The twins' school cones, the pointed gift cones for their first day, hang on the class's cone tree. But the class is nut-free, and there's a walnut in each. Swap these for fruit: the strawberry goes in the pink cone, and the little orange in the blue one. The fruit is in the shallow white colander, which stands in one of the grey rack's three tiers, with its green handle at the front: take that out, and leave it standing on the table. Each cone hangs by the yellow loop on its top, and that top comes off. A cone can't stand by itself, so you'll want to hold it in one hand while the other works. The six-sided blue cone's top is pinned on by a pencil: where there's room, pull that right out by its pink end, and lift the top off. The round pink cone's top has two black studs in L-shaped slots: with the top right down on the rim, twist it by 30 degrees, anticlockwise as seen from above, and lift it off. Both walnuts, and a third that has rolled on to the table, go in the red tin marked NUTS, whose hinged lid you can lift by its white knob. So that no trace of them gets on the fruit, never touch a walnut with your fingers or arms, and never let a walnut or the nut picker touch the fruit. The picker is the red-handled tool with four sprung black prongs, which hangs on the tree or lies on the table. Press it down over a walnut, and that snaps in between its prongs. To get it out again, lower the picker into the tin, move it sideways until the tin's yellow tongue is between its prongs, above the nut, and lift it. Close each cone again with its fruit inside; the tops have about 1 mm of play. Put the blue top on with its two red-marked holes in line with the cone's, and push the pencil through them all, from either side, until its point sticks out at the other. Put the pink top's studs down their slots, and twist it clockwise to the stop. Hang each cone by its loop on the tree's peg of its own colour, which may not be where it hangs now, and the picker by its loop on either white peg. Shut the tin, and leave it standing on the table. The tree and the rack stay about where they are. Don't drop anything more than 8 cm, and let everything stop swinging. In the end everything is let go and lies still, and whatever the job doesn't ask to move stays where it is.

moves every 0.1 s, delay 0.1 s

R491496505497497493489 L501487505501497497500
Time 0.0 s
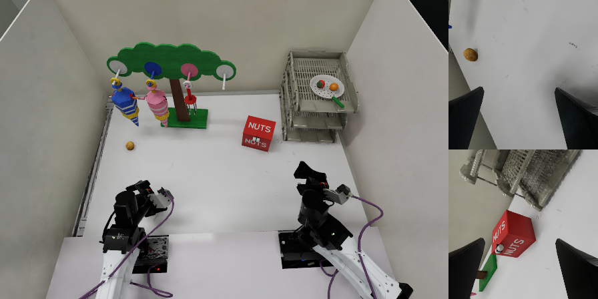C559 R574698347538513592544585470086 L427722341520550584543573446085

R483492509493494487489 L502473510502494493500
R468488518488489476475 L505450523505488486500
R455480525487485470482 L508421537512483480500
R443475531490482469470 L514404553518479474500
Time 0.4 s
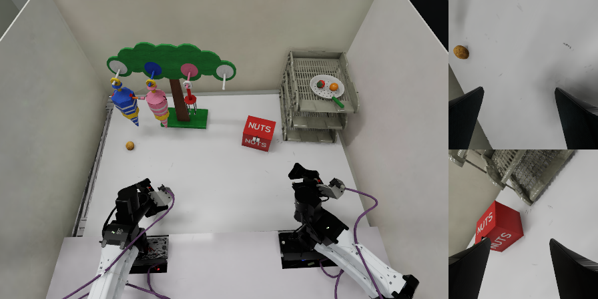C559 R568701350535520592563567461059 L428718342519555581550566444085

R436475534492480469482 L518399561521476470500
R430483535494480469478 L524404566521476466500
R426488535495479469489 L529408567522476464500
R424498533497480471492 L537414568522477461500
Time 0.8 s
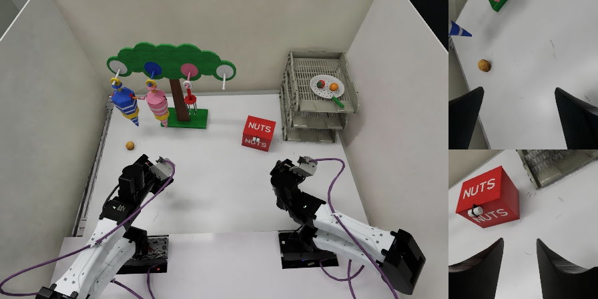C559 R550703359524525594590531469032 L436697359516544588573555460085

R424506531498480472500 L544417568522478460500
R439513528501484480500 L551423567522479457500
R453516527503487487500 L555427565522479456500
R471511524506492497500 L553435560521481457500
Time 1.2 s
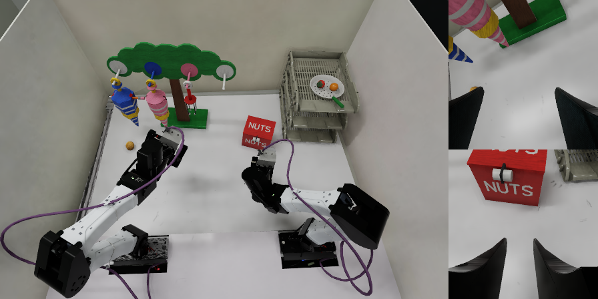C559 R534716365515529594599496485031 L452685378512532594591534477085

R482507522508495503500 L550441556520483459500
R488495517508498507500 L531452550517487469500
R492489512508499507500 L516460545514491477500
R494487506506499506500 L504465530512494485500
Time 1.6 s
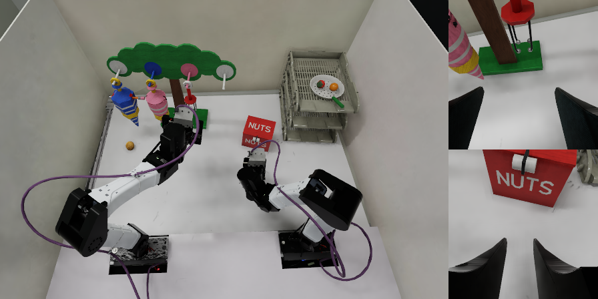C559 R530720370512527596599496489031 L466680392508521597599511490085

R495488504505500504500 L499466519510495489500
R497492503503500503500 L497468511509497492500
R498493502503500502500 L498470509509497493500
R499494503503501502500 L497472508508497494500
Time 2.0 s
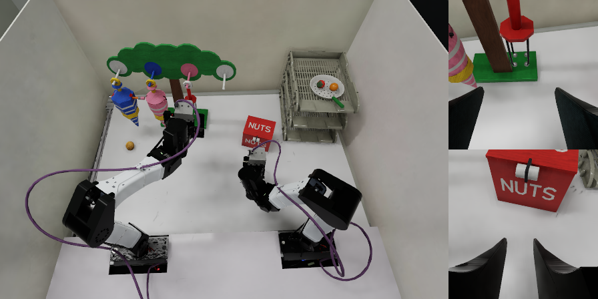C559 R530719370511525596599498490031 L466678395507518598599507492085

R499495502 L497473508508497494500
R500497501 L497476507507498495500
L497483505505498496500
R502501500 L498492502
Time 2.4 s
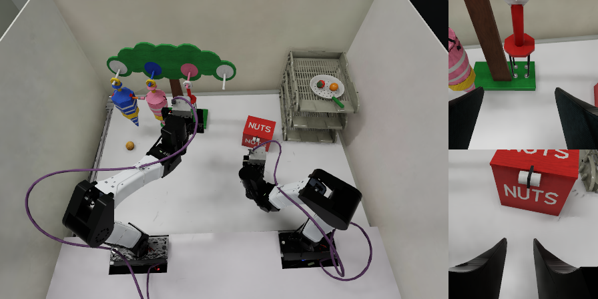C559 R529717371510523597599501490031 L465672397505511599600502494085

R502501500
R502501500
R502501499
hold
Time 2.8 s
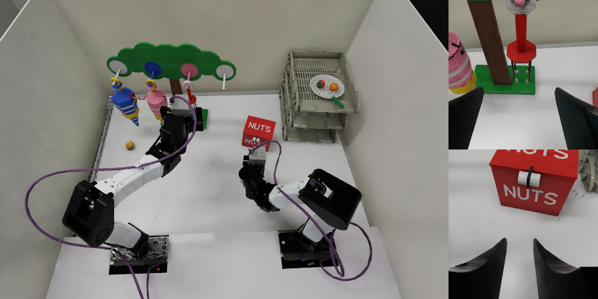C559 R529717371510522597599500489031 L465671398505511599600501495085

hold
hold
hold
hold
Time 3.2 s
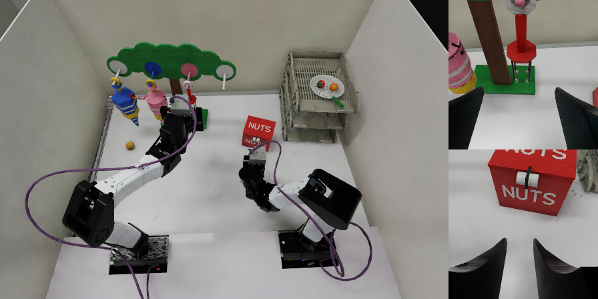C559 R529717371511522597599500489031 L465671398505511599600501495085

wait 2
R503507516499500500475 L501497506499501501500
R506513532499500500475 L502494514500502501500
R506517547499500500483 L502492519500503502500
R499512555501498502500 L503498522499504503500
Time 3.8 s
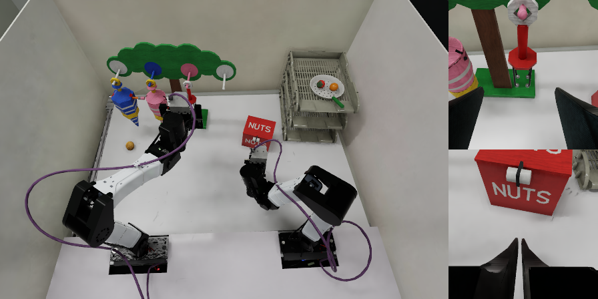C559 R536724376517526595598494484002 L464666400504507600600500496085

R489494553504494505500 L504508515496504504500
R487482548506493507500 L505512508496504504500
R486478532506493506500 L505513503496504504500
R484480521505493505500 L504513501497503504500
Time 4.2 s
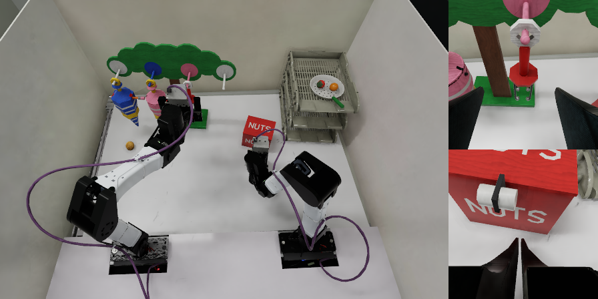C559 R538726388518527595598496483002 L465665404505508600600500495085

R483485512504494504500 L503512502497502504500
R484488509504495504500 L503512502497502504500
R486474510504496504500 L502512501497502503500
R486461511504496504500 L502509501497501502500
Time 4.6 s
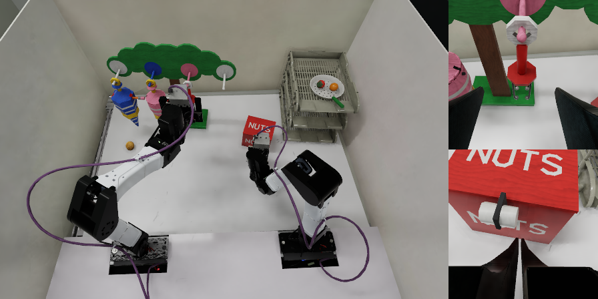C559 R537726390516526595599496485002 L465667404507510599600501493085

R488450510503496503500 L501505500
R492443507503497503500 L500502500
R495458505502498502500
R496477503
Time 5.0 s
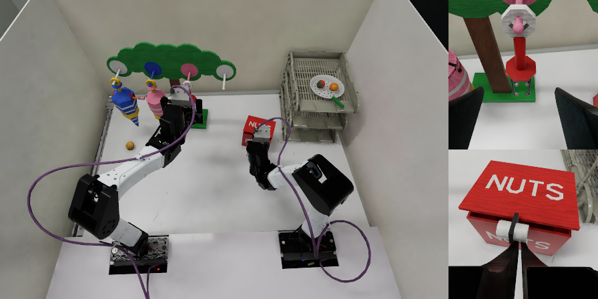C559 R535714392514523596599500486002 L465669404507512599600502492085

R496493502
R497498501498498499500
R498488508
R499479515
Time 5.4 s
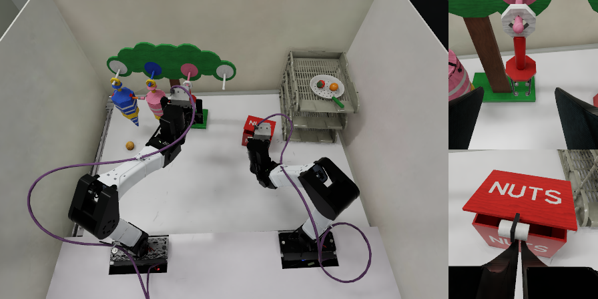C559 R535712391513524596599499486002 L465669404507512599600503492085

R501470524
R505465529
R507466532
R508468534
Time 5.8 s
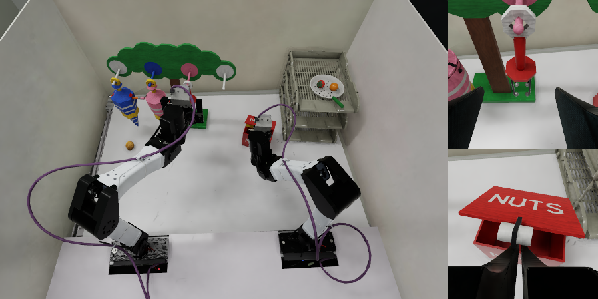C559 R536706398514525596599499486002 L465668404507511599600502492085

R507472535501497500500
R506478535500497500500
R505487534499496499500
R504494533498496499500
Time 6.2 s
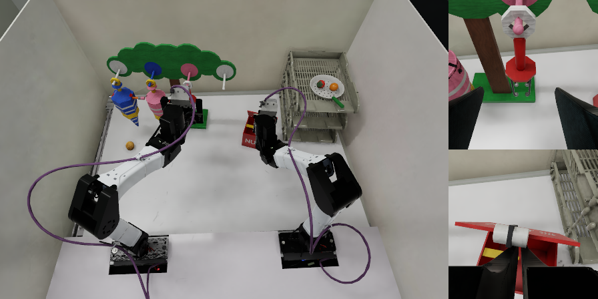C559 R540697410514523596599501485002 L465668404507511599600502492085

R504497531498496499500
R504495531499497500500
R501496524499497500500
R499496518500497500500
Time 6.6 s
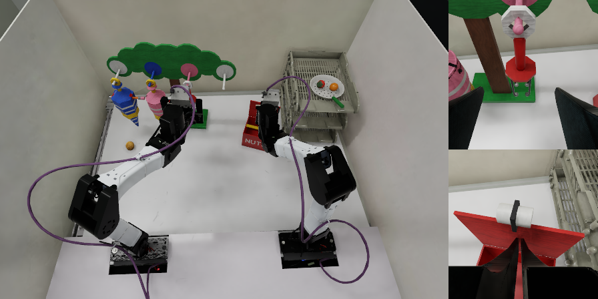C559 R543697419514524596599500486002 L465668404507511599600502492085

R497497509500497500500
R497496506
R496495504
R496494504
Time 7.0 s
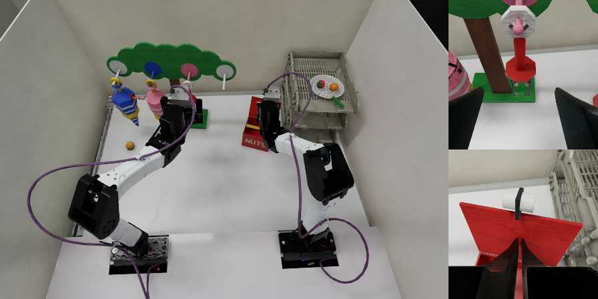C559 R544697421513525596599499487002 L465668404507511599600502492085

R496494504
R497494504
R497495504
R498497502
hold
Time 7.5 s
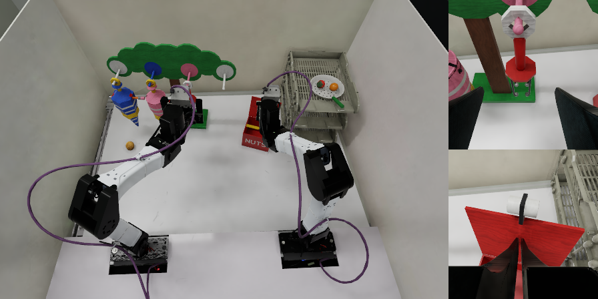C559 R543696422512524596599500488002 L465668404507511599600502492085

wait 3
R495497488 L501500507
R490493476 L502501515
R490488454499500500505 L503502524501500500500
R489482434499500500505 L501505528
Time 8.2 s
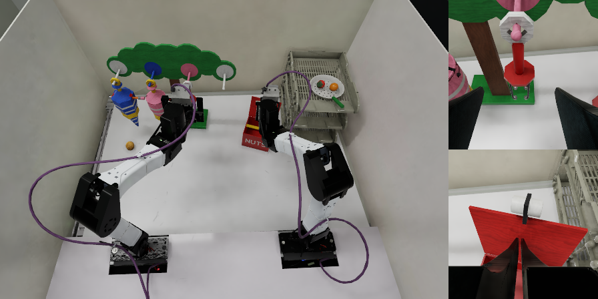C559 R540696419510525596599499490002 L466668407507511599600502493085

R520474435495499499512 L501505528
R550470448491498500511 L501501526
R576476463487497500521 L502496522
R587489468483494500514 L501495519
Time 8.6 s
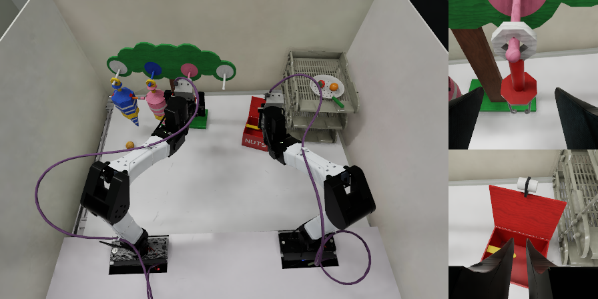C559 R550681404508525596600501491018 L467670416507513599600503493085

R578499470484489500519 L500496514
R567498472486484502510 L499497510
R561488475493482503510 L499498506
R559476477500482504500 L499498504
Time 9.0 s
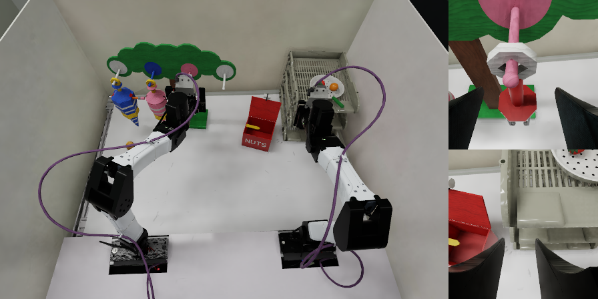C559 R581679397508538592600501491037 L467670419507512599600502493085

R555470474506482503500 L499498503
R552468471509482501500 L499498503
R546468471511483499500 L498498503
R540468472513483498500 L498498502
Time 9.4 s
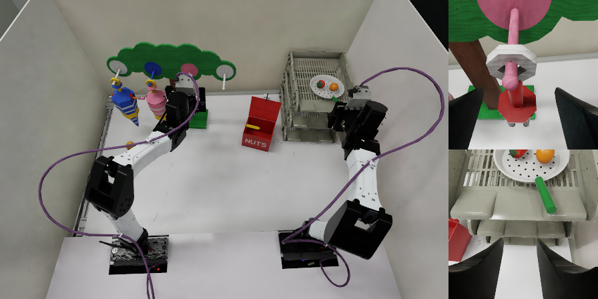C559 R607671390502533594600504497039 L467670419507512599600502493085

R516480492510485498500 L498498502
R496494511507486498500 L499498501
R484501519504488499500 L500500500501500501460
R487500514503492499500 L501501500500500501460
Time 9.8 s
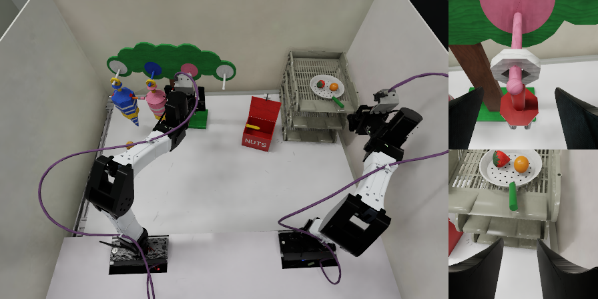C559 R613669389493527596600504506039 L467669419507510599600502493075

R492494506504496498500 L501501499500500501460
R494489502504497498500 L500502499499500501460
R494490502504497498500 L500502499499500500460
R494491501503497498500 L500502499499500500473
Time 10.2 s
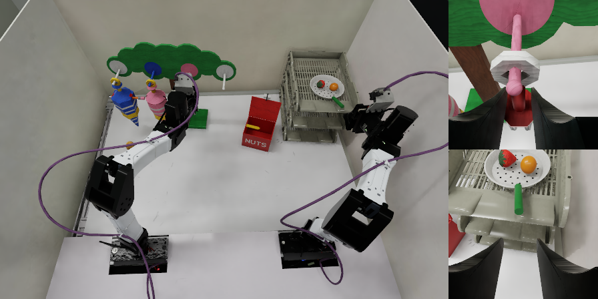C559 R613670390492527596600504507039 L467669420507510599600502493021

R495492501503498498500 L500502499499500500487
R496493501503498499500 L500502499499500500487
R498494500 L500502499499500500487
R499496499 L500502499
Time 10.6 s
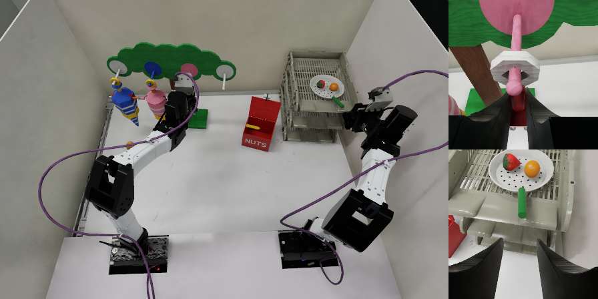C559 R612668390490525596599503510039 L467669420507510599600502493014

R499498499 L500502499
L500502499
R500503499
R501504499 L500502499
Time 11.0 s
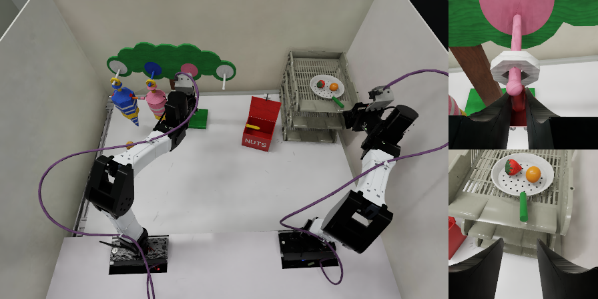C559 R611667390489523597599501511039 L467669420507510599600502493014

R501504500 L500502499
R501504500
R501504500
R500504500 L500498500500500500490
R501504500 L500495500501500500490
R501503500 L501495500
R500503500 L501495500
R500503500 L501495500
R501503500 L501495500
R501503500 L501495500
R501503500 L501495500
R500503500 L501495500
R501503500 L501495500
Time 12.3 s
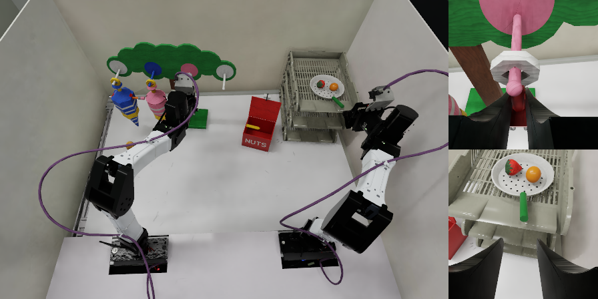C559 R611667390489523597599502511039 L467669420507510599600503493014

R501503500 L501495500
R500503500 L500495500
R500503500 L500495500
R500503500 L500495500
R500503500 L500495500
R500503500 L500495500
R500503500 L500496500
R501503500 L500496500
R500502500 L500496500
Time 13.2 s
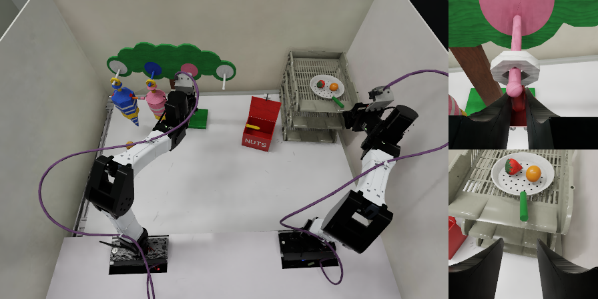C559 R611667390489523597599502510039 L467669420507510599600503493014

L500496500
L500496500
L500496500
L499497500
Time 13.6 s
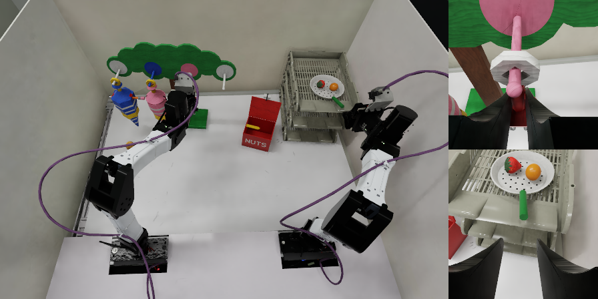C559 R611668390490524597599502510039 L467669420507510599600503493014

L500497500
L500497500
L500497500
L500497500
L500498500
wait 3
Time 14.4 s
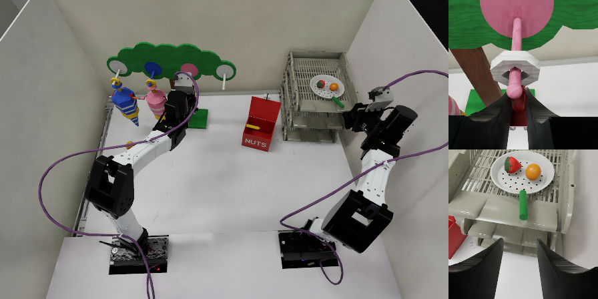C559 R611668390490524597599502510039 L467668420507509599600502493014

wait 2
R500502507 L500499495
R501505514500498499500 L501499491
R500509523 L500499491
R501510529 L500502492
R501504530502499498500 L500505494
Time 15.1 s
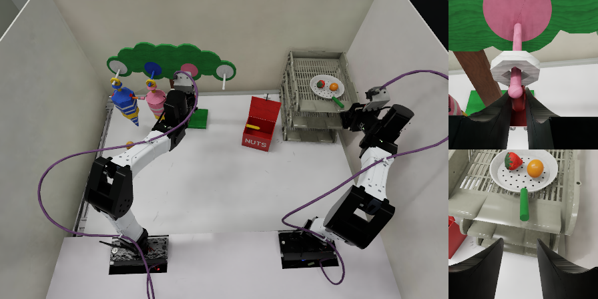C559 R610674394487527595599505512039 L467667419507508599600502493014

R501496529505499497500 L500505494
R502488526506500496500 L500505494
R503484524507501496500 L500505495
R504480520507501496500 L500505497
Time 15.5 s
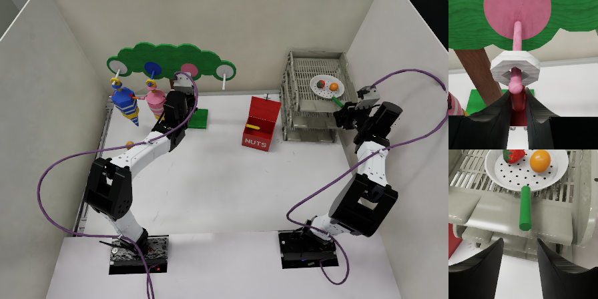C559 R609679400486529595599506513039 L467667418507509599600502493014

R504480516507501496500 L501505500
R504481513506500497500 L500504498
R503481511506500497500 L500504496
R503481510505500497500 L500504493
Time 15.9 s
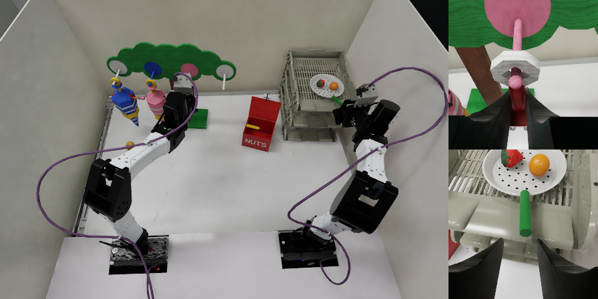C559 R610678402487528595599505512039 L467667417507508599600502493014

R503481509505500497500 L499504492
R503482509505500497500 L498503492
R502482509505499497500 L499503492
R502484507505500497500 L499503492
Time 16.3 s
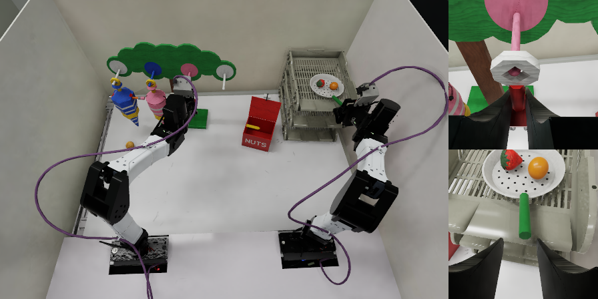C559 R610677403487527595599504512039 L467667414507509599600502492014

R501490504503500498500 L499503492
R501496501501500499461 L497505493
R501499500500500500461 L496507493498498501490
R501500499500500500474 L496508496497498501490
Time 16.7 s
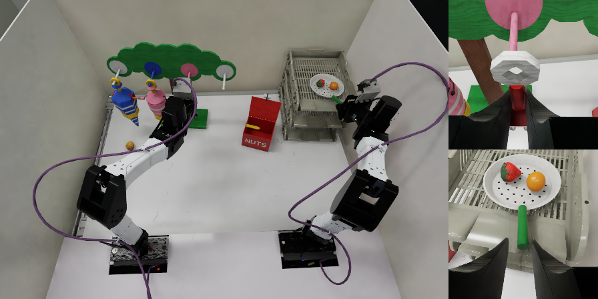C559 R610674405487524596599502513020 L467666411508507599600502492014

R500500499500500500489 L497508498497498501490
R500500499500500500489 L497509501497499501490
R500500499500500500489 L497510501497499501490
L497510501497499501490
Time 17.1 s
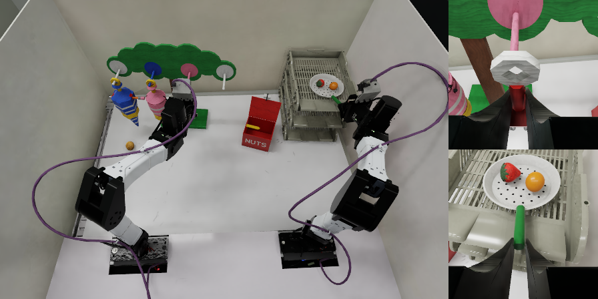C559 R610674405487524596599502513013 L467665410508507599600502492014

L497510501497499501490
L497510501497499501490
L498510501497499501490
L499509501497499502490
L500508501497500502490
L500508501
L500506501
L501504501
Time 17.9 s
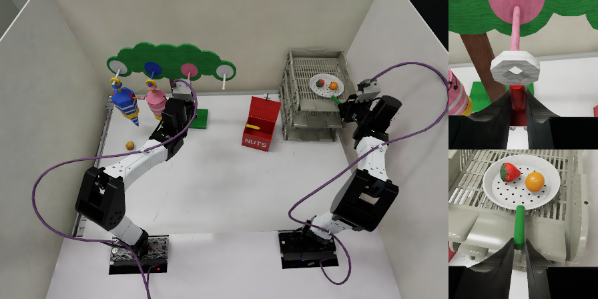C559 R610674405487524596599502513013 L467667410507509599600503493014

L501503501
L501502502
L501501502
L501501502
hold
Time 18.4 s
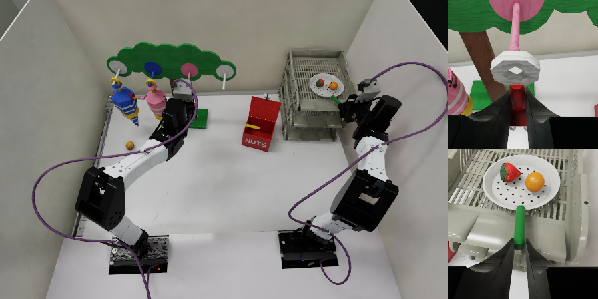C559 R610674405487524596599502513013 L467667410507510599600503493014

hold
L501498501
L500497501
L500497501
L500497500
R499486495 L499496491
R498472490 L499495481
R497473491 L496497471501499499490
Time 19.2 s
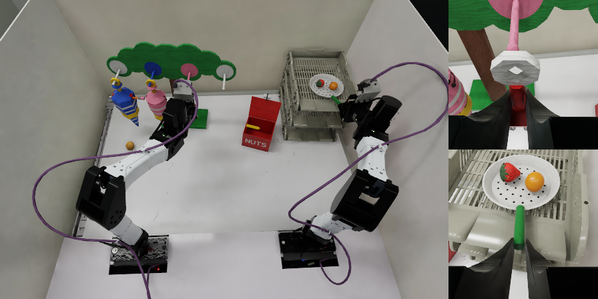C559 R610674405487524596599502513013 L467668410507511599600503493014

R497475494 L491497463
R497484492 L476503469502495499490
R498492490 L461511480502490498490
R498494491 L445525490501486498490
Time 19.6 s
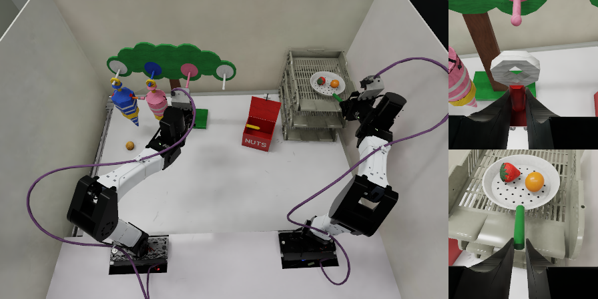C559 R609668402488524596599502512013 L464671401507512599600504493014

R498495493 L432533496501482498490
R497498496 L426533494502481497490
R497502498 L427526490505481496490
R498503499 L436517486507483495490
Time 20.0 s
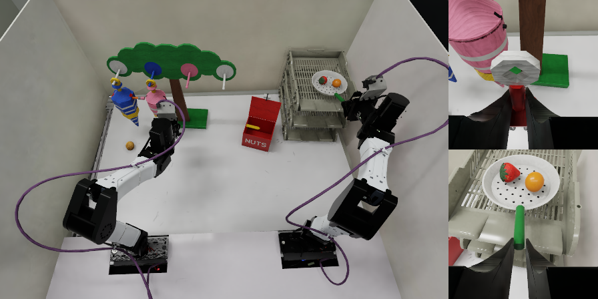C559 R609666401488523597599501512013 L442687400489518598599507510014

R498503499 L442511484509485495490
R498503496 L455503485509488496490
R498503493 L465499487509490496490
R496502481 L480491492508494497490
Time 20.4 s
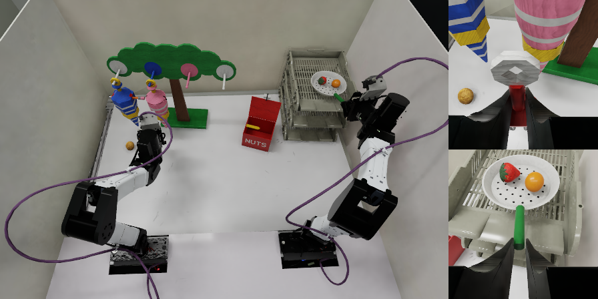C559 R609667400487524596599502513013 L426695395476518595597506523014

R494501470 L490488495508496497490
R492499461 L494487496507497497490
R491497459 L496488496506498497490
R491499460 L496490495505498498490
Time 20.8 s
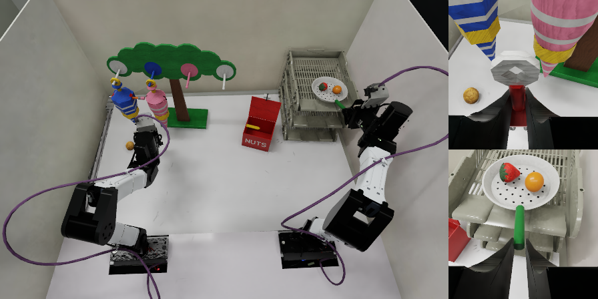C559 R608666391488523597599502512013 L425694395475516595597504525014

R491504461 L495491495505498498490
R493508462498498501490 L496492496504498499490
R493509461497498501490 L496495498503498499490
R494509461497497501490 L498498499
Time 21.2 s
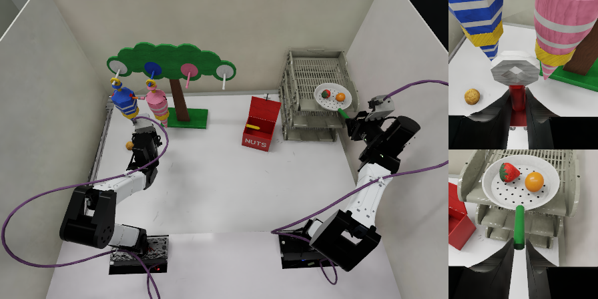C559 R607664377490521597599501510013 L424692394474512596596501526014

R493509461497497501490
R492510461497496502490 L500502500
R490511461497496503490
R490512461497495503490
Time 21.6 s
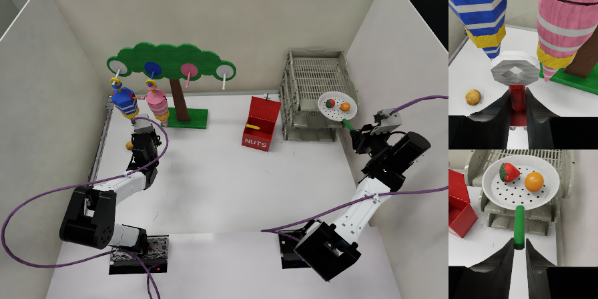C559 R607663366491521597600499509013 L424692394473511596596501527014

R489512461497495504490
R489512474497494504490
R489512487497494505490
R490509497497494505490
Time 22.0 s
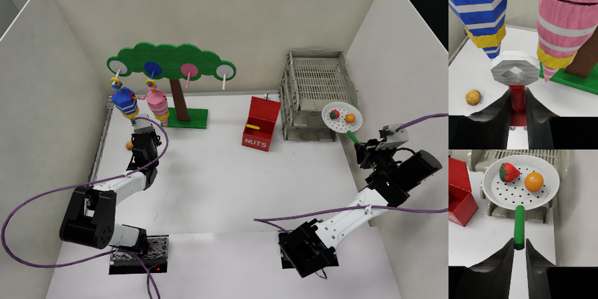C559 R607664354493521597600498508013 L424692394473511596596501527014

R491506500498495504490
R494505501498496503490
R496504502499497503490
R497503502499497503490
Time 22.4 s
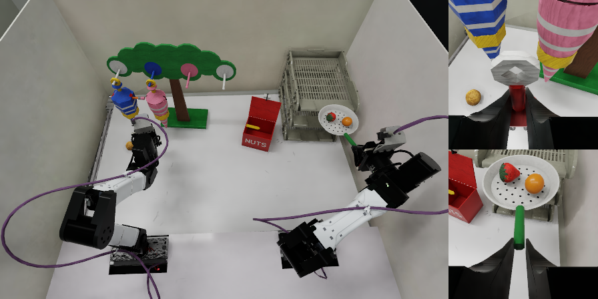C559 R605665353490522597599500510013 L424692394473511596596501527014

R498501502
R498499501
R499497501
R499496500
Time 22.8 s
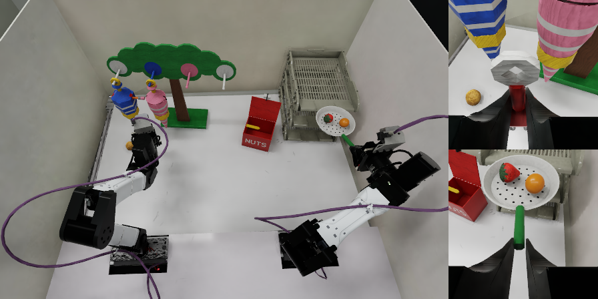C559 R604667354487523596599503512013 L424692394473511596596501527014

R500495500
R500495500
R501496500
R501498500
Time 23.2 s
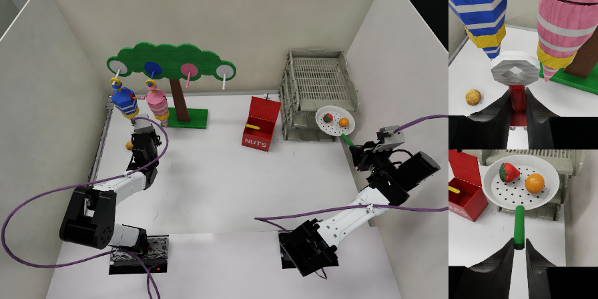C559 R604666354487523596599502513013 L424692394473511596596501527014

hold
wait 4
R507512497500502499490 L487501506
R513523495499503499490 L474502513
R520542489499505499490 L450503521
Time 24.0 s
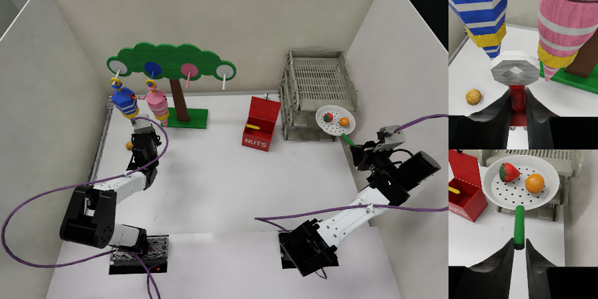C559 R605666354487523597599501513013 L421694394472513595596501528014

R525560485498506500490 L435499526
R523569480498506500490 L432493525504504500490
R520568479499506499490 L435489522506506500490
R514567477501505498490 L460495516507508501490
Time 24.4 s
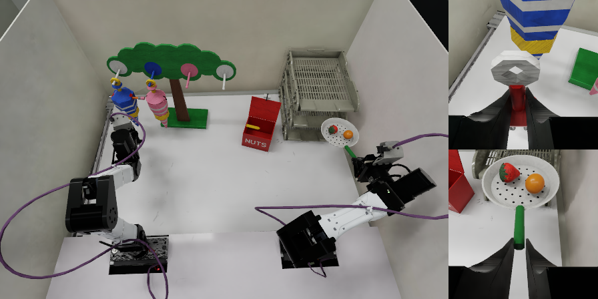C559 R612684348496526597600504503013 L396699399466518592594500535014

R509566476502506498490 L480502513507509502490
R502565474503506497490 L500500510506509502490
R497564474504506497490 L506493508506507503490
R493561479505505496490 L504487504506505503490
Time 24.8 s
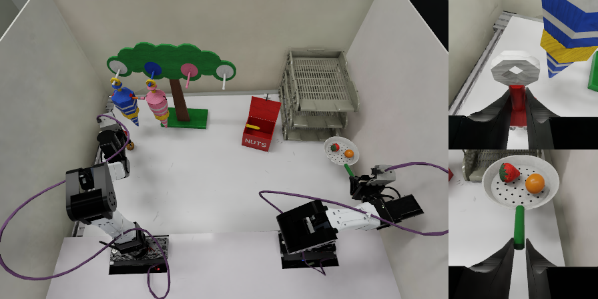C559 R615701341504526596600504494013 L390703401470517594595499531014

R490558484505504497490 L502486503506503503490
R490549492504501497490 L501489502504502503490
R492540498504499496490 L500491501503501502490
R495523501503498495490 L499493500503501502490
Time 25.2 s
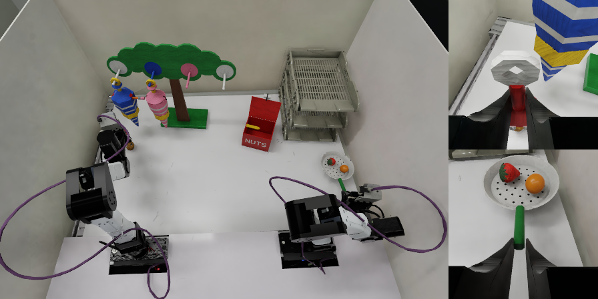C559 R614720335511525596599505488013 L391701402472514595596499528014

R495512501503498496490 L499494500
R495503501503498496490 L499501499
R494501501503499498490 L499509499
R492502501503499500490 L500516498
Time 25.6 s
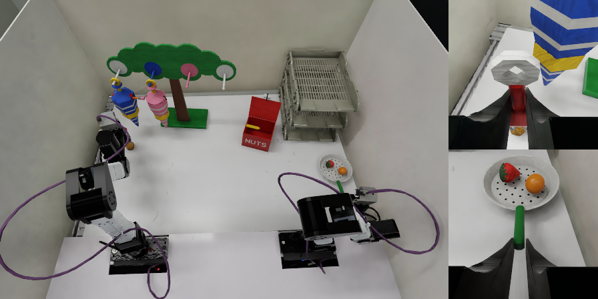C559 R615723335511524597599501488013 L391698403473510596596500527014

R491503500503499502490 L500523498497500499490
R490507500502499503490 L500525498495500498490
R492510500501499503490 L500523498495499498490
R494513500501500503490 L500522498495499498490
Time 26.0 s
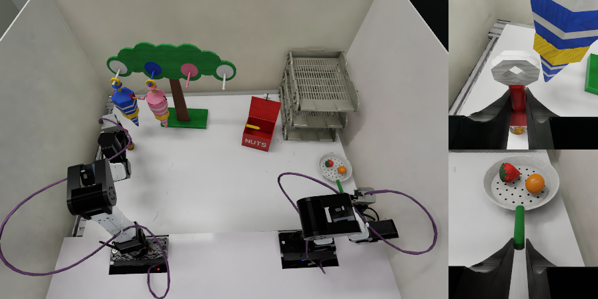C559 R614724335510522597599501490013 L391703403473512596596500527014

R497513500 L500523498496499499490
R499513500 L500525497496499499490
R501512500 L500529496496499499490
R501507500 L500528495495499498490
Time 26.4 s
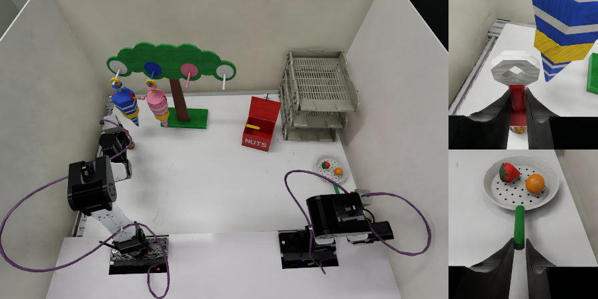C559 R612728336509521597599503490013 L390705403473509596596500527014

R501503500 L501527494493499498490
R501500500 L501524494493499497490
R499499500 L501520494493499498490
R498499500500500502540 L501520494493499498490
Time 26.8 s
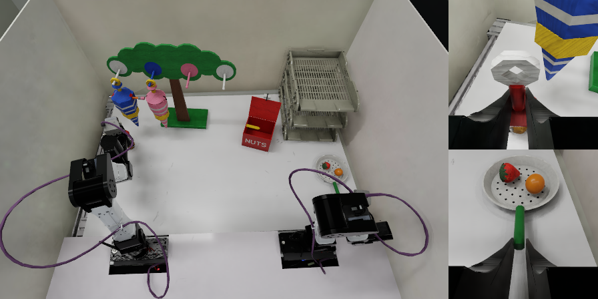C559 R613728336510521597599500490013 L390707403473509596596500527014

R498499499500500503540 L501520494493499498490
R498501499500500503540 L501519495494499498490
R498503499499501504508 L501517496494500498490
R500503499498501503500 L501512497496500498490
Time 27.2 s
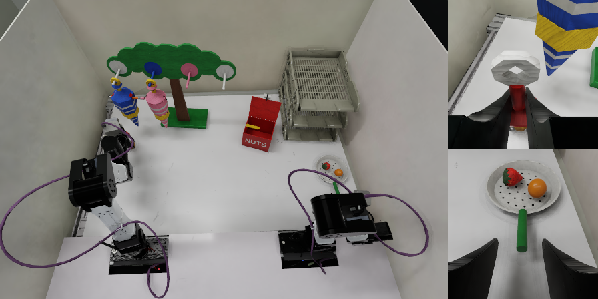C559 R613727336509519598600501491054 L391710402473513596596500527014

R501503499498501502500 L500502500
R501503498498501502500 L500503500
R501503498498501502500 L500503500
R502503499 L500503500
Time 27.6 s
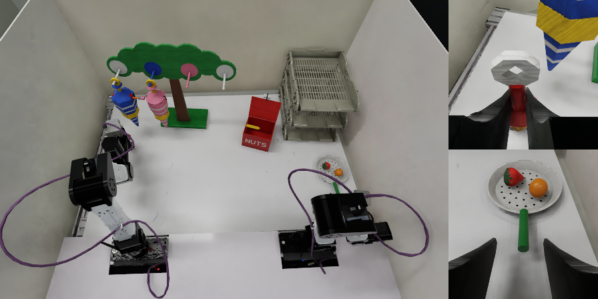C559 R612728336509519598600502491056 L391711402473514595596500527014

R504501499 L500502500
R505501499 L500502500
R505500499 L500502500
R503501499 L500502500
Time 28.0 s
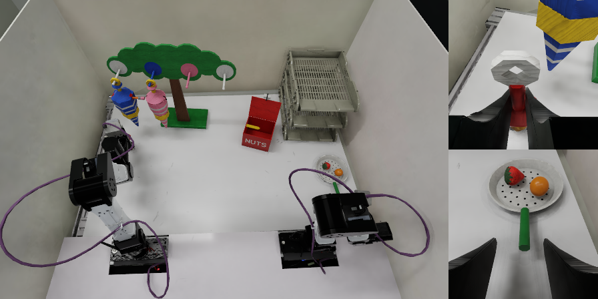C559 R612728336509520598599504491056 L391711402473514595596500527014

L500502500
L500502500
L500502500
L500502500
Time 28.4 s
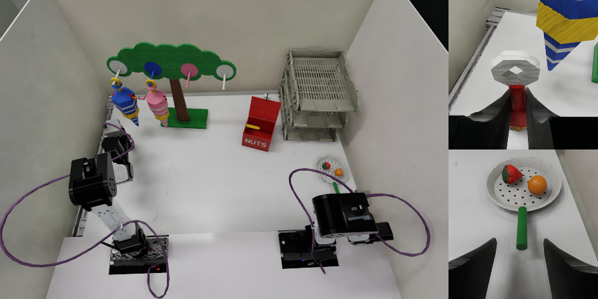C559 R613728335509521597599503490056 L391711402473514595596500527014

L500502500
L500502499
L500502499
L501502499
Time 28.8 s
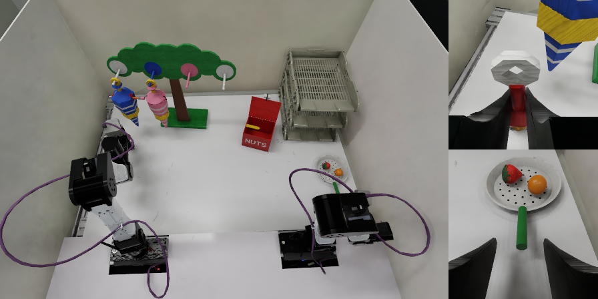C559 R613728335509521597599503490056 L391711402473514595596500527014

L500502499
L501502499
L501502499
L501502499
L501502499
L501502499
L501502499
L501502499
L501502499
L501502499
L500492499
L500482499
L500470500
L499458502
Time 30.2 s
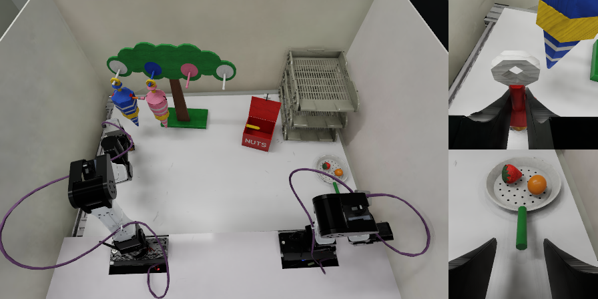C559 R613728335509521597599503490056 L391711401474518595596499527014

L498458506504500503490
L497458509508500504490
L496457513512500505490
L495456515514500505490
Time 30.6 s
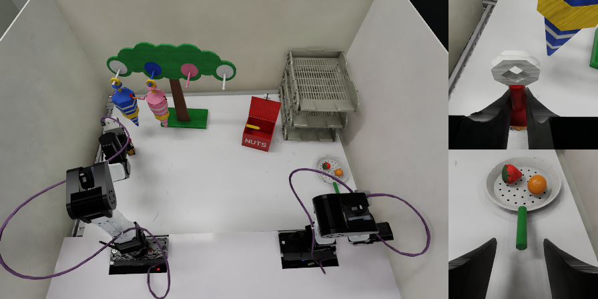C559 R613728335509521597599503490056 L392711399474529592596499527014

L509456516515501505490
L522455517515503505490
L545455517515505505490
L563455516516507505490
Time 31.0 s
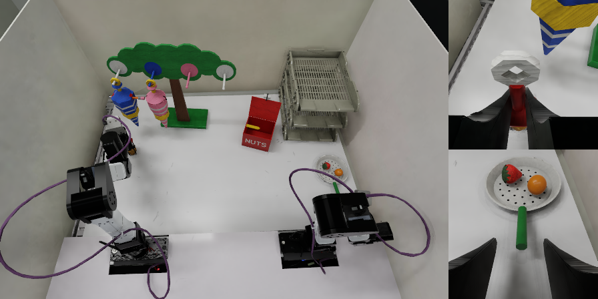C559 R613728335509521597599503490056 L398711400477530593597500524014

L571456510516507504490
L571461503515506502490
L568465496514504501490
L567468492513503500490
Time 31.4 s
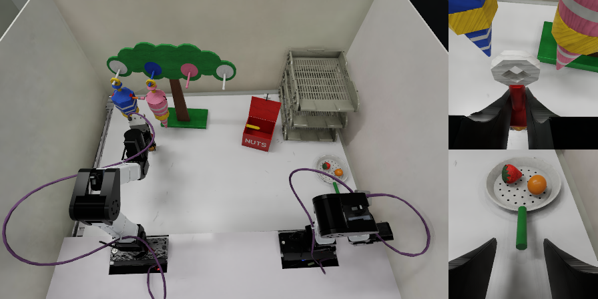C559 R613728335509521597599503490056 L420707401488527596599502512014

L567469489513504500490
L567469488513504499490
L566470487513504498490
L567469487513504496490
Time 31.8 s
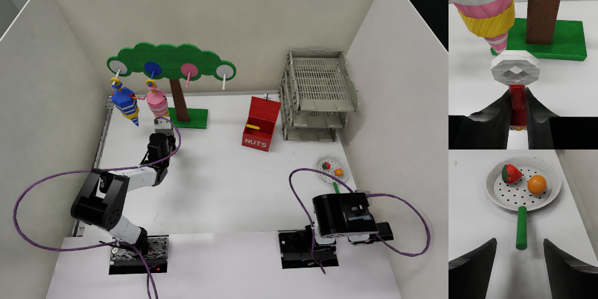C559 R613728335509521597599503490056 L445706396498526597600504501014

L568470489512504495490
L569471491512504494490
L572471495512503494490
L575473496511504493490
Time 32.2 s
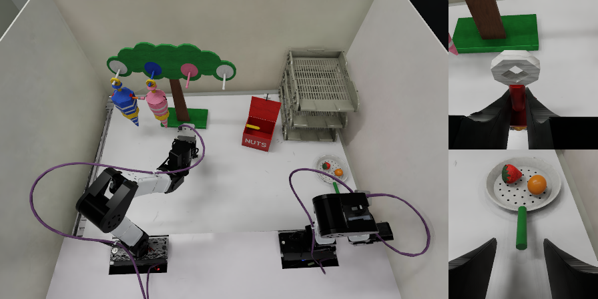C559 R613728335509521597599503490056 L471705389510524597599507488014

L576472496511504492490
L576471496510504492490
L576471497510504491490
L578472497509504491490
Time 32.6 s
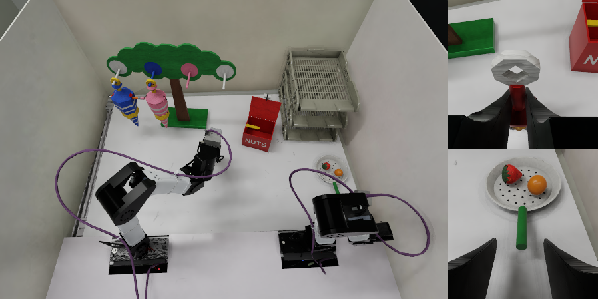C559 R613728335509521597599503490056 L493705385518522596598507479014

L579473496509504491490
L579474496508504491490
L580475495507505491490
L580476495506505491490
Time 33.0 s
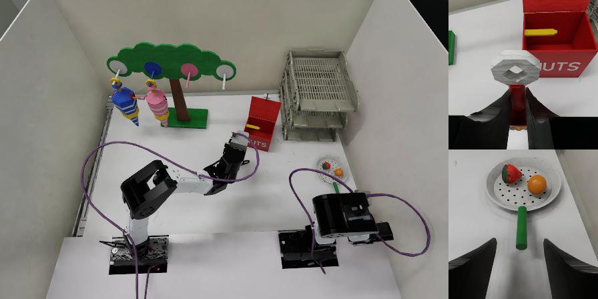C559 R613728335509521597599503490056 L521703381528520594595507470014

L580478494506505491490
L581480492506506491490
L579483488505506492490
L578485484505507492490
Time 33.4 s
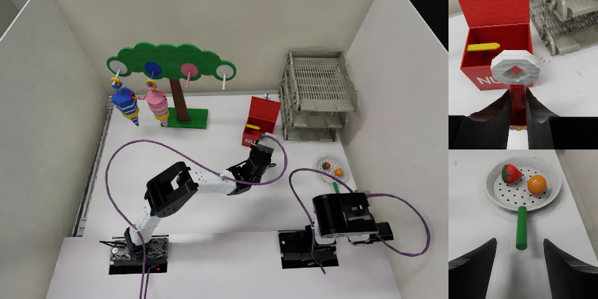C559 R613728335509521597599503490056 L545702378537518591592506462014

L566492483505506493490
L555499484504504492490
L533509491504502493490
L517513498504499493490
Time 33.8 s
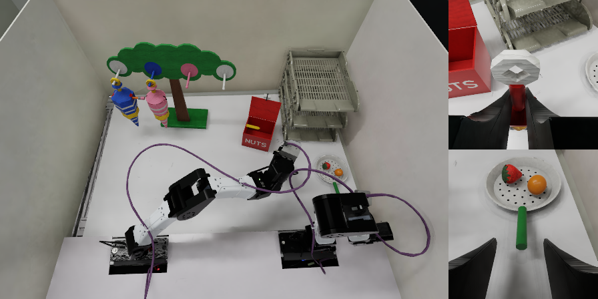C559 R613728335509521597599503490056 L563707372544518588589506455014

L507502503504498492490
L506488504505498489490
L504488505505498491490
L504488505505498491490
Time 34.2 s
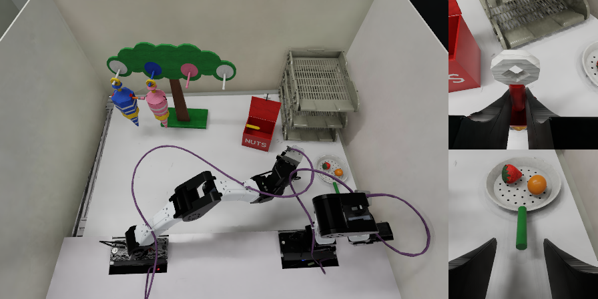C559 R613728335509521597599503490056 L564711371544519588589507454014

L504488504505498491490
L505488504504498491490
L504492504504498491490
L503495504504498493490
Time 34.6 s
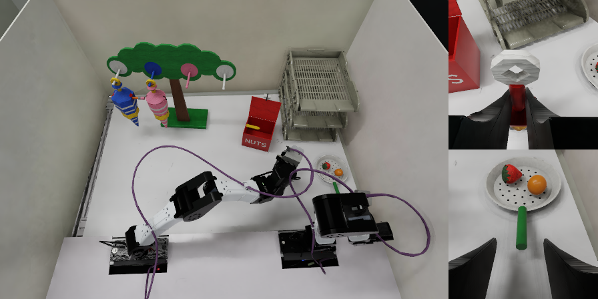C559 R613728335509521597599503490056 L565710372544517588589505455014

L503499502503499494490
L502502502503499495490
L501505501502500497490
L500509501
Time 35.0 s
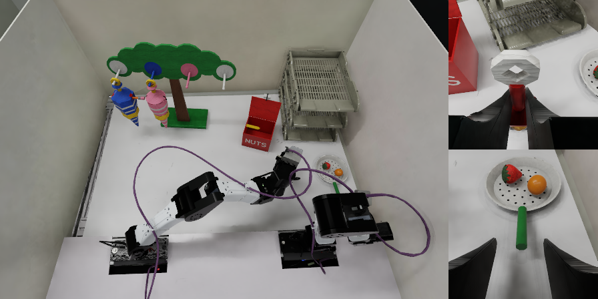C559 R613728335509521597599503490056 L565710372544513589590502456014

L500509501
L499509500
L499508499
L500507499
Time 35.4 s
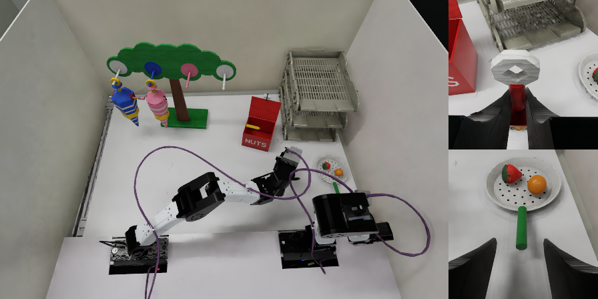C559 R613728335509521597599503490056 L565710373543512589590501456014

L500507499500501500540
L500507499500501500540
L500507499500501500540
L500504499501501500535
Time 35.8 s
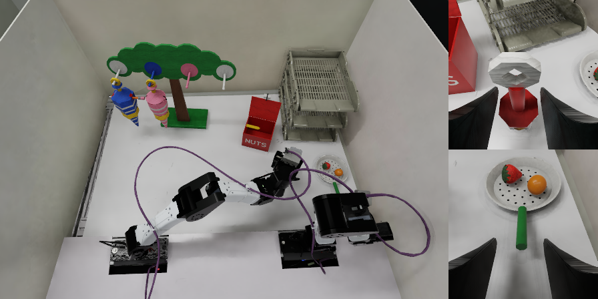C559 R613728335509521597599503490056 L565712373543512589590502456053

L500501499501501499531
L500499499501501499521
L501497500
L502495500
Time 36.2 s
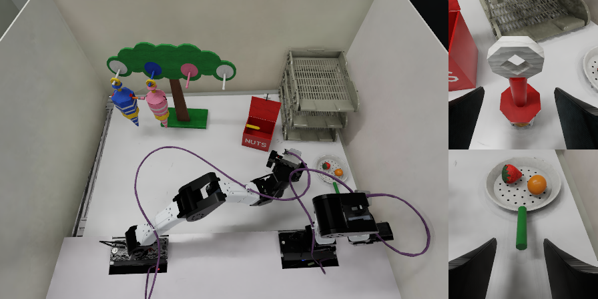C559 R613728335509521597599503490056 L565714372543513589590503456084

L503494500
L502496500
L501497500
hold
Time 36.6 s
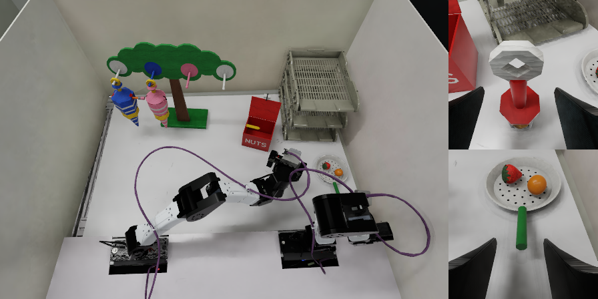C559 R613728335509521597599503490056 L565713372543511589590502456084

hold
hold
R502502494497501501500 L496494490
R505503488494503503500 L492488480
R504501482493503504500 L484481471
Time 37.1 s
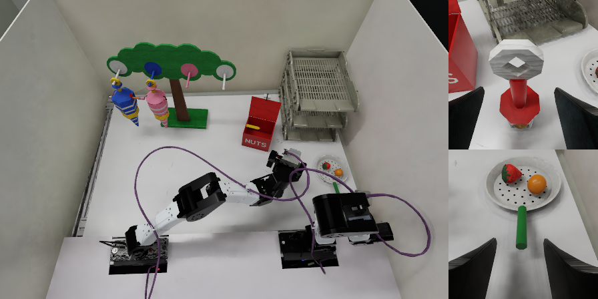C559 R614728334510522597599503489056 L564716372543513589590504456084

R499501480492502505500 L482464466
R490498481491499507500 L468447478501496494500
R483494483492496509500 L454441494502494491500
R477483488491491509500 L433450513501490492500
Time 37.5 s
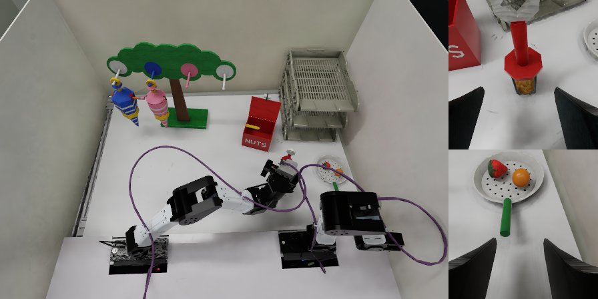C559 R618725329514526596599504485056 L557715362545518588588508453084

R473474491491487510500 L419462524500489494500
R463464507485476508500 L412472531499487495500
R456457520479467507500 L412475530499488495500
R444449529473462503500 L417474528499490493500
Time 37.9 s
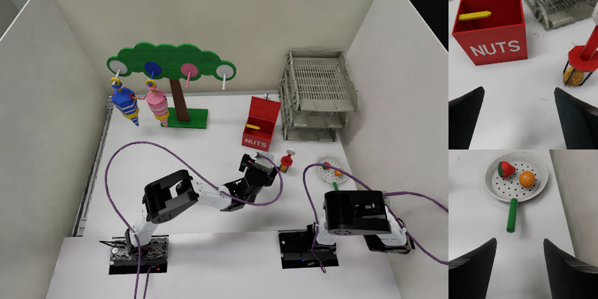C559 R616716328501534594600505497056 L532709367536519591592509462084

R438445527470465500500 L420474526500492493500
R433450517469474498506 L422473528501493492500
R432455510469480495506 L423473530502493492500
R437465505472488492507 L424473531503494492500
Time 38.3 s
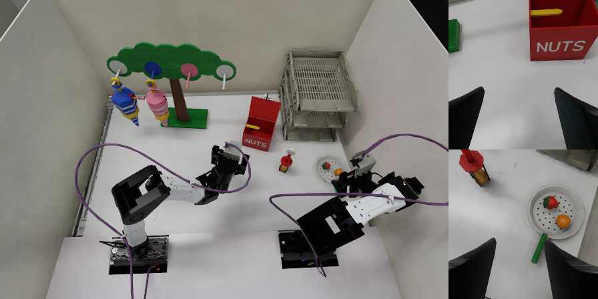C559 R596693342466556576590495543062 L501705377525520595596507473084

R445470505476493489500 L425474531503494493500
R454476511484499487500 L425476530504495494500
R461477521492503486500 L425478528504496496500
R461473531502507489500 L425482525504497497500
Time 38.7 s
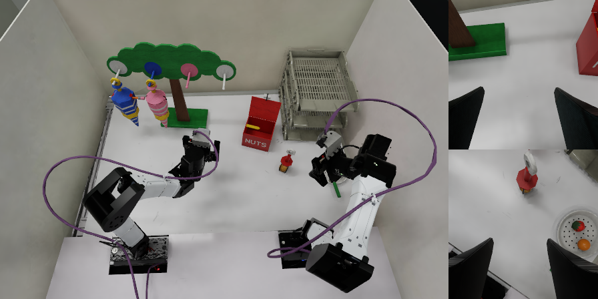C559 R576683344459570559579495561064 L478701386516518597598503483084

R458467539510510493500 L425484522504498497500
R451460541516511500500 L425484517505499498500
R445455541520512507500 L425484514505499498500
R440452536521512514500 L432484511506500499500
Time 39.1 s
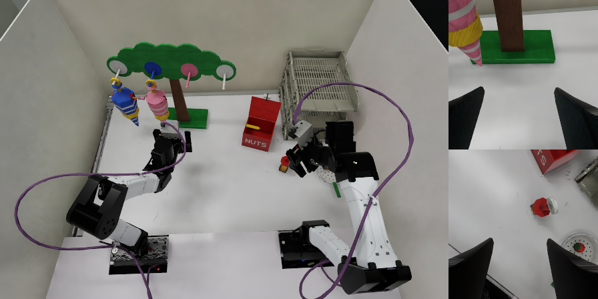C559 R555674350457569559573488567064 L446700394506517598600502494084

R435449531521511520500 L439483510506501499500
R436446523519510523500 L466486517506503500500
R438445517517509526500 L488489524505505500500
R451449513514509524500 L505490522505506500500
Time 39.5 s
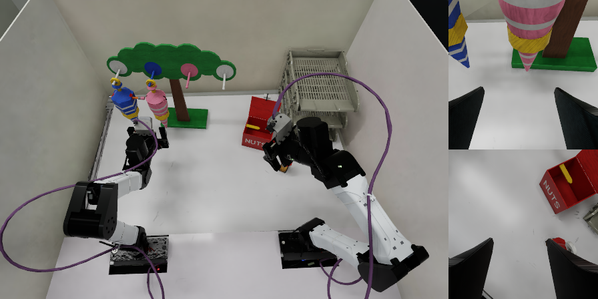C559 R533666352446554564573493568064 L428699397502515599600501498084

R463454511512509522500 L508487518504505499500
R480463513510510516500 L506481511506503499500
R491470514509509512500 L503477509507501499500
R498474514508509509500 L502478509507501499500
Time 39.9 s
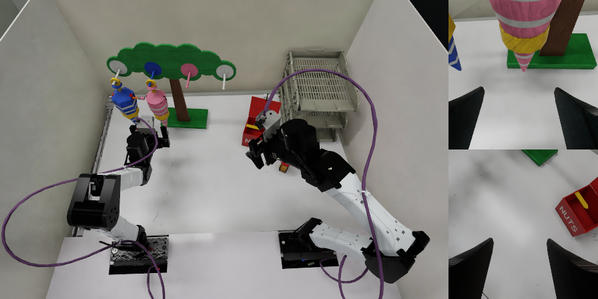C559 R523661351441546566574500567064 L430702399506517598600501494084

R500477513508508507500 L502478508506501499500
R501479512508507506500 L502481507505500500500
R501480511508506505500 L501487504504500500500
R500482509507505505500 L500493501
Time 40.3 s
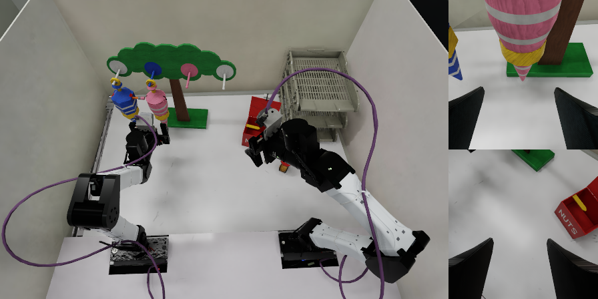C559 R523659353442543569577501564064 L430697402507513599600501493084

R500485506505503504500 L500497500
R500489504504502502500 L500498499
R501494501
hold
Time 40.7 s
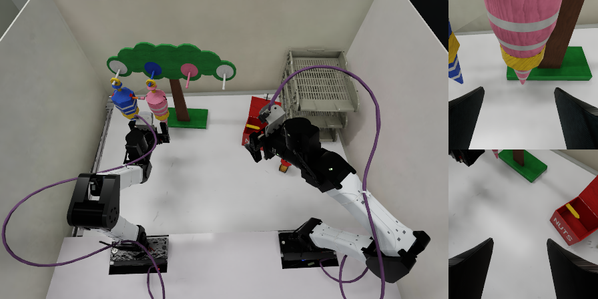C559 R523655355443537573579501561064 L430696402507512599600501493084

R501502499
R500504499
R500504499
R500504499 L500502499
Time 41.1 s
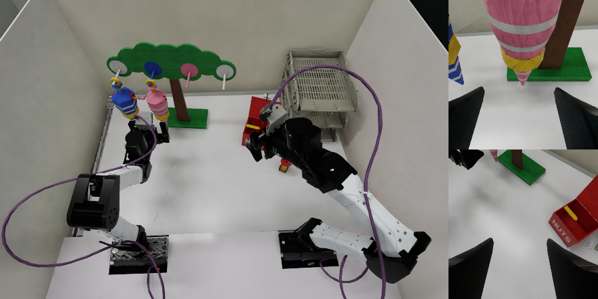C559 R523655355443536574579500561064 L430696402507511599600501493084

R500504499 L500502499
R500504499 L500502499
R500504499 L500502499
R500504499 L500502499
R500504499 L500502499
R500504499 L502501508
R500504500 L504500518
R500503500 L505499528
R500503500 L506502536498500501500
R500502500 L505509535496500501500
L504514532495499501500
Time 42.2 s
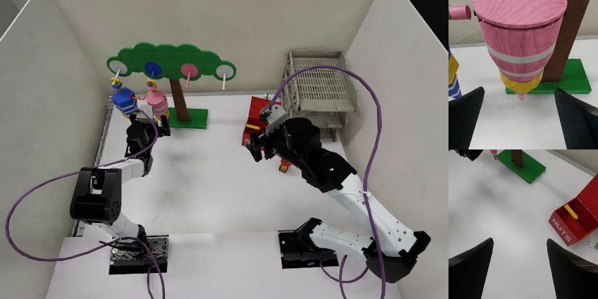C559 R523655355443537573579500561064 L432692409508508599600501492084

L502516527495499501500
L502516522495499501500
L501515516495499501500
L500514512496499500500
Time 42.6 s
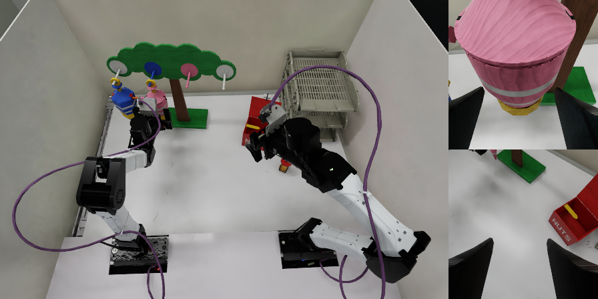C559 R523655355443537573579500561064 L432693417508508599600502492084

L500513508496499500500
L500514506496499500500
L500512505496499500500
L500511505496499500500
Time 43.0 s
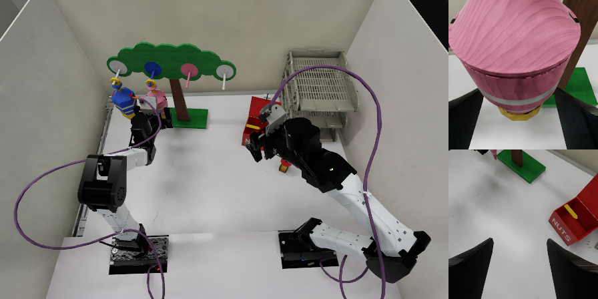C559 R523655355443537573579500561064 L433694418508509599600502492084

L500511505497499500500
L500512505496499500500
L500512504496499500500
L500509502
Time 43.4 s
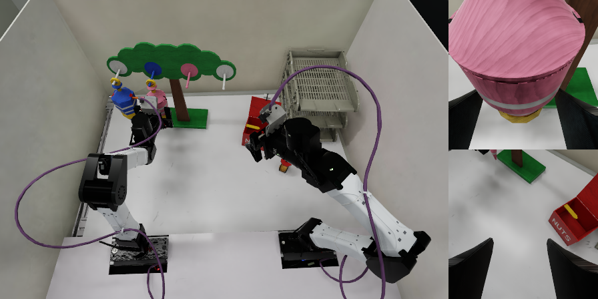C559 R523655355443537573579500561064 L433695419507510599600502493084

L500503500499500500460
L500500500500500500460
L500499500501500500460
L500499500501500500460
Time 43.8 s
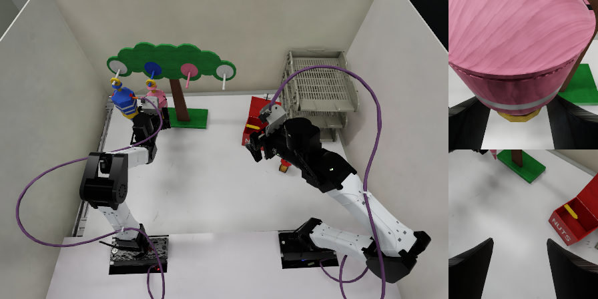C559 R523655355443537573579500561064 L433697419507513599600502493062

L500499500501500500460
L500499500501500500460
L500493500502500500490
L500487500503500500490
L500487500503500500490
L500488500503500500490
L500488500503500500490
L500488500503500500490
L500488500503500500490
L500488500503500500490
L500488500503500500490
L500488500503500500490
L500488500503500500490
L500488500503500500490
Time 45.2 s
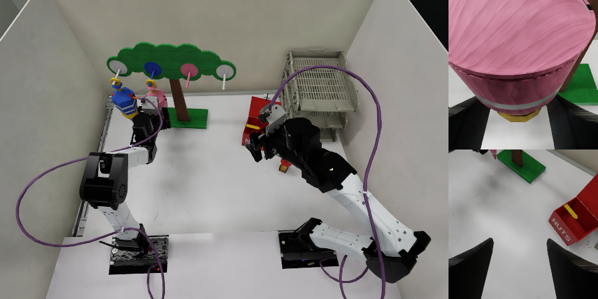C559 R523655355443537573579500561064 L433697419507513599600502493062

L500489500503500500490
L500489501503500499490
L500490501503500500490
L500492501
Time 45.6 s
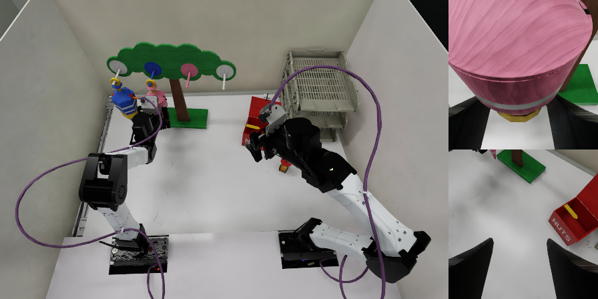C559 R523655355443537573579500561064 L432696419507513599600502493062

L500492501
L500493501
L500494502
L500495502
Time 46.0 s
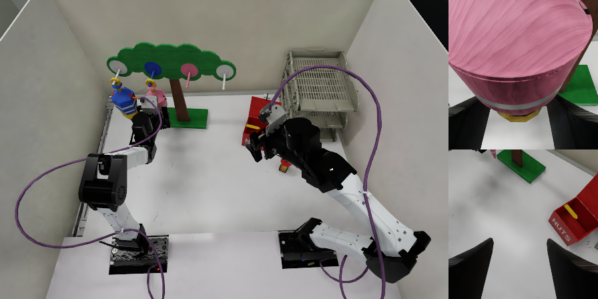C559 R523655355443537573579500561064 L432695419507512599600502493062

L500496502
L500496502
L500496502
L500496502
L500497501
hold
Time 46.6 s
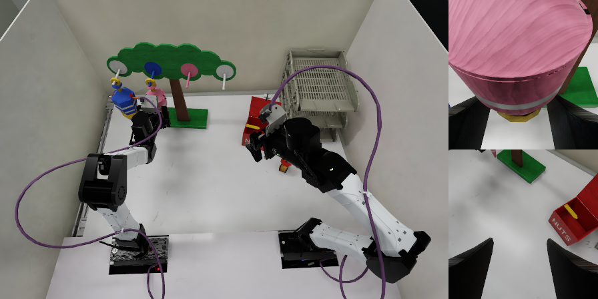C559 R523655355443537573579500561064 L432694419507510599600502493062

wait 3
L500502498
L500502497
L500502497
L500502497
L500502497
L500502497
L500502497
L500502497
L500502497
L500502497
L500502495
L500502493
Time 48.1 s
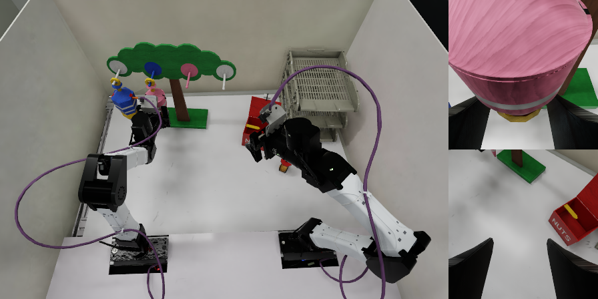C559 R523655355443537573579500561064 L432694419507510599600502493062

L499502491
L500502491
L500502491
L500501491
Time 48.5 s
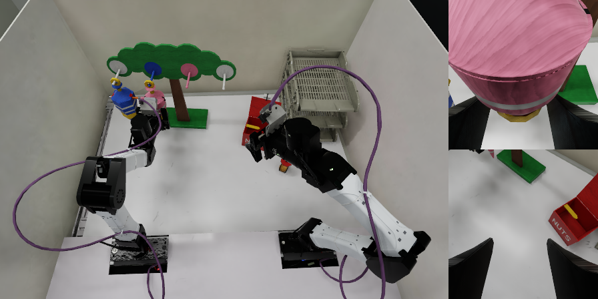C559 R523655355443537573579500561064 L432694416506510599600503493062

L500502491
L500501491
L500501492
L500503491498500499490
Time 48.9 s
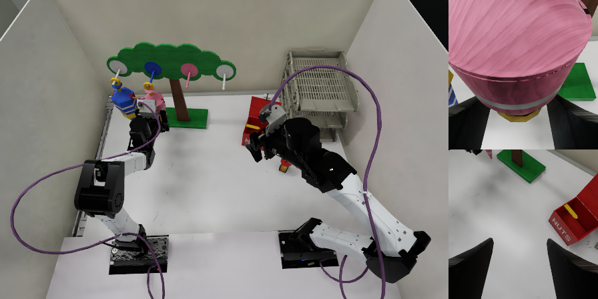C559 R523655355443537573579500561064 L432692413507509599600503493062

L500507494497500500490
L500507496
L500507499
L500507499
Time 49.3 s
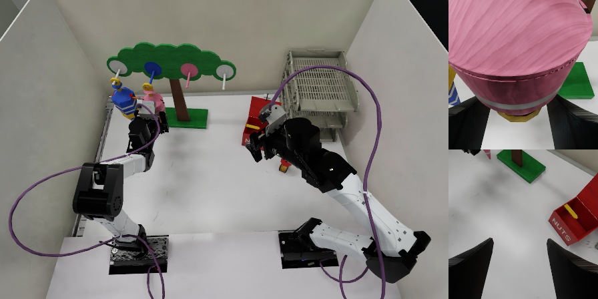C559 R523655355443537573579500561064 L432692412507509599600503493062

L500507499
L500507499
L500507499
L500506499
L500506499
L500506499
L500506499
L500505500
L500504500
L500502500
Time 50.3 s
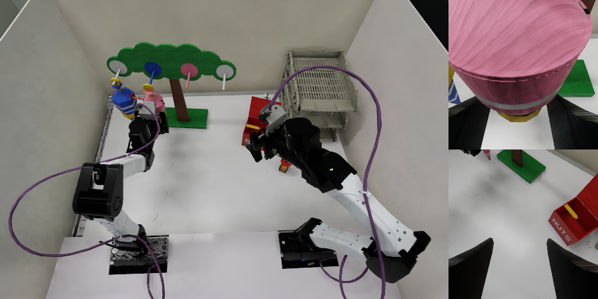C559 R523655355443537573579500561064 L432693411507511599600503493062

hold
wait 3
L499499491
L499498480
L501498470500501500490
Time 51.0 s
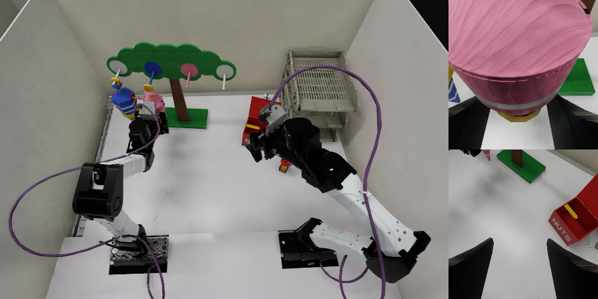C559 R523655355443537573579500561064 L432694410507512599600503493062

L504495466501502500490
L522497471501507499490
L539503475500512500490
L556509478498518500490
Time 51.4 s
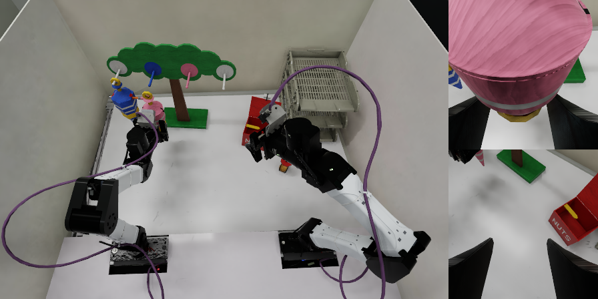C559 R523655355443537573579500561064 L435692401510510599599502490062

L564512478497521500490
L566510479498522500490
L568507479499522500490
L569506478499522500490
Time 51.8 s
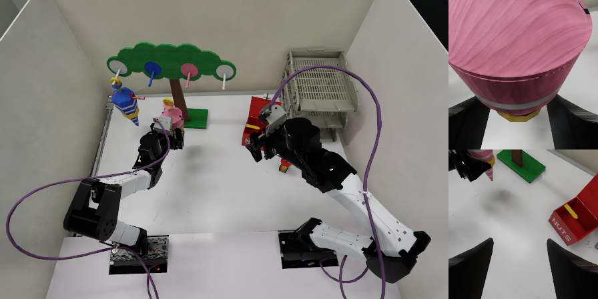C559 R523655355443537573579500561064 L454695394529513595596502471062

L569507479498522500490
L569506480498523501490
L569506482498523501490
L571499484498526501490
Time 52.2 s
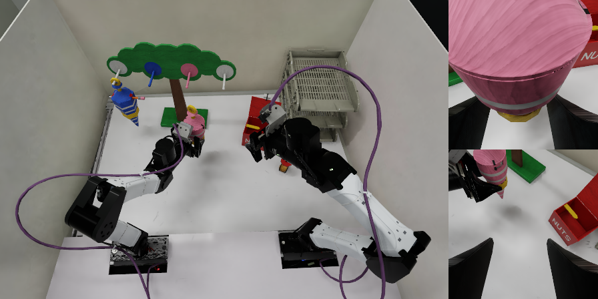C559 R523655355443537573579500561064 L478697385552515584585501447062

L572491485499528500490
L561498487500525500490
L551510488500522501490
L531527492499515502490
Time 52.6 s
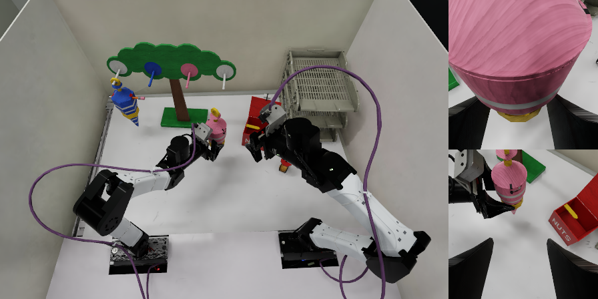C559 R523655355443537573579500561064 L496695380570515569570499429062

L518532497500509501490
L510517502503505499490
L507503502505503498490
L504497501505503498490
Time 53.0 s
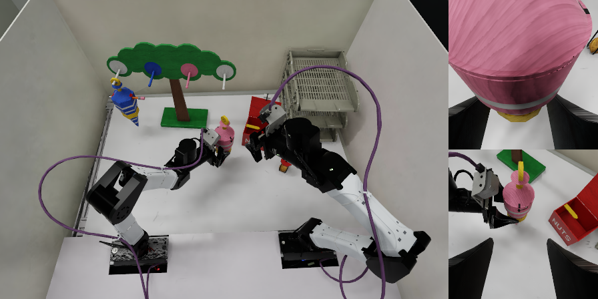C559 R523655355443537573579500561064 L500704379574519565566498425062

L503497501504503498490
L503500500503503499490
L502502500502503500490
L502508499
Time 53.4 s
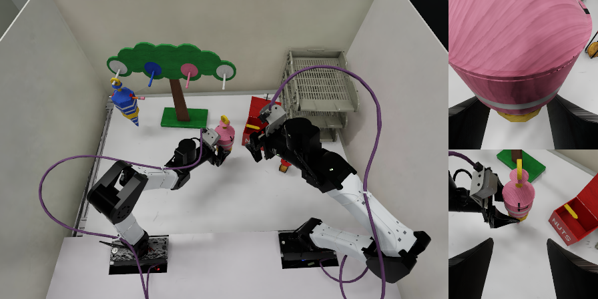C559 R523655355443537573579500561064 L501702380575516564565499424062

L501514499
R493506509 L500517499
R485511519 L499517500
R474520532 L500515501
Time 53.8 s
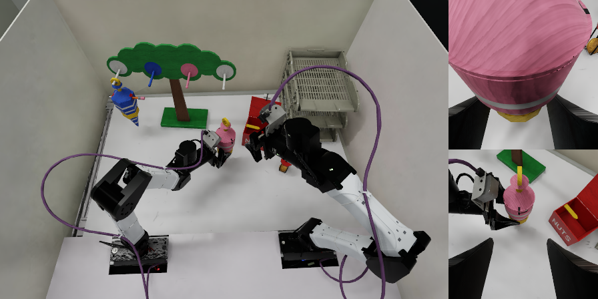C559 R523656355443537574579500561064 L501706379576517563564499423062

R467525542 L500513501
R469522541 L499509501
R474512535502500502500 L499507501
R485496521504500504500 L498507500
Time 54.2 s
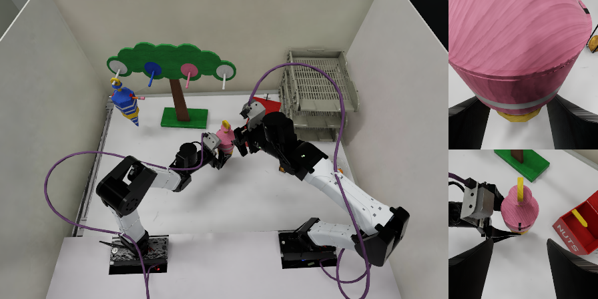C559 R513667366445543571579500561064 L502708379576515563563500423062

R492485512506500505500 L498507500
R497483507505500505500 L498507500
R499486505504500504500 L498507500
R500488503503500503500 L498507500
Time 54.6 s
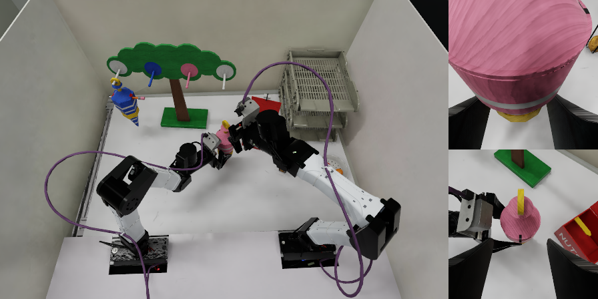C559 R510667369443540572579500562064 L502708379577514563563500423062

R501490503502500502500 L498507500
R501491502 L498507500
R501492501 L498507500
R500492501 L498507500
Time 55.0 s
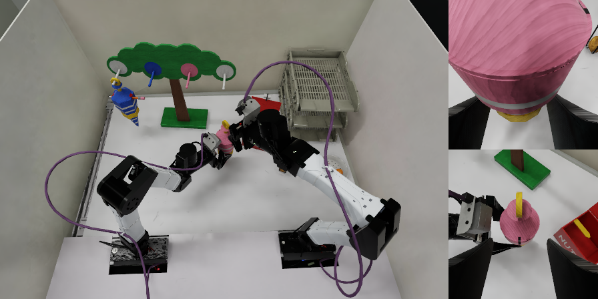C559 R510667370443540572579501562064 L502708379577514563563500423062

R499492500 L498506500
R500492500 L498506500
R500494500 L498506500
R500497500 L498506500
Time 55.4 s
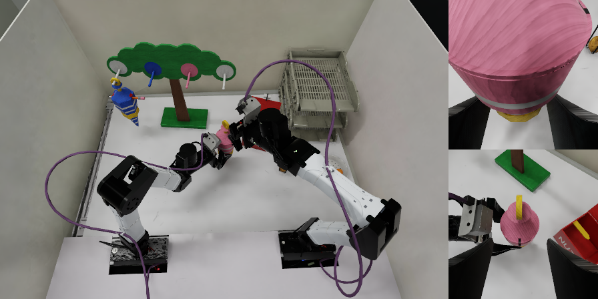C559 R510665370443538573579501562064 L502708379577514563563500423062

L498506500
L498506499
L498506500
L498506500
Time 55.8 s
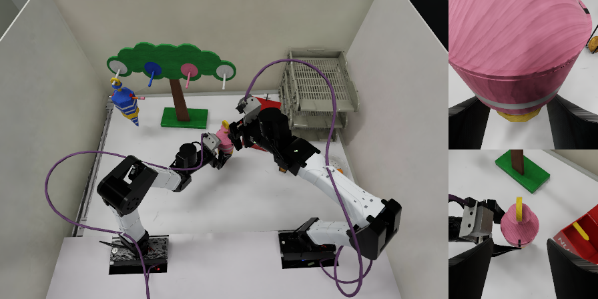C559 R510665370443538573579501562064 L502708379577514563563500422062

L498506499
R495503505 L498506500
R489506510 L498505499
R483509517 L499506499
R479513523500501500500 L499505499
R480514524 L499505499
R482511522 L499505499
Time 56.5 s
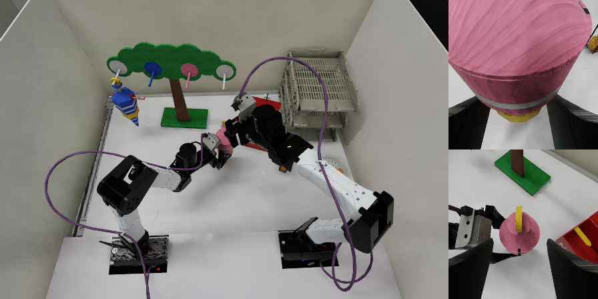C559 R506668375443539572579500562064 L502708379577514562563500422062

R485506519 L499505499
R487503516 L499505499
R490502513 L499505499
R492502510 L499505499
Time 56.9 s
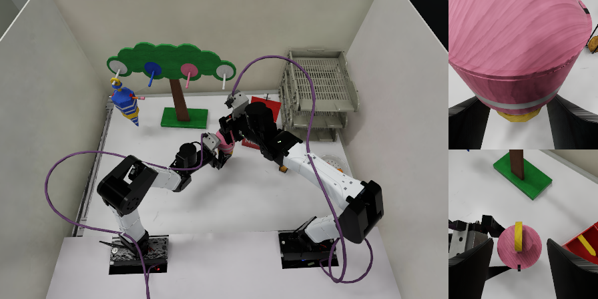C559 R502670379443539572579500562064 L502708379577514562563500422062

R495502507 L499505499
R496502505 L499505499
R497503504 L499505499
R497503504 L499505499
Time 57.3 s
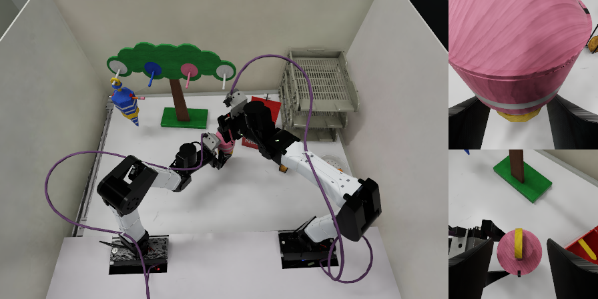C559 R501670380443538573579501562064 L502708379577514562563500422062

R498504504 L499505499
R498504504 L499505499
R498504503 L499504499
R499503502 L499504499
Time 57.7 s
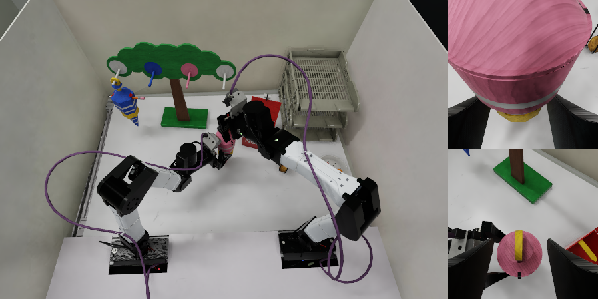C559 R501670381443538573579501562064 L502708379577514562563500422062

R500501501500501500460 L499504499
R500499501500501500460 L499503499
R501500500500501500460 L499503499
R500500500500500500474 L499503499
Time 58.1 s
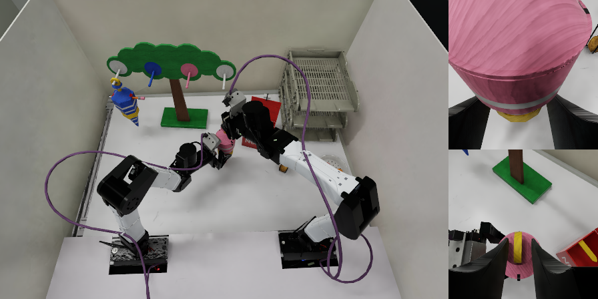C559 R501670381443538573579500561022 L502708379577514562563500422062

R500500500500500500478 L500503499
R500500499500500500492 L499503499
R501501500500500499493 L499503499
R501501500500500499493 L499503499
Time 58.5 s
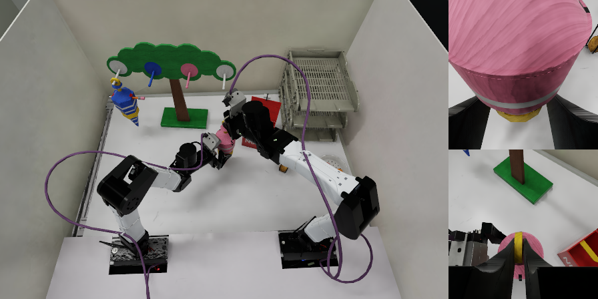C559 R500670381443537573579501562008 L502708379577514562563500422062

R501501500500500499493 L500503499
L500503499
L499503499
R501501500500495499493 L500503499
R500501500500490499493 L499503499
R499501499501483499493 L500503499
R498502497500478500493 L500503499
R497501496500475500493 L499503499
R496501496501473500493 L500502499
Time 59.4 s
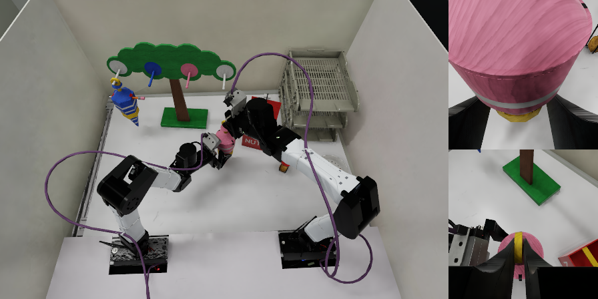C559 R500670381432537563568502573008 L502708379577514562563500422062

R496501495501472499493 L500502499
R496501494502472499493 L500503499
R496501494502472499493 L500503499
R497501494502473500493 L500502499
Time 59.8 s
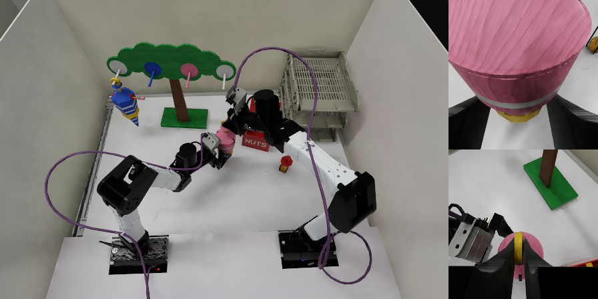C559 R500670381419537545550503587008 L502708379576514563564499423062

R498501493502475500493 L500503499
R498500493502476500493 L500503499
R499500493502482500493 L500503498
R499500495502488500493 L500502498
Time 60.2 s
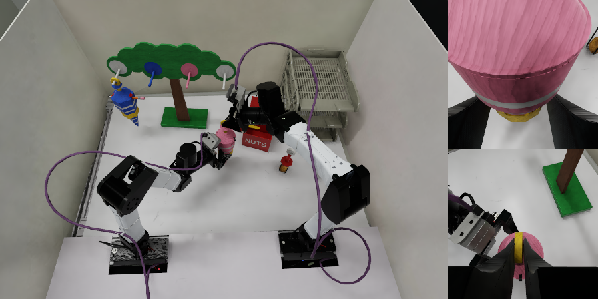C559 R499670381412538529533504594008 L501708380576514563564499423062

R501501495502492500493 L500503498
R501500495503493500493 L500503498
R501500495502499500493 L500502498
R501499496502504500493 L501503498
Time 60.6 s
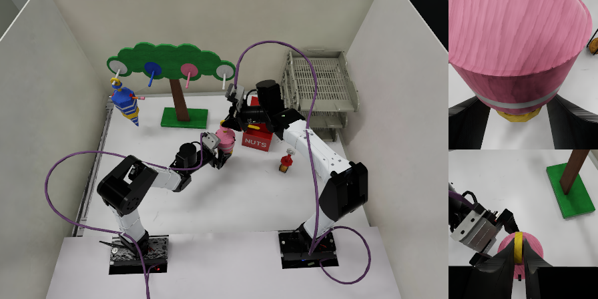C559 R499670381412538528532503595008 L501708380576514564564498423062

R501500496502505500493 L501503498
R502500497502504501493 L501503498
R503493498501505501493 L501503498
R503488499500504501493 L500502498
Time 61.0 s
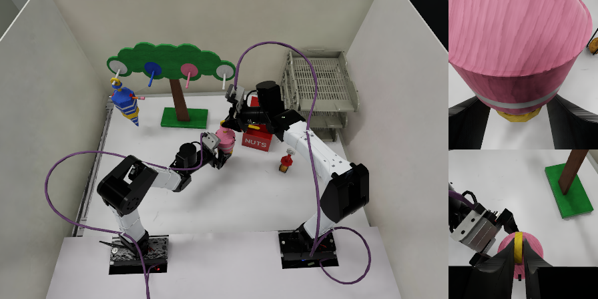C559 R499670381412537530533502594008 L501708380576514563564499423062

R503488499500504501493 L500502498
R503488499501504501493 L500503498
R502488499501504501493 L500503499
R502488499501503501493 L500502499
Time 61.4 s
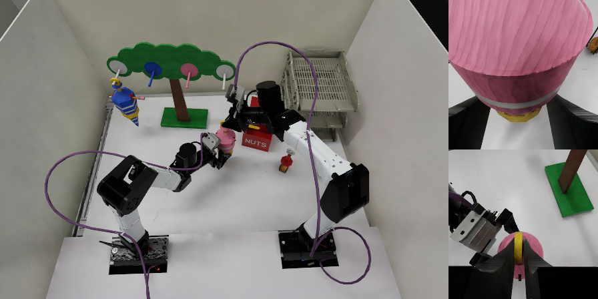C559 R499670381412538530534503594008 L501708380576514563564499423062

R502488499501503501493 L500502498
R502488499501503501493 L500503499
R502483499501503501493 L500503499
R502477499502502502493 L500503499
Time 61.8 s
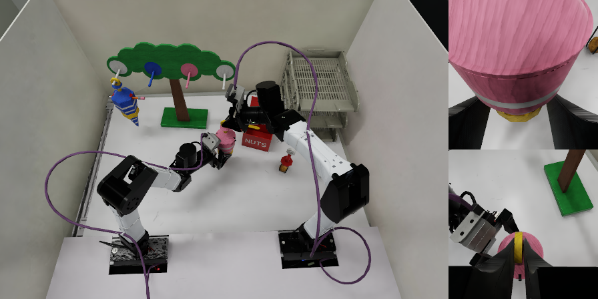C559 R499670381413539532535503593008 L502708379577514563563500423062

R502473499 L500502499
R502475499 L500502499
R501484498 L500502499
R501497495497498500493 L500502499
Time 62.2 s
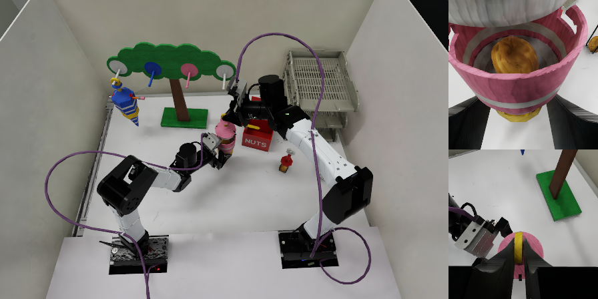C559 R500660383414535536538498592008 L502708379577514563563500422062

R500506493495498499493 L500502499
R500508493495498499493 L500503499
R499506494496498499493 L500502499
R499505495497498500493 L499503499
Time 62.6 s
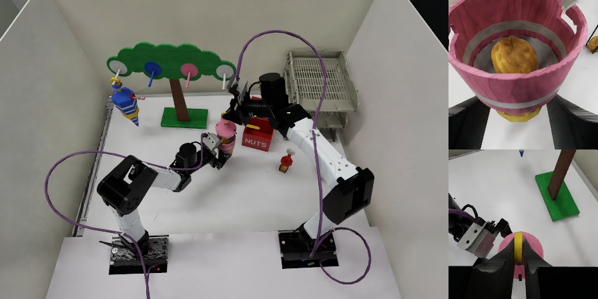C559 R500661382414536536539499592008 L502708379577514563563500422062

R499504496497498500493 L499502499
R499503496498498500493 L500502499
R498503497 L500502499
R498502497 L500503499
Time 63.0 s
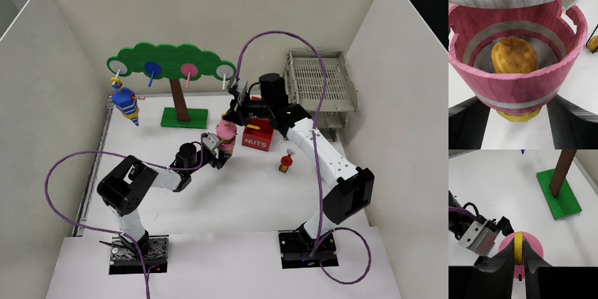C559 R500661382414537535538501592008 L502708379577514562563500422062

R498501498 L499502499
L500502499
L500503499
L500503499
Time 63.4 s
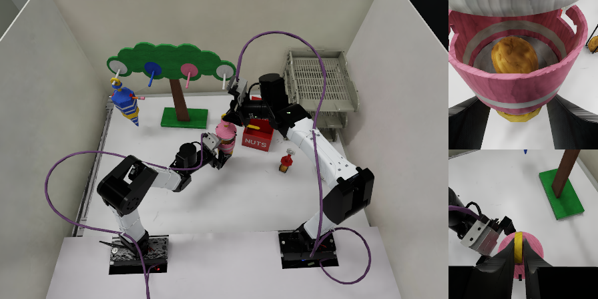C559 R500661381414537534537501593008 L502708379577514562563500422062

L499503499
L499502500
L499502499
L500502499
L499503499
L499502499
L499502499
R501489502 L499502499
R502477502500502500493 L499503499
R515462503500512498493 L500503499
R529456502499523497493 L499502499
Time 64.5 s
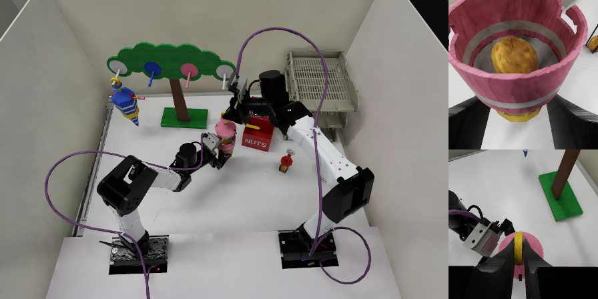C559 R500655382413535535538500593008 L502708379577514562563500422062

R548483490497530496493 L499502499
R562508477496533496493 L500502499
R564537469497530497493 L500502499
R559553473498527498493 L500502499
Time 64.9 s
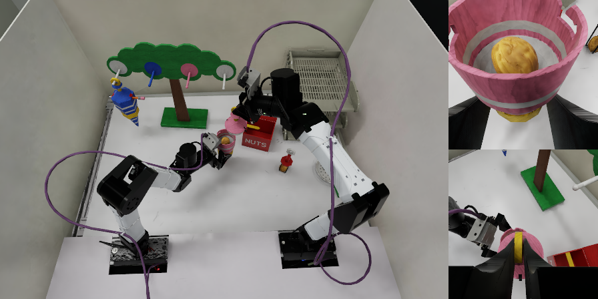C559 R513652374426540554558500581008 L502708379577514562563500422062

R546566490501524500493 L499502500
R536573503501523500493 L499502500
R527576512503523501493 L500502499
R521572517505523502493 L499502499
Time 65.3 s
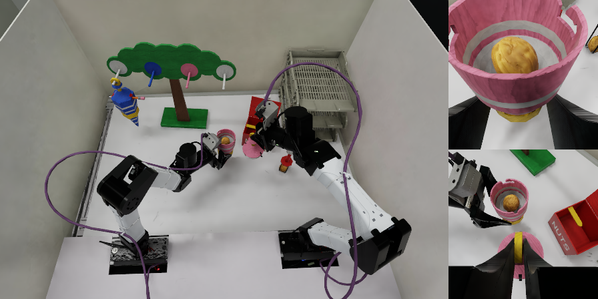C559 R525673367436544563571500571008 L502708379577514562563500422062

R519566519508523504493 L499502499
R519562519510523504493 L500503499
R514551515511519505493 L499503499
R511542512511516505493 L499502500
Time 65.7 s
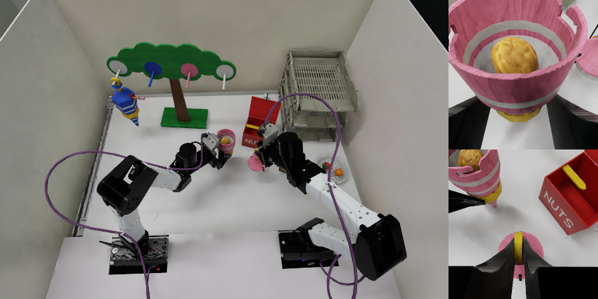C559 R532702368451547574583499555008 L502708379577514562563500422062

R507530512510512505493 L499502499
R505524510509509505493 L499503499
R503511509508506505493 L499503499
R502502507507505504493 L499502499
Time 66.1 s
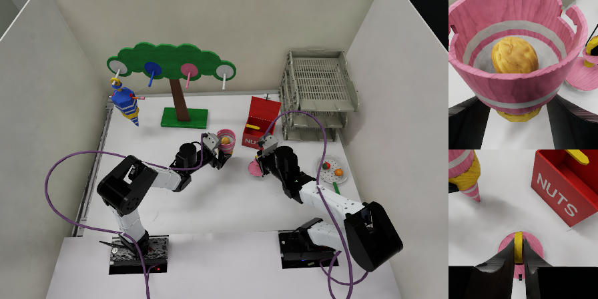C559 R533713369456543579587498550008 L502708379577514562563500422062

R502496505506504504493 L500502499
R503496503505504503493 L500503499
R504501501503504502493 L499502500
R505504499501504501493 L499502500
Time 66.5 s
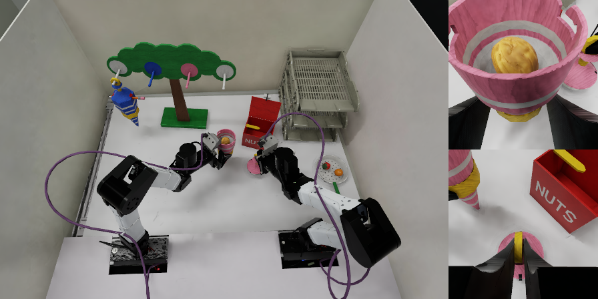C559 R532711371455538581587498549008 L502708379577514562563500422062

R505508499500503500493 L499503499
R503509500 L499502499
R501510500 L499502499
R500513500 L499502500
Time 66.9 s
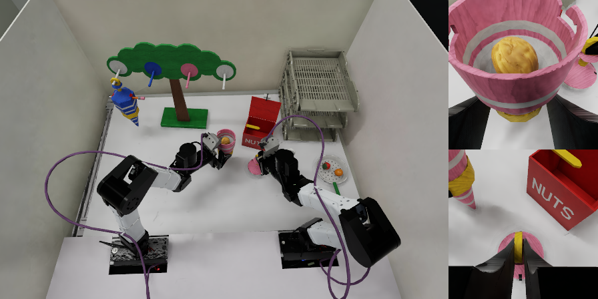C559 R533714370457538582588498547008 L502708379577514562563500422062

R500513500 L499503499
R500511500 L500503499
R500507500 L499502500
R500507499 L499502500
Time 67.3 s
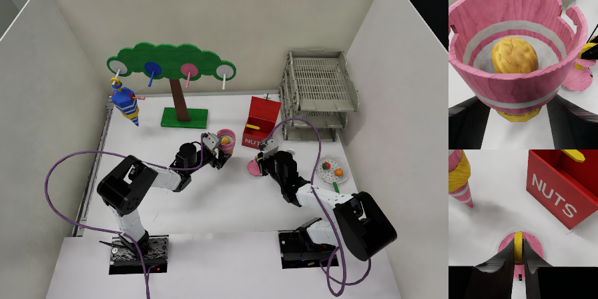C559 R533716371457537583589499546008 L502708379577514562563500422062

R501506498 L499502499
R501505498 L500503499
R501505497498500499540 L500503499
R501505497498500499540 L499502500
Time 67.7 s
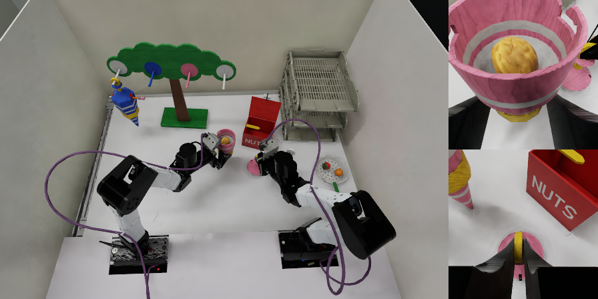C559 R533716371457536583589499546012 L502708379577514562563500422062

R501505497498500499540 L499503499
R501505497498500499516 L499502499
R501505497498500499512 L499503499
R501505497498500499506 L500502499
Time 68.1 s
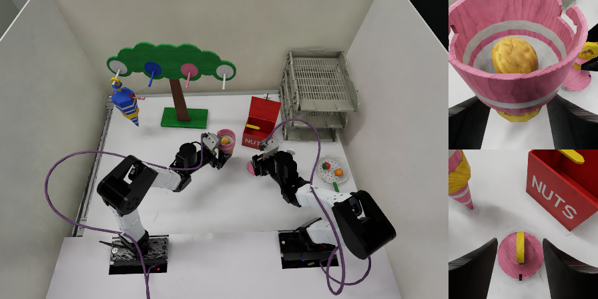C559 R533716371457536583589499546057 L502708379577514562563500422062

R501505497 L499502500
R501505497 L499502500
R501505498 L499502499
R501504498 L499503499
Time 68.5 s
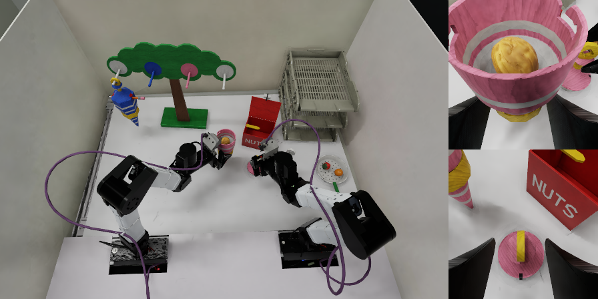C559 R533717371457537583589499546060 L502708379577514562563500422062

R501503499 L499503500
R501502499 L499503500
L499502500
L499502500
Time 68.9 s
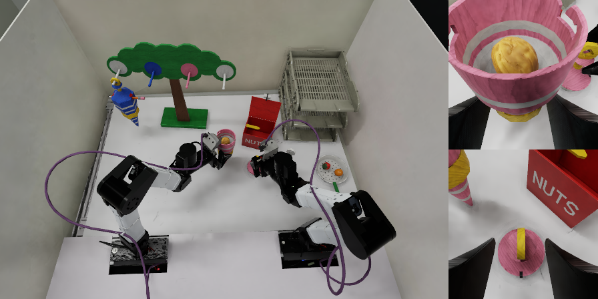C559 R533717370458538582589499546060 L502708379577514562563500422062

L500502499
L499502500
L500503499
L499503500
L499503499
L499502500
L499502500
L499502500
R504491494 L500502500
R507483487 L499502499
R512476478 L499503499
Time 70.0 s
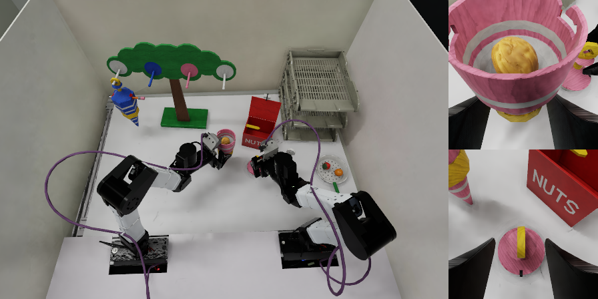C559 R534716369458538582589499546060 L502708379577514562563500422062

R515476473 L499502500
R520498470490508498505 L499502500
R523522468481516498505 L500502499
R525544473474528497510 L500502499
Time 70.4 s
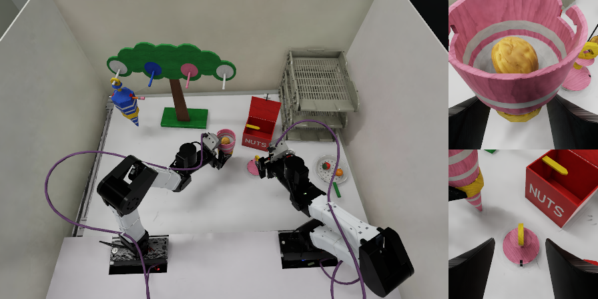C559 R538705362459532585590501543064 L502708379577514562563500422062

R528554478472536497507 L499503500
R535548483478545495512 L499502500
R541537487486551494508 L499502499
R543515491501552492512 L500502499
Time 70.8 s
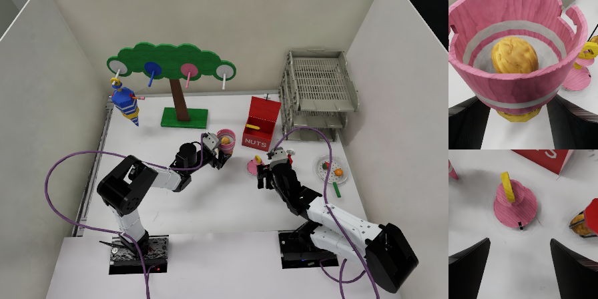C559 R544722353488557581599503512077 L502708379577514562563500422062

R544496496514552491507 L500502499
R540476500527546490506 L499503500
R536462503537540489500 L499502500
R527456507539530490500 L499503499
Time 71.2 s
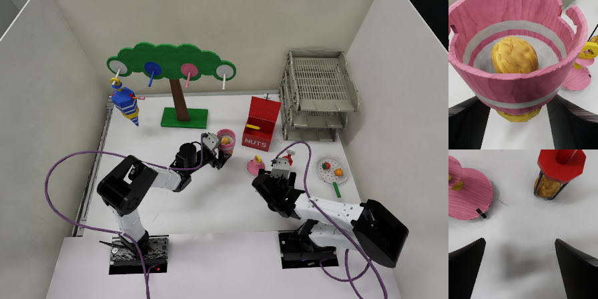C559 R552725349527548583596493473085 L502708379577514562563500422062

R519456510539522491500 L500502500
R514464513531515494500 L500502500
R510472515524511496500 L499503499
R510480516516507497500 L499502500
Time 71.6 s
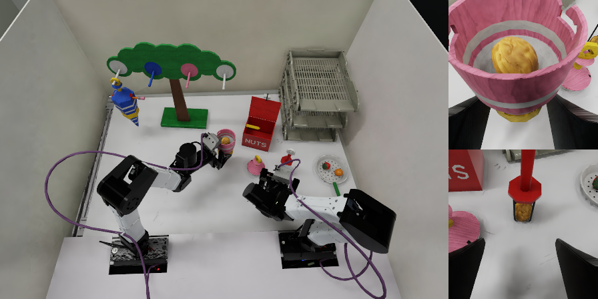C559 R555718352542522588590500457085 L502708379577514562563500422062

R511486515509505496500 L499502500
R512484515507504495500 L499502499
R511480514506502495500 L499503500
R508483509505501495500 L499502499
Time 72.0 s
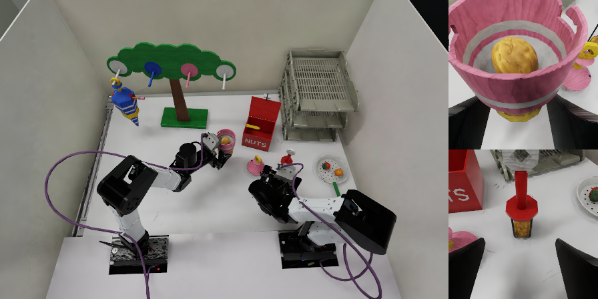C559 R558716356545514588589502455085 L502708379577514562563500422062

R504487506503501496500 L499502500
R499490504 L500503500
R499495502 L499503499
R501498501499500497500 L499502500
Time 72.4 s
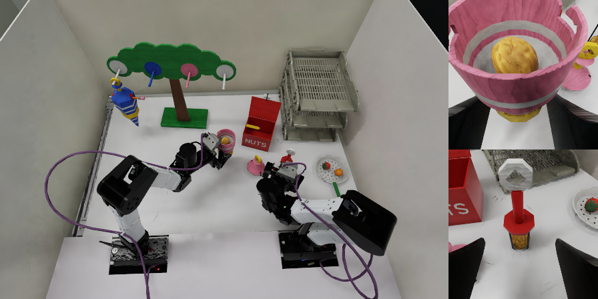C559 R559713358545511588589503454085 L502708379577514562563500422062

R501499501499500497500 L500502499
R501500501499501497500 L499503500
L499503500
L499502500
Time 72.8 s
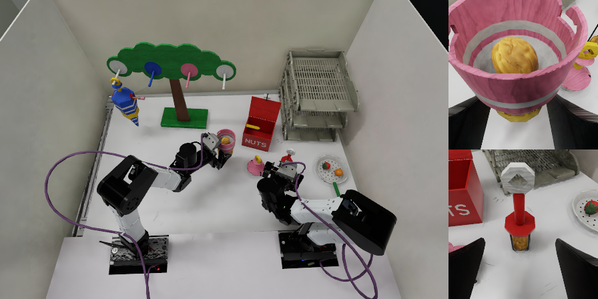C559 R559713358545510589589500454085 L502708379577514562563500422062

L499502499
L500502500
L499502500
L499502499
L500502499
R502499506 L499503499
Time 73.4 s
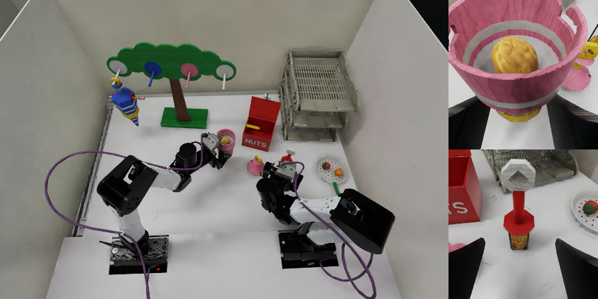C559 R559713358546510588589499454085 L502708379577514562563500422062

R504500512 L500502500
R506501519501500502500 L499502500
R505501524501497502500 L499503500
R503500525501495503500 L499502500
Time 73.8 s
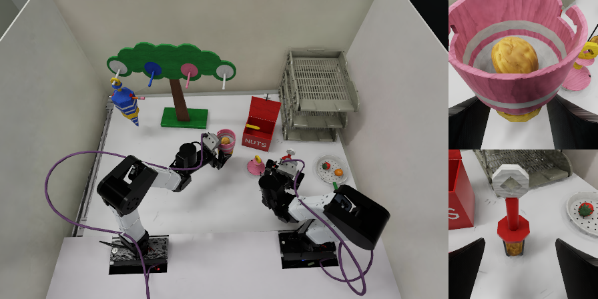C559 R562713361550510586587498450085 L502708379577514562563500422062

R501499525502494503500 L500502499
R499498522502493503500 L500502500
R497498520502493502500 L499502500
R494496517502493502500 L499503500
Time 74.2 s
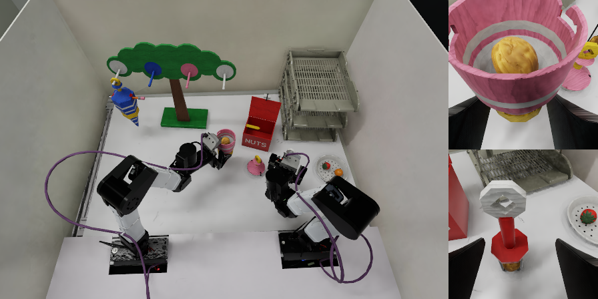C559 R566715367551511585586498449085 L502708379577514562563500422062

R493495514502493503500 L499503499
R491495511502494503500 L500503499
R491494509503495503500 L499502500
R490494507503495502500 L499502500
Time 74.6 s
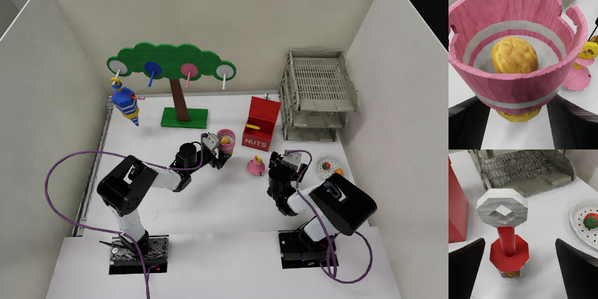C559 R567715369549511586587498451085 L502708379577514562563500422062

R491495507503495502500 L499503500
R492495506502496502500 L499502500
R492496506502496502500 L499503500
R493496505502496502500 L500502499
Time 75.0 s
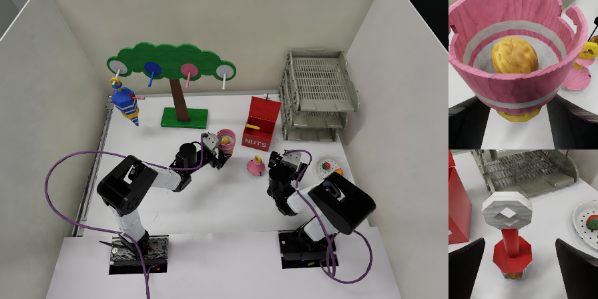C559 R566715369548511587588499452085 L502708379577514562563500422062

R495496504501497502500 L499502500
R497498502501499501460 L499502500
R499499501500500501460 L499502500
R500499500500500500460 L500502499
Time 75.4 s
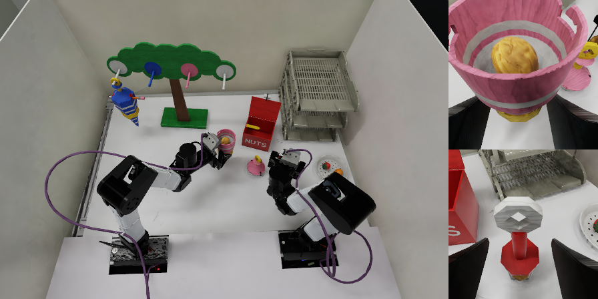C559 R564714371545510589589501455061 L502708379577514562563500422062

R501500499500501500460 L499503500
R501500499500500500460 L499502500
R501501499500501500473 L499503499
R502501499500501500488 L500502499
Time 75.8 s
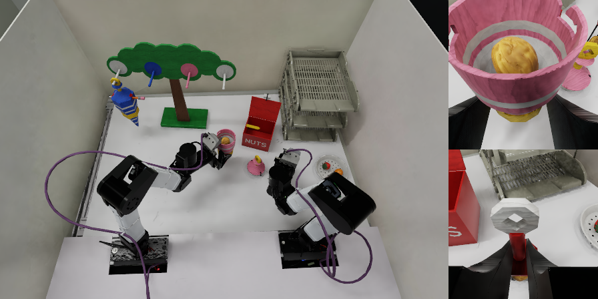C559 R564714371545510589589501455014 L502708379577514562563500422062

R501501499500500500487 L499503500
R502501499500501500487 L499503500
L499502500
L499502500
L499502500
L499503500
L499503499
L500502499
L499502500
L499502500
L499503499
L500502499
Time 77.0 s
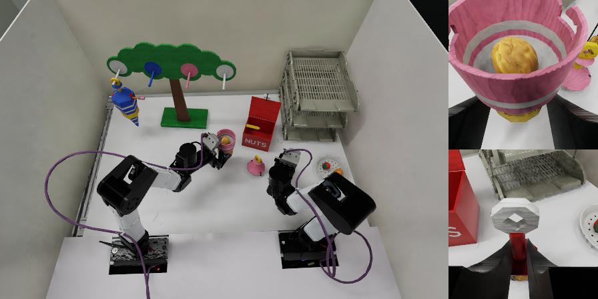C559 R564714371545510588589501454014 L502708379577514562563500422062

L499502500
L499502500
L499502500
L500503499
L500503499
L499502500
R500491499 L499503500
R500482500 L499502500
R500472500 L499502500
R499465501 L499503500
R497474502 L499503499
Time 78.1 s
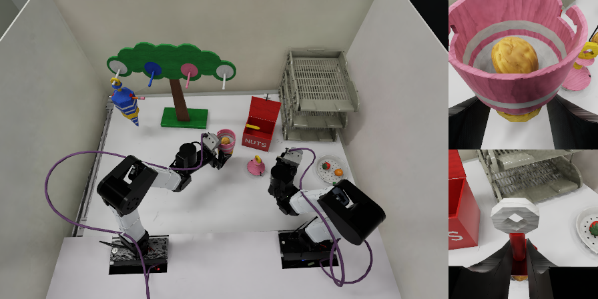C559 R565707370546509589589504454014 L502708379577514562563500422062

R498487502497499497490 L499502500
R499500501495500496490 L499503500
R499502501495500497490 L499502500
R496492511497498498490 L499502500
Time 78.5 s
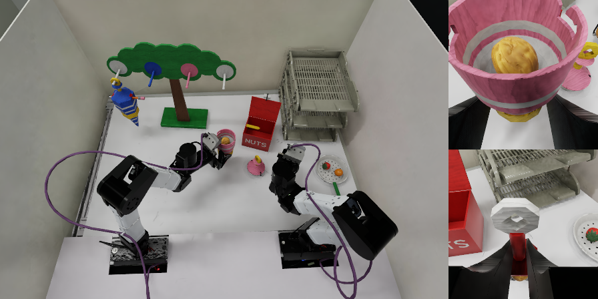C559 R565704370546509588589502454014 L502708379577514562563500422062

R494480521498497499490 L500502499
R490461537500495501490 L499502500
R489451547499493501490 L500502500
R484446555498490499490 L499502500
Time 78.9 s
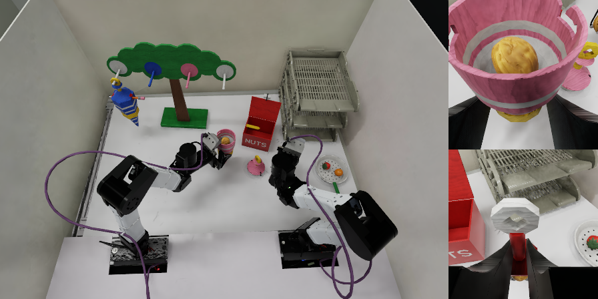C559 R565698376547510588588503453014 L502708379577514562563500422062

R480447558497487497490 L499503500
R468459561495485496490 L499502500
R459468562495484496490 L500502499
R450482554496481496490 L500503499
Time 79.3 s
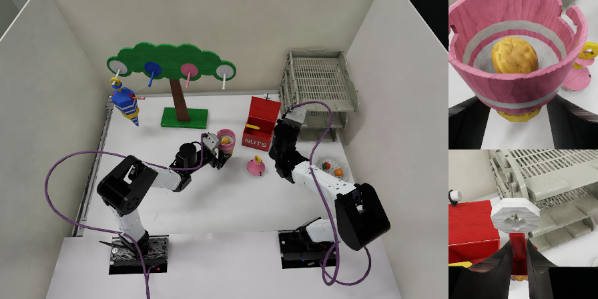C559 R561681394542509590590505458014 L502708379577514562563500422062

R447492544497479496490 L499502500
R461507524498482497490 L499502500
R472513512500487498490 L499502500
R482507504502491499490 L499502500
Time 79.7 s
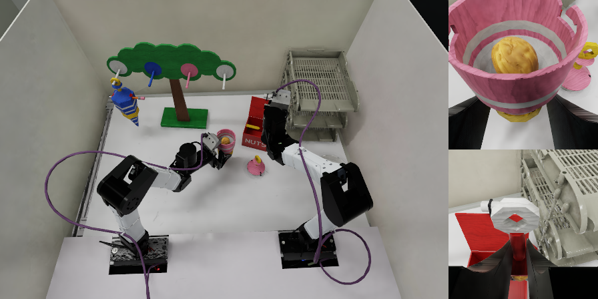C559 R550683407528514595596499471014 L502708379577514562563500422062

R487499502503494500490 L499502500
R489497501503495500490 L499502500
R490495500503495501490 L499502500
R490496500503495501490 L499502500
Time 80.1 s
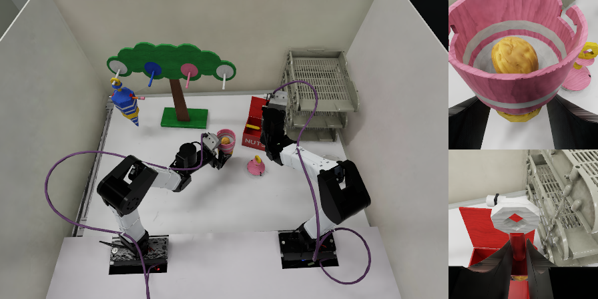C559 R549684408527513595596499473014 L502708379577514562563500422062

R491496500502495500490 L500502499
R492497500502496500490 L499503500
R495498500 L499503500
R498498499 L499502500
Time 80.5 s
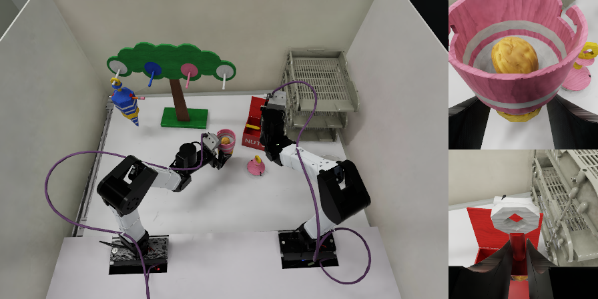C559 R547683408523512597597500476014 L502708379577514562563500422062

L499502500
L499502500
L500502500
L500502500
L499502500
R501505498 L499502500
R501512497 L499503500
R501511497 L499502500
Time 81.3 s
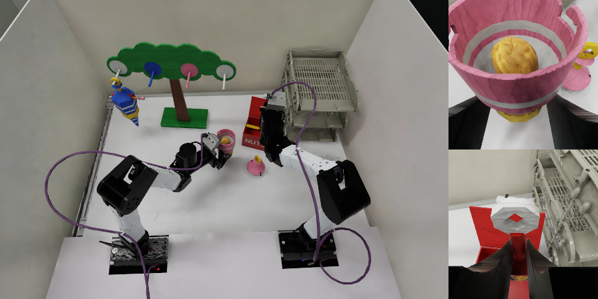C559 R546684408522511597597500477014 L502708379577514562563500422062

R500506499 L500502500
L500503499
R499499502 L499502500
R499511502 L499503500
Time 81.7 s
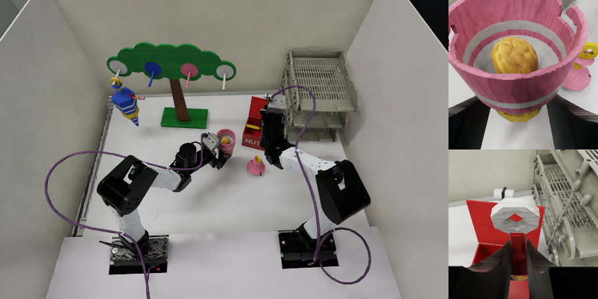C559 R547686407522511597597500478014 L502708379577514562563500422062

R498522502 L499502500
R498532502 L500503499
R497538501 L499502500
R498534502 L499502500
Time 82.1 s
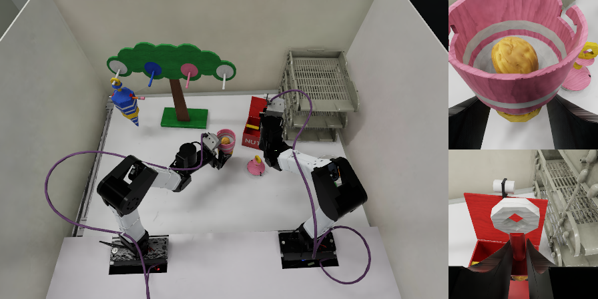C559 R546694407522512597598499478014 L502708379577514562563500422062

R498527502 L499502500
R499520503502501502490 L499502500
R499516502502501502490 L499502500
R500508502 L499503500
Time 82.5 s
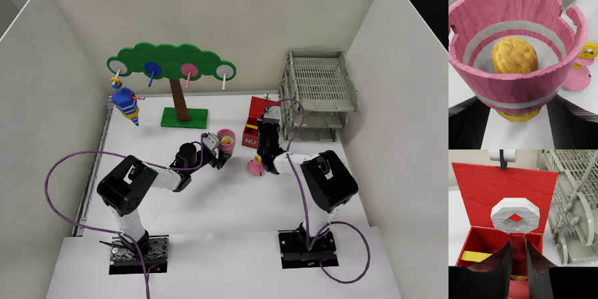C559 R545702407522513597598498478014 L502708379577514562563500422062

R500504502 L500502499
R494502503 L500502500
R488503505 L499503500
R489504504 L499502500
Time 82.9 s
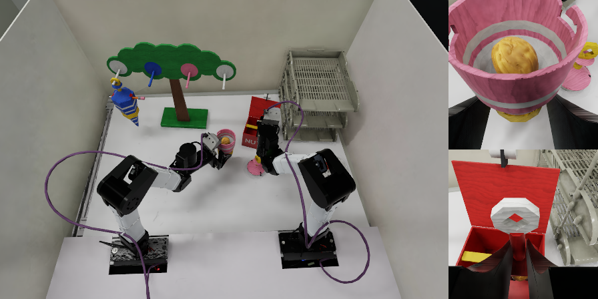C559 R545702407521512597598499479014 L502708379577514562563500422062

R493500505 L499502500
R499493507502503502490 L500502499
R500491507502503502490 L499502500
R500491507502503502490 L499503500
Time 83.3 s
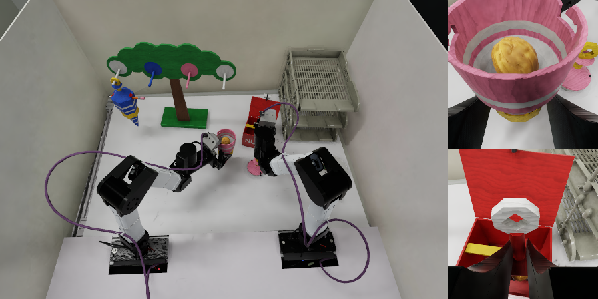C559 R542705406520513597598498480014 L502708379577514562563500422062

R500492507502503502490 L500502500
R495494507502502502490 L499503500
R490499506 L499502500
R486504505 L499502500
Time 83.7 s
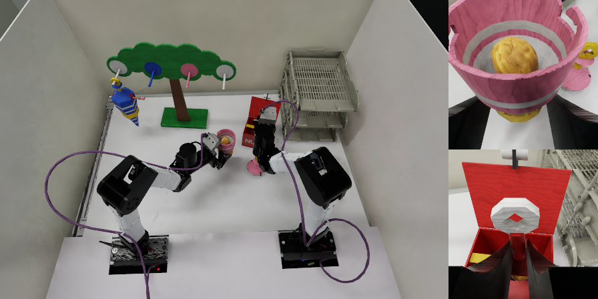C559 R541702409522511597597500478014 L502708379577514562563500422062

R484504505 L500503499
R484503504 L499502500
R485503504 L499503500
R491504502 L499502500
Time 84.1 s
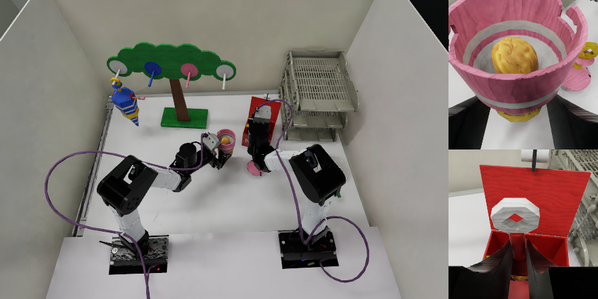C559 R536702410522510597598501478014 L502708379577514562563500422062

R496505501 L500503500
R501500500 L499502500
R502494499 L499502500
R501493500 L499503500
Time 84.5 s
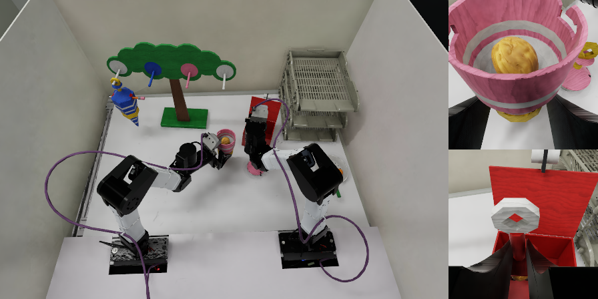C559 R534702411522511597598500478014 L502708379577514562563500422062

R501493499 L499503500
R502493499 L499502500
R502493498 L500502500
R502492498 L500502499
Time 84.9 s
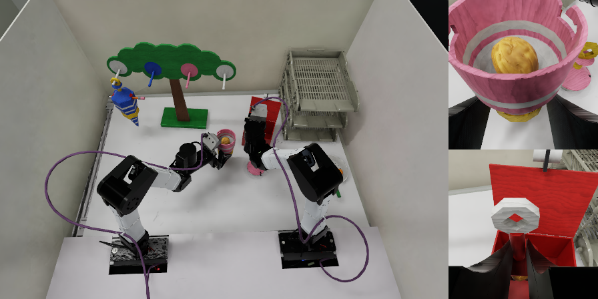C559 R534702411522512597598499478014 L502708379577514562563500422062

R501492499 L499502500
R501485499 L499503500
R501480499 L500503500
R501473500 L499502500
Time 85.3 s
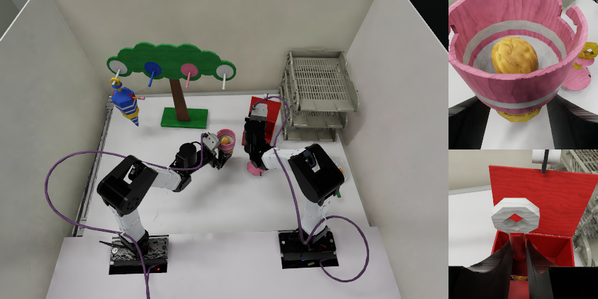C559 R534701411522512597598499478014 L502708379577514562563500422062

R501471500 L499502500
R500461501 L499502500
R500453501 L499502500
R499451495 L499502500
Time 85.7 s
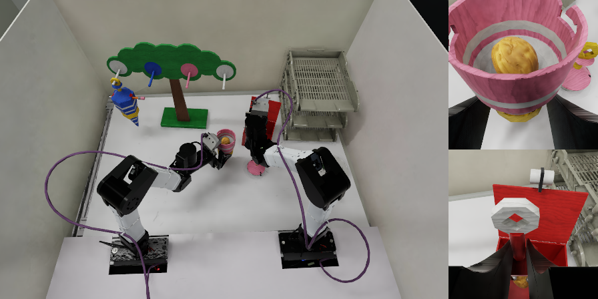C559 R534692411522512597597500478014 L502708379577514562563500422062

R498457488 L499502500
R493474472497500498490 L500502499
R488487460496500497490 L499502500
R486500454495500497490 L499502500
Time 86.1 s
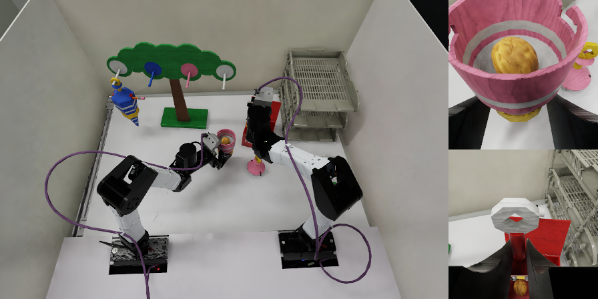C559 R532674405521508597598504478014 L502708379577514562563500422062

R488509454495501496490 L499502500
R498520468494502495490 L499503500
R504526483494503495490 L500503499
R507527494494503495490 L499502500
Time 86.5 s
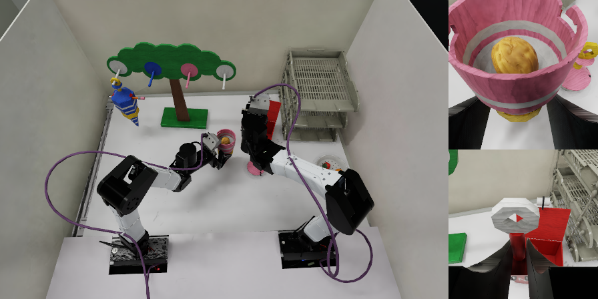C559 R528670394520507598598505480014 L502708379577514562563500422062

R506525498494502495490 L499502500
R504523498495501495490 L499503500
R503522498495501495490 L500503500
R503520499496501496490 L499502500
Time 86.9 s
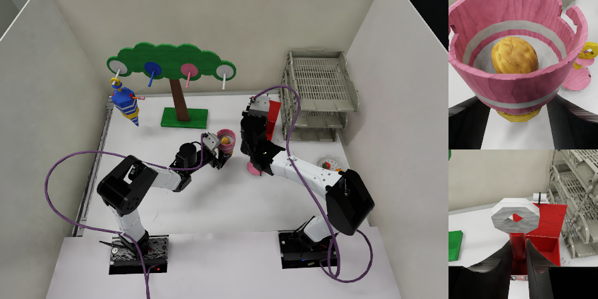C559 R529672394522509597597503478014 L502708379577514562563500422062

R502514500497500497490 L499502500
R500509501 L499502500
R499506502 L500502500
R499504502 L499502500
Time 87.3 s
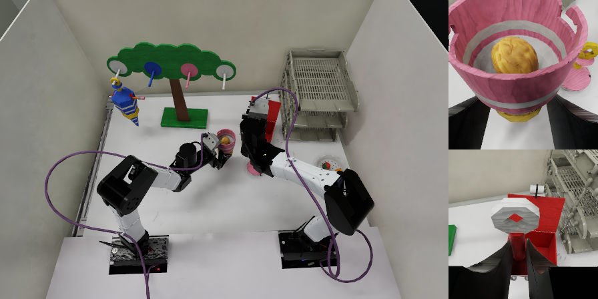C559 R529675393522511597597500478014 L502708379577514562563500422062

R499502501 L499502500
L499503500
L499503499
L499502500
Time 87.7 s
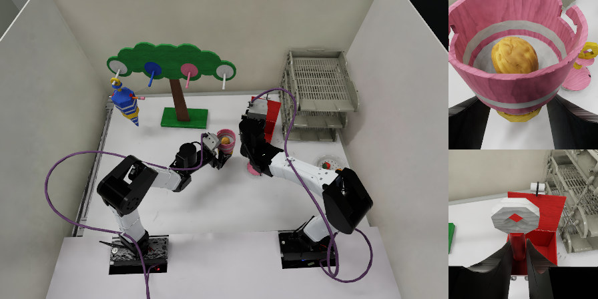C559 R529676393522511597597500478014 L502708379577514562563500422062

L499502500
R495487499499493500490 L499502500
R490475497499486501490 L500502500
R482454488498474501490 L499502500
R476430480499465503490 L499502500
R467412473501457504490 L499502500
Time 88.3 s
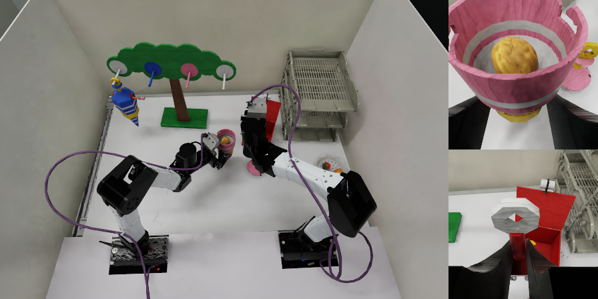C559 R526672391506516598600498495014 L502708379577514562563500422062

R459408468501453503490 L499503500
R450429467500450500490 L499503500
R443452468499448497490 L500502500
R441489477499447496490 L499502500
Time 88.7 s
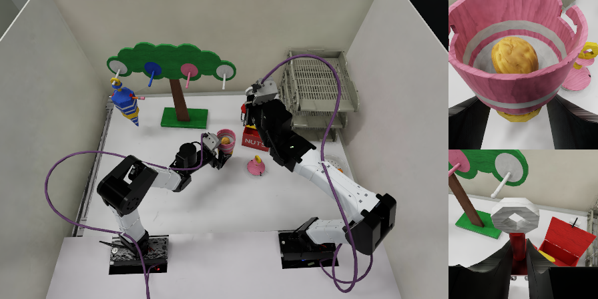C559 R518648385470511595595504530014 L502708379577514562563500422062

R442512484500447497490 L499503500
R451529490502453499490 L499502500
R459535491504459501490 L499503500
R471529489506471502490 L500502500
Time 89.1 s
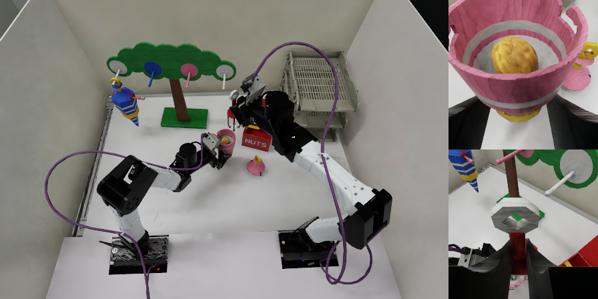C559 R505657384431519570572505570014 L502708379577514562563500422062

R480516490508481504490 L500502500
R487496493510489505490 L499502500
R492484497510493506490 L499502500
R494479499509496505490 L499502500
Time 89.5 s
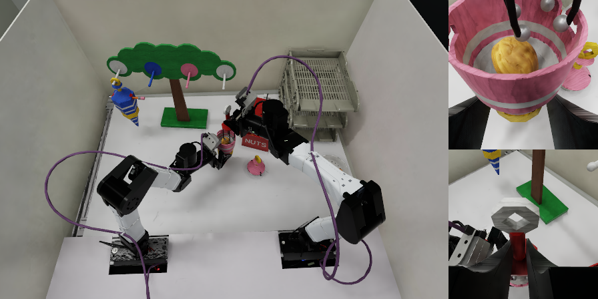C559 R501666381422519560562506579014 L502708379577514562563500422062

R495480500508497504490 L499502500
R496484499507497503490 L500502500
R497485500506498503490 L499502500
R498487500505498502490 L499502500
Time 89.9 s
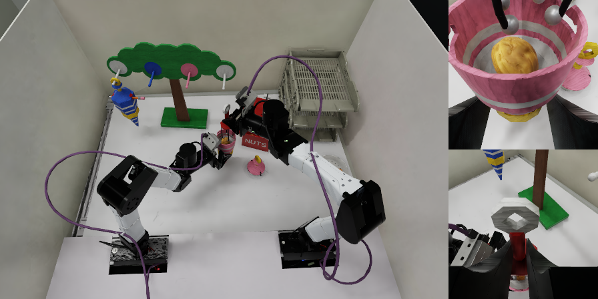C559 R500664382421516559560505580014 L502708379577514562563500422062

R498490499504499501490 L499502500
R499502499 L499502500
R500512499 L499502500
R501518500 L499502500
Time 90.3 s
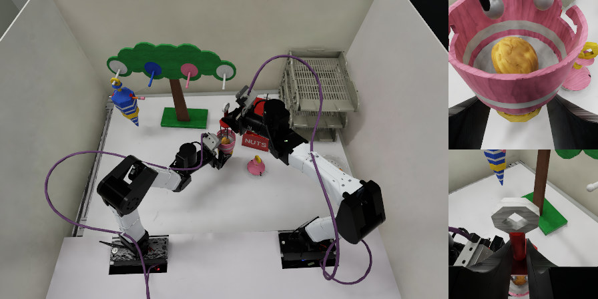C559 R500662382420512559559502581014 L502708379577514562563500422062

R501521500 L499503500
R500517500 L500502500
R500515501499500499490 L499502500
R500517501498500498490 L499502500
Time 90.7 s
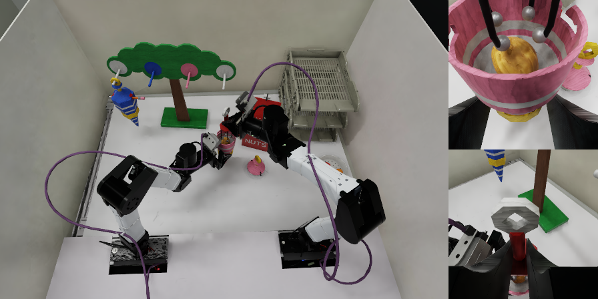C559 R500668381420512559559502581014 L502708379577514562563500422062

R500519501497500497490 L499502500
R500523501497501497490 L499503500
R500527501496501497490 L499503500
R500527501497501498490 L499502500
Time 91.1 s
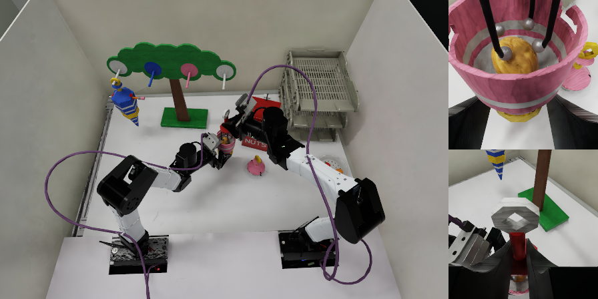C559 R500670381420512558559501581014 L502708379577514562563500422062

R500530502496501497490 L500502500
R500529501495501497490 L499502500
R501528501494501496490 L499502500
R501527501493501496490 L499502500
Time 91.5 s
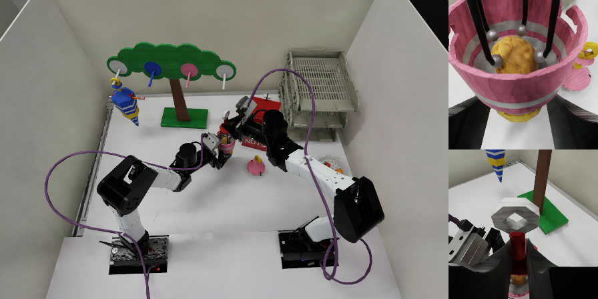C559 R500671382419509558559500581014 L502708379577514562563500422062

R501524501494501496490 L499502500
R501524500494501496490 L499503500
R501524500493501496490 L499503500
R502522500494501496490 L499502500
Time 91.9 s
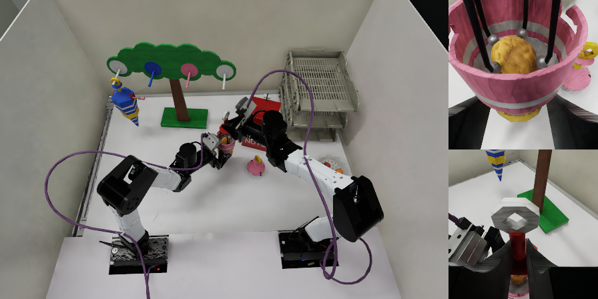C559 R500674382419511558558500581014 L502708379577514562563500422062

R502515500495501497490 L499502500
R502506500497501498490 L499502500
R501504499 L500502500
R501504499 L499502500
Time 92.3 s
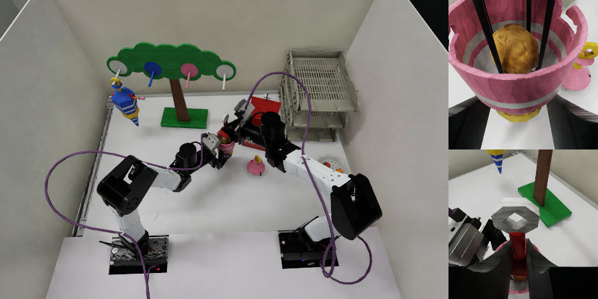C559 R500676382419513558558501581014 L502708379577514562563500422062

R501504499 L499502500
R501504499 L500502500
R501504499 L499502500
R501504500 L499502500
R501503500 L499502500
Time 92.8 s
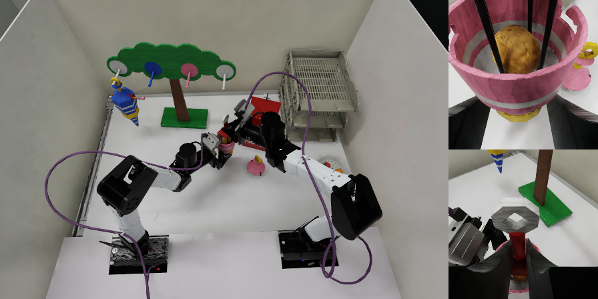C559 R500676381419514558558501581014 L502708379577514562563500422062

R501503500 L499502500
R501503500 L499502500
R501503500 L499502500
R501503501 L499502500
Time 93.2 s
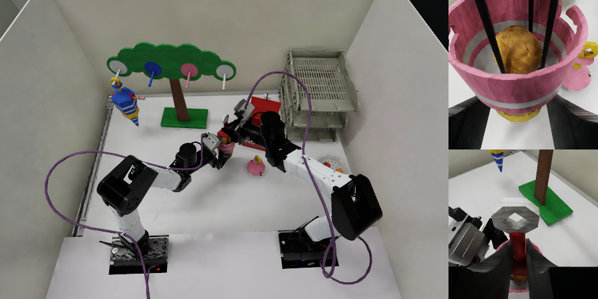C559 R500676381419515557558502581014 L502708379577514562563501422062

R501503501 L499503500
R501503501 L499502500
R501503501 L499502500
R501503501 L499503500
R501494501 L499502500
R501484501 L499502500
R501474501 L499502500
R500463500 L499503500
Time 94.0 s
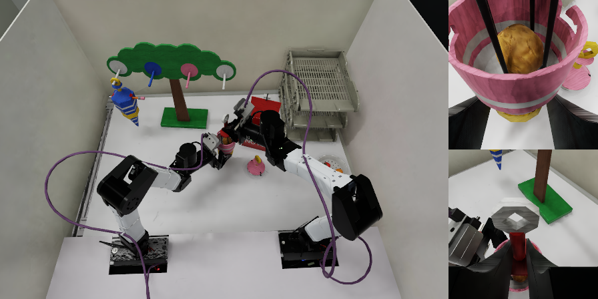C559 R500676382421518558559503580014 L502708379577514562562501422062

R498464498503499503490 L499502500
R498465499506499504490 L499503500
R497467499508498506490 L499502500
R496467499509498506490 L499503501
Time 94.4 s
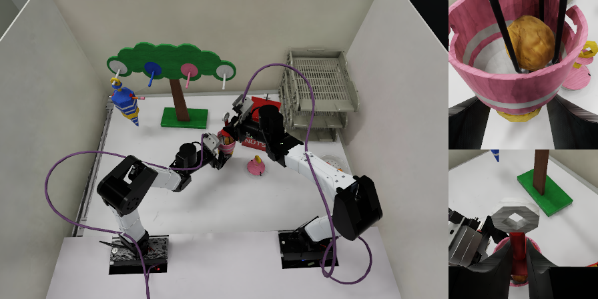C559 R501676382422524558561505579014 L502708379578514561562501421062

R496467499509498506490 L498502501498498499490
R496467499509498506490 L498502501498498499490
R496454500509498507490 L499502501498498499490
R496442502510498508490 L499503501498498499490
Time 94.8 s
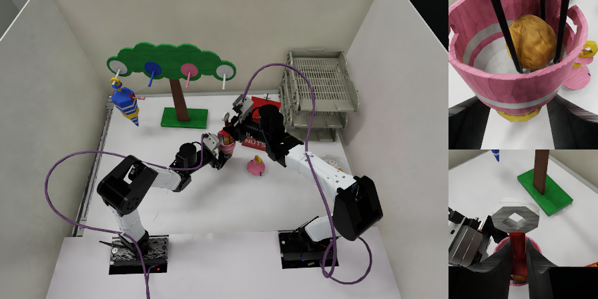C559 R501675381422525558561505579014 L502708379578514561562502421062

R499426505510500508490 L498502501498498499490
R502419506510501508490 L498502501498498499490
R514435529508515506490 L498502501498498499490
R525454550505527504490 L499502501498498499490
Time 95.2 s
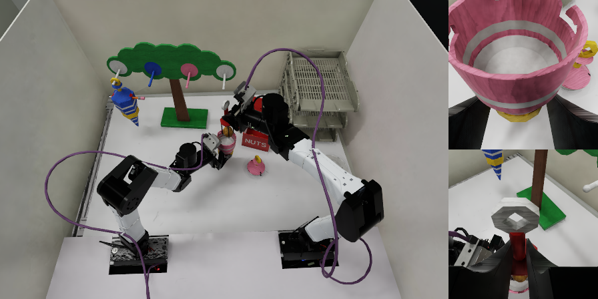C559 R500655383422516560561502579014 L502708379578514561562502421062

R540489564502539503490 L499502501498498499490
R549516573500546501490 L498502501498498499490
R558543560500548501490 L499502501498498499490
R562552548503548502490 L499502501498498499490
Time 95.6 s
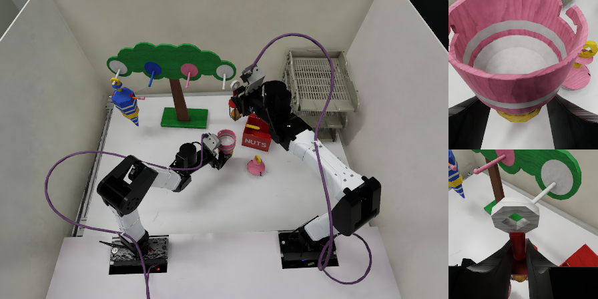C559 R510653397445517582583501556014 L502708379578514561562502421062

R570552533506549503490 L498502501498498499490
R576541526509550504490 L498502501498498499490
R577524520512549505490 L498502501498498499490
R576516515514547506490 L498502501498498499490
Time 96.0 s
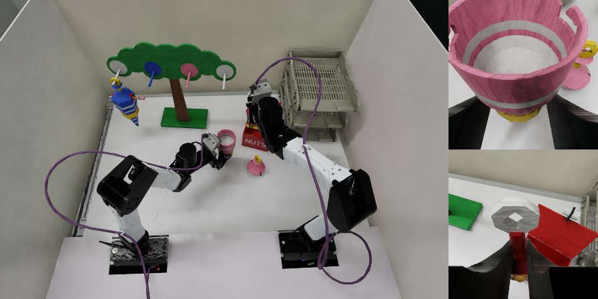C559 R531676404492523597599495509014 L502708379578514561562502421062

R555516510513535506490 L498502501498498499490
R535519507511523506490 L499502501498498499490
R517513505510512505490 L499503501498498499490
R509504505509507505490 L498502501498498499490
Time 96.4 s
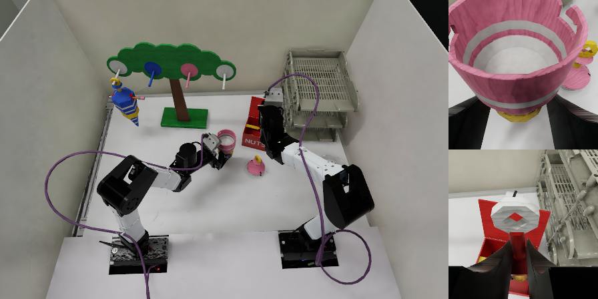C559 R545683406520518596598494481014 L502708379578514561562502421062

R504496505508504505490 L498503501498498499490
R502493505508502505490 L499502501498498499490
R501496504506501504490 L498502501498498499490
R500497504506501504490 L498502501498498499490
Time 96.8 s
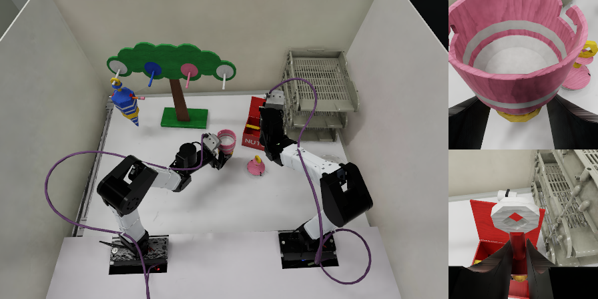C559 R546683406522515596598496479014 L502708379578514561562502421062

R499498504505501504490 L498502501498498499490
R499498503504501503490 L499502501498498499490
R500498503503500502490 L498503501498498499490
R500496501 L498502501498498499490
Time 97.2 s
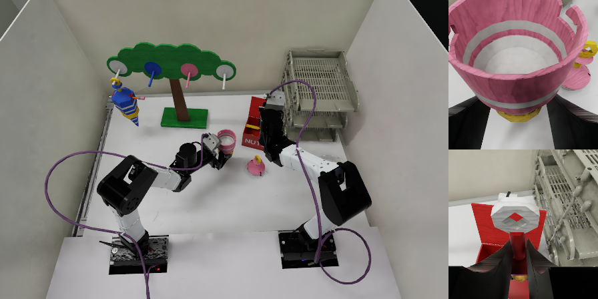C559 R545683407522513597598499478014 L502708379578514561562502421062

R500497501 L499502501498498499490
L498503501498498499490
L498502501498498499490
L499502501498498499490
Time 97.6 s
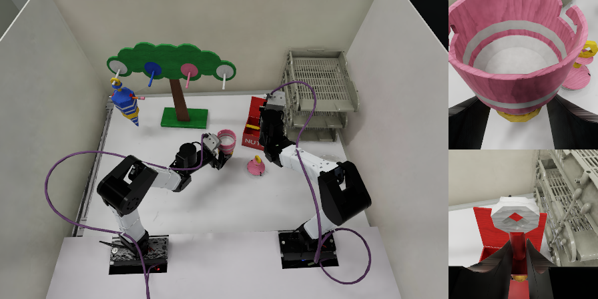C559 R545682407522511597598500478014 L502708379578514561562502421062

L499502501498498499490
R502508499 L498502501498498499490
R504516499499500499490 L499502501498498499490
R504515499 L498503501498498499490
R501510500 L498502501498498499490
R499502502 L498502501498498499490
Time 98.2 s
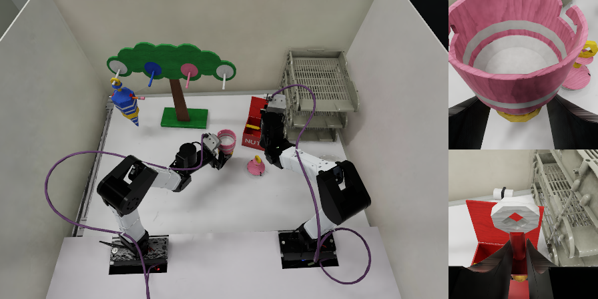C559 R547687406523513596597499477014 L502708379578514561562502421062

R498498502 L499502501498498499490
R498509501 L499502501498498499490
R497520501 L499502501498498499490
R497530501 L498502501498498499490
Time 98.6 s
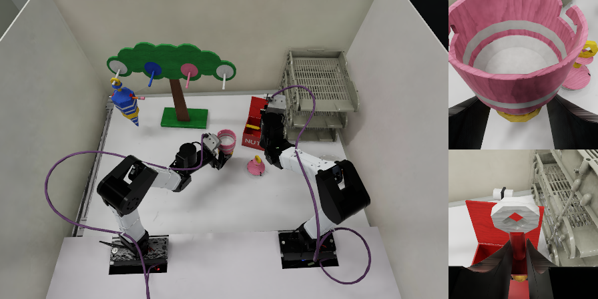C559 R547687407523512597597500477014 L502708379578514561562502421062

R496535501 L498502501498498499490
R496529502 L499502501498498499490
R496523502503500501490 L498502501498498499490
R496515503504500502490 L498502501498498499490
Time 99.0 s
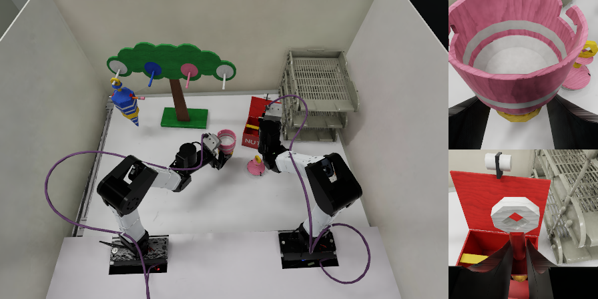C559 R547699407523514596597498477014 L502708379578514561562502421062

R497512502504500502490 L499502501498498499490
R498505502503500501490 L499502501498498499490
L499502501498498499490
R492496503 L498502501498498499490
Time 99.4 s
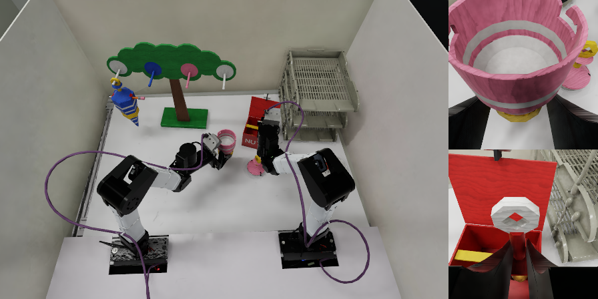C559 R546704407523513596597499477014 L502708379578514561562502421062

R486497504 L498502501498498499490
R487498504 L499503501498498499490
R488496504 L498502501498498499490
R493490505503501501490 L499502501498498499490
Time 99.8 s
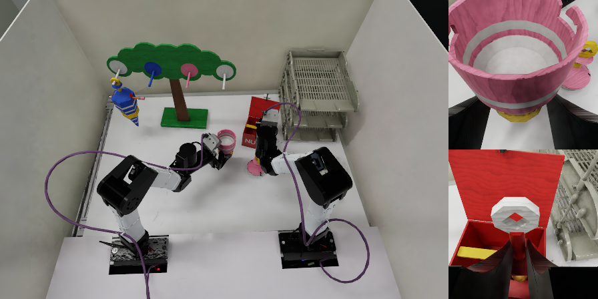C559 R545706407522514597598498478014 L502708379578514561562502421062

R495486505503501502490 L498502501498498499490
R495487505503501502490 L498502501498498499490
R495487506503501502490 L499502501498498499490
R490489506503501501490 L498502501498498499490
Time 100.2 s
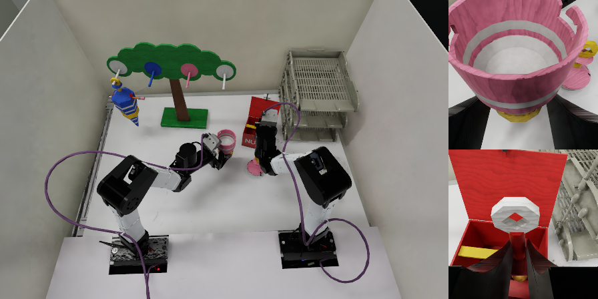C559 R544705407523513597597498478014 L502708379578514561562502421062

R486494505 L498502501498498499490
R484500504 L498502501498498499490
R484504504 L498502501498498499490
R486504505 L498502501498498499490
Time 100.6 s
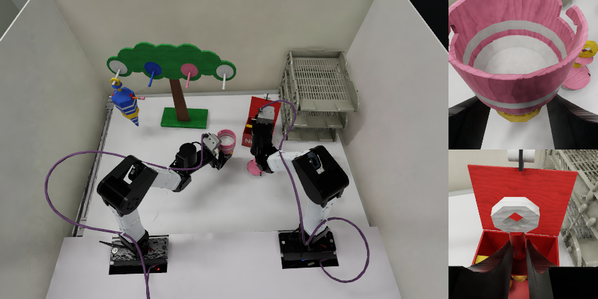C559 R540702409522510597597501477014 L502708379578514561562502421062

R486504505 L499502501498498499490
R490505503 L499502501498498499490
R495507500497500499490 L499502501498498499490
R500502498497500499490 L498502501498498499490
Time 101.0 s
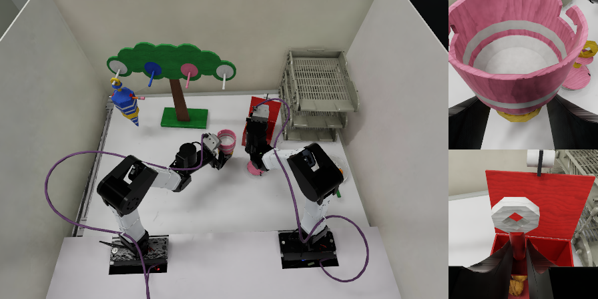C559 R535701411522509597597501477014 L502708379578514561562502421062

R502495499497500499490 L498503501498498499490
R501495499497500499490 L499502501498498499490
R501493499 L498502501498498499490
R502493498 L498502501498498499490
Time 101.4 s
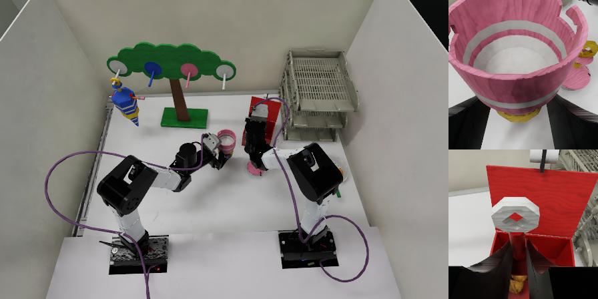C559 R535702411523511597597499477014 L502708379578514561562502421062

R502493498 L498502501498498499490
R502492498 L498502501498498499490
R502491498 L498502501498498499490
R502485499 L498502501498498499490
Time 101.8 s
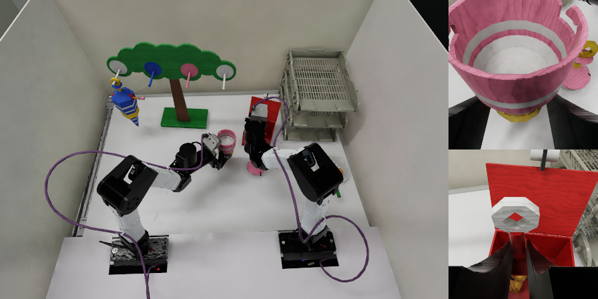C559 R535702411523512597597499477014 L502708379578514561562502421062

R501480499 L499502501498498499490
R501476500 L499502501498498499490
R500471501 L498502501498498499490
R500459502 L498502501498498499490
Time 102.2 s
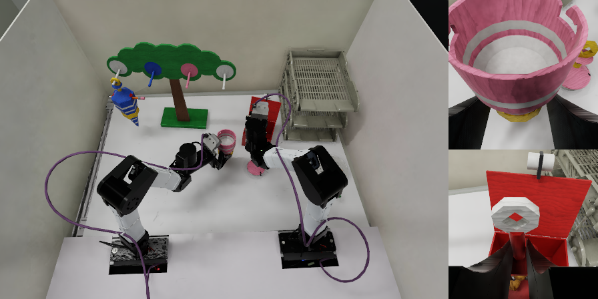C559 R536698410523514596597497477014 L502708379578514561562502421062

R500450502503500502490 L498502501498498499490
R499451495 L499502501498498499490
R498460488 L498502501498498499490
R493478473496500497490 L498502501498498499490
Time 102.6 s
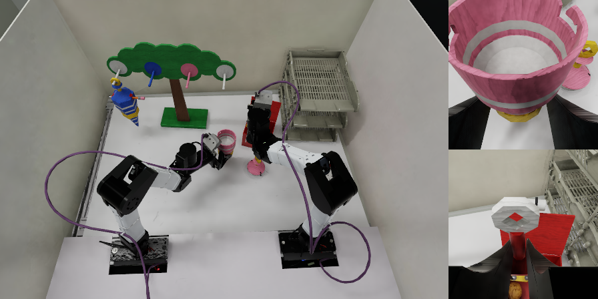C559 R535679410523508597597503477014 L502708379578514561562502421062

R487490461495500496490 L499502501498498499490
R485501455495500496490 L498502501498498499490
R488510454495501497490 L499502501498498499490
R497520469495503496490 L498502501498498499490
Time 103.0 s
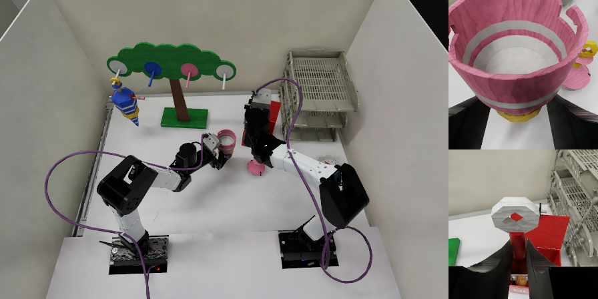C559 R529669398520507598598505480014 L502708379578514561562502421062

R503527483494504495490 L498502501498498499490
R506528495494503494490 L499502501498498499490
R505527498494502494490 L499502501498498499490
R503526498494501495490 L499502501498498499490
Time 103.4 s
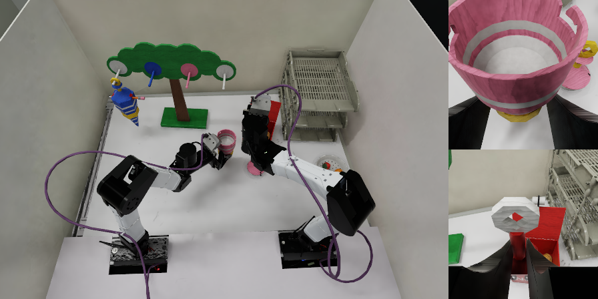C559 R529670394522507597597505478014 L502708379578514561562502421062

R503525499494501495490 L498502501498498499490
R502523499495501495490 L499502501498498499490
R501517500496500496490 L499502501498498499490
R500511501498500498490 L498502501498498499490
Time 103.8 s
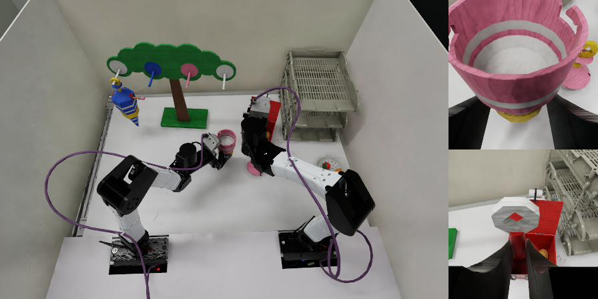C559 R530675394523510597597501477014 L502708379578514561562502421062

R500505501 L498502501498498499490
L499502501498498499490
L498502501498498499490
R499498501 L499502501498498499490
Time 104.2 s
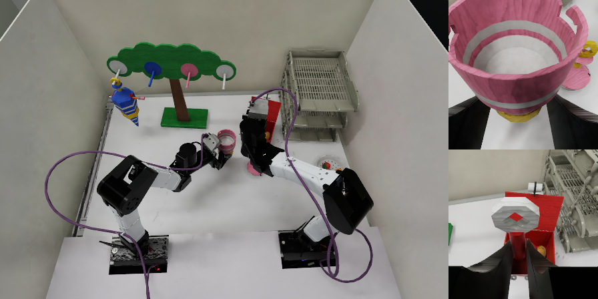C559 R530676394523511597597499477014 L502708379578514561562502421062

R499498501 L499502501498498499490
R499498501 L498502501498498499490
R499498501 L498502501498498499490
R500498501 L498502501498498499490
R500497501 L498502501498498499490
R499498501 L499502501498498499490
L499502501498498499490
L499502501498498499490
L499502501498498499490
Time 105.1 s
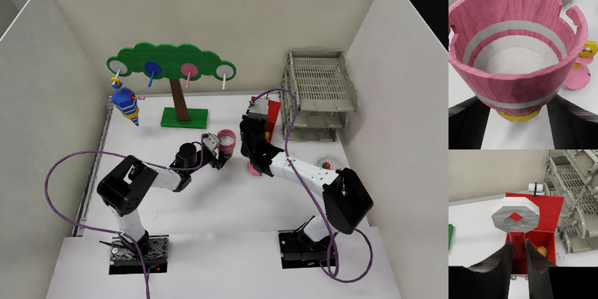C559 R530676394523511597597500477014 L502708379578514561562502421062

L498502501498498499490
R511502496499495500490 L498502501498498499490
R522505491497491500490 L499502501498498499490
R537515480496483500490 L499502501498498499490
R548515472496478501490 L499502501498498499490
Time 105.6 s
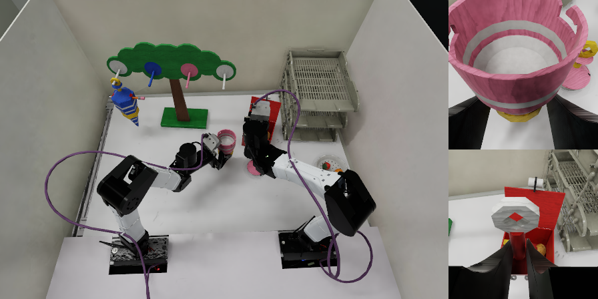C559 R536680392518514597598499482014 L502708379578514561562502421062

R542520471497472501490 L498502501498498499490
R529525477497468501490 L498502501498498499490
R515529487498465499490 L499502501498498499490
R507530494498464499490 L499502501498498499490
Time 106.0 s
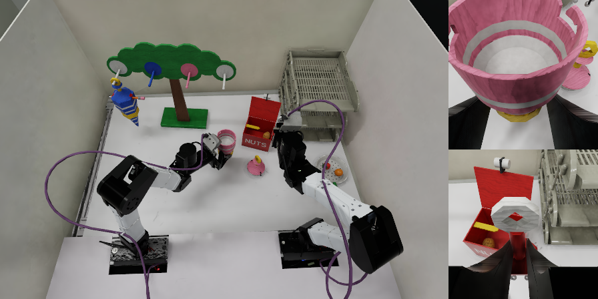C559 R554686385503517598600501496014 L502708379578514561562502421062

R503523499501464500490 L499502501498498499490
R503514501505464502490 L498502501498498499490
R506511502508464502490 L498502501498498499490
R510512500509464502490 L499502501498498499490
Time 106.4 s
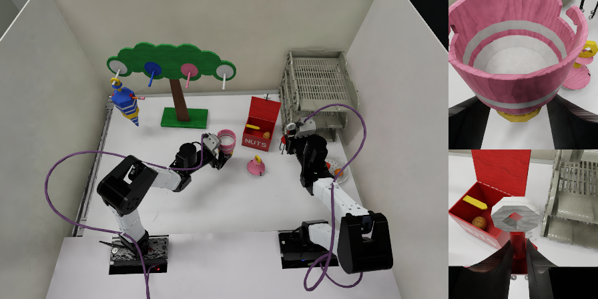C559 R565698386477522595597504522014 L502708379578514561562502421062

R509515496511467501490 L499502501498498499490
R507516492513469501490 L499502501498498499490
R496517490512475499490 L499502501498498499490
R489515491511481498490 L498502501498498499490
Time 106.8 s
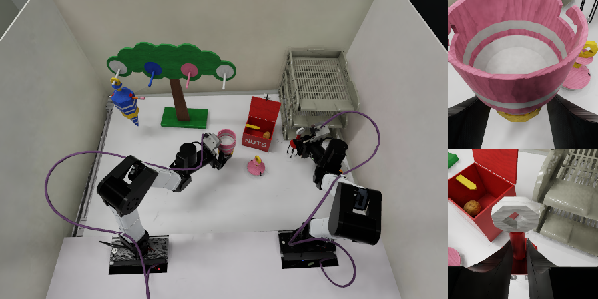C559 R574709386458519589591509541014 L502708379578514561562502421062

R485502493511486497490 L499502501498498499490
R488494496510491497490 L499502501498498499490
R493489498508494498490 L498502501498498499490
R495491499506496498490 L498502501498498499490
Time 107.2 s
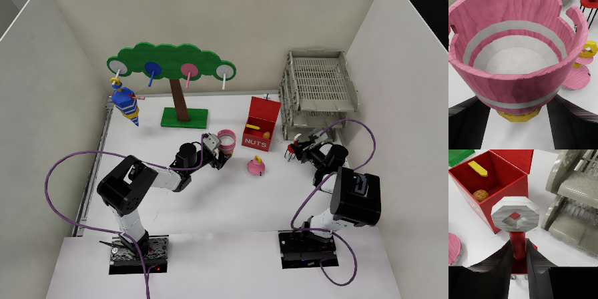C559 R571711386451513586587505549014 L502708379578514561562502421062

R495495498504496499490 L499502501498498499490
R496498497502497499490 L499502501498498499490
R496503497501497499490 L498502501498498499490
R498508498 L498502501498498499490
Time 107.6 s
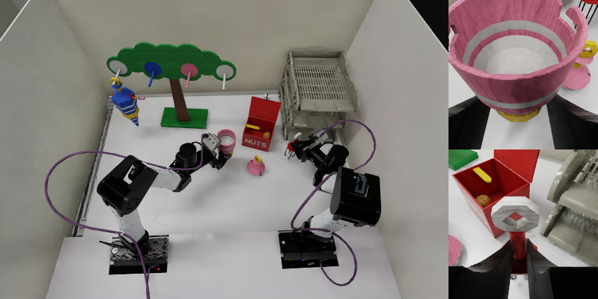C559 R570710385448511585586503552014 L502708379578514561562502421062

R499511499 L498502501498498499490
R500513500 L499502501498498499490
R500511500 L498502501498498499490
R501510500 L498502501498498499490
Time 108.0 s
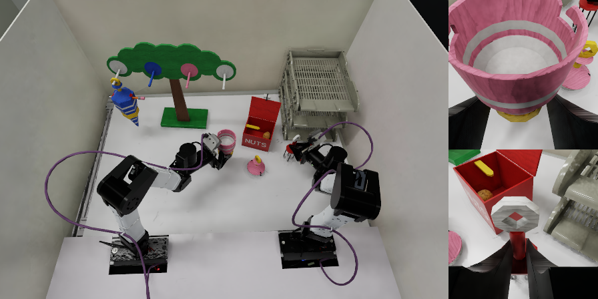C559 R570713385447512584585504553014 L502708379578514561562502421062

R501505501 L498502501498498499490
R501505500 L499502501498498499490
R501504499 L498502501498498499490
R501503499 L499502501498498499490
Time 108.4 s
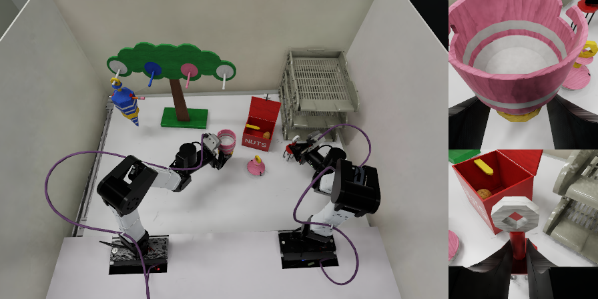C559 R570714385447510584585501553014 L502708379578514561562502421062

R501503499498501501540 L498502501498498499490
R501503499498501501540 L498503501498498499490
R501503499498501501540 L498502501498498499490
R501503499498501501536 L498502501498498499490
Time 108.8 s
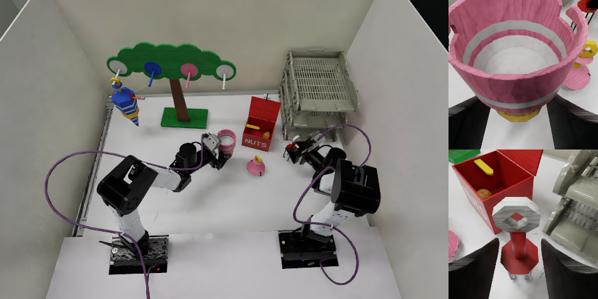C559 R570714386447510584585501553052 L502708379578514561562502421062

R501503499498501501532 L499502501498498499490
R501503499498501501521 L499502501498498499490
R501503499 L499502501498498499490
R501502499 L499502501498498499490
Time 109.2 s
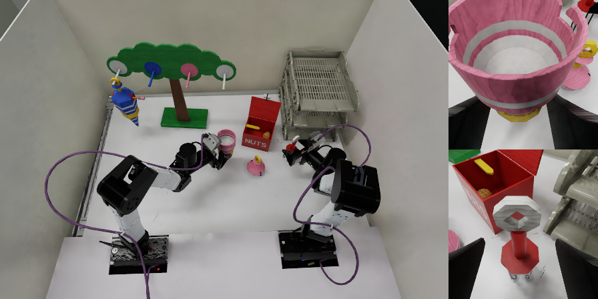C559 R570714385447510584585501553085 L502708379578514561562502421062

R500502500 L498502501498498499490
L498502501498498499490
L498502501498498499490
R501501500 L499502501498498499490
L499502501498498499490
L498502501498498499490
L498502501498498499490
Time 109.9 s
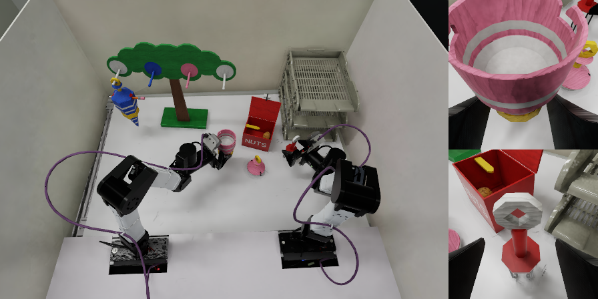C559 R570715385447511584585502553085 L502708379578514561562502421062

L499502501498498499490
L499502501498498499490
L498502501498498499490
L499502501498498499490
L499502501498498499490
L498502501498498499490
L498502501498498499490
L499503501498498499490
L499502501498498499490
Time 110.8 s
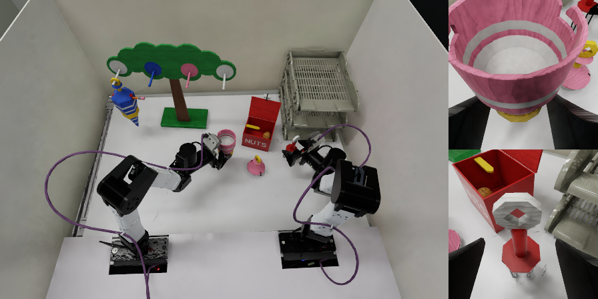C559 R570714385447511584585503553085 L502708379578514561562502421062

L498502501498498499490
R507495492 L498502501498498499490
R514490484 L499502501498498499490
R519485475499500499500 L499502501498498499490
R520485470 L499502501498498499490
R525497481492502498493 L498502501498498499490
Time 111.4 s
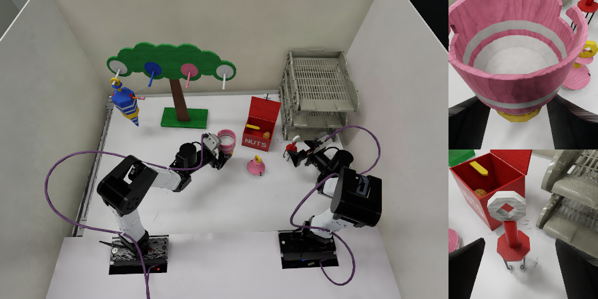C559 R577708381452509587588500548085 L502708379578514561562502421062

R532511494485506498493 L498503501498498499490
R541524506476510496485 L499502501498498499490
R549525516473513492490 L499502501498498499490
R552526511469514489484 L499502501498498499490
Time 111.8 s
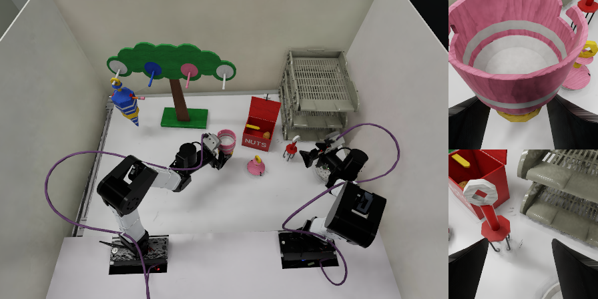C559 R588708381461522589592502540069 L502708379578514561562502421062

R550533501465513488490 L498502501498498499490
R546535485461511487486 L498502501498498499490
R542531474459508486492 L498502501498498499490
R535524461457503486492 L499502501498498499490
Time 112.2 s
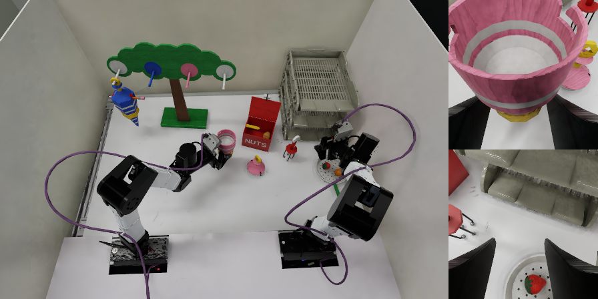C559 R602711383476547585596500527056 L502708379578514561562502421062

R531517451456500487500 L499502501498498499490
R524513441455495488500 L498502501498498499490
R518509434454492490500 L498502501498498499490
R506519449463491494500 L499502501498498499490
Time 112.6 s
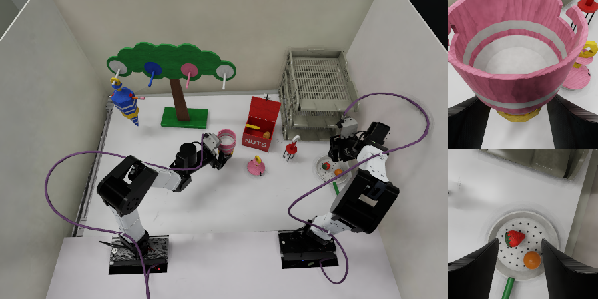C559 R613712373488577563597495524051 L502708379578514561562502421062

R498527467474492497500 L499502501498498499490
R494526481484494500500 L498502501498498499490
R495517491491496501500 L498503501498498499490
R494511495494496501500 L499502501498498499490
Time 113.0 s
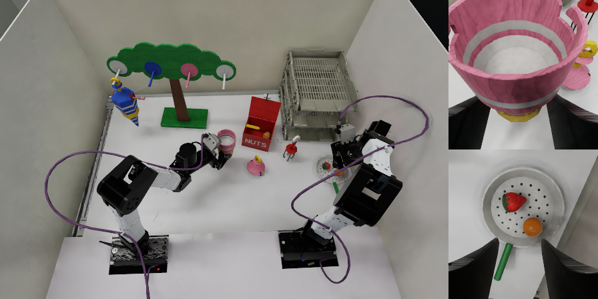C559 R616716364491590542596497528051 L502708379578514561562502421062

R494509496496496502500 L499502501498498499490
R493509497496496502500 L499502501498498499490
R493508497496496502500 L499502501498498499490
R493508497497497502500 L499502501498498499490
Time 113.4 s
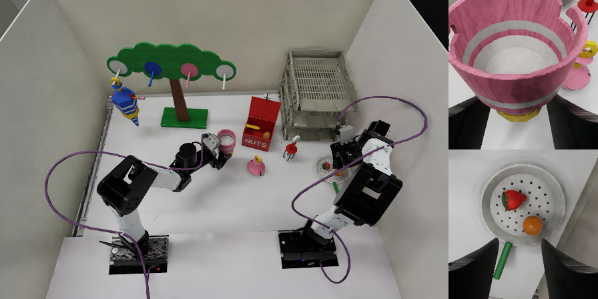C559 R615717364491591541596497529051 L502708379578514561562502421062

R495505498498498502500 L498502501498498499490
R498502499 L498502501498498499490
L498502501498498499490
L499503501498498499490
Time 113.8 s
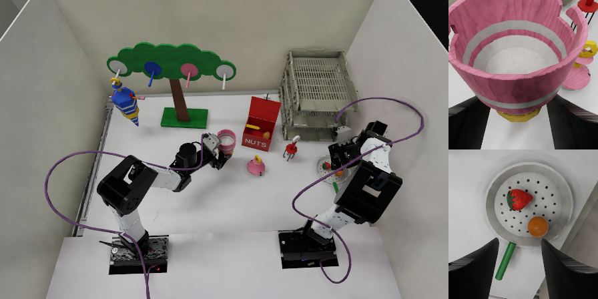C559 R614718363488592538595499531051 L502708379578514561562502421062

L499502501498498499490
L499502501498498499490
L498502501498498499490
R498507505501498500500 L499502501498498499490
R496515509501496500500 L499502501498498499490
R495524514501494500500 L499502501498498499490
R493529519501492500500 L498502501498498499490
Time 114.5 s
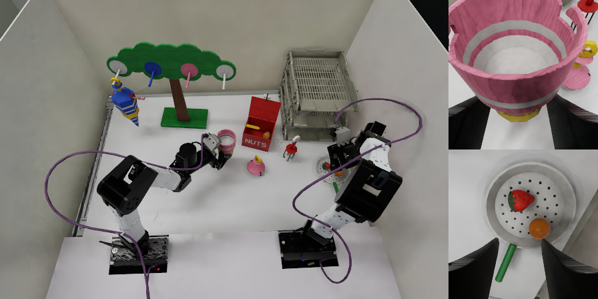C559 R613722363487592536594501533051 L502708379578514561562501421062

R495528522503492499500 L499502501498498499490
R496525523504493499500 L499502501498498499490
R498520521505494498500 L499502501498498499490
R499516519505495499500 L499502501498498499490
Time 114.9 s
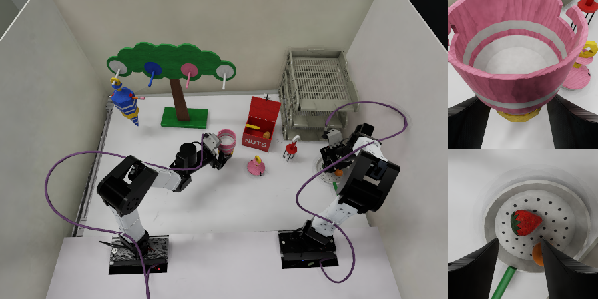C559 R611731368483593533592502540051 L502708379578514561562501421062

R499511515505496499500 L499502501498498499490
R499507513504497499500 L498502501498498499490
R499503510504498499500 L498502501498498499490
R499501508503498499500 L498502501498498499490
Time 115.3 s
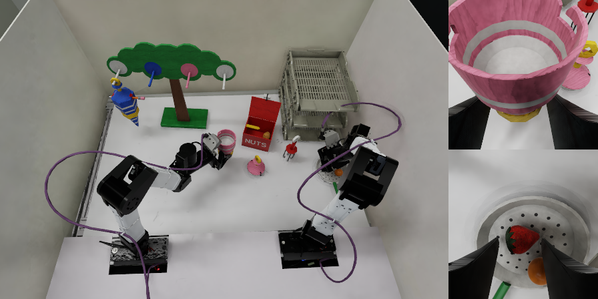C559 R611734370483592534591501543051 L502708379578514561562501421062

R500500506503499499500 L499502501498498499490
R500501505 L499502501498498499490
R500501505 L498502501498498499490
R500500505 L499502501498498499490
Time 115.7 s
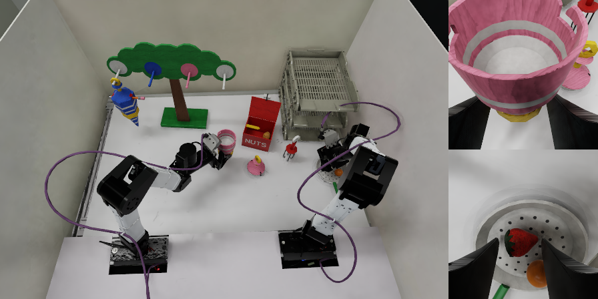C559 R611734371483592535590500543051 L502708379578514561562501421062

R499500504502499500495 L499502501498498499490
R499500503501499500495 L498502501498498499490
R499500501501499500492 L498502501498498499490
R500500500500500500492 L499502501498498499490
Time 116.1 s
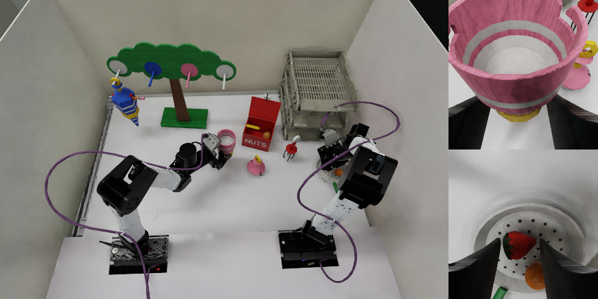C559 R611734372484592536590499543046 L502708379578514561562501421062

R500500500500500501492 L499502501498498499490
R500500500500500500492 L499502501498498499490
R500500500500500500492 L498503501498498499490
R501500500500500500495 L499502501498498499490
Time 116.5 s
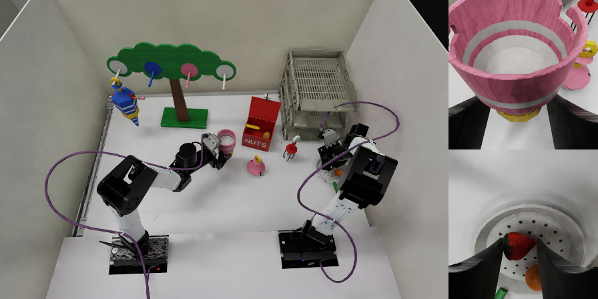C559 R610734372483592537590499544038 L502708379578514561562501421062

R501500500500500500492 L499502501498498499490
R501500500500500500495 L498502501498498499490
R501500500500500500495 L499502501498498499490
R501500500500500500506 L499502501
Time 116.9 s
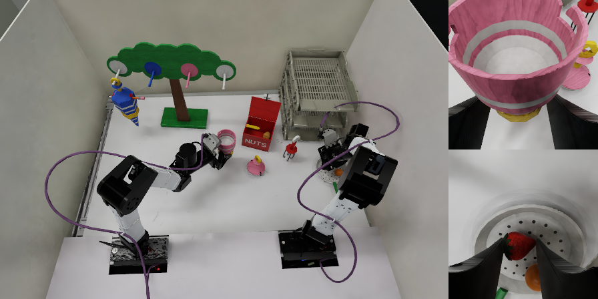C559 R610734372483592537590499544038 L502708379578514561562501421062

L499502501498498499490
L498502501498498499490
L499502501498498499490
L499502501498498499490
L499502501498498499490
L498502501498498499490
L499502501498498499490
L499502501498498499490
L498502501498498499490
L498502501498498499490
L499502501498498499490
L499502501498498499490
R500488500 L499502501498498499490
R500477500 L499503501498498499490
R500464500 L498502501498498499490
R501452502 L499502501498498499490
R501458501 L499502501
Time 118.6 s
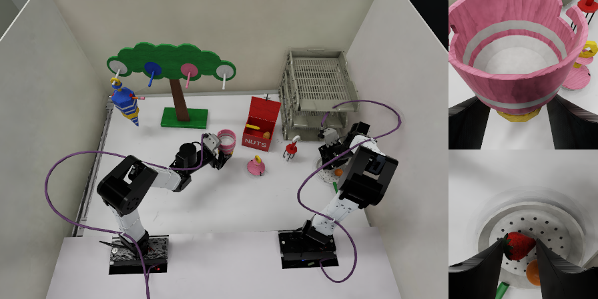C559 R610731372482592535590501544038 L502708379578514561562501421062

R500467499 L499502501498498499490
R498479497 L499502501
R499486497 L498502501498498499490
R494475503503498499500 L499502501498498499490
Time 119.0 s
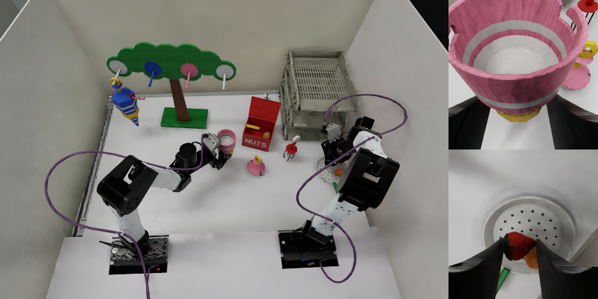C559 R610725371482592534590501544038 L502708379578514561562501421062

R489463509505495499500 L499502501498498499490
R477444513509490499500 L499502501498498499490
R465430516511486500500 L498502501498498499490
R454422511512483501500 L498502501498498499490
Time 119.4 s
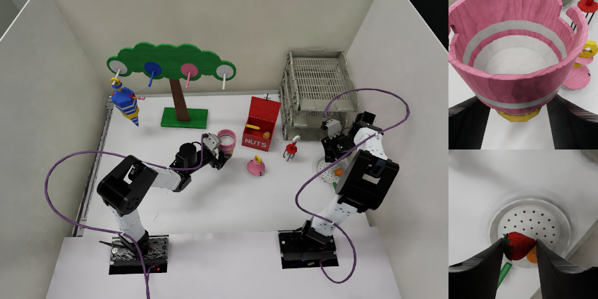C559 R608717374480591537587499548038 L502708379578514561562501421062

R448419507511482502500 L499503501498498499490
R444423502509482502500 L499502501498498499490
R440427500507482503500 L499502501498498499490
R437433500506482503500 L499502501
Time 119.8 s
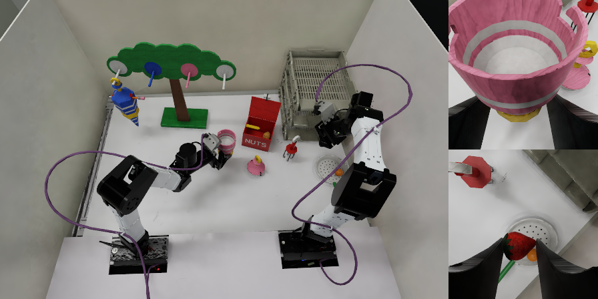C559 R594694380473586544577492563038 L502708379578514561562501421062

R435436499505483504500 L498502501498498499490
R432440498504484504500 L498502501498498499490
R430444498503485505500 L499502501498498499490
R427454497501487506500 L499503501498498499490
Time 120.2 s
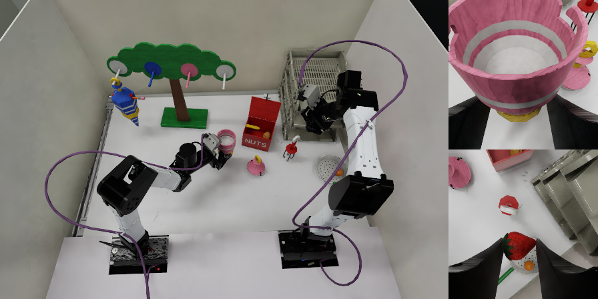C559 R574673382463580546562485577038 L502708379578514561562501421062

R426462496498488506500 L499502501498498499490
R423471493497487506500 L499502501
R420476492497486506500 L498502501498498499490
R418491491495485505500 L499502501498498499490
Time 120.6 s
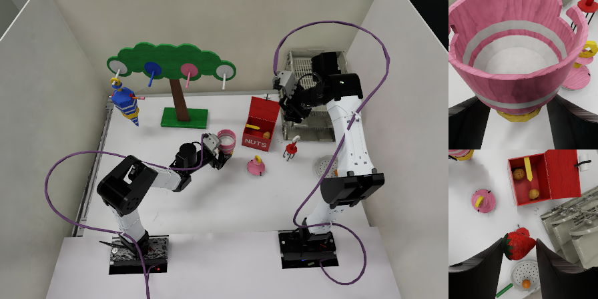C559 R550660383451577541548484586038 L502708379578514561562501421062

R417501492493485505500 L499502501498498499490
R420518495491485503500 L498502501498498499490
R423529498491485502500 L498502501498498499490
R428536496491485501500 L498502501498498499490
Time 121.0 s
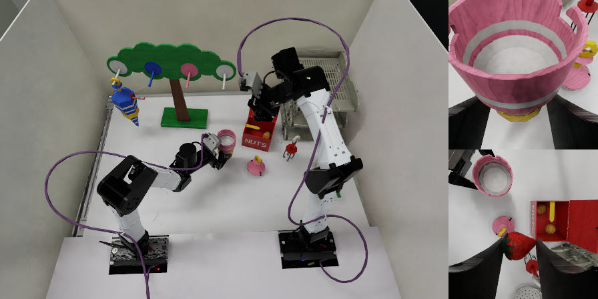C559 R524661382442577526530490595038 L502708379578514561562501421062

R431536496493486502500 L499502501498498499490
R442529498496489503500 L499502501498498499490
R452525499499492504500 L499502501498498499490
R470522502501496504500 L499502501498498499490
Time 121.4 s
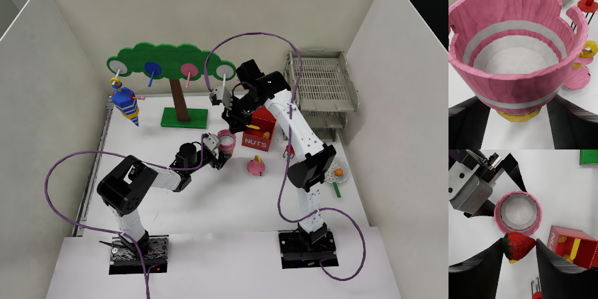C559 R505675380441580508514501599038 L502708379578514561562501421062

R482524502502499503500 L499502501498498499490
R490516503502501503500 L499502501498498499490
R492498503505501504500 L499502501
R492481504508501506500 L498502501498498499490
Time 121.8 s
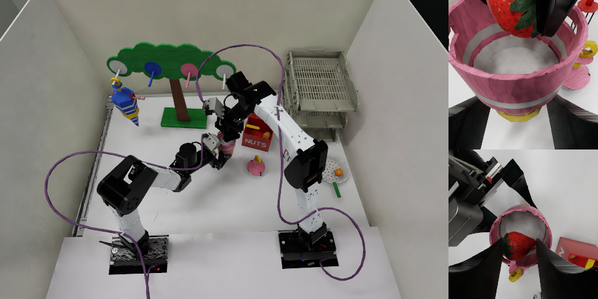C559 R501687380442582502511506599038 L502708379578514561562501421062

R494479502507501506500 L499502501
R495481499505501505500 L499502501
R496485498504501504500 L498503501498498499490
R496489497503501503500 L499502501498498499490
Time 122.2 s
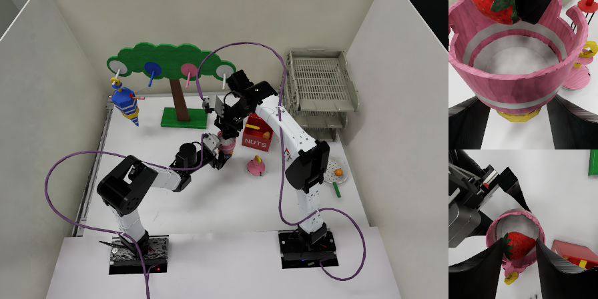C559 R500684381440580506511502599038 L502708379578514561562501421062

R497494497 L499502501
R498499499 L499502501
R499503501 L498502501498498499490
R501504501 L498502501498498499490
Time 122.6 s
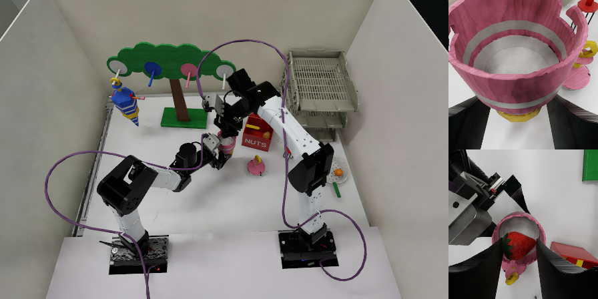C559 R499681380437578508512499599038 L502708379578514561562501421062

R501504501 L499502501
R501504501 L499502501
R501504501 L499502501
R501504501 L498502501498498499490
R501504501 L498502501498498499490
R501504501 L499502501498498499490
R501504501 L499502501498498499490
R500505499499493499500 L498502501498498499490
R500506497499487499500 L499502501498498499490
R499506495499481499500 L499502501498498499490
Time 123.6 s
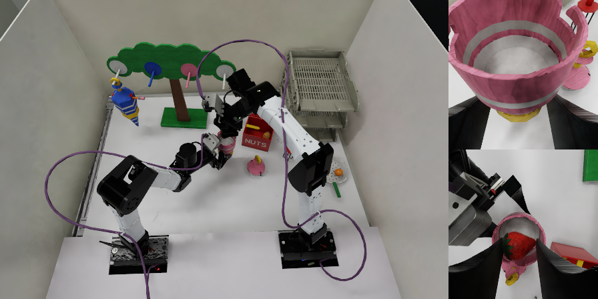C559 R498682379438578505509500600038 L502708379578514561562501421062

R499502493500477500500 L499502501498498499490
R500500492501482500500 L499502501
R502502492500488501500 L498502501498498499490
R504502492500493500500 L498503501498498499490
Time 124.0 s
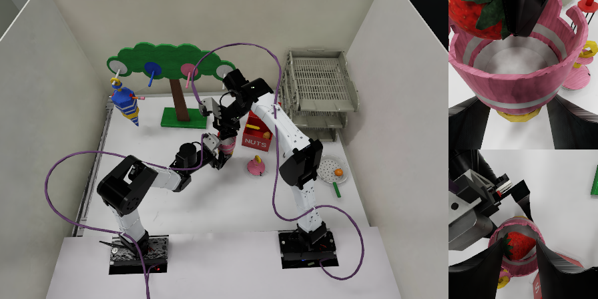C559 R497685379438578495493500600038 L502708379578514561562501421062

R503500495500496500500 L499502501498498499490
R503498496 L499502501498498499490
R503496497 L499503501498498499490
R503501497 L498502501498498499490
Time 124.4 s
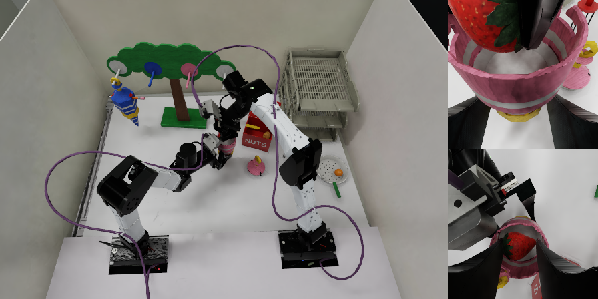C559 R497686379438579493490501599038 L502708379578514561562501421062

R503506497 L499502501498498499490
R503511497 L499502501
R501508499502499502500 L499502501498498499490
R499502502505499504500 L499503501
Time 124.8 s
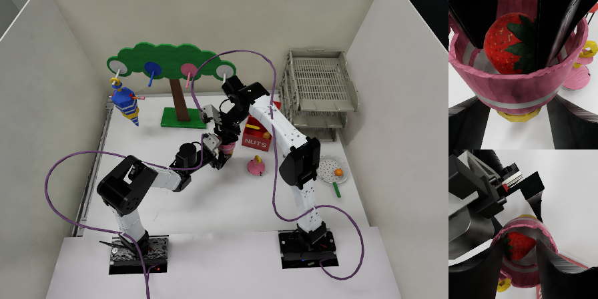C559 R498692377441580489489506599038 L502708379578514561562502421062

R499499502506499504500 L498502501498498499490
R500498501504499503500 L498502501498497499490
R501498500503499502500 L498502501498497499490
R502497499 L498502501498497499490
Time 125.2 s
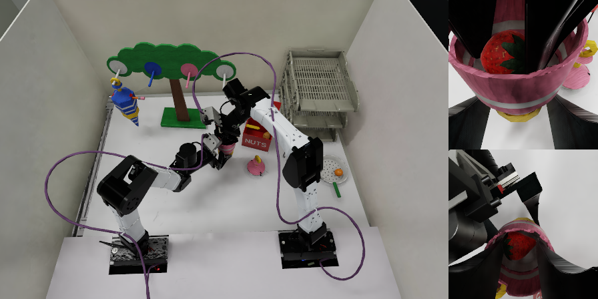C559 R497694378438578491489502599038 L502708379578514561561502421062

R502497499 L498502501498497499490
R502497499501500500514 L498503501498497499490
R503497499501500500508 L498502501498497499490
R503497499501500499507 L498502501498497499490
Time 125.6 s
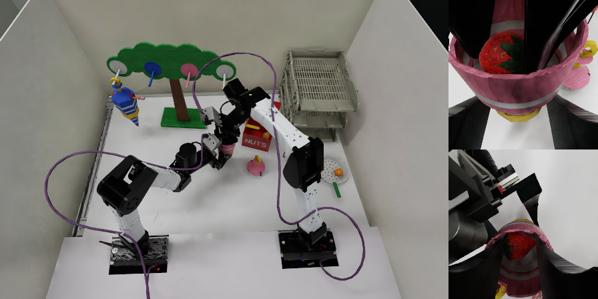C559 R497693378438578492489501599039 L502708379578514561562501421062

R503499497500500499505 L499502501
R503500497 L499502501
R503500497 L499502501
R503500497 L499502501
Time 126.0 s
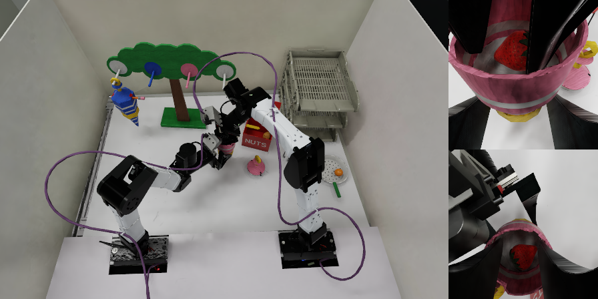C559 R497693379437577493488499599041 L502708379578514562562501422062

R503500497 L499502501
R503500497 L499502501
R503501498 L499502501
R502500498 L499502501
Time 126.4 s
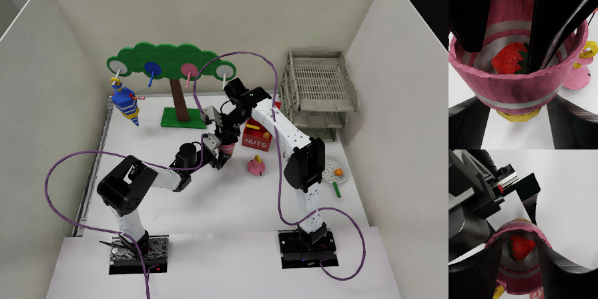C559 R497693379437577493488499599042 L502708379578514562562501422062

R502500499 L499502501
L499502501
L499502501
L499502501
L499502501
L499502501
L499502501
L499502501
L499502501
L498502501
R500489500500500500500 L498502501
R499478501501500501500 L498502501
R499467502503500503500 L498502501
R495463504504500505500 L498502501498498499490
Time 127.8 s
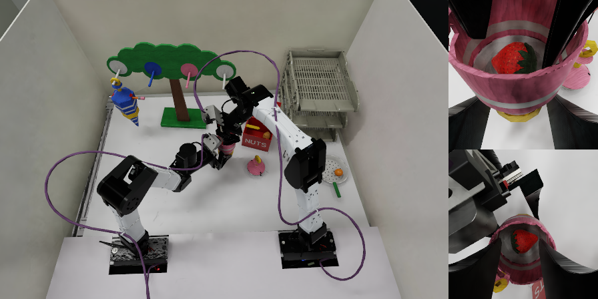C559 R499689377439579493489500599045 L502708379578514561562502421062

R498463508505502506500 L498502501498498499490
R500461511507505507500 L499502501
R517460517511516508508 L499502500
R533457522514527509508 L499502500
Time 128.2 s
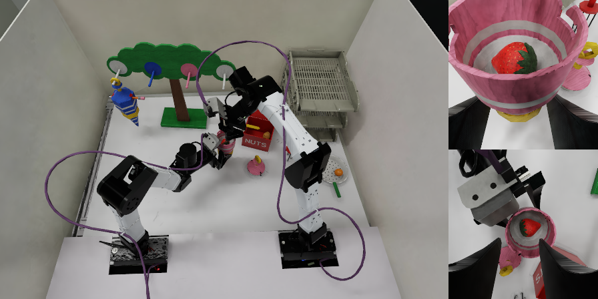C559 R502677376438578496492498600047 L502708379577514563563500423062

R542463518517535510512 L500502500
R540465518521540512507 L500502499
R527491513519539512509 L500502499
R516514513515537511505 L500502499
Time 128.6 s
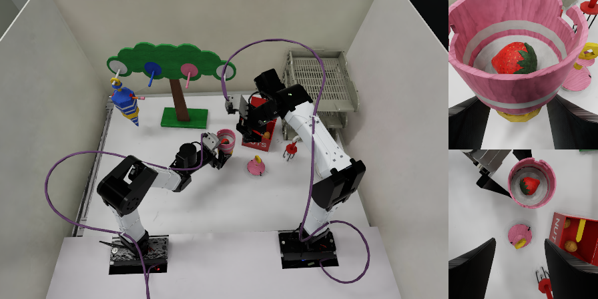C559 R520672371440578519522493597059 L502708379577514563563500423062

R512531512513536512507 L500502499
R512536509514535513500 L500502499
R514530503518534517500 L500502499
R516520500523533521500 L500502499
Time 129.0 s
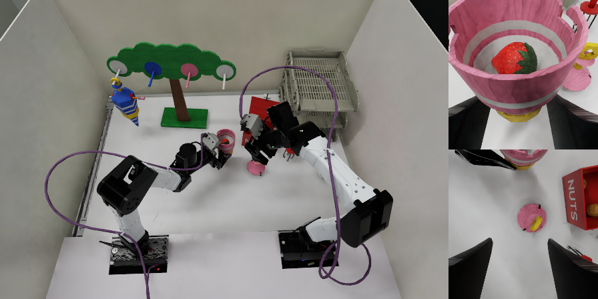C559 R532692359451578539555493583066 L502708379577514563564500423062

R517514501527533526500 L500502499
R517513502529532530500 L500502500
R513517510529529532500 L500502500
R509518516529527533500
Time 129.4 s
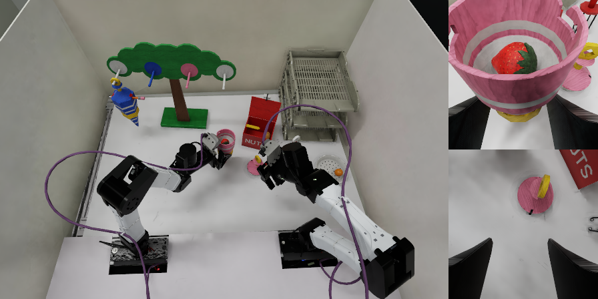C559 R542706348455566560576492565066 L501708379577514563564500423062

R495503533525520527500
R485490545521514520500
R481469547520508516500
R483463540519505513500
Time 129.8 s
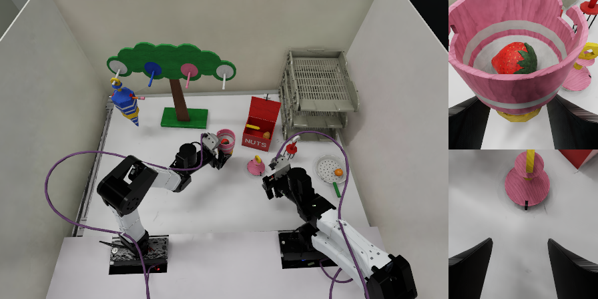C559 R544720350459553574587499549066 L501708379577514563564500423062

R486462529518503512500
R489463523517502511500
R491469520515502509500 L500502499
R492473518513502508500 L500502500
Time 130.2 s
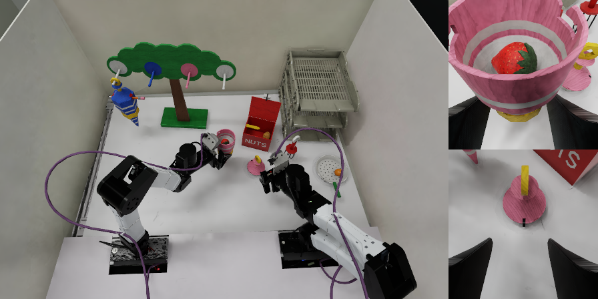C559 R542717354458546578588500548066 L501708379577514563564500423062

R493477516511502506500 L500502500
R493480513510501505500
R494481511509500505500 L500502500
R494482509508499504500 L500502500
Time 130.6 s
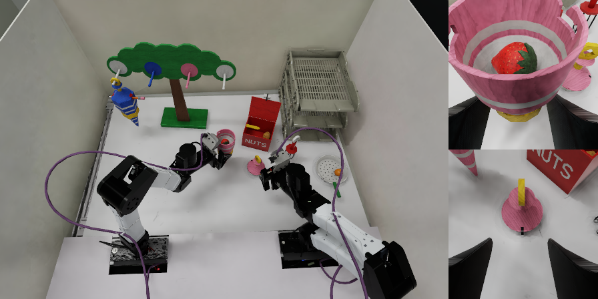C559 R541715356458542581589500546066 L501708379577514563564500423062

R495485507507499504500
R496489505505499503500
R497493503503499502500
R498497501
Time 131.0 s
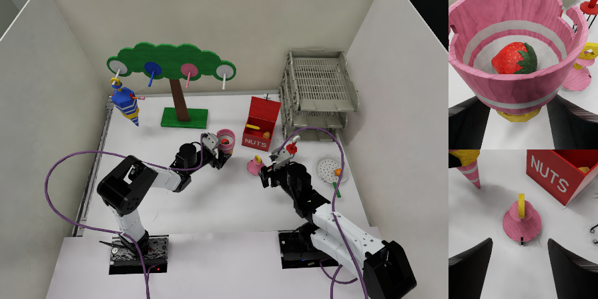C559 R540711358457536583589500546066 L501708379577514563564500423062

hold
R500502499
R500502498
R500502499
R500502499
R500502499
R501502499 L500502500
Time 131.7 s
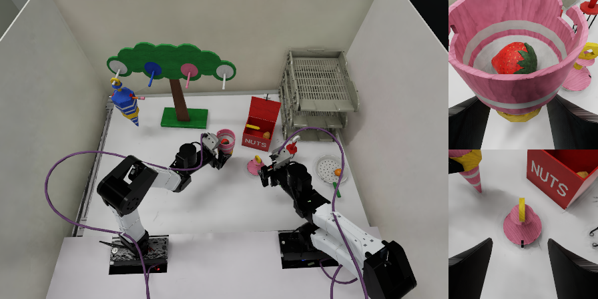C559 R540710358457535583589501546066 L501708379577514563564500423062

R501502499 L500502500
R501502499
R500502499
R501502499
R498504507
R494507515
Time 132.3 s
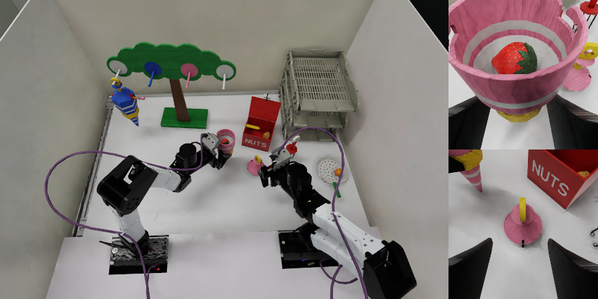C559 R540711358456536583589501546066 L501708379577514563564500423062

R489508522
R486502529503499501500
R484490532507499503500
R482480535510499505500
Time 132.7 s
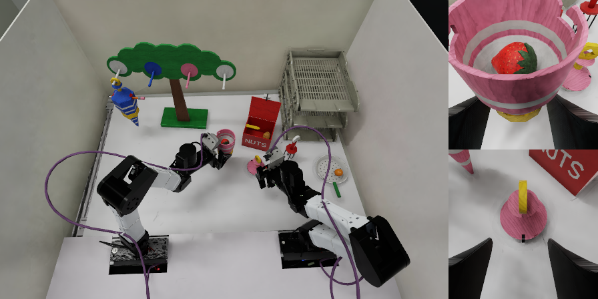C559 R539724360459549577588501547066 L501708379577514563564500423062

R481470536513500506500
R483470534513500506500
R486472527512500505500
R490474523510500505500
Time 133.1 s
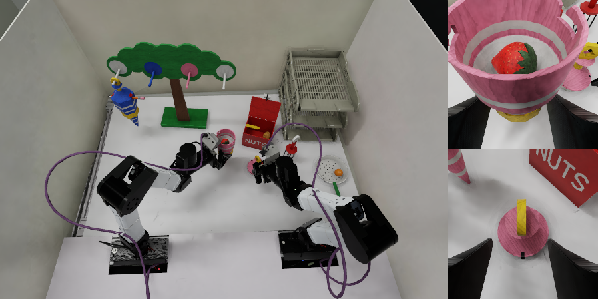C559 R535723366458545578588501547066 L501708379577514563564500423062

R491474518510500504500 L500502499
R493475517509500504500
R493476515508500503500
R494478514507500503500
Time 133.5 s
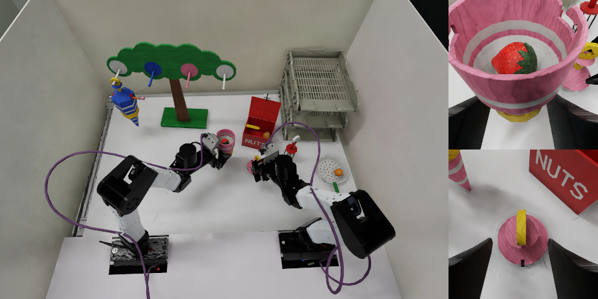C559 R535722367457543579588501547066 L501708379577514563564500423062

R493479513507500503500
R494479513507500503500
R495482511506500502500
R497487508504500501500
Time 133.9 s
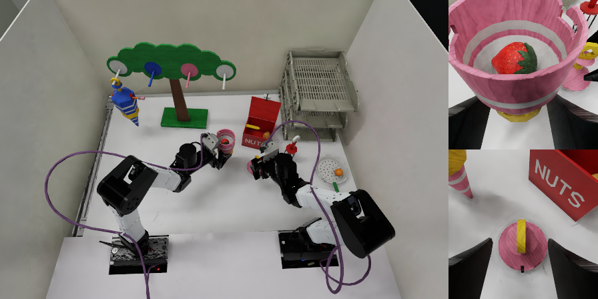C559 R534719369456540581588501547066 L501708379577514563564500423062

R499494503502500500460
R500499500501500500460
R501501499500500499460 L500502500
R501502499500500499472
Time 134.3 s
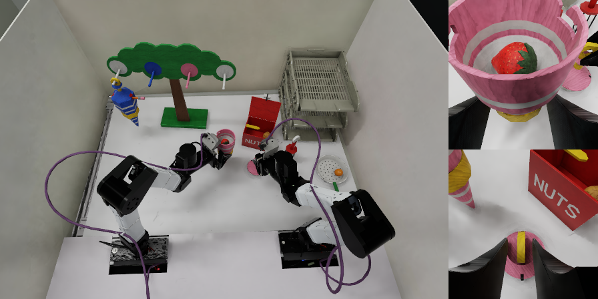C559 R533716371456537582588501547026 L501708379577514563564500423062

R502503499500500499476
R501503499499500500490
R501503498499500500493
R500503498499500500493
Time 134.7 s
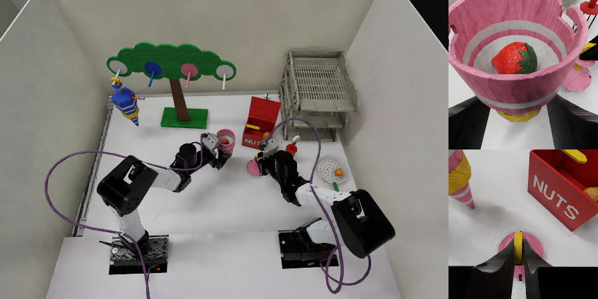C559 R533717371456537582588500547008 L501708379577514563564500423062

R500503498499500500493
R501503498
R501502499
R501503499
R501502498
R500502498
R500502498
R500502498
R501503499
R501502499
R501502499
R501502499
R501502499
hold
L500502500
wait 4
R500492499
R500483499
R500473499
R499462502
R497464507
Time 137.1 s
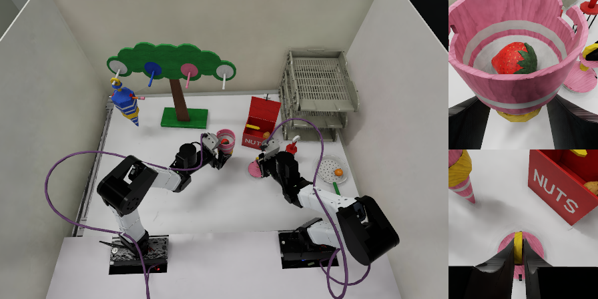C559 R534714369457540581588500547008 L501708379577514563564500423062

R496471508 L500502500
R497483507
R497488505
R493473512502498501493
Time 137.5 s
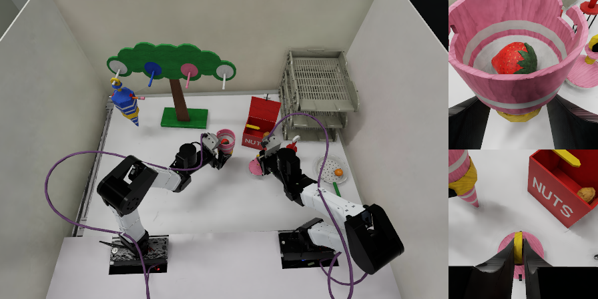C559 R534711369457541581588500547008 L501708379577514563564500423062

R488459518503495501493
R483436524503491502493
R481424525502487501493
R481419520500483499493
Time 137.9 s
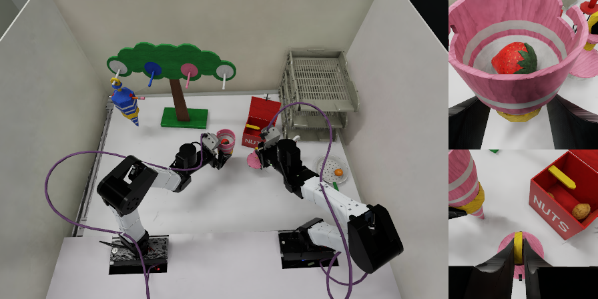C559 R531696375452537580586502551008 L501708379577514563564500423062

R482418513499480498493
R481423507497478497493
R480427503496477496493
R474432502495476496493 L500502500
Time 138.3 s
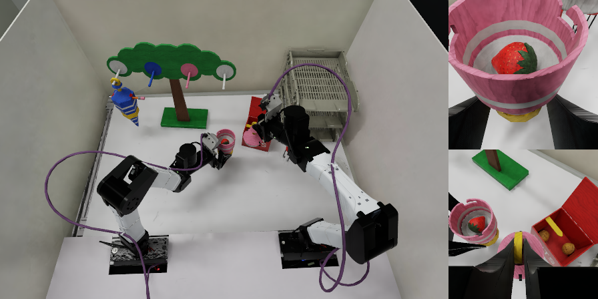C559 R526668383440534572577501564008 L501708379577514563564500423062

R469435501495474497493
R453458493496470498493
R438479485496466499493
R437510477496468500493
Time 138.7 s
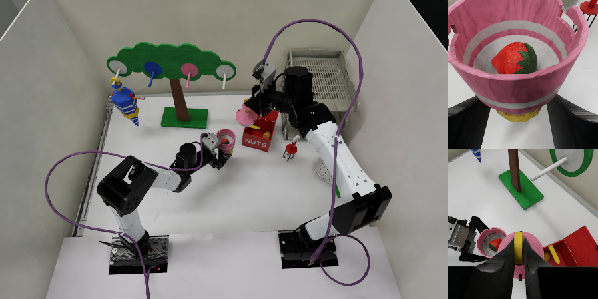C559 R515649388426535557561501579008 L501708379577514563564500423062

R438525473497471500493
R460529478500480501493
R478528486502488502493
R490517495504493503493 L500502500
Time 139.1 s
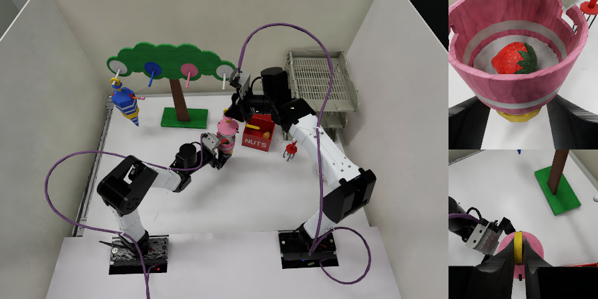C559 R501660381416540536542507590008 L501708379577514563564500423062

R494501498506496503493
R494485498508496504493
R495481498508496504493
R496486497507496504493
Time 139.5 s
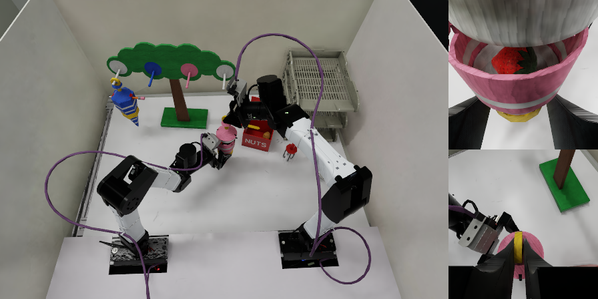C559 R500665382416540536542507590008 L501708379577514563564500423062

R496490496506496503493
R496494496506497503493
R498499496504497502493
R498502496503498502493 L500502500
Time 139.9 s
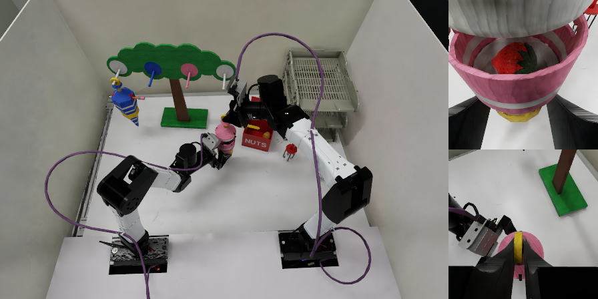C559 R500664382415538536541506591008 L501708379577514563564500423062

R498502496503498501493 L500502500
R498499496504498501493
R498496496504498502493
R498493497504498502493 L500502500
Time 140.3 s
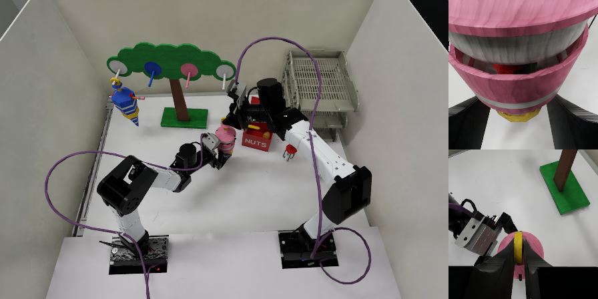C559 R500667381415538535540506591008 L501708379577514563564500423062

R498492496504498502493
R498492496503498501493
R498493496503498501493
R498494496502498501493
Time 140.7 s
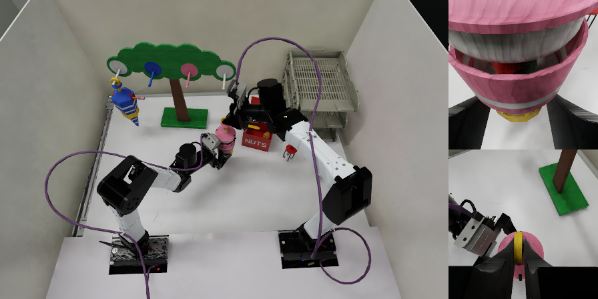C559 R500666381414537536540505591008 L501708379577514563564500423062

R498495497
R498498498
hold
hold
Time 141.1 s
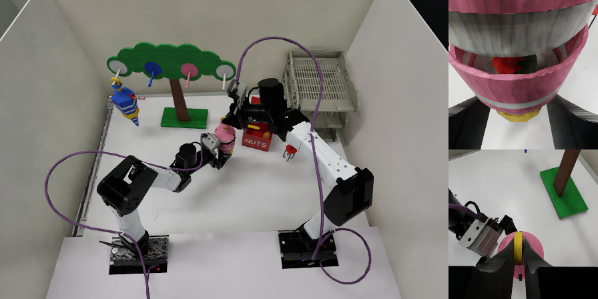C559 R499665380413536535539504592008 L501708379577514563564500423062

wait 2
R501502501
R502503501
R502503501
R502503501
R502503501 L500502500
R502503501
R502503501
R502502501
hold
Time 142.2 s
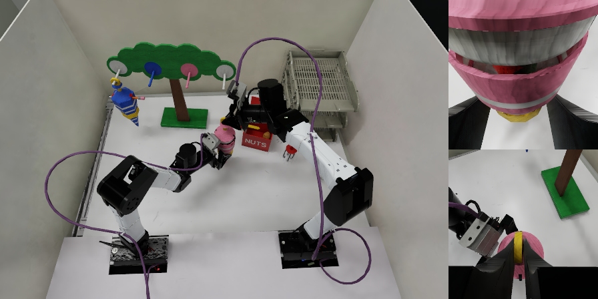C559 R499665380413536534538504592008 L501708379577514563564500423062

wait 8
R501499501
R502500502
R502500502
R501499501
R501500501 L500502500
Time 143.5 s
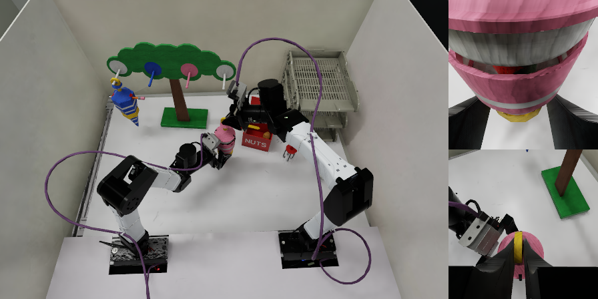C559 R499665380413536534538504592008 L501708379577514563564500423062

L500502500
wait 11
L500502500
R501501501
hold
hold
hold
hold
R499502500
R499504500
R499506500
R499508500
R499508500
R499507500
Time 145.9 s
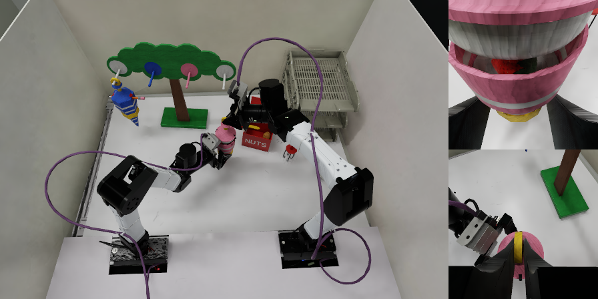C559 R500666381413536534538504592008 L501708379577514563564500423062

R499505500
R500504501 L500502500
R500507500
R500509500
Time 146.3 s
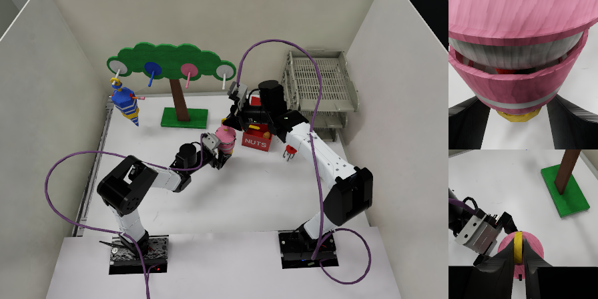C559 R500667381413536534538504592008 L501708379577514563564500423062

R500512500
R500512500 L500502500
R500506500 L500502500
R500503500
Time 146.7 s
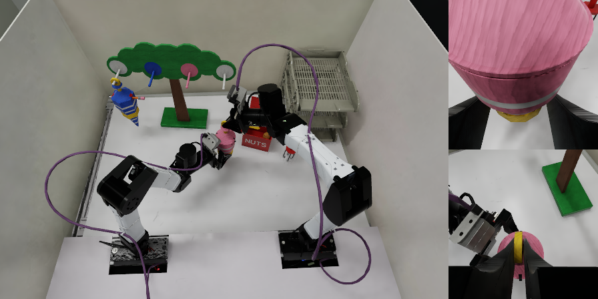C559 R500671381413536534537504593008 L501708379577514563564500423062

R501503500
R501503500
R501503500 L500502500
R501503500
R502503501
R501503501
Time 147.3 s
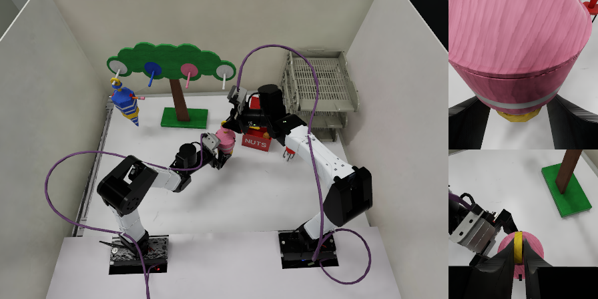C559 R500671381413535534537503593008 L501708379577514563564500423062

R501503501
R501503500
R501503501
R501503500 L500502500
R501503500
R501503500 L500502500
R501503501
R501502501499506499493
R501502501499511499493
R502502502499518499493
R503502504499523499493
R503502506498526499493
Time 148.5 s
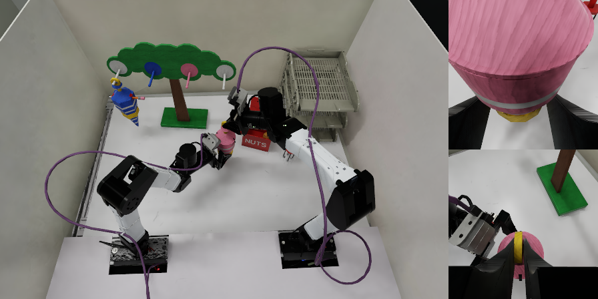C559 R500671380416535541544502590008 L502708379577514562563500422062

R503501508498528499493
R503502507498528500493
R504502507498529500493
R505502506498528500493
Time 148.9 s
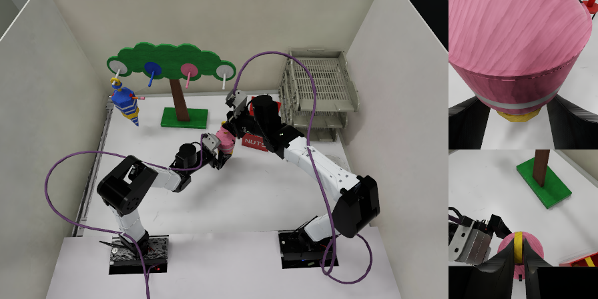C559 R500671380429536561566501575008 L502708379577514562563501422062

R506502506498527500493
R506502506498525500493
R506502505498523500493
R506502504498517500493
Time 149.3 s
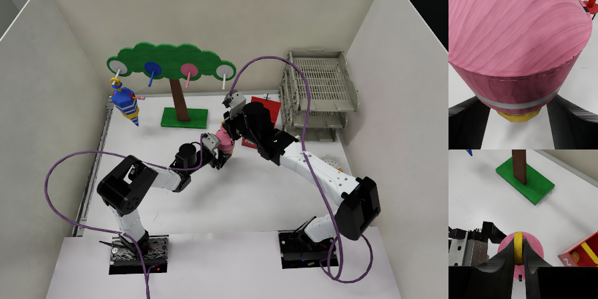C559 R500671380443536573579501561008 L501708379577514562563500422062

R506502504498512500493
R505502505498506501493
R505501504498501501493
R505501504
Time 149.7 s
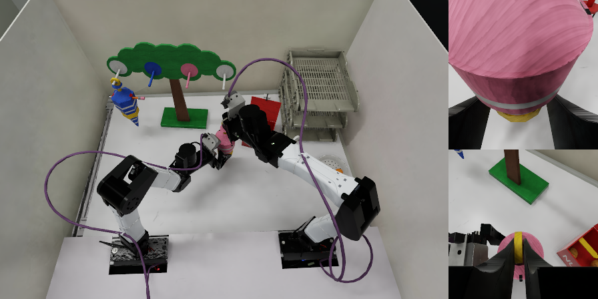C559 R500671380447536576582500557008 L502708379577514562562500422062

R502501502
R502501502
R502501502
R502501502
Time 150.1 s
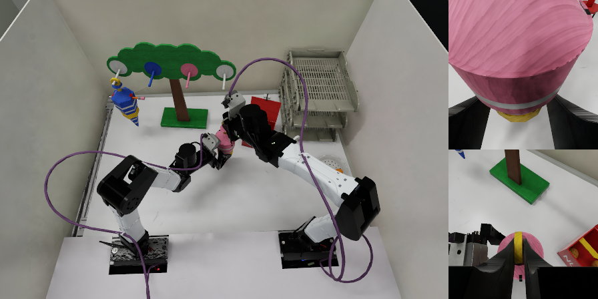C559 R500671380446536576582501558008 L502708379577514562562500422062

R502501502
R502501502
R501501501
hold
hold
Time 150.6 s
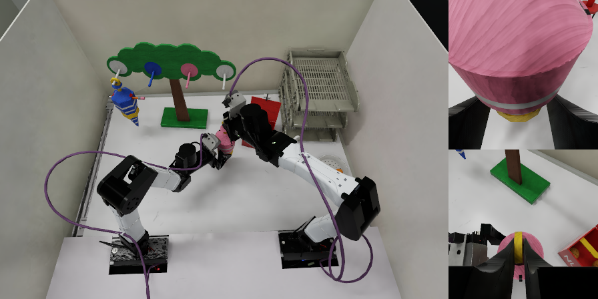C559 R500671380446537576582502558008 L502708379577514562562500422062

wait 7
R500501500500500500493
R500500500500500500540
R500500500500500500540
R499499500501499500540
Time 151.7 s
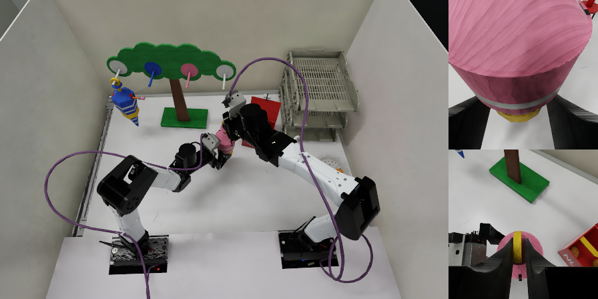C559 R502671381448537577583502555044 L501708379577514562563500422062

R495499497501497500516
R494499496501496500512
R494499496501496500506
R494499496501496501500
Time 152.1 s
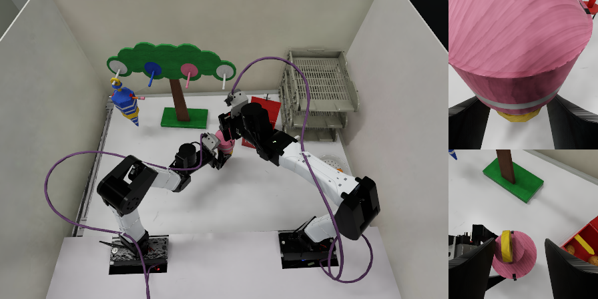C559 R503671382450537578584501554059 L501708379577514562563500422062

R494499496500497501500
R495499496500497501500
R496499497
R498497499
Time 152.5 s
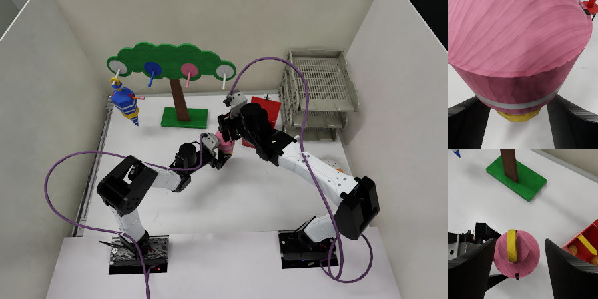C559 R501672381447538576583502556059 L501708379577514562563500422062

R500496501
R501496501
R501496501
R501497501 L501502500
R505489495
R510481488
R515473480
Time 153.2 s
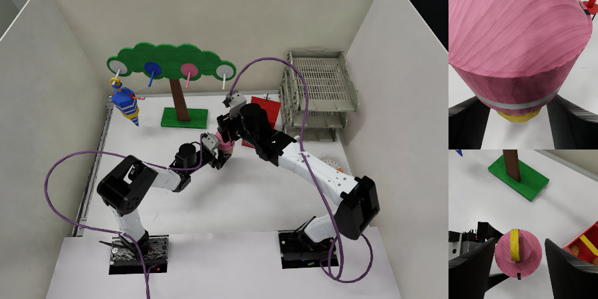C559 R501672380447538576582502557059 L501708379577514562563500422062

R521467473
R527467467501500500500 L500493500
R533470463 L500484500
R542480454501500499487 L501473500
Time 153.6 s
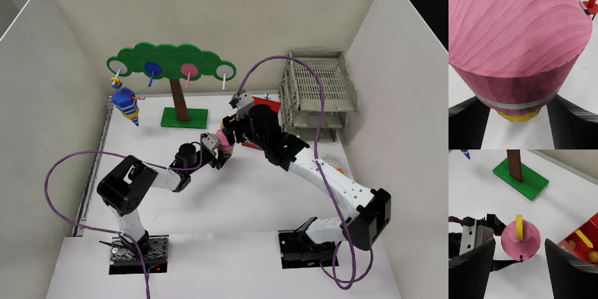C559 R506663373445536576582503558059 L501708379577514562563500422062

R549490446500499498487 L501462500
R554506440499498497481 L503463502
R554517439498498496490 L506463503504501497490
R548526445497497496492 L508464505507501495490
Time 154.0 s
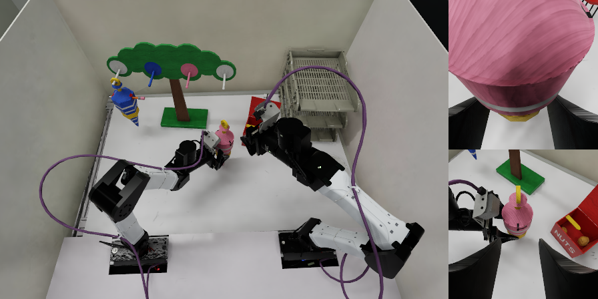C559 R523656355443529577581502559038 L499708378575524562564497424062

R542532451497497495500 L509463506509501494490
R531531462496497495500 L509462506509501493490
R524530472496498495500 L509462506509501493490
R513525484495499495500 L499462513509494494490
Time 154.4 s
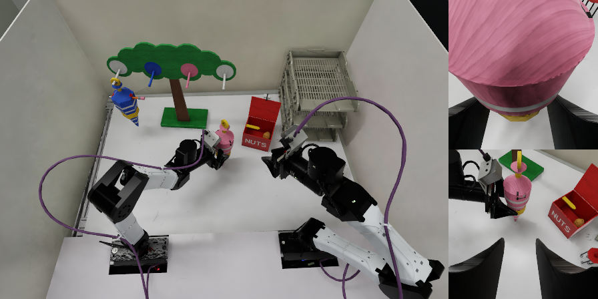C559 R534660342441527576580501561037 L499708378574525562565497424062

R507518492496499496500 L489461520510486494490
R503512497496500497500 L471459530511474494490
R501510499497500497500 L456455539512464494490
R502509500497500497500 L441452541514456494490
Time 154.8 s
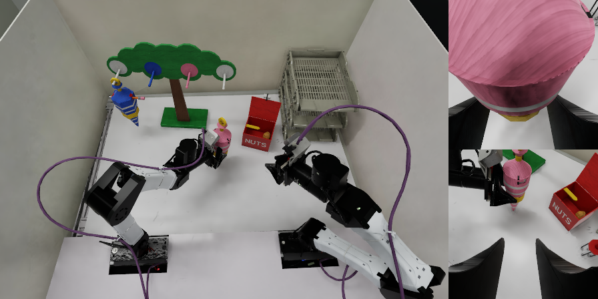C559 R536663339441529575579501561037 L494709381563530572575498434062

R502509500497500498500 L431448540516452494490
R501508500497500498500 L428445537518452493490
R500507500 L428442536519453492490
R501503500 L448442541520464490490
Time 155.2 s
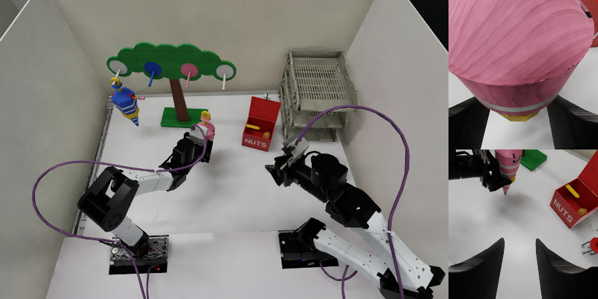C559 R536664339441532574578501562037 L474709388526534591595508470062

L468441546521475488490
L487442550521485487490
L501444553522492486490
L508443543522496486490
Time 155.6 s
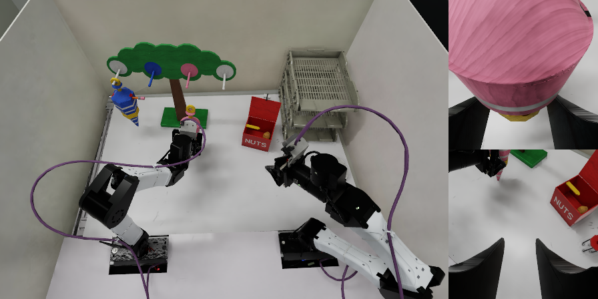C559 R536665339441533574578501562037 L464709396506533594599512489062

L510443532522498486490
L510443525521499486490
L510443523521499486490
L510443523521499486490
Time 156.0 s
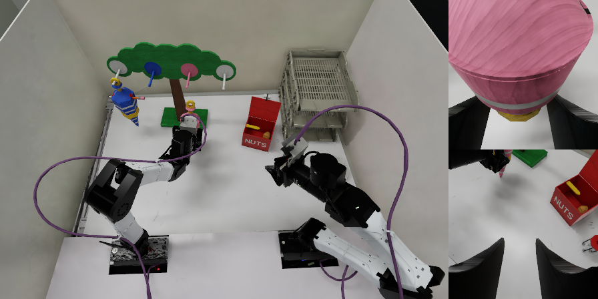C559 R536665339441533574578501562037 L463709398505533594599512491062

L510443523521499486490
L510444522521499486490
L509448519520499487490
L508455515518500489490
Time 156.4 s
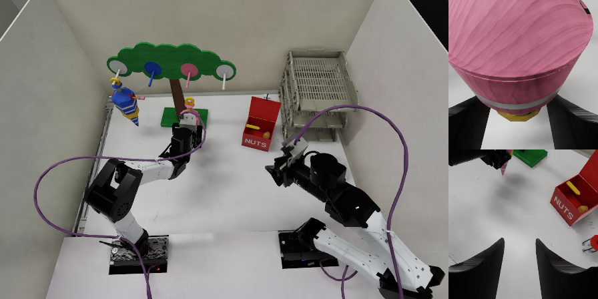C559 R536665339441533574578501562037 L464704401505528596599508492062

L507463511516500491490
L505469509514500492490
L505473508512500494490
L504478506510500495490
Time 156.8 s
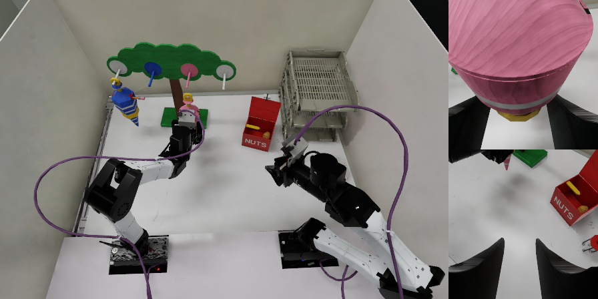C559 R536665339441533574578501562037 L465700403506522597600505493062

L503483504507500496490
L502488503505500497490
L501492502503500498490
L501495501
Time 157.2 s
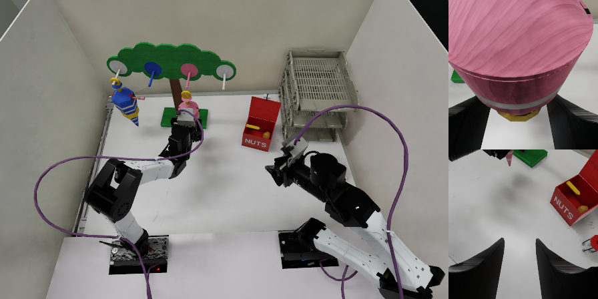C559 R536665339441533574578501562037 L466696404506515599600502493062

L501498500
hold
hold
hold
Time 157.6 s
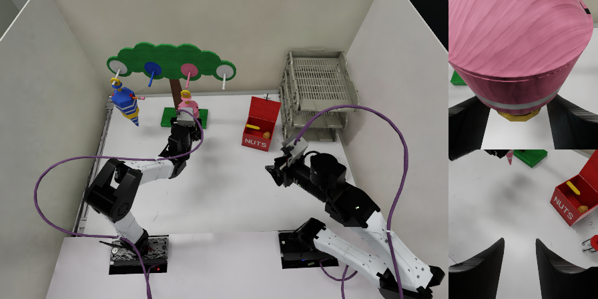C559 R536665339441533574578501562037 L466695404507514599600501493062

L500501504
L501502509
L501502513
L501507516
L499509511
L499510505
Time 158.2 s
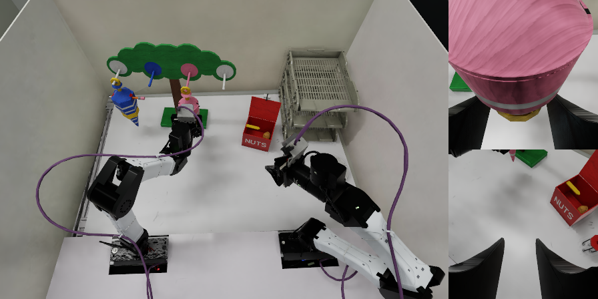C559 R536665339441533574578501562037 L466693408506512599600500494062

L500508501
L500507500
L500507500
L500506500
L500507500
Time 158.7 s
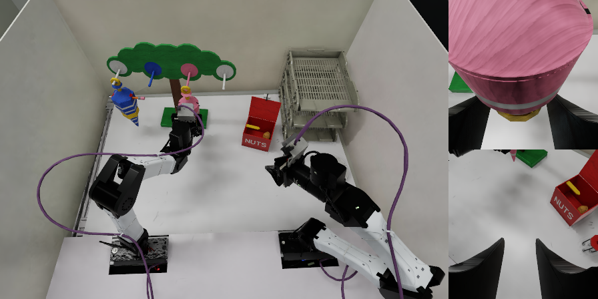C559 R536665339441533574578501562037 L466694409506513599600500494062

L499506500
L500506502
L500504504
L500502506
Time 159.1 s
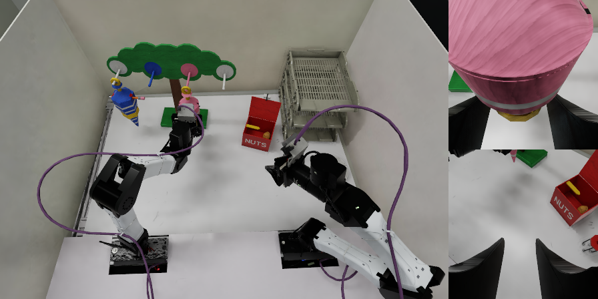C559 R536665339441533574578501562037 L466695409506513599600501494062

L500501507
L500500506
L500501506
L501501506500500501490
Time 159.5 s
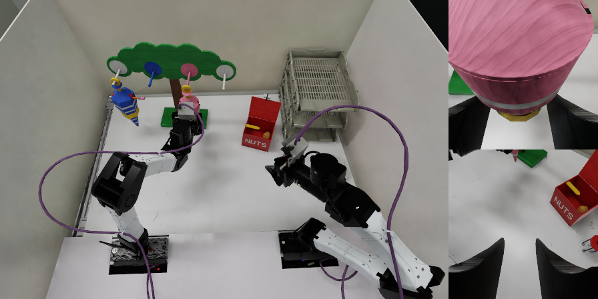C559 R536665339441533574578501562037 L466695411506513599600500494062

L500502507
L500502507
L500501507
L500501507
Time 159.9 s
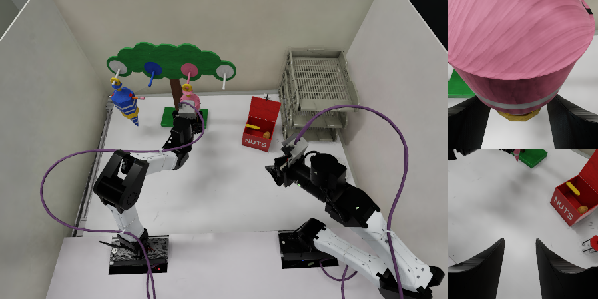C559 R536665339441533574578501562037 L467696413506513599600500494062

L500501508
L500501509500500501490
L500501510
L500501507
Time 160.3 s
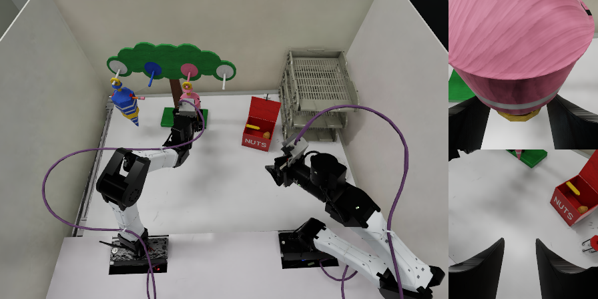C559 R536665339441533574578501562037 L467696416506513599600500494062

L501500504
hold
hold
hold
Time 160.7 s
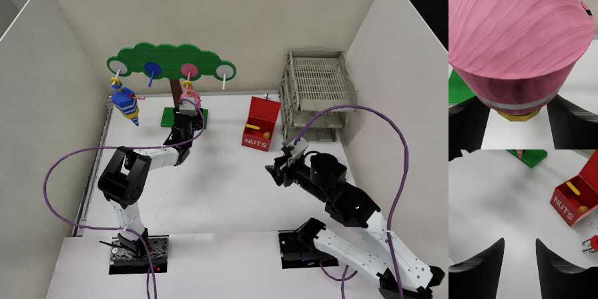C559 R536665339441533574578501562037 L467696417506512599600500494062

L500503500
L500505501
L499506500
L499504500
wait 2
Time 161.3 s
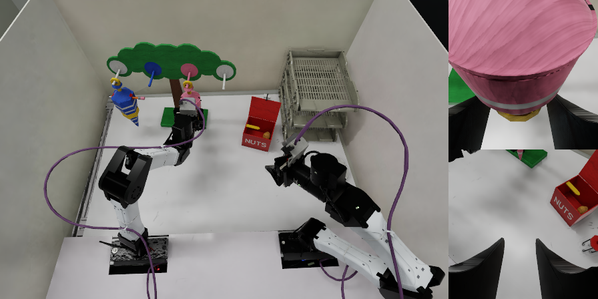C559 R536665339441533574578501562037 L467697417507513599600500493062

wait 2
L499502500501500500524
L499501500501500500524
L500502499500500500523
L499507498
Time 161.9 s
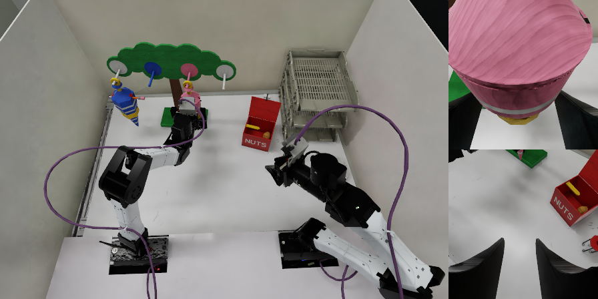C559 R536665339441533574578501562037 L467695418506510599600499494083

L499512497496500502500
L499512497496500502500
L499512497496500502500
L499509486496500502500
L499506474496500502500
L498504461496500502500
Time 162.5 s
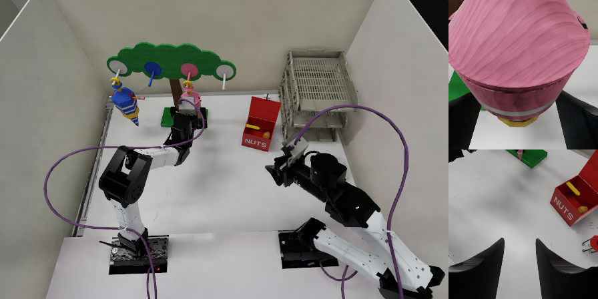C559 R536665339441533574578501562037 L467695417506510599600499494084

L497494454
L489486457
L477488462
L452499476
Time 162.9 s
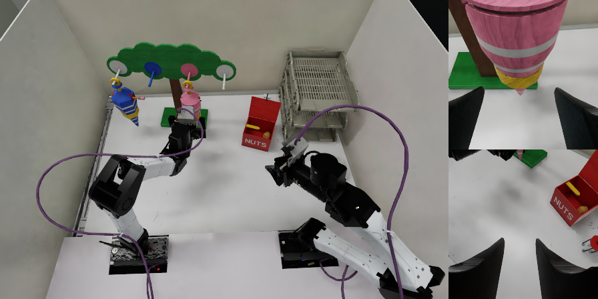C559 R536665339441533574578501562037 L465696404508514599600501492084

L433505489500499500500
L420500500
L420494501503502499500
L428487496505506498500
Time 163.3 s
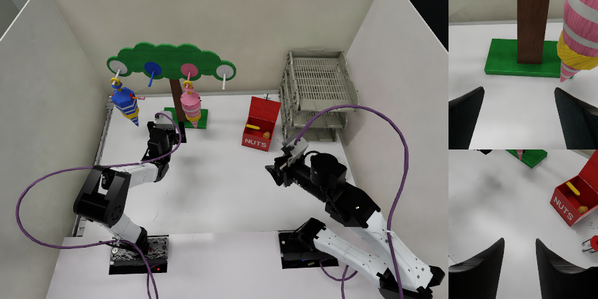C559 R536665339441533574578501562037 L438700403499517598600502500084

L434485493506509499500
L435486488506510500500
L437488485505510500500
L445492484504510500500
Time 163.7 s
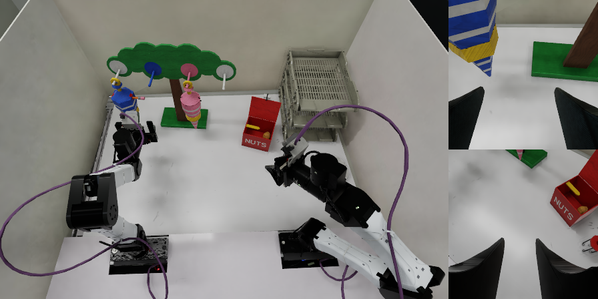C559 R536665339441533574578501562037 L410698401498515599600500502084

L452493486503511500500
L478495502503511501500
L498496518503510501500
L511495522503509501500
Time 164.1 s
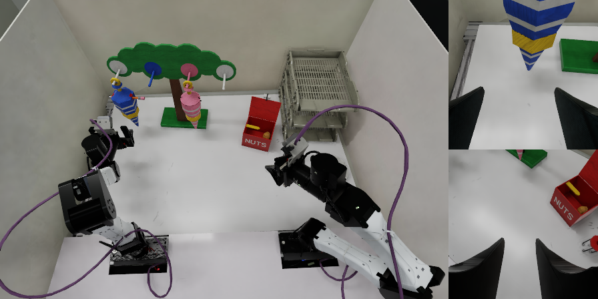C559 R536665339441533574578501562037 L394698398501515599600499499084

L513493515504507501500
L509489507504504501500
L507488505504503502500
L506489505504502501500
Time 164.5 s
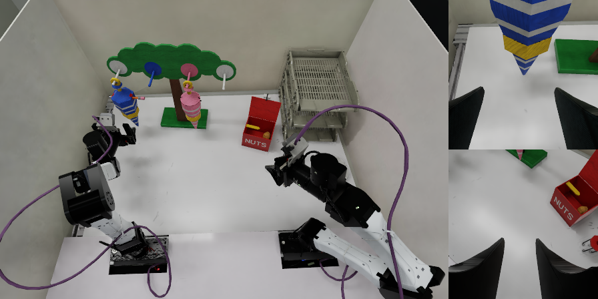C559 R536665339441533574578501562037 L396699401505515599600498495084

L506489504504502501500
L504490504504502501500
L504492503503502501500
L502494502
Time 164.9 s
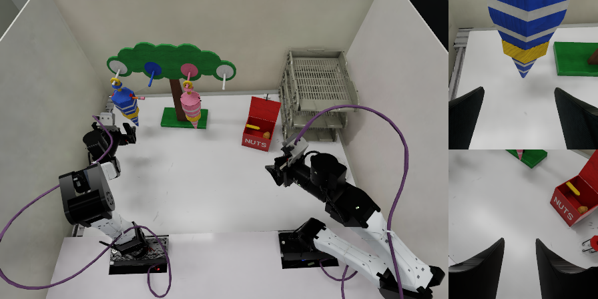C559 R536665339441533574578501562037 L397697402507512599600500493084

L501498501
hold
hold
hold
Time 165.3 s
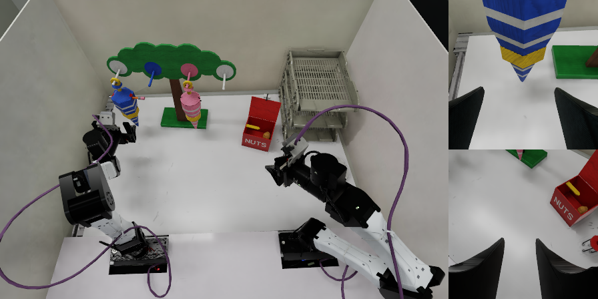C559 R536665339441533574578501562037 L397696402507511599600500493084

L502500509
L504499518500500502500
L505500528
L504505531498499502500
L500510529497497501500
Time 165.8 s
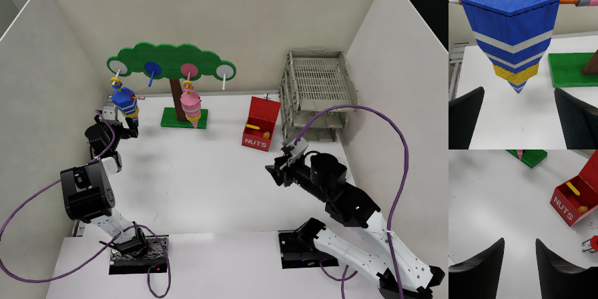C559 R536665339441533574578501562037 L400694410511508599599502489084

L497512527496496501500
L496514522495496500500
L495515518495496500500
L495515511495496499500
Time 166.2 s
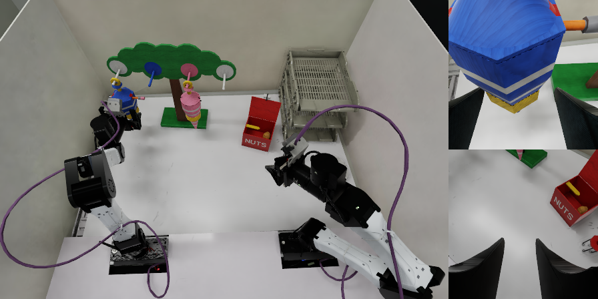C559 R536665339441533574578501562037 L401693418511507599599504489084

L495515507495497499500
L495514503495497499500
L495513501495497499500
L496513500495497499500
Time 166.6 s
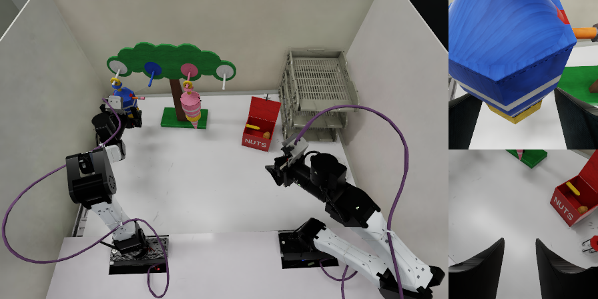C559 R536665339441533574578501562037 L401694420510508599599504490084

L496513499495497499500
L496512499495497499500
L496512499496498499500
L496511499496498499500
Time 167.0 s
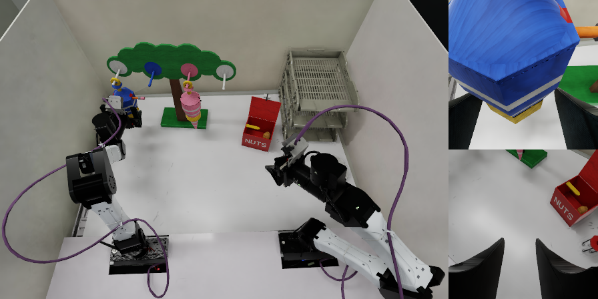C559 R536665339441533574578501562037 L401695420509509599600503491084

L497508500497499500500
L498505500498499500460
L499500500500500500460
L500499500501500501460
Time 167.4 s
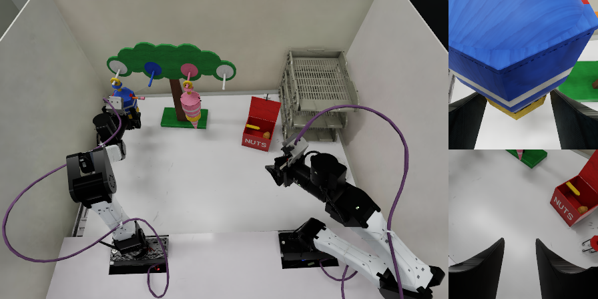C559 R536665339441533574578501562037 L400697420507512599600502493062

L501498500501500500460
L501498500501501500460
L501498500501501500460
L500493499502501501490
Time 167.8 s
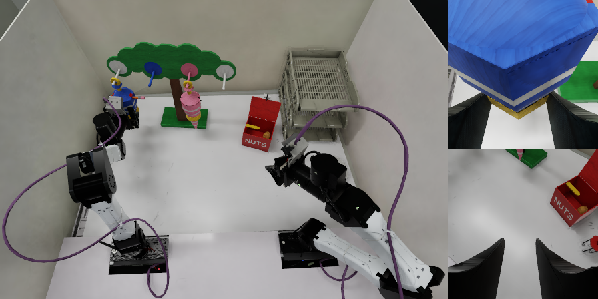C559 R536665339441533574578501562037 L400697420507513599600502493062

L501489499
L500489499
L501489499
L501489499
L501489499
L501490499
L501489499
L501489499
L501490499
L501490499503500501490
L501490500504500501490
L501490501504500501490
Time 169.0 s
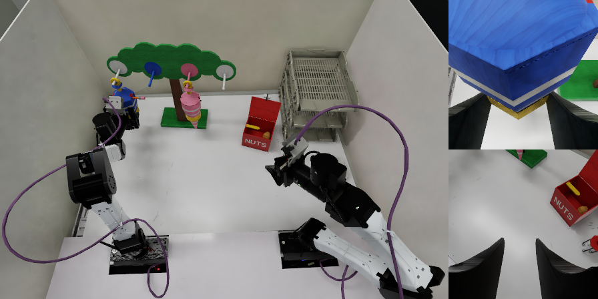C559 R536665339441533574578501562037 L400697420507514599600502492062

L501490501504500501490
L500491501504500501490
L500491501504500501490
L500491500504500501490
L500491501503500500490
L500492500503500500490
L500494500
L500497500
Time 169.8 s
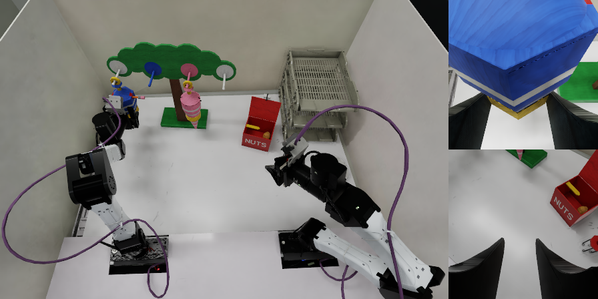C559 R536665339441533574578501562037 L400695420507511599600503492062

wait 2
L499500499
L497500498
L497500498
L497500498
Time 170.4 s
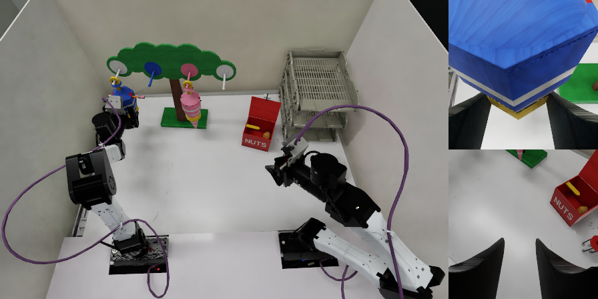C559 R536665339441533574578501562037 L400695420507511599600503492062

L497500499
L496500499
L496500499
L497500499
L497500499
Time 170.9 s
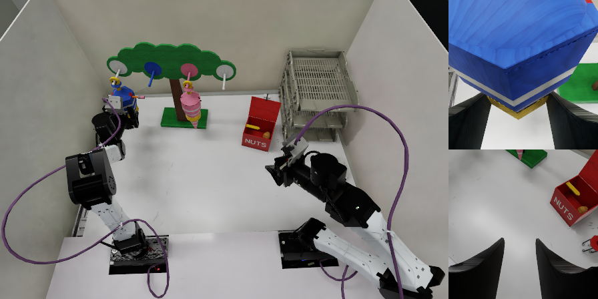C559 R536665339441533574578501562037 L400695419508511599600503492062

L498500499
L498501496
L498501494
L499501491
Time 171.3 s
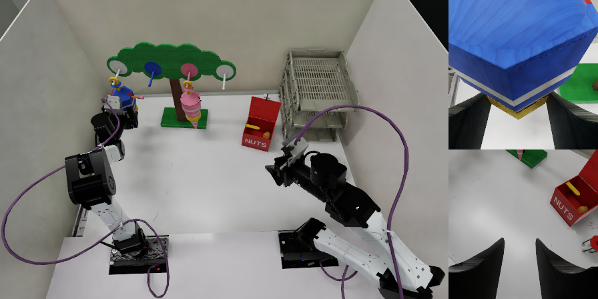C559 R536665339441533574578501562037 L399695419508510599600503492062

L499501490
L499501490
L499501490
L499501491
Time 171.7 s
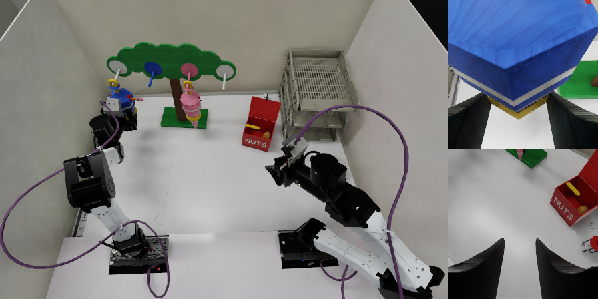C559 R536665339441533574578501562037 L399695416508510599600503492062

L499501491
L499501491498500500490
L498503490
L498505493
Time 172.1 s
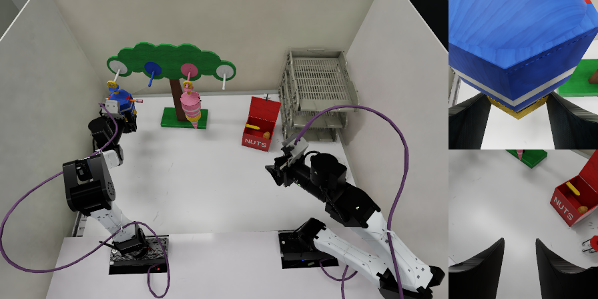C559 R536665339441533574578501562037 L399693413508509599600503491062

L498507495497499499490
L499507498
L499507498
L498507498
L498506498
L498506499
L499506499
L499506499
L499506499
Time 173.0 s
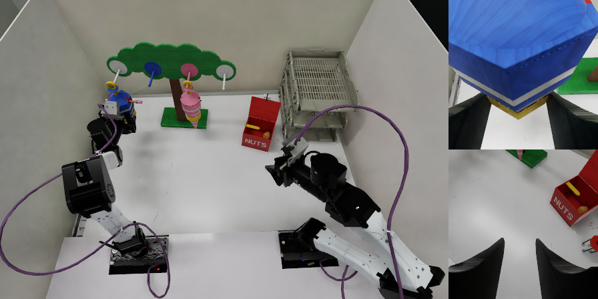C559 R536665339441533574578501562037 L399694412508510599600503491062

L499506499
L499504499
L499503500
hold
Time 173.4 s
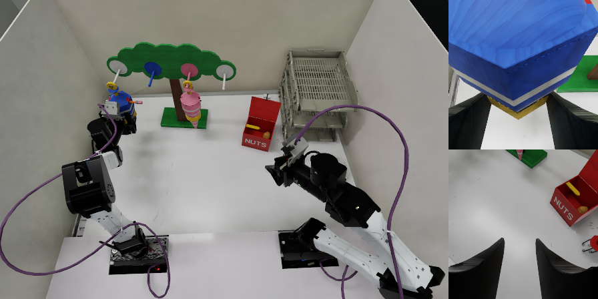C559 R536665339441533574578501562037 L399695412508512599600502491062

hold
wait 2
L499499490
L498498479
L502497469500501500490
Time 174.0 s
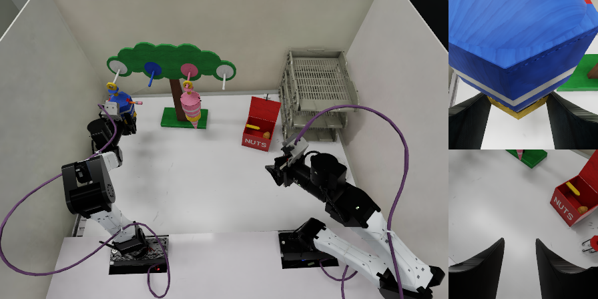C559 R536665339441533574578501562037 L399696410507513599600502492062

L507492466502503501490
L530492475502509501490
L552497482501515500490
L570501488500520500490
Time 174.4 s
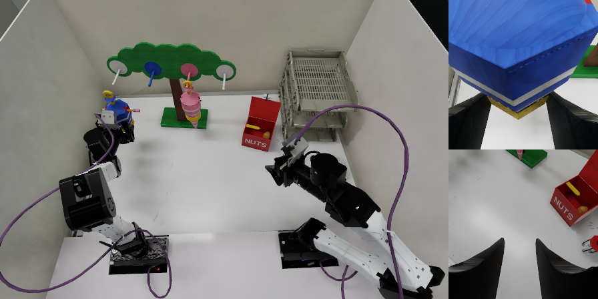C559 R536665339441533574578501562037 L401694400508512599600502492062

L583505489500524500490
L586505488500524500490
L582503487500523500490
L580500488500521500490
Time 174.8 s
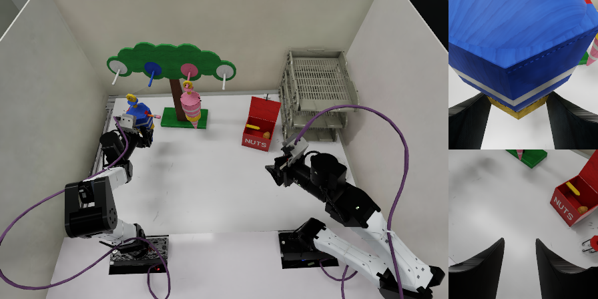C559 R536665339441533574578501562037 L426696397530513595595500470062

L578498488501520500490
L578499488500519500490
L576501487499517500490
L574501486499516500490
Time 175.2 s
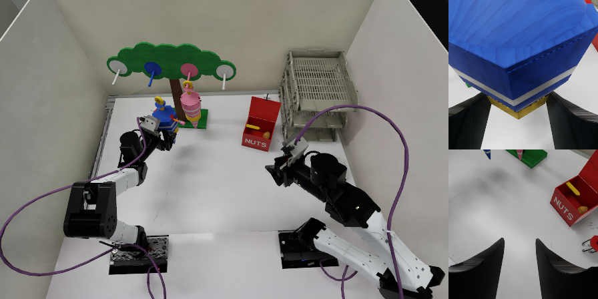C559 R536665339441533574578501562037 L447694393548512587588500452062

L573500486499515500490
L572497487499514500490
L573495488499514500490
R492507509 L573493489499513500490
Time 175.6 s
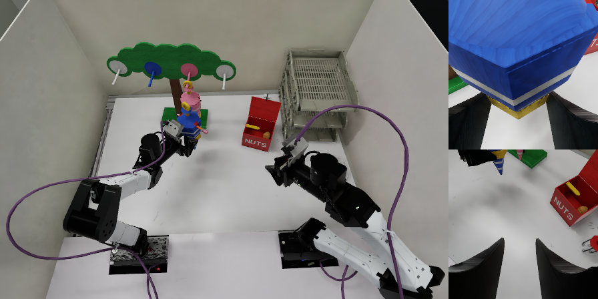C559 R536665339441533574578501562037 L473694386564513576576500435062

R484513518 L573493488499513500490
R473523530 L568499485499512500490
R464536540 L564505484499511500490
R466535540 L543517490499507500490
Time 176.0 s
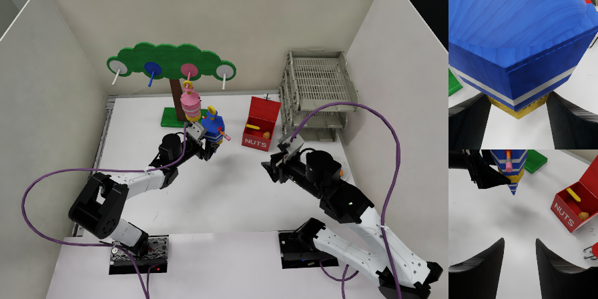C559 R531668345441533574578501562037 L494694379574514565566501425062

R470525535 L526524498
R482508522503500502500 L513515505
R490500511504500503500 L507504507503499497490
R496499503503500502500 L506497504503499497490
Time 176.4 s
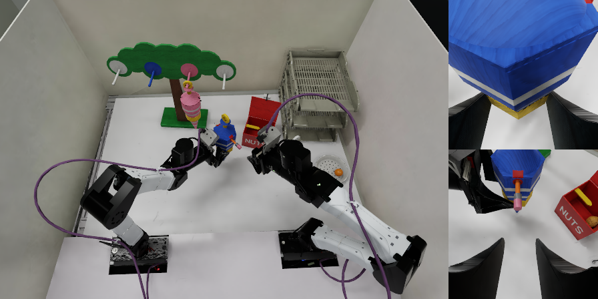C559 R523675353442536573579501562037 L499701378576518562563500423062

R499503501 L506495502503500497490
R500507500 L506498501502500497490
R500509500 L506499501501501497490
R500509499 L505500501
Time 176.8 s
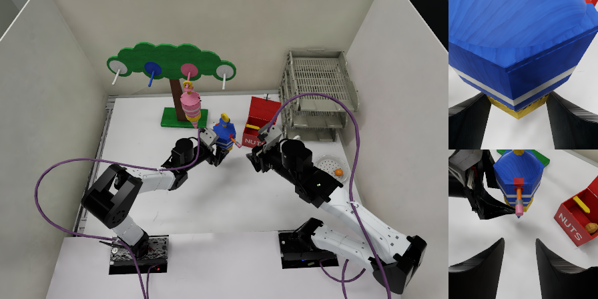C559 R523673354441533574579501562037 L499699378576515564564501423062

R500507499 L503503500
R501504500 L503502499
hold
hold
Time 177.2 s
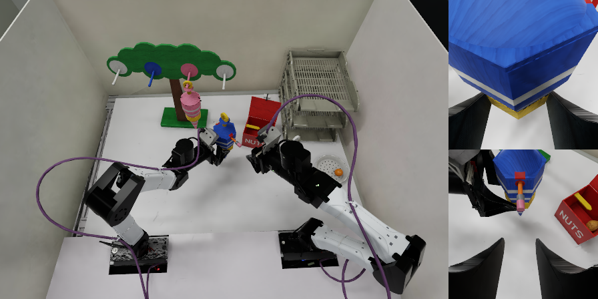C559 R523675354442534574579501562037 L500700379576514564565500424062

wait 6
R493501509500499500500
R485502517499498500500
R478504525
R473504529499497499500
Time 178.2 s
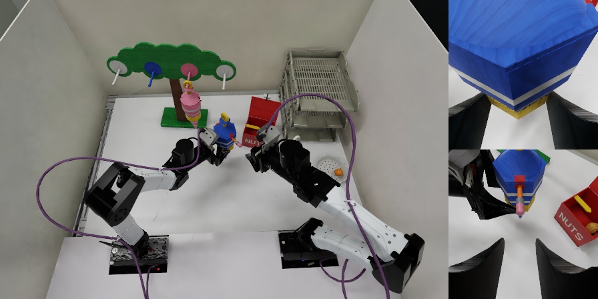C559 R521678357442536573579500562037 L500700379576514564564500423062

R473496528501497501500
R475485526504498504500
R479476522507499506500
R482477520506499506500
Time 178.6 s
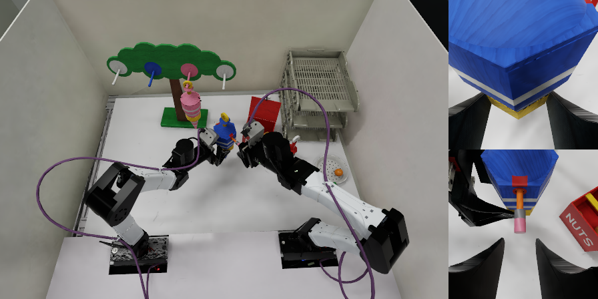C559 R515685363443542571578500563037 L500700379576514564564500423062

R486480516505499505500
R488481512504499504500
R491480508504499504500
R493479506504499504500
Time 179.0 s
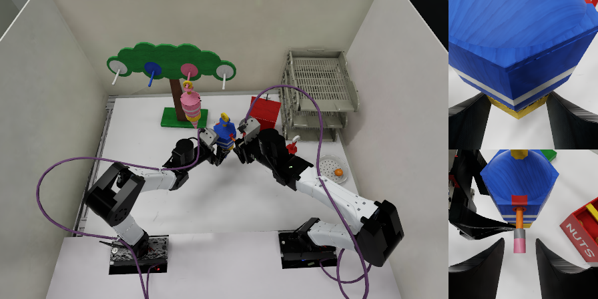C559 R512684367442540571578500563037 L500700379576514564564500423062

R497480502504499504500
R501482497503499503500
R501482497503499503500
R501483497503499503500
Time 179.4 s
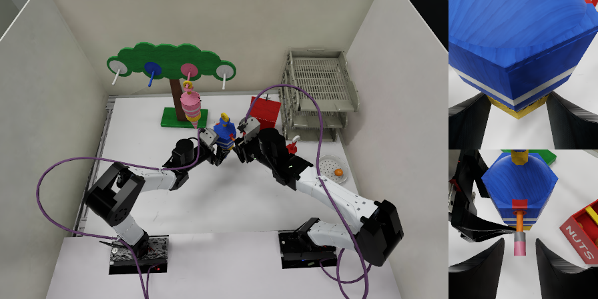C559 R512683367442538572578500563037 L500700379576514564564500423062

R500488498
R499492499
R499494499500499501495
R499494499500499501495
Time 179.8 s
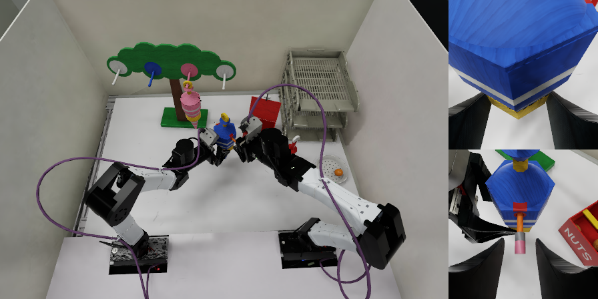C559 R512681366441536572578500563036 L500700379576514564564499423062

R499494500500500501495
R499494500500500501495
R500494500500500501495
R500494500500500501495
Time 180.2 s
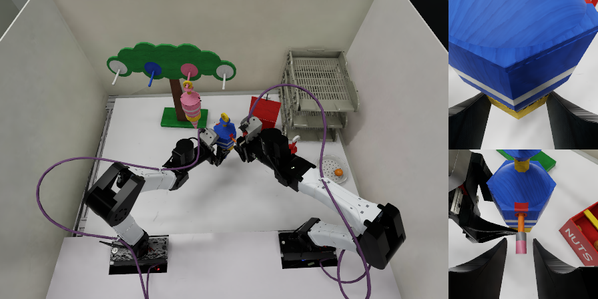C559 R512681366440536572577500564028 L500700379576514564564499423062

R500495500500500501495
R500496500500500500495
R500499500500500500495
R500500500500500500495
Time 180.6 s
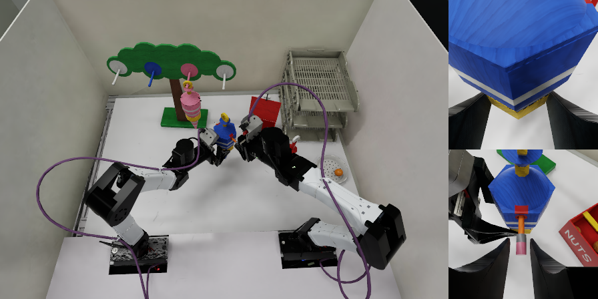C559 R512679366440535572577501564022 L500700379576514564564499423062

R500501500500500500495
R500501500500500500495
R500501500500500500495
R500502500500500500495
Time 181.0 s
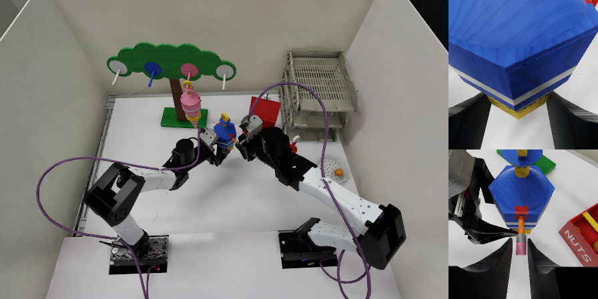C559 R512679366440535572577501564015 L500700379576514564564499423062

R500501500500500500495
R499502500500500500495
R499502500500500500495
R500502500500500500495
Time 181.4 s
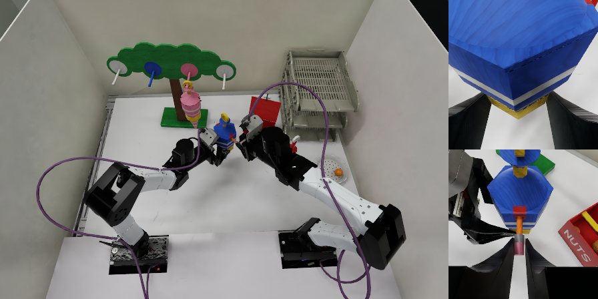C559 R512679366440535572577501564012 L500700379576514564564499423062

R500501500500500500495
R500501500500500500509
hold
hold
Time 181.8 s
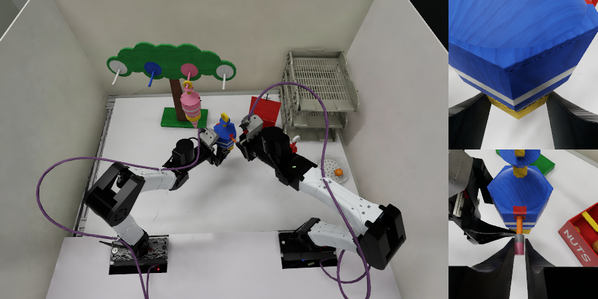C559 R512679366440535572577501563012 L500700379576514564564499423062

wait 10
R501502498
R502502497500502500500
R504502495
R506502492
R507502490
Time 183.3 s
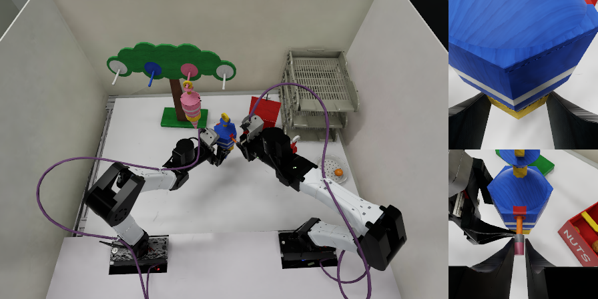C559 R513679366440534573577501563012 L500700378576514563564499423062

R508502488
R509503487 L498501501
R510503486 L498501501
R510504486 L498501501
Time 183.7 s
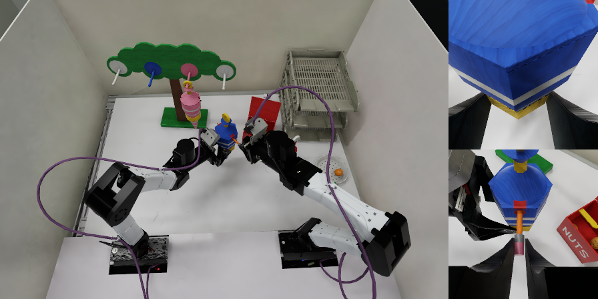C559 R516678363440533573578500563012 L501699378577514563563499423062

R510505486 L498502501
R510505486 L498502501
R510506486 L498502500
R507506489 L498502500
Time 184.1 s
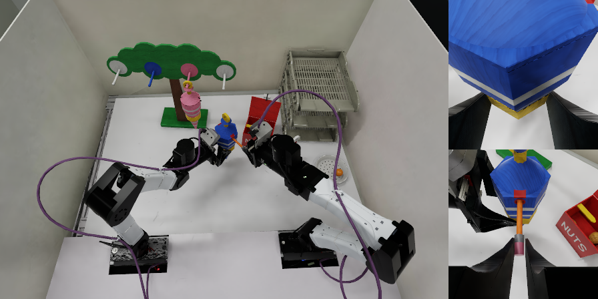C559 R518678360440532574578500563012 L501699378577513563563499423062

R504507493497500498500 L498502500
R502508496497500498500 L499502500
R501508497497500498500 L499502500
R501508497497500498500 L500502499
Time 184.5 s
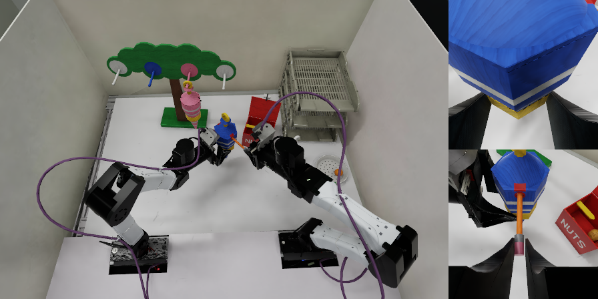C559 R519677359440532574578500563012 L501699379576513563564500423062

R501508497497500498500 L500502499
R501507497 L500502499
R500507497 L500502499
R500507497 L500502499
R500507497 L500502499
R500506498 L500502499
R500505498
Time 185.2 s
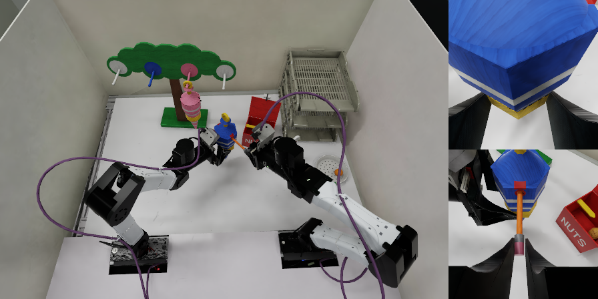C559 R519678358441533573578500563012 L501699379576513563564499423062

R500503499
R500502499
hold
hold
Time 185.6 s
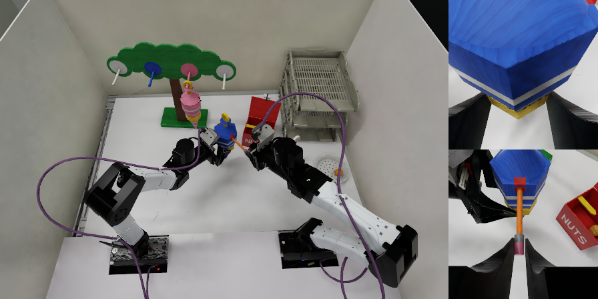C559 R520679358441535573578500562012 L501699379576514563564499423062

hold
hold
hold
R501499498501500501490
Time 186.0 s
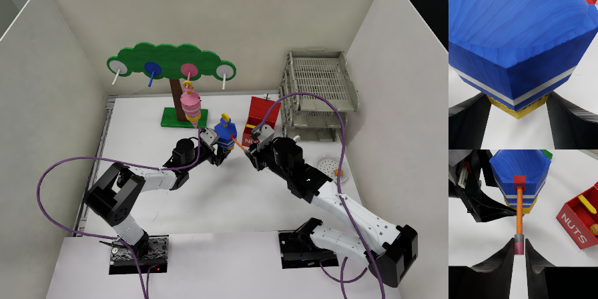C559 R520679358442535573578500562012 L501699379576514563564499423062

R504499496
R508499491501500501490
R512497487501500501490
R514497484501500500490
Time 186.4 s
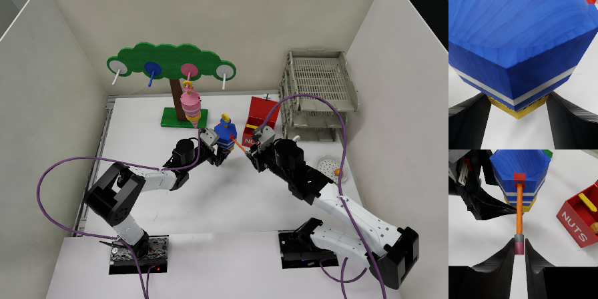C559 R522680356441535573578500562011 L500700378576514563564499423062

R515496483
R516496482
R516496482
R517496481
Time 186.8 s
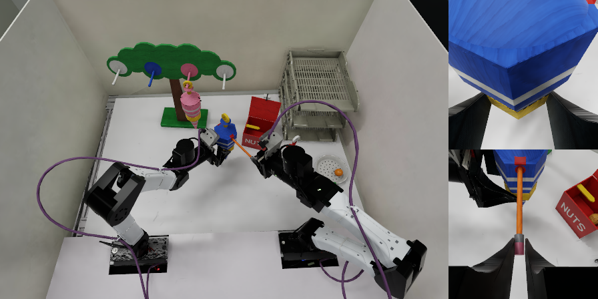C559 R526680351441536573578500563011 L500700378576514563564499423062

R517496482
R518497480
R518498479
R511515478499494497490
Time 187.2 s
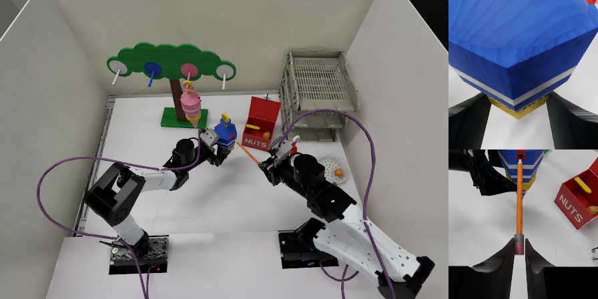C559 R531679344441534573578500563011 L500700378576514563564499423062

R504530478496488493490
R491549478494477490490
R482560477493469488490
R465556487495463492490
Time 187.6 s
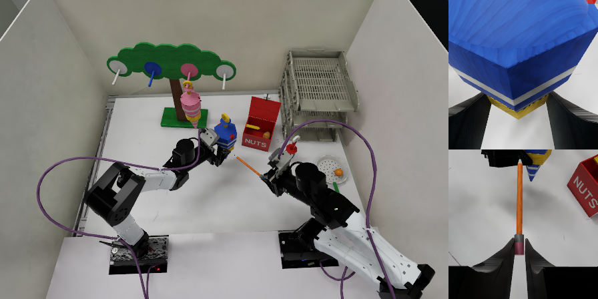C559 R532693336434546560568500574011 L500700378576514563564499423062

R450548497498458496490
R437535514503461503490 L500503500
R430523526508464510490 L500506499
R430516533513470516490 L499509499500500501490
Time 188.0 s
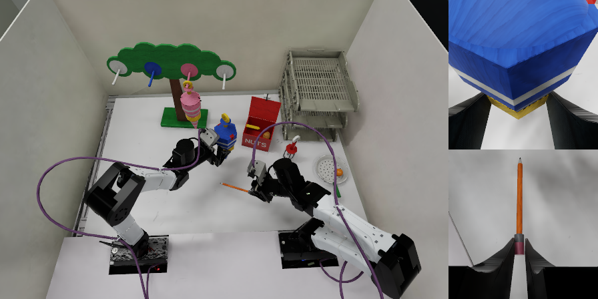C559 R520716335426562526540510591011 L500700379576514563564499423062

R431512535516473520490 L499513499
R442508531518479521490 L499516498
R451506526519483520490 L498517498499500502490
R464501521518488518490 L499513498
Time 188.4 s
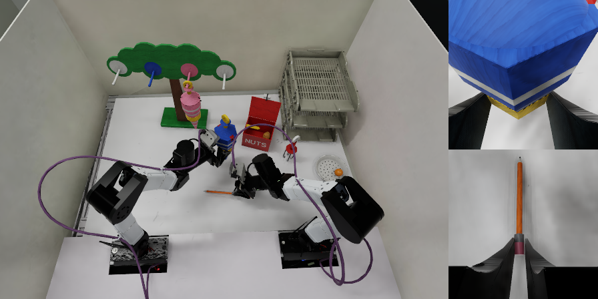C559 R506730341417555511521512597011 L500703378576514563564499423062

R477504515515492513490 L499508499
R486499510512495510490 L499504499
R492495508509497507490 L499504499
R495493506507498504490 L499505499
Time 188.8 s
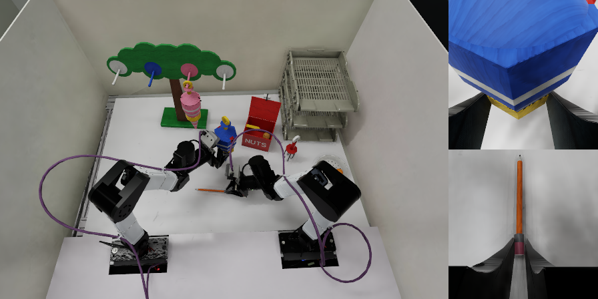C559 R501734343412547510515507599011 L500704378576515563564499423062

R496492505506498503490 L499505499
R496492505506498503490 L499509499
R496492505506498503490 L499512499
R496496505505499503490 L500514500
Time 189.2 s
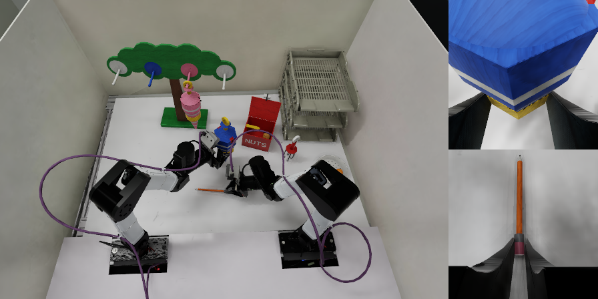C559 R501733344412546510514505599011 L500705378576515563564499423062

R496500504504499503490 L500514500
R497505503502499502490 L500512501
R499509501 L500510501
R499509500 L500507500
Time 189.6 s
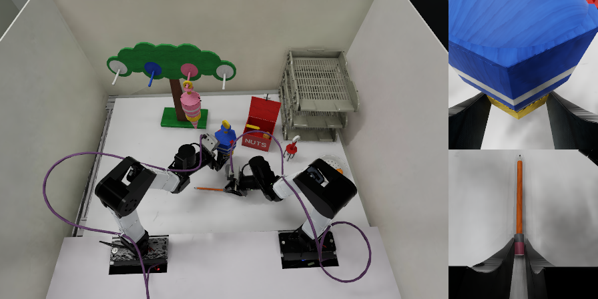C559 R500734345411544511514502599011 L500709378576515563564499423062

R500509500 L499507499
R501508499 L498507499
R502507499 L498508499
R503506498 L498507499498500502490
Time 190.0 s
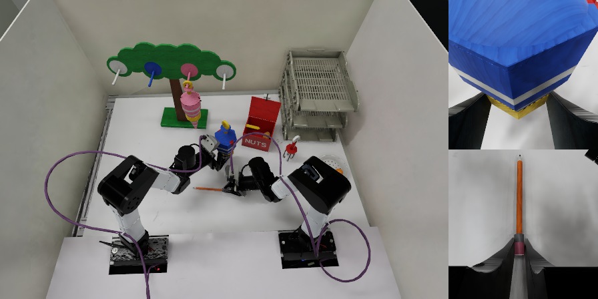C559 R499735345410542511512500599011 L500709378577513563564500423062

R503506498 L499507499498500502490
R503506498498501498526 L498507499498500502490
R503506498498501498526 L498507499498500502490
R503506498498501498523 L499507499498500502490
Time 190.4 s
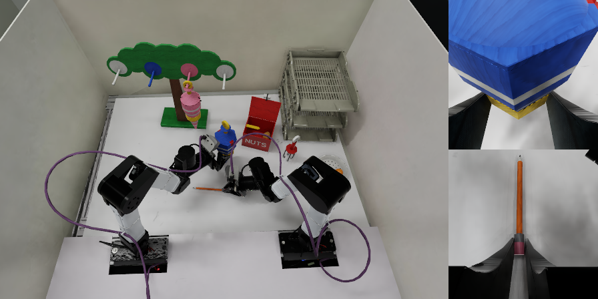C559 R499735345410542511512501599034 L501709378577513563564500423062

R503504500 L499507499498500502490
R503504500 L499507499
R503504500 L499507499
R503504500 L499507499
R503504500 L499507499
R503504500 L498507499
R502503499 L499506499
R502503499 L498506499
R502503499 L499506499
R502503499 L499506499
R502503499 L499506499
R502503499 L499506499
R502503499 L499506499
R502503499 L499506499
R502503499 L499506499
R502503499 L499506499
R502503499 L499506499
R502503499 L499506499
R501502499 L499506499
L499505499
L499505499
L499505499
L499505499
L499505499
L499505499
L499504500
L499503500
L499504500
L499503500
L499503500
L499503500
L499504499
L499503500
L499503500
L499503499
R507492501 L499503500
R513482501 L499503500
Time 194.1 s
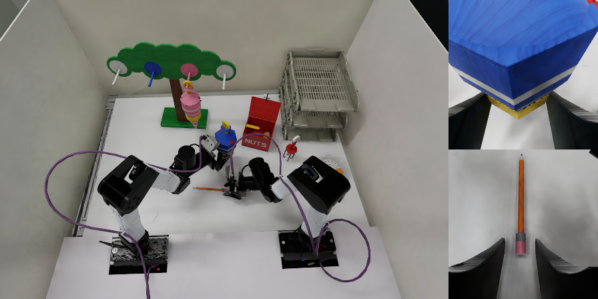C559 R500735345410542511512501599036 L501709378577513563563501423062

R518473500 L499503500
R519464498 L499503499
R511450504502501502507 L499503499
R503436511505504502507 L499503499
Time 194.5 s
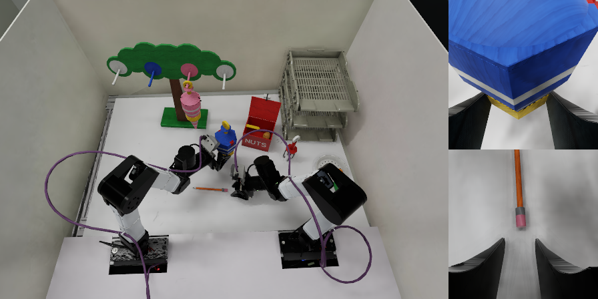C559 R510733343416553513520508598037 L501709378577513563563501423062

R493419524507513501517 L499503500
R486404538509521501512 L499504499
R482394542510525504517 L499503500
R484393540511527507509 L499503499
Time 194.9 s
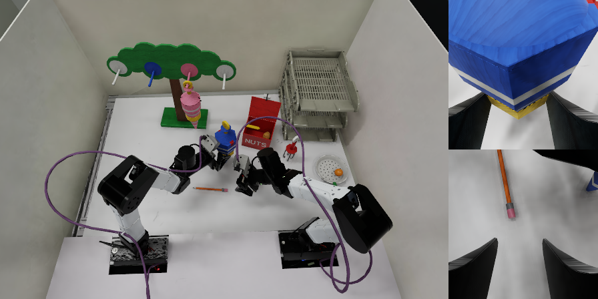C559 R512716349425559529538502593056 L501709378577513563563501423062

R489393537511527511511 L499503499
R492391536512527514506 L499503499
R494384535514525518505 L499503500
R495379534516524521500 L499503500
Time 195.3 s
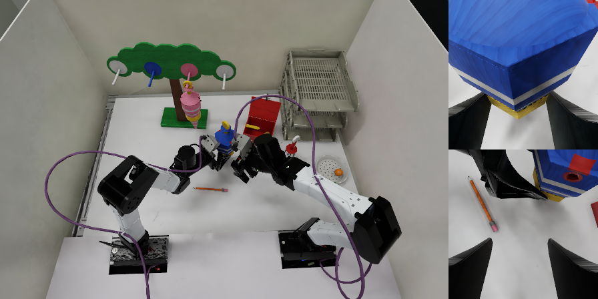C559 R514696357438560551562497578067 L501709378577513563563501423062

R493384533517521522500 L499503500
R490390532517519522500 L499503499
R481415531515512520500 L499503500
R473438530513505518500 L499503499
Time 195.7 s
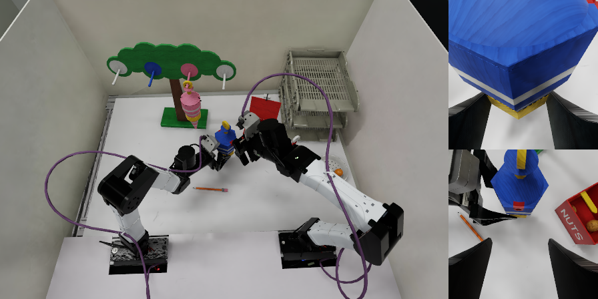C559 R516675365449551569578495562068 L501709378577513563563501423062

R472455523511500516500 L499503499
R474455516512497516500 L499503500
R476444512515496518500 L499503500
R476438511516496519500 L499503499
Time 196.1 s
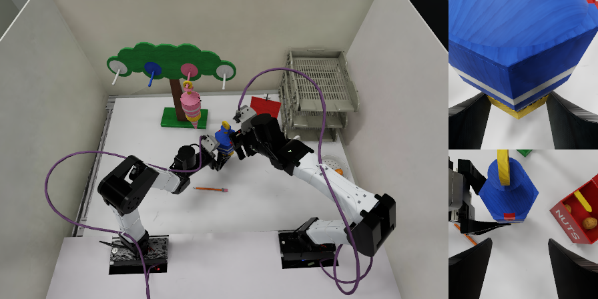C559 R515680368453556569581495559068 L501709378577513563563501423062

R476438510516496519500 L499503499
R476438510516495519500 L499503500
R477440510516495518500 L499503500
R480448509515495516500 L499503499
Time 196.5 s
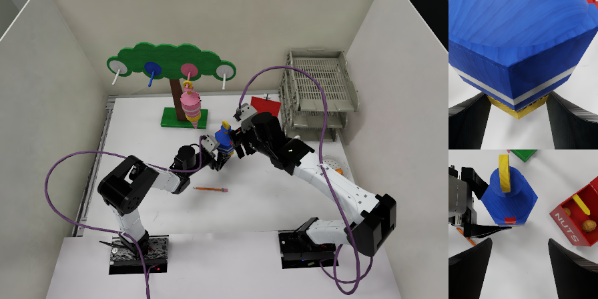C559 R513674369451551571581497559068 L501709378577513563563501423062

R484460507512496513500 L499503499
R487474507509498509500 L499504499
R491484507506499506500 L499503500
R494490506504500504500 L499503500
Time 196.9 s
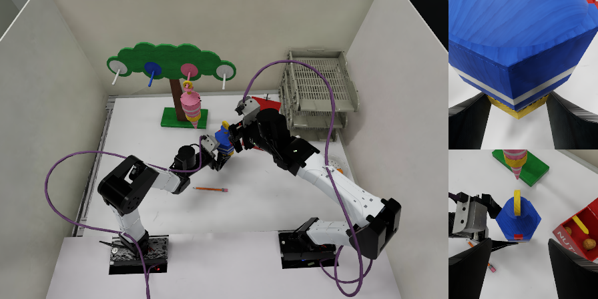C559 R510666369444540572579500561068 L501709378577513563563501423062

R496494505503500503500 L499503499
R498498504 L499503499
R500501503 L499503500
R501504502 L499503500
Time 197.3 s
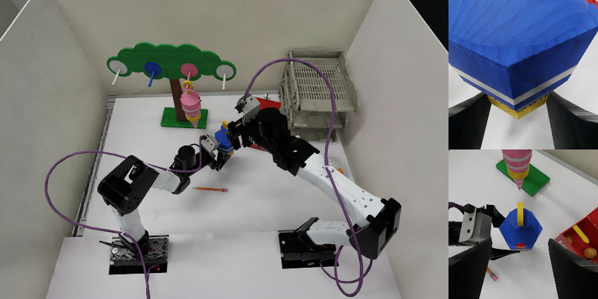C559 R509663370442536574579501562068 L501709378577513563563501423062

R502506501 L499503500
R502507501 L499503500
R502506501 L499503500
R502505500 L499503499
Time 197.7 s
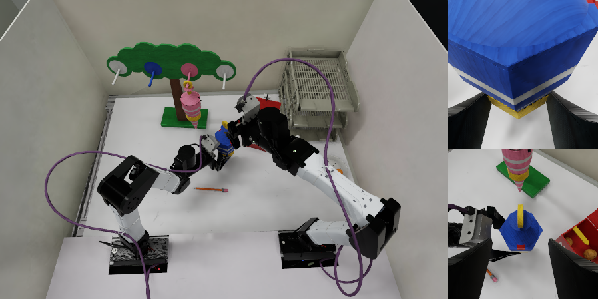C559 R509663371442535574579501562068 L501709378577513563563501423062

R501505500 L499503499
R501504499 L499503500
R501504499 L499503500
R497507504 L499503499
R493510508 L499503499
R488513514 L499503499
R484512518 L499503500
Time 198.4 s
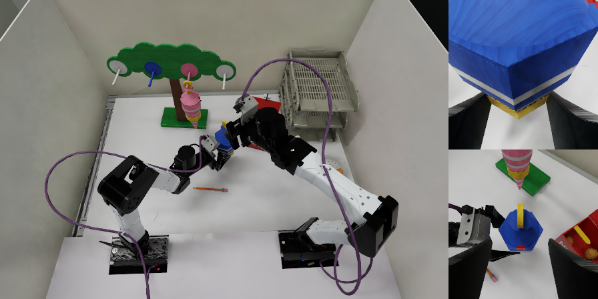C559 R508666372443538573579500562068 L501709378577513563563501423062

R484506520 L499503500
R484500520503499502500 L499503500
R486493518504499503500 L499503500
R486487516505499504500 L499503499
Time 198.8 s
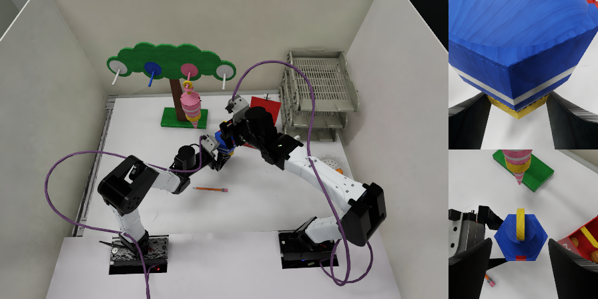C559 R503674376444542571579500562068 L501709378577513563563501423062

R490484513505500504500 L499503500
R492484510505500503500 L499504499
R495484507504500503500 L499503500
R496485506504500503500 L499503500
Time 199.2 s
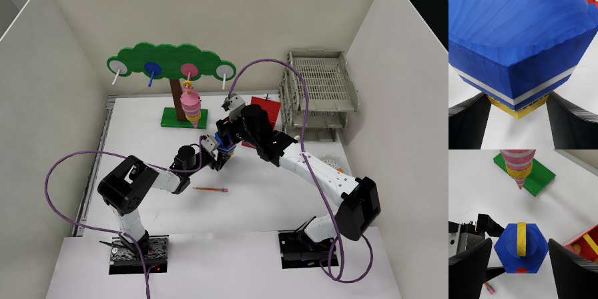C559 R501674379443541571578501562068 L501709378577513563563501423062

R497485505504500503500 L499503500
R498486504504500502500 L499503499
R498486504504500502500 L499503499
R498486504504500502500 L499503500
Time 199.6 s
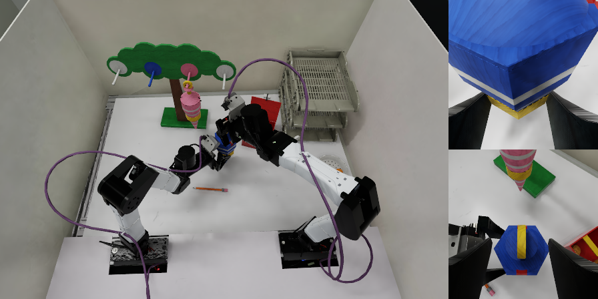C559 R501674379443541571578501562068 L501709378577513563563501423062

R498488504503500502500 L499503500
R499491503 L499503500
R500496502501500500460 L499504499
R500500501500500500460 L499503499
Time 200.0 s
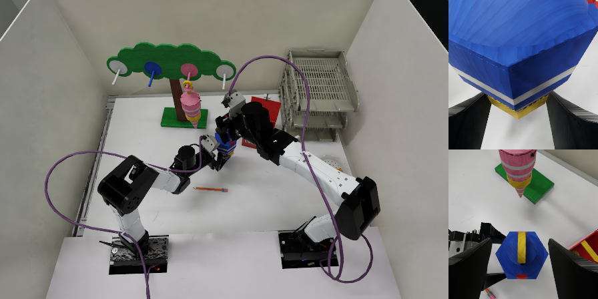C559 R500670380442537573578501562062 L501709378577513563563501423062

R500502500500500499460 L499503500
R500503500500500499470 L499503500
R501502499500500499475 L499503500
R501502499500500500490 L499503500
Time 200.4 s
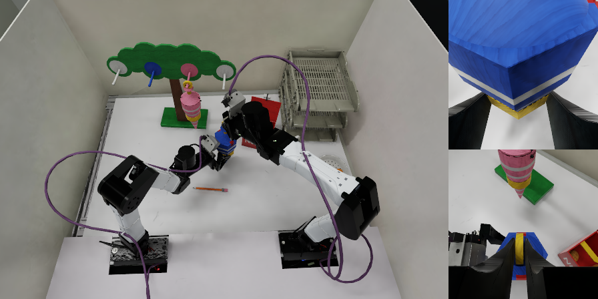C559 R500670380442537573578501562009 L501709378577513563563501423062

R500501499500500500493 L499503499
R500502499500500500493 L499503499
R500501499500500500493 L499503499
L499503499
L499504500
R501495499 L499503500
R501489500 L499503499
R501489500 L499503499
R501490499 L499503500
R500492499 L499503500
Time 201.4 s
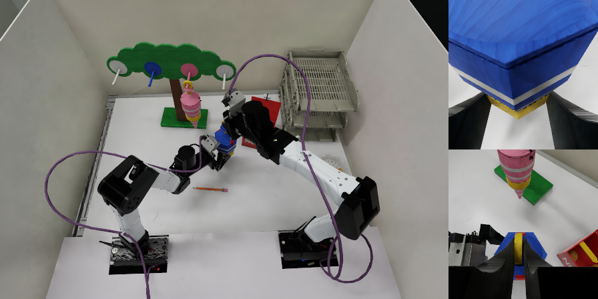C559 R500669381442537573578500562008 L501709378577513563563501423062

R500494499 L499503499
R501494499 L499503499
R501494500 L499503499
R500489500 L499503499
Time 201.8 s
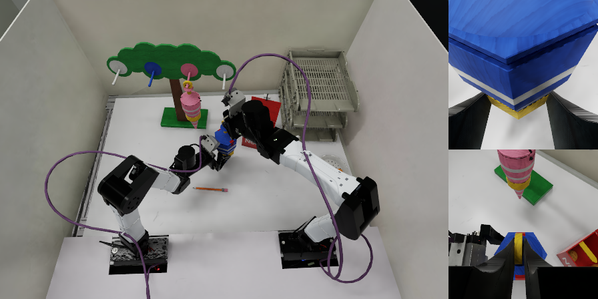C559 R500669380442537573578500562008 L501709378577513563563501423062

R500485500 L499503500
R500483499 L499503500
R500484500 L499503499
R500493499 L499503500
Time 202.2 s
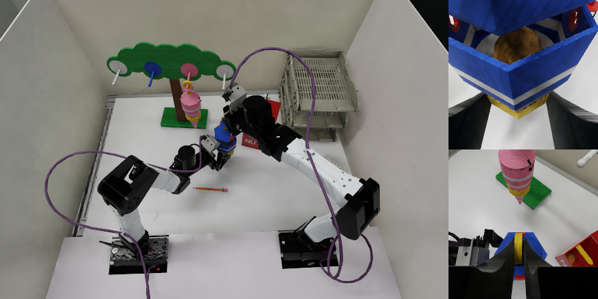C559 R500661381442535573578501562008 L501709378577513563563501423062

R501501500498500498493 L499504500
R501508499497500498493 L499503499
R501509500497500498493 L499503500
R500507500 L499503499
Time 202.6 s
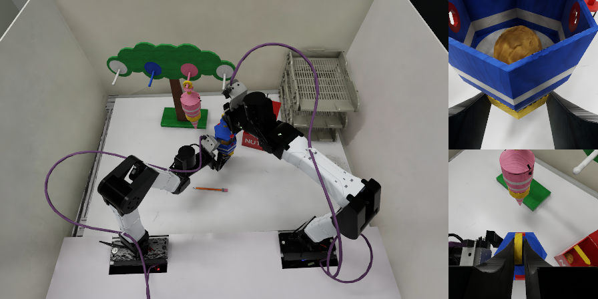C559 R500660380442536573578500562008 L501709378577513563563501423062

R499505500 L499503500
R499503500 L499503499
L499503500
L499503500
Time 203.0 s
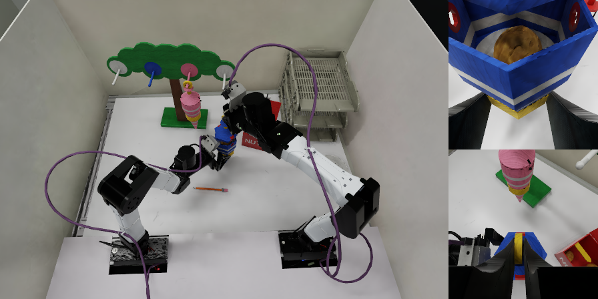C559 R500662380443538573578500562008 L501709378577513563563501423062

L499503499
L499503500
L499503499
L499503499
L499503500
L499503499
R501487501 L499503500
R502475501 L499503500
R516460501501503500493 L499503500
R530455501500505499493 L499503500
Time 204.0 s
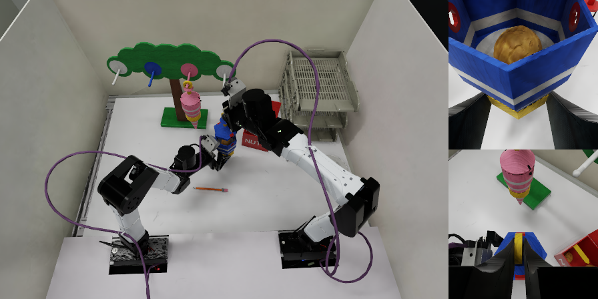C559 R500654381442536573578501562008 L501709378577513563563501423062

R547484488499507498493 L499503500
R557512474497508497493 L499503499
R553547462496506496493 L499503500
R546563460497505496493 L499503500
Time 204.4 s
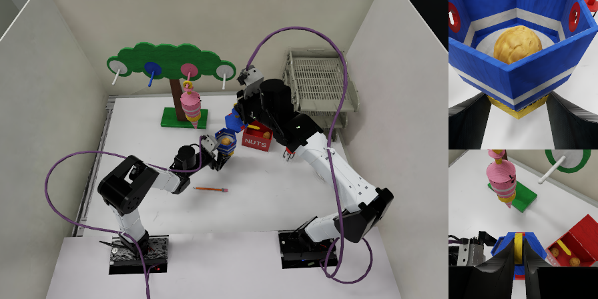C559 R512649379447535577583501556008 L501709378577513563563501423062

R534572473499505498493 L499503500
R526576486501505499493 L499503499
R521576500503506500493 L499503500
R520574508504507501493 L499503499
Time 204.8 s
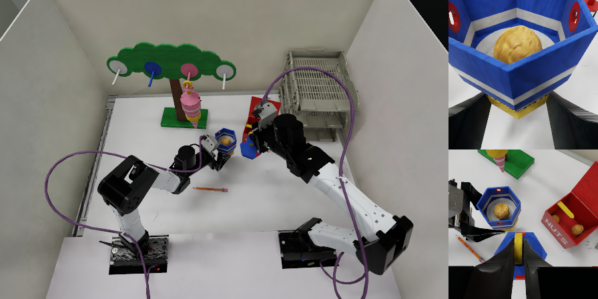C559 R524672367451542576584500554008 L501709378577513563563501423062

R519569513506507502493 L499503500
R519565514507506503493 L499503499
R515555512508504503493 L499503499
R511548509508503503493 L499503500
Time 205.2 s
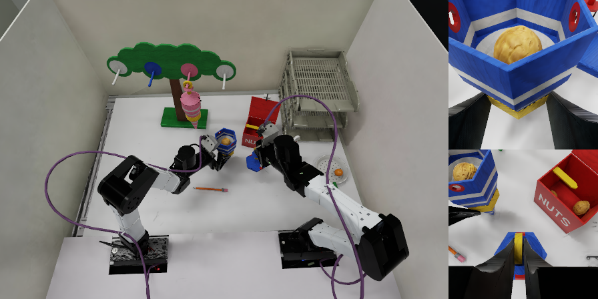C559 R531698369457544579588500548008 L501709378577513563563501423062

R504537506508501502493 L499503500
R501530504508500502493 L499503499
R500516503507499502493 L499503499
R500506502507499502493 L499503500
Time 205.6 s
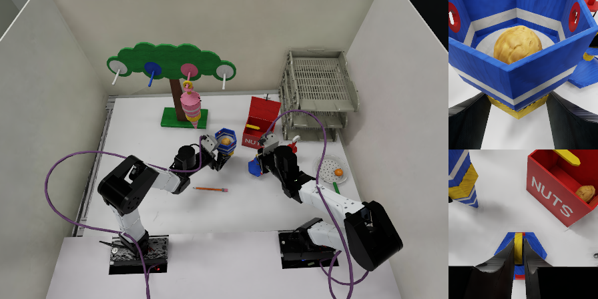C559 R533712370459543581589500545008 L501709378577513563563501423062

R501499500506499502493 L499503499
R501500498504499501493 L499503499
R502505496 L499503500
R503508495 L499503500
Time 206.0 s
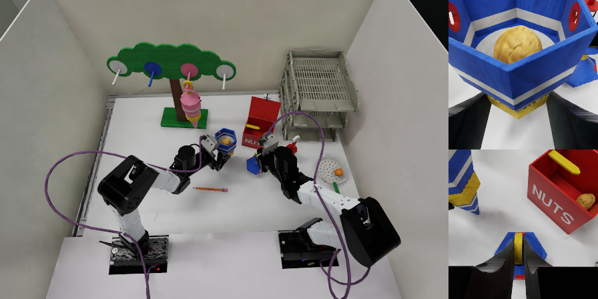C559 R532711371457538582589500546008 L501709378577513563563501423062

R503511495 L499503500
R502510497 L499503499
R501510499 L499503500
R500510501 L499503500
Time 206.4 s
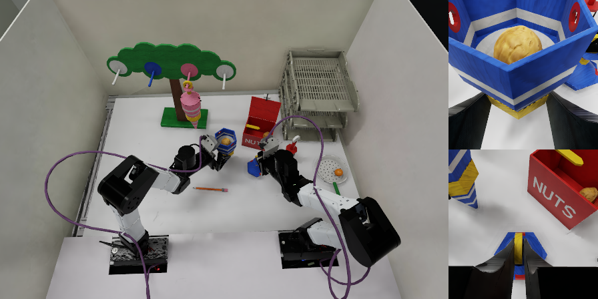C559 R533713370457538582589499546008 L501709378577513563563501423062

R500512501 L499503500
R500512501 L499503499
R500507501 L499503500
R501507500 L499503500
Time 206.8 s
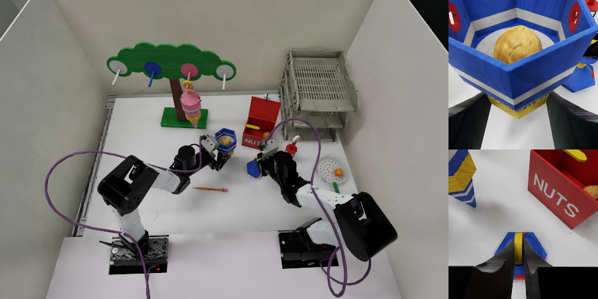C559 R533716370457537582589499547008 L501709378577513563563501423062

R502506499 L499503500
R502505499 L499503499
R502505499498501499540 L499503500
R501505498498501499540 L499503500
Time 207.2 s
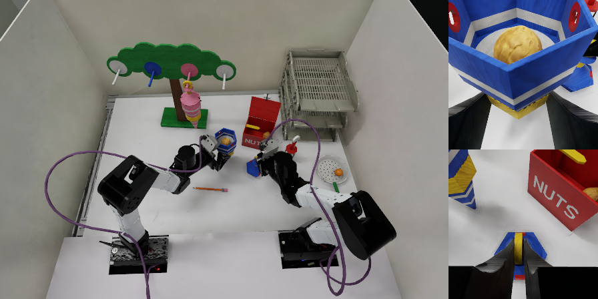C559 R533716371457536583589499547010 L501709378577513563563501423062

R501505498498500499540 L499503500
R502505499498501499516 L499503500
R502505499498501499512 L499503500
R501505498498501499506 L499503500
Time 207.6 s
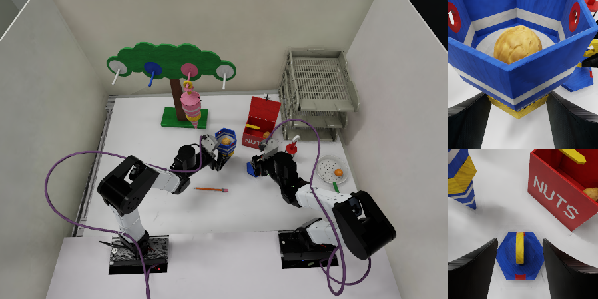C559 R533716371457536583589499547056 L501709378577513563563501423062

R501505498 L499503499
R502505499 L499503500
R502505499 L499503499
R502505499 L499503500
R501504498 L499503500
R502503499 L499503499
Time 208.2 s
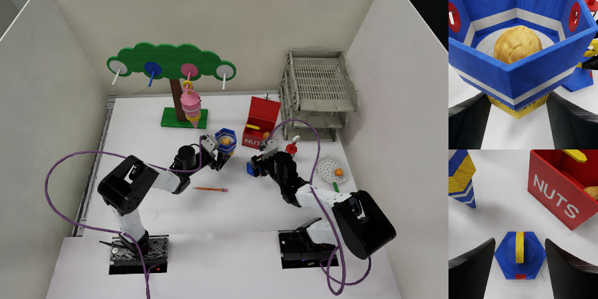C559 R533717370457537582588499547060 L501709378577513563563501423062

R501502499 L499503499
L499503499
L499503500
L499503500
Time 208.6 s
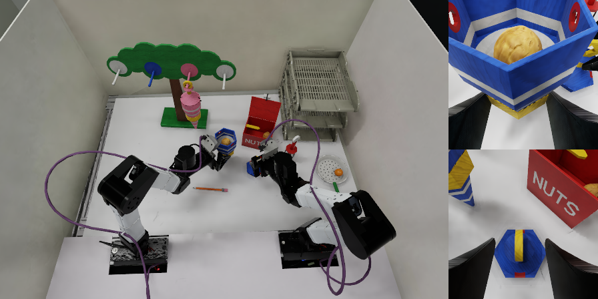C559 R533717370458538582589499546060 L501709378577513563563501423062

L499503499
L499503500
L499503500
L499503500
L499503500
L499503500
R504491494 L499503500
R507483487 L499503500
R512476479 L499503500
R514473474 L499503500
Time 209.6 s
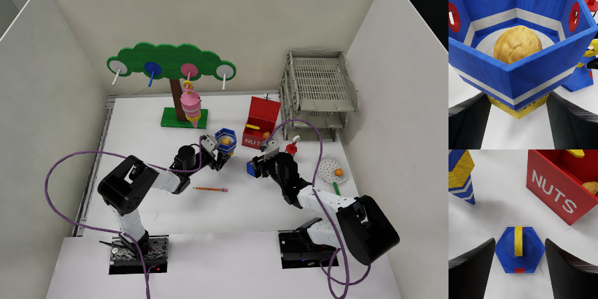C559 R535712368457535583589499546060 L501709378577513563563501423062

R526489478498499500506 L499503500
R536505483495498500506 L499503499
R548521495494496501512 L499503499
R548525501496492503508 L499503500
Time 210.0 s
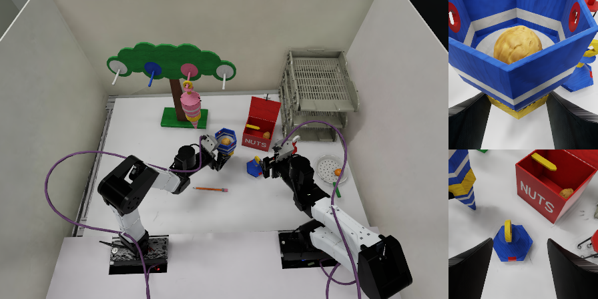C559 R544705365460530587591501541066 L501709378577513563563501423062

R545522503500487505516 L499503500
R540512504505483507511 L499503500
R539495504515481508510 L499503500
R539482504523480507500 L499503499
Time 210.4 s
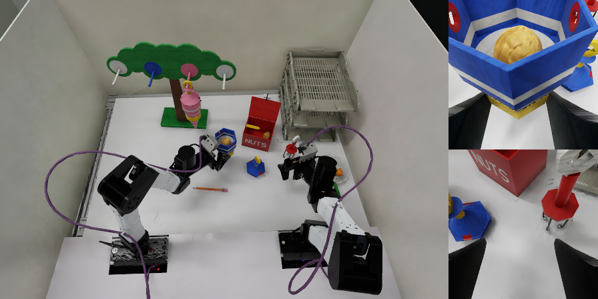C559 R569717367463536586593512536083 L501709378577513563563501423062

R531477504527481503500 L499503500
R523476503528481498500 L499503500
R500476510525482495500 L499503499
R486479516519485494500 L499503500
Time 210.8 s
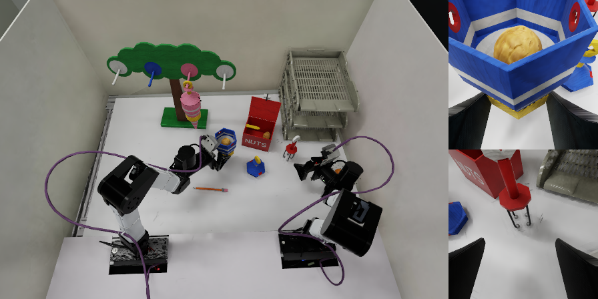C559 R581717368457521588590514541085 L501709378577513563563501423062

R482481515514488494500 L499503499
R486484510510492496500 L499503500
R495486506508496497500 L499503499
R498490504505497498500 L499503500
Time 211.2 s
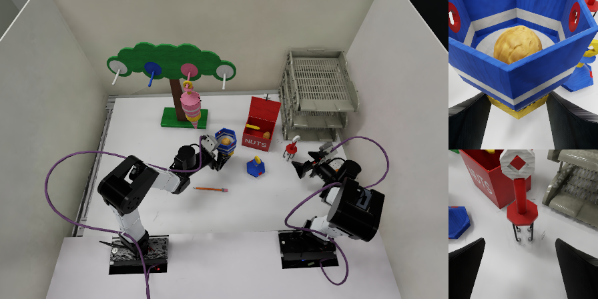C559 R578714372450513586587505550085 L501709378577513563563501423062

R497493503504497499500 L499503500
R496495502502497500500 L499503500
R497495502502497500500 L499503499
R497496501501497500500 L499503499
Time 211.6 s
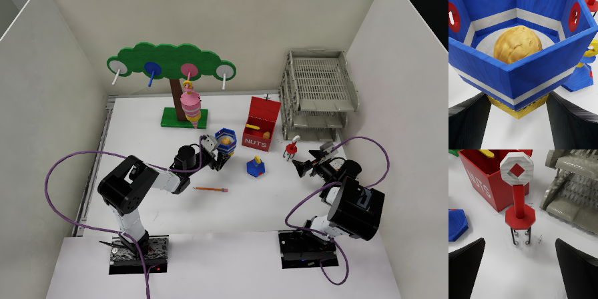C559 R578713372450512586586503550085 L501709378577513563563501423062

R498496501 L499503500
R499497502 L499503500
R500497502 L499503500
R501498502 L499503499
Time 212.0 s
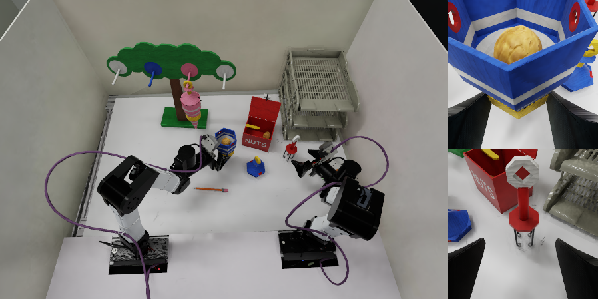C559 R577713372448511585585503552085 L501709378577513563563501423062

L499503500
L499503499
L499503500
L499503499
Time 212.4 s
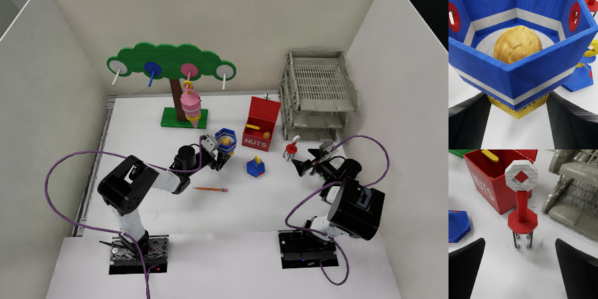C559 R577712373448511584585503552085 L501709378577513563563501423062

L499503500
L499503499
L499503500
R497500507501500499500 L499503499
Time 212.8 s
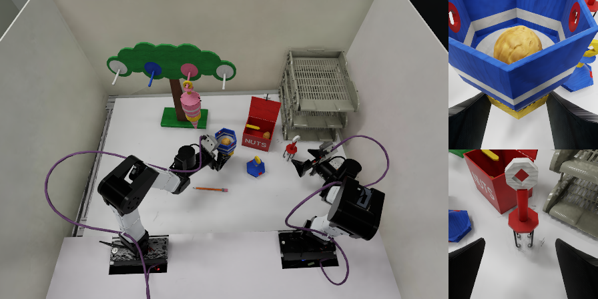C559 R577713373448511584585504552085 L501709378577513563563501423062

R494501514 L499503500
R490502522501499499500 L499503500
R490502527 L499503499
R492500527502502499500 L499503500
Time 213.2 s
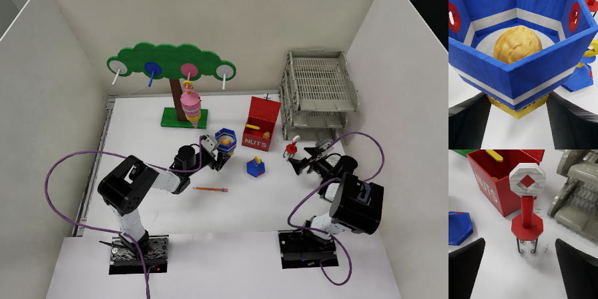C559 R574714376444512582583504556085 L501709378577513563563501423062

R493498526503504499500 L499503500
R495498522503505499500 L499503499
R497498520503505499500 L499503500
R500497515503505500500 L499503500
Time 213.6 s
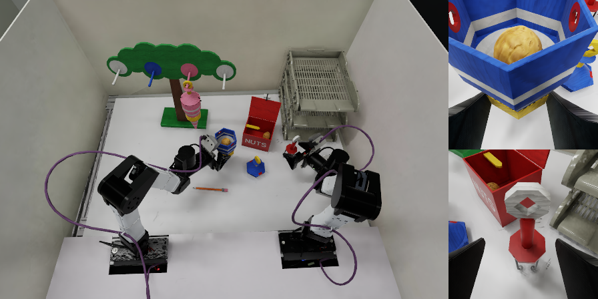C559 R569715383443512582582503557085 L501709378577513563563501423062

R502497512503504500500 L499503500
R504497508502504500500 L499503500
R503497506502503500500 L499503499
R503497505502503500500 L499503499
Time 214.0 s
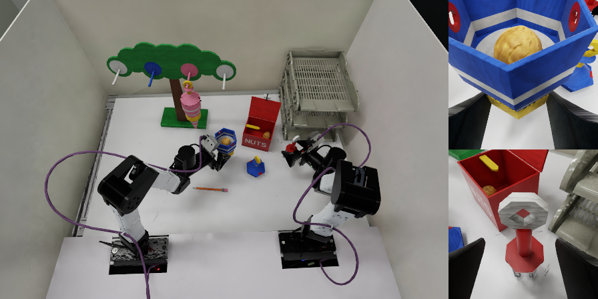C559 R569715384444512582583503556085 L501709378577513563563501423062

R502497504 L499503500
R503497504 L499503500
R503497504 L499503499
R502498503 L499503500
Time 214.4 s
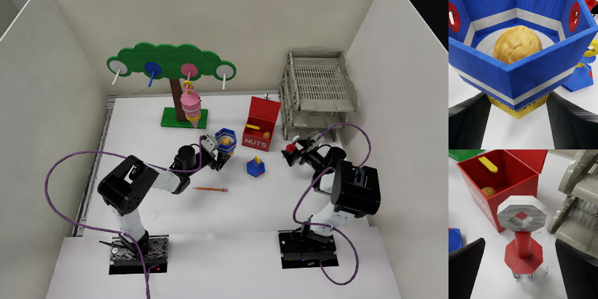C559 R569714385445511583584503555085 L501709378577513563563501423062

R502499502 L499503500
R501499501501501499460 L499503500
R500500500500500499460 L499503500
R500500500500500500460 L499503499
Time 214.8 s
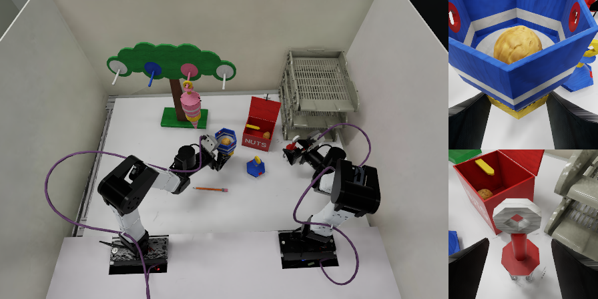C559 R569714386446511584584502554061 L501709378577513563563501423062

R500500499500499500460 L499503500
R500500499500499500460 L499503500
R500500500500500500473 L499503499
R500500500500500500487 L499503500
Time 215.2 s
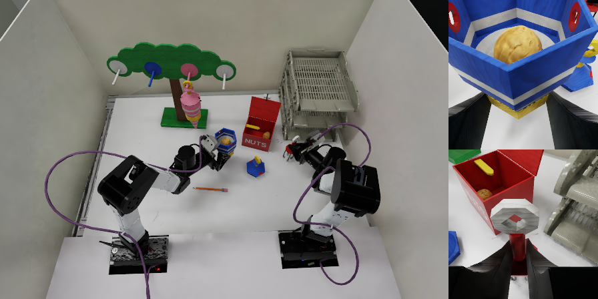C559 R569714386447511584584502553014 L501709378577513563563501423062

R500500500500500500487 L499503500
R500500500500500500487 L499503500
L499503500
L499503500
L499503500
L499503499
L499503500
L499503500
L499503500
L499503499
L499503500
L499503500
L499503500
L499503499
L499503500
R500491500 L499503500
R500482500 L499503500
R500472500 L499503499
R500463500 L499503500
R500475499 L499503500
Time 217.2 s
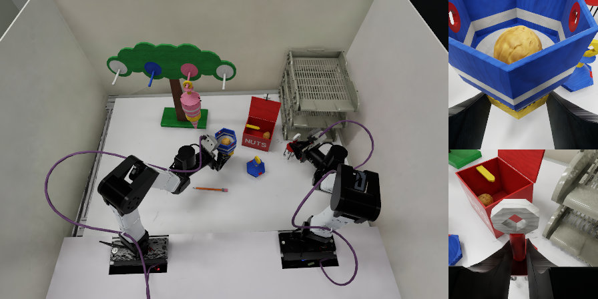C559 R570706386447509584585500553014 L501709378577513563563501423062

R499490498497500501490 L499503499
R498505497495500501490 L499503500
R498509497495500501490 L499503500
R493494502497498501490 L499503500
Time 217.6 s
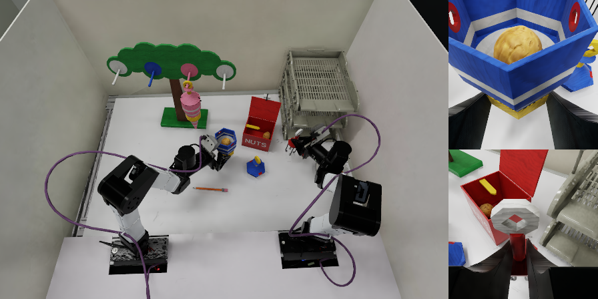C559 R570703386447509584585500553014 L501709378577513563563501423062

R487481506498497500490 L499503500
R477459508499495500490 L499503499
R471441508500494499490 L499503499
R465432502499494500490 L499503500
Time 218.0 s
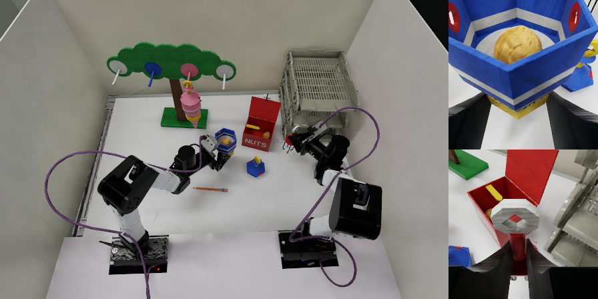C559 R564694389442509581582500558014 L501709378577513563563501423062

R462433496496494501490 L499503500
R460441491493495501490 L499503500
R459446489491495501490 L499503500
R456450491490496501490 L499503499
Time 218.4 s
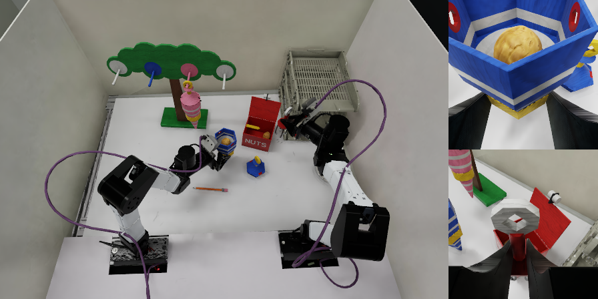C559 R552671389436506576576496565014 L501709378577513563563501423062

R455450493491496501490 L499503500
R450454495491496501490 L499503500
R447458498492495500490 L499503500
R439476498492495500490 L499503500
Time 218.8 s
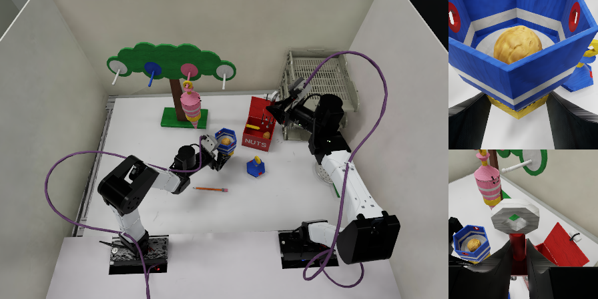C559 R532648386428507569569497573014 L501709378577513563563501423062

R433490497492494499490 L499503500
R432511492493494499490 L499503499
R435522492495494500490 L499503499
R451529494497497500490 L499503500
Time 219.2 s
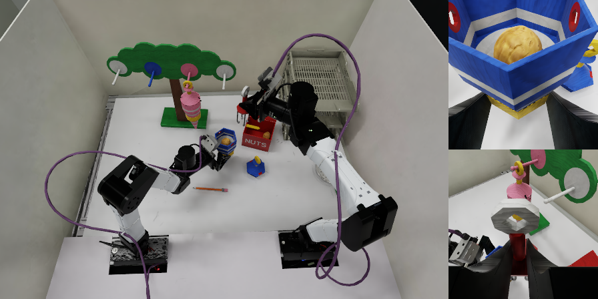C559 R509648382420513559559501581014 L501709378577513563563501423062

R463530497500499501490 L499503500
R482532501 L499503500
R493532504501503502490 L499503500
R499520505502503503490 L499503500
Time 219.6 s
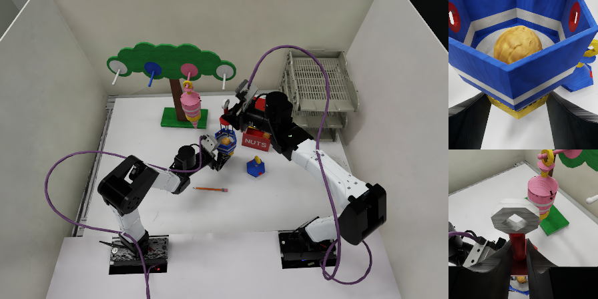C559 R500657380418516556557502582014 L501709378577513563563501423062

R500508505503502503490 L499503499
R500498504503501504490 L499503500
R500497503503501503490 L499503500
R500500502502501502490 L499503499
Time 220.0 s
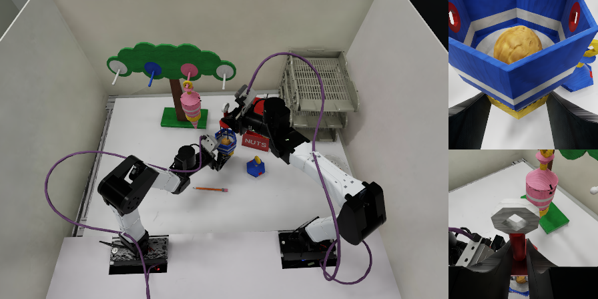C559 R500661380419514557558502582014 L501709378577513563563501423062

R500502502 L499503499
R501503502 L499503500
R501502501 L499503500
R501510501 L499503499
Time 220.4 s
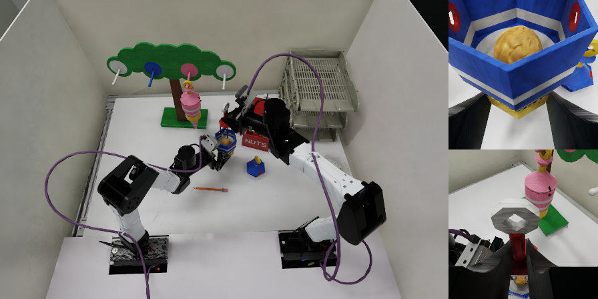C559 R499661381419513557558502581014 L501709378577513563563501423062

R500517501 L499503500
R501521501 L499503500
R500519501 L499503500
R500513501500500500490 L499503499
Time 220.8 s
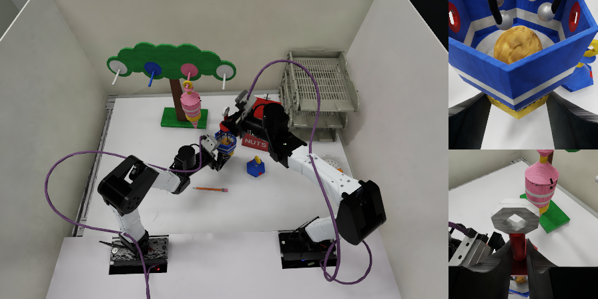C559 R500667380419513558558502581014 L501709378577513563563501423062

R500512502500500499490 L499503500
R500513502499500498490 L499503500
R500515501498500497490 L499503499
R500518501498500497490 L499503499
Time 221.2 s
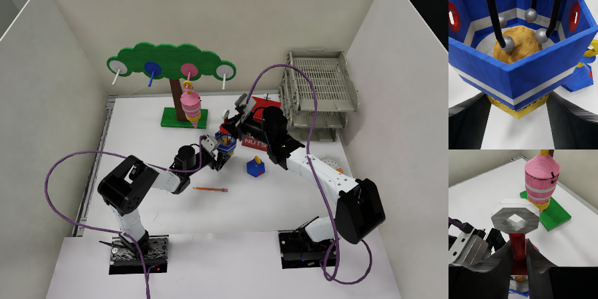C559 R500670381419514558558502581014 L501709378577513563563501423062

R500519501 L499503500
R500523500 L499503500
R500527500498500497490 L499503500
R501526500497500496490 L499503499
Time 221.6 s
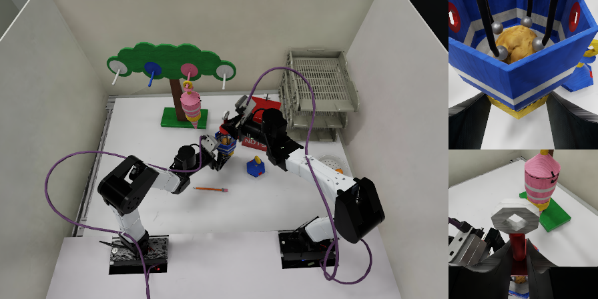C559 R499671381419511558558501581014 L501709378577513563563501423062

R501525500496500496490 L499503500
R501522500495500495490 L499503500
R501518499496500496490 L499503500
R501513499497500496490 L499503499
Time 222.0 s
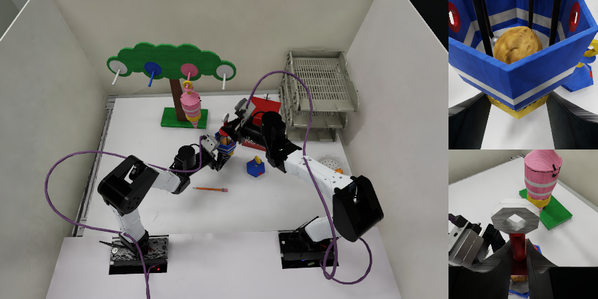C559 R499674381419512558558502581014 L501709378577513563563501423062

R501511499497500497490 L499503500
R501510499498500497490 L499503500
R501508499498500497490 L499503499
R501505499 L499503500
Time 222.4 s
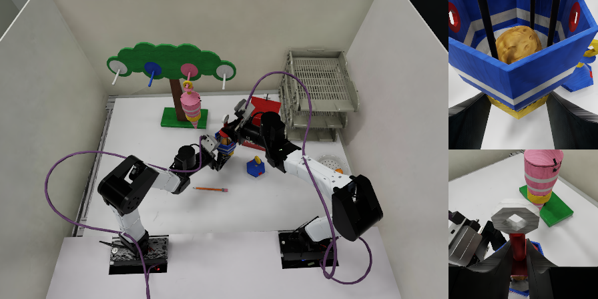C559 R500676381420514558559503581014 L501709378577513563563501423062

R500504499 L499503500
R500503499 L499503500
R500503499 L499503499
R501503500 L499503500
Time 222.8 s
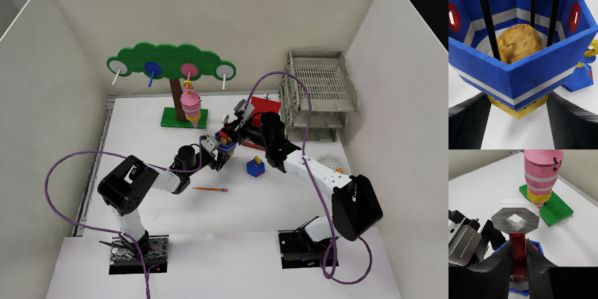C559 R499676381420515558558502581014 L501709378577513563563501423062

R501502500 L499503500
R501502500 L499503500
R501502500 L499503499
R501502500 L499503500
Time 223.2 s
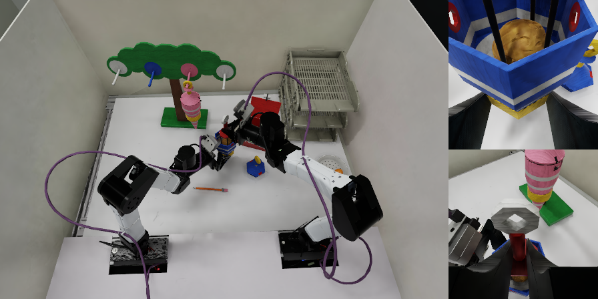C559 R499676381420515557558502581014 L501709378577513563563501423062

R501502500 L499503500
R501502500 L499503500
L499503499
L499503499
L499503500
L499503500
L499503500
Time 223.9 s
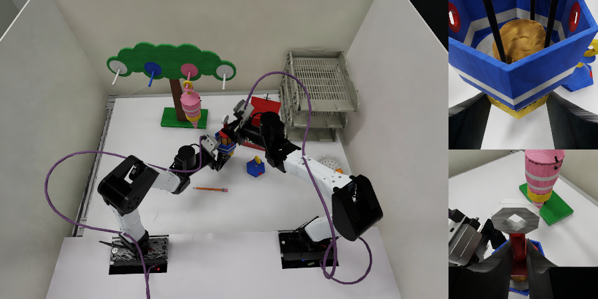C559 R499676381420515557558502581014 L501709378577513563563501422062

R501493500 L499503500
R500484500 L499503500
R500473500 L499503500
R499462499 L499503500
R499463499503499503490 L499503500
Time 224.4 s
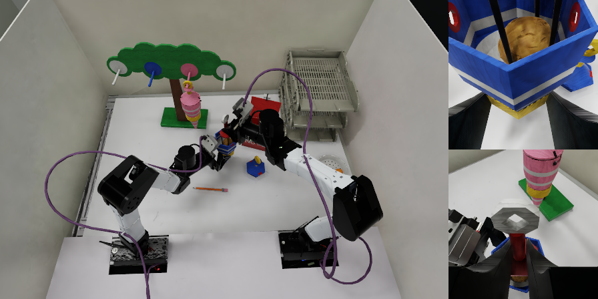C559 R500676381421521557559503580014 L501709378577513562563501422062

R498464500506499505490 L499503500
R497466501508499506490 L499503500
R497467501509499507490 L499503500
R497467501509499507490 L499503500
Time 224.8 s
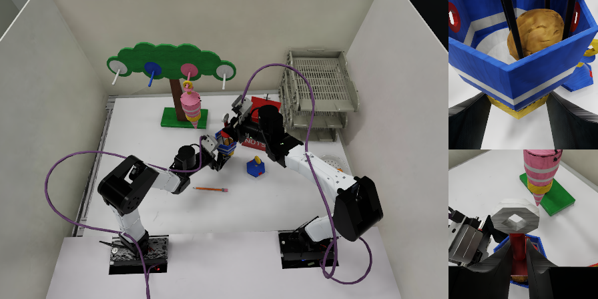C559 R500675380422525557560505580014 L501709378577513562563501422062

R497467501509498507490 L499503500
R496454502509498508490 L499503500
R496442503510499508490 L499503500
R497428505510500508490 L499503500
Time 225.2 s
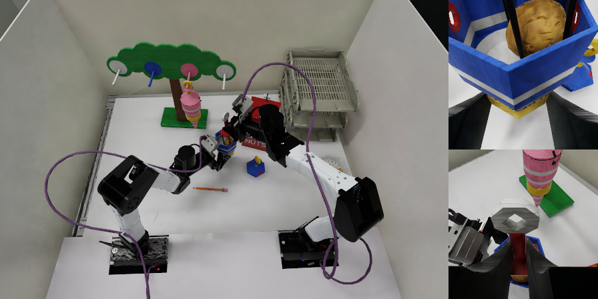C559 R500670381421522558560504580014 L501709378577513562563501422062

R500425506508502507490 L499503500
R515445529504516505490 L499503500
R527466550501529503490 L499503500
R542501565498541501490 L499503500
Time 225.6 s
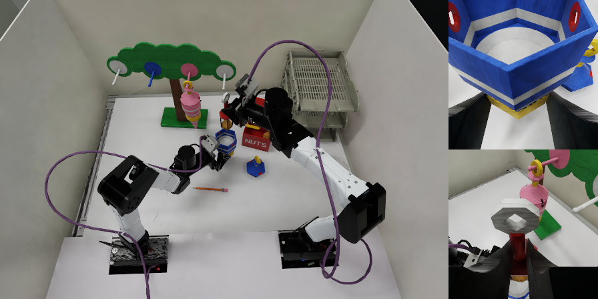C559 R502647385425511565565500576014 L501709378577513562563501422062

R552528573496548500490 L499503500
R561551562496550500490 L499503500
R567558549499550501490 L499503500
R575559535502550502490 L499503500
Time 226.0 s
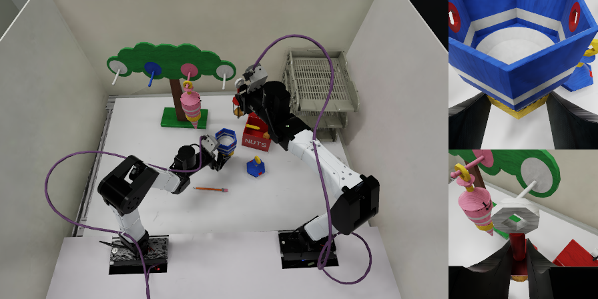C559 R517658401460518590591500541014 L501709378577513562563501422062

R579551528505551503490 L499503500
R578539521509549503490 L499503500
R574533514510547504490 L499503500
R554531508510535504490 L499503500
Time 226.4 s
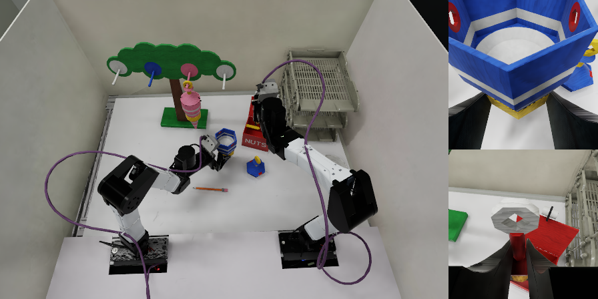C559 R538675406503519598600495498014 L501709378577513562563501422062

R535530505509523504490 L499503500
R518519504508513504490 L499503500
R509510504507507504490 L499503500
R504502504506505504490 L499503500
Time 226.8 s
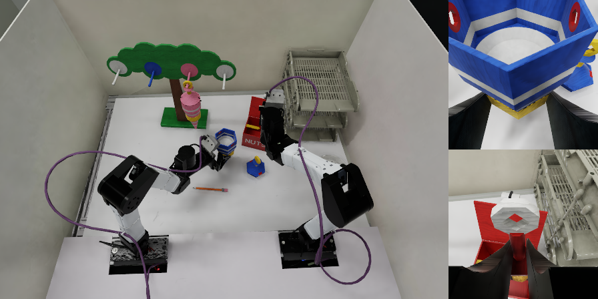C559 R545682406520516597598495481014 L501709378577513562563501422062

R503501503505503504490 L499503500
R502504502503503503490 L499503500
R502506502503502503490 L499503500
R501506502502502502490 L499503500
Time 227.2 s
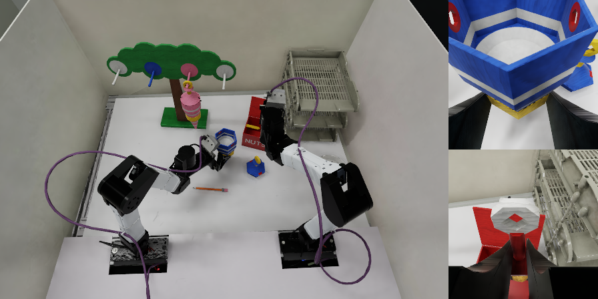C559 R546681407522513597598498478014 L501709378577513562563501422062

R501506501 L499503500
R500502501 L499503500
L499503500
R500498500 L499503500
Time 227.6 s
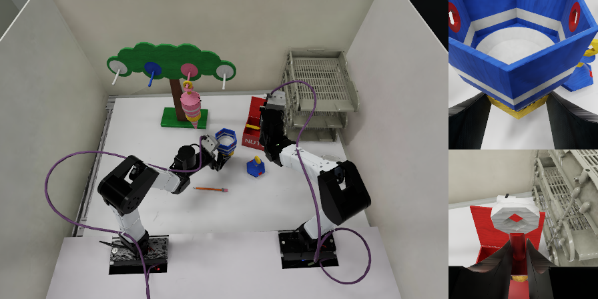C559 R546683407523512597597499477014 L501709378577513562563501422062

L499503500
L499503500
L499503500
L499503500
R501508499 L499503500
R502516498 L499503500
R502515498 L499503500
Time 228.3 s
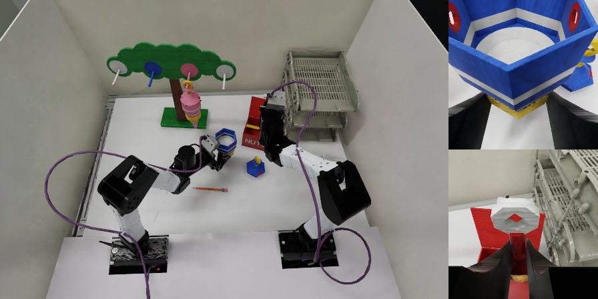C559 R546684407523512597597500477014 L501709378577513562563501422062

R500509500 L499503500
R499501502 L499503500
R498497502 L499503500
R498508502 L499503500
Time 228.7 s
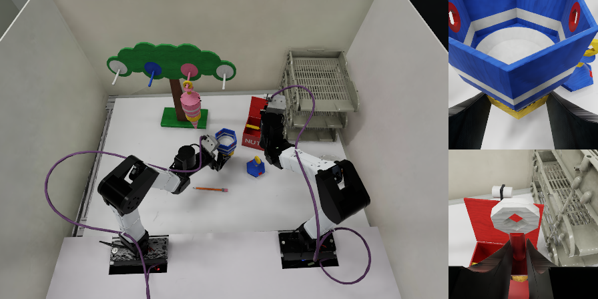C559 R547687407523512596597499477014 L501709378577513562563501422062

R497519502 L499503500
R497529502 L499503500
R496535501 L499503500
R496529502 L499503500
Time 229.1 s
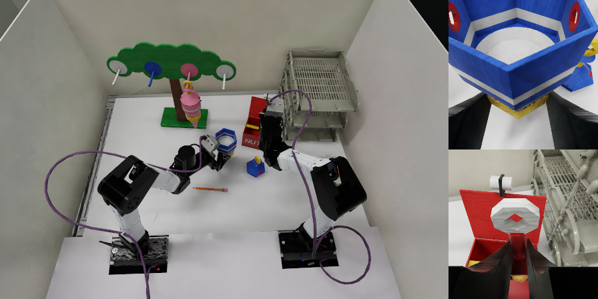C559 R547695407523514596597498477014 L501709378577513562563501422062

R496522502 L499503500
R497515503503499502490 L499503500
R498512502503499502490 L499503500
R498505502503499502490 L499503500
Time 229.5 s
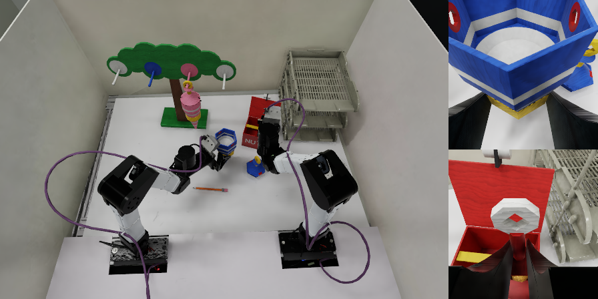C559 R546703407523514596597498477014 L501709378577513562563501422062

R497501502 L499503500
R491498504 L499503500
R485498505 L499503500
R486499505 L499503500
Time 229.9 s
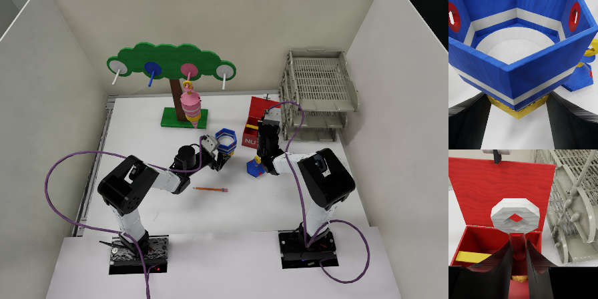C559 R546704407523513596597499477014 L501709378577513562563501422062

R488497505 L499503500
R490491505 L499503500
R492490505 L499503500
R492490506 L499503500
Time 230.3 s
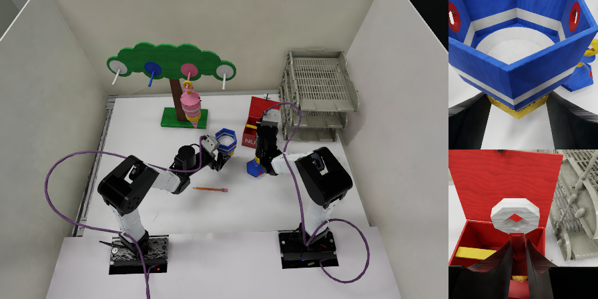C559 R545706407523514596597498477014 L501709378577513562563501422062

R492490506 L499503500
R487491506 L499503500
R485495506 L499503500
R484499505 L499503500
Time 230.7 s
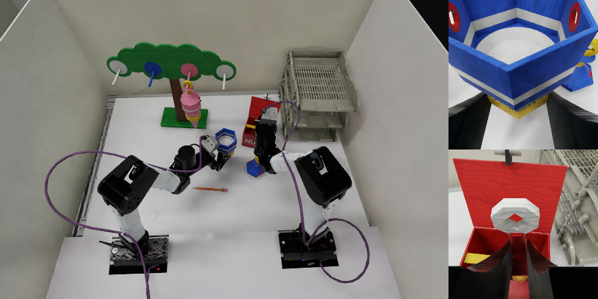C559 R542703409522511597597501478014 L501709378577513562563501422062

R484502505 L499503500
R486504504 L499503500
R486504504498501498490 L499503500
R491505502497501498490 L499503500
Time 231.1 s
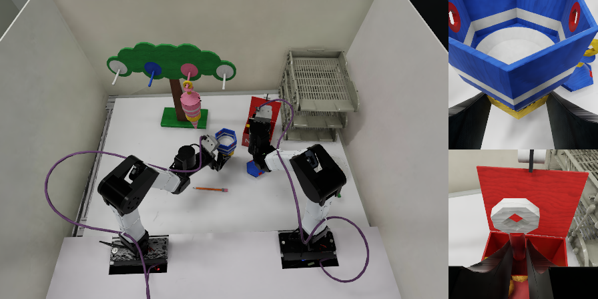C559 R537702411522510597598502478014 L501709378577513562563501422062

R497505500497501498490 L499503500
R501499499497501498490 L499503500
R503492499498501499490 L499503500
R502492499 L499503500
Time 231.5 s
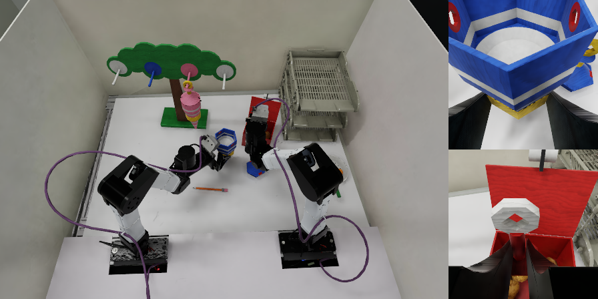C559 R535703411522511597597500478014 L501709378577513562563501422062

R502491499 L499503500
R502492498 L499503500
R502491498 L499503500
R502490499 L499503500
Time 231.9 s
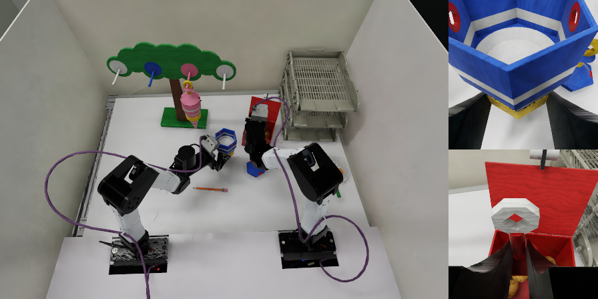C559 R535703411523513597597499477014 L501709378577513562563501422062

R502490499 L499503500
R502483499 L499503500
R501478499 L499503500
R501473500 L499503500
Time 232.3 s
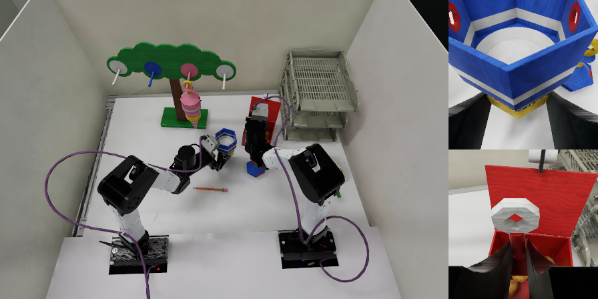C559 R535701411523513597597499477014 L501709378577513562563501422062

R501472500 L499503500
R501463501 L499503500
R501454501 L499503500
R499454494 L499503500
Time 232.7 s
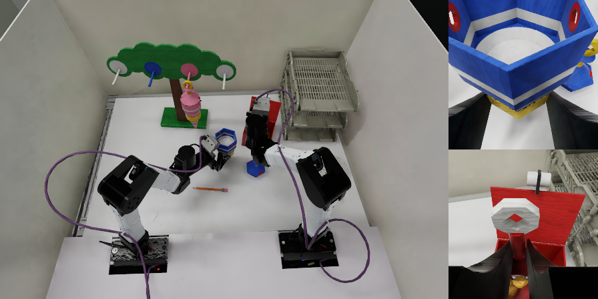C559 R535689411523511597597501477014 L501709378577513562563501422062

R498460488 L499503500
R493476472496500497490 L499503500
R488489460495500496490 L499503500
R487501454495500496490 L499503500
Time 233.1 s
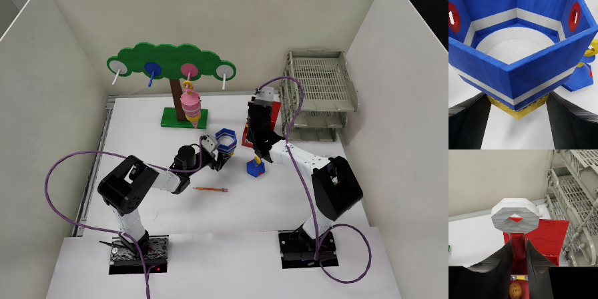C559 R533674405522509597597503478014 L501709378577513562563501422062

R489510454495501496490 L499503500
R498521469494502496490 L499503500
R504527484493503495490 L499503500
R507527495494503495490 L499503500
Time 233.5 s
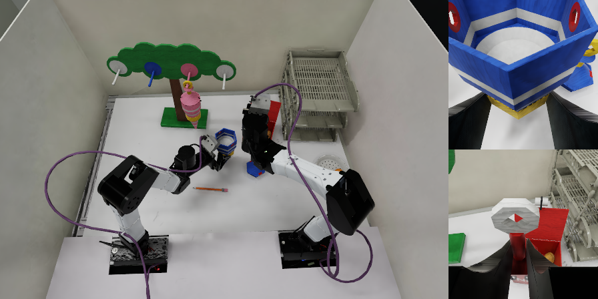C559 R528670395520508598598505479014 L501709378577513562563501422062

R506526497494502495490 L499503500
R505525498494501495490 L499503500
R504525498495501495490 L499503500
R503522499495501495490 L499503500
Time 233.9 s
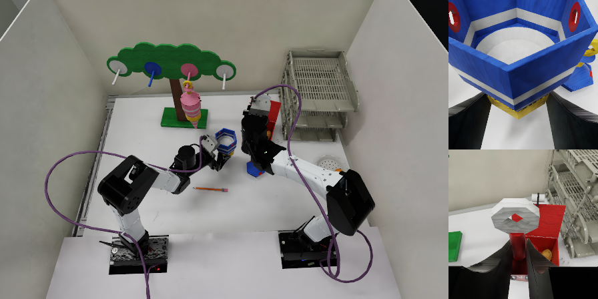C559 R529672394522510597597503478014 L501709378577513562563501422062

R502515500497501497490 L499503500
R500508501 L499503500
R500505502 L499503500
R500503501 L499503500
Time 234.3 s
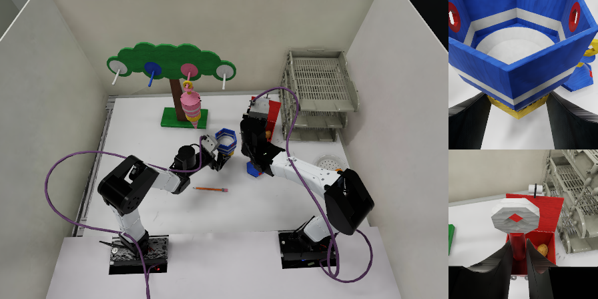C559 R530676394523512597597500477014 L501709378577513562563501422062

L499503500
L499503500
L499503500
L499503500
R489494502500499500490 L499503500
R478489503500497500490 L499503500
R460478507500496500490 L499503500
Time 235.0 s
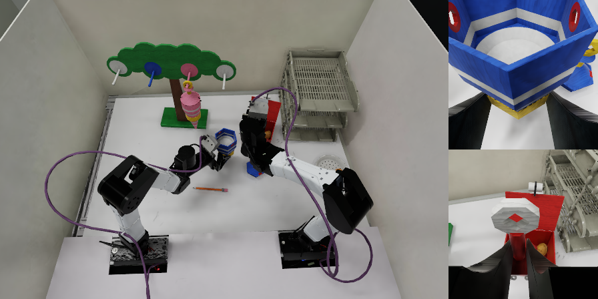C559 R530677394523512596597499477014 L501709378577513562563501422062

R444463510501494502490 L499503500
R435452514502492503490 L499503500
R434453515502492502490 L499503500
R446481500500493501490 L499503500
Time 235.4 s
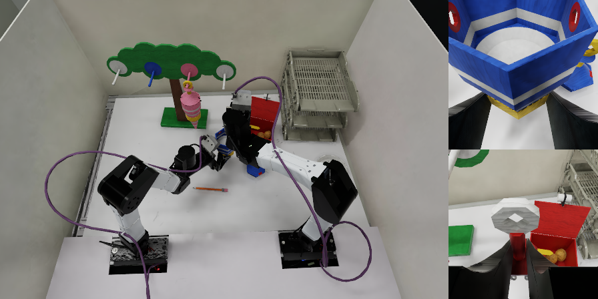C559 R511667399516511598599501484014 L501709378577513562563501422062

R455509484499493499490 L499503500
R472523488498495498490 L499503500
R483522504499497499490 L499503500
R494512522 L499503500
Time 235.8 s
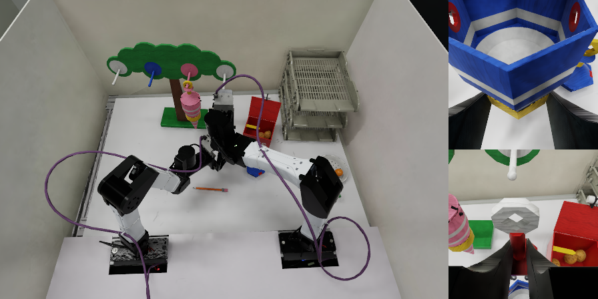C559 R500670396510513599599498490014 L501709378577513562563501422062

R499503529502499503490 L499503500
R499492523503498504490 L499503500
R495482514504497505490 L499503500
R490476506505496505490 L499503500
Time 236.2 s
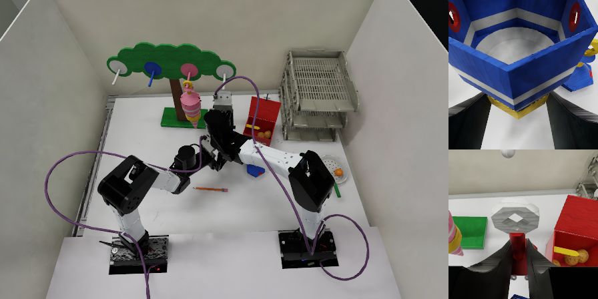C559 R502678402513515598599495487014 L501709378577513562563501422062

R488476503505496505490 L499503500
R489478503504496504490 L499503500
R489479502504496504490 L499503500
R491481502504497503490 L499503500
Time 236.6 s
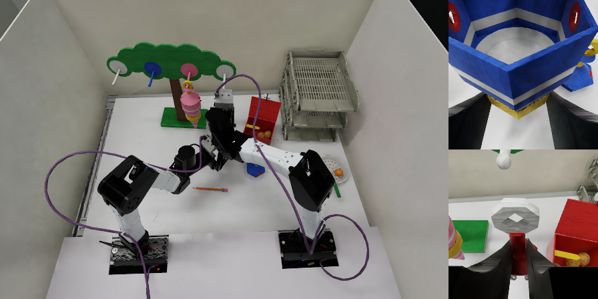C559 R501675403512514598599498488014 L501709378577513562563501422062

R494489500502498502490 L499503500
R496495499 L499503500
R498499499 L499503500
L499503500
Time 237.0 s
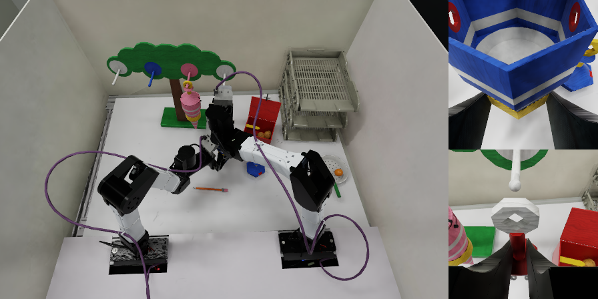C559 R500672404510511599600501490014 L501709378577513562563501422062

R501502499 L499503500
R501502499 L499503500
R501502499 L499503500
R501502499 L499503500
R501502499 L499503500
R501502500 L499503500
L499503500
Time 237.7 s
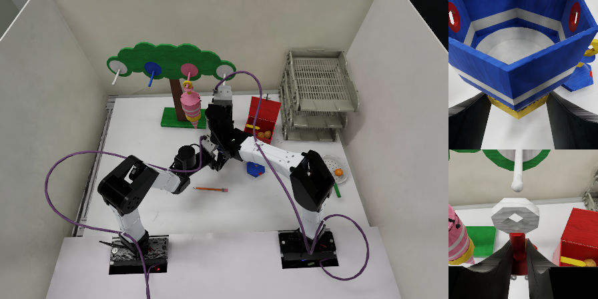C559 R499672404509512599600500491014 L501709378577513562563501422062

L499503500
L499503500
L499503500
R501498505 L499503500
R501497510 L499503500
R501496514501500501490 L499503500
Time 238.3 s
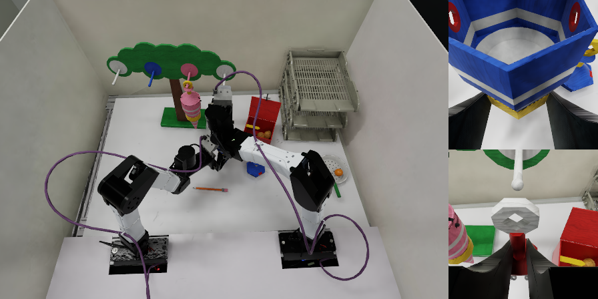C559 R499672404509512599600500491014 L501709378577513562563501422062

R501498518 L499503500
R501503514 L499503500
R502503511 L499503500
R502503507 L499503500
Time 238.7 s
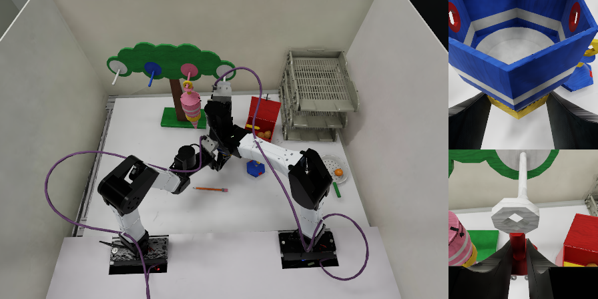C559 R499671407509511599600501491014 L501709378577513562563501422062

R501501505 L499503500
R502501505 L499503500
R501502504 L499503500
R501502504 L499503500
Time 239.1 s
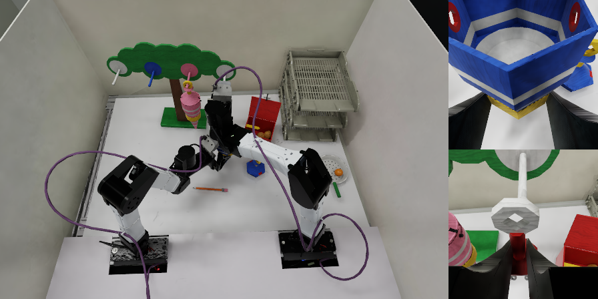C559 R498671407508511599600502491014 L501709378577513562563501422062

R502502503 L499503500
R501501504 L499503500
R501499504 L499503500
R500498506 L499503500
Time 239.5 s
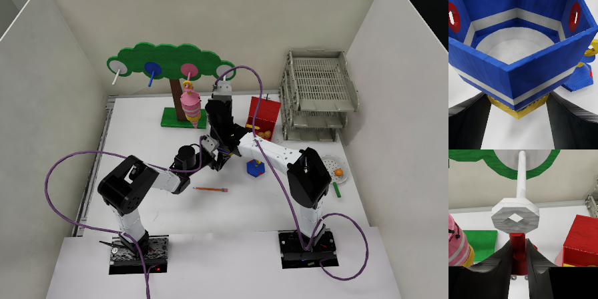C559 R499672408509512599600501491014 L501709378577513562563501422062

R500499506 L499503500
R500499506 L499503500
R501501507 L499503500
R500502507501500500490 L499503500
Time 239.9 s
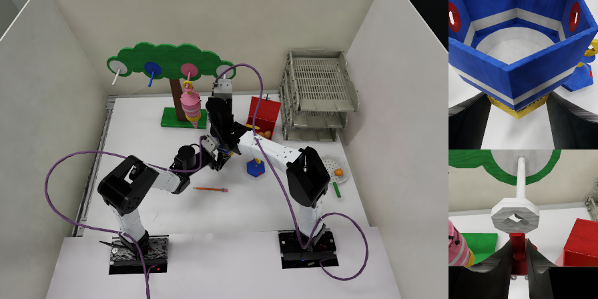C559 R499671410509511599600501491014 L501709378577513562563501422062

R500502506 L499503500
R499501506 L499503500
R498500506 L499503500
R498500508 L499503500
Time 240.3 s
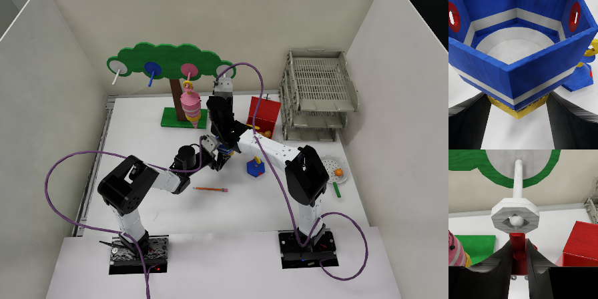C559 R500671412510511599600501490014 L501709378577513562563501422062

R499500509 L499503500
R499499509 L499503500
R499498509 L499503500
R499498506 L499503500
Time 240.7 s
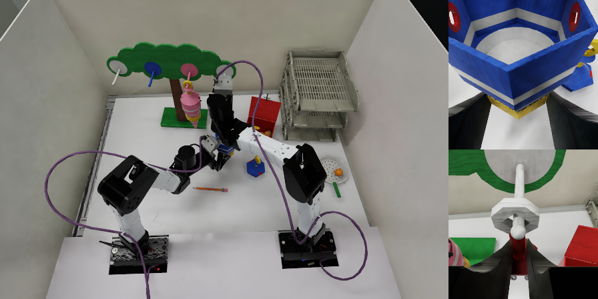C559 R500672415509511599600501491014 L501709378577513562563501422062

R499498503 L499503500
L499503500
L499503500
L499503500
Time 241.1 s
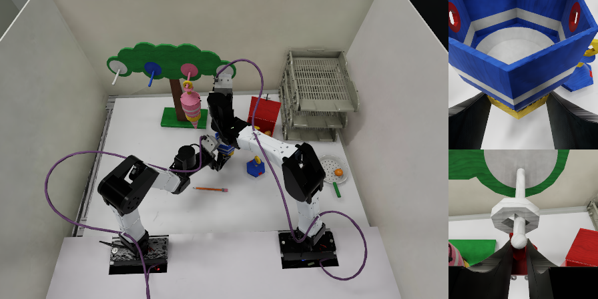C559 R500672416509511599600501491014 L501709378577513562563501422062

L499503500
L499503500
L499503500
L499503500
L499503500
L499503500
L499503500
L499503500
R501501499 L499503500
R503504498 L499503500
R503504498 L499503500
R503504498 L499503500
R503504498 L499503500
R503505497 L499503500
R503505497 L499503500
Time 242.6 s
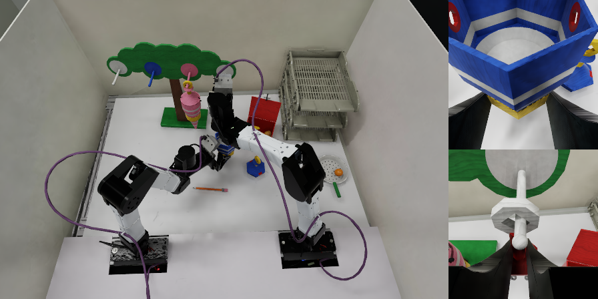C559 R499671416509510599600502491014 L501709378577513562563501422062

R503504497 L499503500
R502503497499500499540 L499503500
R502501497499500499540 L499503500
R502501498499500499540 L499503500
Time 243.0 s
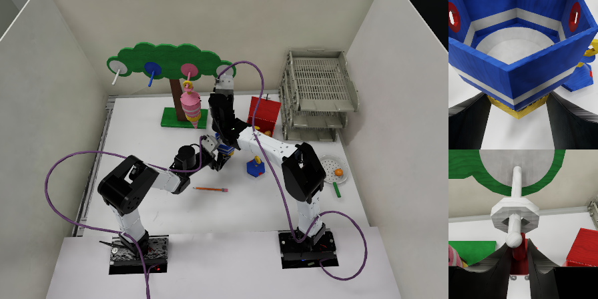C559 R500673416509510599600502491050 L501709378577513562563501422062

R502498499500500499536 L499503500
R501496499500500500532 L499503500
R501496499500500500521 L499503500
R500498499 L499503500
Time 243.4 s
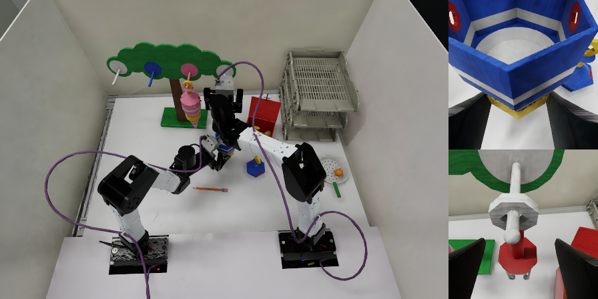C559 R501673416509510599600501491084 L501709378577513562563501422062

L499503500
L499503500
L499503500
R498498489 L499503500
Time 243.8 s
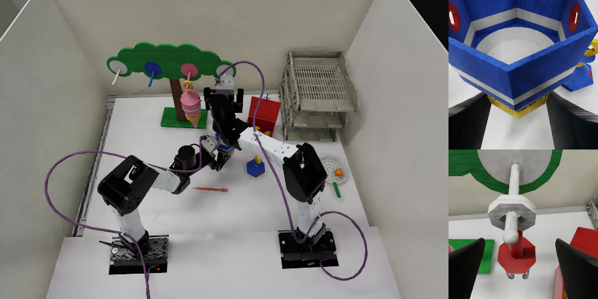C559 R501673416509510599600501491085 L501709378577513562563501422062

R496496478 L499503500
R496495465 L499503500
R494493457 L499503500
R507495459498502495500 L499503500
R522499465494503490500 L499503500
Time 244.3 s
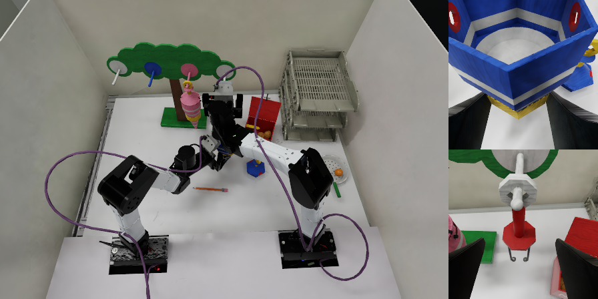C559 R499670405507510599600500493085 L501709378577513562563501422062

R550507479486505478493 L499503500
R570512488480505468493 L499503500
R583519489473503462490 L499503500
R590525487468502459495 L499503500
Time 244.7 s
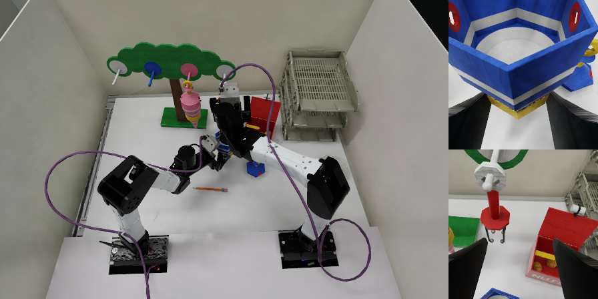C559 R512667399512518598598484491078 L501709378577513562563501422062

R587531480464498460491 L499503500
R582532474461495462494 L499503500
R580533471459493466491 L499503500
R578532469457491470494 L499503500
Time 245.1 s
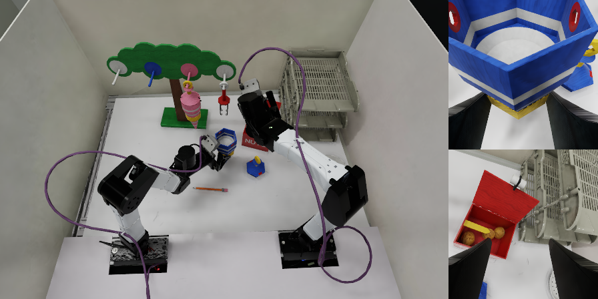C559 R544673394526543586584446501068 L501709378577513562563501422062

R578532468455490475490 L499503500
R576530467453489480494 L499503500
R572531466453487488491 L499503500
R569533465453486493495 L499503500
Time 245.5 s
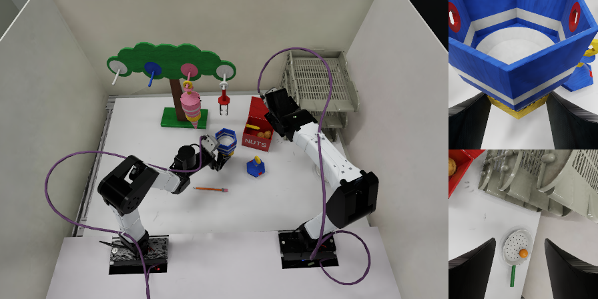C559 R568679387535565567572436526058 L501709378577513562563501422062

R567538465454485500494 L499503500
R564542466455485505500 L499503500
R561546469460485511500 L499503500
R559548471464484515500 L499503500
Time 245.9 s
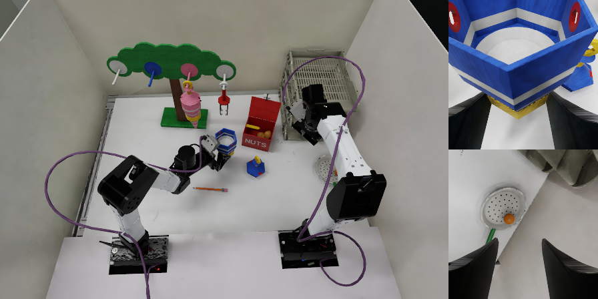C559 R596689376531589534570454555052 L501709378577513562563501422062

R556549471471484520500 L499503500
R555548471476484523500 L499503500
R545548473483485524500 L499503500
R537549475488486525500 L499503500
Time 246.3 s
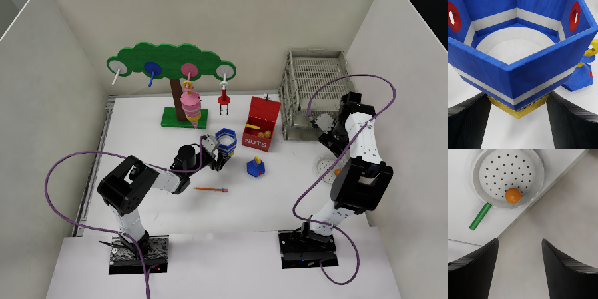C559 R618702365513598511572483567052 L501709378577513562563501422062

R517546487493488519500 L499503500
R500545496496490514500 L499503500
R489535501497491509500 L499503500
R489525504498494507500 L499503500
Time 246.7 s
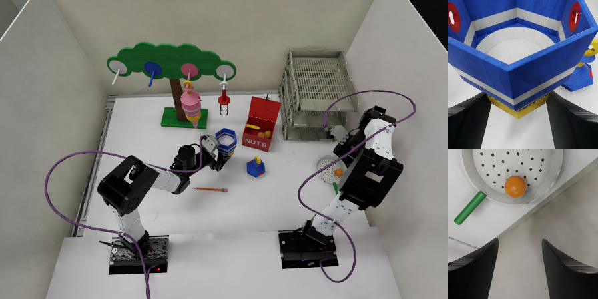C559 R624713361500600507569495572052 L501709378577513562563501422062

R492516505498496505500 L499503500
R493514504498497505500 L499503500
R492514502497498505500 L499503500
R492514501497498505500 L499503500
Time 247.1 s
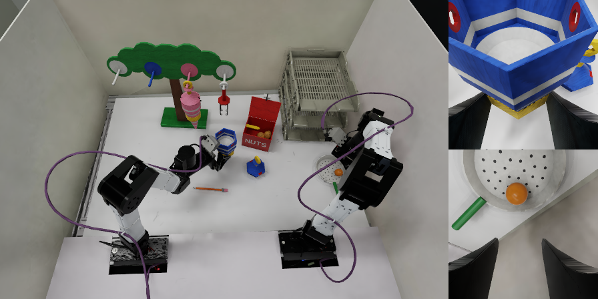C559 R624714362499600508568494573052 L501709378577513562563501422062

R493512501497499504500 L499503500
R495508500498499503500 L499503500
R497503499 L499503500
R499501498 L499503500
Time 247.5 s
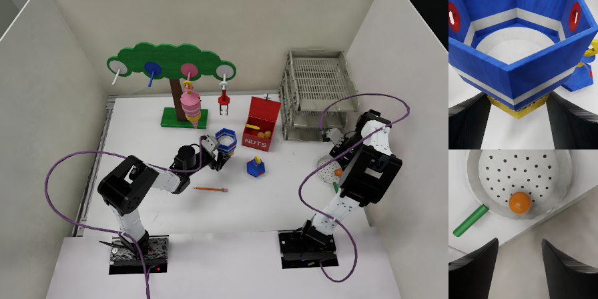C559 R623717363496600506567498574052 L501709378577513562563501422062

R499500498 L499503500
R500500498 L499503500
L499503500
L499503500
L499503500
L499503500
L499503500
L499503500
R500508499500502500500 L499503500
R499517500500504499500 L499503500
R499526501500506499500 L499503500
R500531505501508499500 L499503500
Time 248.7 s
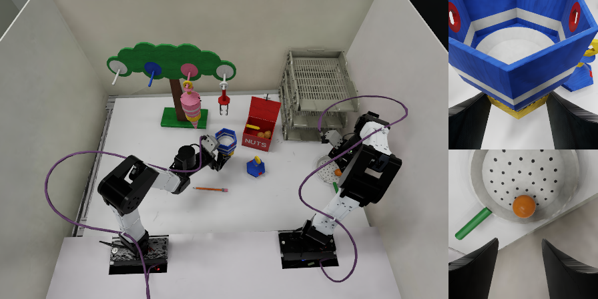C559 R622719361495600505567500574052 L501709378577513562563501422062

R502532509502509498500 L499503500
R502531510502509498500 L499503500
R501526510502508498500 L499503500
R502521510503507497500 L499503500
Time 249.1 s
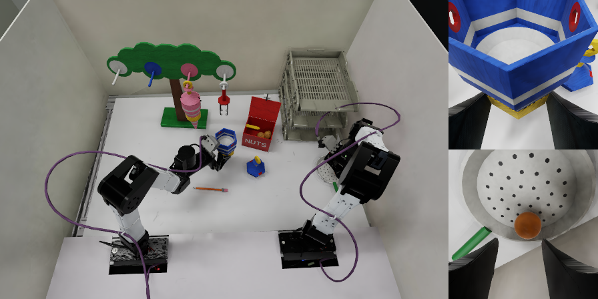C559 R621729361494600504571502570052 L501709378577513562563501422062

R502515509503506497500 L499503500
R502511507502505498500 L499503500
R503506506502504498500 L499503500
R503504505501503498500 L499503500
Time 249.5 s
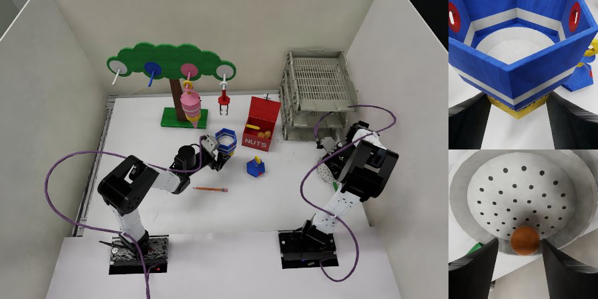C559 R621733362495600505574500567052 L501709378577513562563501422062

R502502504501503498500 L499503500
R502502503 L499503500
R501502503 L499503500
R501502502 L499503500
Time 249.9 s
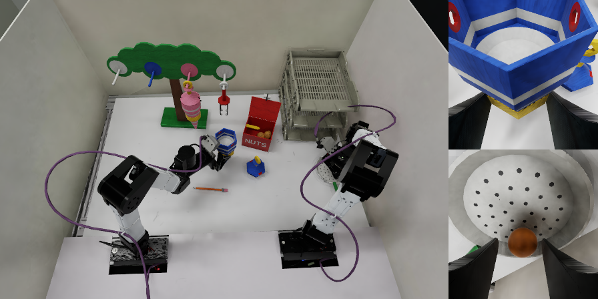C559 R621734362496600506575499566052 L501709378577513562563501422062

R501502502500501499495 L499503500
R501502501500501499495 L499503500
R502501500500500499492 L499503500
R501500500500500499492 L499503500
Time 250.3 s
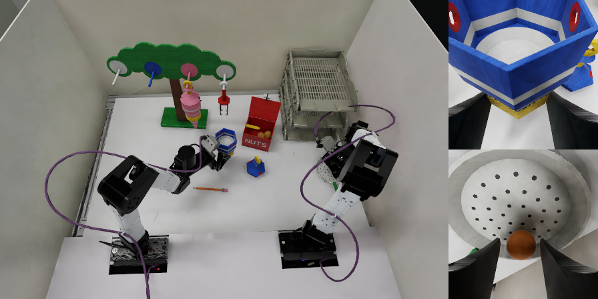C559 R621734363496600506576499565046 L501709378577513562563501422062

R501499500500500500492 L499503500
R500499500500500500492 L499503500
R500499500500500500492 L499503500
R500499500500500500492 L499503500
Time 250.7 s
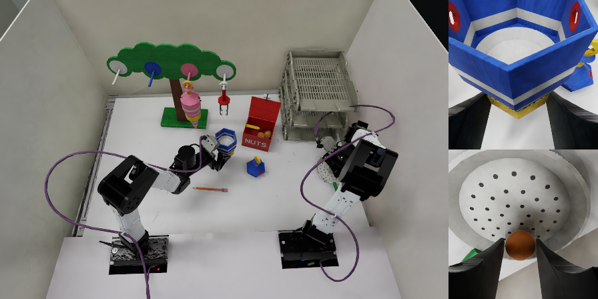C559 R621734363497600506576498565036 L501709378577513562563501422062

R500499500500500500492 L499503500
R500499500500500500492 L499503500
R500499500500500500495 L499503500
R500499500500500500495 L499503500
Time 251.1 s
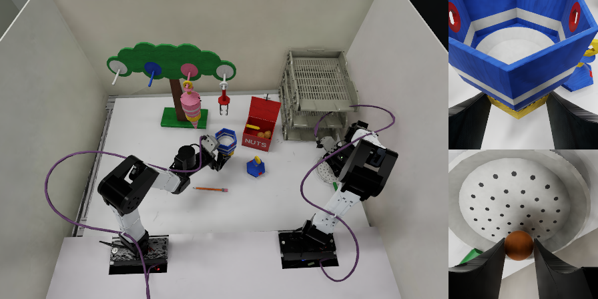C559 R621734363497600506576498565032 L501709378577513562563501422062

R500499500500500500506 L499503500
L499503500
L499503500
L499503500
L499503500
L499503500
L499503500
L499503500
L499503500
L499503500
L499503500
L499503500
L499503500
R501488501 L499503500
R500477501 L499503500
R501463501 L499503500
R502452503 L499503500
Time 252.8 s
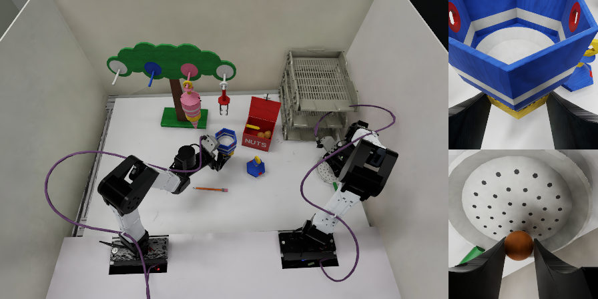C559 R621733363496600505576500565032 L501709378577513562563501422062

R501459502 L499503500
R500472500 L499503500
R498486497 L499503500
R498493498 L499503500
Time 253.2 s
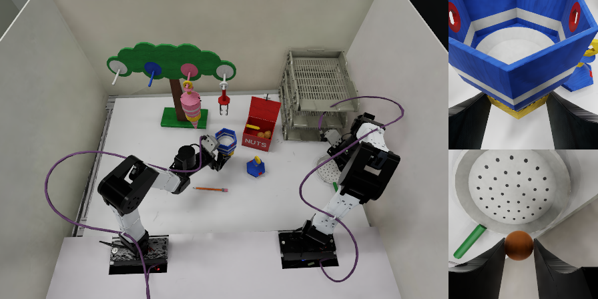C559 R622723364497600507576498565032 L501709378577513562563501422062

R493484507502498501500 L499503500
R487474515504496501500 L499503500
R474456525507494502500 L499503500
R463443530509492504500 L499503500
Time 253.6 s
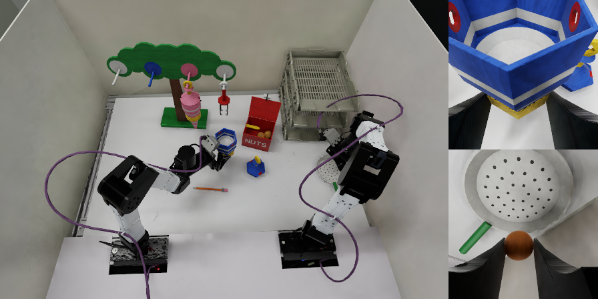C559 R620720365497600506574498567032 L501709378577513562563501422062

R450433527510491506500 L499503500
R443428521510490508500 L499503500
R436431513509490509500 L499503500
R433435509508490510500 L499503500
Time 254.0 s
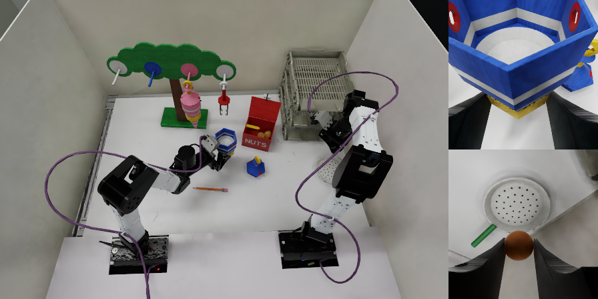C559 R604699376493598516565492576032 L501709378577513562563501422062

R429440506508490511500 L499503500
R426443505509490511500 L499503500
R424447502510490512500 L499503500
R422448500511490512500 L499503500
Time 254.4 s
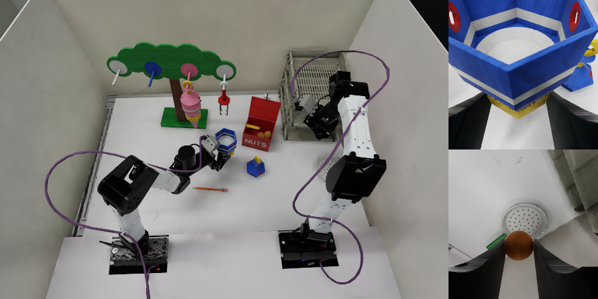C559 R586684380485596523556490582032 L501709378577513562563501422062

R420451498512490513500 L499503500
R419452498512490514500 L499503500
R417458497510489516500 L499503500
R416462497509489517500 L499503500
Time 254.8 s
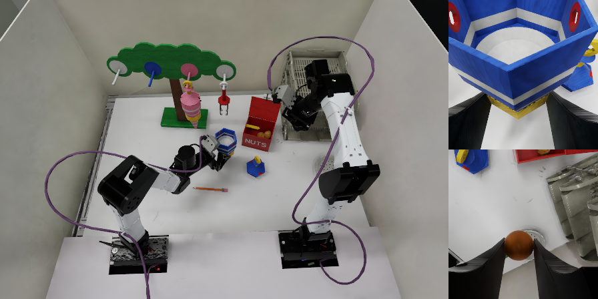C559 R561671380473591530545485588032 L501709378577513562563501422062

R413474498505487518500 L499503500
R411486501501486517500 L499503500
R409504507497485516500 L499503500
R409516512494484515500 L499503500
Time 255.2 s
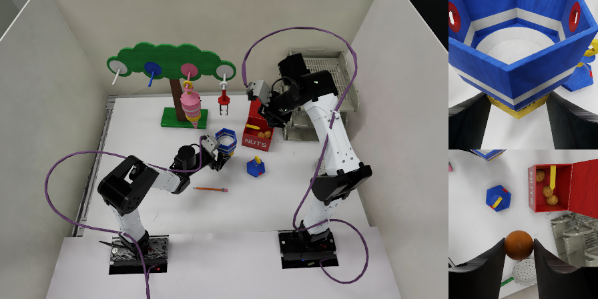C559 R532663377455585528531486594032 L501709378577513562563501422062

R412524512493485514500 L499503500
R414525512494485514500 L499503500
R427524508496487513500 L499503500
R439521506497489512500 L499503500
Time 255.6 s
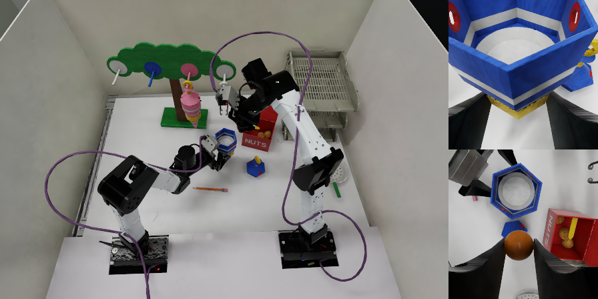C559 R509674378446584511517499599032 L501709378577513562563501422062

R460519506500494510500 L499503500
R475522507501497509500 L499503500
R485519507501498507500 L499503500
R489504507504499507500 L499503500
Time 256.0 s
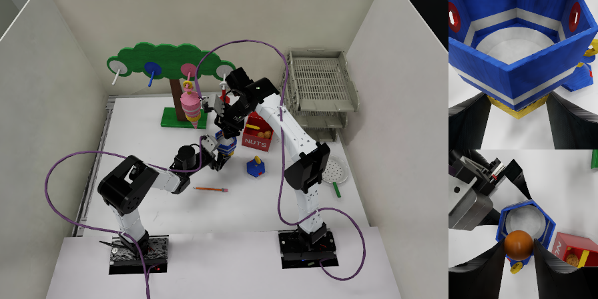C559 R502685377445584503513505599032 L501709378577513562563501422062

R489485509507499509500 L499503500
R490483507506499509500 L499503500
R492486504504498508500 L499503500
R493488503504498507500 L499503500
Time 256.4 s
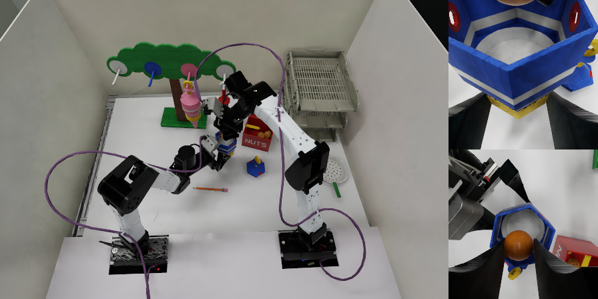C559 R500684379443582505513503599032 L501709378577513562563501422062

R494489502503499506500 L499503500
R497492502502499504500 L499503500
R499496501 L499503500
R500501501 L499503500
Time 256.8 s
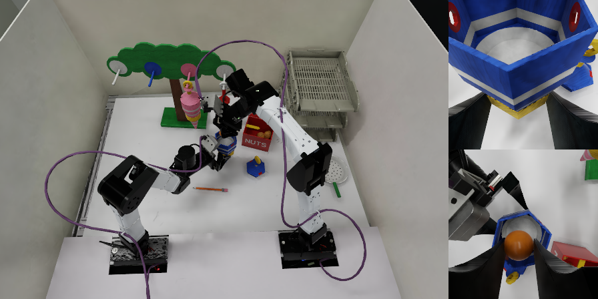C559 R498681379438578507511500599032 L501709378577513562563501422062

R501503501 L499503500
R501503501 L499503500
R501503501 L499503500
R501503501 L499503500
R500503501 L499503500
R500503501 L499503500
R500503501 L499503500
R501503501 L499503500
R501510501 L499503500
R500516501 L499503500
R500516500 L499503500
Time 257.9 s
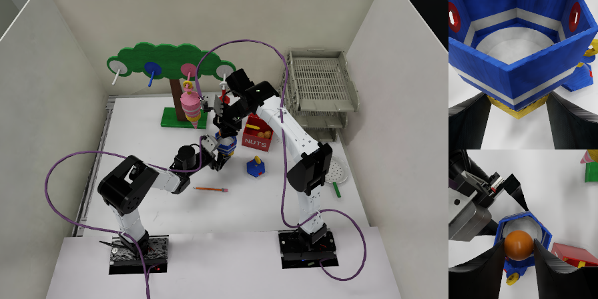C559 R498681379438578507511501599032 L501709378577513562563501422062

R500511501 L499503500
R499501502 L499503500
R500498502503500501500 L499503500
R500498501 L499503500
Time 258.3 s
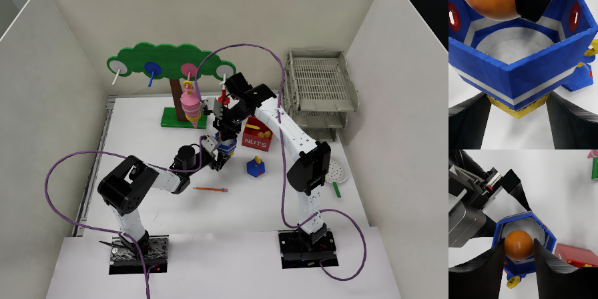C559 R498685379439579505511502599032 L501709378577513562563501422062

L499503500
R501503500 L499503500
R501507500 L499503500
R501511500 L499503500
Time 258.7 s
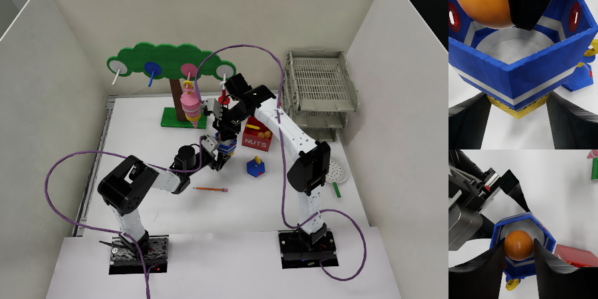C559 R498688379439579505511503599032 L501709378577513562563501422062

R500511501 L499503500
R500511503503500501500 L499503500
R499510503503500501500 L499503500
R500504503504500501500 L499503500
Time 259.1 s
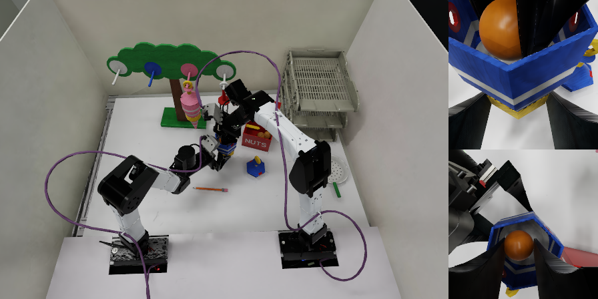C559 R498693378439579504511503599032 L501709378577513562563501422062

R499499502503500501500 L499503500
R501497501 L499503500
R502497500 L499503500
R502497500501500500514 L499503500
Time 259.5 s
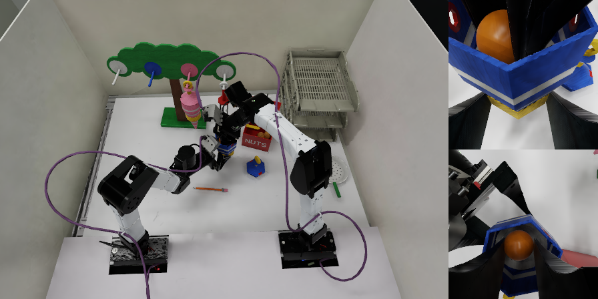C559 R498694379438579506511502599032 L501709378577513562563501422062

R501497500501500500508 L499503500
R501497500501500500506 L499503500
R502501500 L499503500
R502502500 L499503500
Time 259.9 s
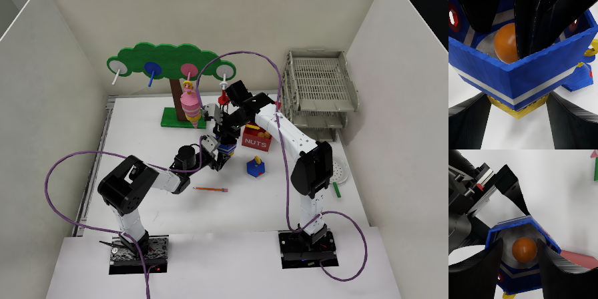C559 R498692379437578506511501599040 L501709378577513562563501422062

R502502499 L498503500
R502502499 L499503500
R501502499 L499503500
R501501499 L499503500
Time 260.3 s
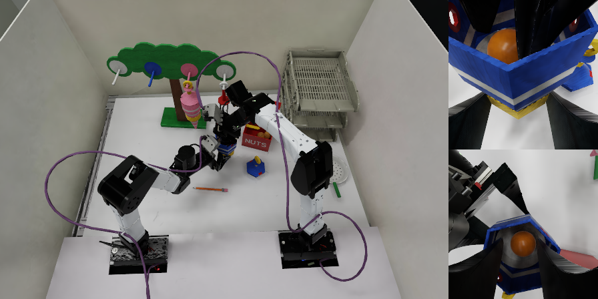C559 R498693379438578507511500599040 L501709378577513562563501422062

L499503500
L499503500
L499503500
L499503500
L499503500
L499503500
L499503500
L498503500
L499503500
L499503500
L499503500
L499503500
L499503500
R500490501 L499503500
R499479502 L499503500
R499468502 L498503500
R497462504 L498503500
R502467503500502500500 L499503500
R508472500499504499500 L499503500
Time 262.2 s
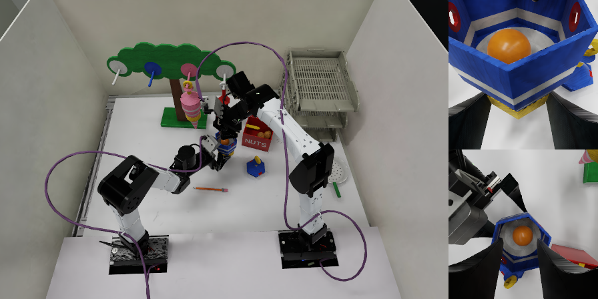C559 R498681379437577509511498599040 L501709378577513562563501422062

R526473499502514500509 L498503500
R541471502506524502509 L498503500
R551480499508531504514 L499503500
R551479499513535507508 L499503500
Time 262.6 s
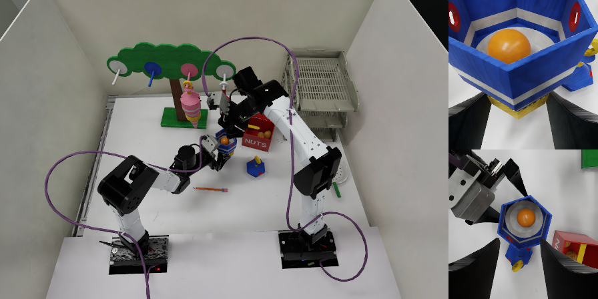C559 R507676376441579514522499598049 L501709378577513562563501422062

R539496499515534509512 L499503500
R530515501513533509507 L498503500
R524531500512531511509 L499503500
R524535499512530512505 L499503500
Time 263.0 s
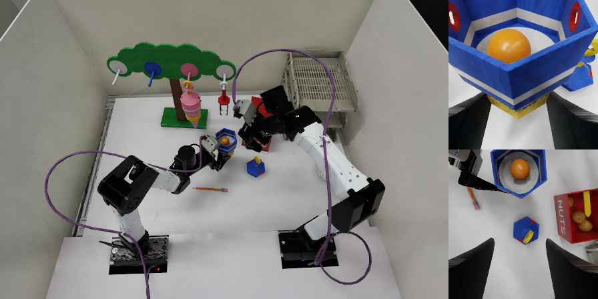C559 R525681366448576538553493585063 L501709378577513562563501422062

R525531496516530516505 L498503500
R525523494520529519500 L498503500
R524520494524528522500 L499503500
R524521494525527524500 L499503500
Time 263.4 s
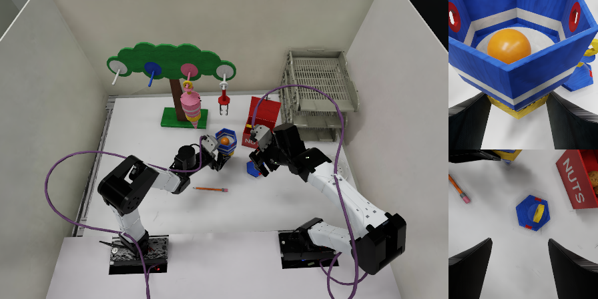C559 R536698354453567557572493569067 L501709378577513562563501422062

R519524502525525526500 L499503500
R515527509524524526500 L498503500
R501513525519518521500 L499503500
R490500537515512516500 L499503500
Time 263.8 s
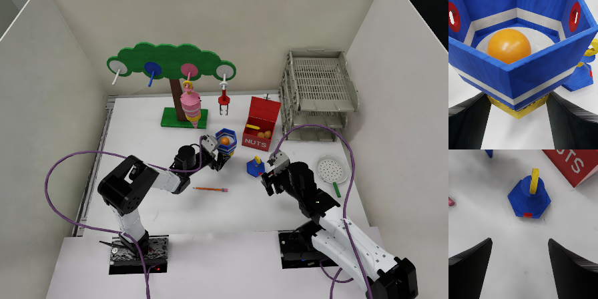C559 R543713348455551574584496554067 L501709378577513562563501422062

R487480538513508512500 L498503500
R488475531512506510500 L498503500
R493474521511504508500 L499503500
R495474516511504508500 L499503500
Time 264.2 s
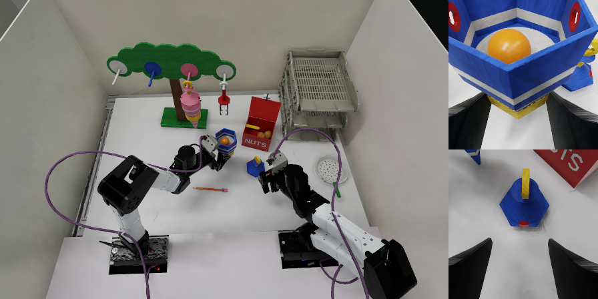C559 R541717354457545578588499548067 L501709378577513562563501422062

R497480513508503506500 L499503500
R497484511507503505500 L498503500
R498488510505502504500 L498503500
R498491507504502503500 L498503500
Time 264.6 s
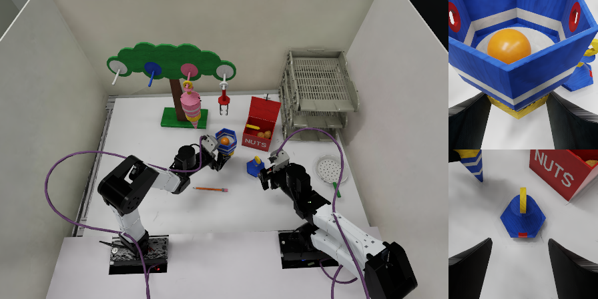C559 R540713356457539581588500547067 L501709378577513562563501422062

R499494505502501502500 L499503500
R498496502 L499503500
R500497501 L499503500
L499503500
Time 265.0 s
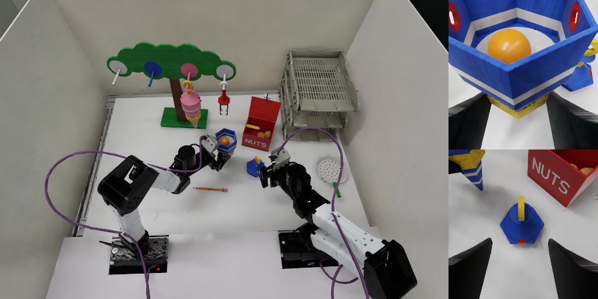C559 R540711358457536583589501546067 L501709378577513562563501422062

L498503500
L498503500
R496502507 L499503500
R493505514 L499503500
R489507522 L499503500
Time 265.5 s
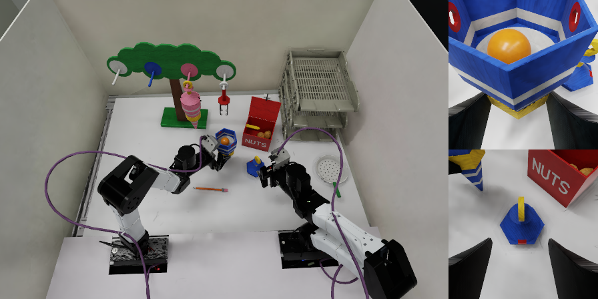C559 R539713358457538582589501546067 L501709378577513562563501422062

R487503527 L499503500
R484493530506498503500 L499503500
R483486530508498504500 L499503500
R484482527509498504500 L498503500
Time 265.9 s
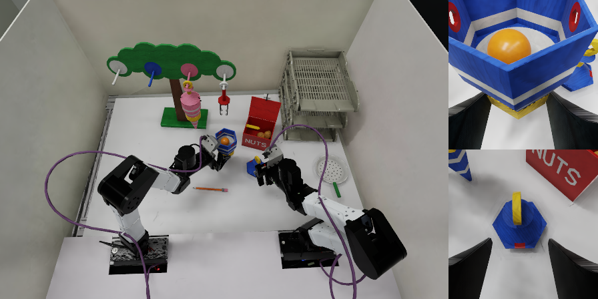C559 R537721364460544580589501545067 L501709378577513562563501422062

R485483524508498504500 L499503500
R488485518507498503500 L499503500
R490487514506498503500 L498503500
R493487509505498502500 L498503500
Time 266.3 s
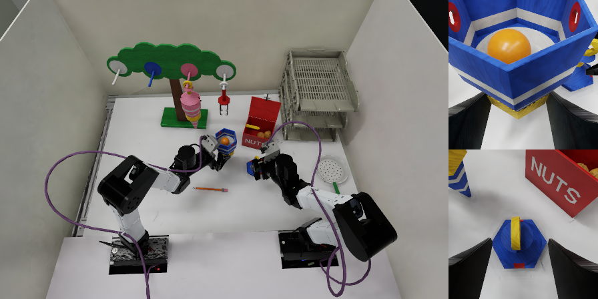C559 R535720368459541581589501545067 L501709378577513562563501422062

R494488507504498502500 L499503500
R494488506504498501500 L499503500
R495489505503498501500 L499503500
R495490505503498501500 L498503500
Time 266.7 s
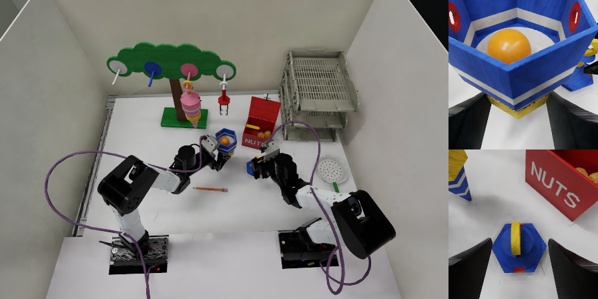C559 R534719369459540582589501545067 L501709378577513562563501422062

R496492504502498501500 L498503500
R497495502 L499503500
L499503500
R500500500500499499460 L499503500
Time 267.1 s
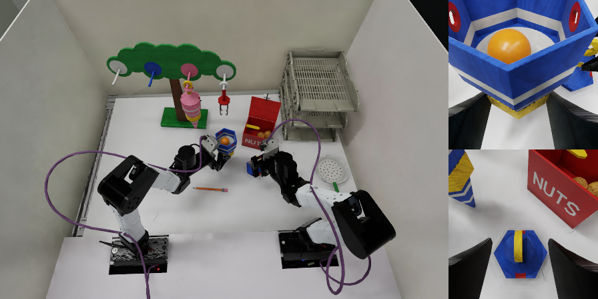C559 R533717371457537582589501546067 L501709378577513562563501422062

R501501499500500499460 L499503500
R501501499500500499460 L498503500
R501501499500500500471 L498503500
R501501499500500500475 L498503500
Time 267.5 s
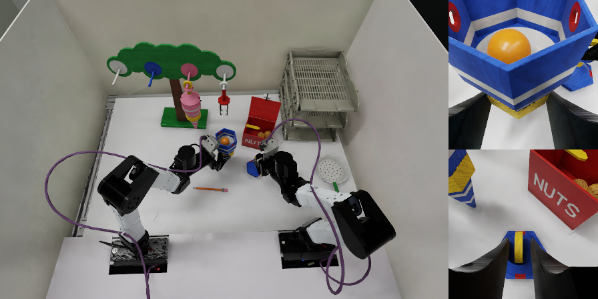C559 R533717371456537582588500547011 L501709378577513562563501422062

R501501499500500500489 L499503500
R501501499500500500493 L499503500
R500501499500500500493 L498503500
R500501499500500500493 L499503500
L499503500
L498503500
L499503500
L499503500
L499503500
L499503500
L499503500
L499503500
L498503500
L498503500
L499503500
L499503500
L498503500
R501492500 L498503500
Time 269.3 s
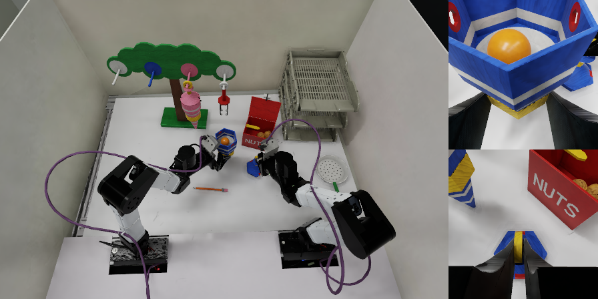C559 R533717371456537582588500547008 L501709378577513562563501422062

R501483500 L499503500
R501473500 L499503500
R499465501 L499503500
R498471503 L499503500
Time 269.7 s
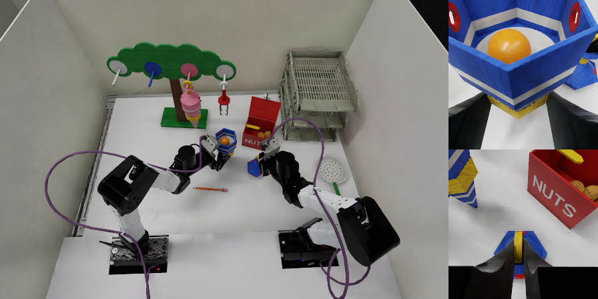C559 R534711370456535583588500547008 L501709378577513562563501422062

R498483503 L498503500
R500497501496500498493 L499503500
R500502500496500498493 L499503500
R496486506 L498503500
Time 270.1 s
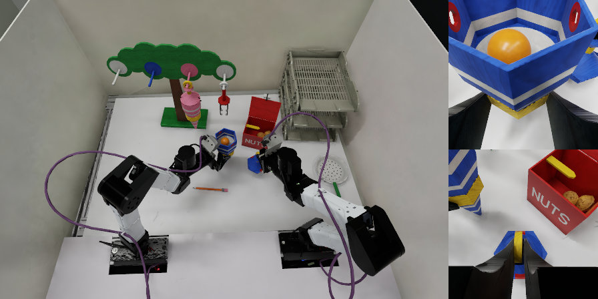C559 R534708370456536582588500547008 L501709378577513562563501422062

R492471511 L499503500
R488448515500498500493 L499503500
R487434515500497500493 L499503500
R486426509498496500493 L498503500
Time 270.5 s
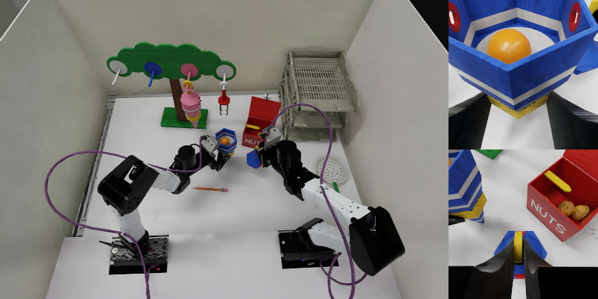C559 R531695375456534583588500547008 L501709378577513562563501422062

R486425504496495499493 L499503500
R483428498495494498493 L499503500
R479433495493494497493 L499503500
R471441495492493496493 L499503500
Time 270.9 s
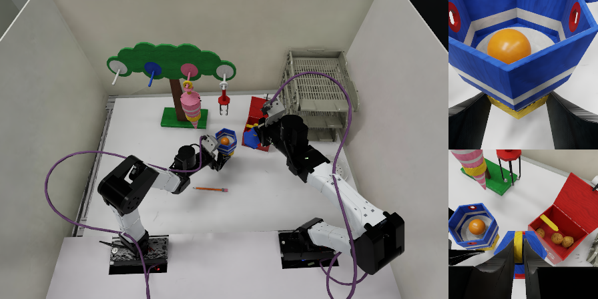C559 R526666379452529583587501550008 L501709378577513562563501422062

R466444496492493495493 L499503500
R455462499492493496493 L499503500
R446479501493493496493 L499503500
R450513502493494496493 L499503500
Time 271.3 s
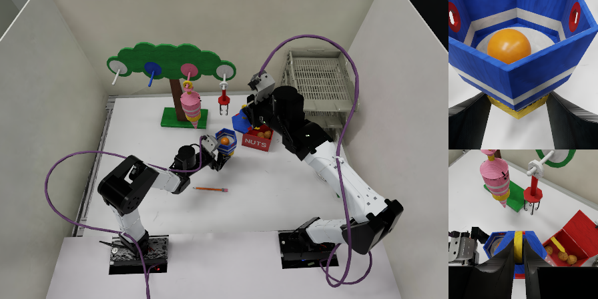C559 R514648380445530578582500557008 L501709378577513562563501422062

R458536504493496497493 L498503500
R477542503495499498493 L498503500
R489537503 L499503500
R495521502 L499503500
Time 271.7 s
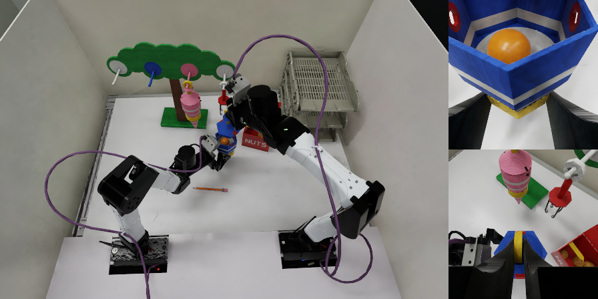C559 R502659380442539572578500562008 L501709378577513562563501422062

R496507502502502503493 L499503500
R496494501503502504493 L499503500
R496491501503502504493 L499503500
R497497499502501503493 L498503500
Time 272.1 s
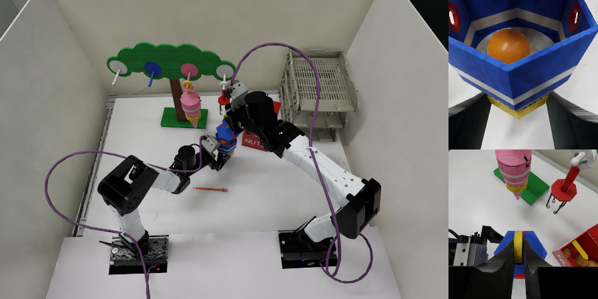C559 R502662381443538573579500562008 L501709378577513562563501422062

R498502499501501503493 L499503500
R499505498 L499503500
R499506498 L498503500
R500503498 L498503500
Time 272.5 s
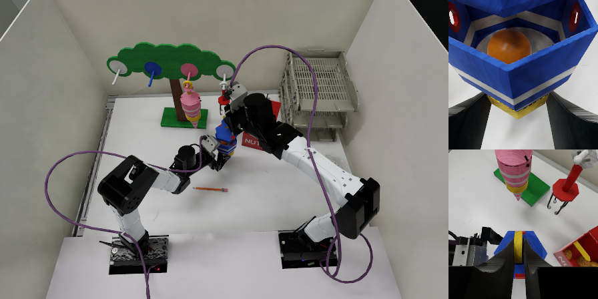C559 R501665381443539573579500562008 L501709378577513562563501422062

R500501498 L499503500
R500498498 L499503500
R500496498 L499503500
R500494498 L499503500
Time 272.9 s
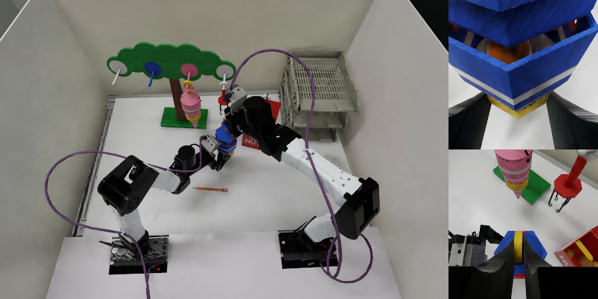C559 R501666381443538573579501562008 L501709378577513562563501422062

R500495498 L498503500
R500495498 L498503500
R500496498 L499503500
R500496498 L499503500
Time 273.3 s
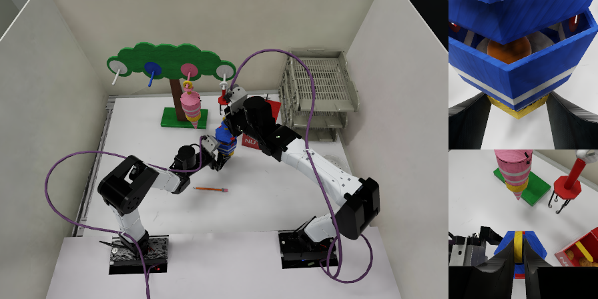C559 R501666381443537573579501561008 L501709378577513562563501422062

R500497498 L499503500
L498503500
L498503500
L499503500
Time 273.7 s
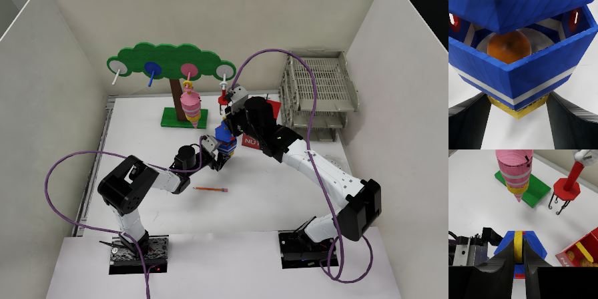C559 R501664380443536574579502561008 L501709378577513562563501422062

L499503500
L498503500
L499503500
L498503500
L499503500
R499503499 L499503500
R499505498 L498503500
R499504498 L499503500
L499503500
R500498500 L499503500
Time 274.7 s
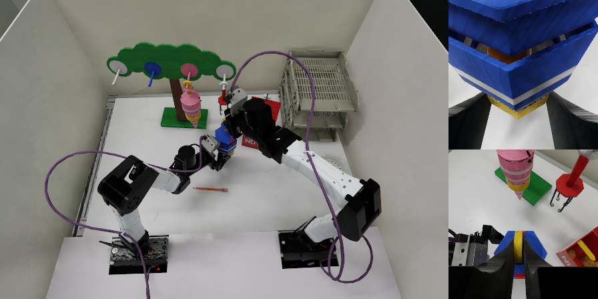C559 R501666380443537573579501561008 L501709378577513562563501422062

R500497500 L498503500
R500497500 L499503500
R500498500 L499503500
R501498500 L499503500
L499503500
L498503500
L499503500
L499503500
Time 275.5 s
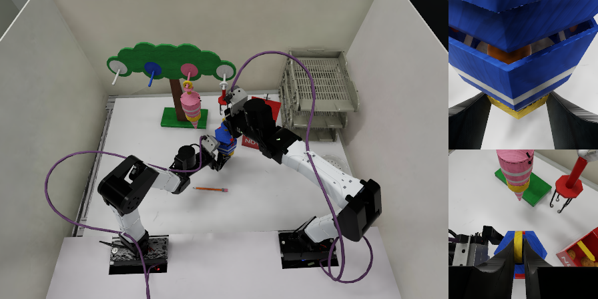C559 R501666380443536573579501561008 L501709378577513562563501422062

L499503500
L498503500
L499503500
L499503500
L499503500
L499503500
L498503500
L498503500
L499503500
L499503500
R500502500 L499503500
R500504500 L499503500
R500506500 L499503500
R500506501 L499503500
R500502501 L499503500
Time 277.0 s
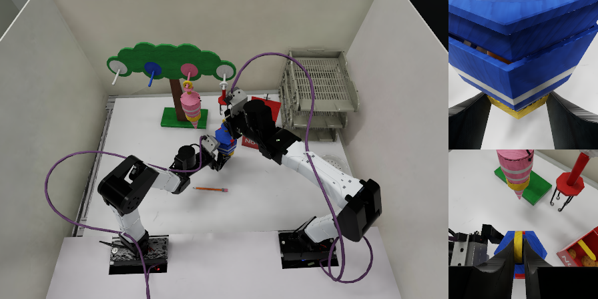C559 R501667380443536573579501561008 L501709378577513562563501422062

L498503500
L498503500
L499503500
R500504500 L499503500
R500508499 L499503500
R500512499 L498503500
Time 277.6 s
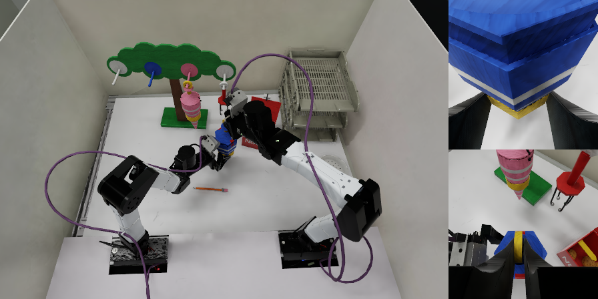C559 R501668380443536574579501561008 L501709378577513562563501422062

R499512500 L498503500
R500508500 L499503500
R499503500 L498503500
R500503500 L498503500
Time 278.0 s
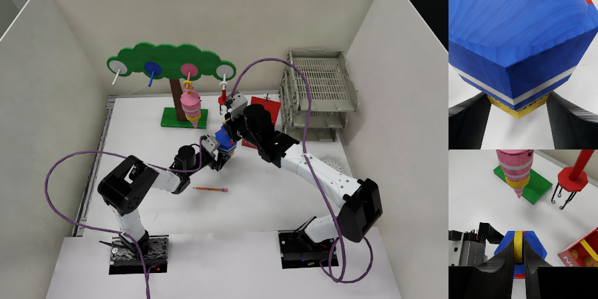C559 R501671380443535574579501561008 L501709378577513562563502422062

R499504500 L498503500
R500504500 L498503500
R500503500 L498503500
R500503500 L498503500
R499503500 L498503500
R499503500 L498503500
R500503500 L498503500
R500503500 L499503500
R500503500 L498503500
R500503500 L498503500
R500503500 L499503500
R500503500 L498503500
R500502500 L498503500
R500501500 L498503500
R500501500500500500540 L499503500
R500501500500500500540 L498503500
R500501500500500500540 L499503500
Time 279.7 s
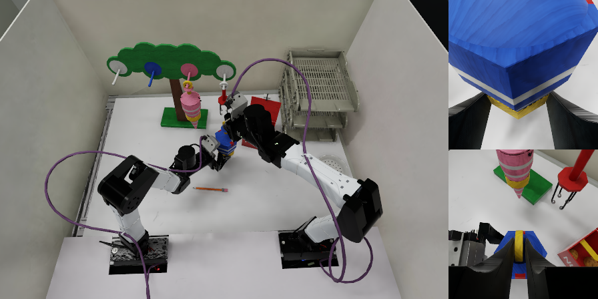C559 R501671380443535574579501561044 L501709378577513562563501422062

R500501500499500500516 L498503500
R500500500500500500512 L498503500
R500499500500500500506 L499503500
L499503500
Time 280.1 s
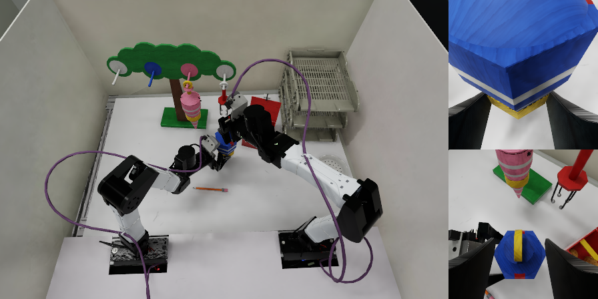C559 R501671380443535574579501561060 L501709378577513562563501422062

L498503500
L498503500
L498503500
L498503500
L498503500
L499503500
L498503500
L498503500
R506490493 L498503500
R512482486 L499503500
R521474478500498499500 L499503500
R529464473501496499500 L498503500
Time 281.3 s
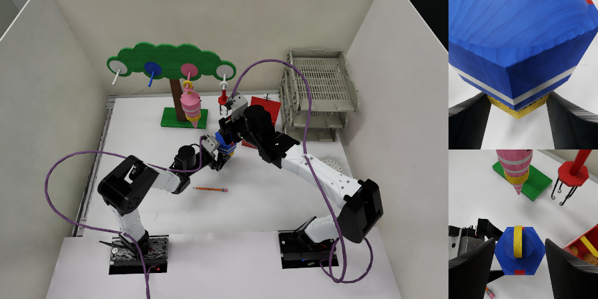C559 R503671378443538573579501561060 L501709378577513562563501422062

R541470475500487496500 L499503500
R551482480498479492500 L499503500
R543515477497470491491 L499503500
R526543467496462491491 L498503500
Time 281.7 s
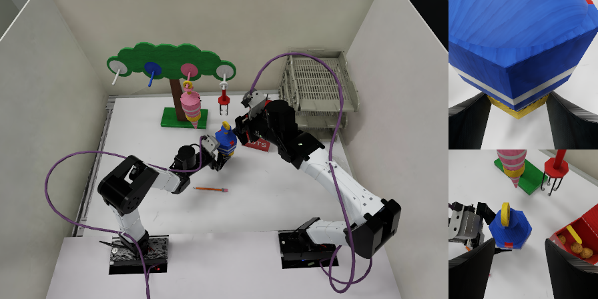C559 R520664375439540569575500567058 L501709378577513562563501422062

R498568454497459495490 L498503500
R482582447497459497500 L498503500
R478582449500464501500 L499496500
R478571457505468506500 L499489500
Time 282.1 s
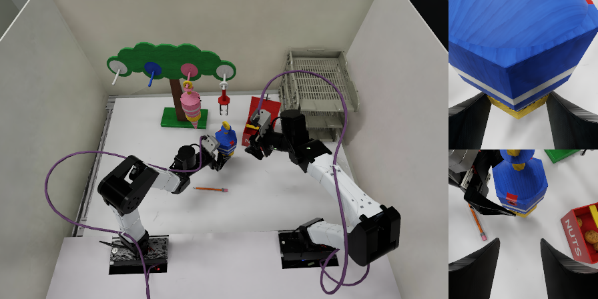C559 R521690362424551541550505587048 L501709378577513562563501422062

R480563459509470510500 L498482500
R482559459510471512500 L498476500
R482552461511474513500 L500469500
R481548463510476513500 L502463502502500497490
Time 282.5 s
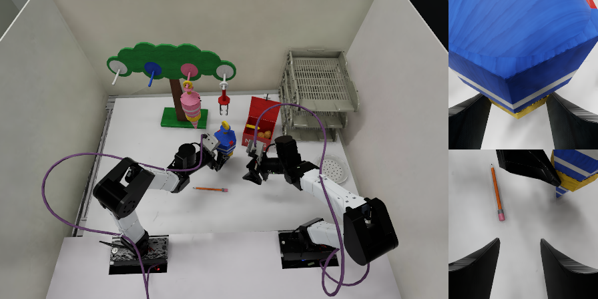C559 R519715349414547522529509595048 L499709377575520562564500423062

R476533475511482511500 L503463502504500495490
R471520488511487509500 L505464503506501494490
R475502499511492508500 L506463504508501492490
R483493503509495507500 L507463505509501492490
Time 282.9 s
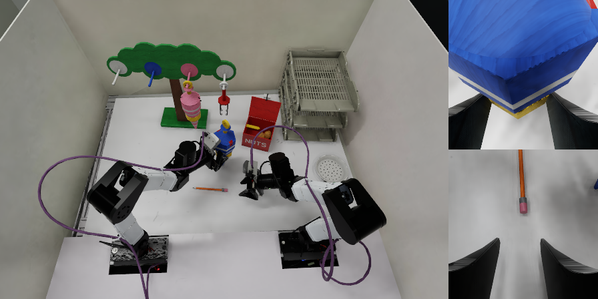C559 R513727343410541511515507599048 L499709377574525562564499423062

R492491502506498505500 L507463505509501492490
R496495498503498503500 L507463505509501492490
R498498495 L507463505509501492490
R498500494 L508464506509501491490
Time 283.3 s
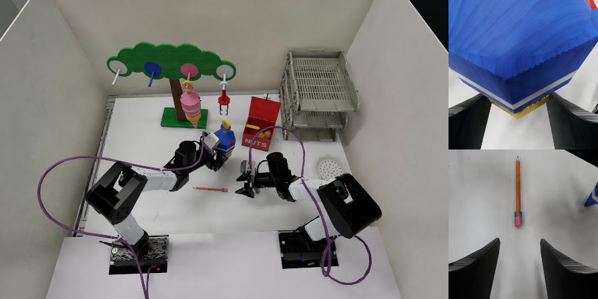C559 R511725345408537513515502599048 L498709377574526562564498424062

R499501494 L508464507510501491490
R499501494 L508465508510501491490
R499500496 L508465508510501491490
R499499497 L508465508510501491490
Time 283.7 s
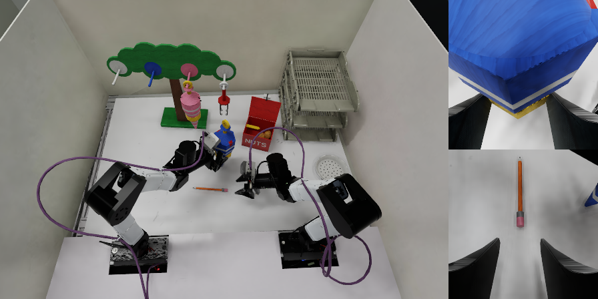C559 R511725344408537512514502599048 L498709376574527562565498424062

R500499499 L508467508510501492490
L507471507510501493490
L505477505509501494490
L504483504507501495490
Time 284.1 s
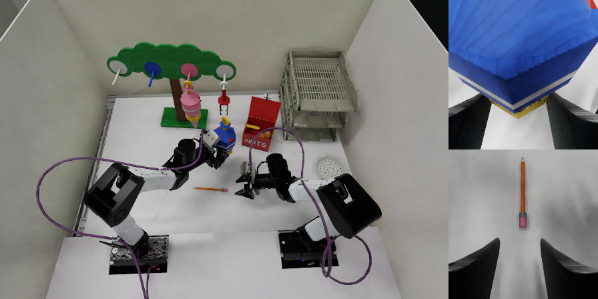C559 R511725343408537511512502599048 L499704378575522562564498423062

L503488502505500496490
L501493502503500498490
L500497501
hold
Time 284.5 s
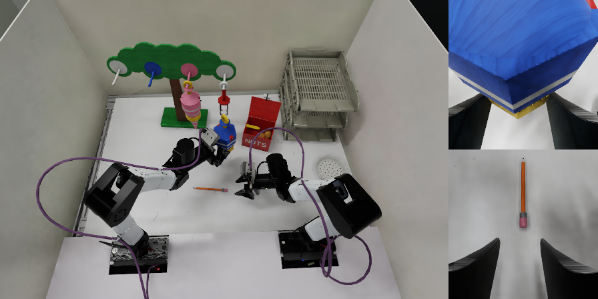C559 R511725343408537511512502599048 L500700378576516563564500423062

L499503500
L499503500
L499503500
L499503500
L499503499
L499503499
L499503500
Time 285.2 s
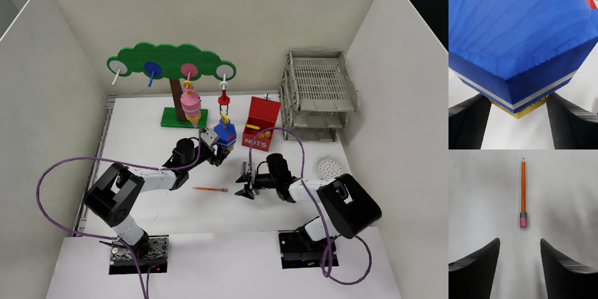C559 R511725343408537511512502599048 L500700378576515563564500423062

L499503500
R493505502 L499503500
R487510504 L499503499
R481517506 L500502499
R476520508 L499503500
R475516512504502502500 L499503500
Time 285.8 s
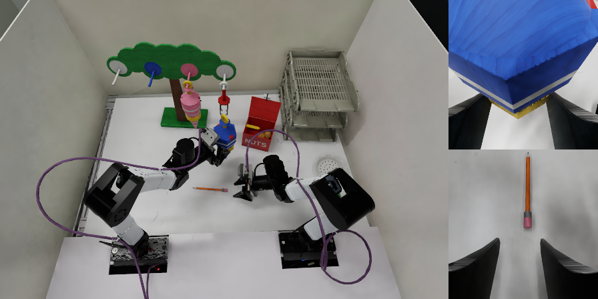C559 R509730342408539507510506599048 L500700378576515563564500423062

R474511516506503503500 L499502500
R476505518507504504500 L500503499
R478503518506504503500 L500503499
R485504513504504502500 L500503499
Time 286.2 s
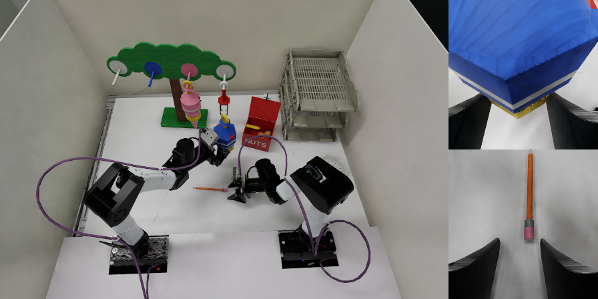C559 R503735342408538507509504600048 L500700378576515563564500423062

R489504511502504501500 L500502500
R493504509501504500500 L499502500
R495504507500504499500 L500502500
R496504507500503499500 L500502500
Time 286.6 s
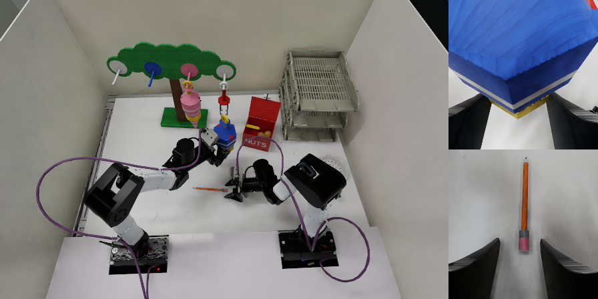C559 R500735344407535509510501600048 L500700378576516563564500423062

R497504506499503499500
R497504506499503499500
R497504506499503499500
R497504505500503499460
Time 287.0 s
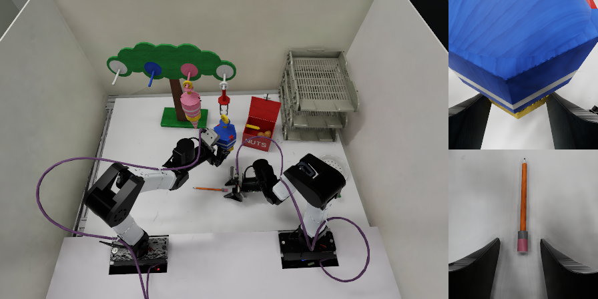C559 R500735345407535509511501599048 L500701378576516563564500423062

R499504503500502498460
R500504500499501498464
R501504497498500498489
R502504497498500498490
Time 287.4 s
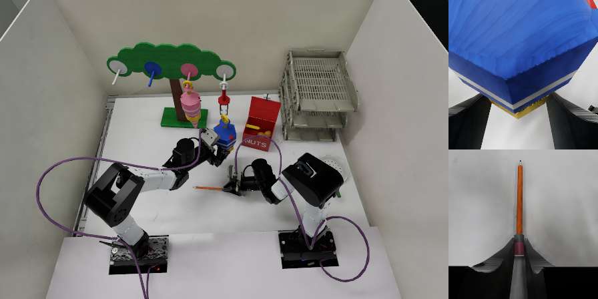C559 R499735346407535512513500599011 L500701378576516563564500423062

R502504497498500499490
R502504497
R502504497
R502504497
R502503498
R502503498
R502503498
R502503498
R502503498
R502503498
R502503498
R502503498
R502503498
R502503498
R502494498
R502485498
R501473498
R500464500
R497466504503500502490
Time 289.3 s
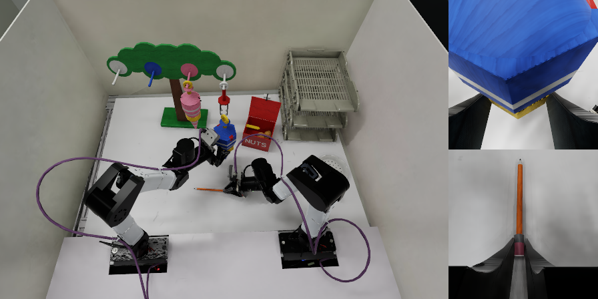C559 R501734343409541509513507599011 L500701378576516563564500423062

R493469509506500504490
R490473513508500506490
R488474515510500507490
R493460513511502507490
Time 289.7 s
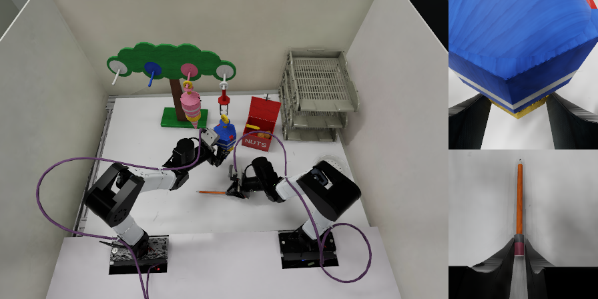C559 R503733341410544508513510599011 L500701378576516563564500423062

R499448510511505506490
R512433501511509505490
R523427493511513504490
R535438481507516501490
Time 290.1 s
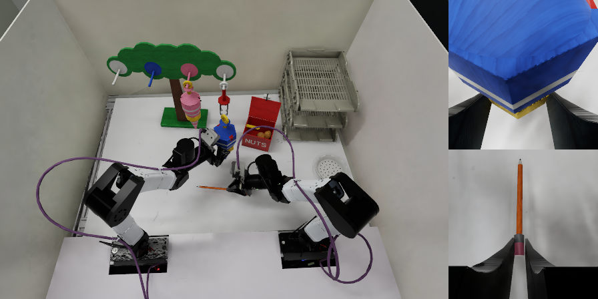C559 R505717342410539517520502598011 L500701378576516563564500423062

R544455472502519498490
R548464473498525495490
R549463478496531494490
R551455493496539497490
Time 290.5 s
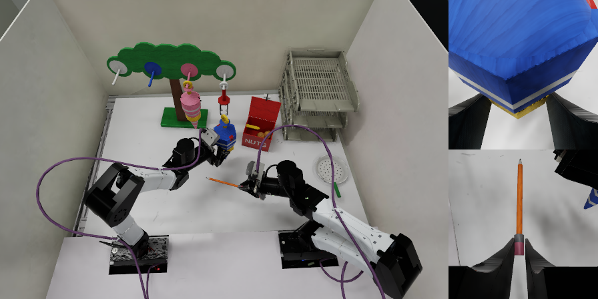C559 R518700332414537535537497593011 L500701378576516563564500423062

R553440510499545502490
R548444528501546505490
R540453538503542507490
R519469541503530506490
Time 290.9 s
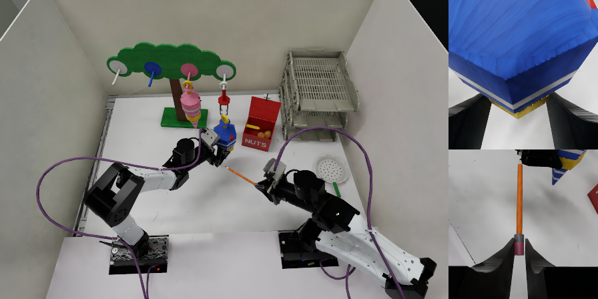C559 R531686332432539562567499574011 L500701378576516563564500423062

R501477540504519506490
R493477532506511506490
R490471523509506509490
R491462517512504512490
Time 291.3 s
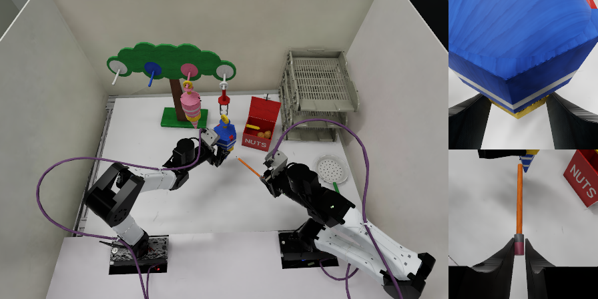C559 R533691339445548568577498564011 L500701378576516563564500423062

R492458515513503513490
R493460514512503512490
R493461513512502512490
R492464512511502511490
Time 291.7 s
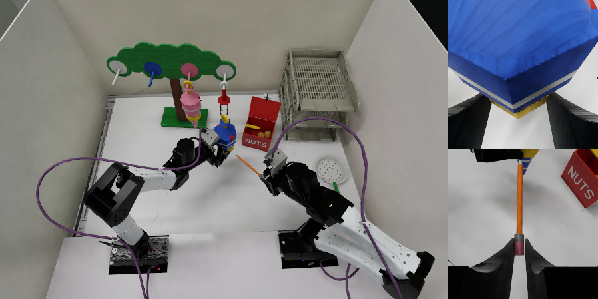C559 R532688340444545570578498563011 L500701378576516563564500423062

R493470510510501510490
R494479508507501507490
R496487505504500505490
R497493503503500503490
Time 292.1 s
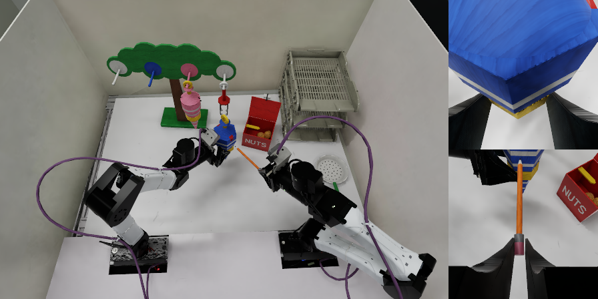C559 R531682342442535574578499562011 L500701378576516563564500423062

R498497501
hold
R500503499
R501504499
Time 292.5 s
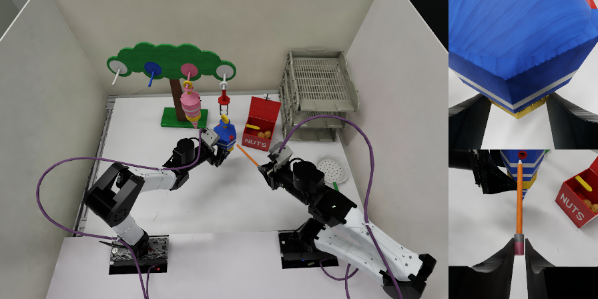C559 R530680343442532575579500562011 L500701378576516563564500423062

R501504499
R501505499
R501505499
R501505499
R500505498
R500505499
R502505499498500498490
R505504500497500498490
R505505499497500498490
R503503499
R500501497
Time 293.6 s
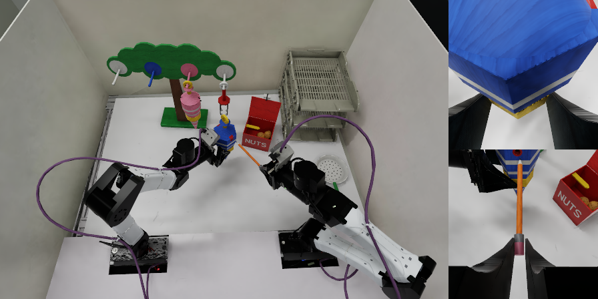C559 R532681343444533575580500560011 L500701378576516563564500423062

R498500497
R496499500
R493499504
R491499507
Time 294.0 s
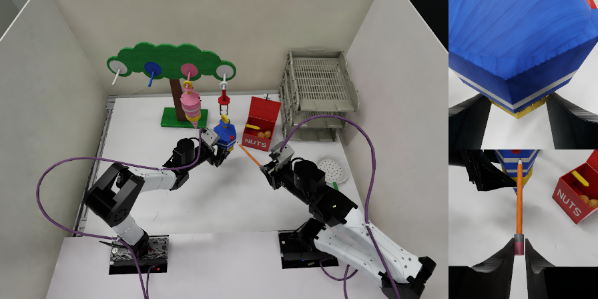C559 R532681343444534575580500560011 L500701378576516563564500423062

R489498510
R490494508
R493489506503499502490
R495486504504499503490
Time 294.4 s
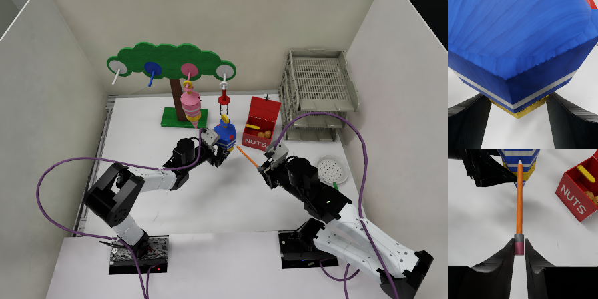C559 R530684344444539573579500561011 L500701378576516563564500423062

R496485503504499503490
R496486503504499503490
R496486503504499503490
R496488503503499503490
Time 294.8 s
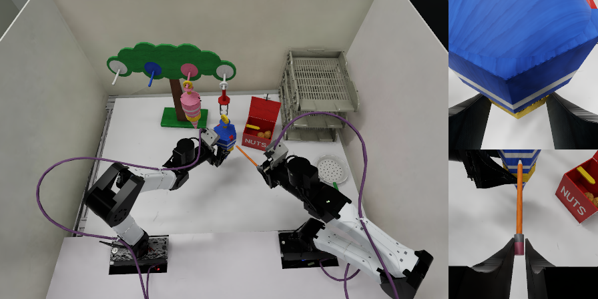C559 R530683345444537574579500561011 L500701378576516563564500423062

R497491502502499502490
R497496502
R498501503
R497503504
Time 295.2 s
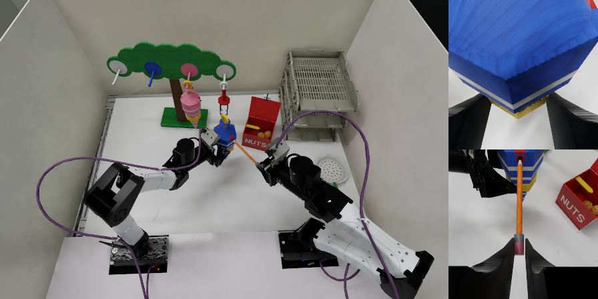C559 R529680345442534574579501561011 L500701378576516563564500423062

R497504504
R497503504
R497502504
R496501505
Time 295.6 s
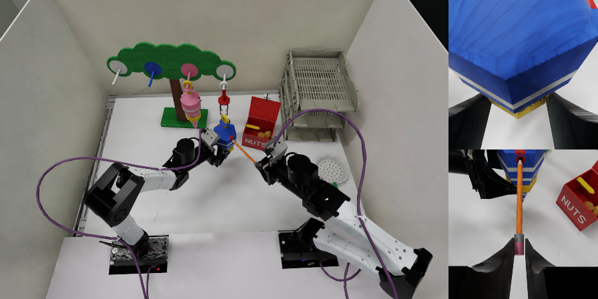C559 R528681347442535574579501562011 L500701378576516563564500423062

R496501506
R495501507
R495501508
R497501506
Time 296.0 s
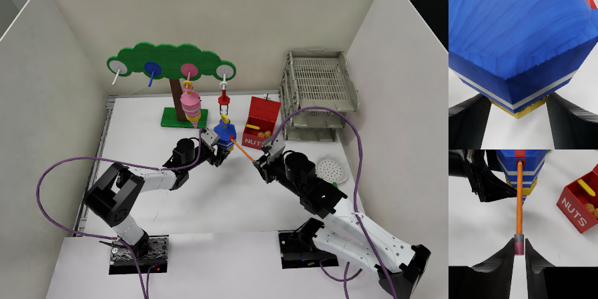C559 R526681348442535574579501561011 L500701378576516563564500423062

R498500504
hold
hold
hold
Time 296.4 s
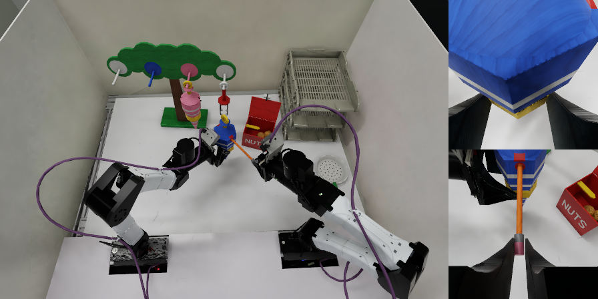C559 R526681349442535574579501561011 L500701378576516563564500423062

hold
R496500505500500499509
R491500511
R487500516
R486500518
R486499518
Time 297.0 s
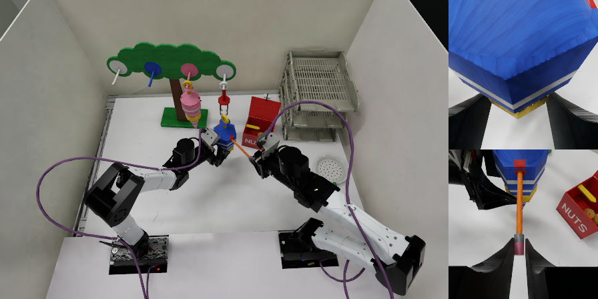C559 R523681353443536574579500561012 L500701378576516563564500423062

R487498517500499500500
R491498511
R496498506
hold
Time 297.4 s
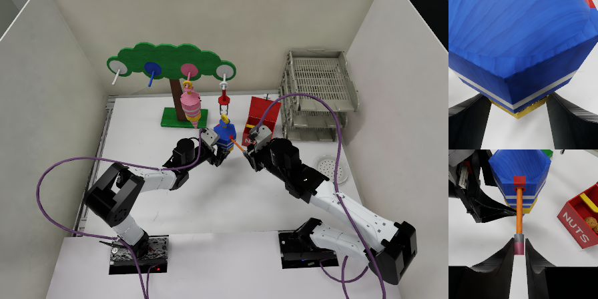C559 R519681358443537573579500562012 L500701379576516563564500423062

R502501498
R501501498
R501501498
R500501500
R498501502
R496501504
R495501507
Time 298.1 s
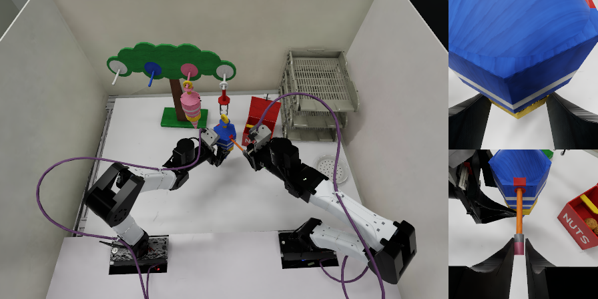C559 R518681358442536573578500562012 L500701379576516563564500423062

R493501509
R492501510
R492501510
R492501511
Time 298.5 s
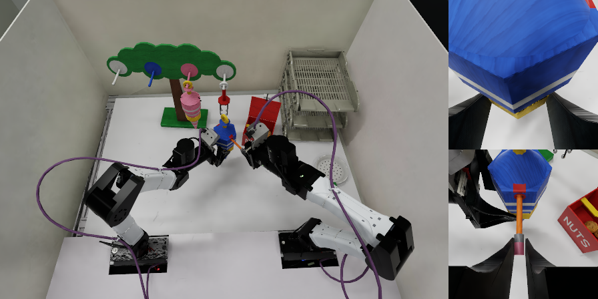C559 R517681360442537573578500562012 L500701379576516563564500423062

R491501512
R490501513
R488501514
R487501515
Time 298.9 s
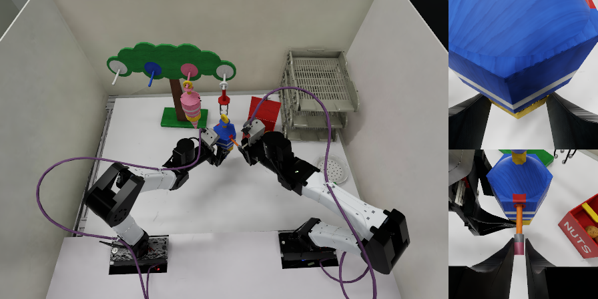C559 R514681364442537573578500562012 L499701379575516564565500424062

R490501512 L501500498
R493501508 L504499496
R496500505 L505498495501503499490
R497500503 L505498495
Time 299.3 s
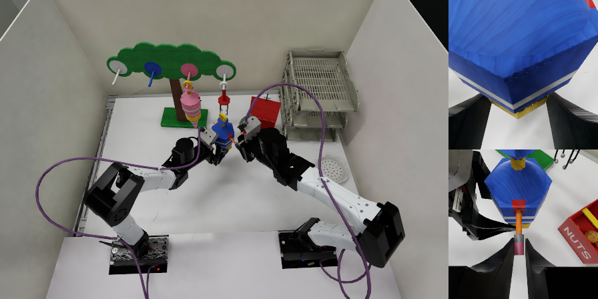C559 R512681366442537573578499562012 L498701380574517565566500425062

R497501503 L504499496
R498501501
L498499501
L498499501
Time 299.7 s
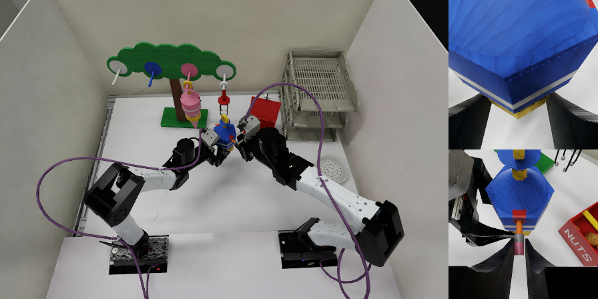C559 R511681367442536573578500562012 L500701378576516563564500423062

L498499501
L498500501
R500502500 L498500501
R501502500 L498501501
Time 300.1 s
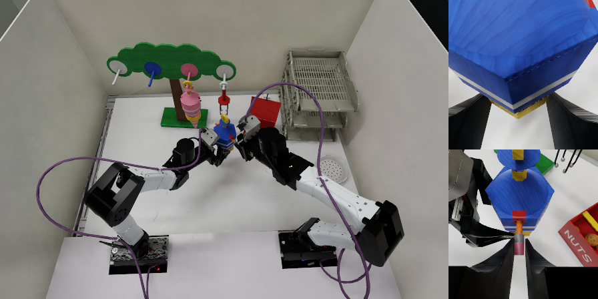C559 R511681367442536573578500562012 L500700379576515563564500423062

R501503500 L498501500
R501503499
R500503499
R501503499
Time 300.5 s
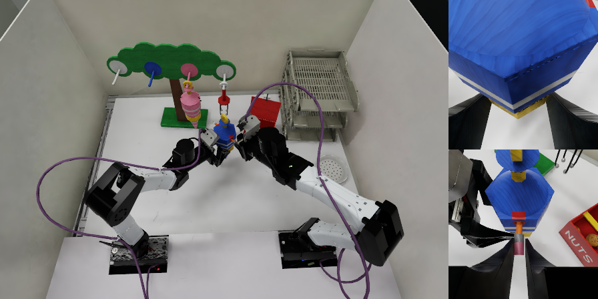C559 R511680367442536573578500562012 L500700378576515563564500423062

R502503499
R502502499
R501502499
R501502499499500498529
R501502499499500498529
R502502500499500498522
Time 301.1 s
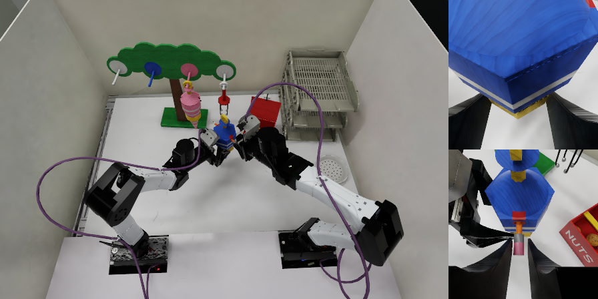C559 R511681367442537573578500563028 L500700378576514563564500423062

L499503500
R501497501 L499503500
R499496500 L498503501
R499496501 L498503501
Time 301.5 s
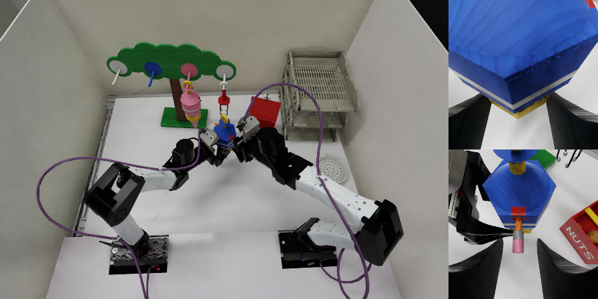C559 R511682367442539572578500563040 L500700378576514563564500423062

R500497501 L498503501
L499503500
L499503500
L499502500
R507493492 L499502500
R513486484 L499502500
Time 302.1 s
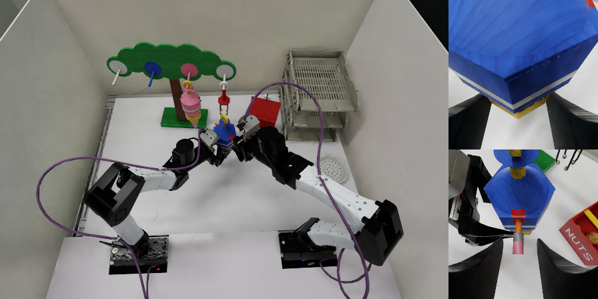C559 R511681367442538572578500563040 L500700378576514563564500423062

R523479484500505500500
R530472488500510501500
R532478520498523501505 L488498504499496500490
R531491548495534500505 L477496509500492500490
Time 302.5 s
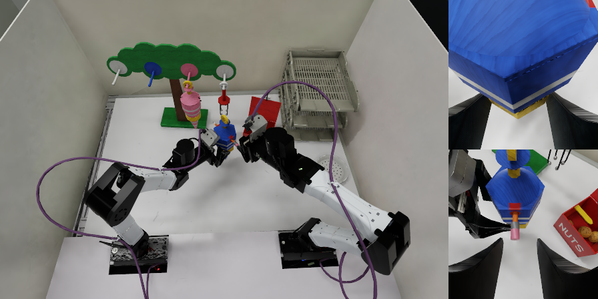C559 R517672364446535576581499558041 L500701378576516563564500423062

R533505573493544499508 L454494516500484500490
R536516583493550499500 L435489522501477500490
R543520580496552500505 L422485526501471499490
R550513575501554501500 L417483526502468499490
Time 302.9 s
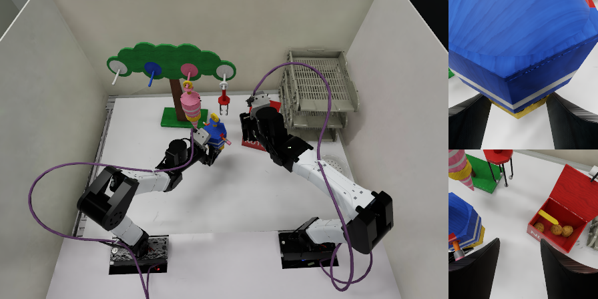C559 R523674384478542588597498525049 L488702381567518572573500432062

R551504568506550503500 L416486524501467499490
R549505564508546502500 L414491521500467500490
R540511549506532502500 L413493519499468500490
R530511538505521502500 L412493518499469500490
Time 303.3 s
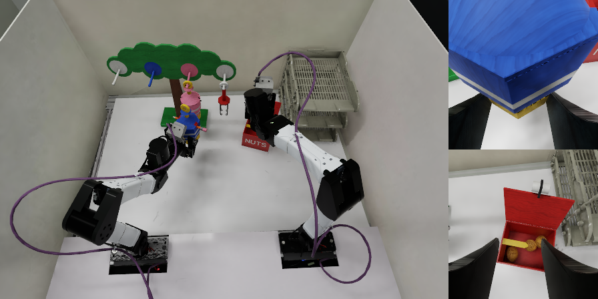C559 R536679409523540589597496477050 L459697389537517591593502462062

R518503521505511502500 L419493516500473499490
R508494511506506503500 L426493515500476499490
R502491505506503503500 L449495522500483499490
R500492503505502503500 L469495529500489499490
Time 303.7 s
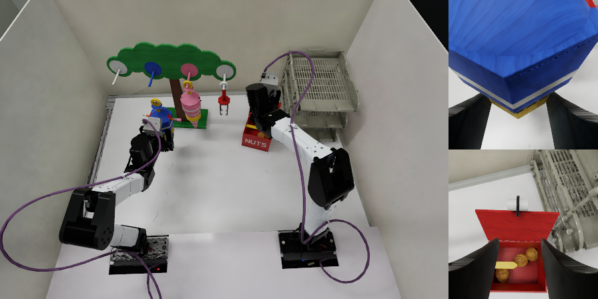C559 R541682414530539587595496469050 L436697393511518598599502488062

R500494502504502502500 L488494537501495499490
R501495501503502502500 L497493541502498499490
R501497500502502502500 L498491530503499499490
R501498499 L497488519504499499490
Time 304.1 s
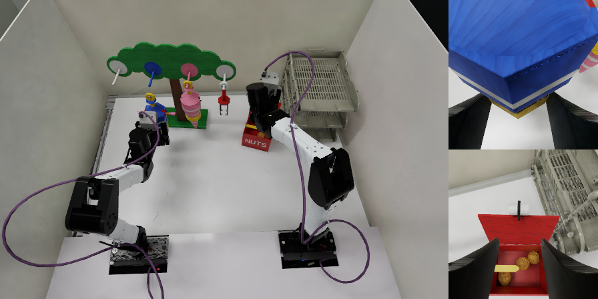C559 R541681415531537588595498468050 L434700402508522597600502492062

L497485512505499498490
L496483511506499498490
L497483511506499498490
L497484511506499499490
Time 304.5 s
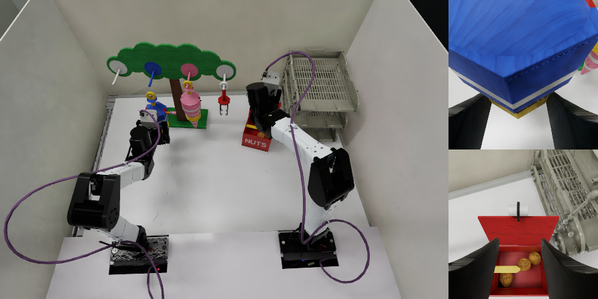C559 R541681415531537588594499467050 L433700402508522597600502492062

L497484511505499499490
L499487508505499499490
L500492504503500499490
L500498501
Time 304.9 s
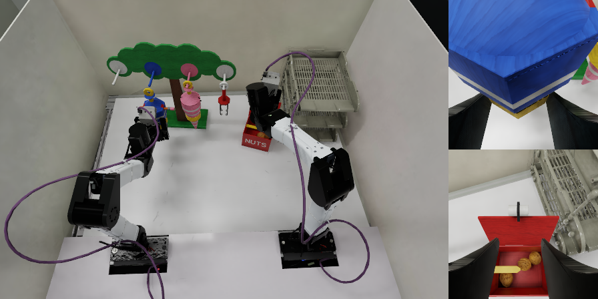C559 R541681415531537588594499467050 L432696405507518598600501493062

hold
L500503499
L501502499
L501502499
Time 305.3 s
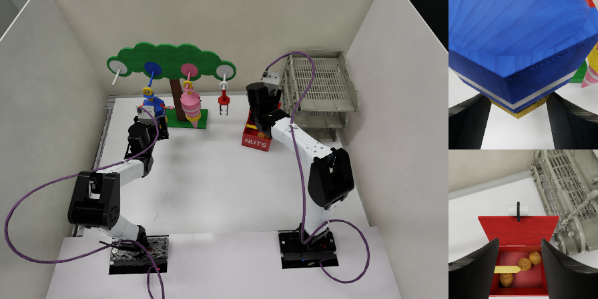C559 R541681415531537588594499467050 L432695405506516598600501493062

L501502499
L501502499
R500502500 L501502499
R500503500 L500502499
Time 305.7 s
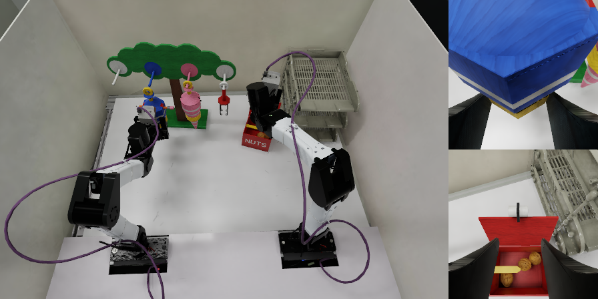C559 R541680414531536588594500467050 L432695405507516598600501493062

R499502500
R501504506 L500502499
R503507513
R504509520
R503511526
R502511529
R501510528 L500502499
R498506521
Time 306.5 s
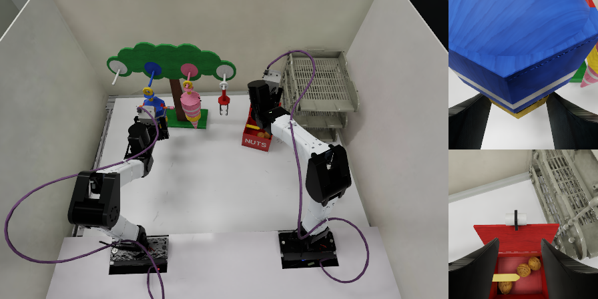C559 R543682419533537587594499465050 L432695405507516598600501493062

R496502516501497500500
R495501512501497500500 L500502499
R496501511
R496501510
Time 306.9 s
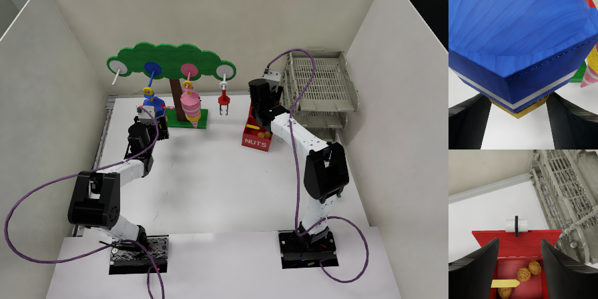C559 R543683421532538587594499466050 L432695405507516598600501493062

R496501510
R498504513
R501507514
R503508514
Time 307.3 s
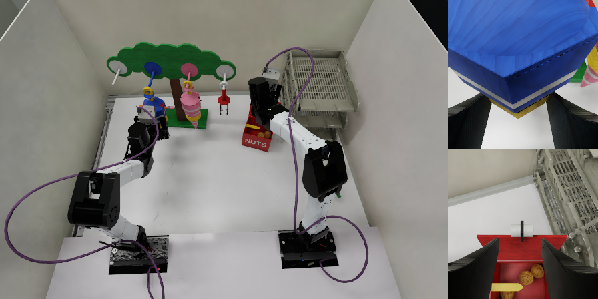C559 R542684424531537588595499467050 L432695405507516598600501493062

R504507513
R502503509
R500500506
R500499502501500500495
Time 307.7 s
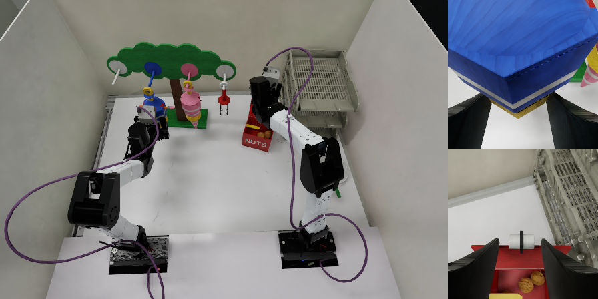C559 R544686427531537587595499467050 L432696405507517598600501493062

R499498502501500500495
R500499501501500500494
R500500501500500500494
R500500500500500500495
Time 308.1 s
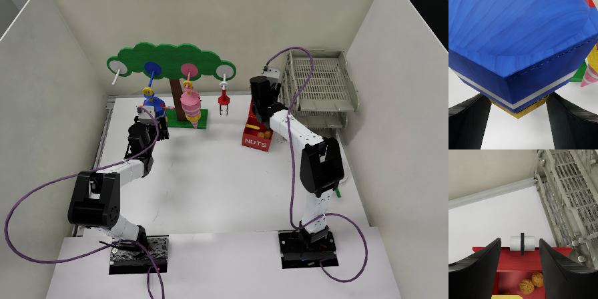C559 R544685427530537588595499468043 L432696405507517598600501493062

R500501500500500500494
R500501500500500500494
R500501500500500500494
R500501500500500500494
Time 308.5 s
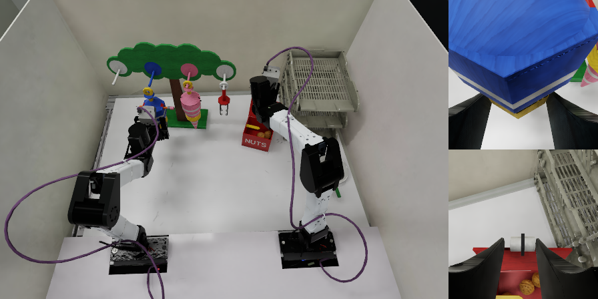C559 R544685427531537588595499468035 L432696405507517598600501493062

R500501500500500500494
R500501500500500500494
R500501500500500500494
R500501500500500500494
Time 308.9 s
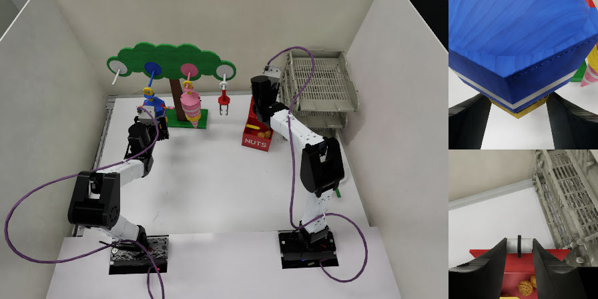C559 R545685428531537588594499467028 L432696405507517598600501493062

R499501499500500500494
R499501499500500500495
R499501499500500500495
R499501499500500500507
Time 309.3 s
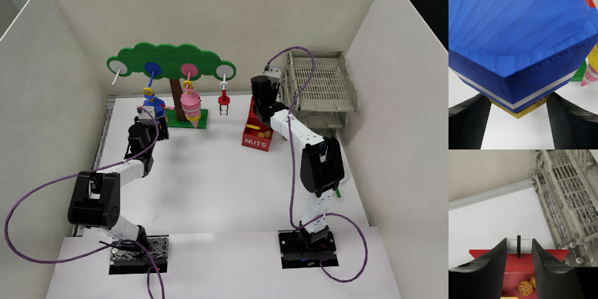C559 R545685428531537588594499467028 L432696405507517598600501493062

hold
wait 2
R497499491 L500500504
R494497483 L500501508
R491497473 L500502512
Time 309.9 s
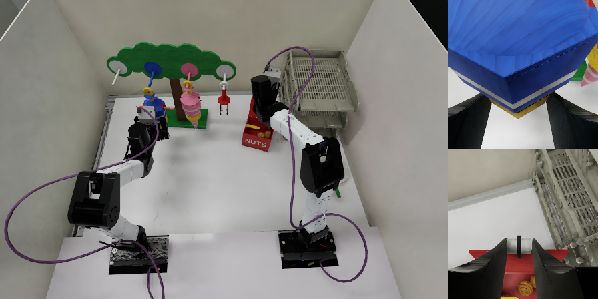C559 R545685428531536588594499467028 L432696405507517598600501493062

R489497465 L499502516
R490498470 L500497516
R493500479 L499488515503499500490
R497501488 L499482513505499500490
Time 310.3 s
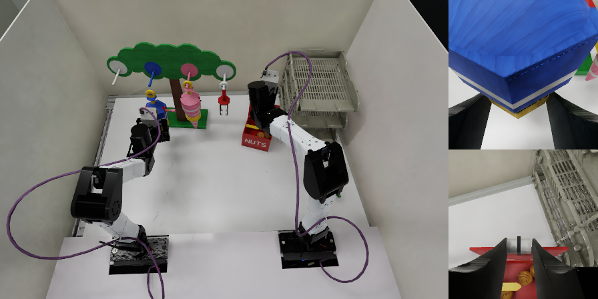C559 R542684421532535588594498467028 L433701406507522597600501493062

R499501491 L499482511505499500490
R495503479 L499484510504500500490
R492505468 L500485510504500499490
R488510458 L500486509504500499490
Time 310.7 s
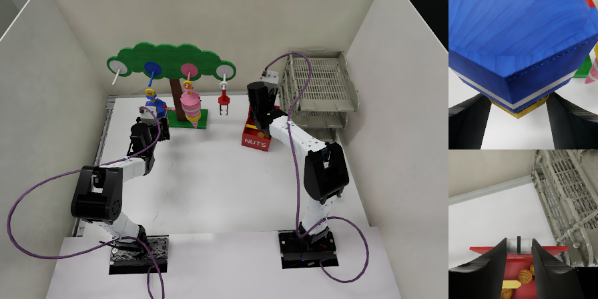C559 R542684419532535588594499466028 L433700407507520598600501493062

R486515455 L499492506
R487521458 L499499504
R489525460 L499501505
R493519474 L499500506
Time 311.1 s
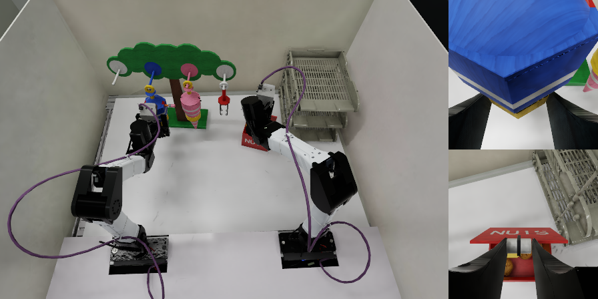C559 R537688406531536588595498467028 L433697409507518598600501493062

R497511486 L499497507
R501502496 L499497507
R502500499 L499497508
R499509491 L500498508
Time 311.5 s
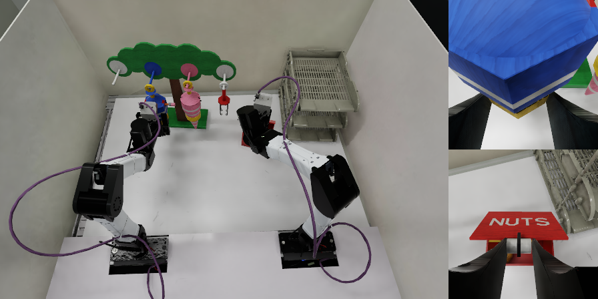C559 R536692401531536588595498468028 L432697411507518598600501493062

R497518484 L501500507
R495528479 L501501506
R494533478 L501501506
R497522487 L501501508
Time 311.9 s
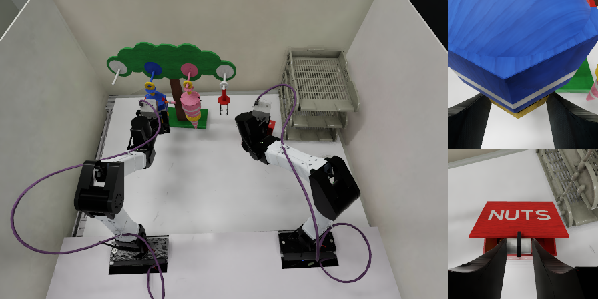C559 R534699396530537588595499468028 L433697413506517598600501493062

R499509494 L501501509
L501501509
L501500509
R500508496 L501500506
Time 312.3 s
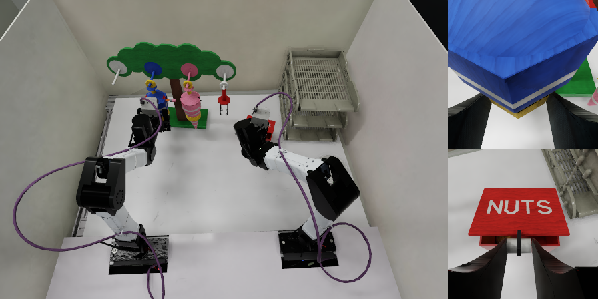C559 R534702395530537588595499468028 L433697416506517598600501493062

R498518493 L500501503
R498525492
R498528493
R499519496
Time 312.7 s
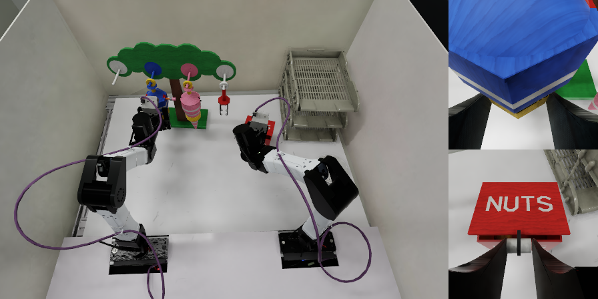C559 R533707393530536588595500468028 L433697417506517598600501493062

R500511498
R501504499
R501503500
R501508499
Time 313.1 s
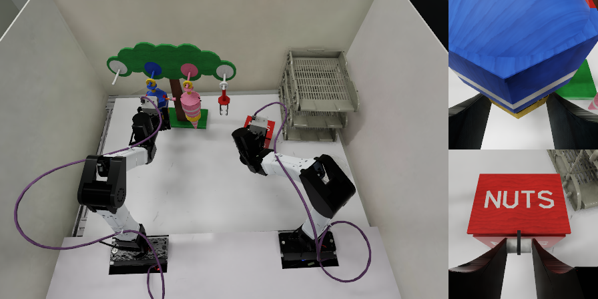C559 R533709392530536588595500468028 L433697417506517598600501493062

R501511499
R501512499
R501510500
R501506500499500499523
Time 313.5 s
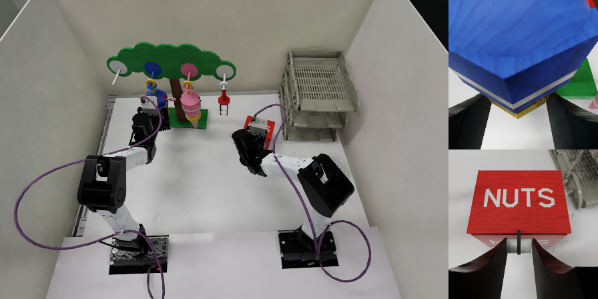C559 R533711392530536588595500467028 L433697417506517598600501493062

R501504500499500499523
R501504500499500499518
R502505499
R502505499
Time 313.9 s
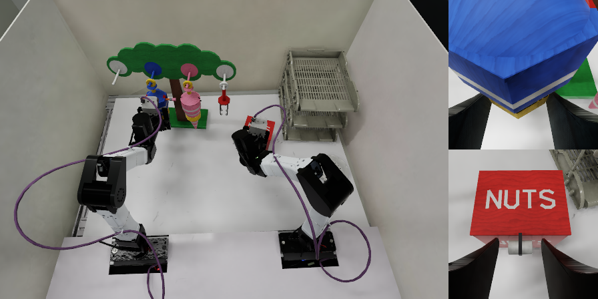C559 R533711392530535589595501468050 L433697417507517598600501493062

R502505499
R502505499
R502504499
R502502499
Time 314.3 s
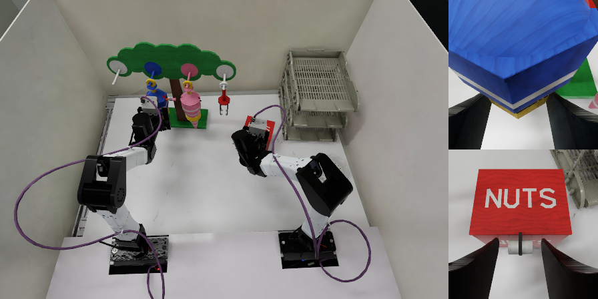C559 R533712392530536588595500468050 L433697417507517598600501493062

R502501499
R502501499
R502501499
R502501499
R502501499
hold
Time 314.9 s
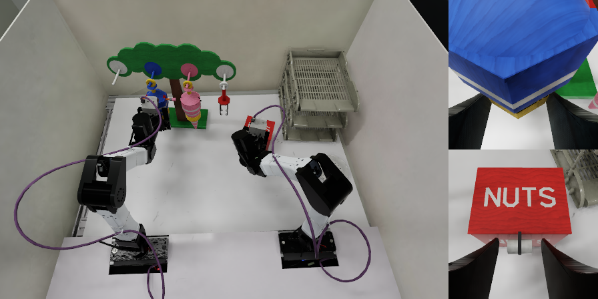C559 R533712392531536588595499468050 L433697417507517598600501493062

hold
hold
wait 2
R495491490 L500501500
R491484481 L500504500
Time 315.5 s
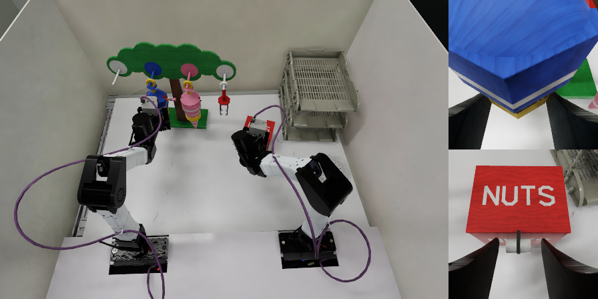C559 R533713392531537588595498468050 L433697417507517598600501493062

R489473469499500501500 L500504500
R489460461500500502500 L500503500
R507451463496492504516 L500502500
R523446469491484505516 L500502500
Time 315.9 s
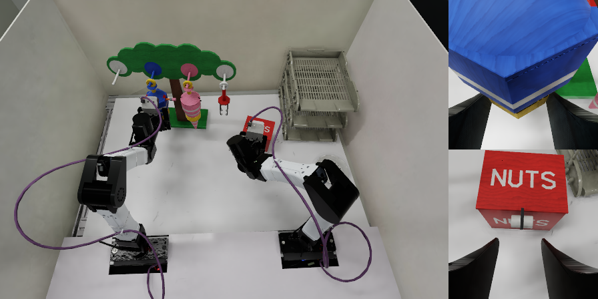C559 R530707381526540588596496473054 L433697417507518598600501493062

R534445470489473505526 L500502500
R537454465488464502516 L500502500
R526470455491456497516 L500502500501500500524
R514478449494451495506 L500502500501500500524
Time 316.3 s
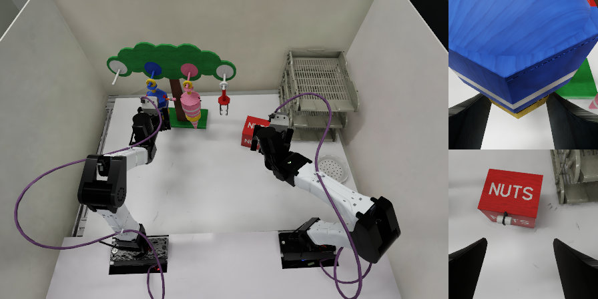C559 R545685373504544590600505493082 L433697418507517598600501493062

R501487452498454494500 L500502499500500500523
R493490458501460495500 L500509497497500501500
R486498472500470496500 L500515496495500501500
R486503485499480496500 L499515496494500501500
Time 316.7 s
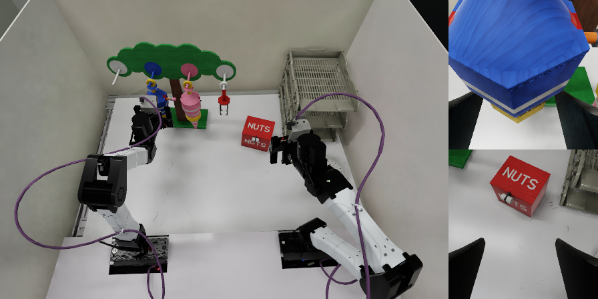C559 R550679361476542588597502526085 L433694418507512599600501493084

R487506494498487497500 L499515496494500501500
R491503498499492499500 L499515496494500501500
R493500500500495500500 L500513496495500501500
R494499501501496501500 L499510497496500501500
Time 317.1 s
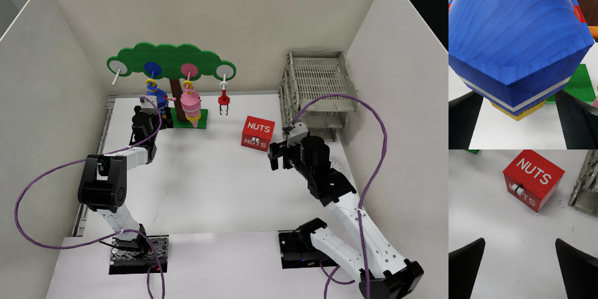C559 R548680359469545584594500534085 L433695418507514599600501493084

R495498501 L499504486
R497498502 L498499475
R498497502 L497494462
R499496502 L497483456
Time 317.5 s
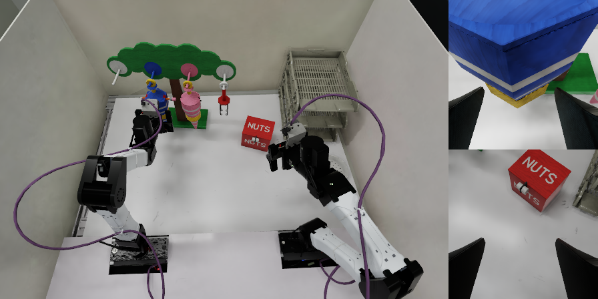C559 R547681359466545583593500538085 L433700414507520598600501493084

R499496503 L497470454503500500500
R500496502 L497467453501500500500
R500497502 L497467450494500501500
R501498501 L496468447489500501500
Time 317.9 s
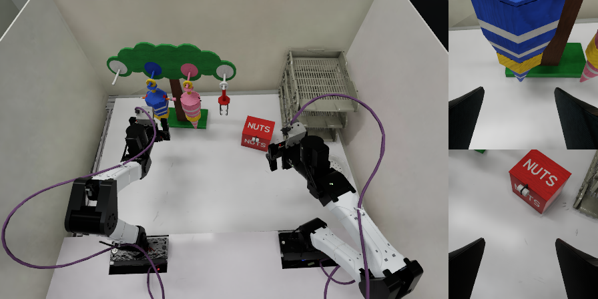C559 R546680359466544583593500538085 L431692401507519598600501493084

L496475438484500501500
L496481431480501502500
L495485427480501502500
L495490425480501502500
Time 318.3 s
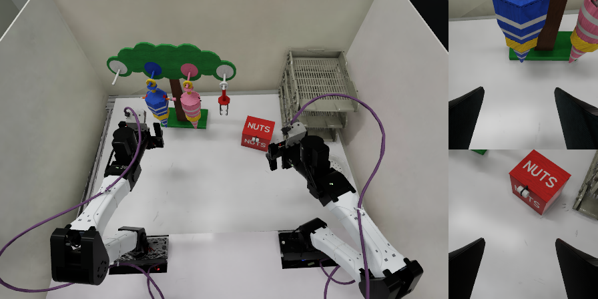C559 R546680359466544583593500538085 L430679381506529596600501493084

L496500435482501501500
L497506445484501501500
L499509466487501501500
L500507481492500501500
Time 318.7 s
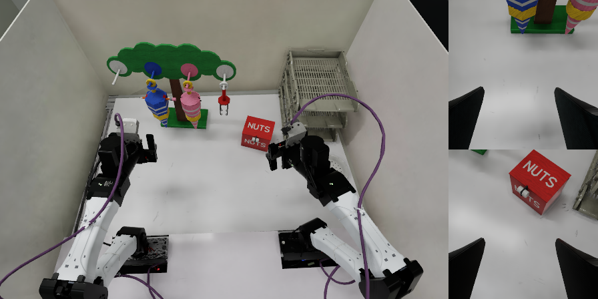C559 R546680359466544583593500538085 L428678364506542591600501493084

L501501492496500500500
L501495497
L502492499
L502490501
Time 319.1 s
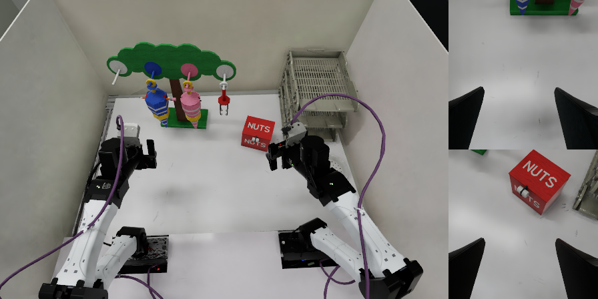C559 R546680359466544583593500538085 L428681362506547588600501492084

L502490502
L501492502
L501496501
L501498501
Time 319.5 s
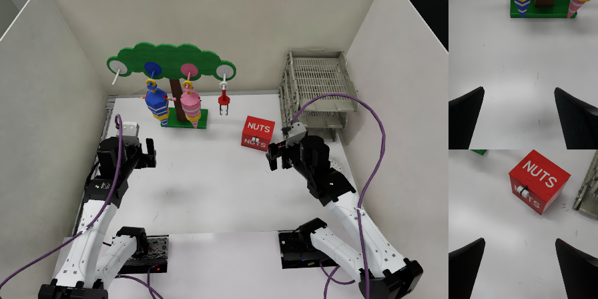C559 R546680359466544583593500538085 L428679362506546589600501493084

L501498500
L501498500
L500498501
L500498501
L499498501
hold
L499498501
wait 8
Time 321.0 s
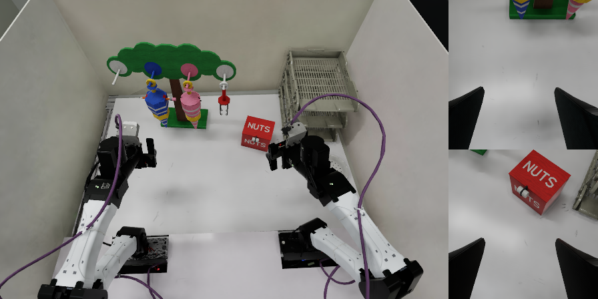C559 R546680359466543583593500538085 L429679362507545589600501492084

hold
hold
hold
hold
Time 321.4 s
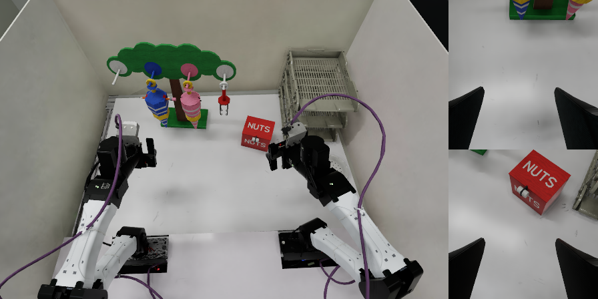C559 R546680359466543583593500538085 L429679362507545589600501492084

done
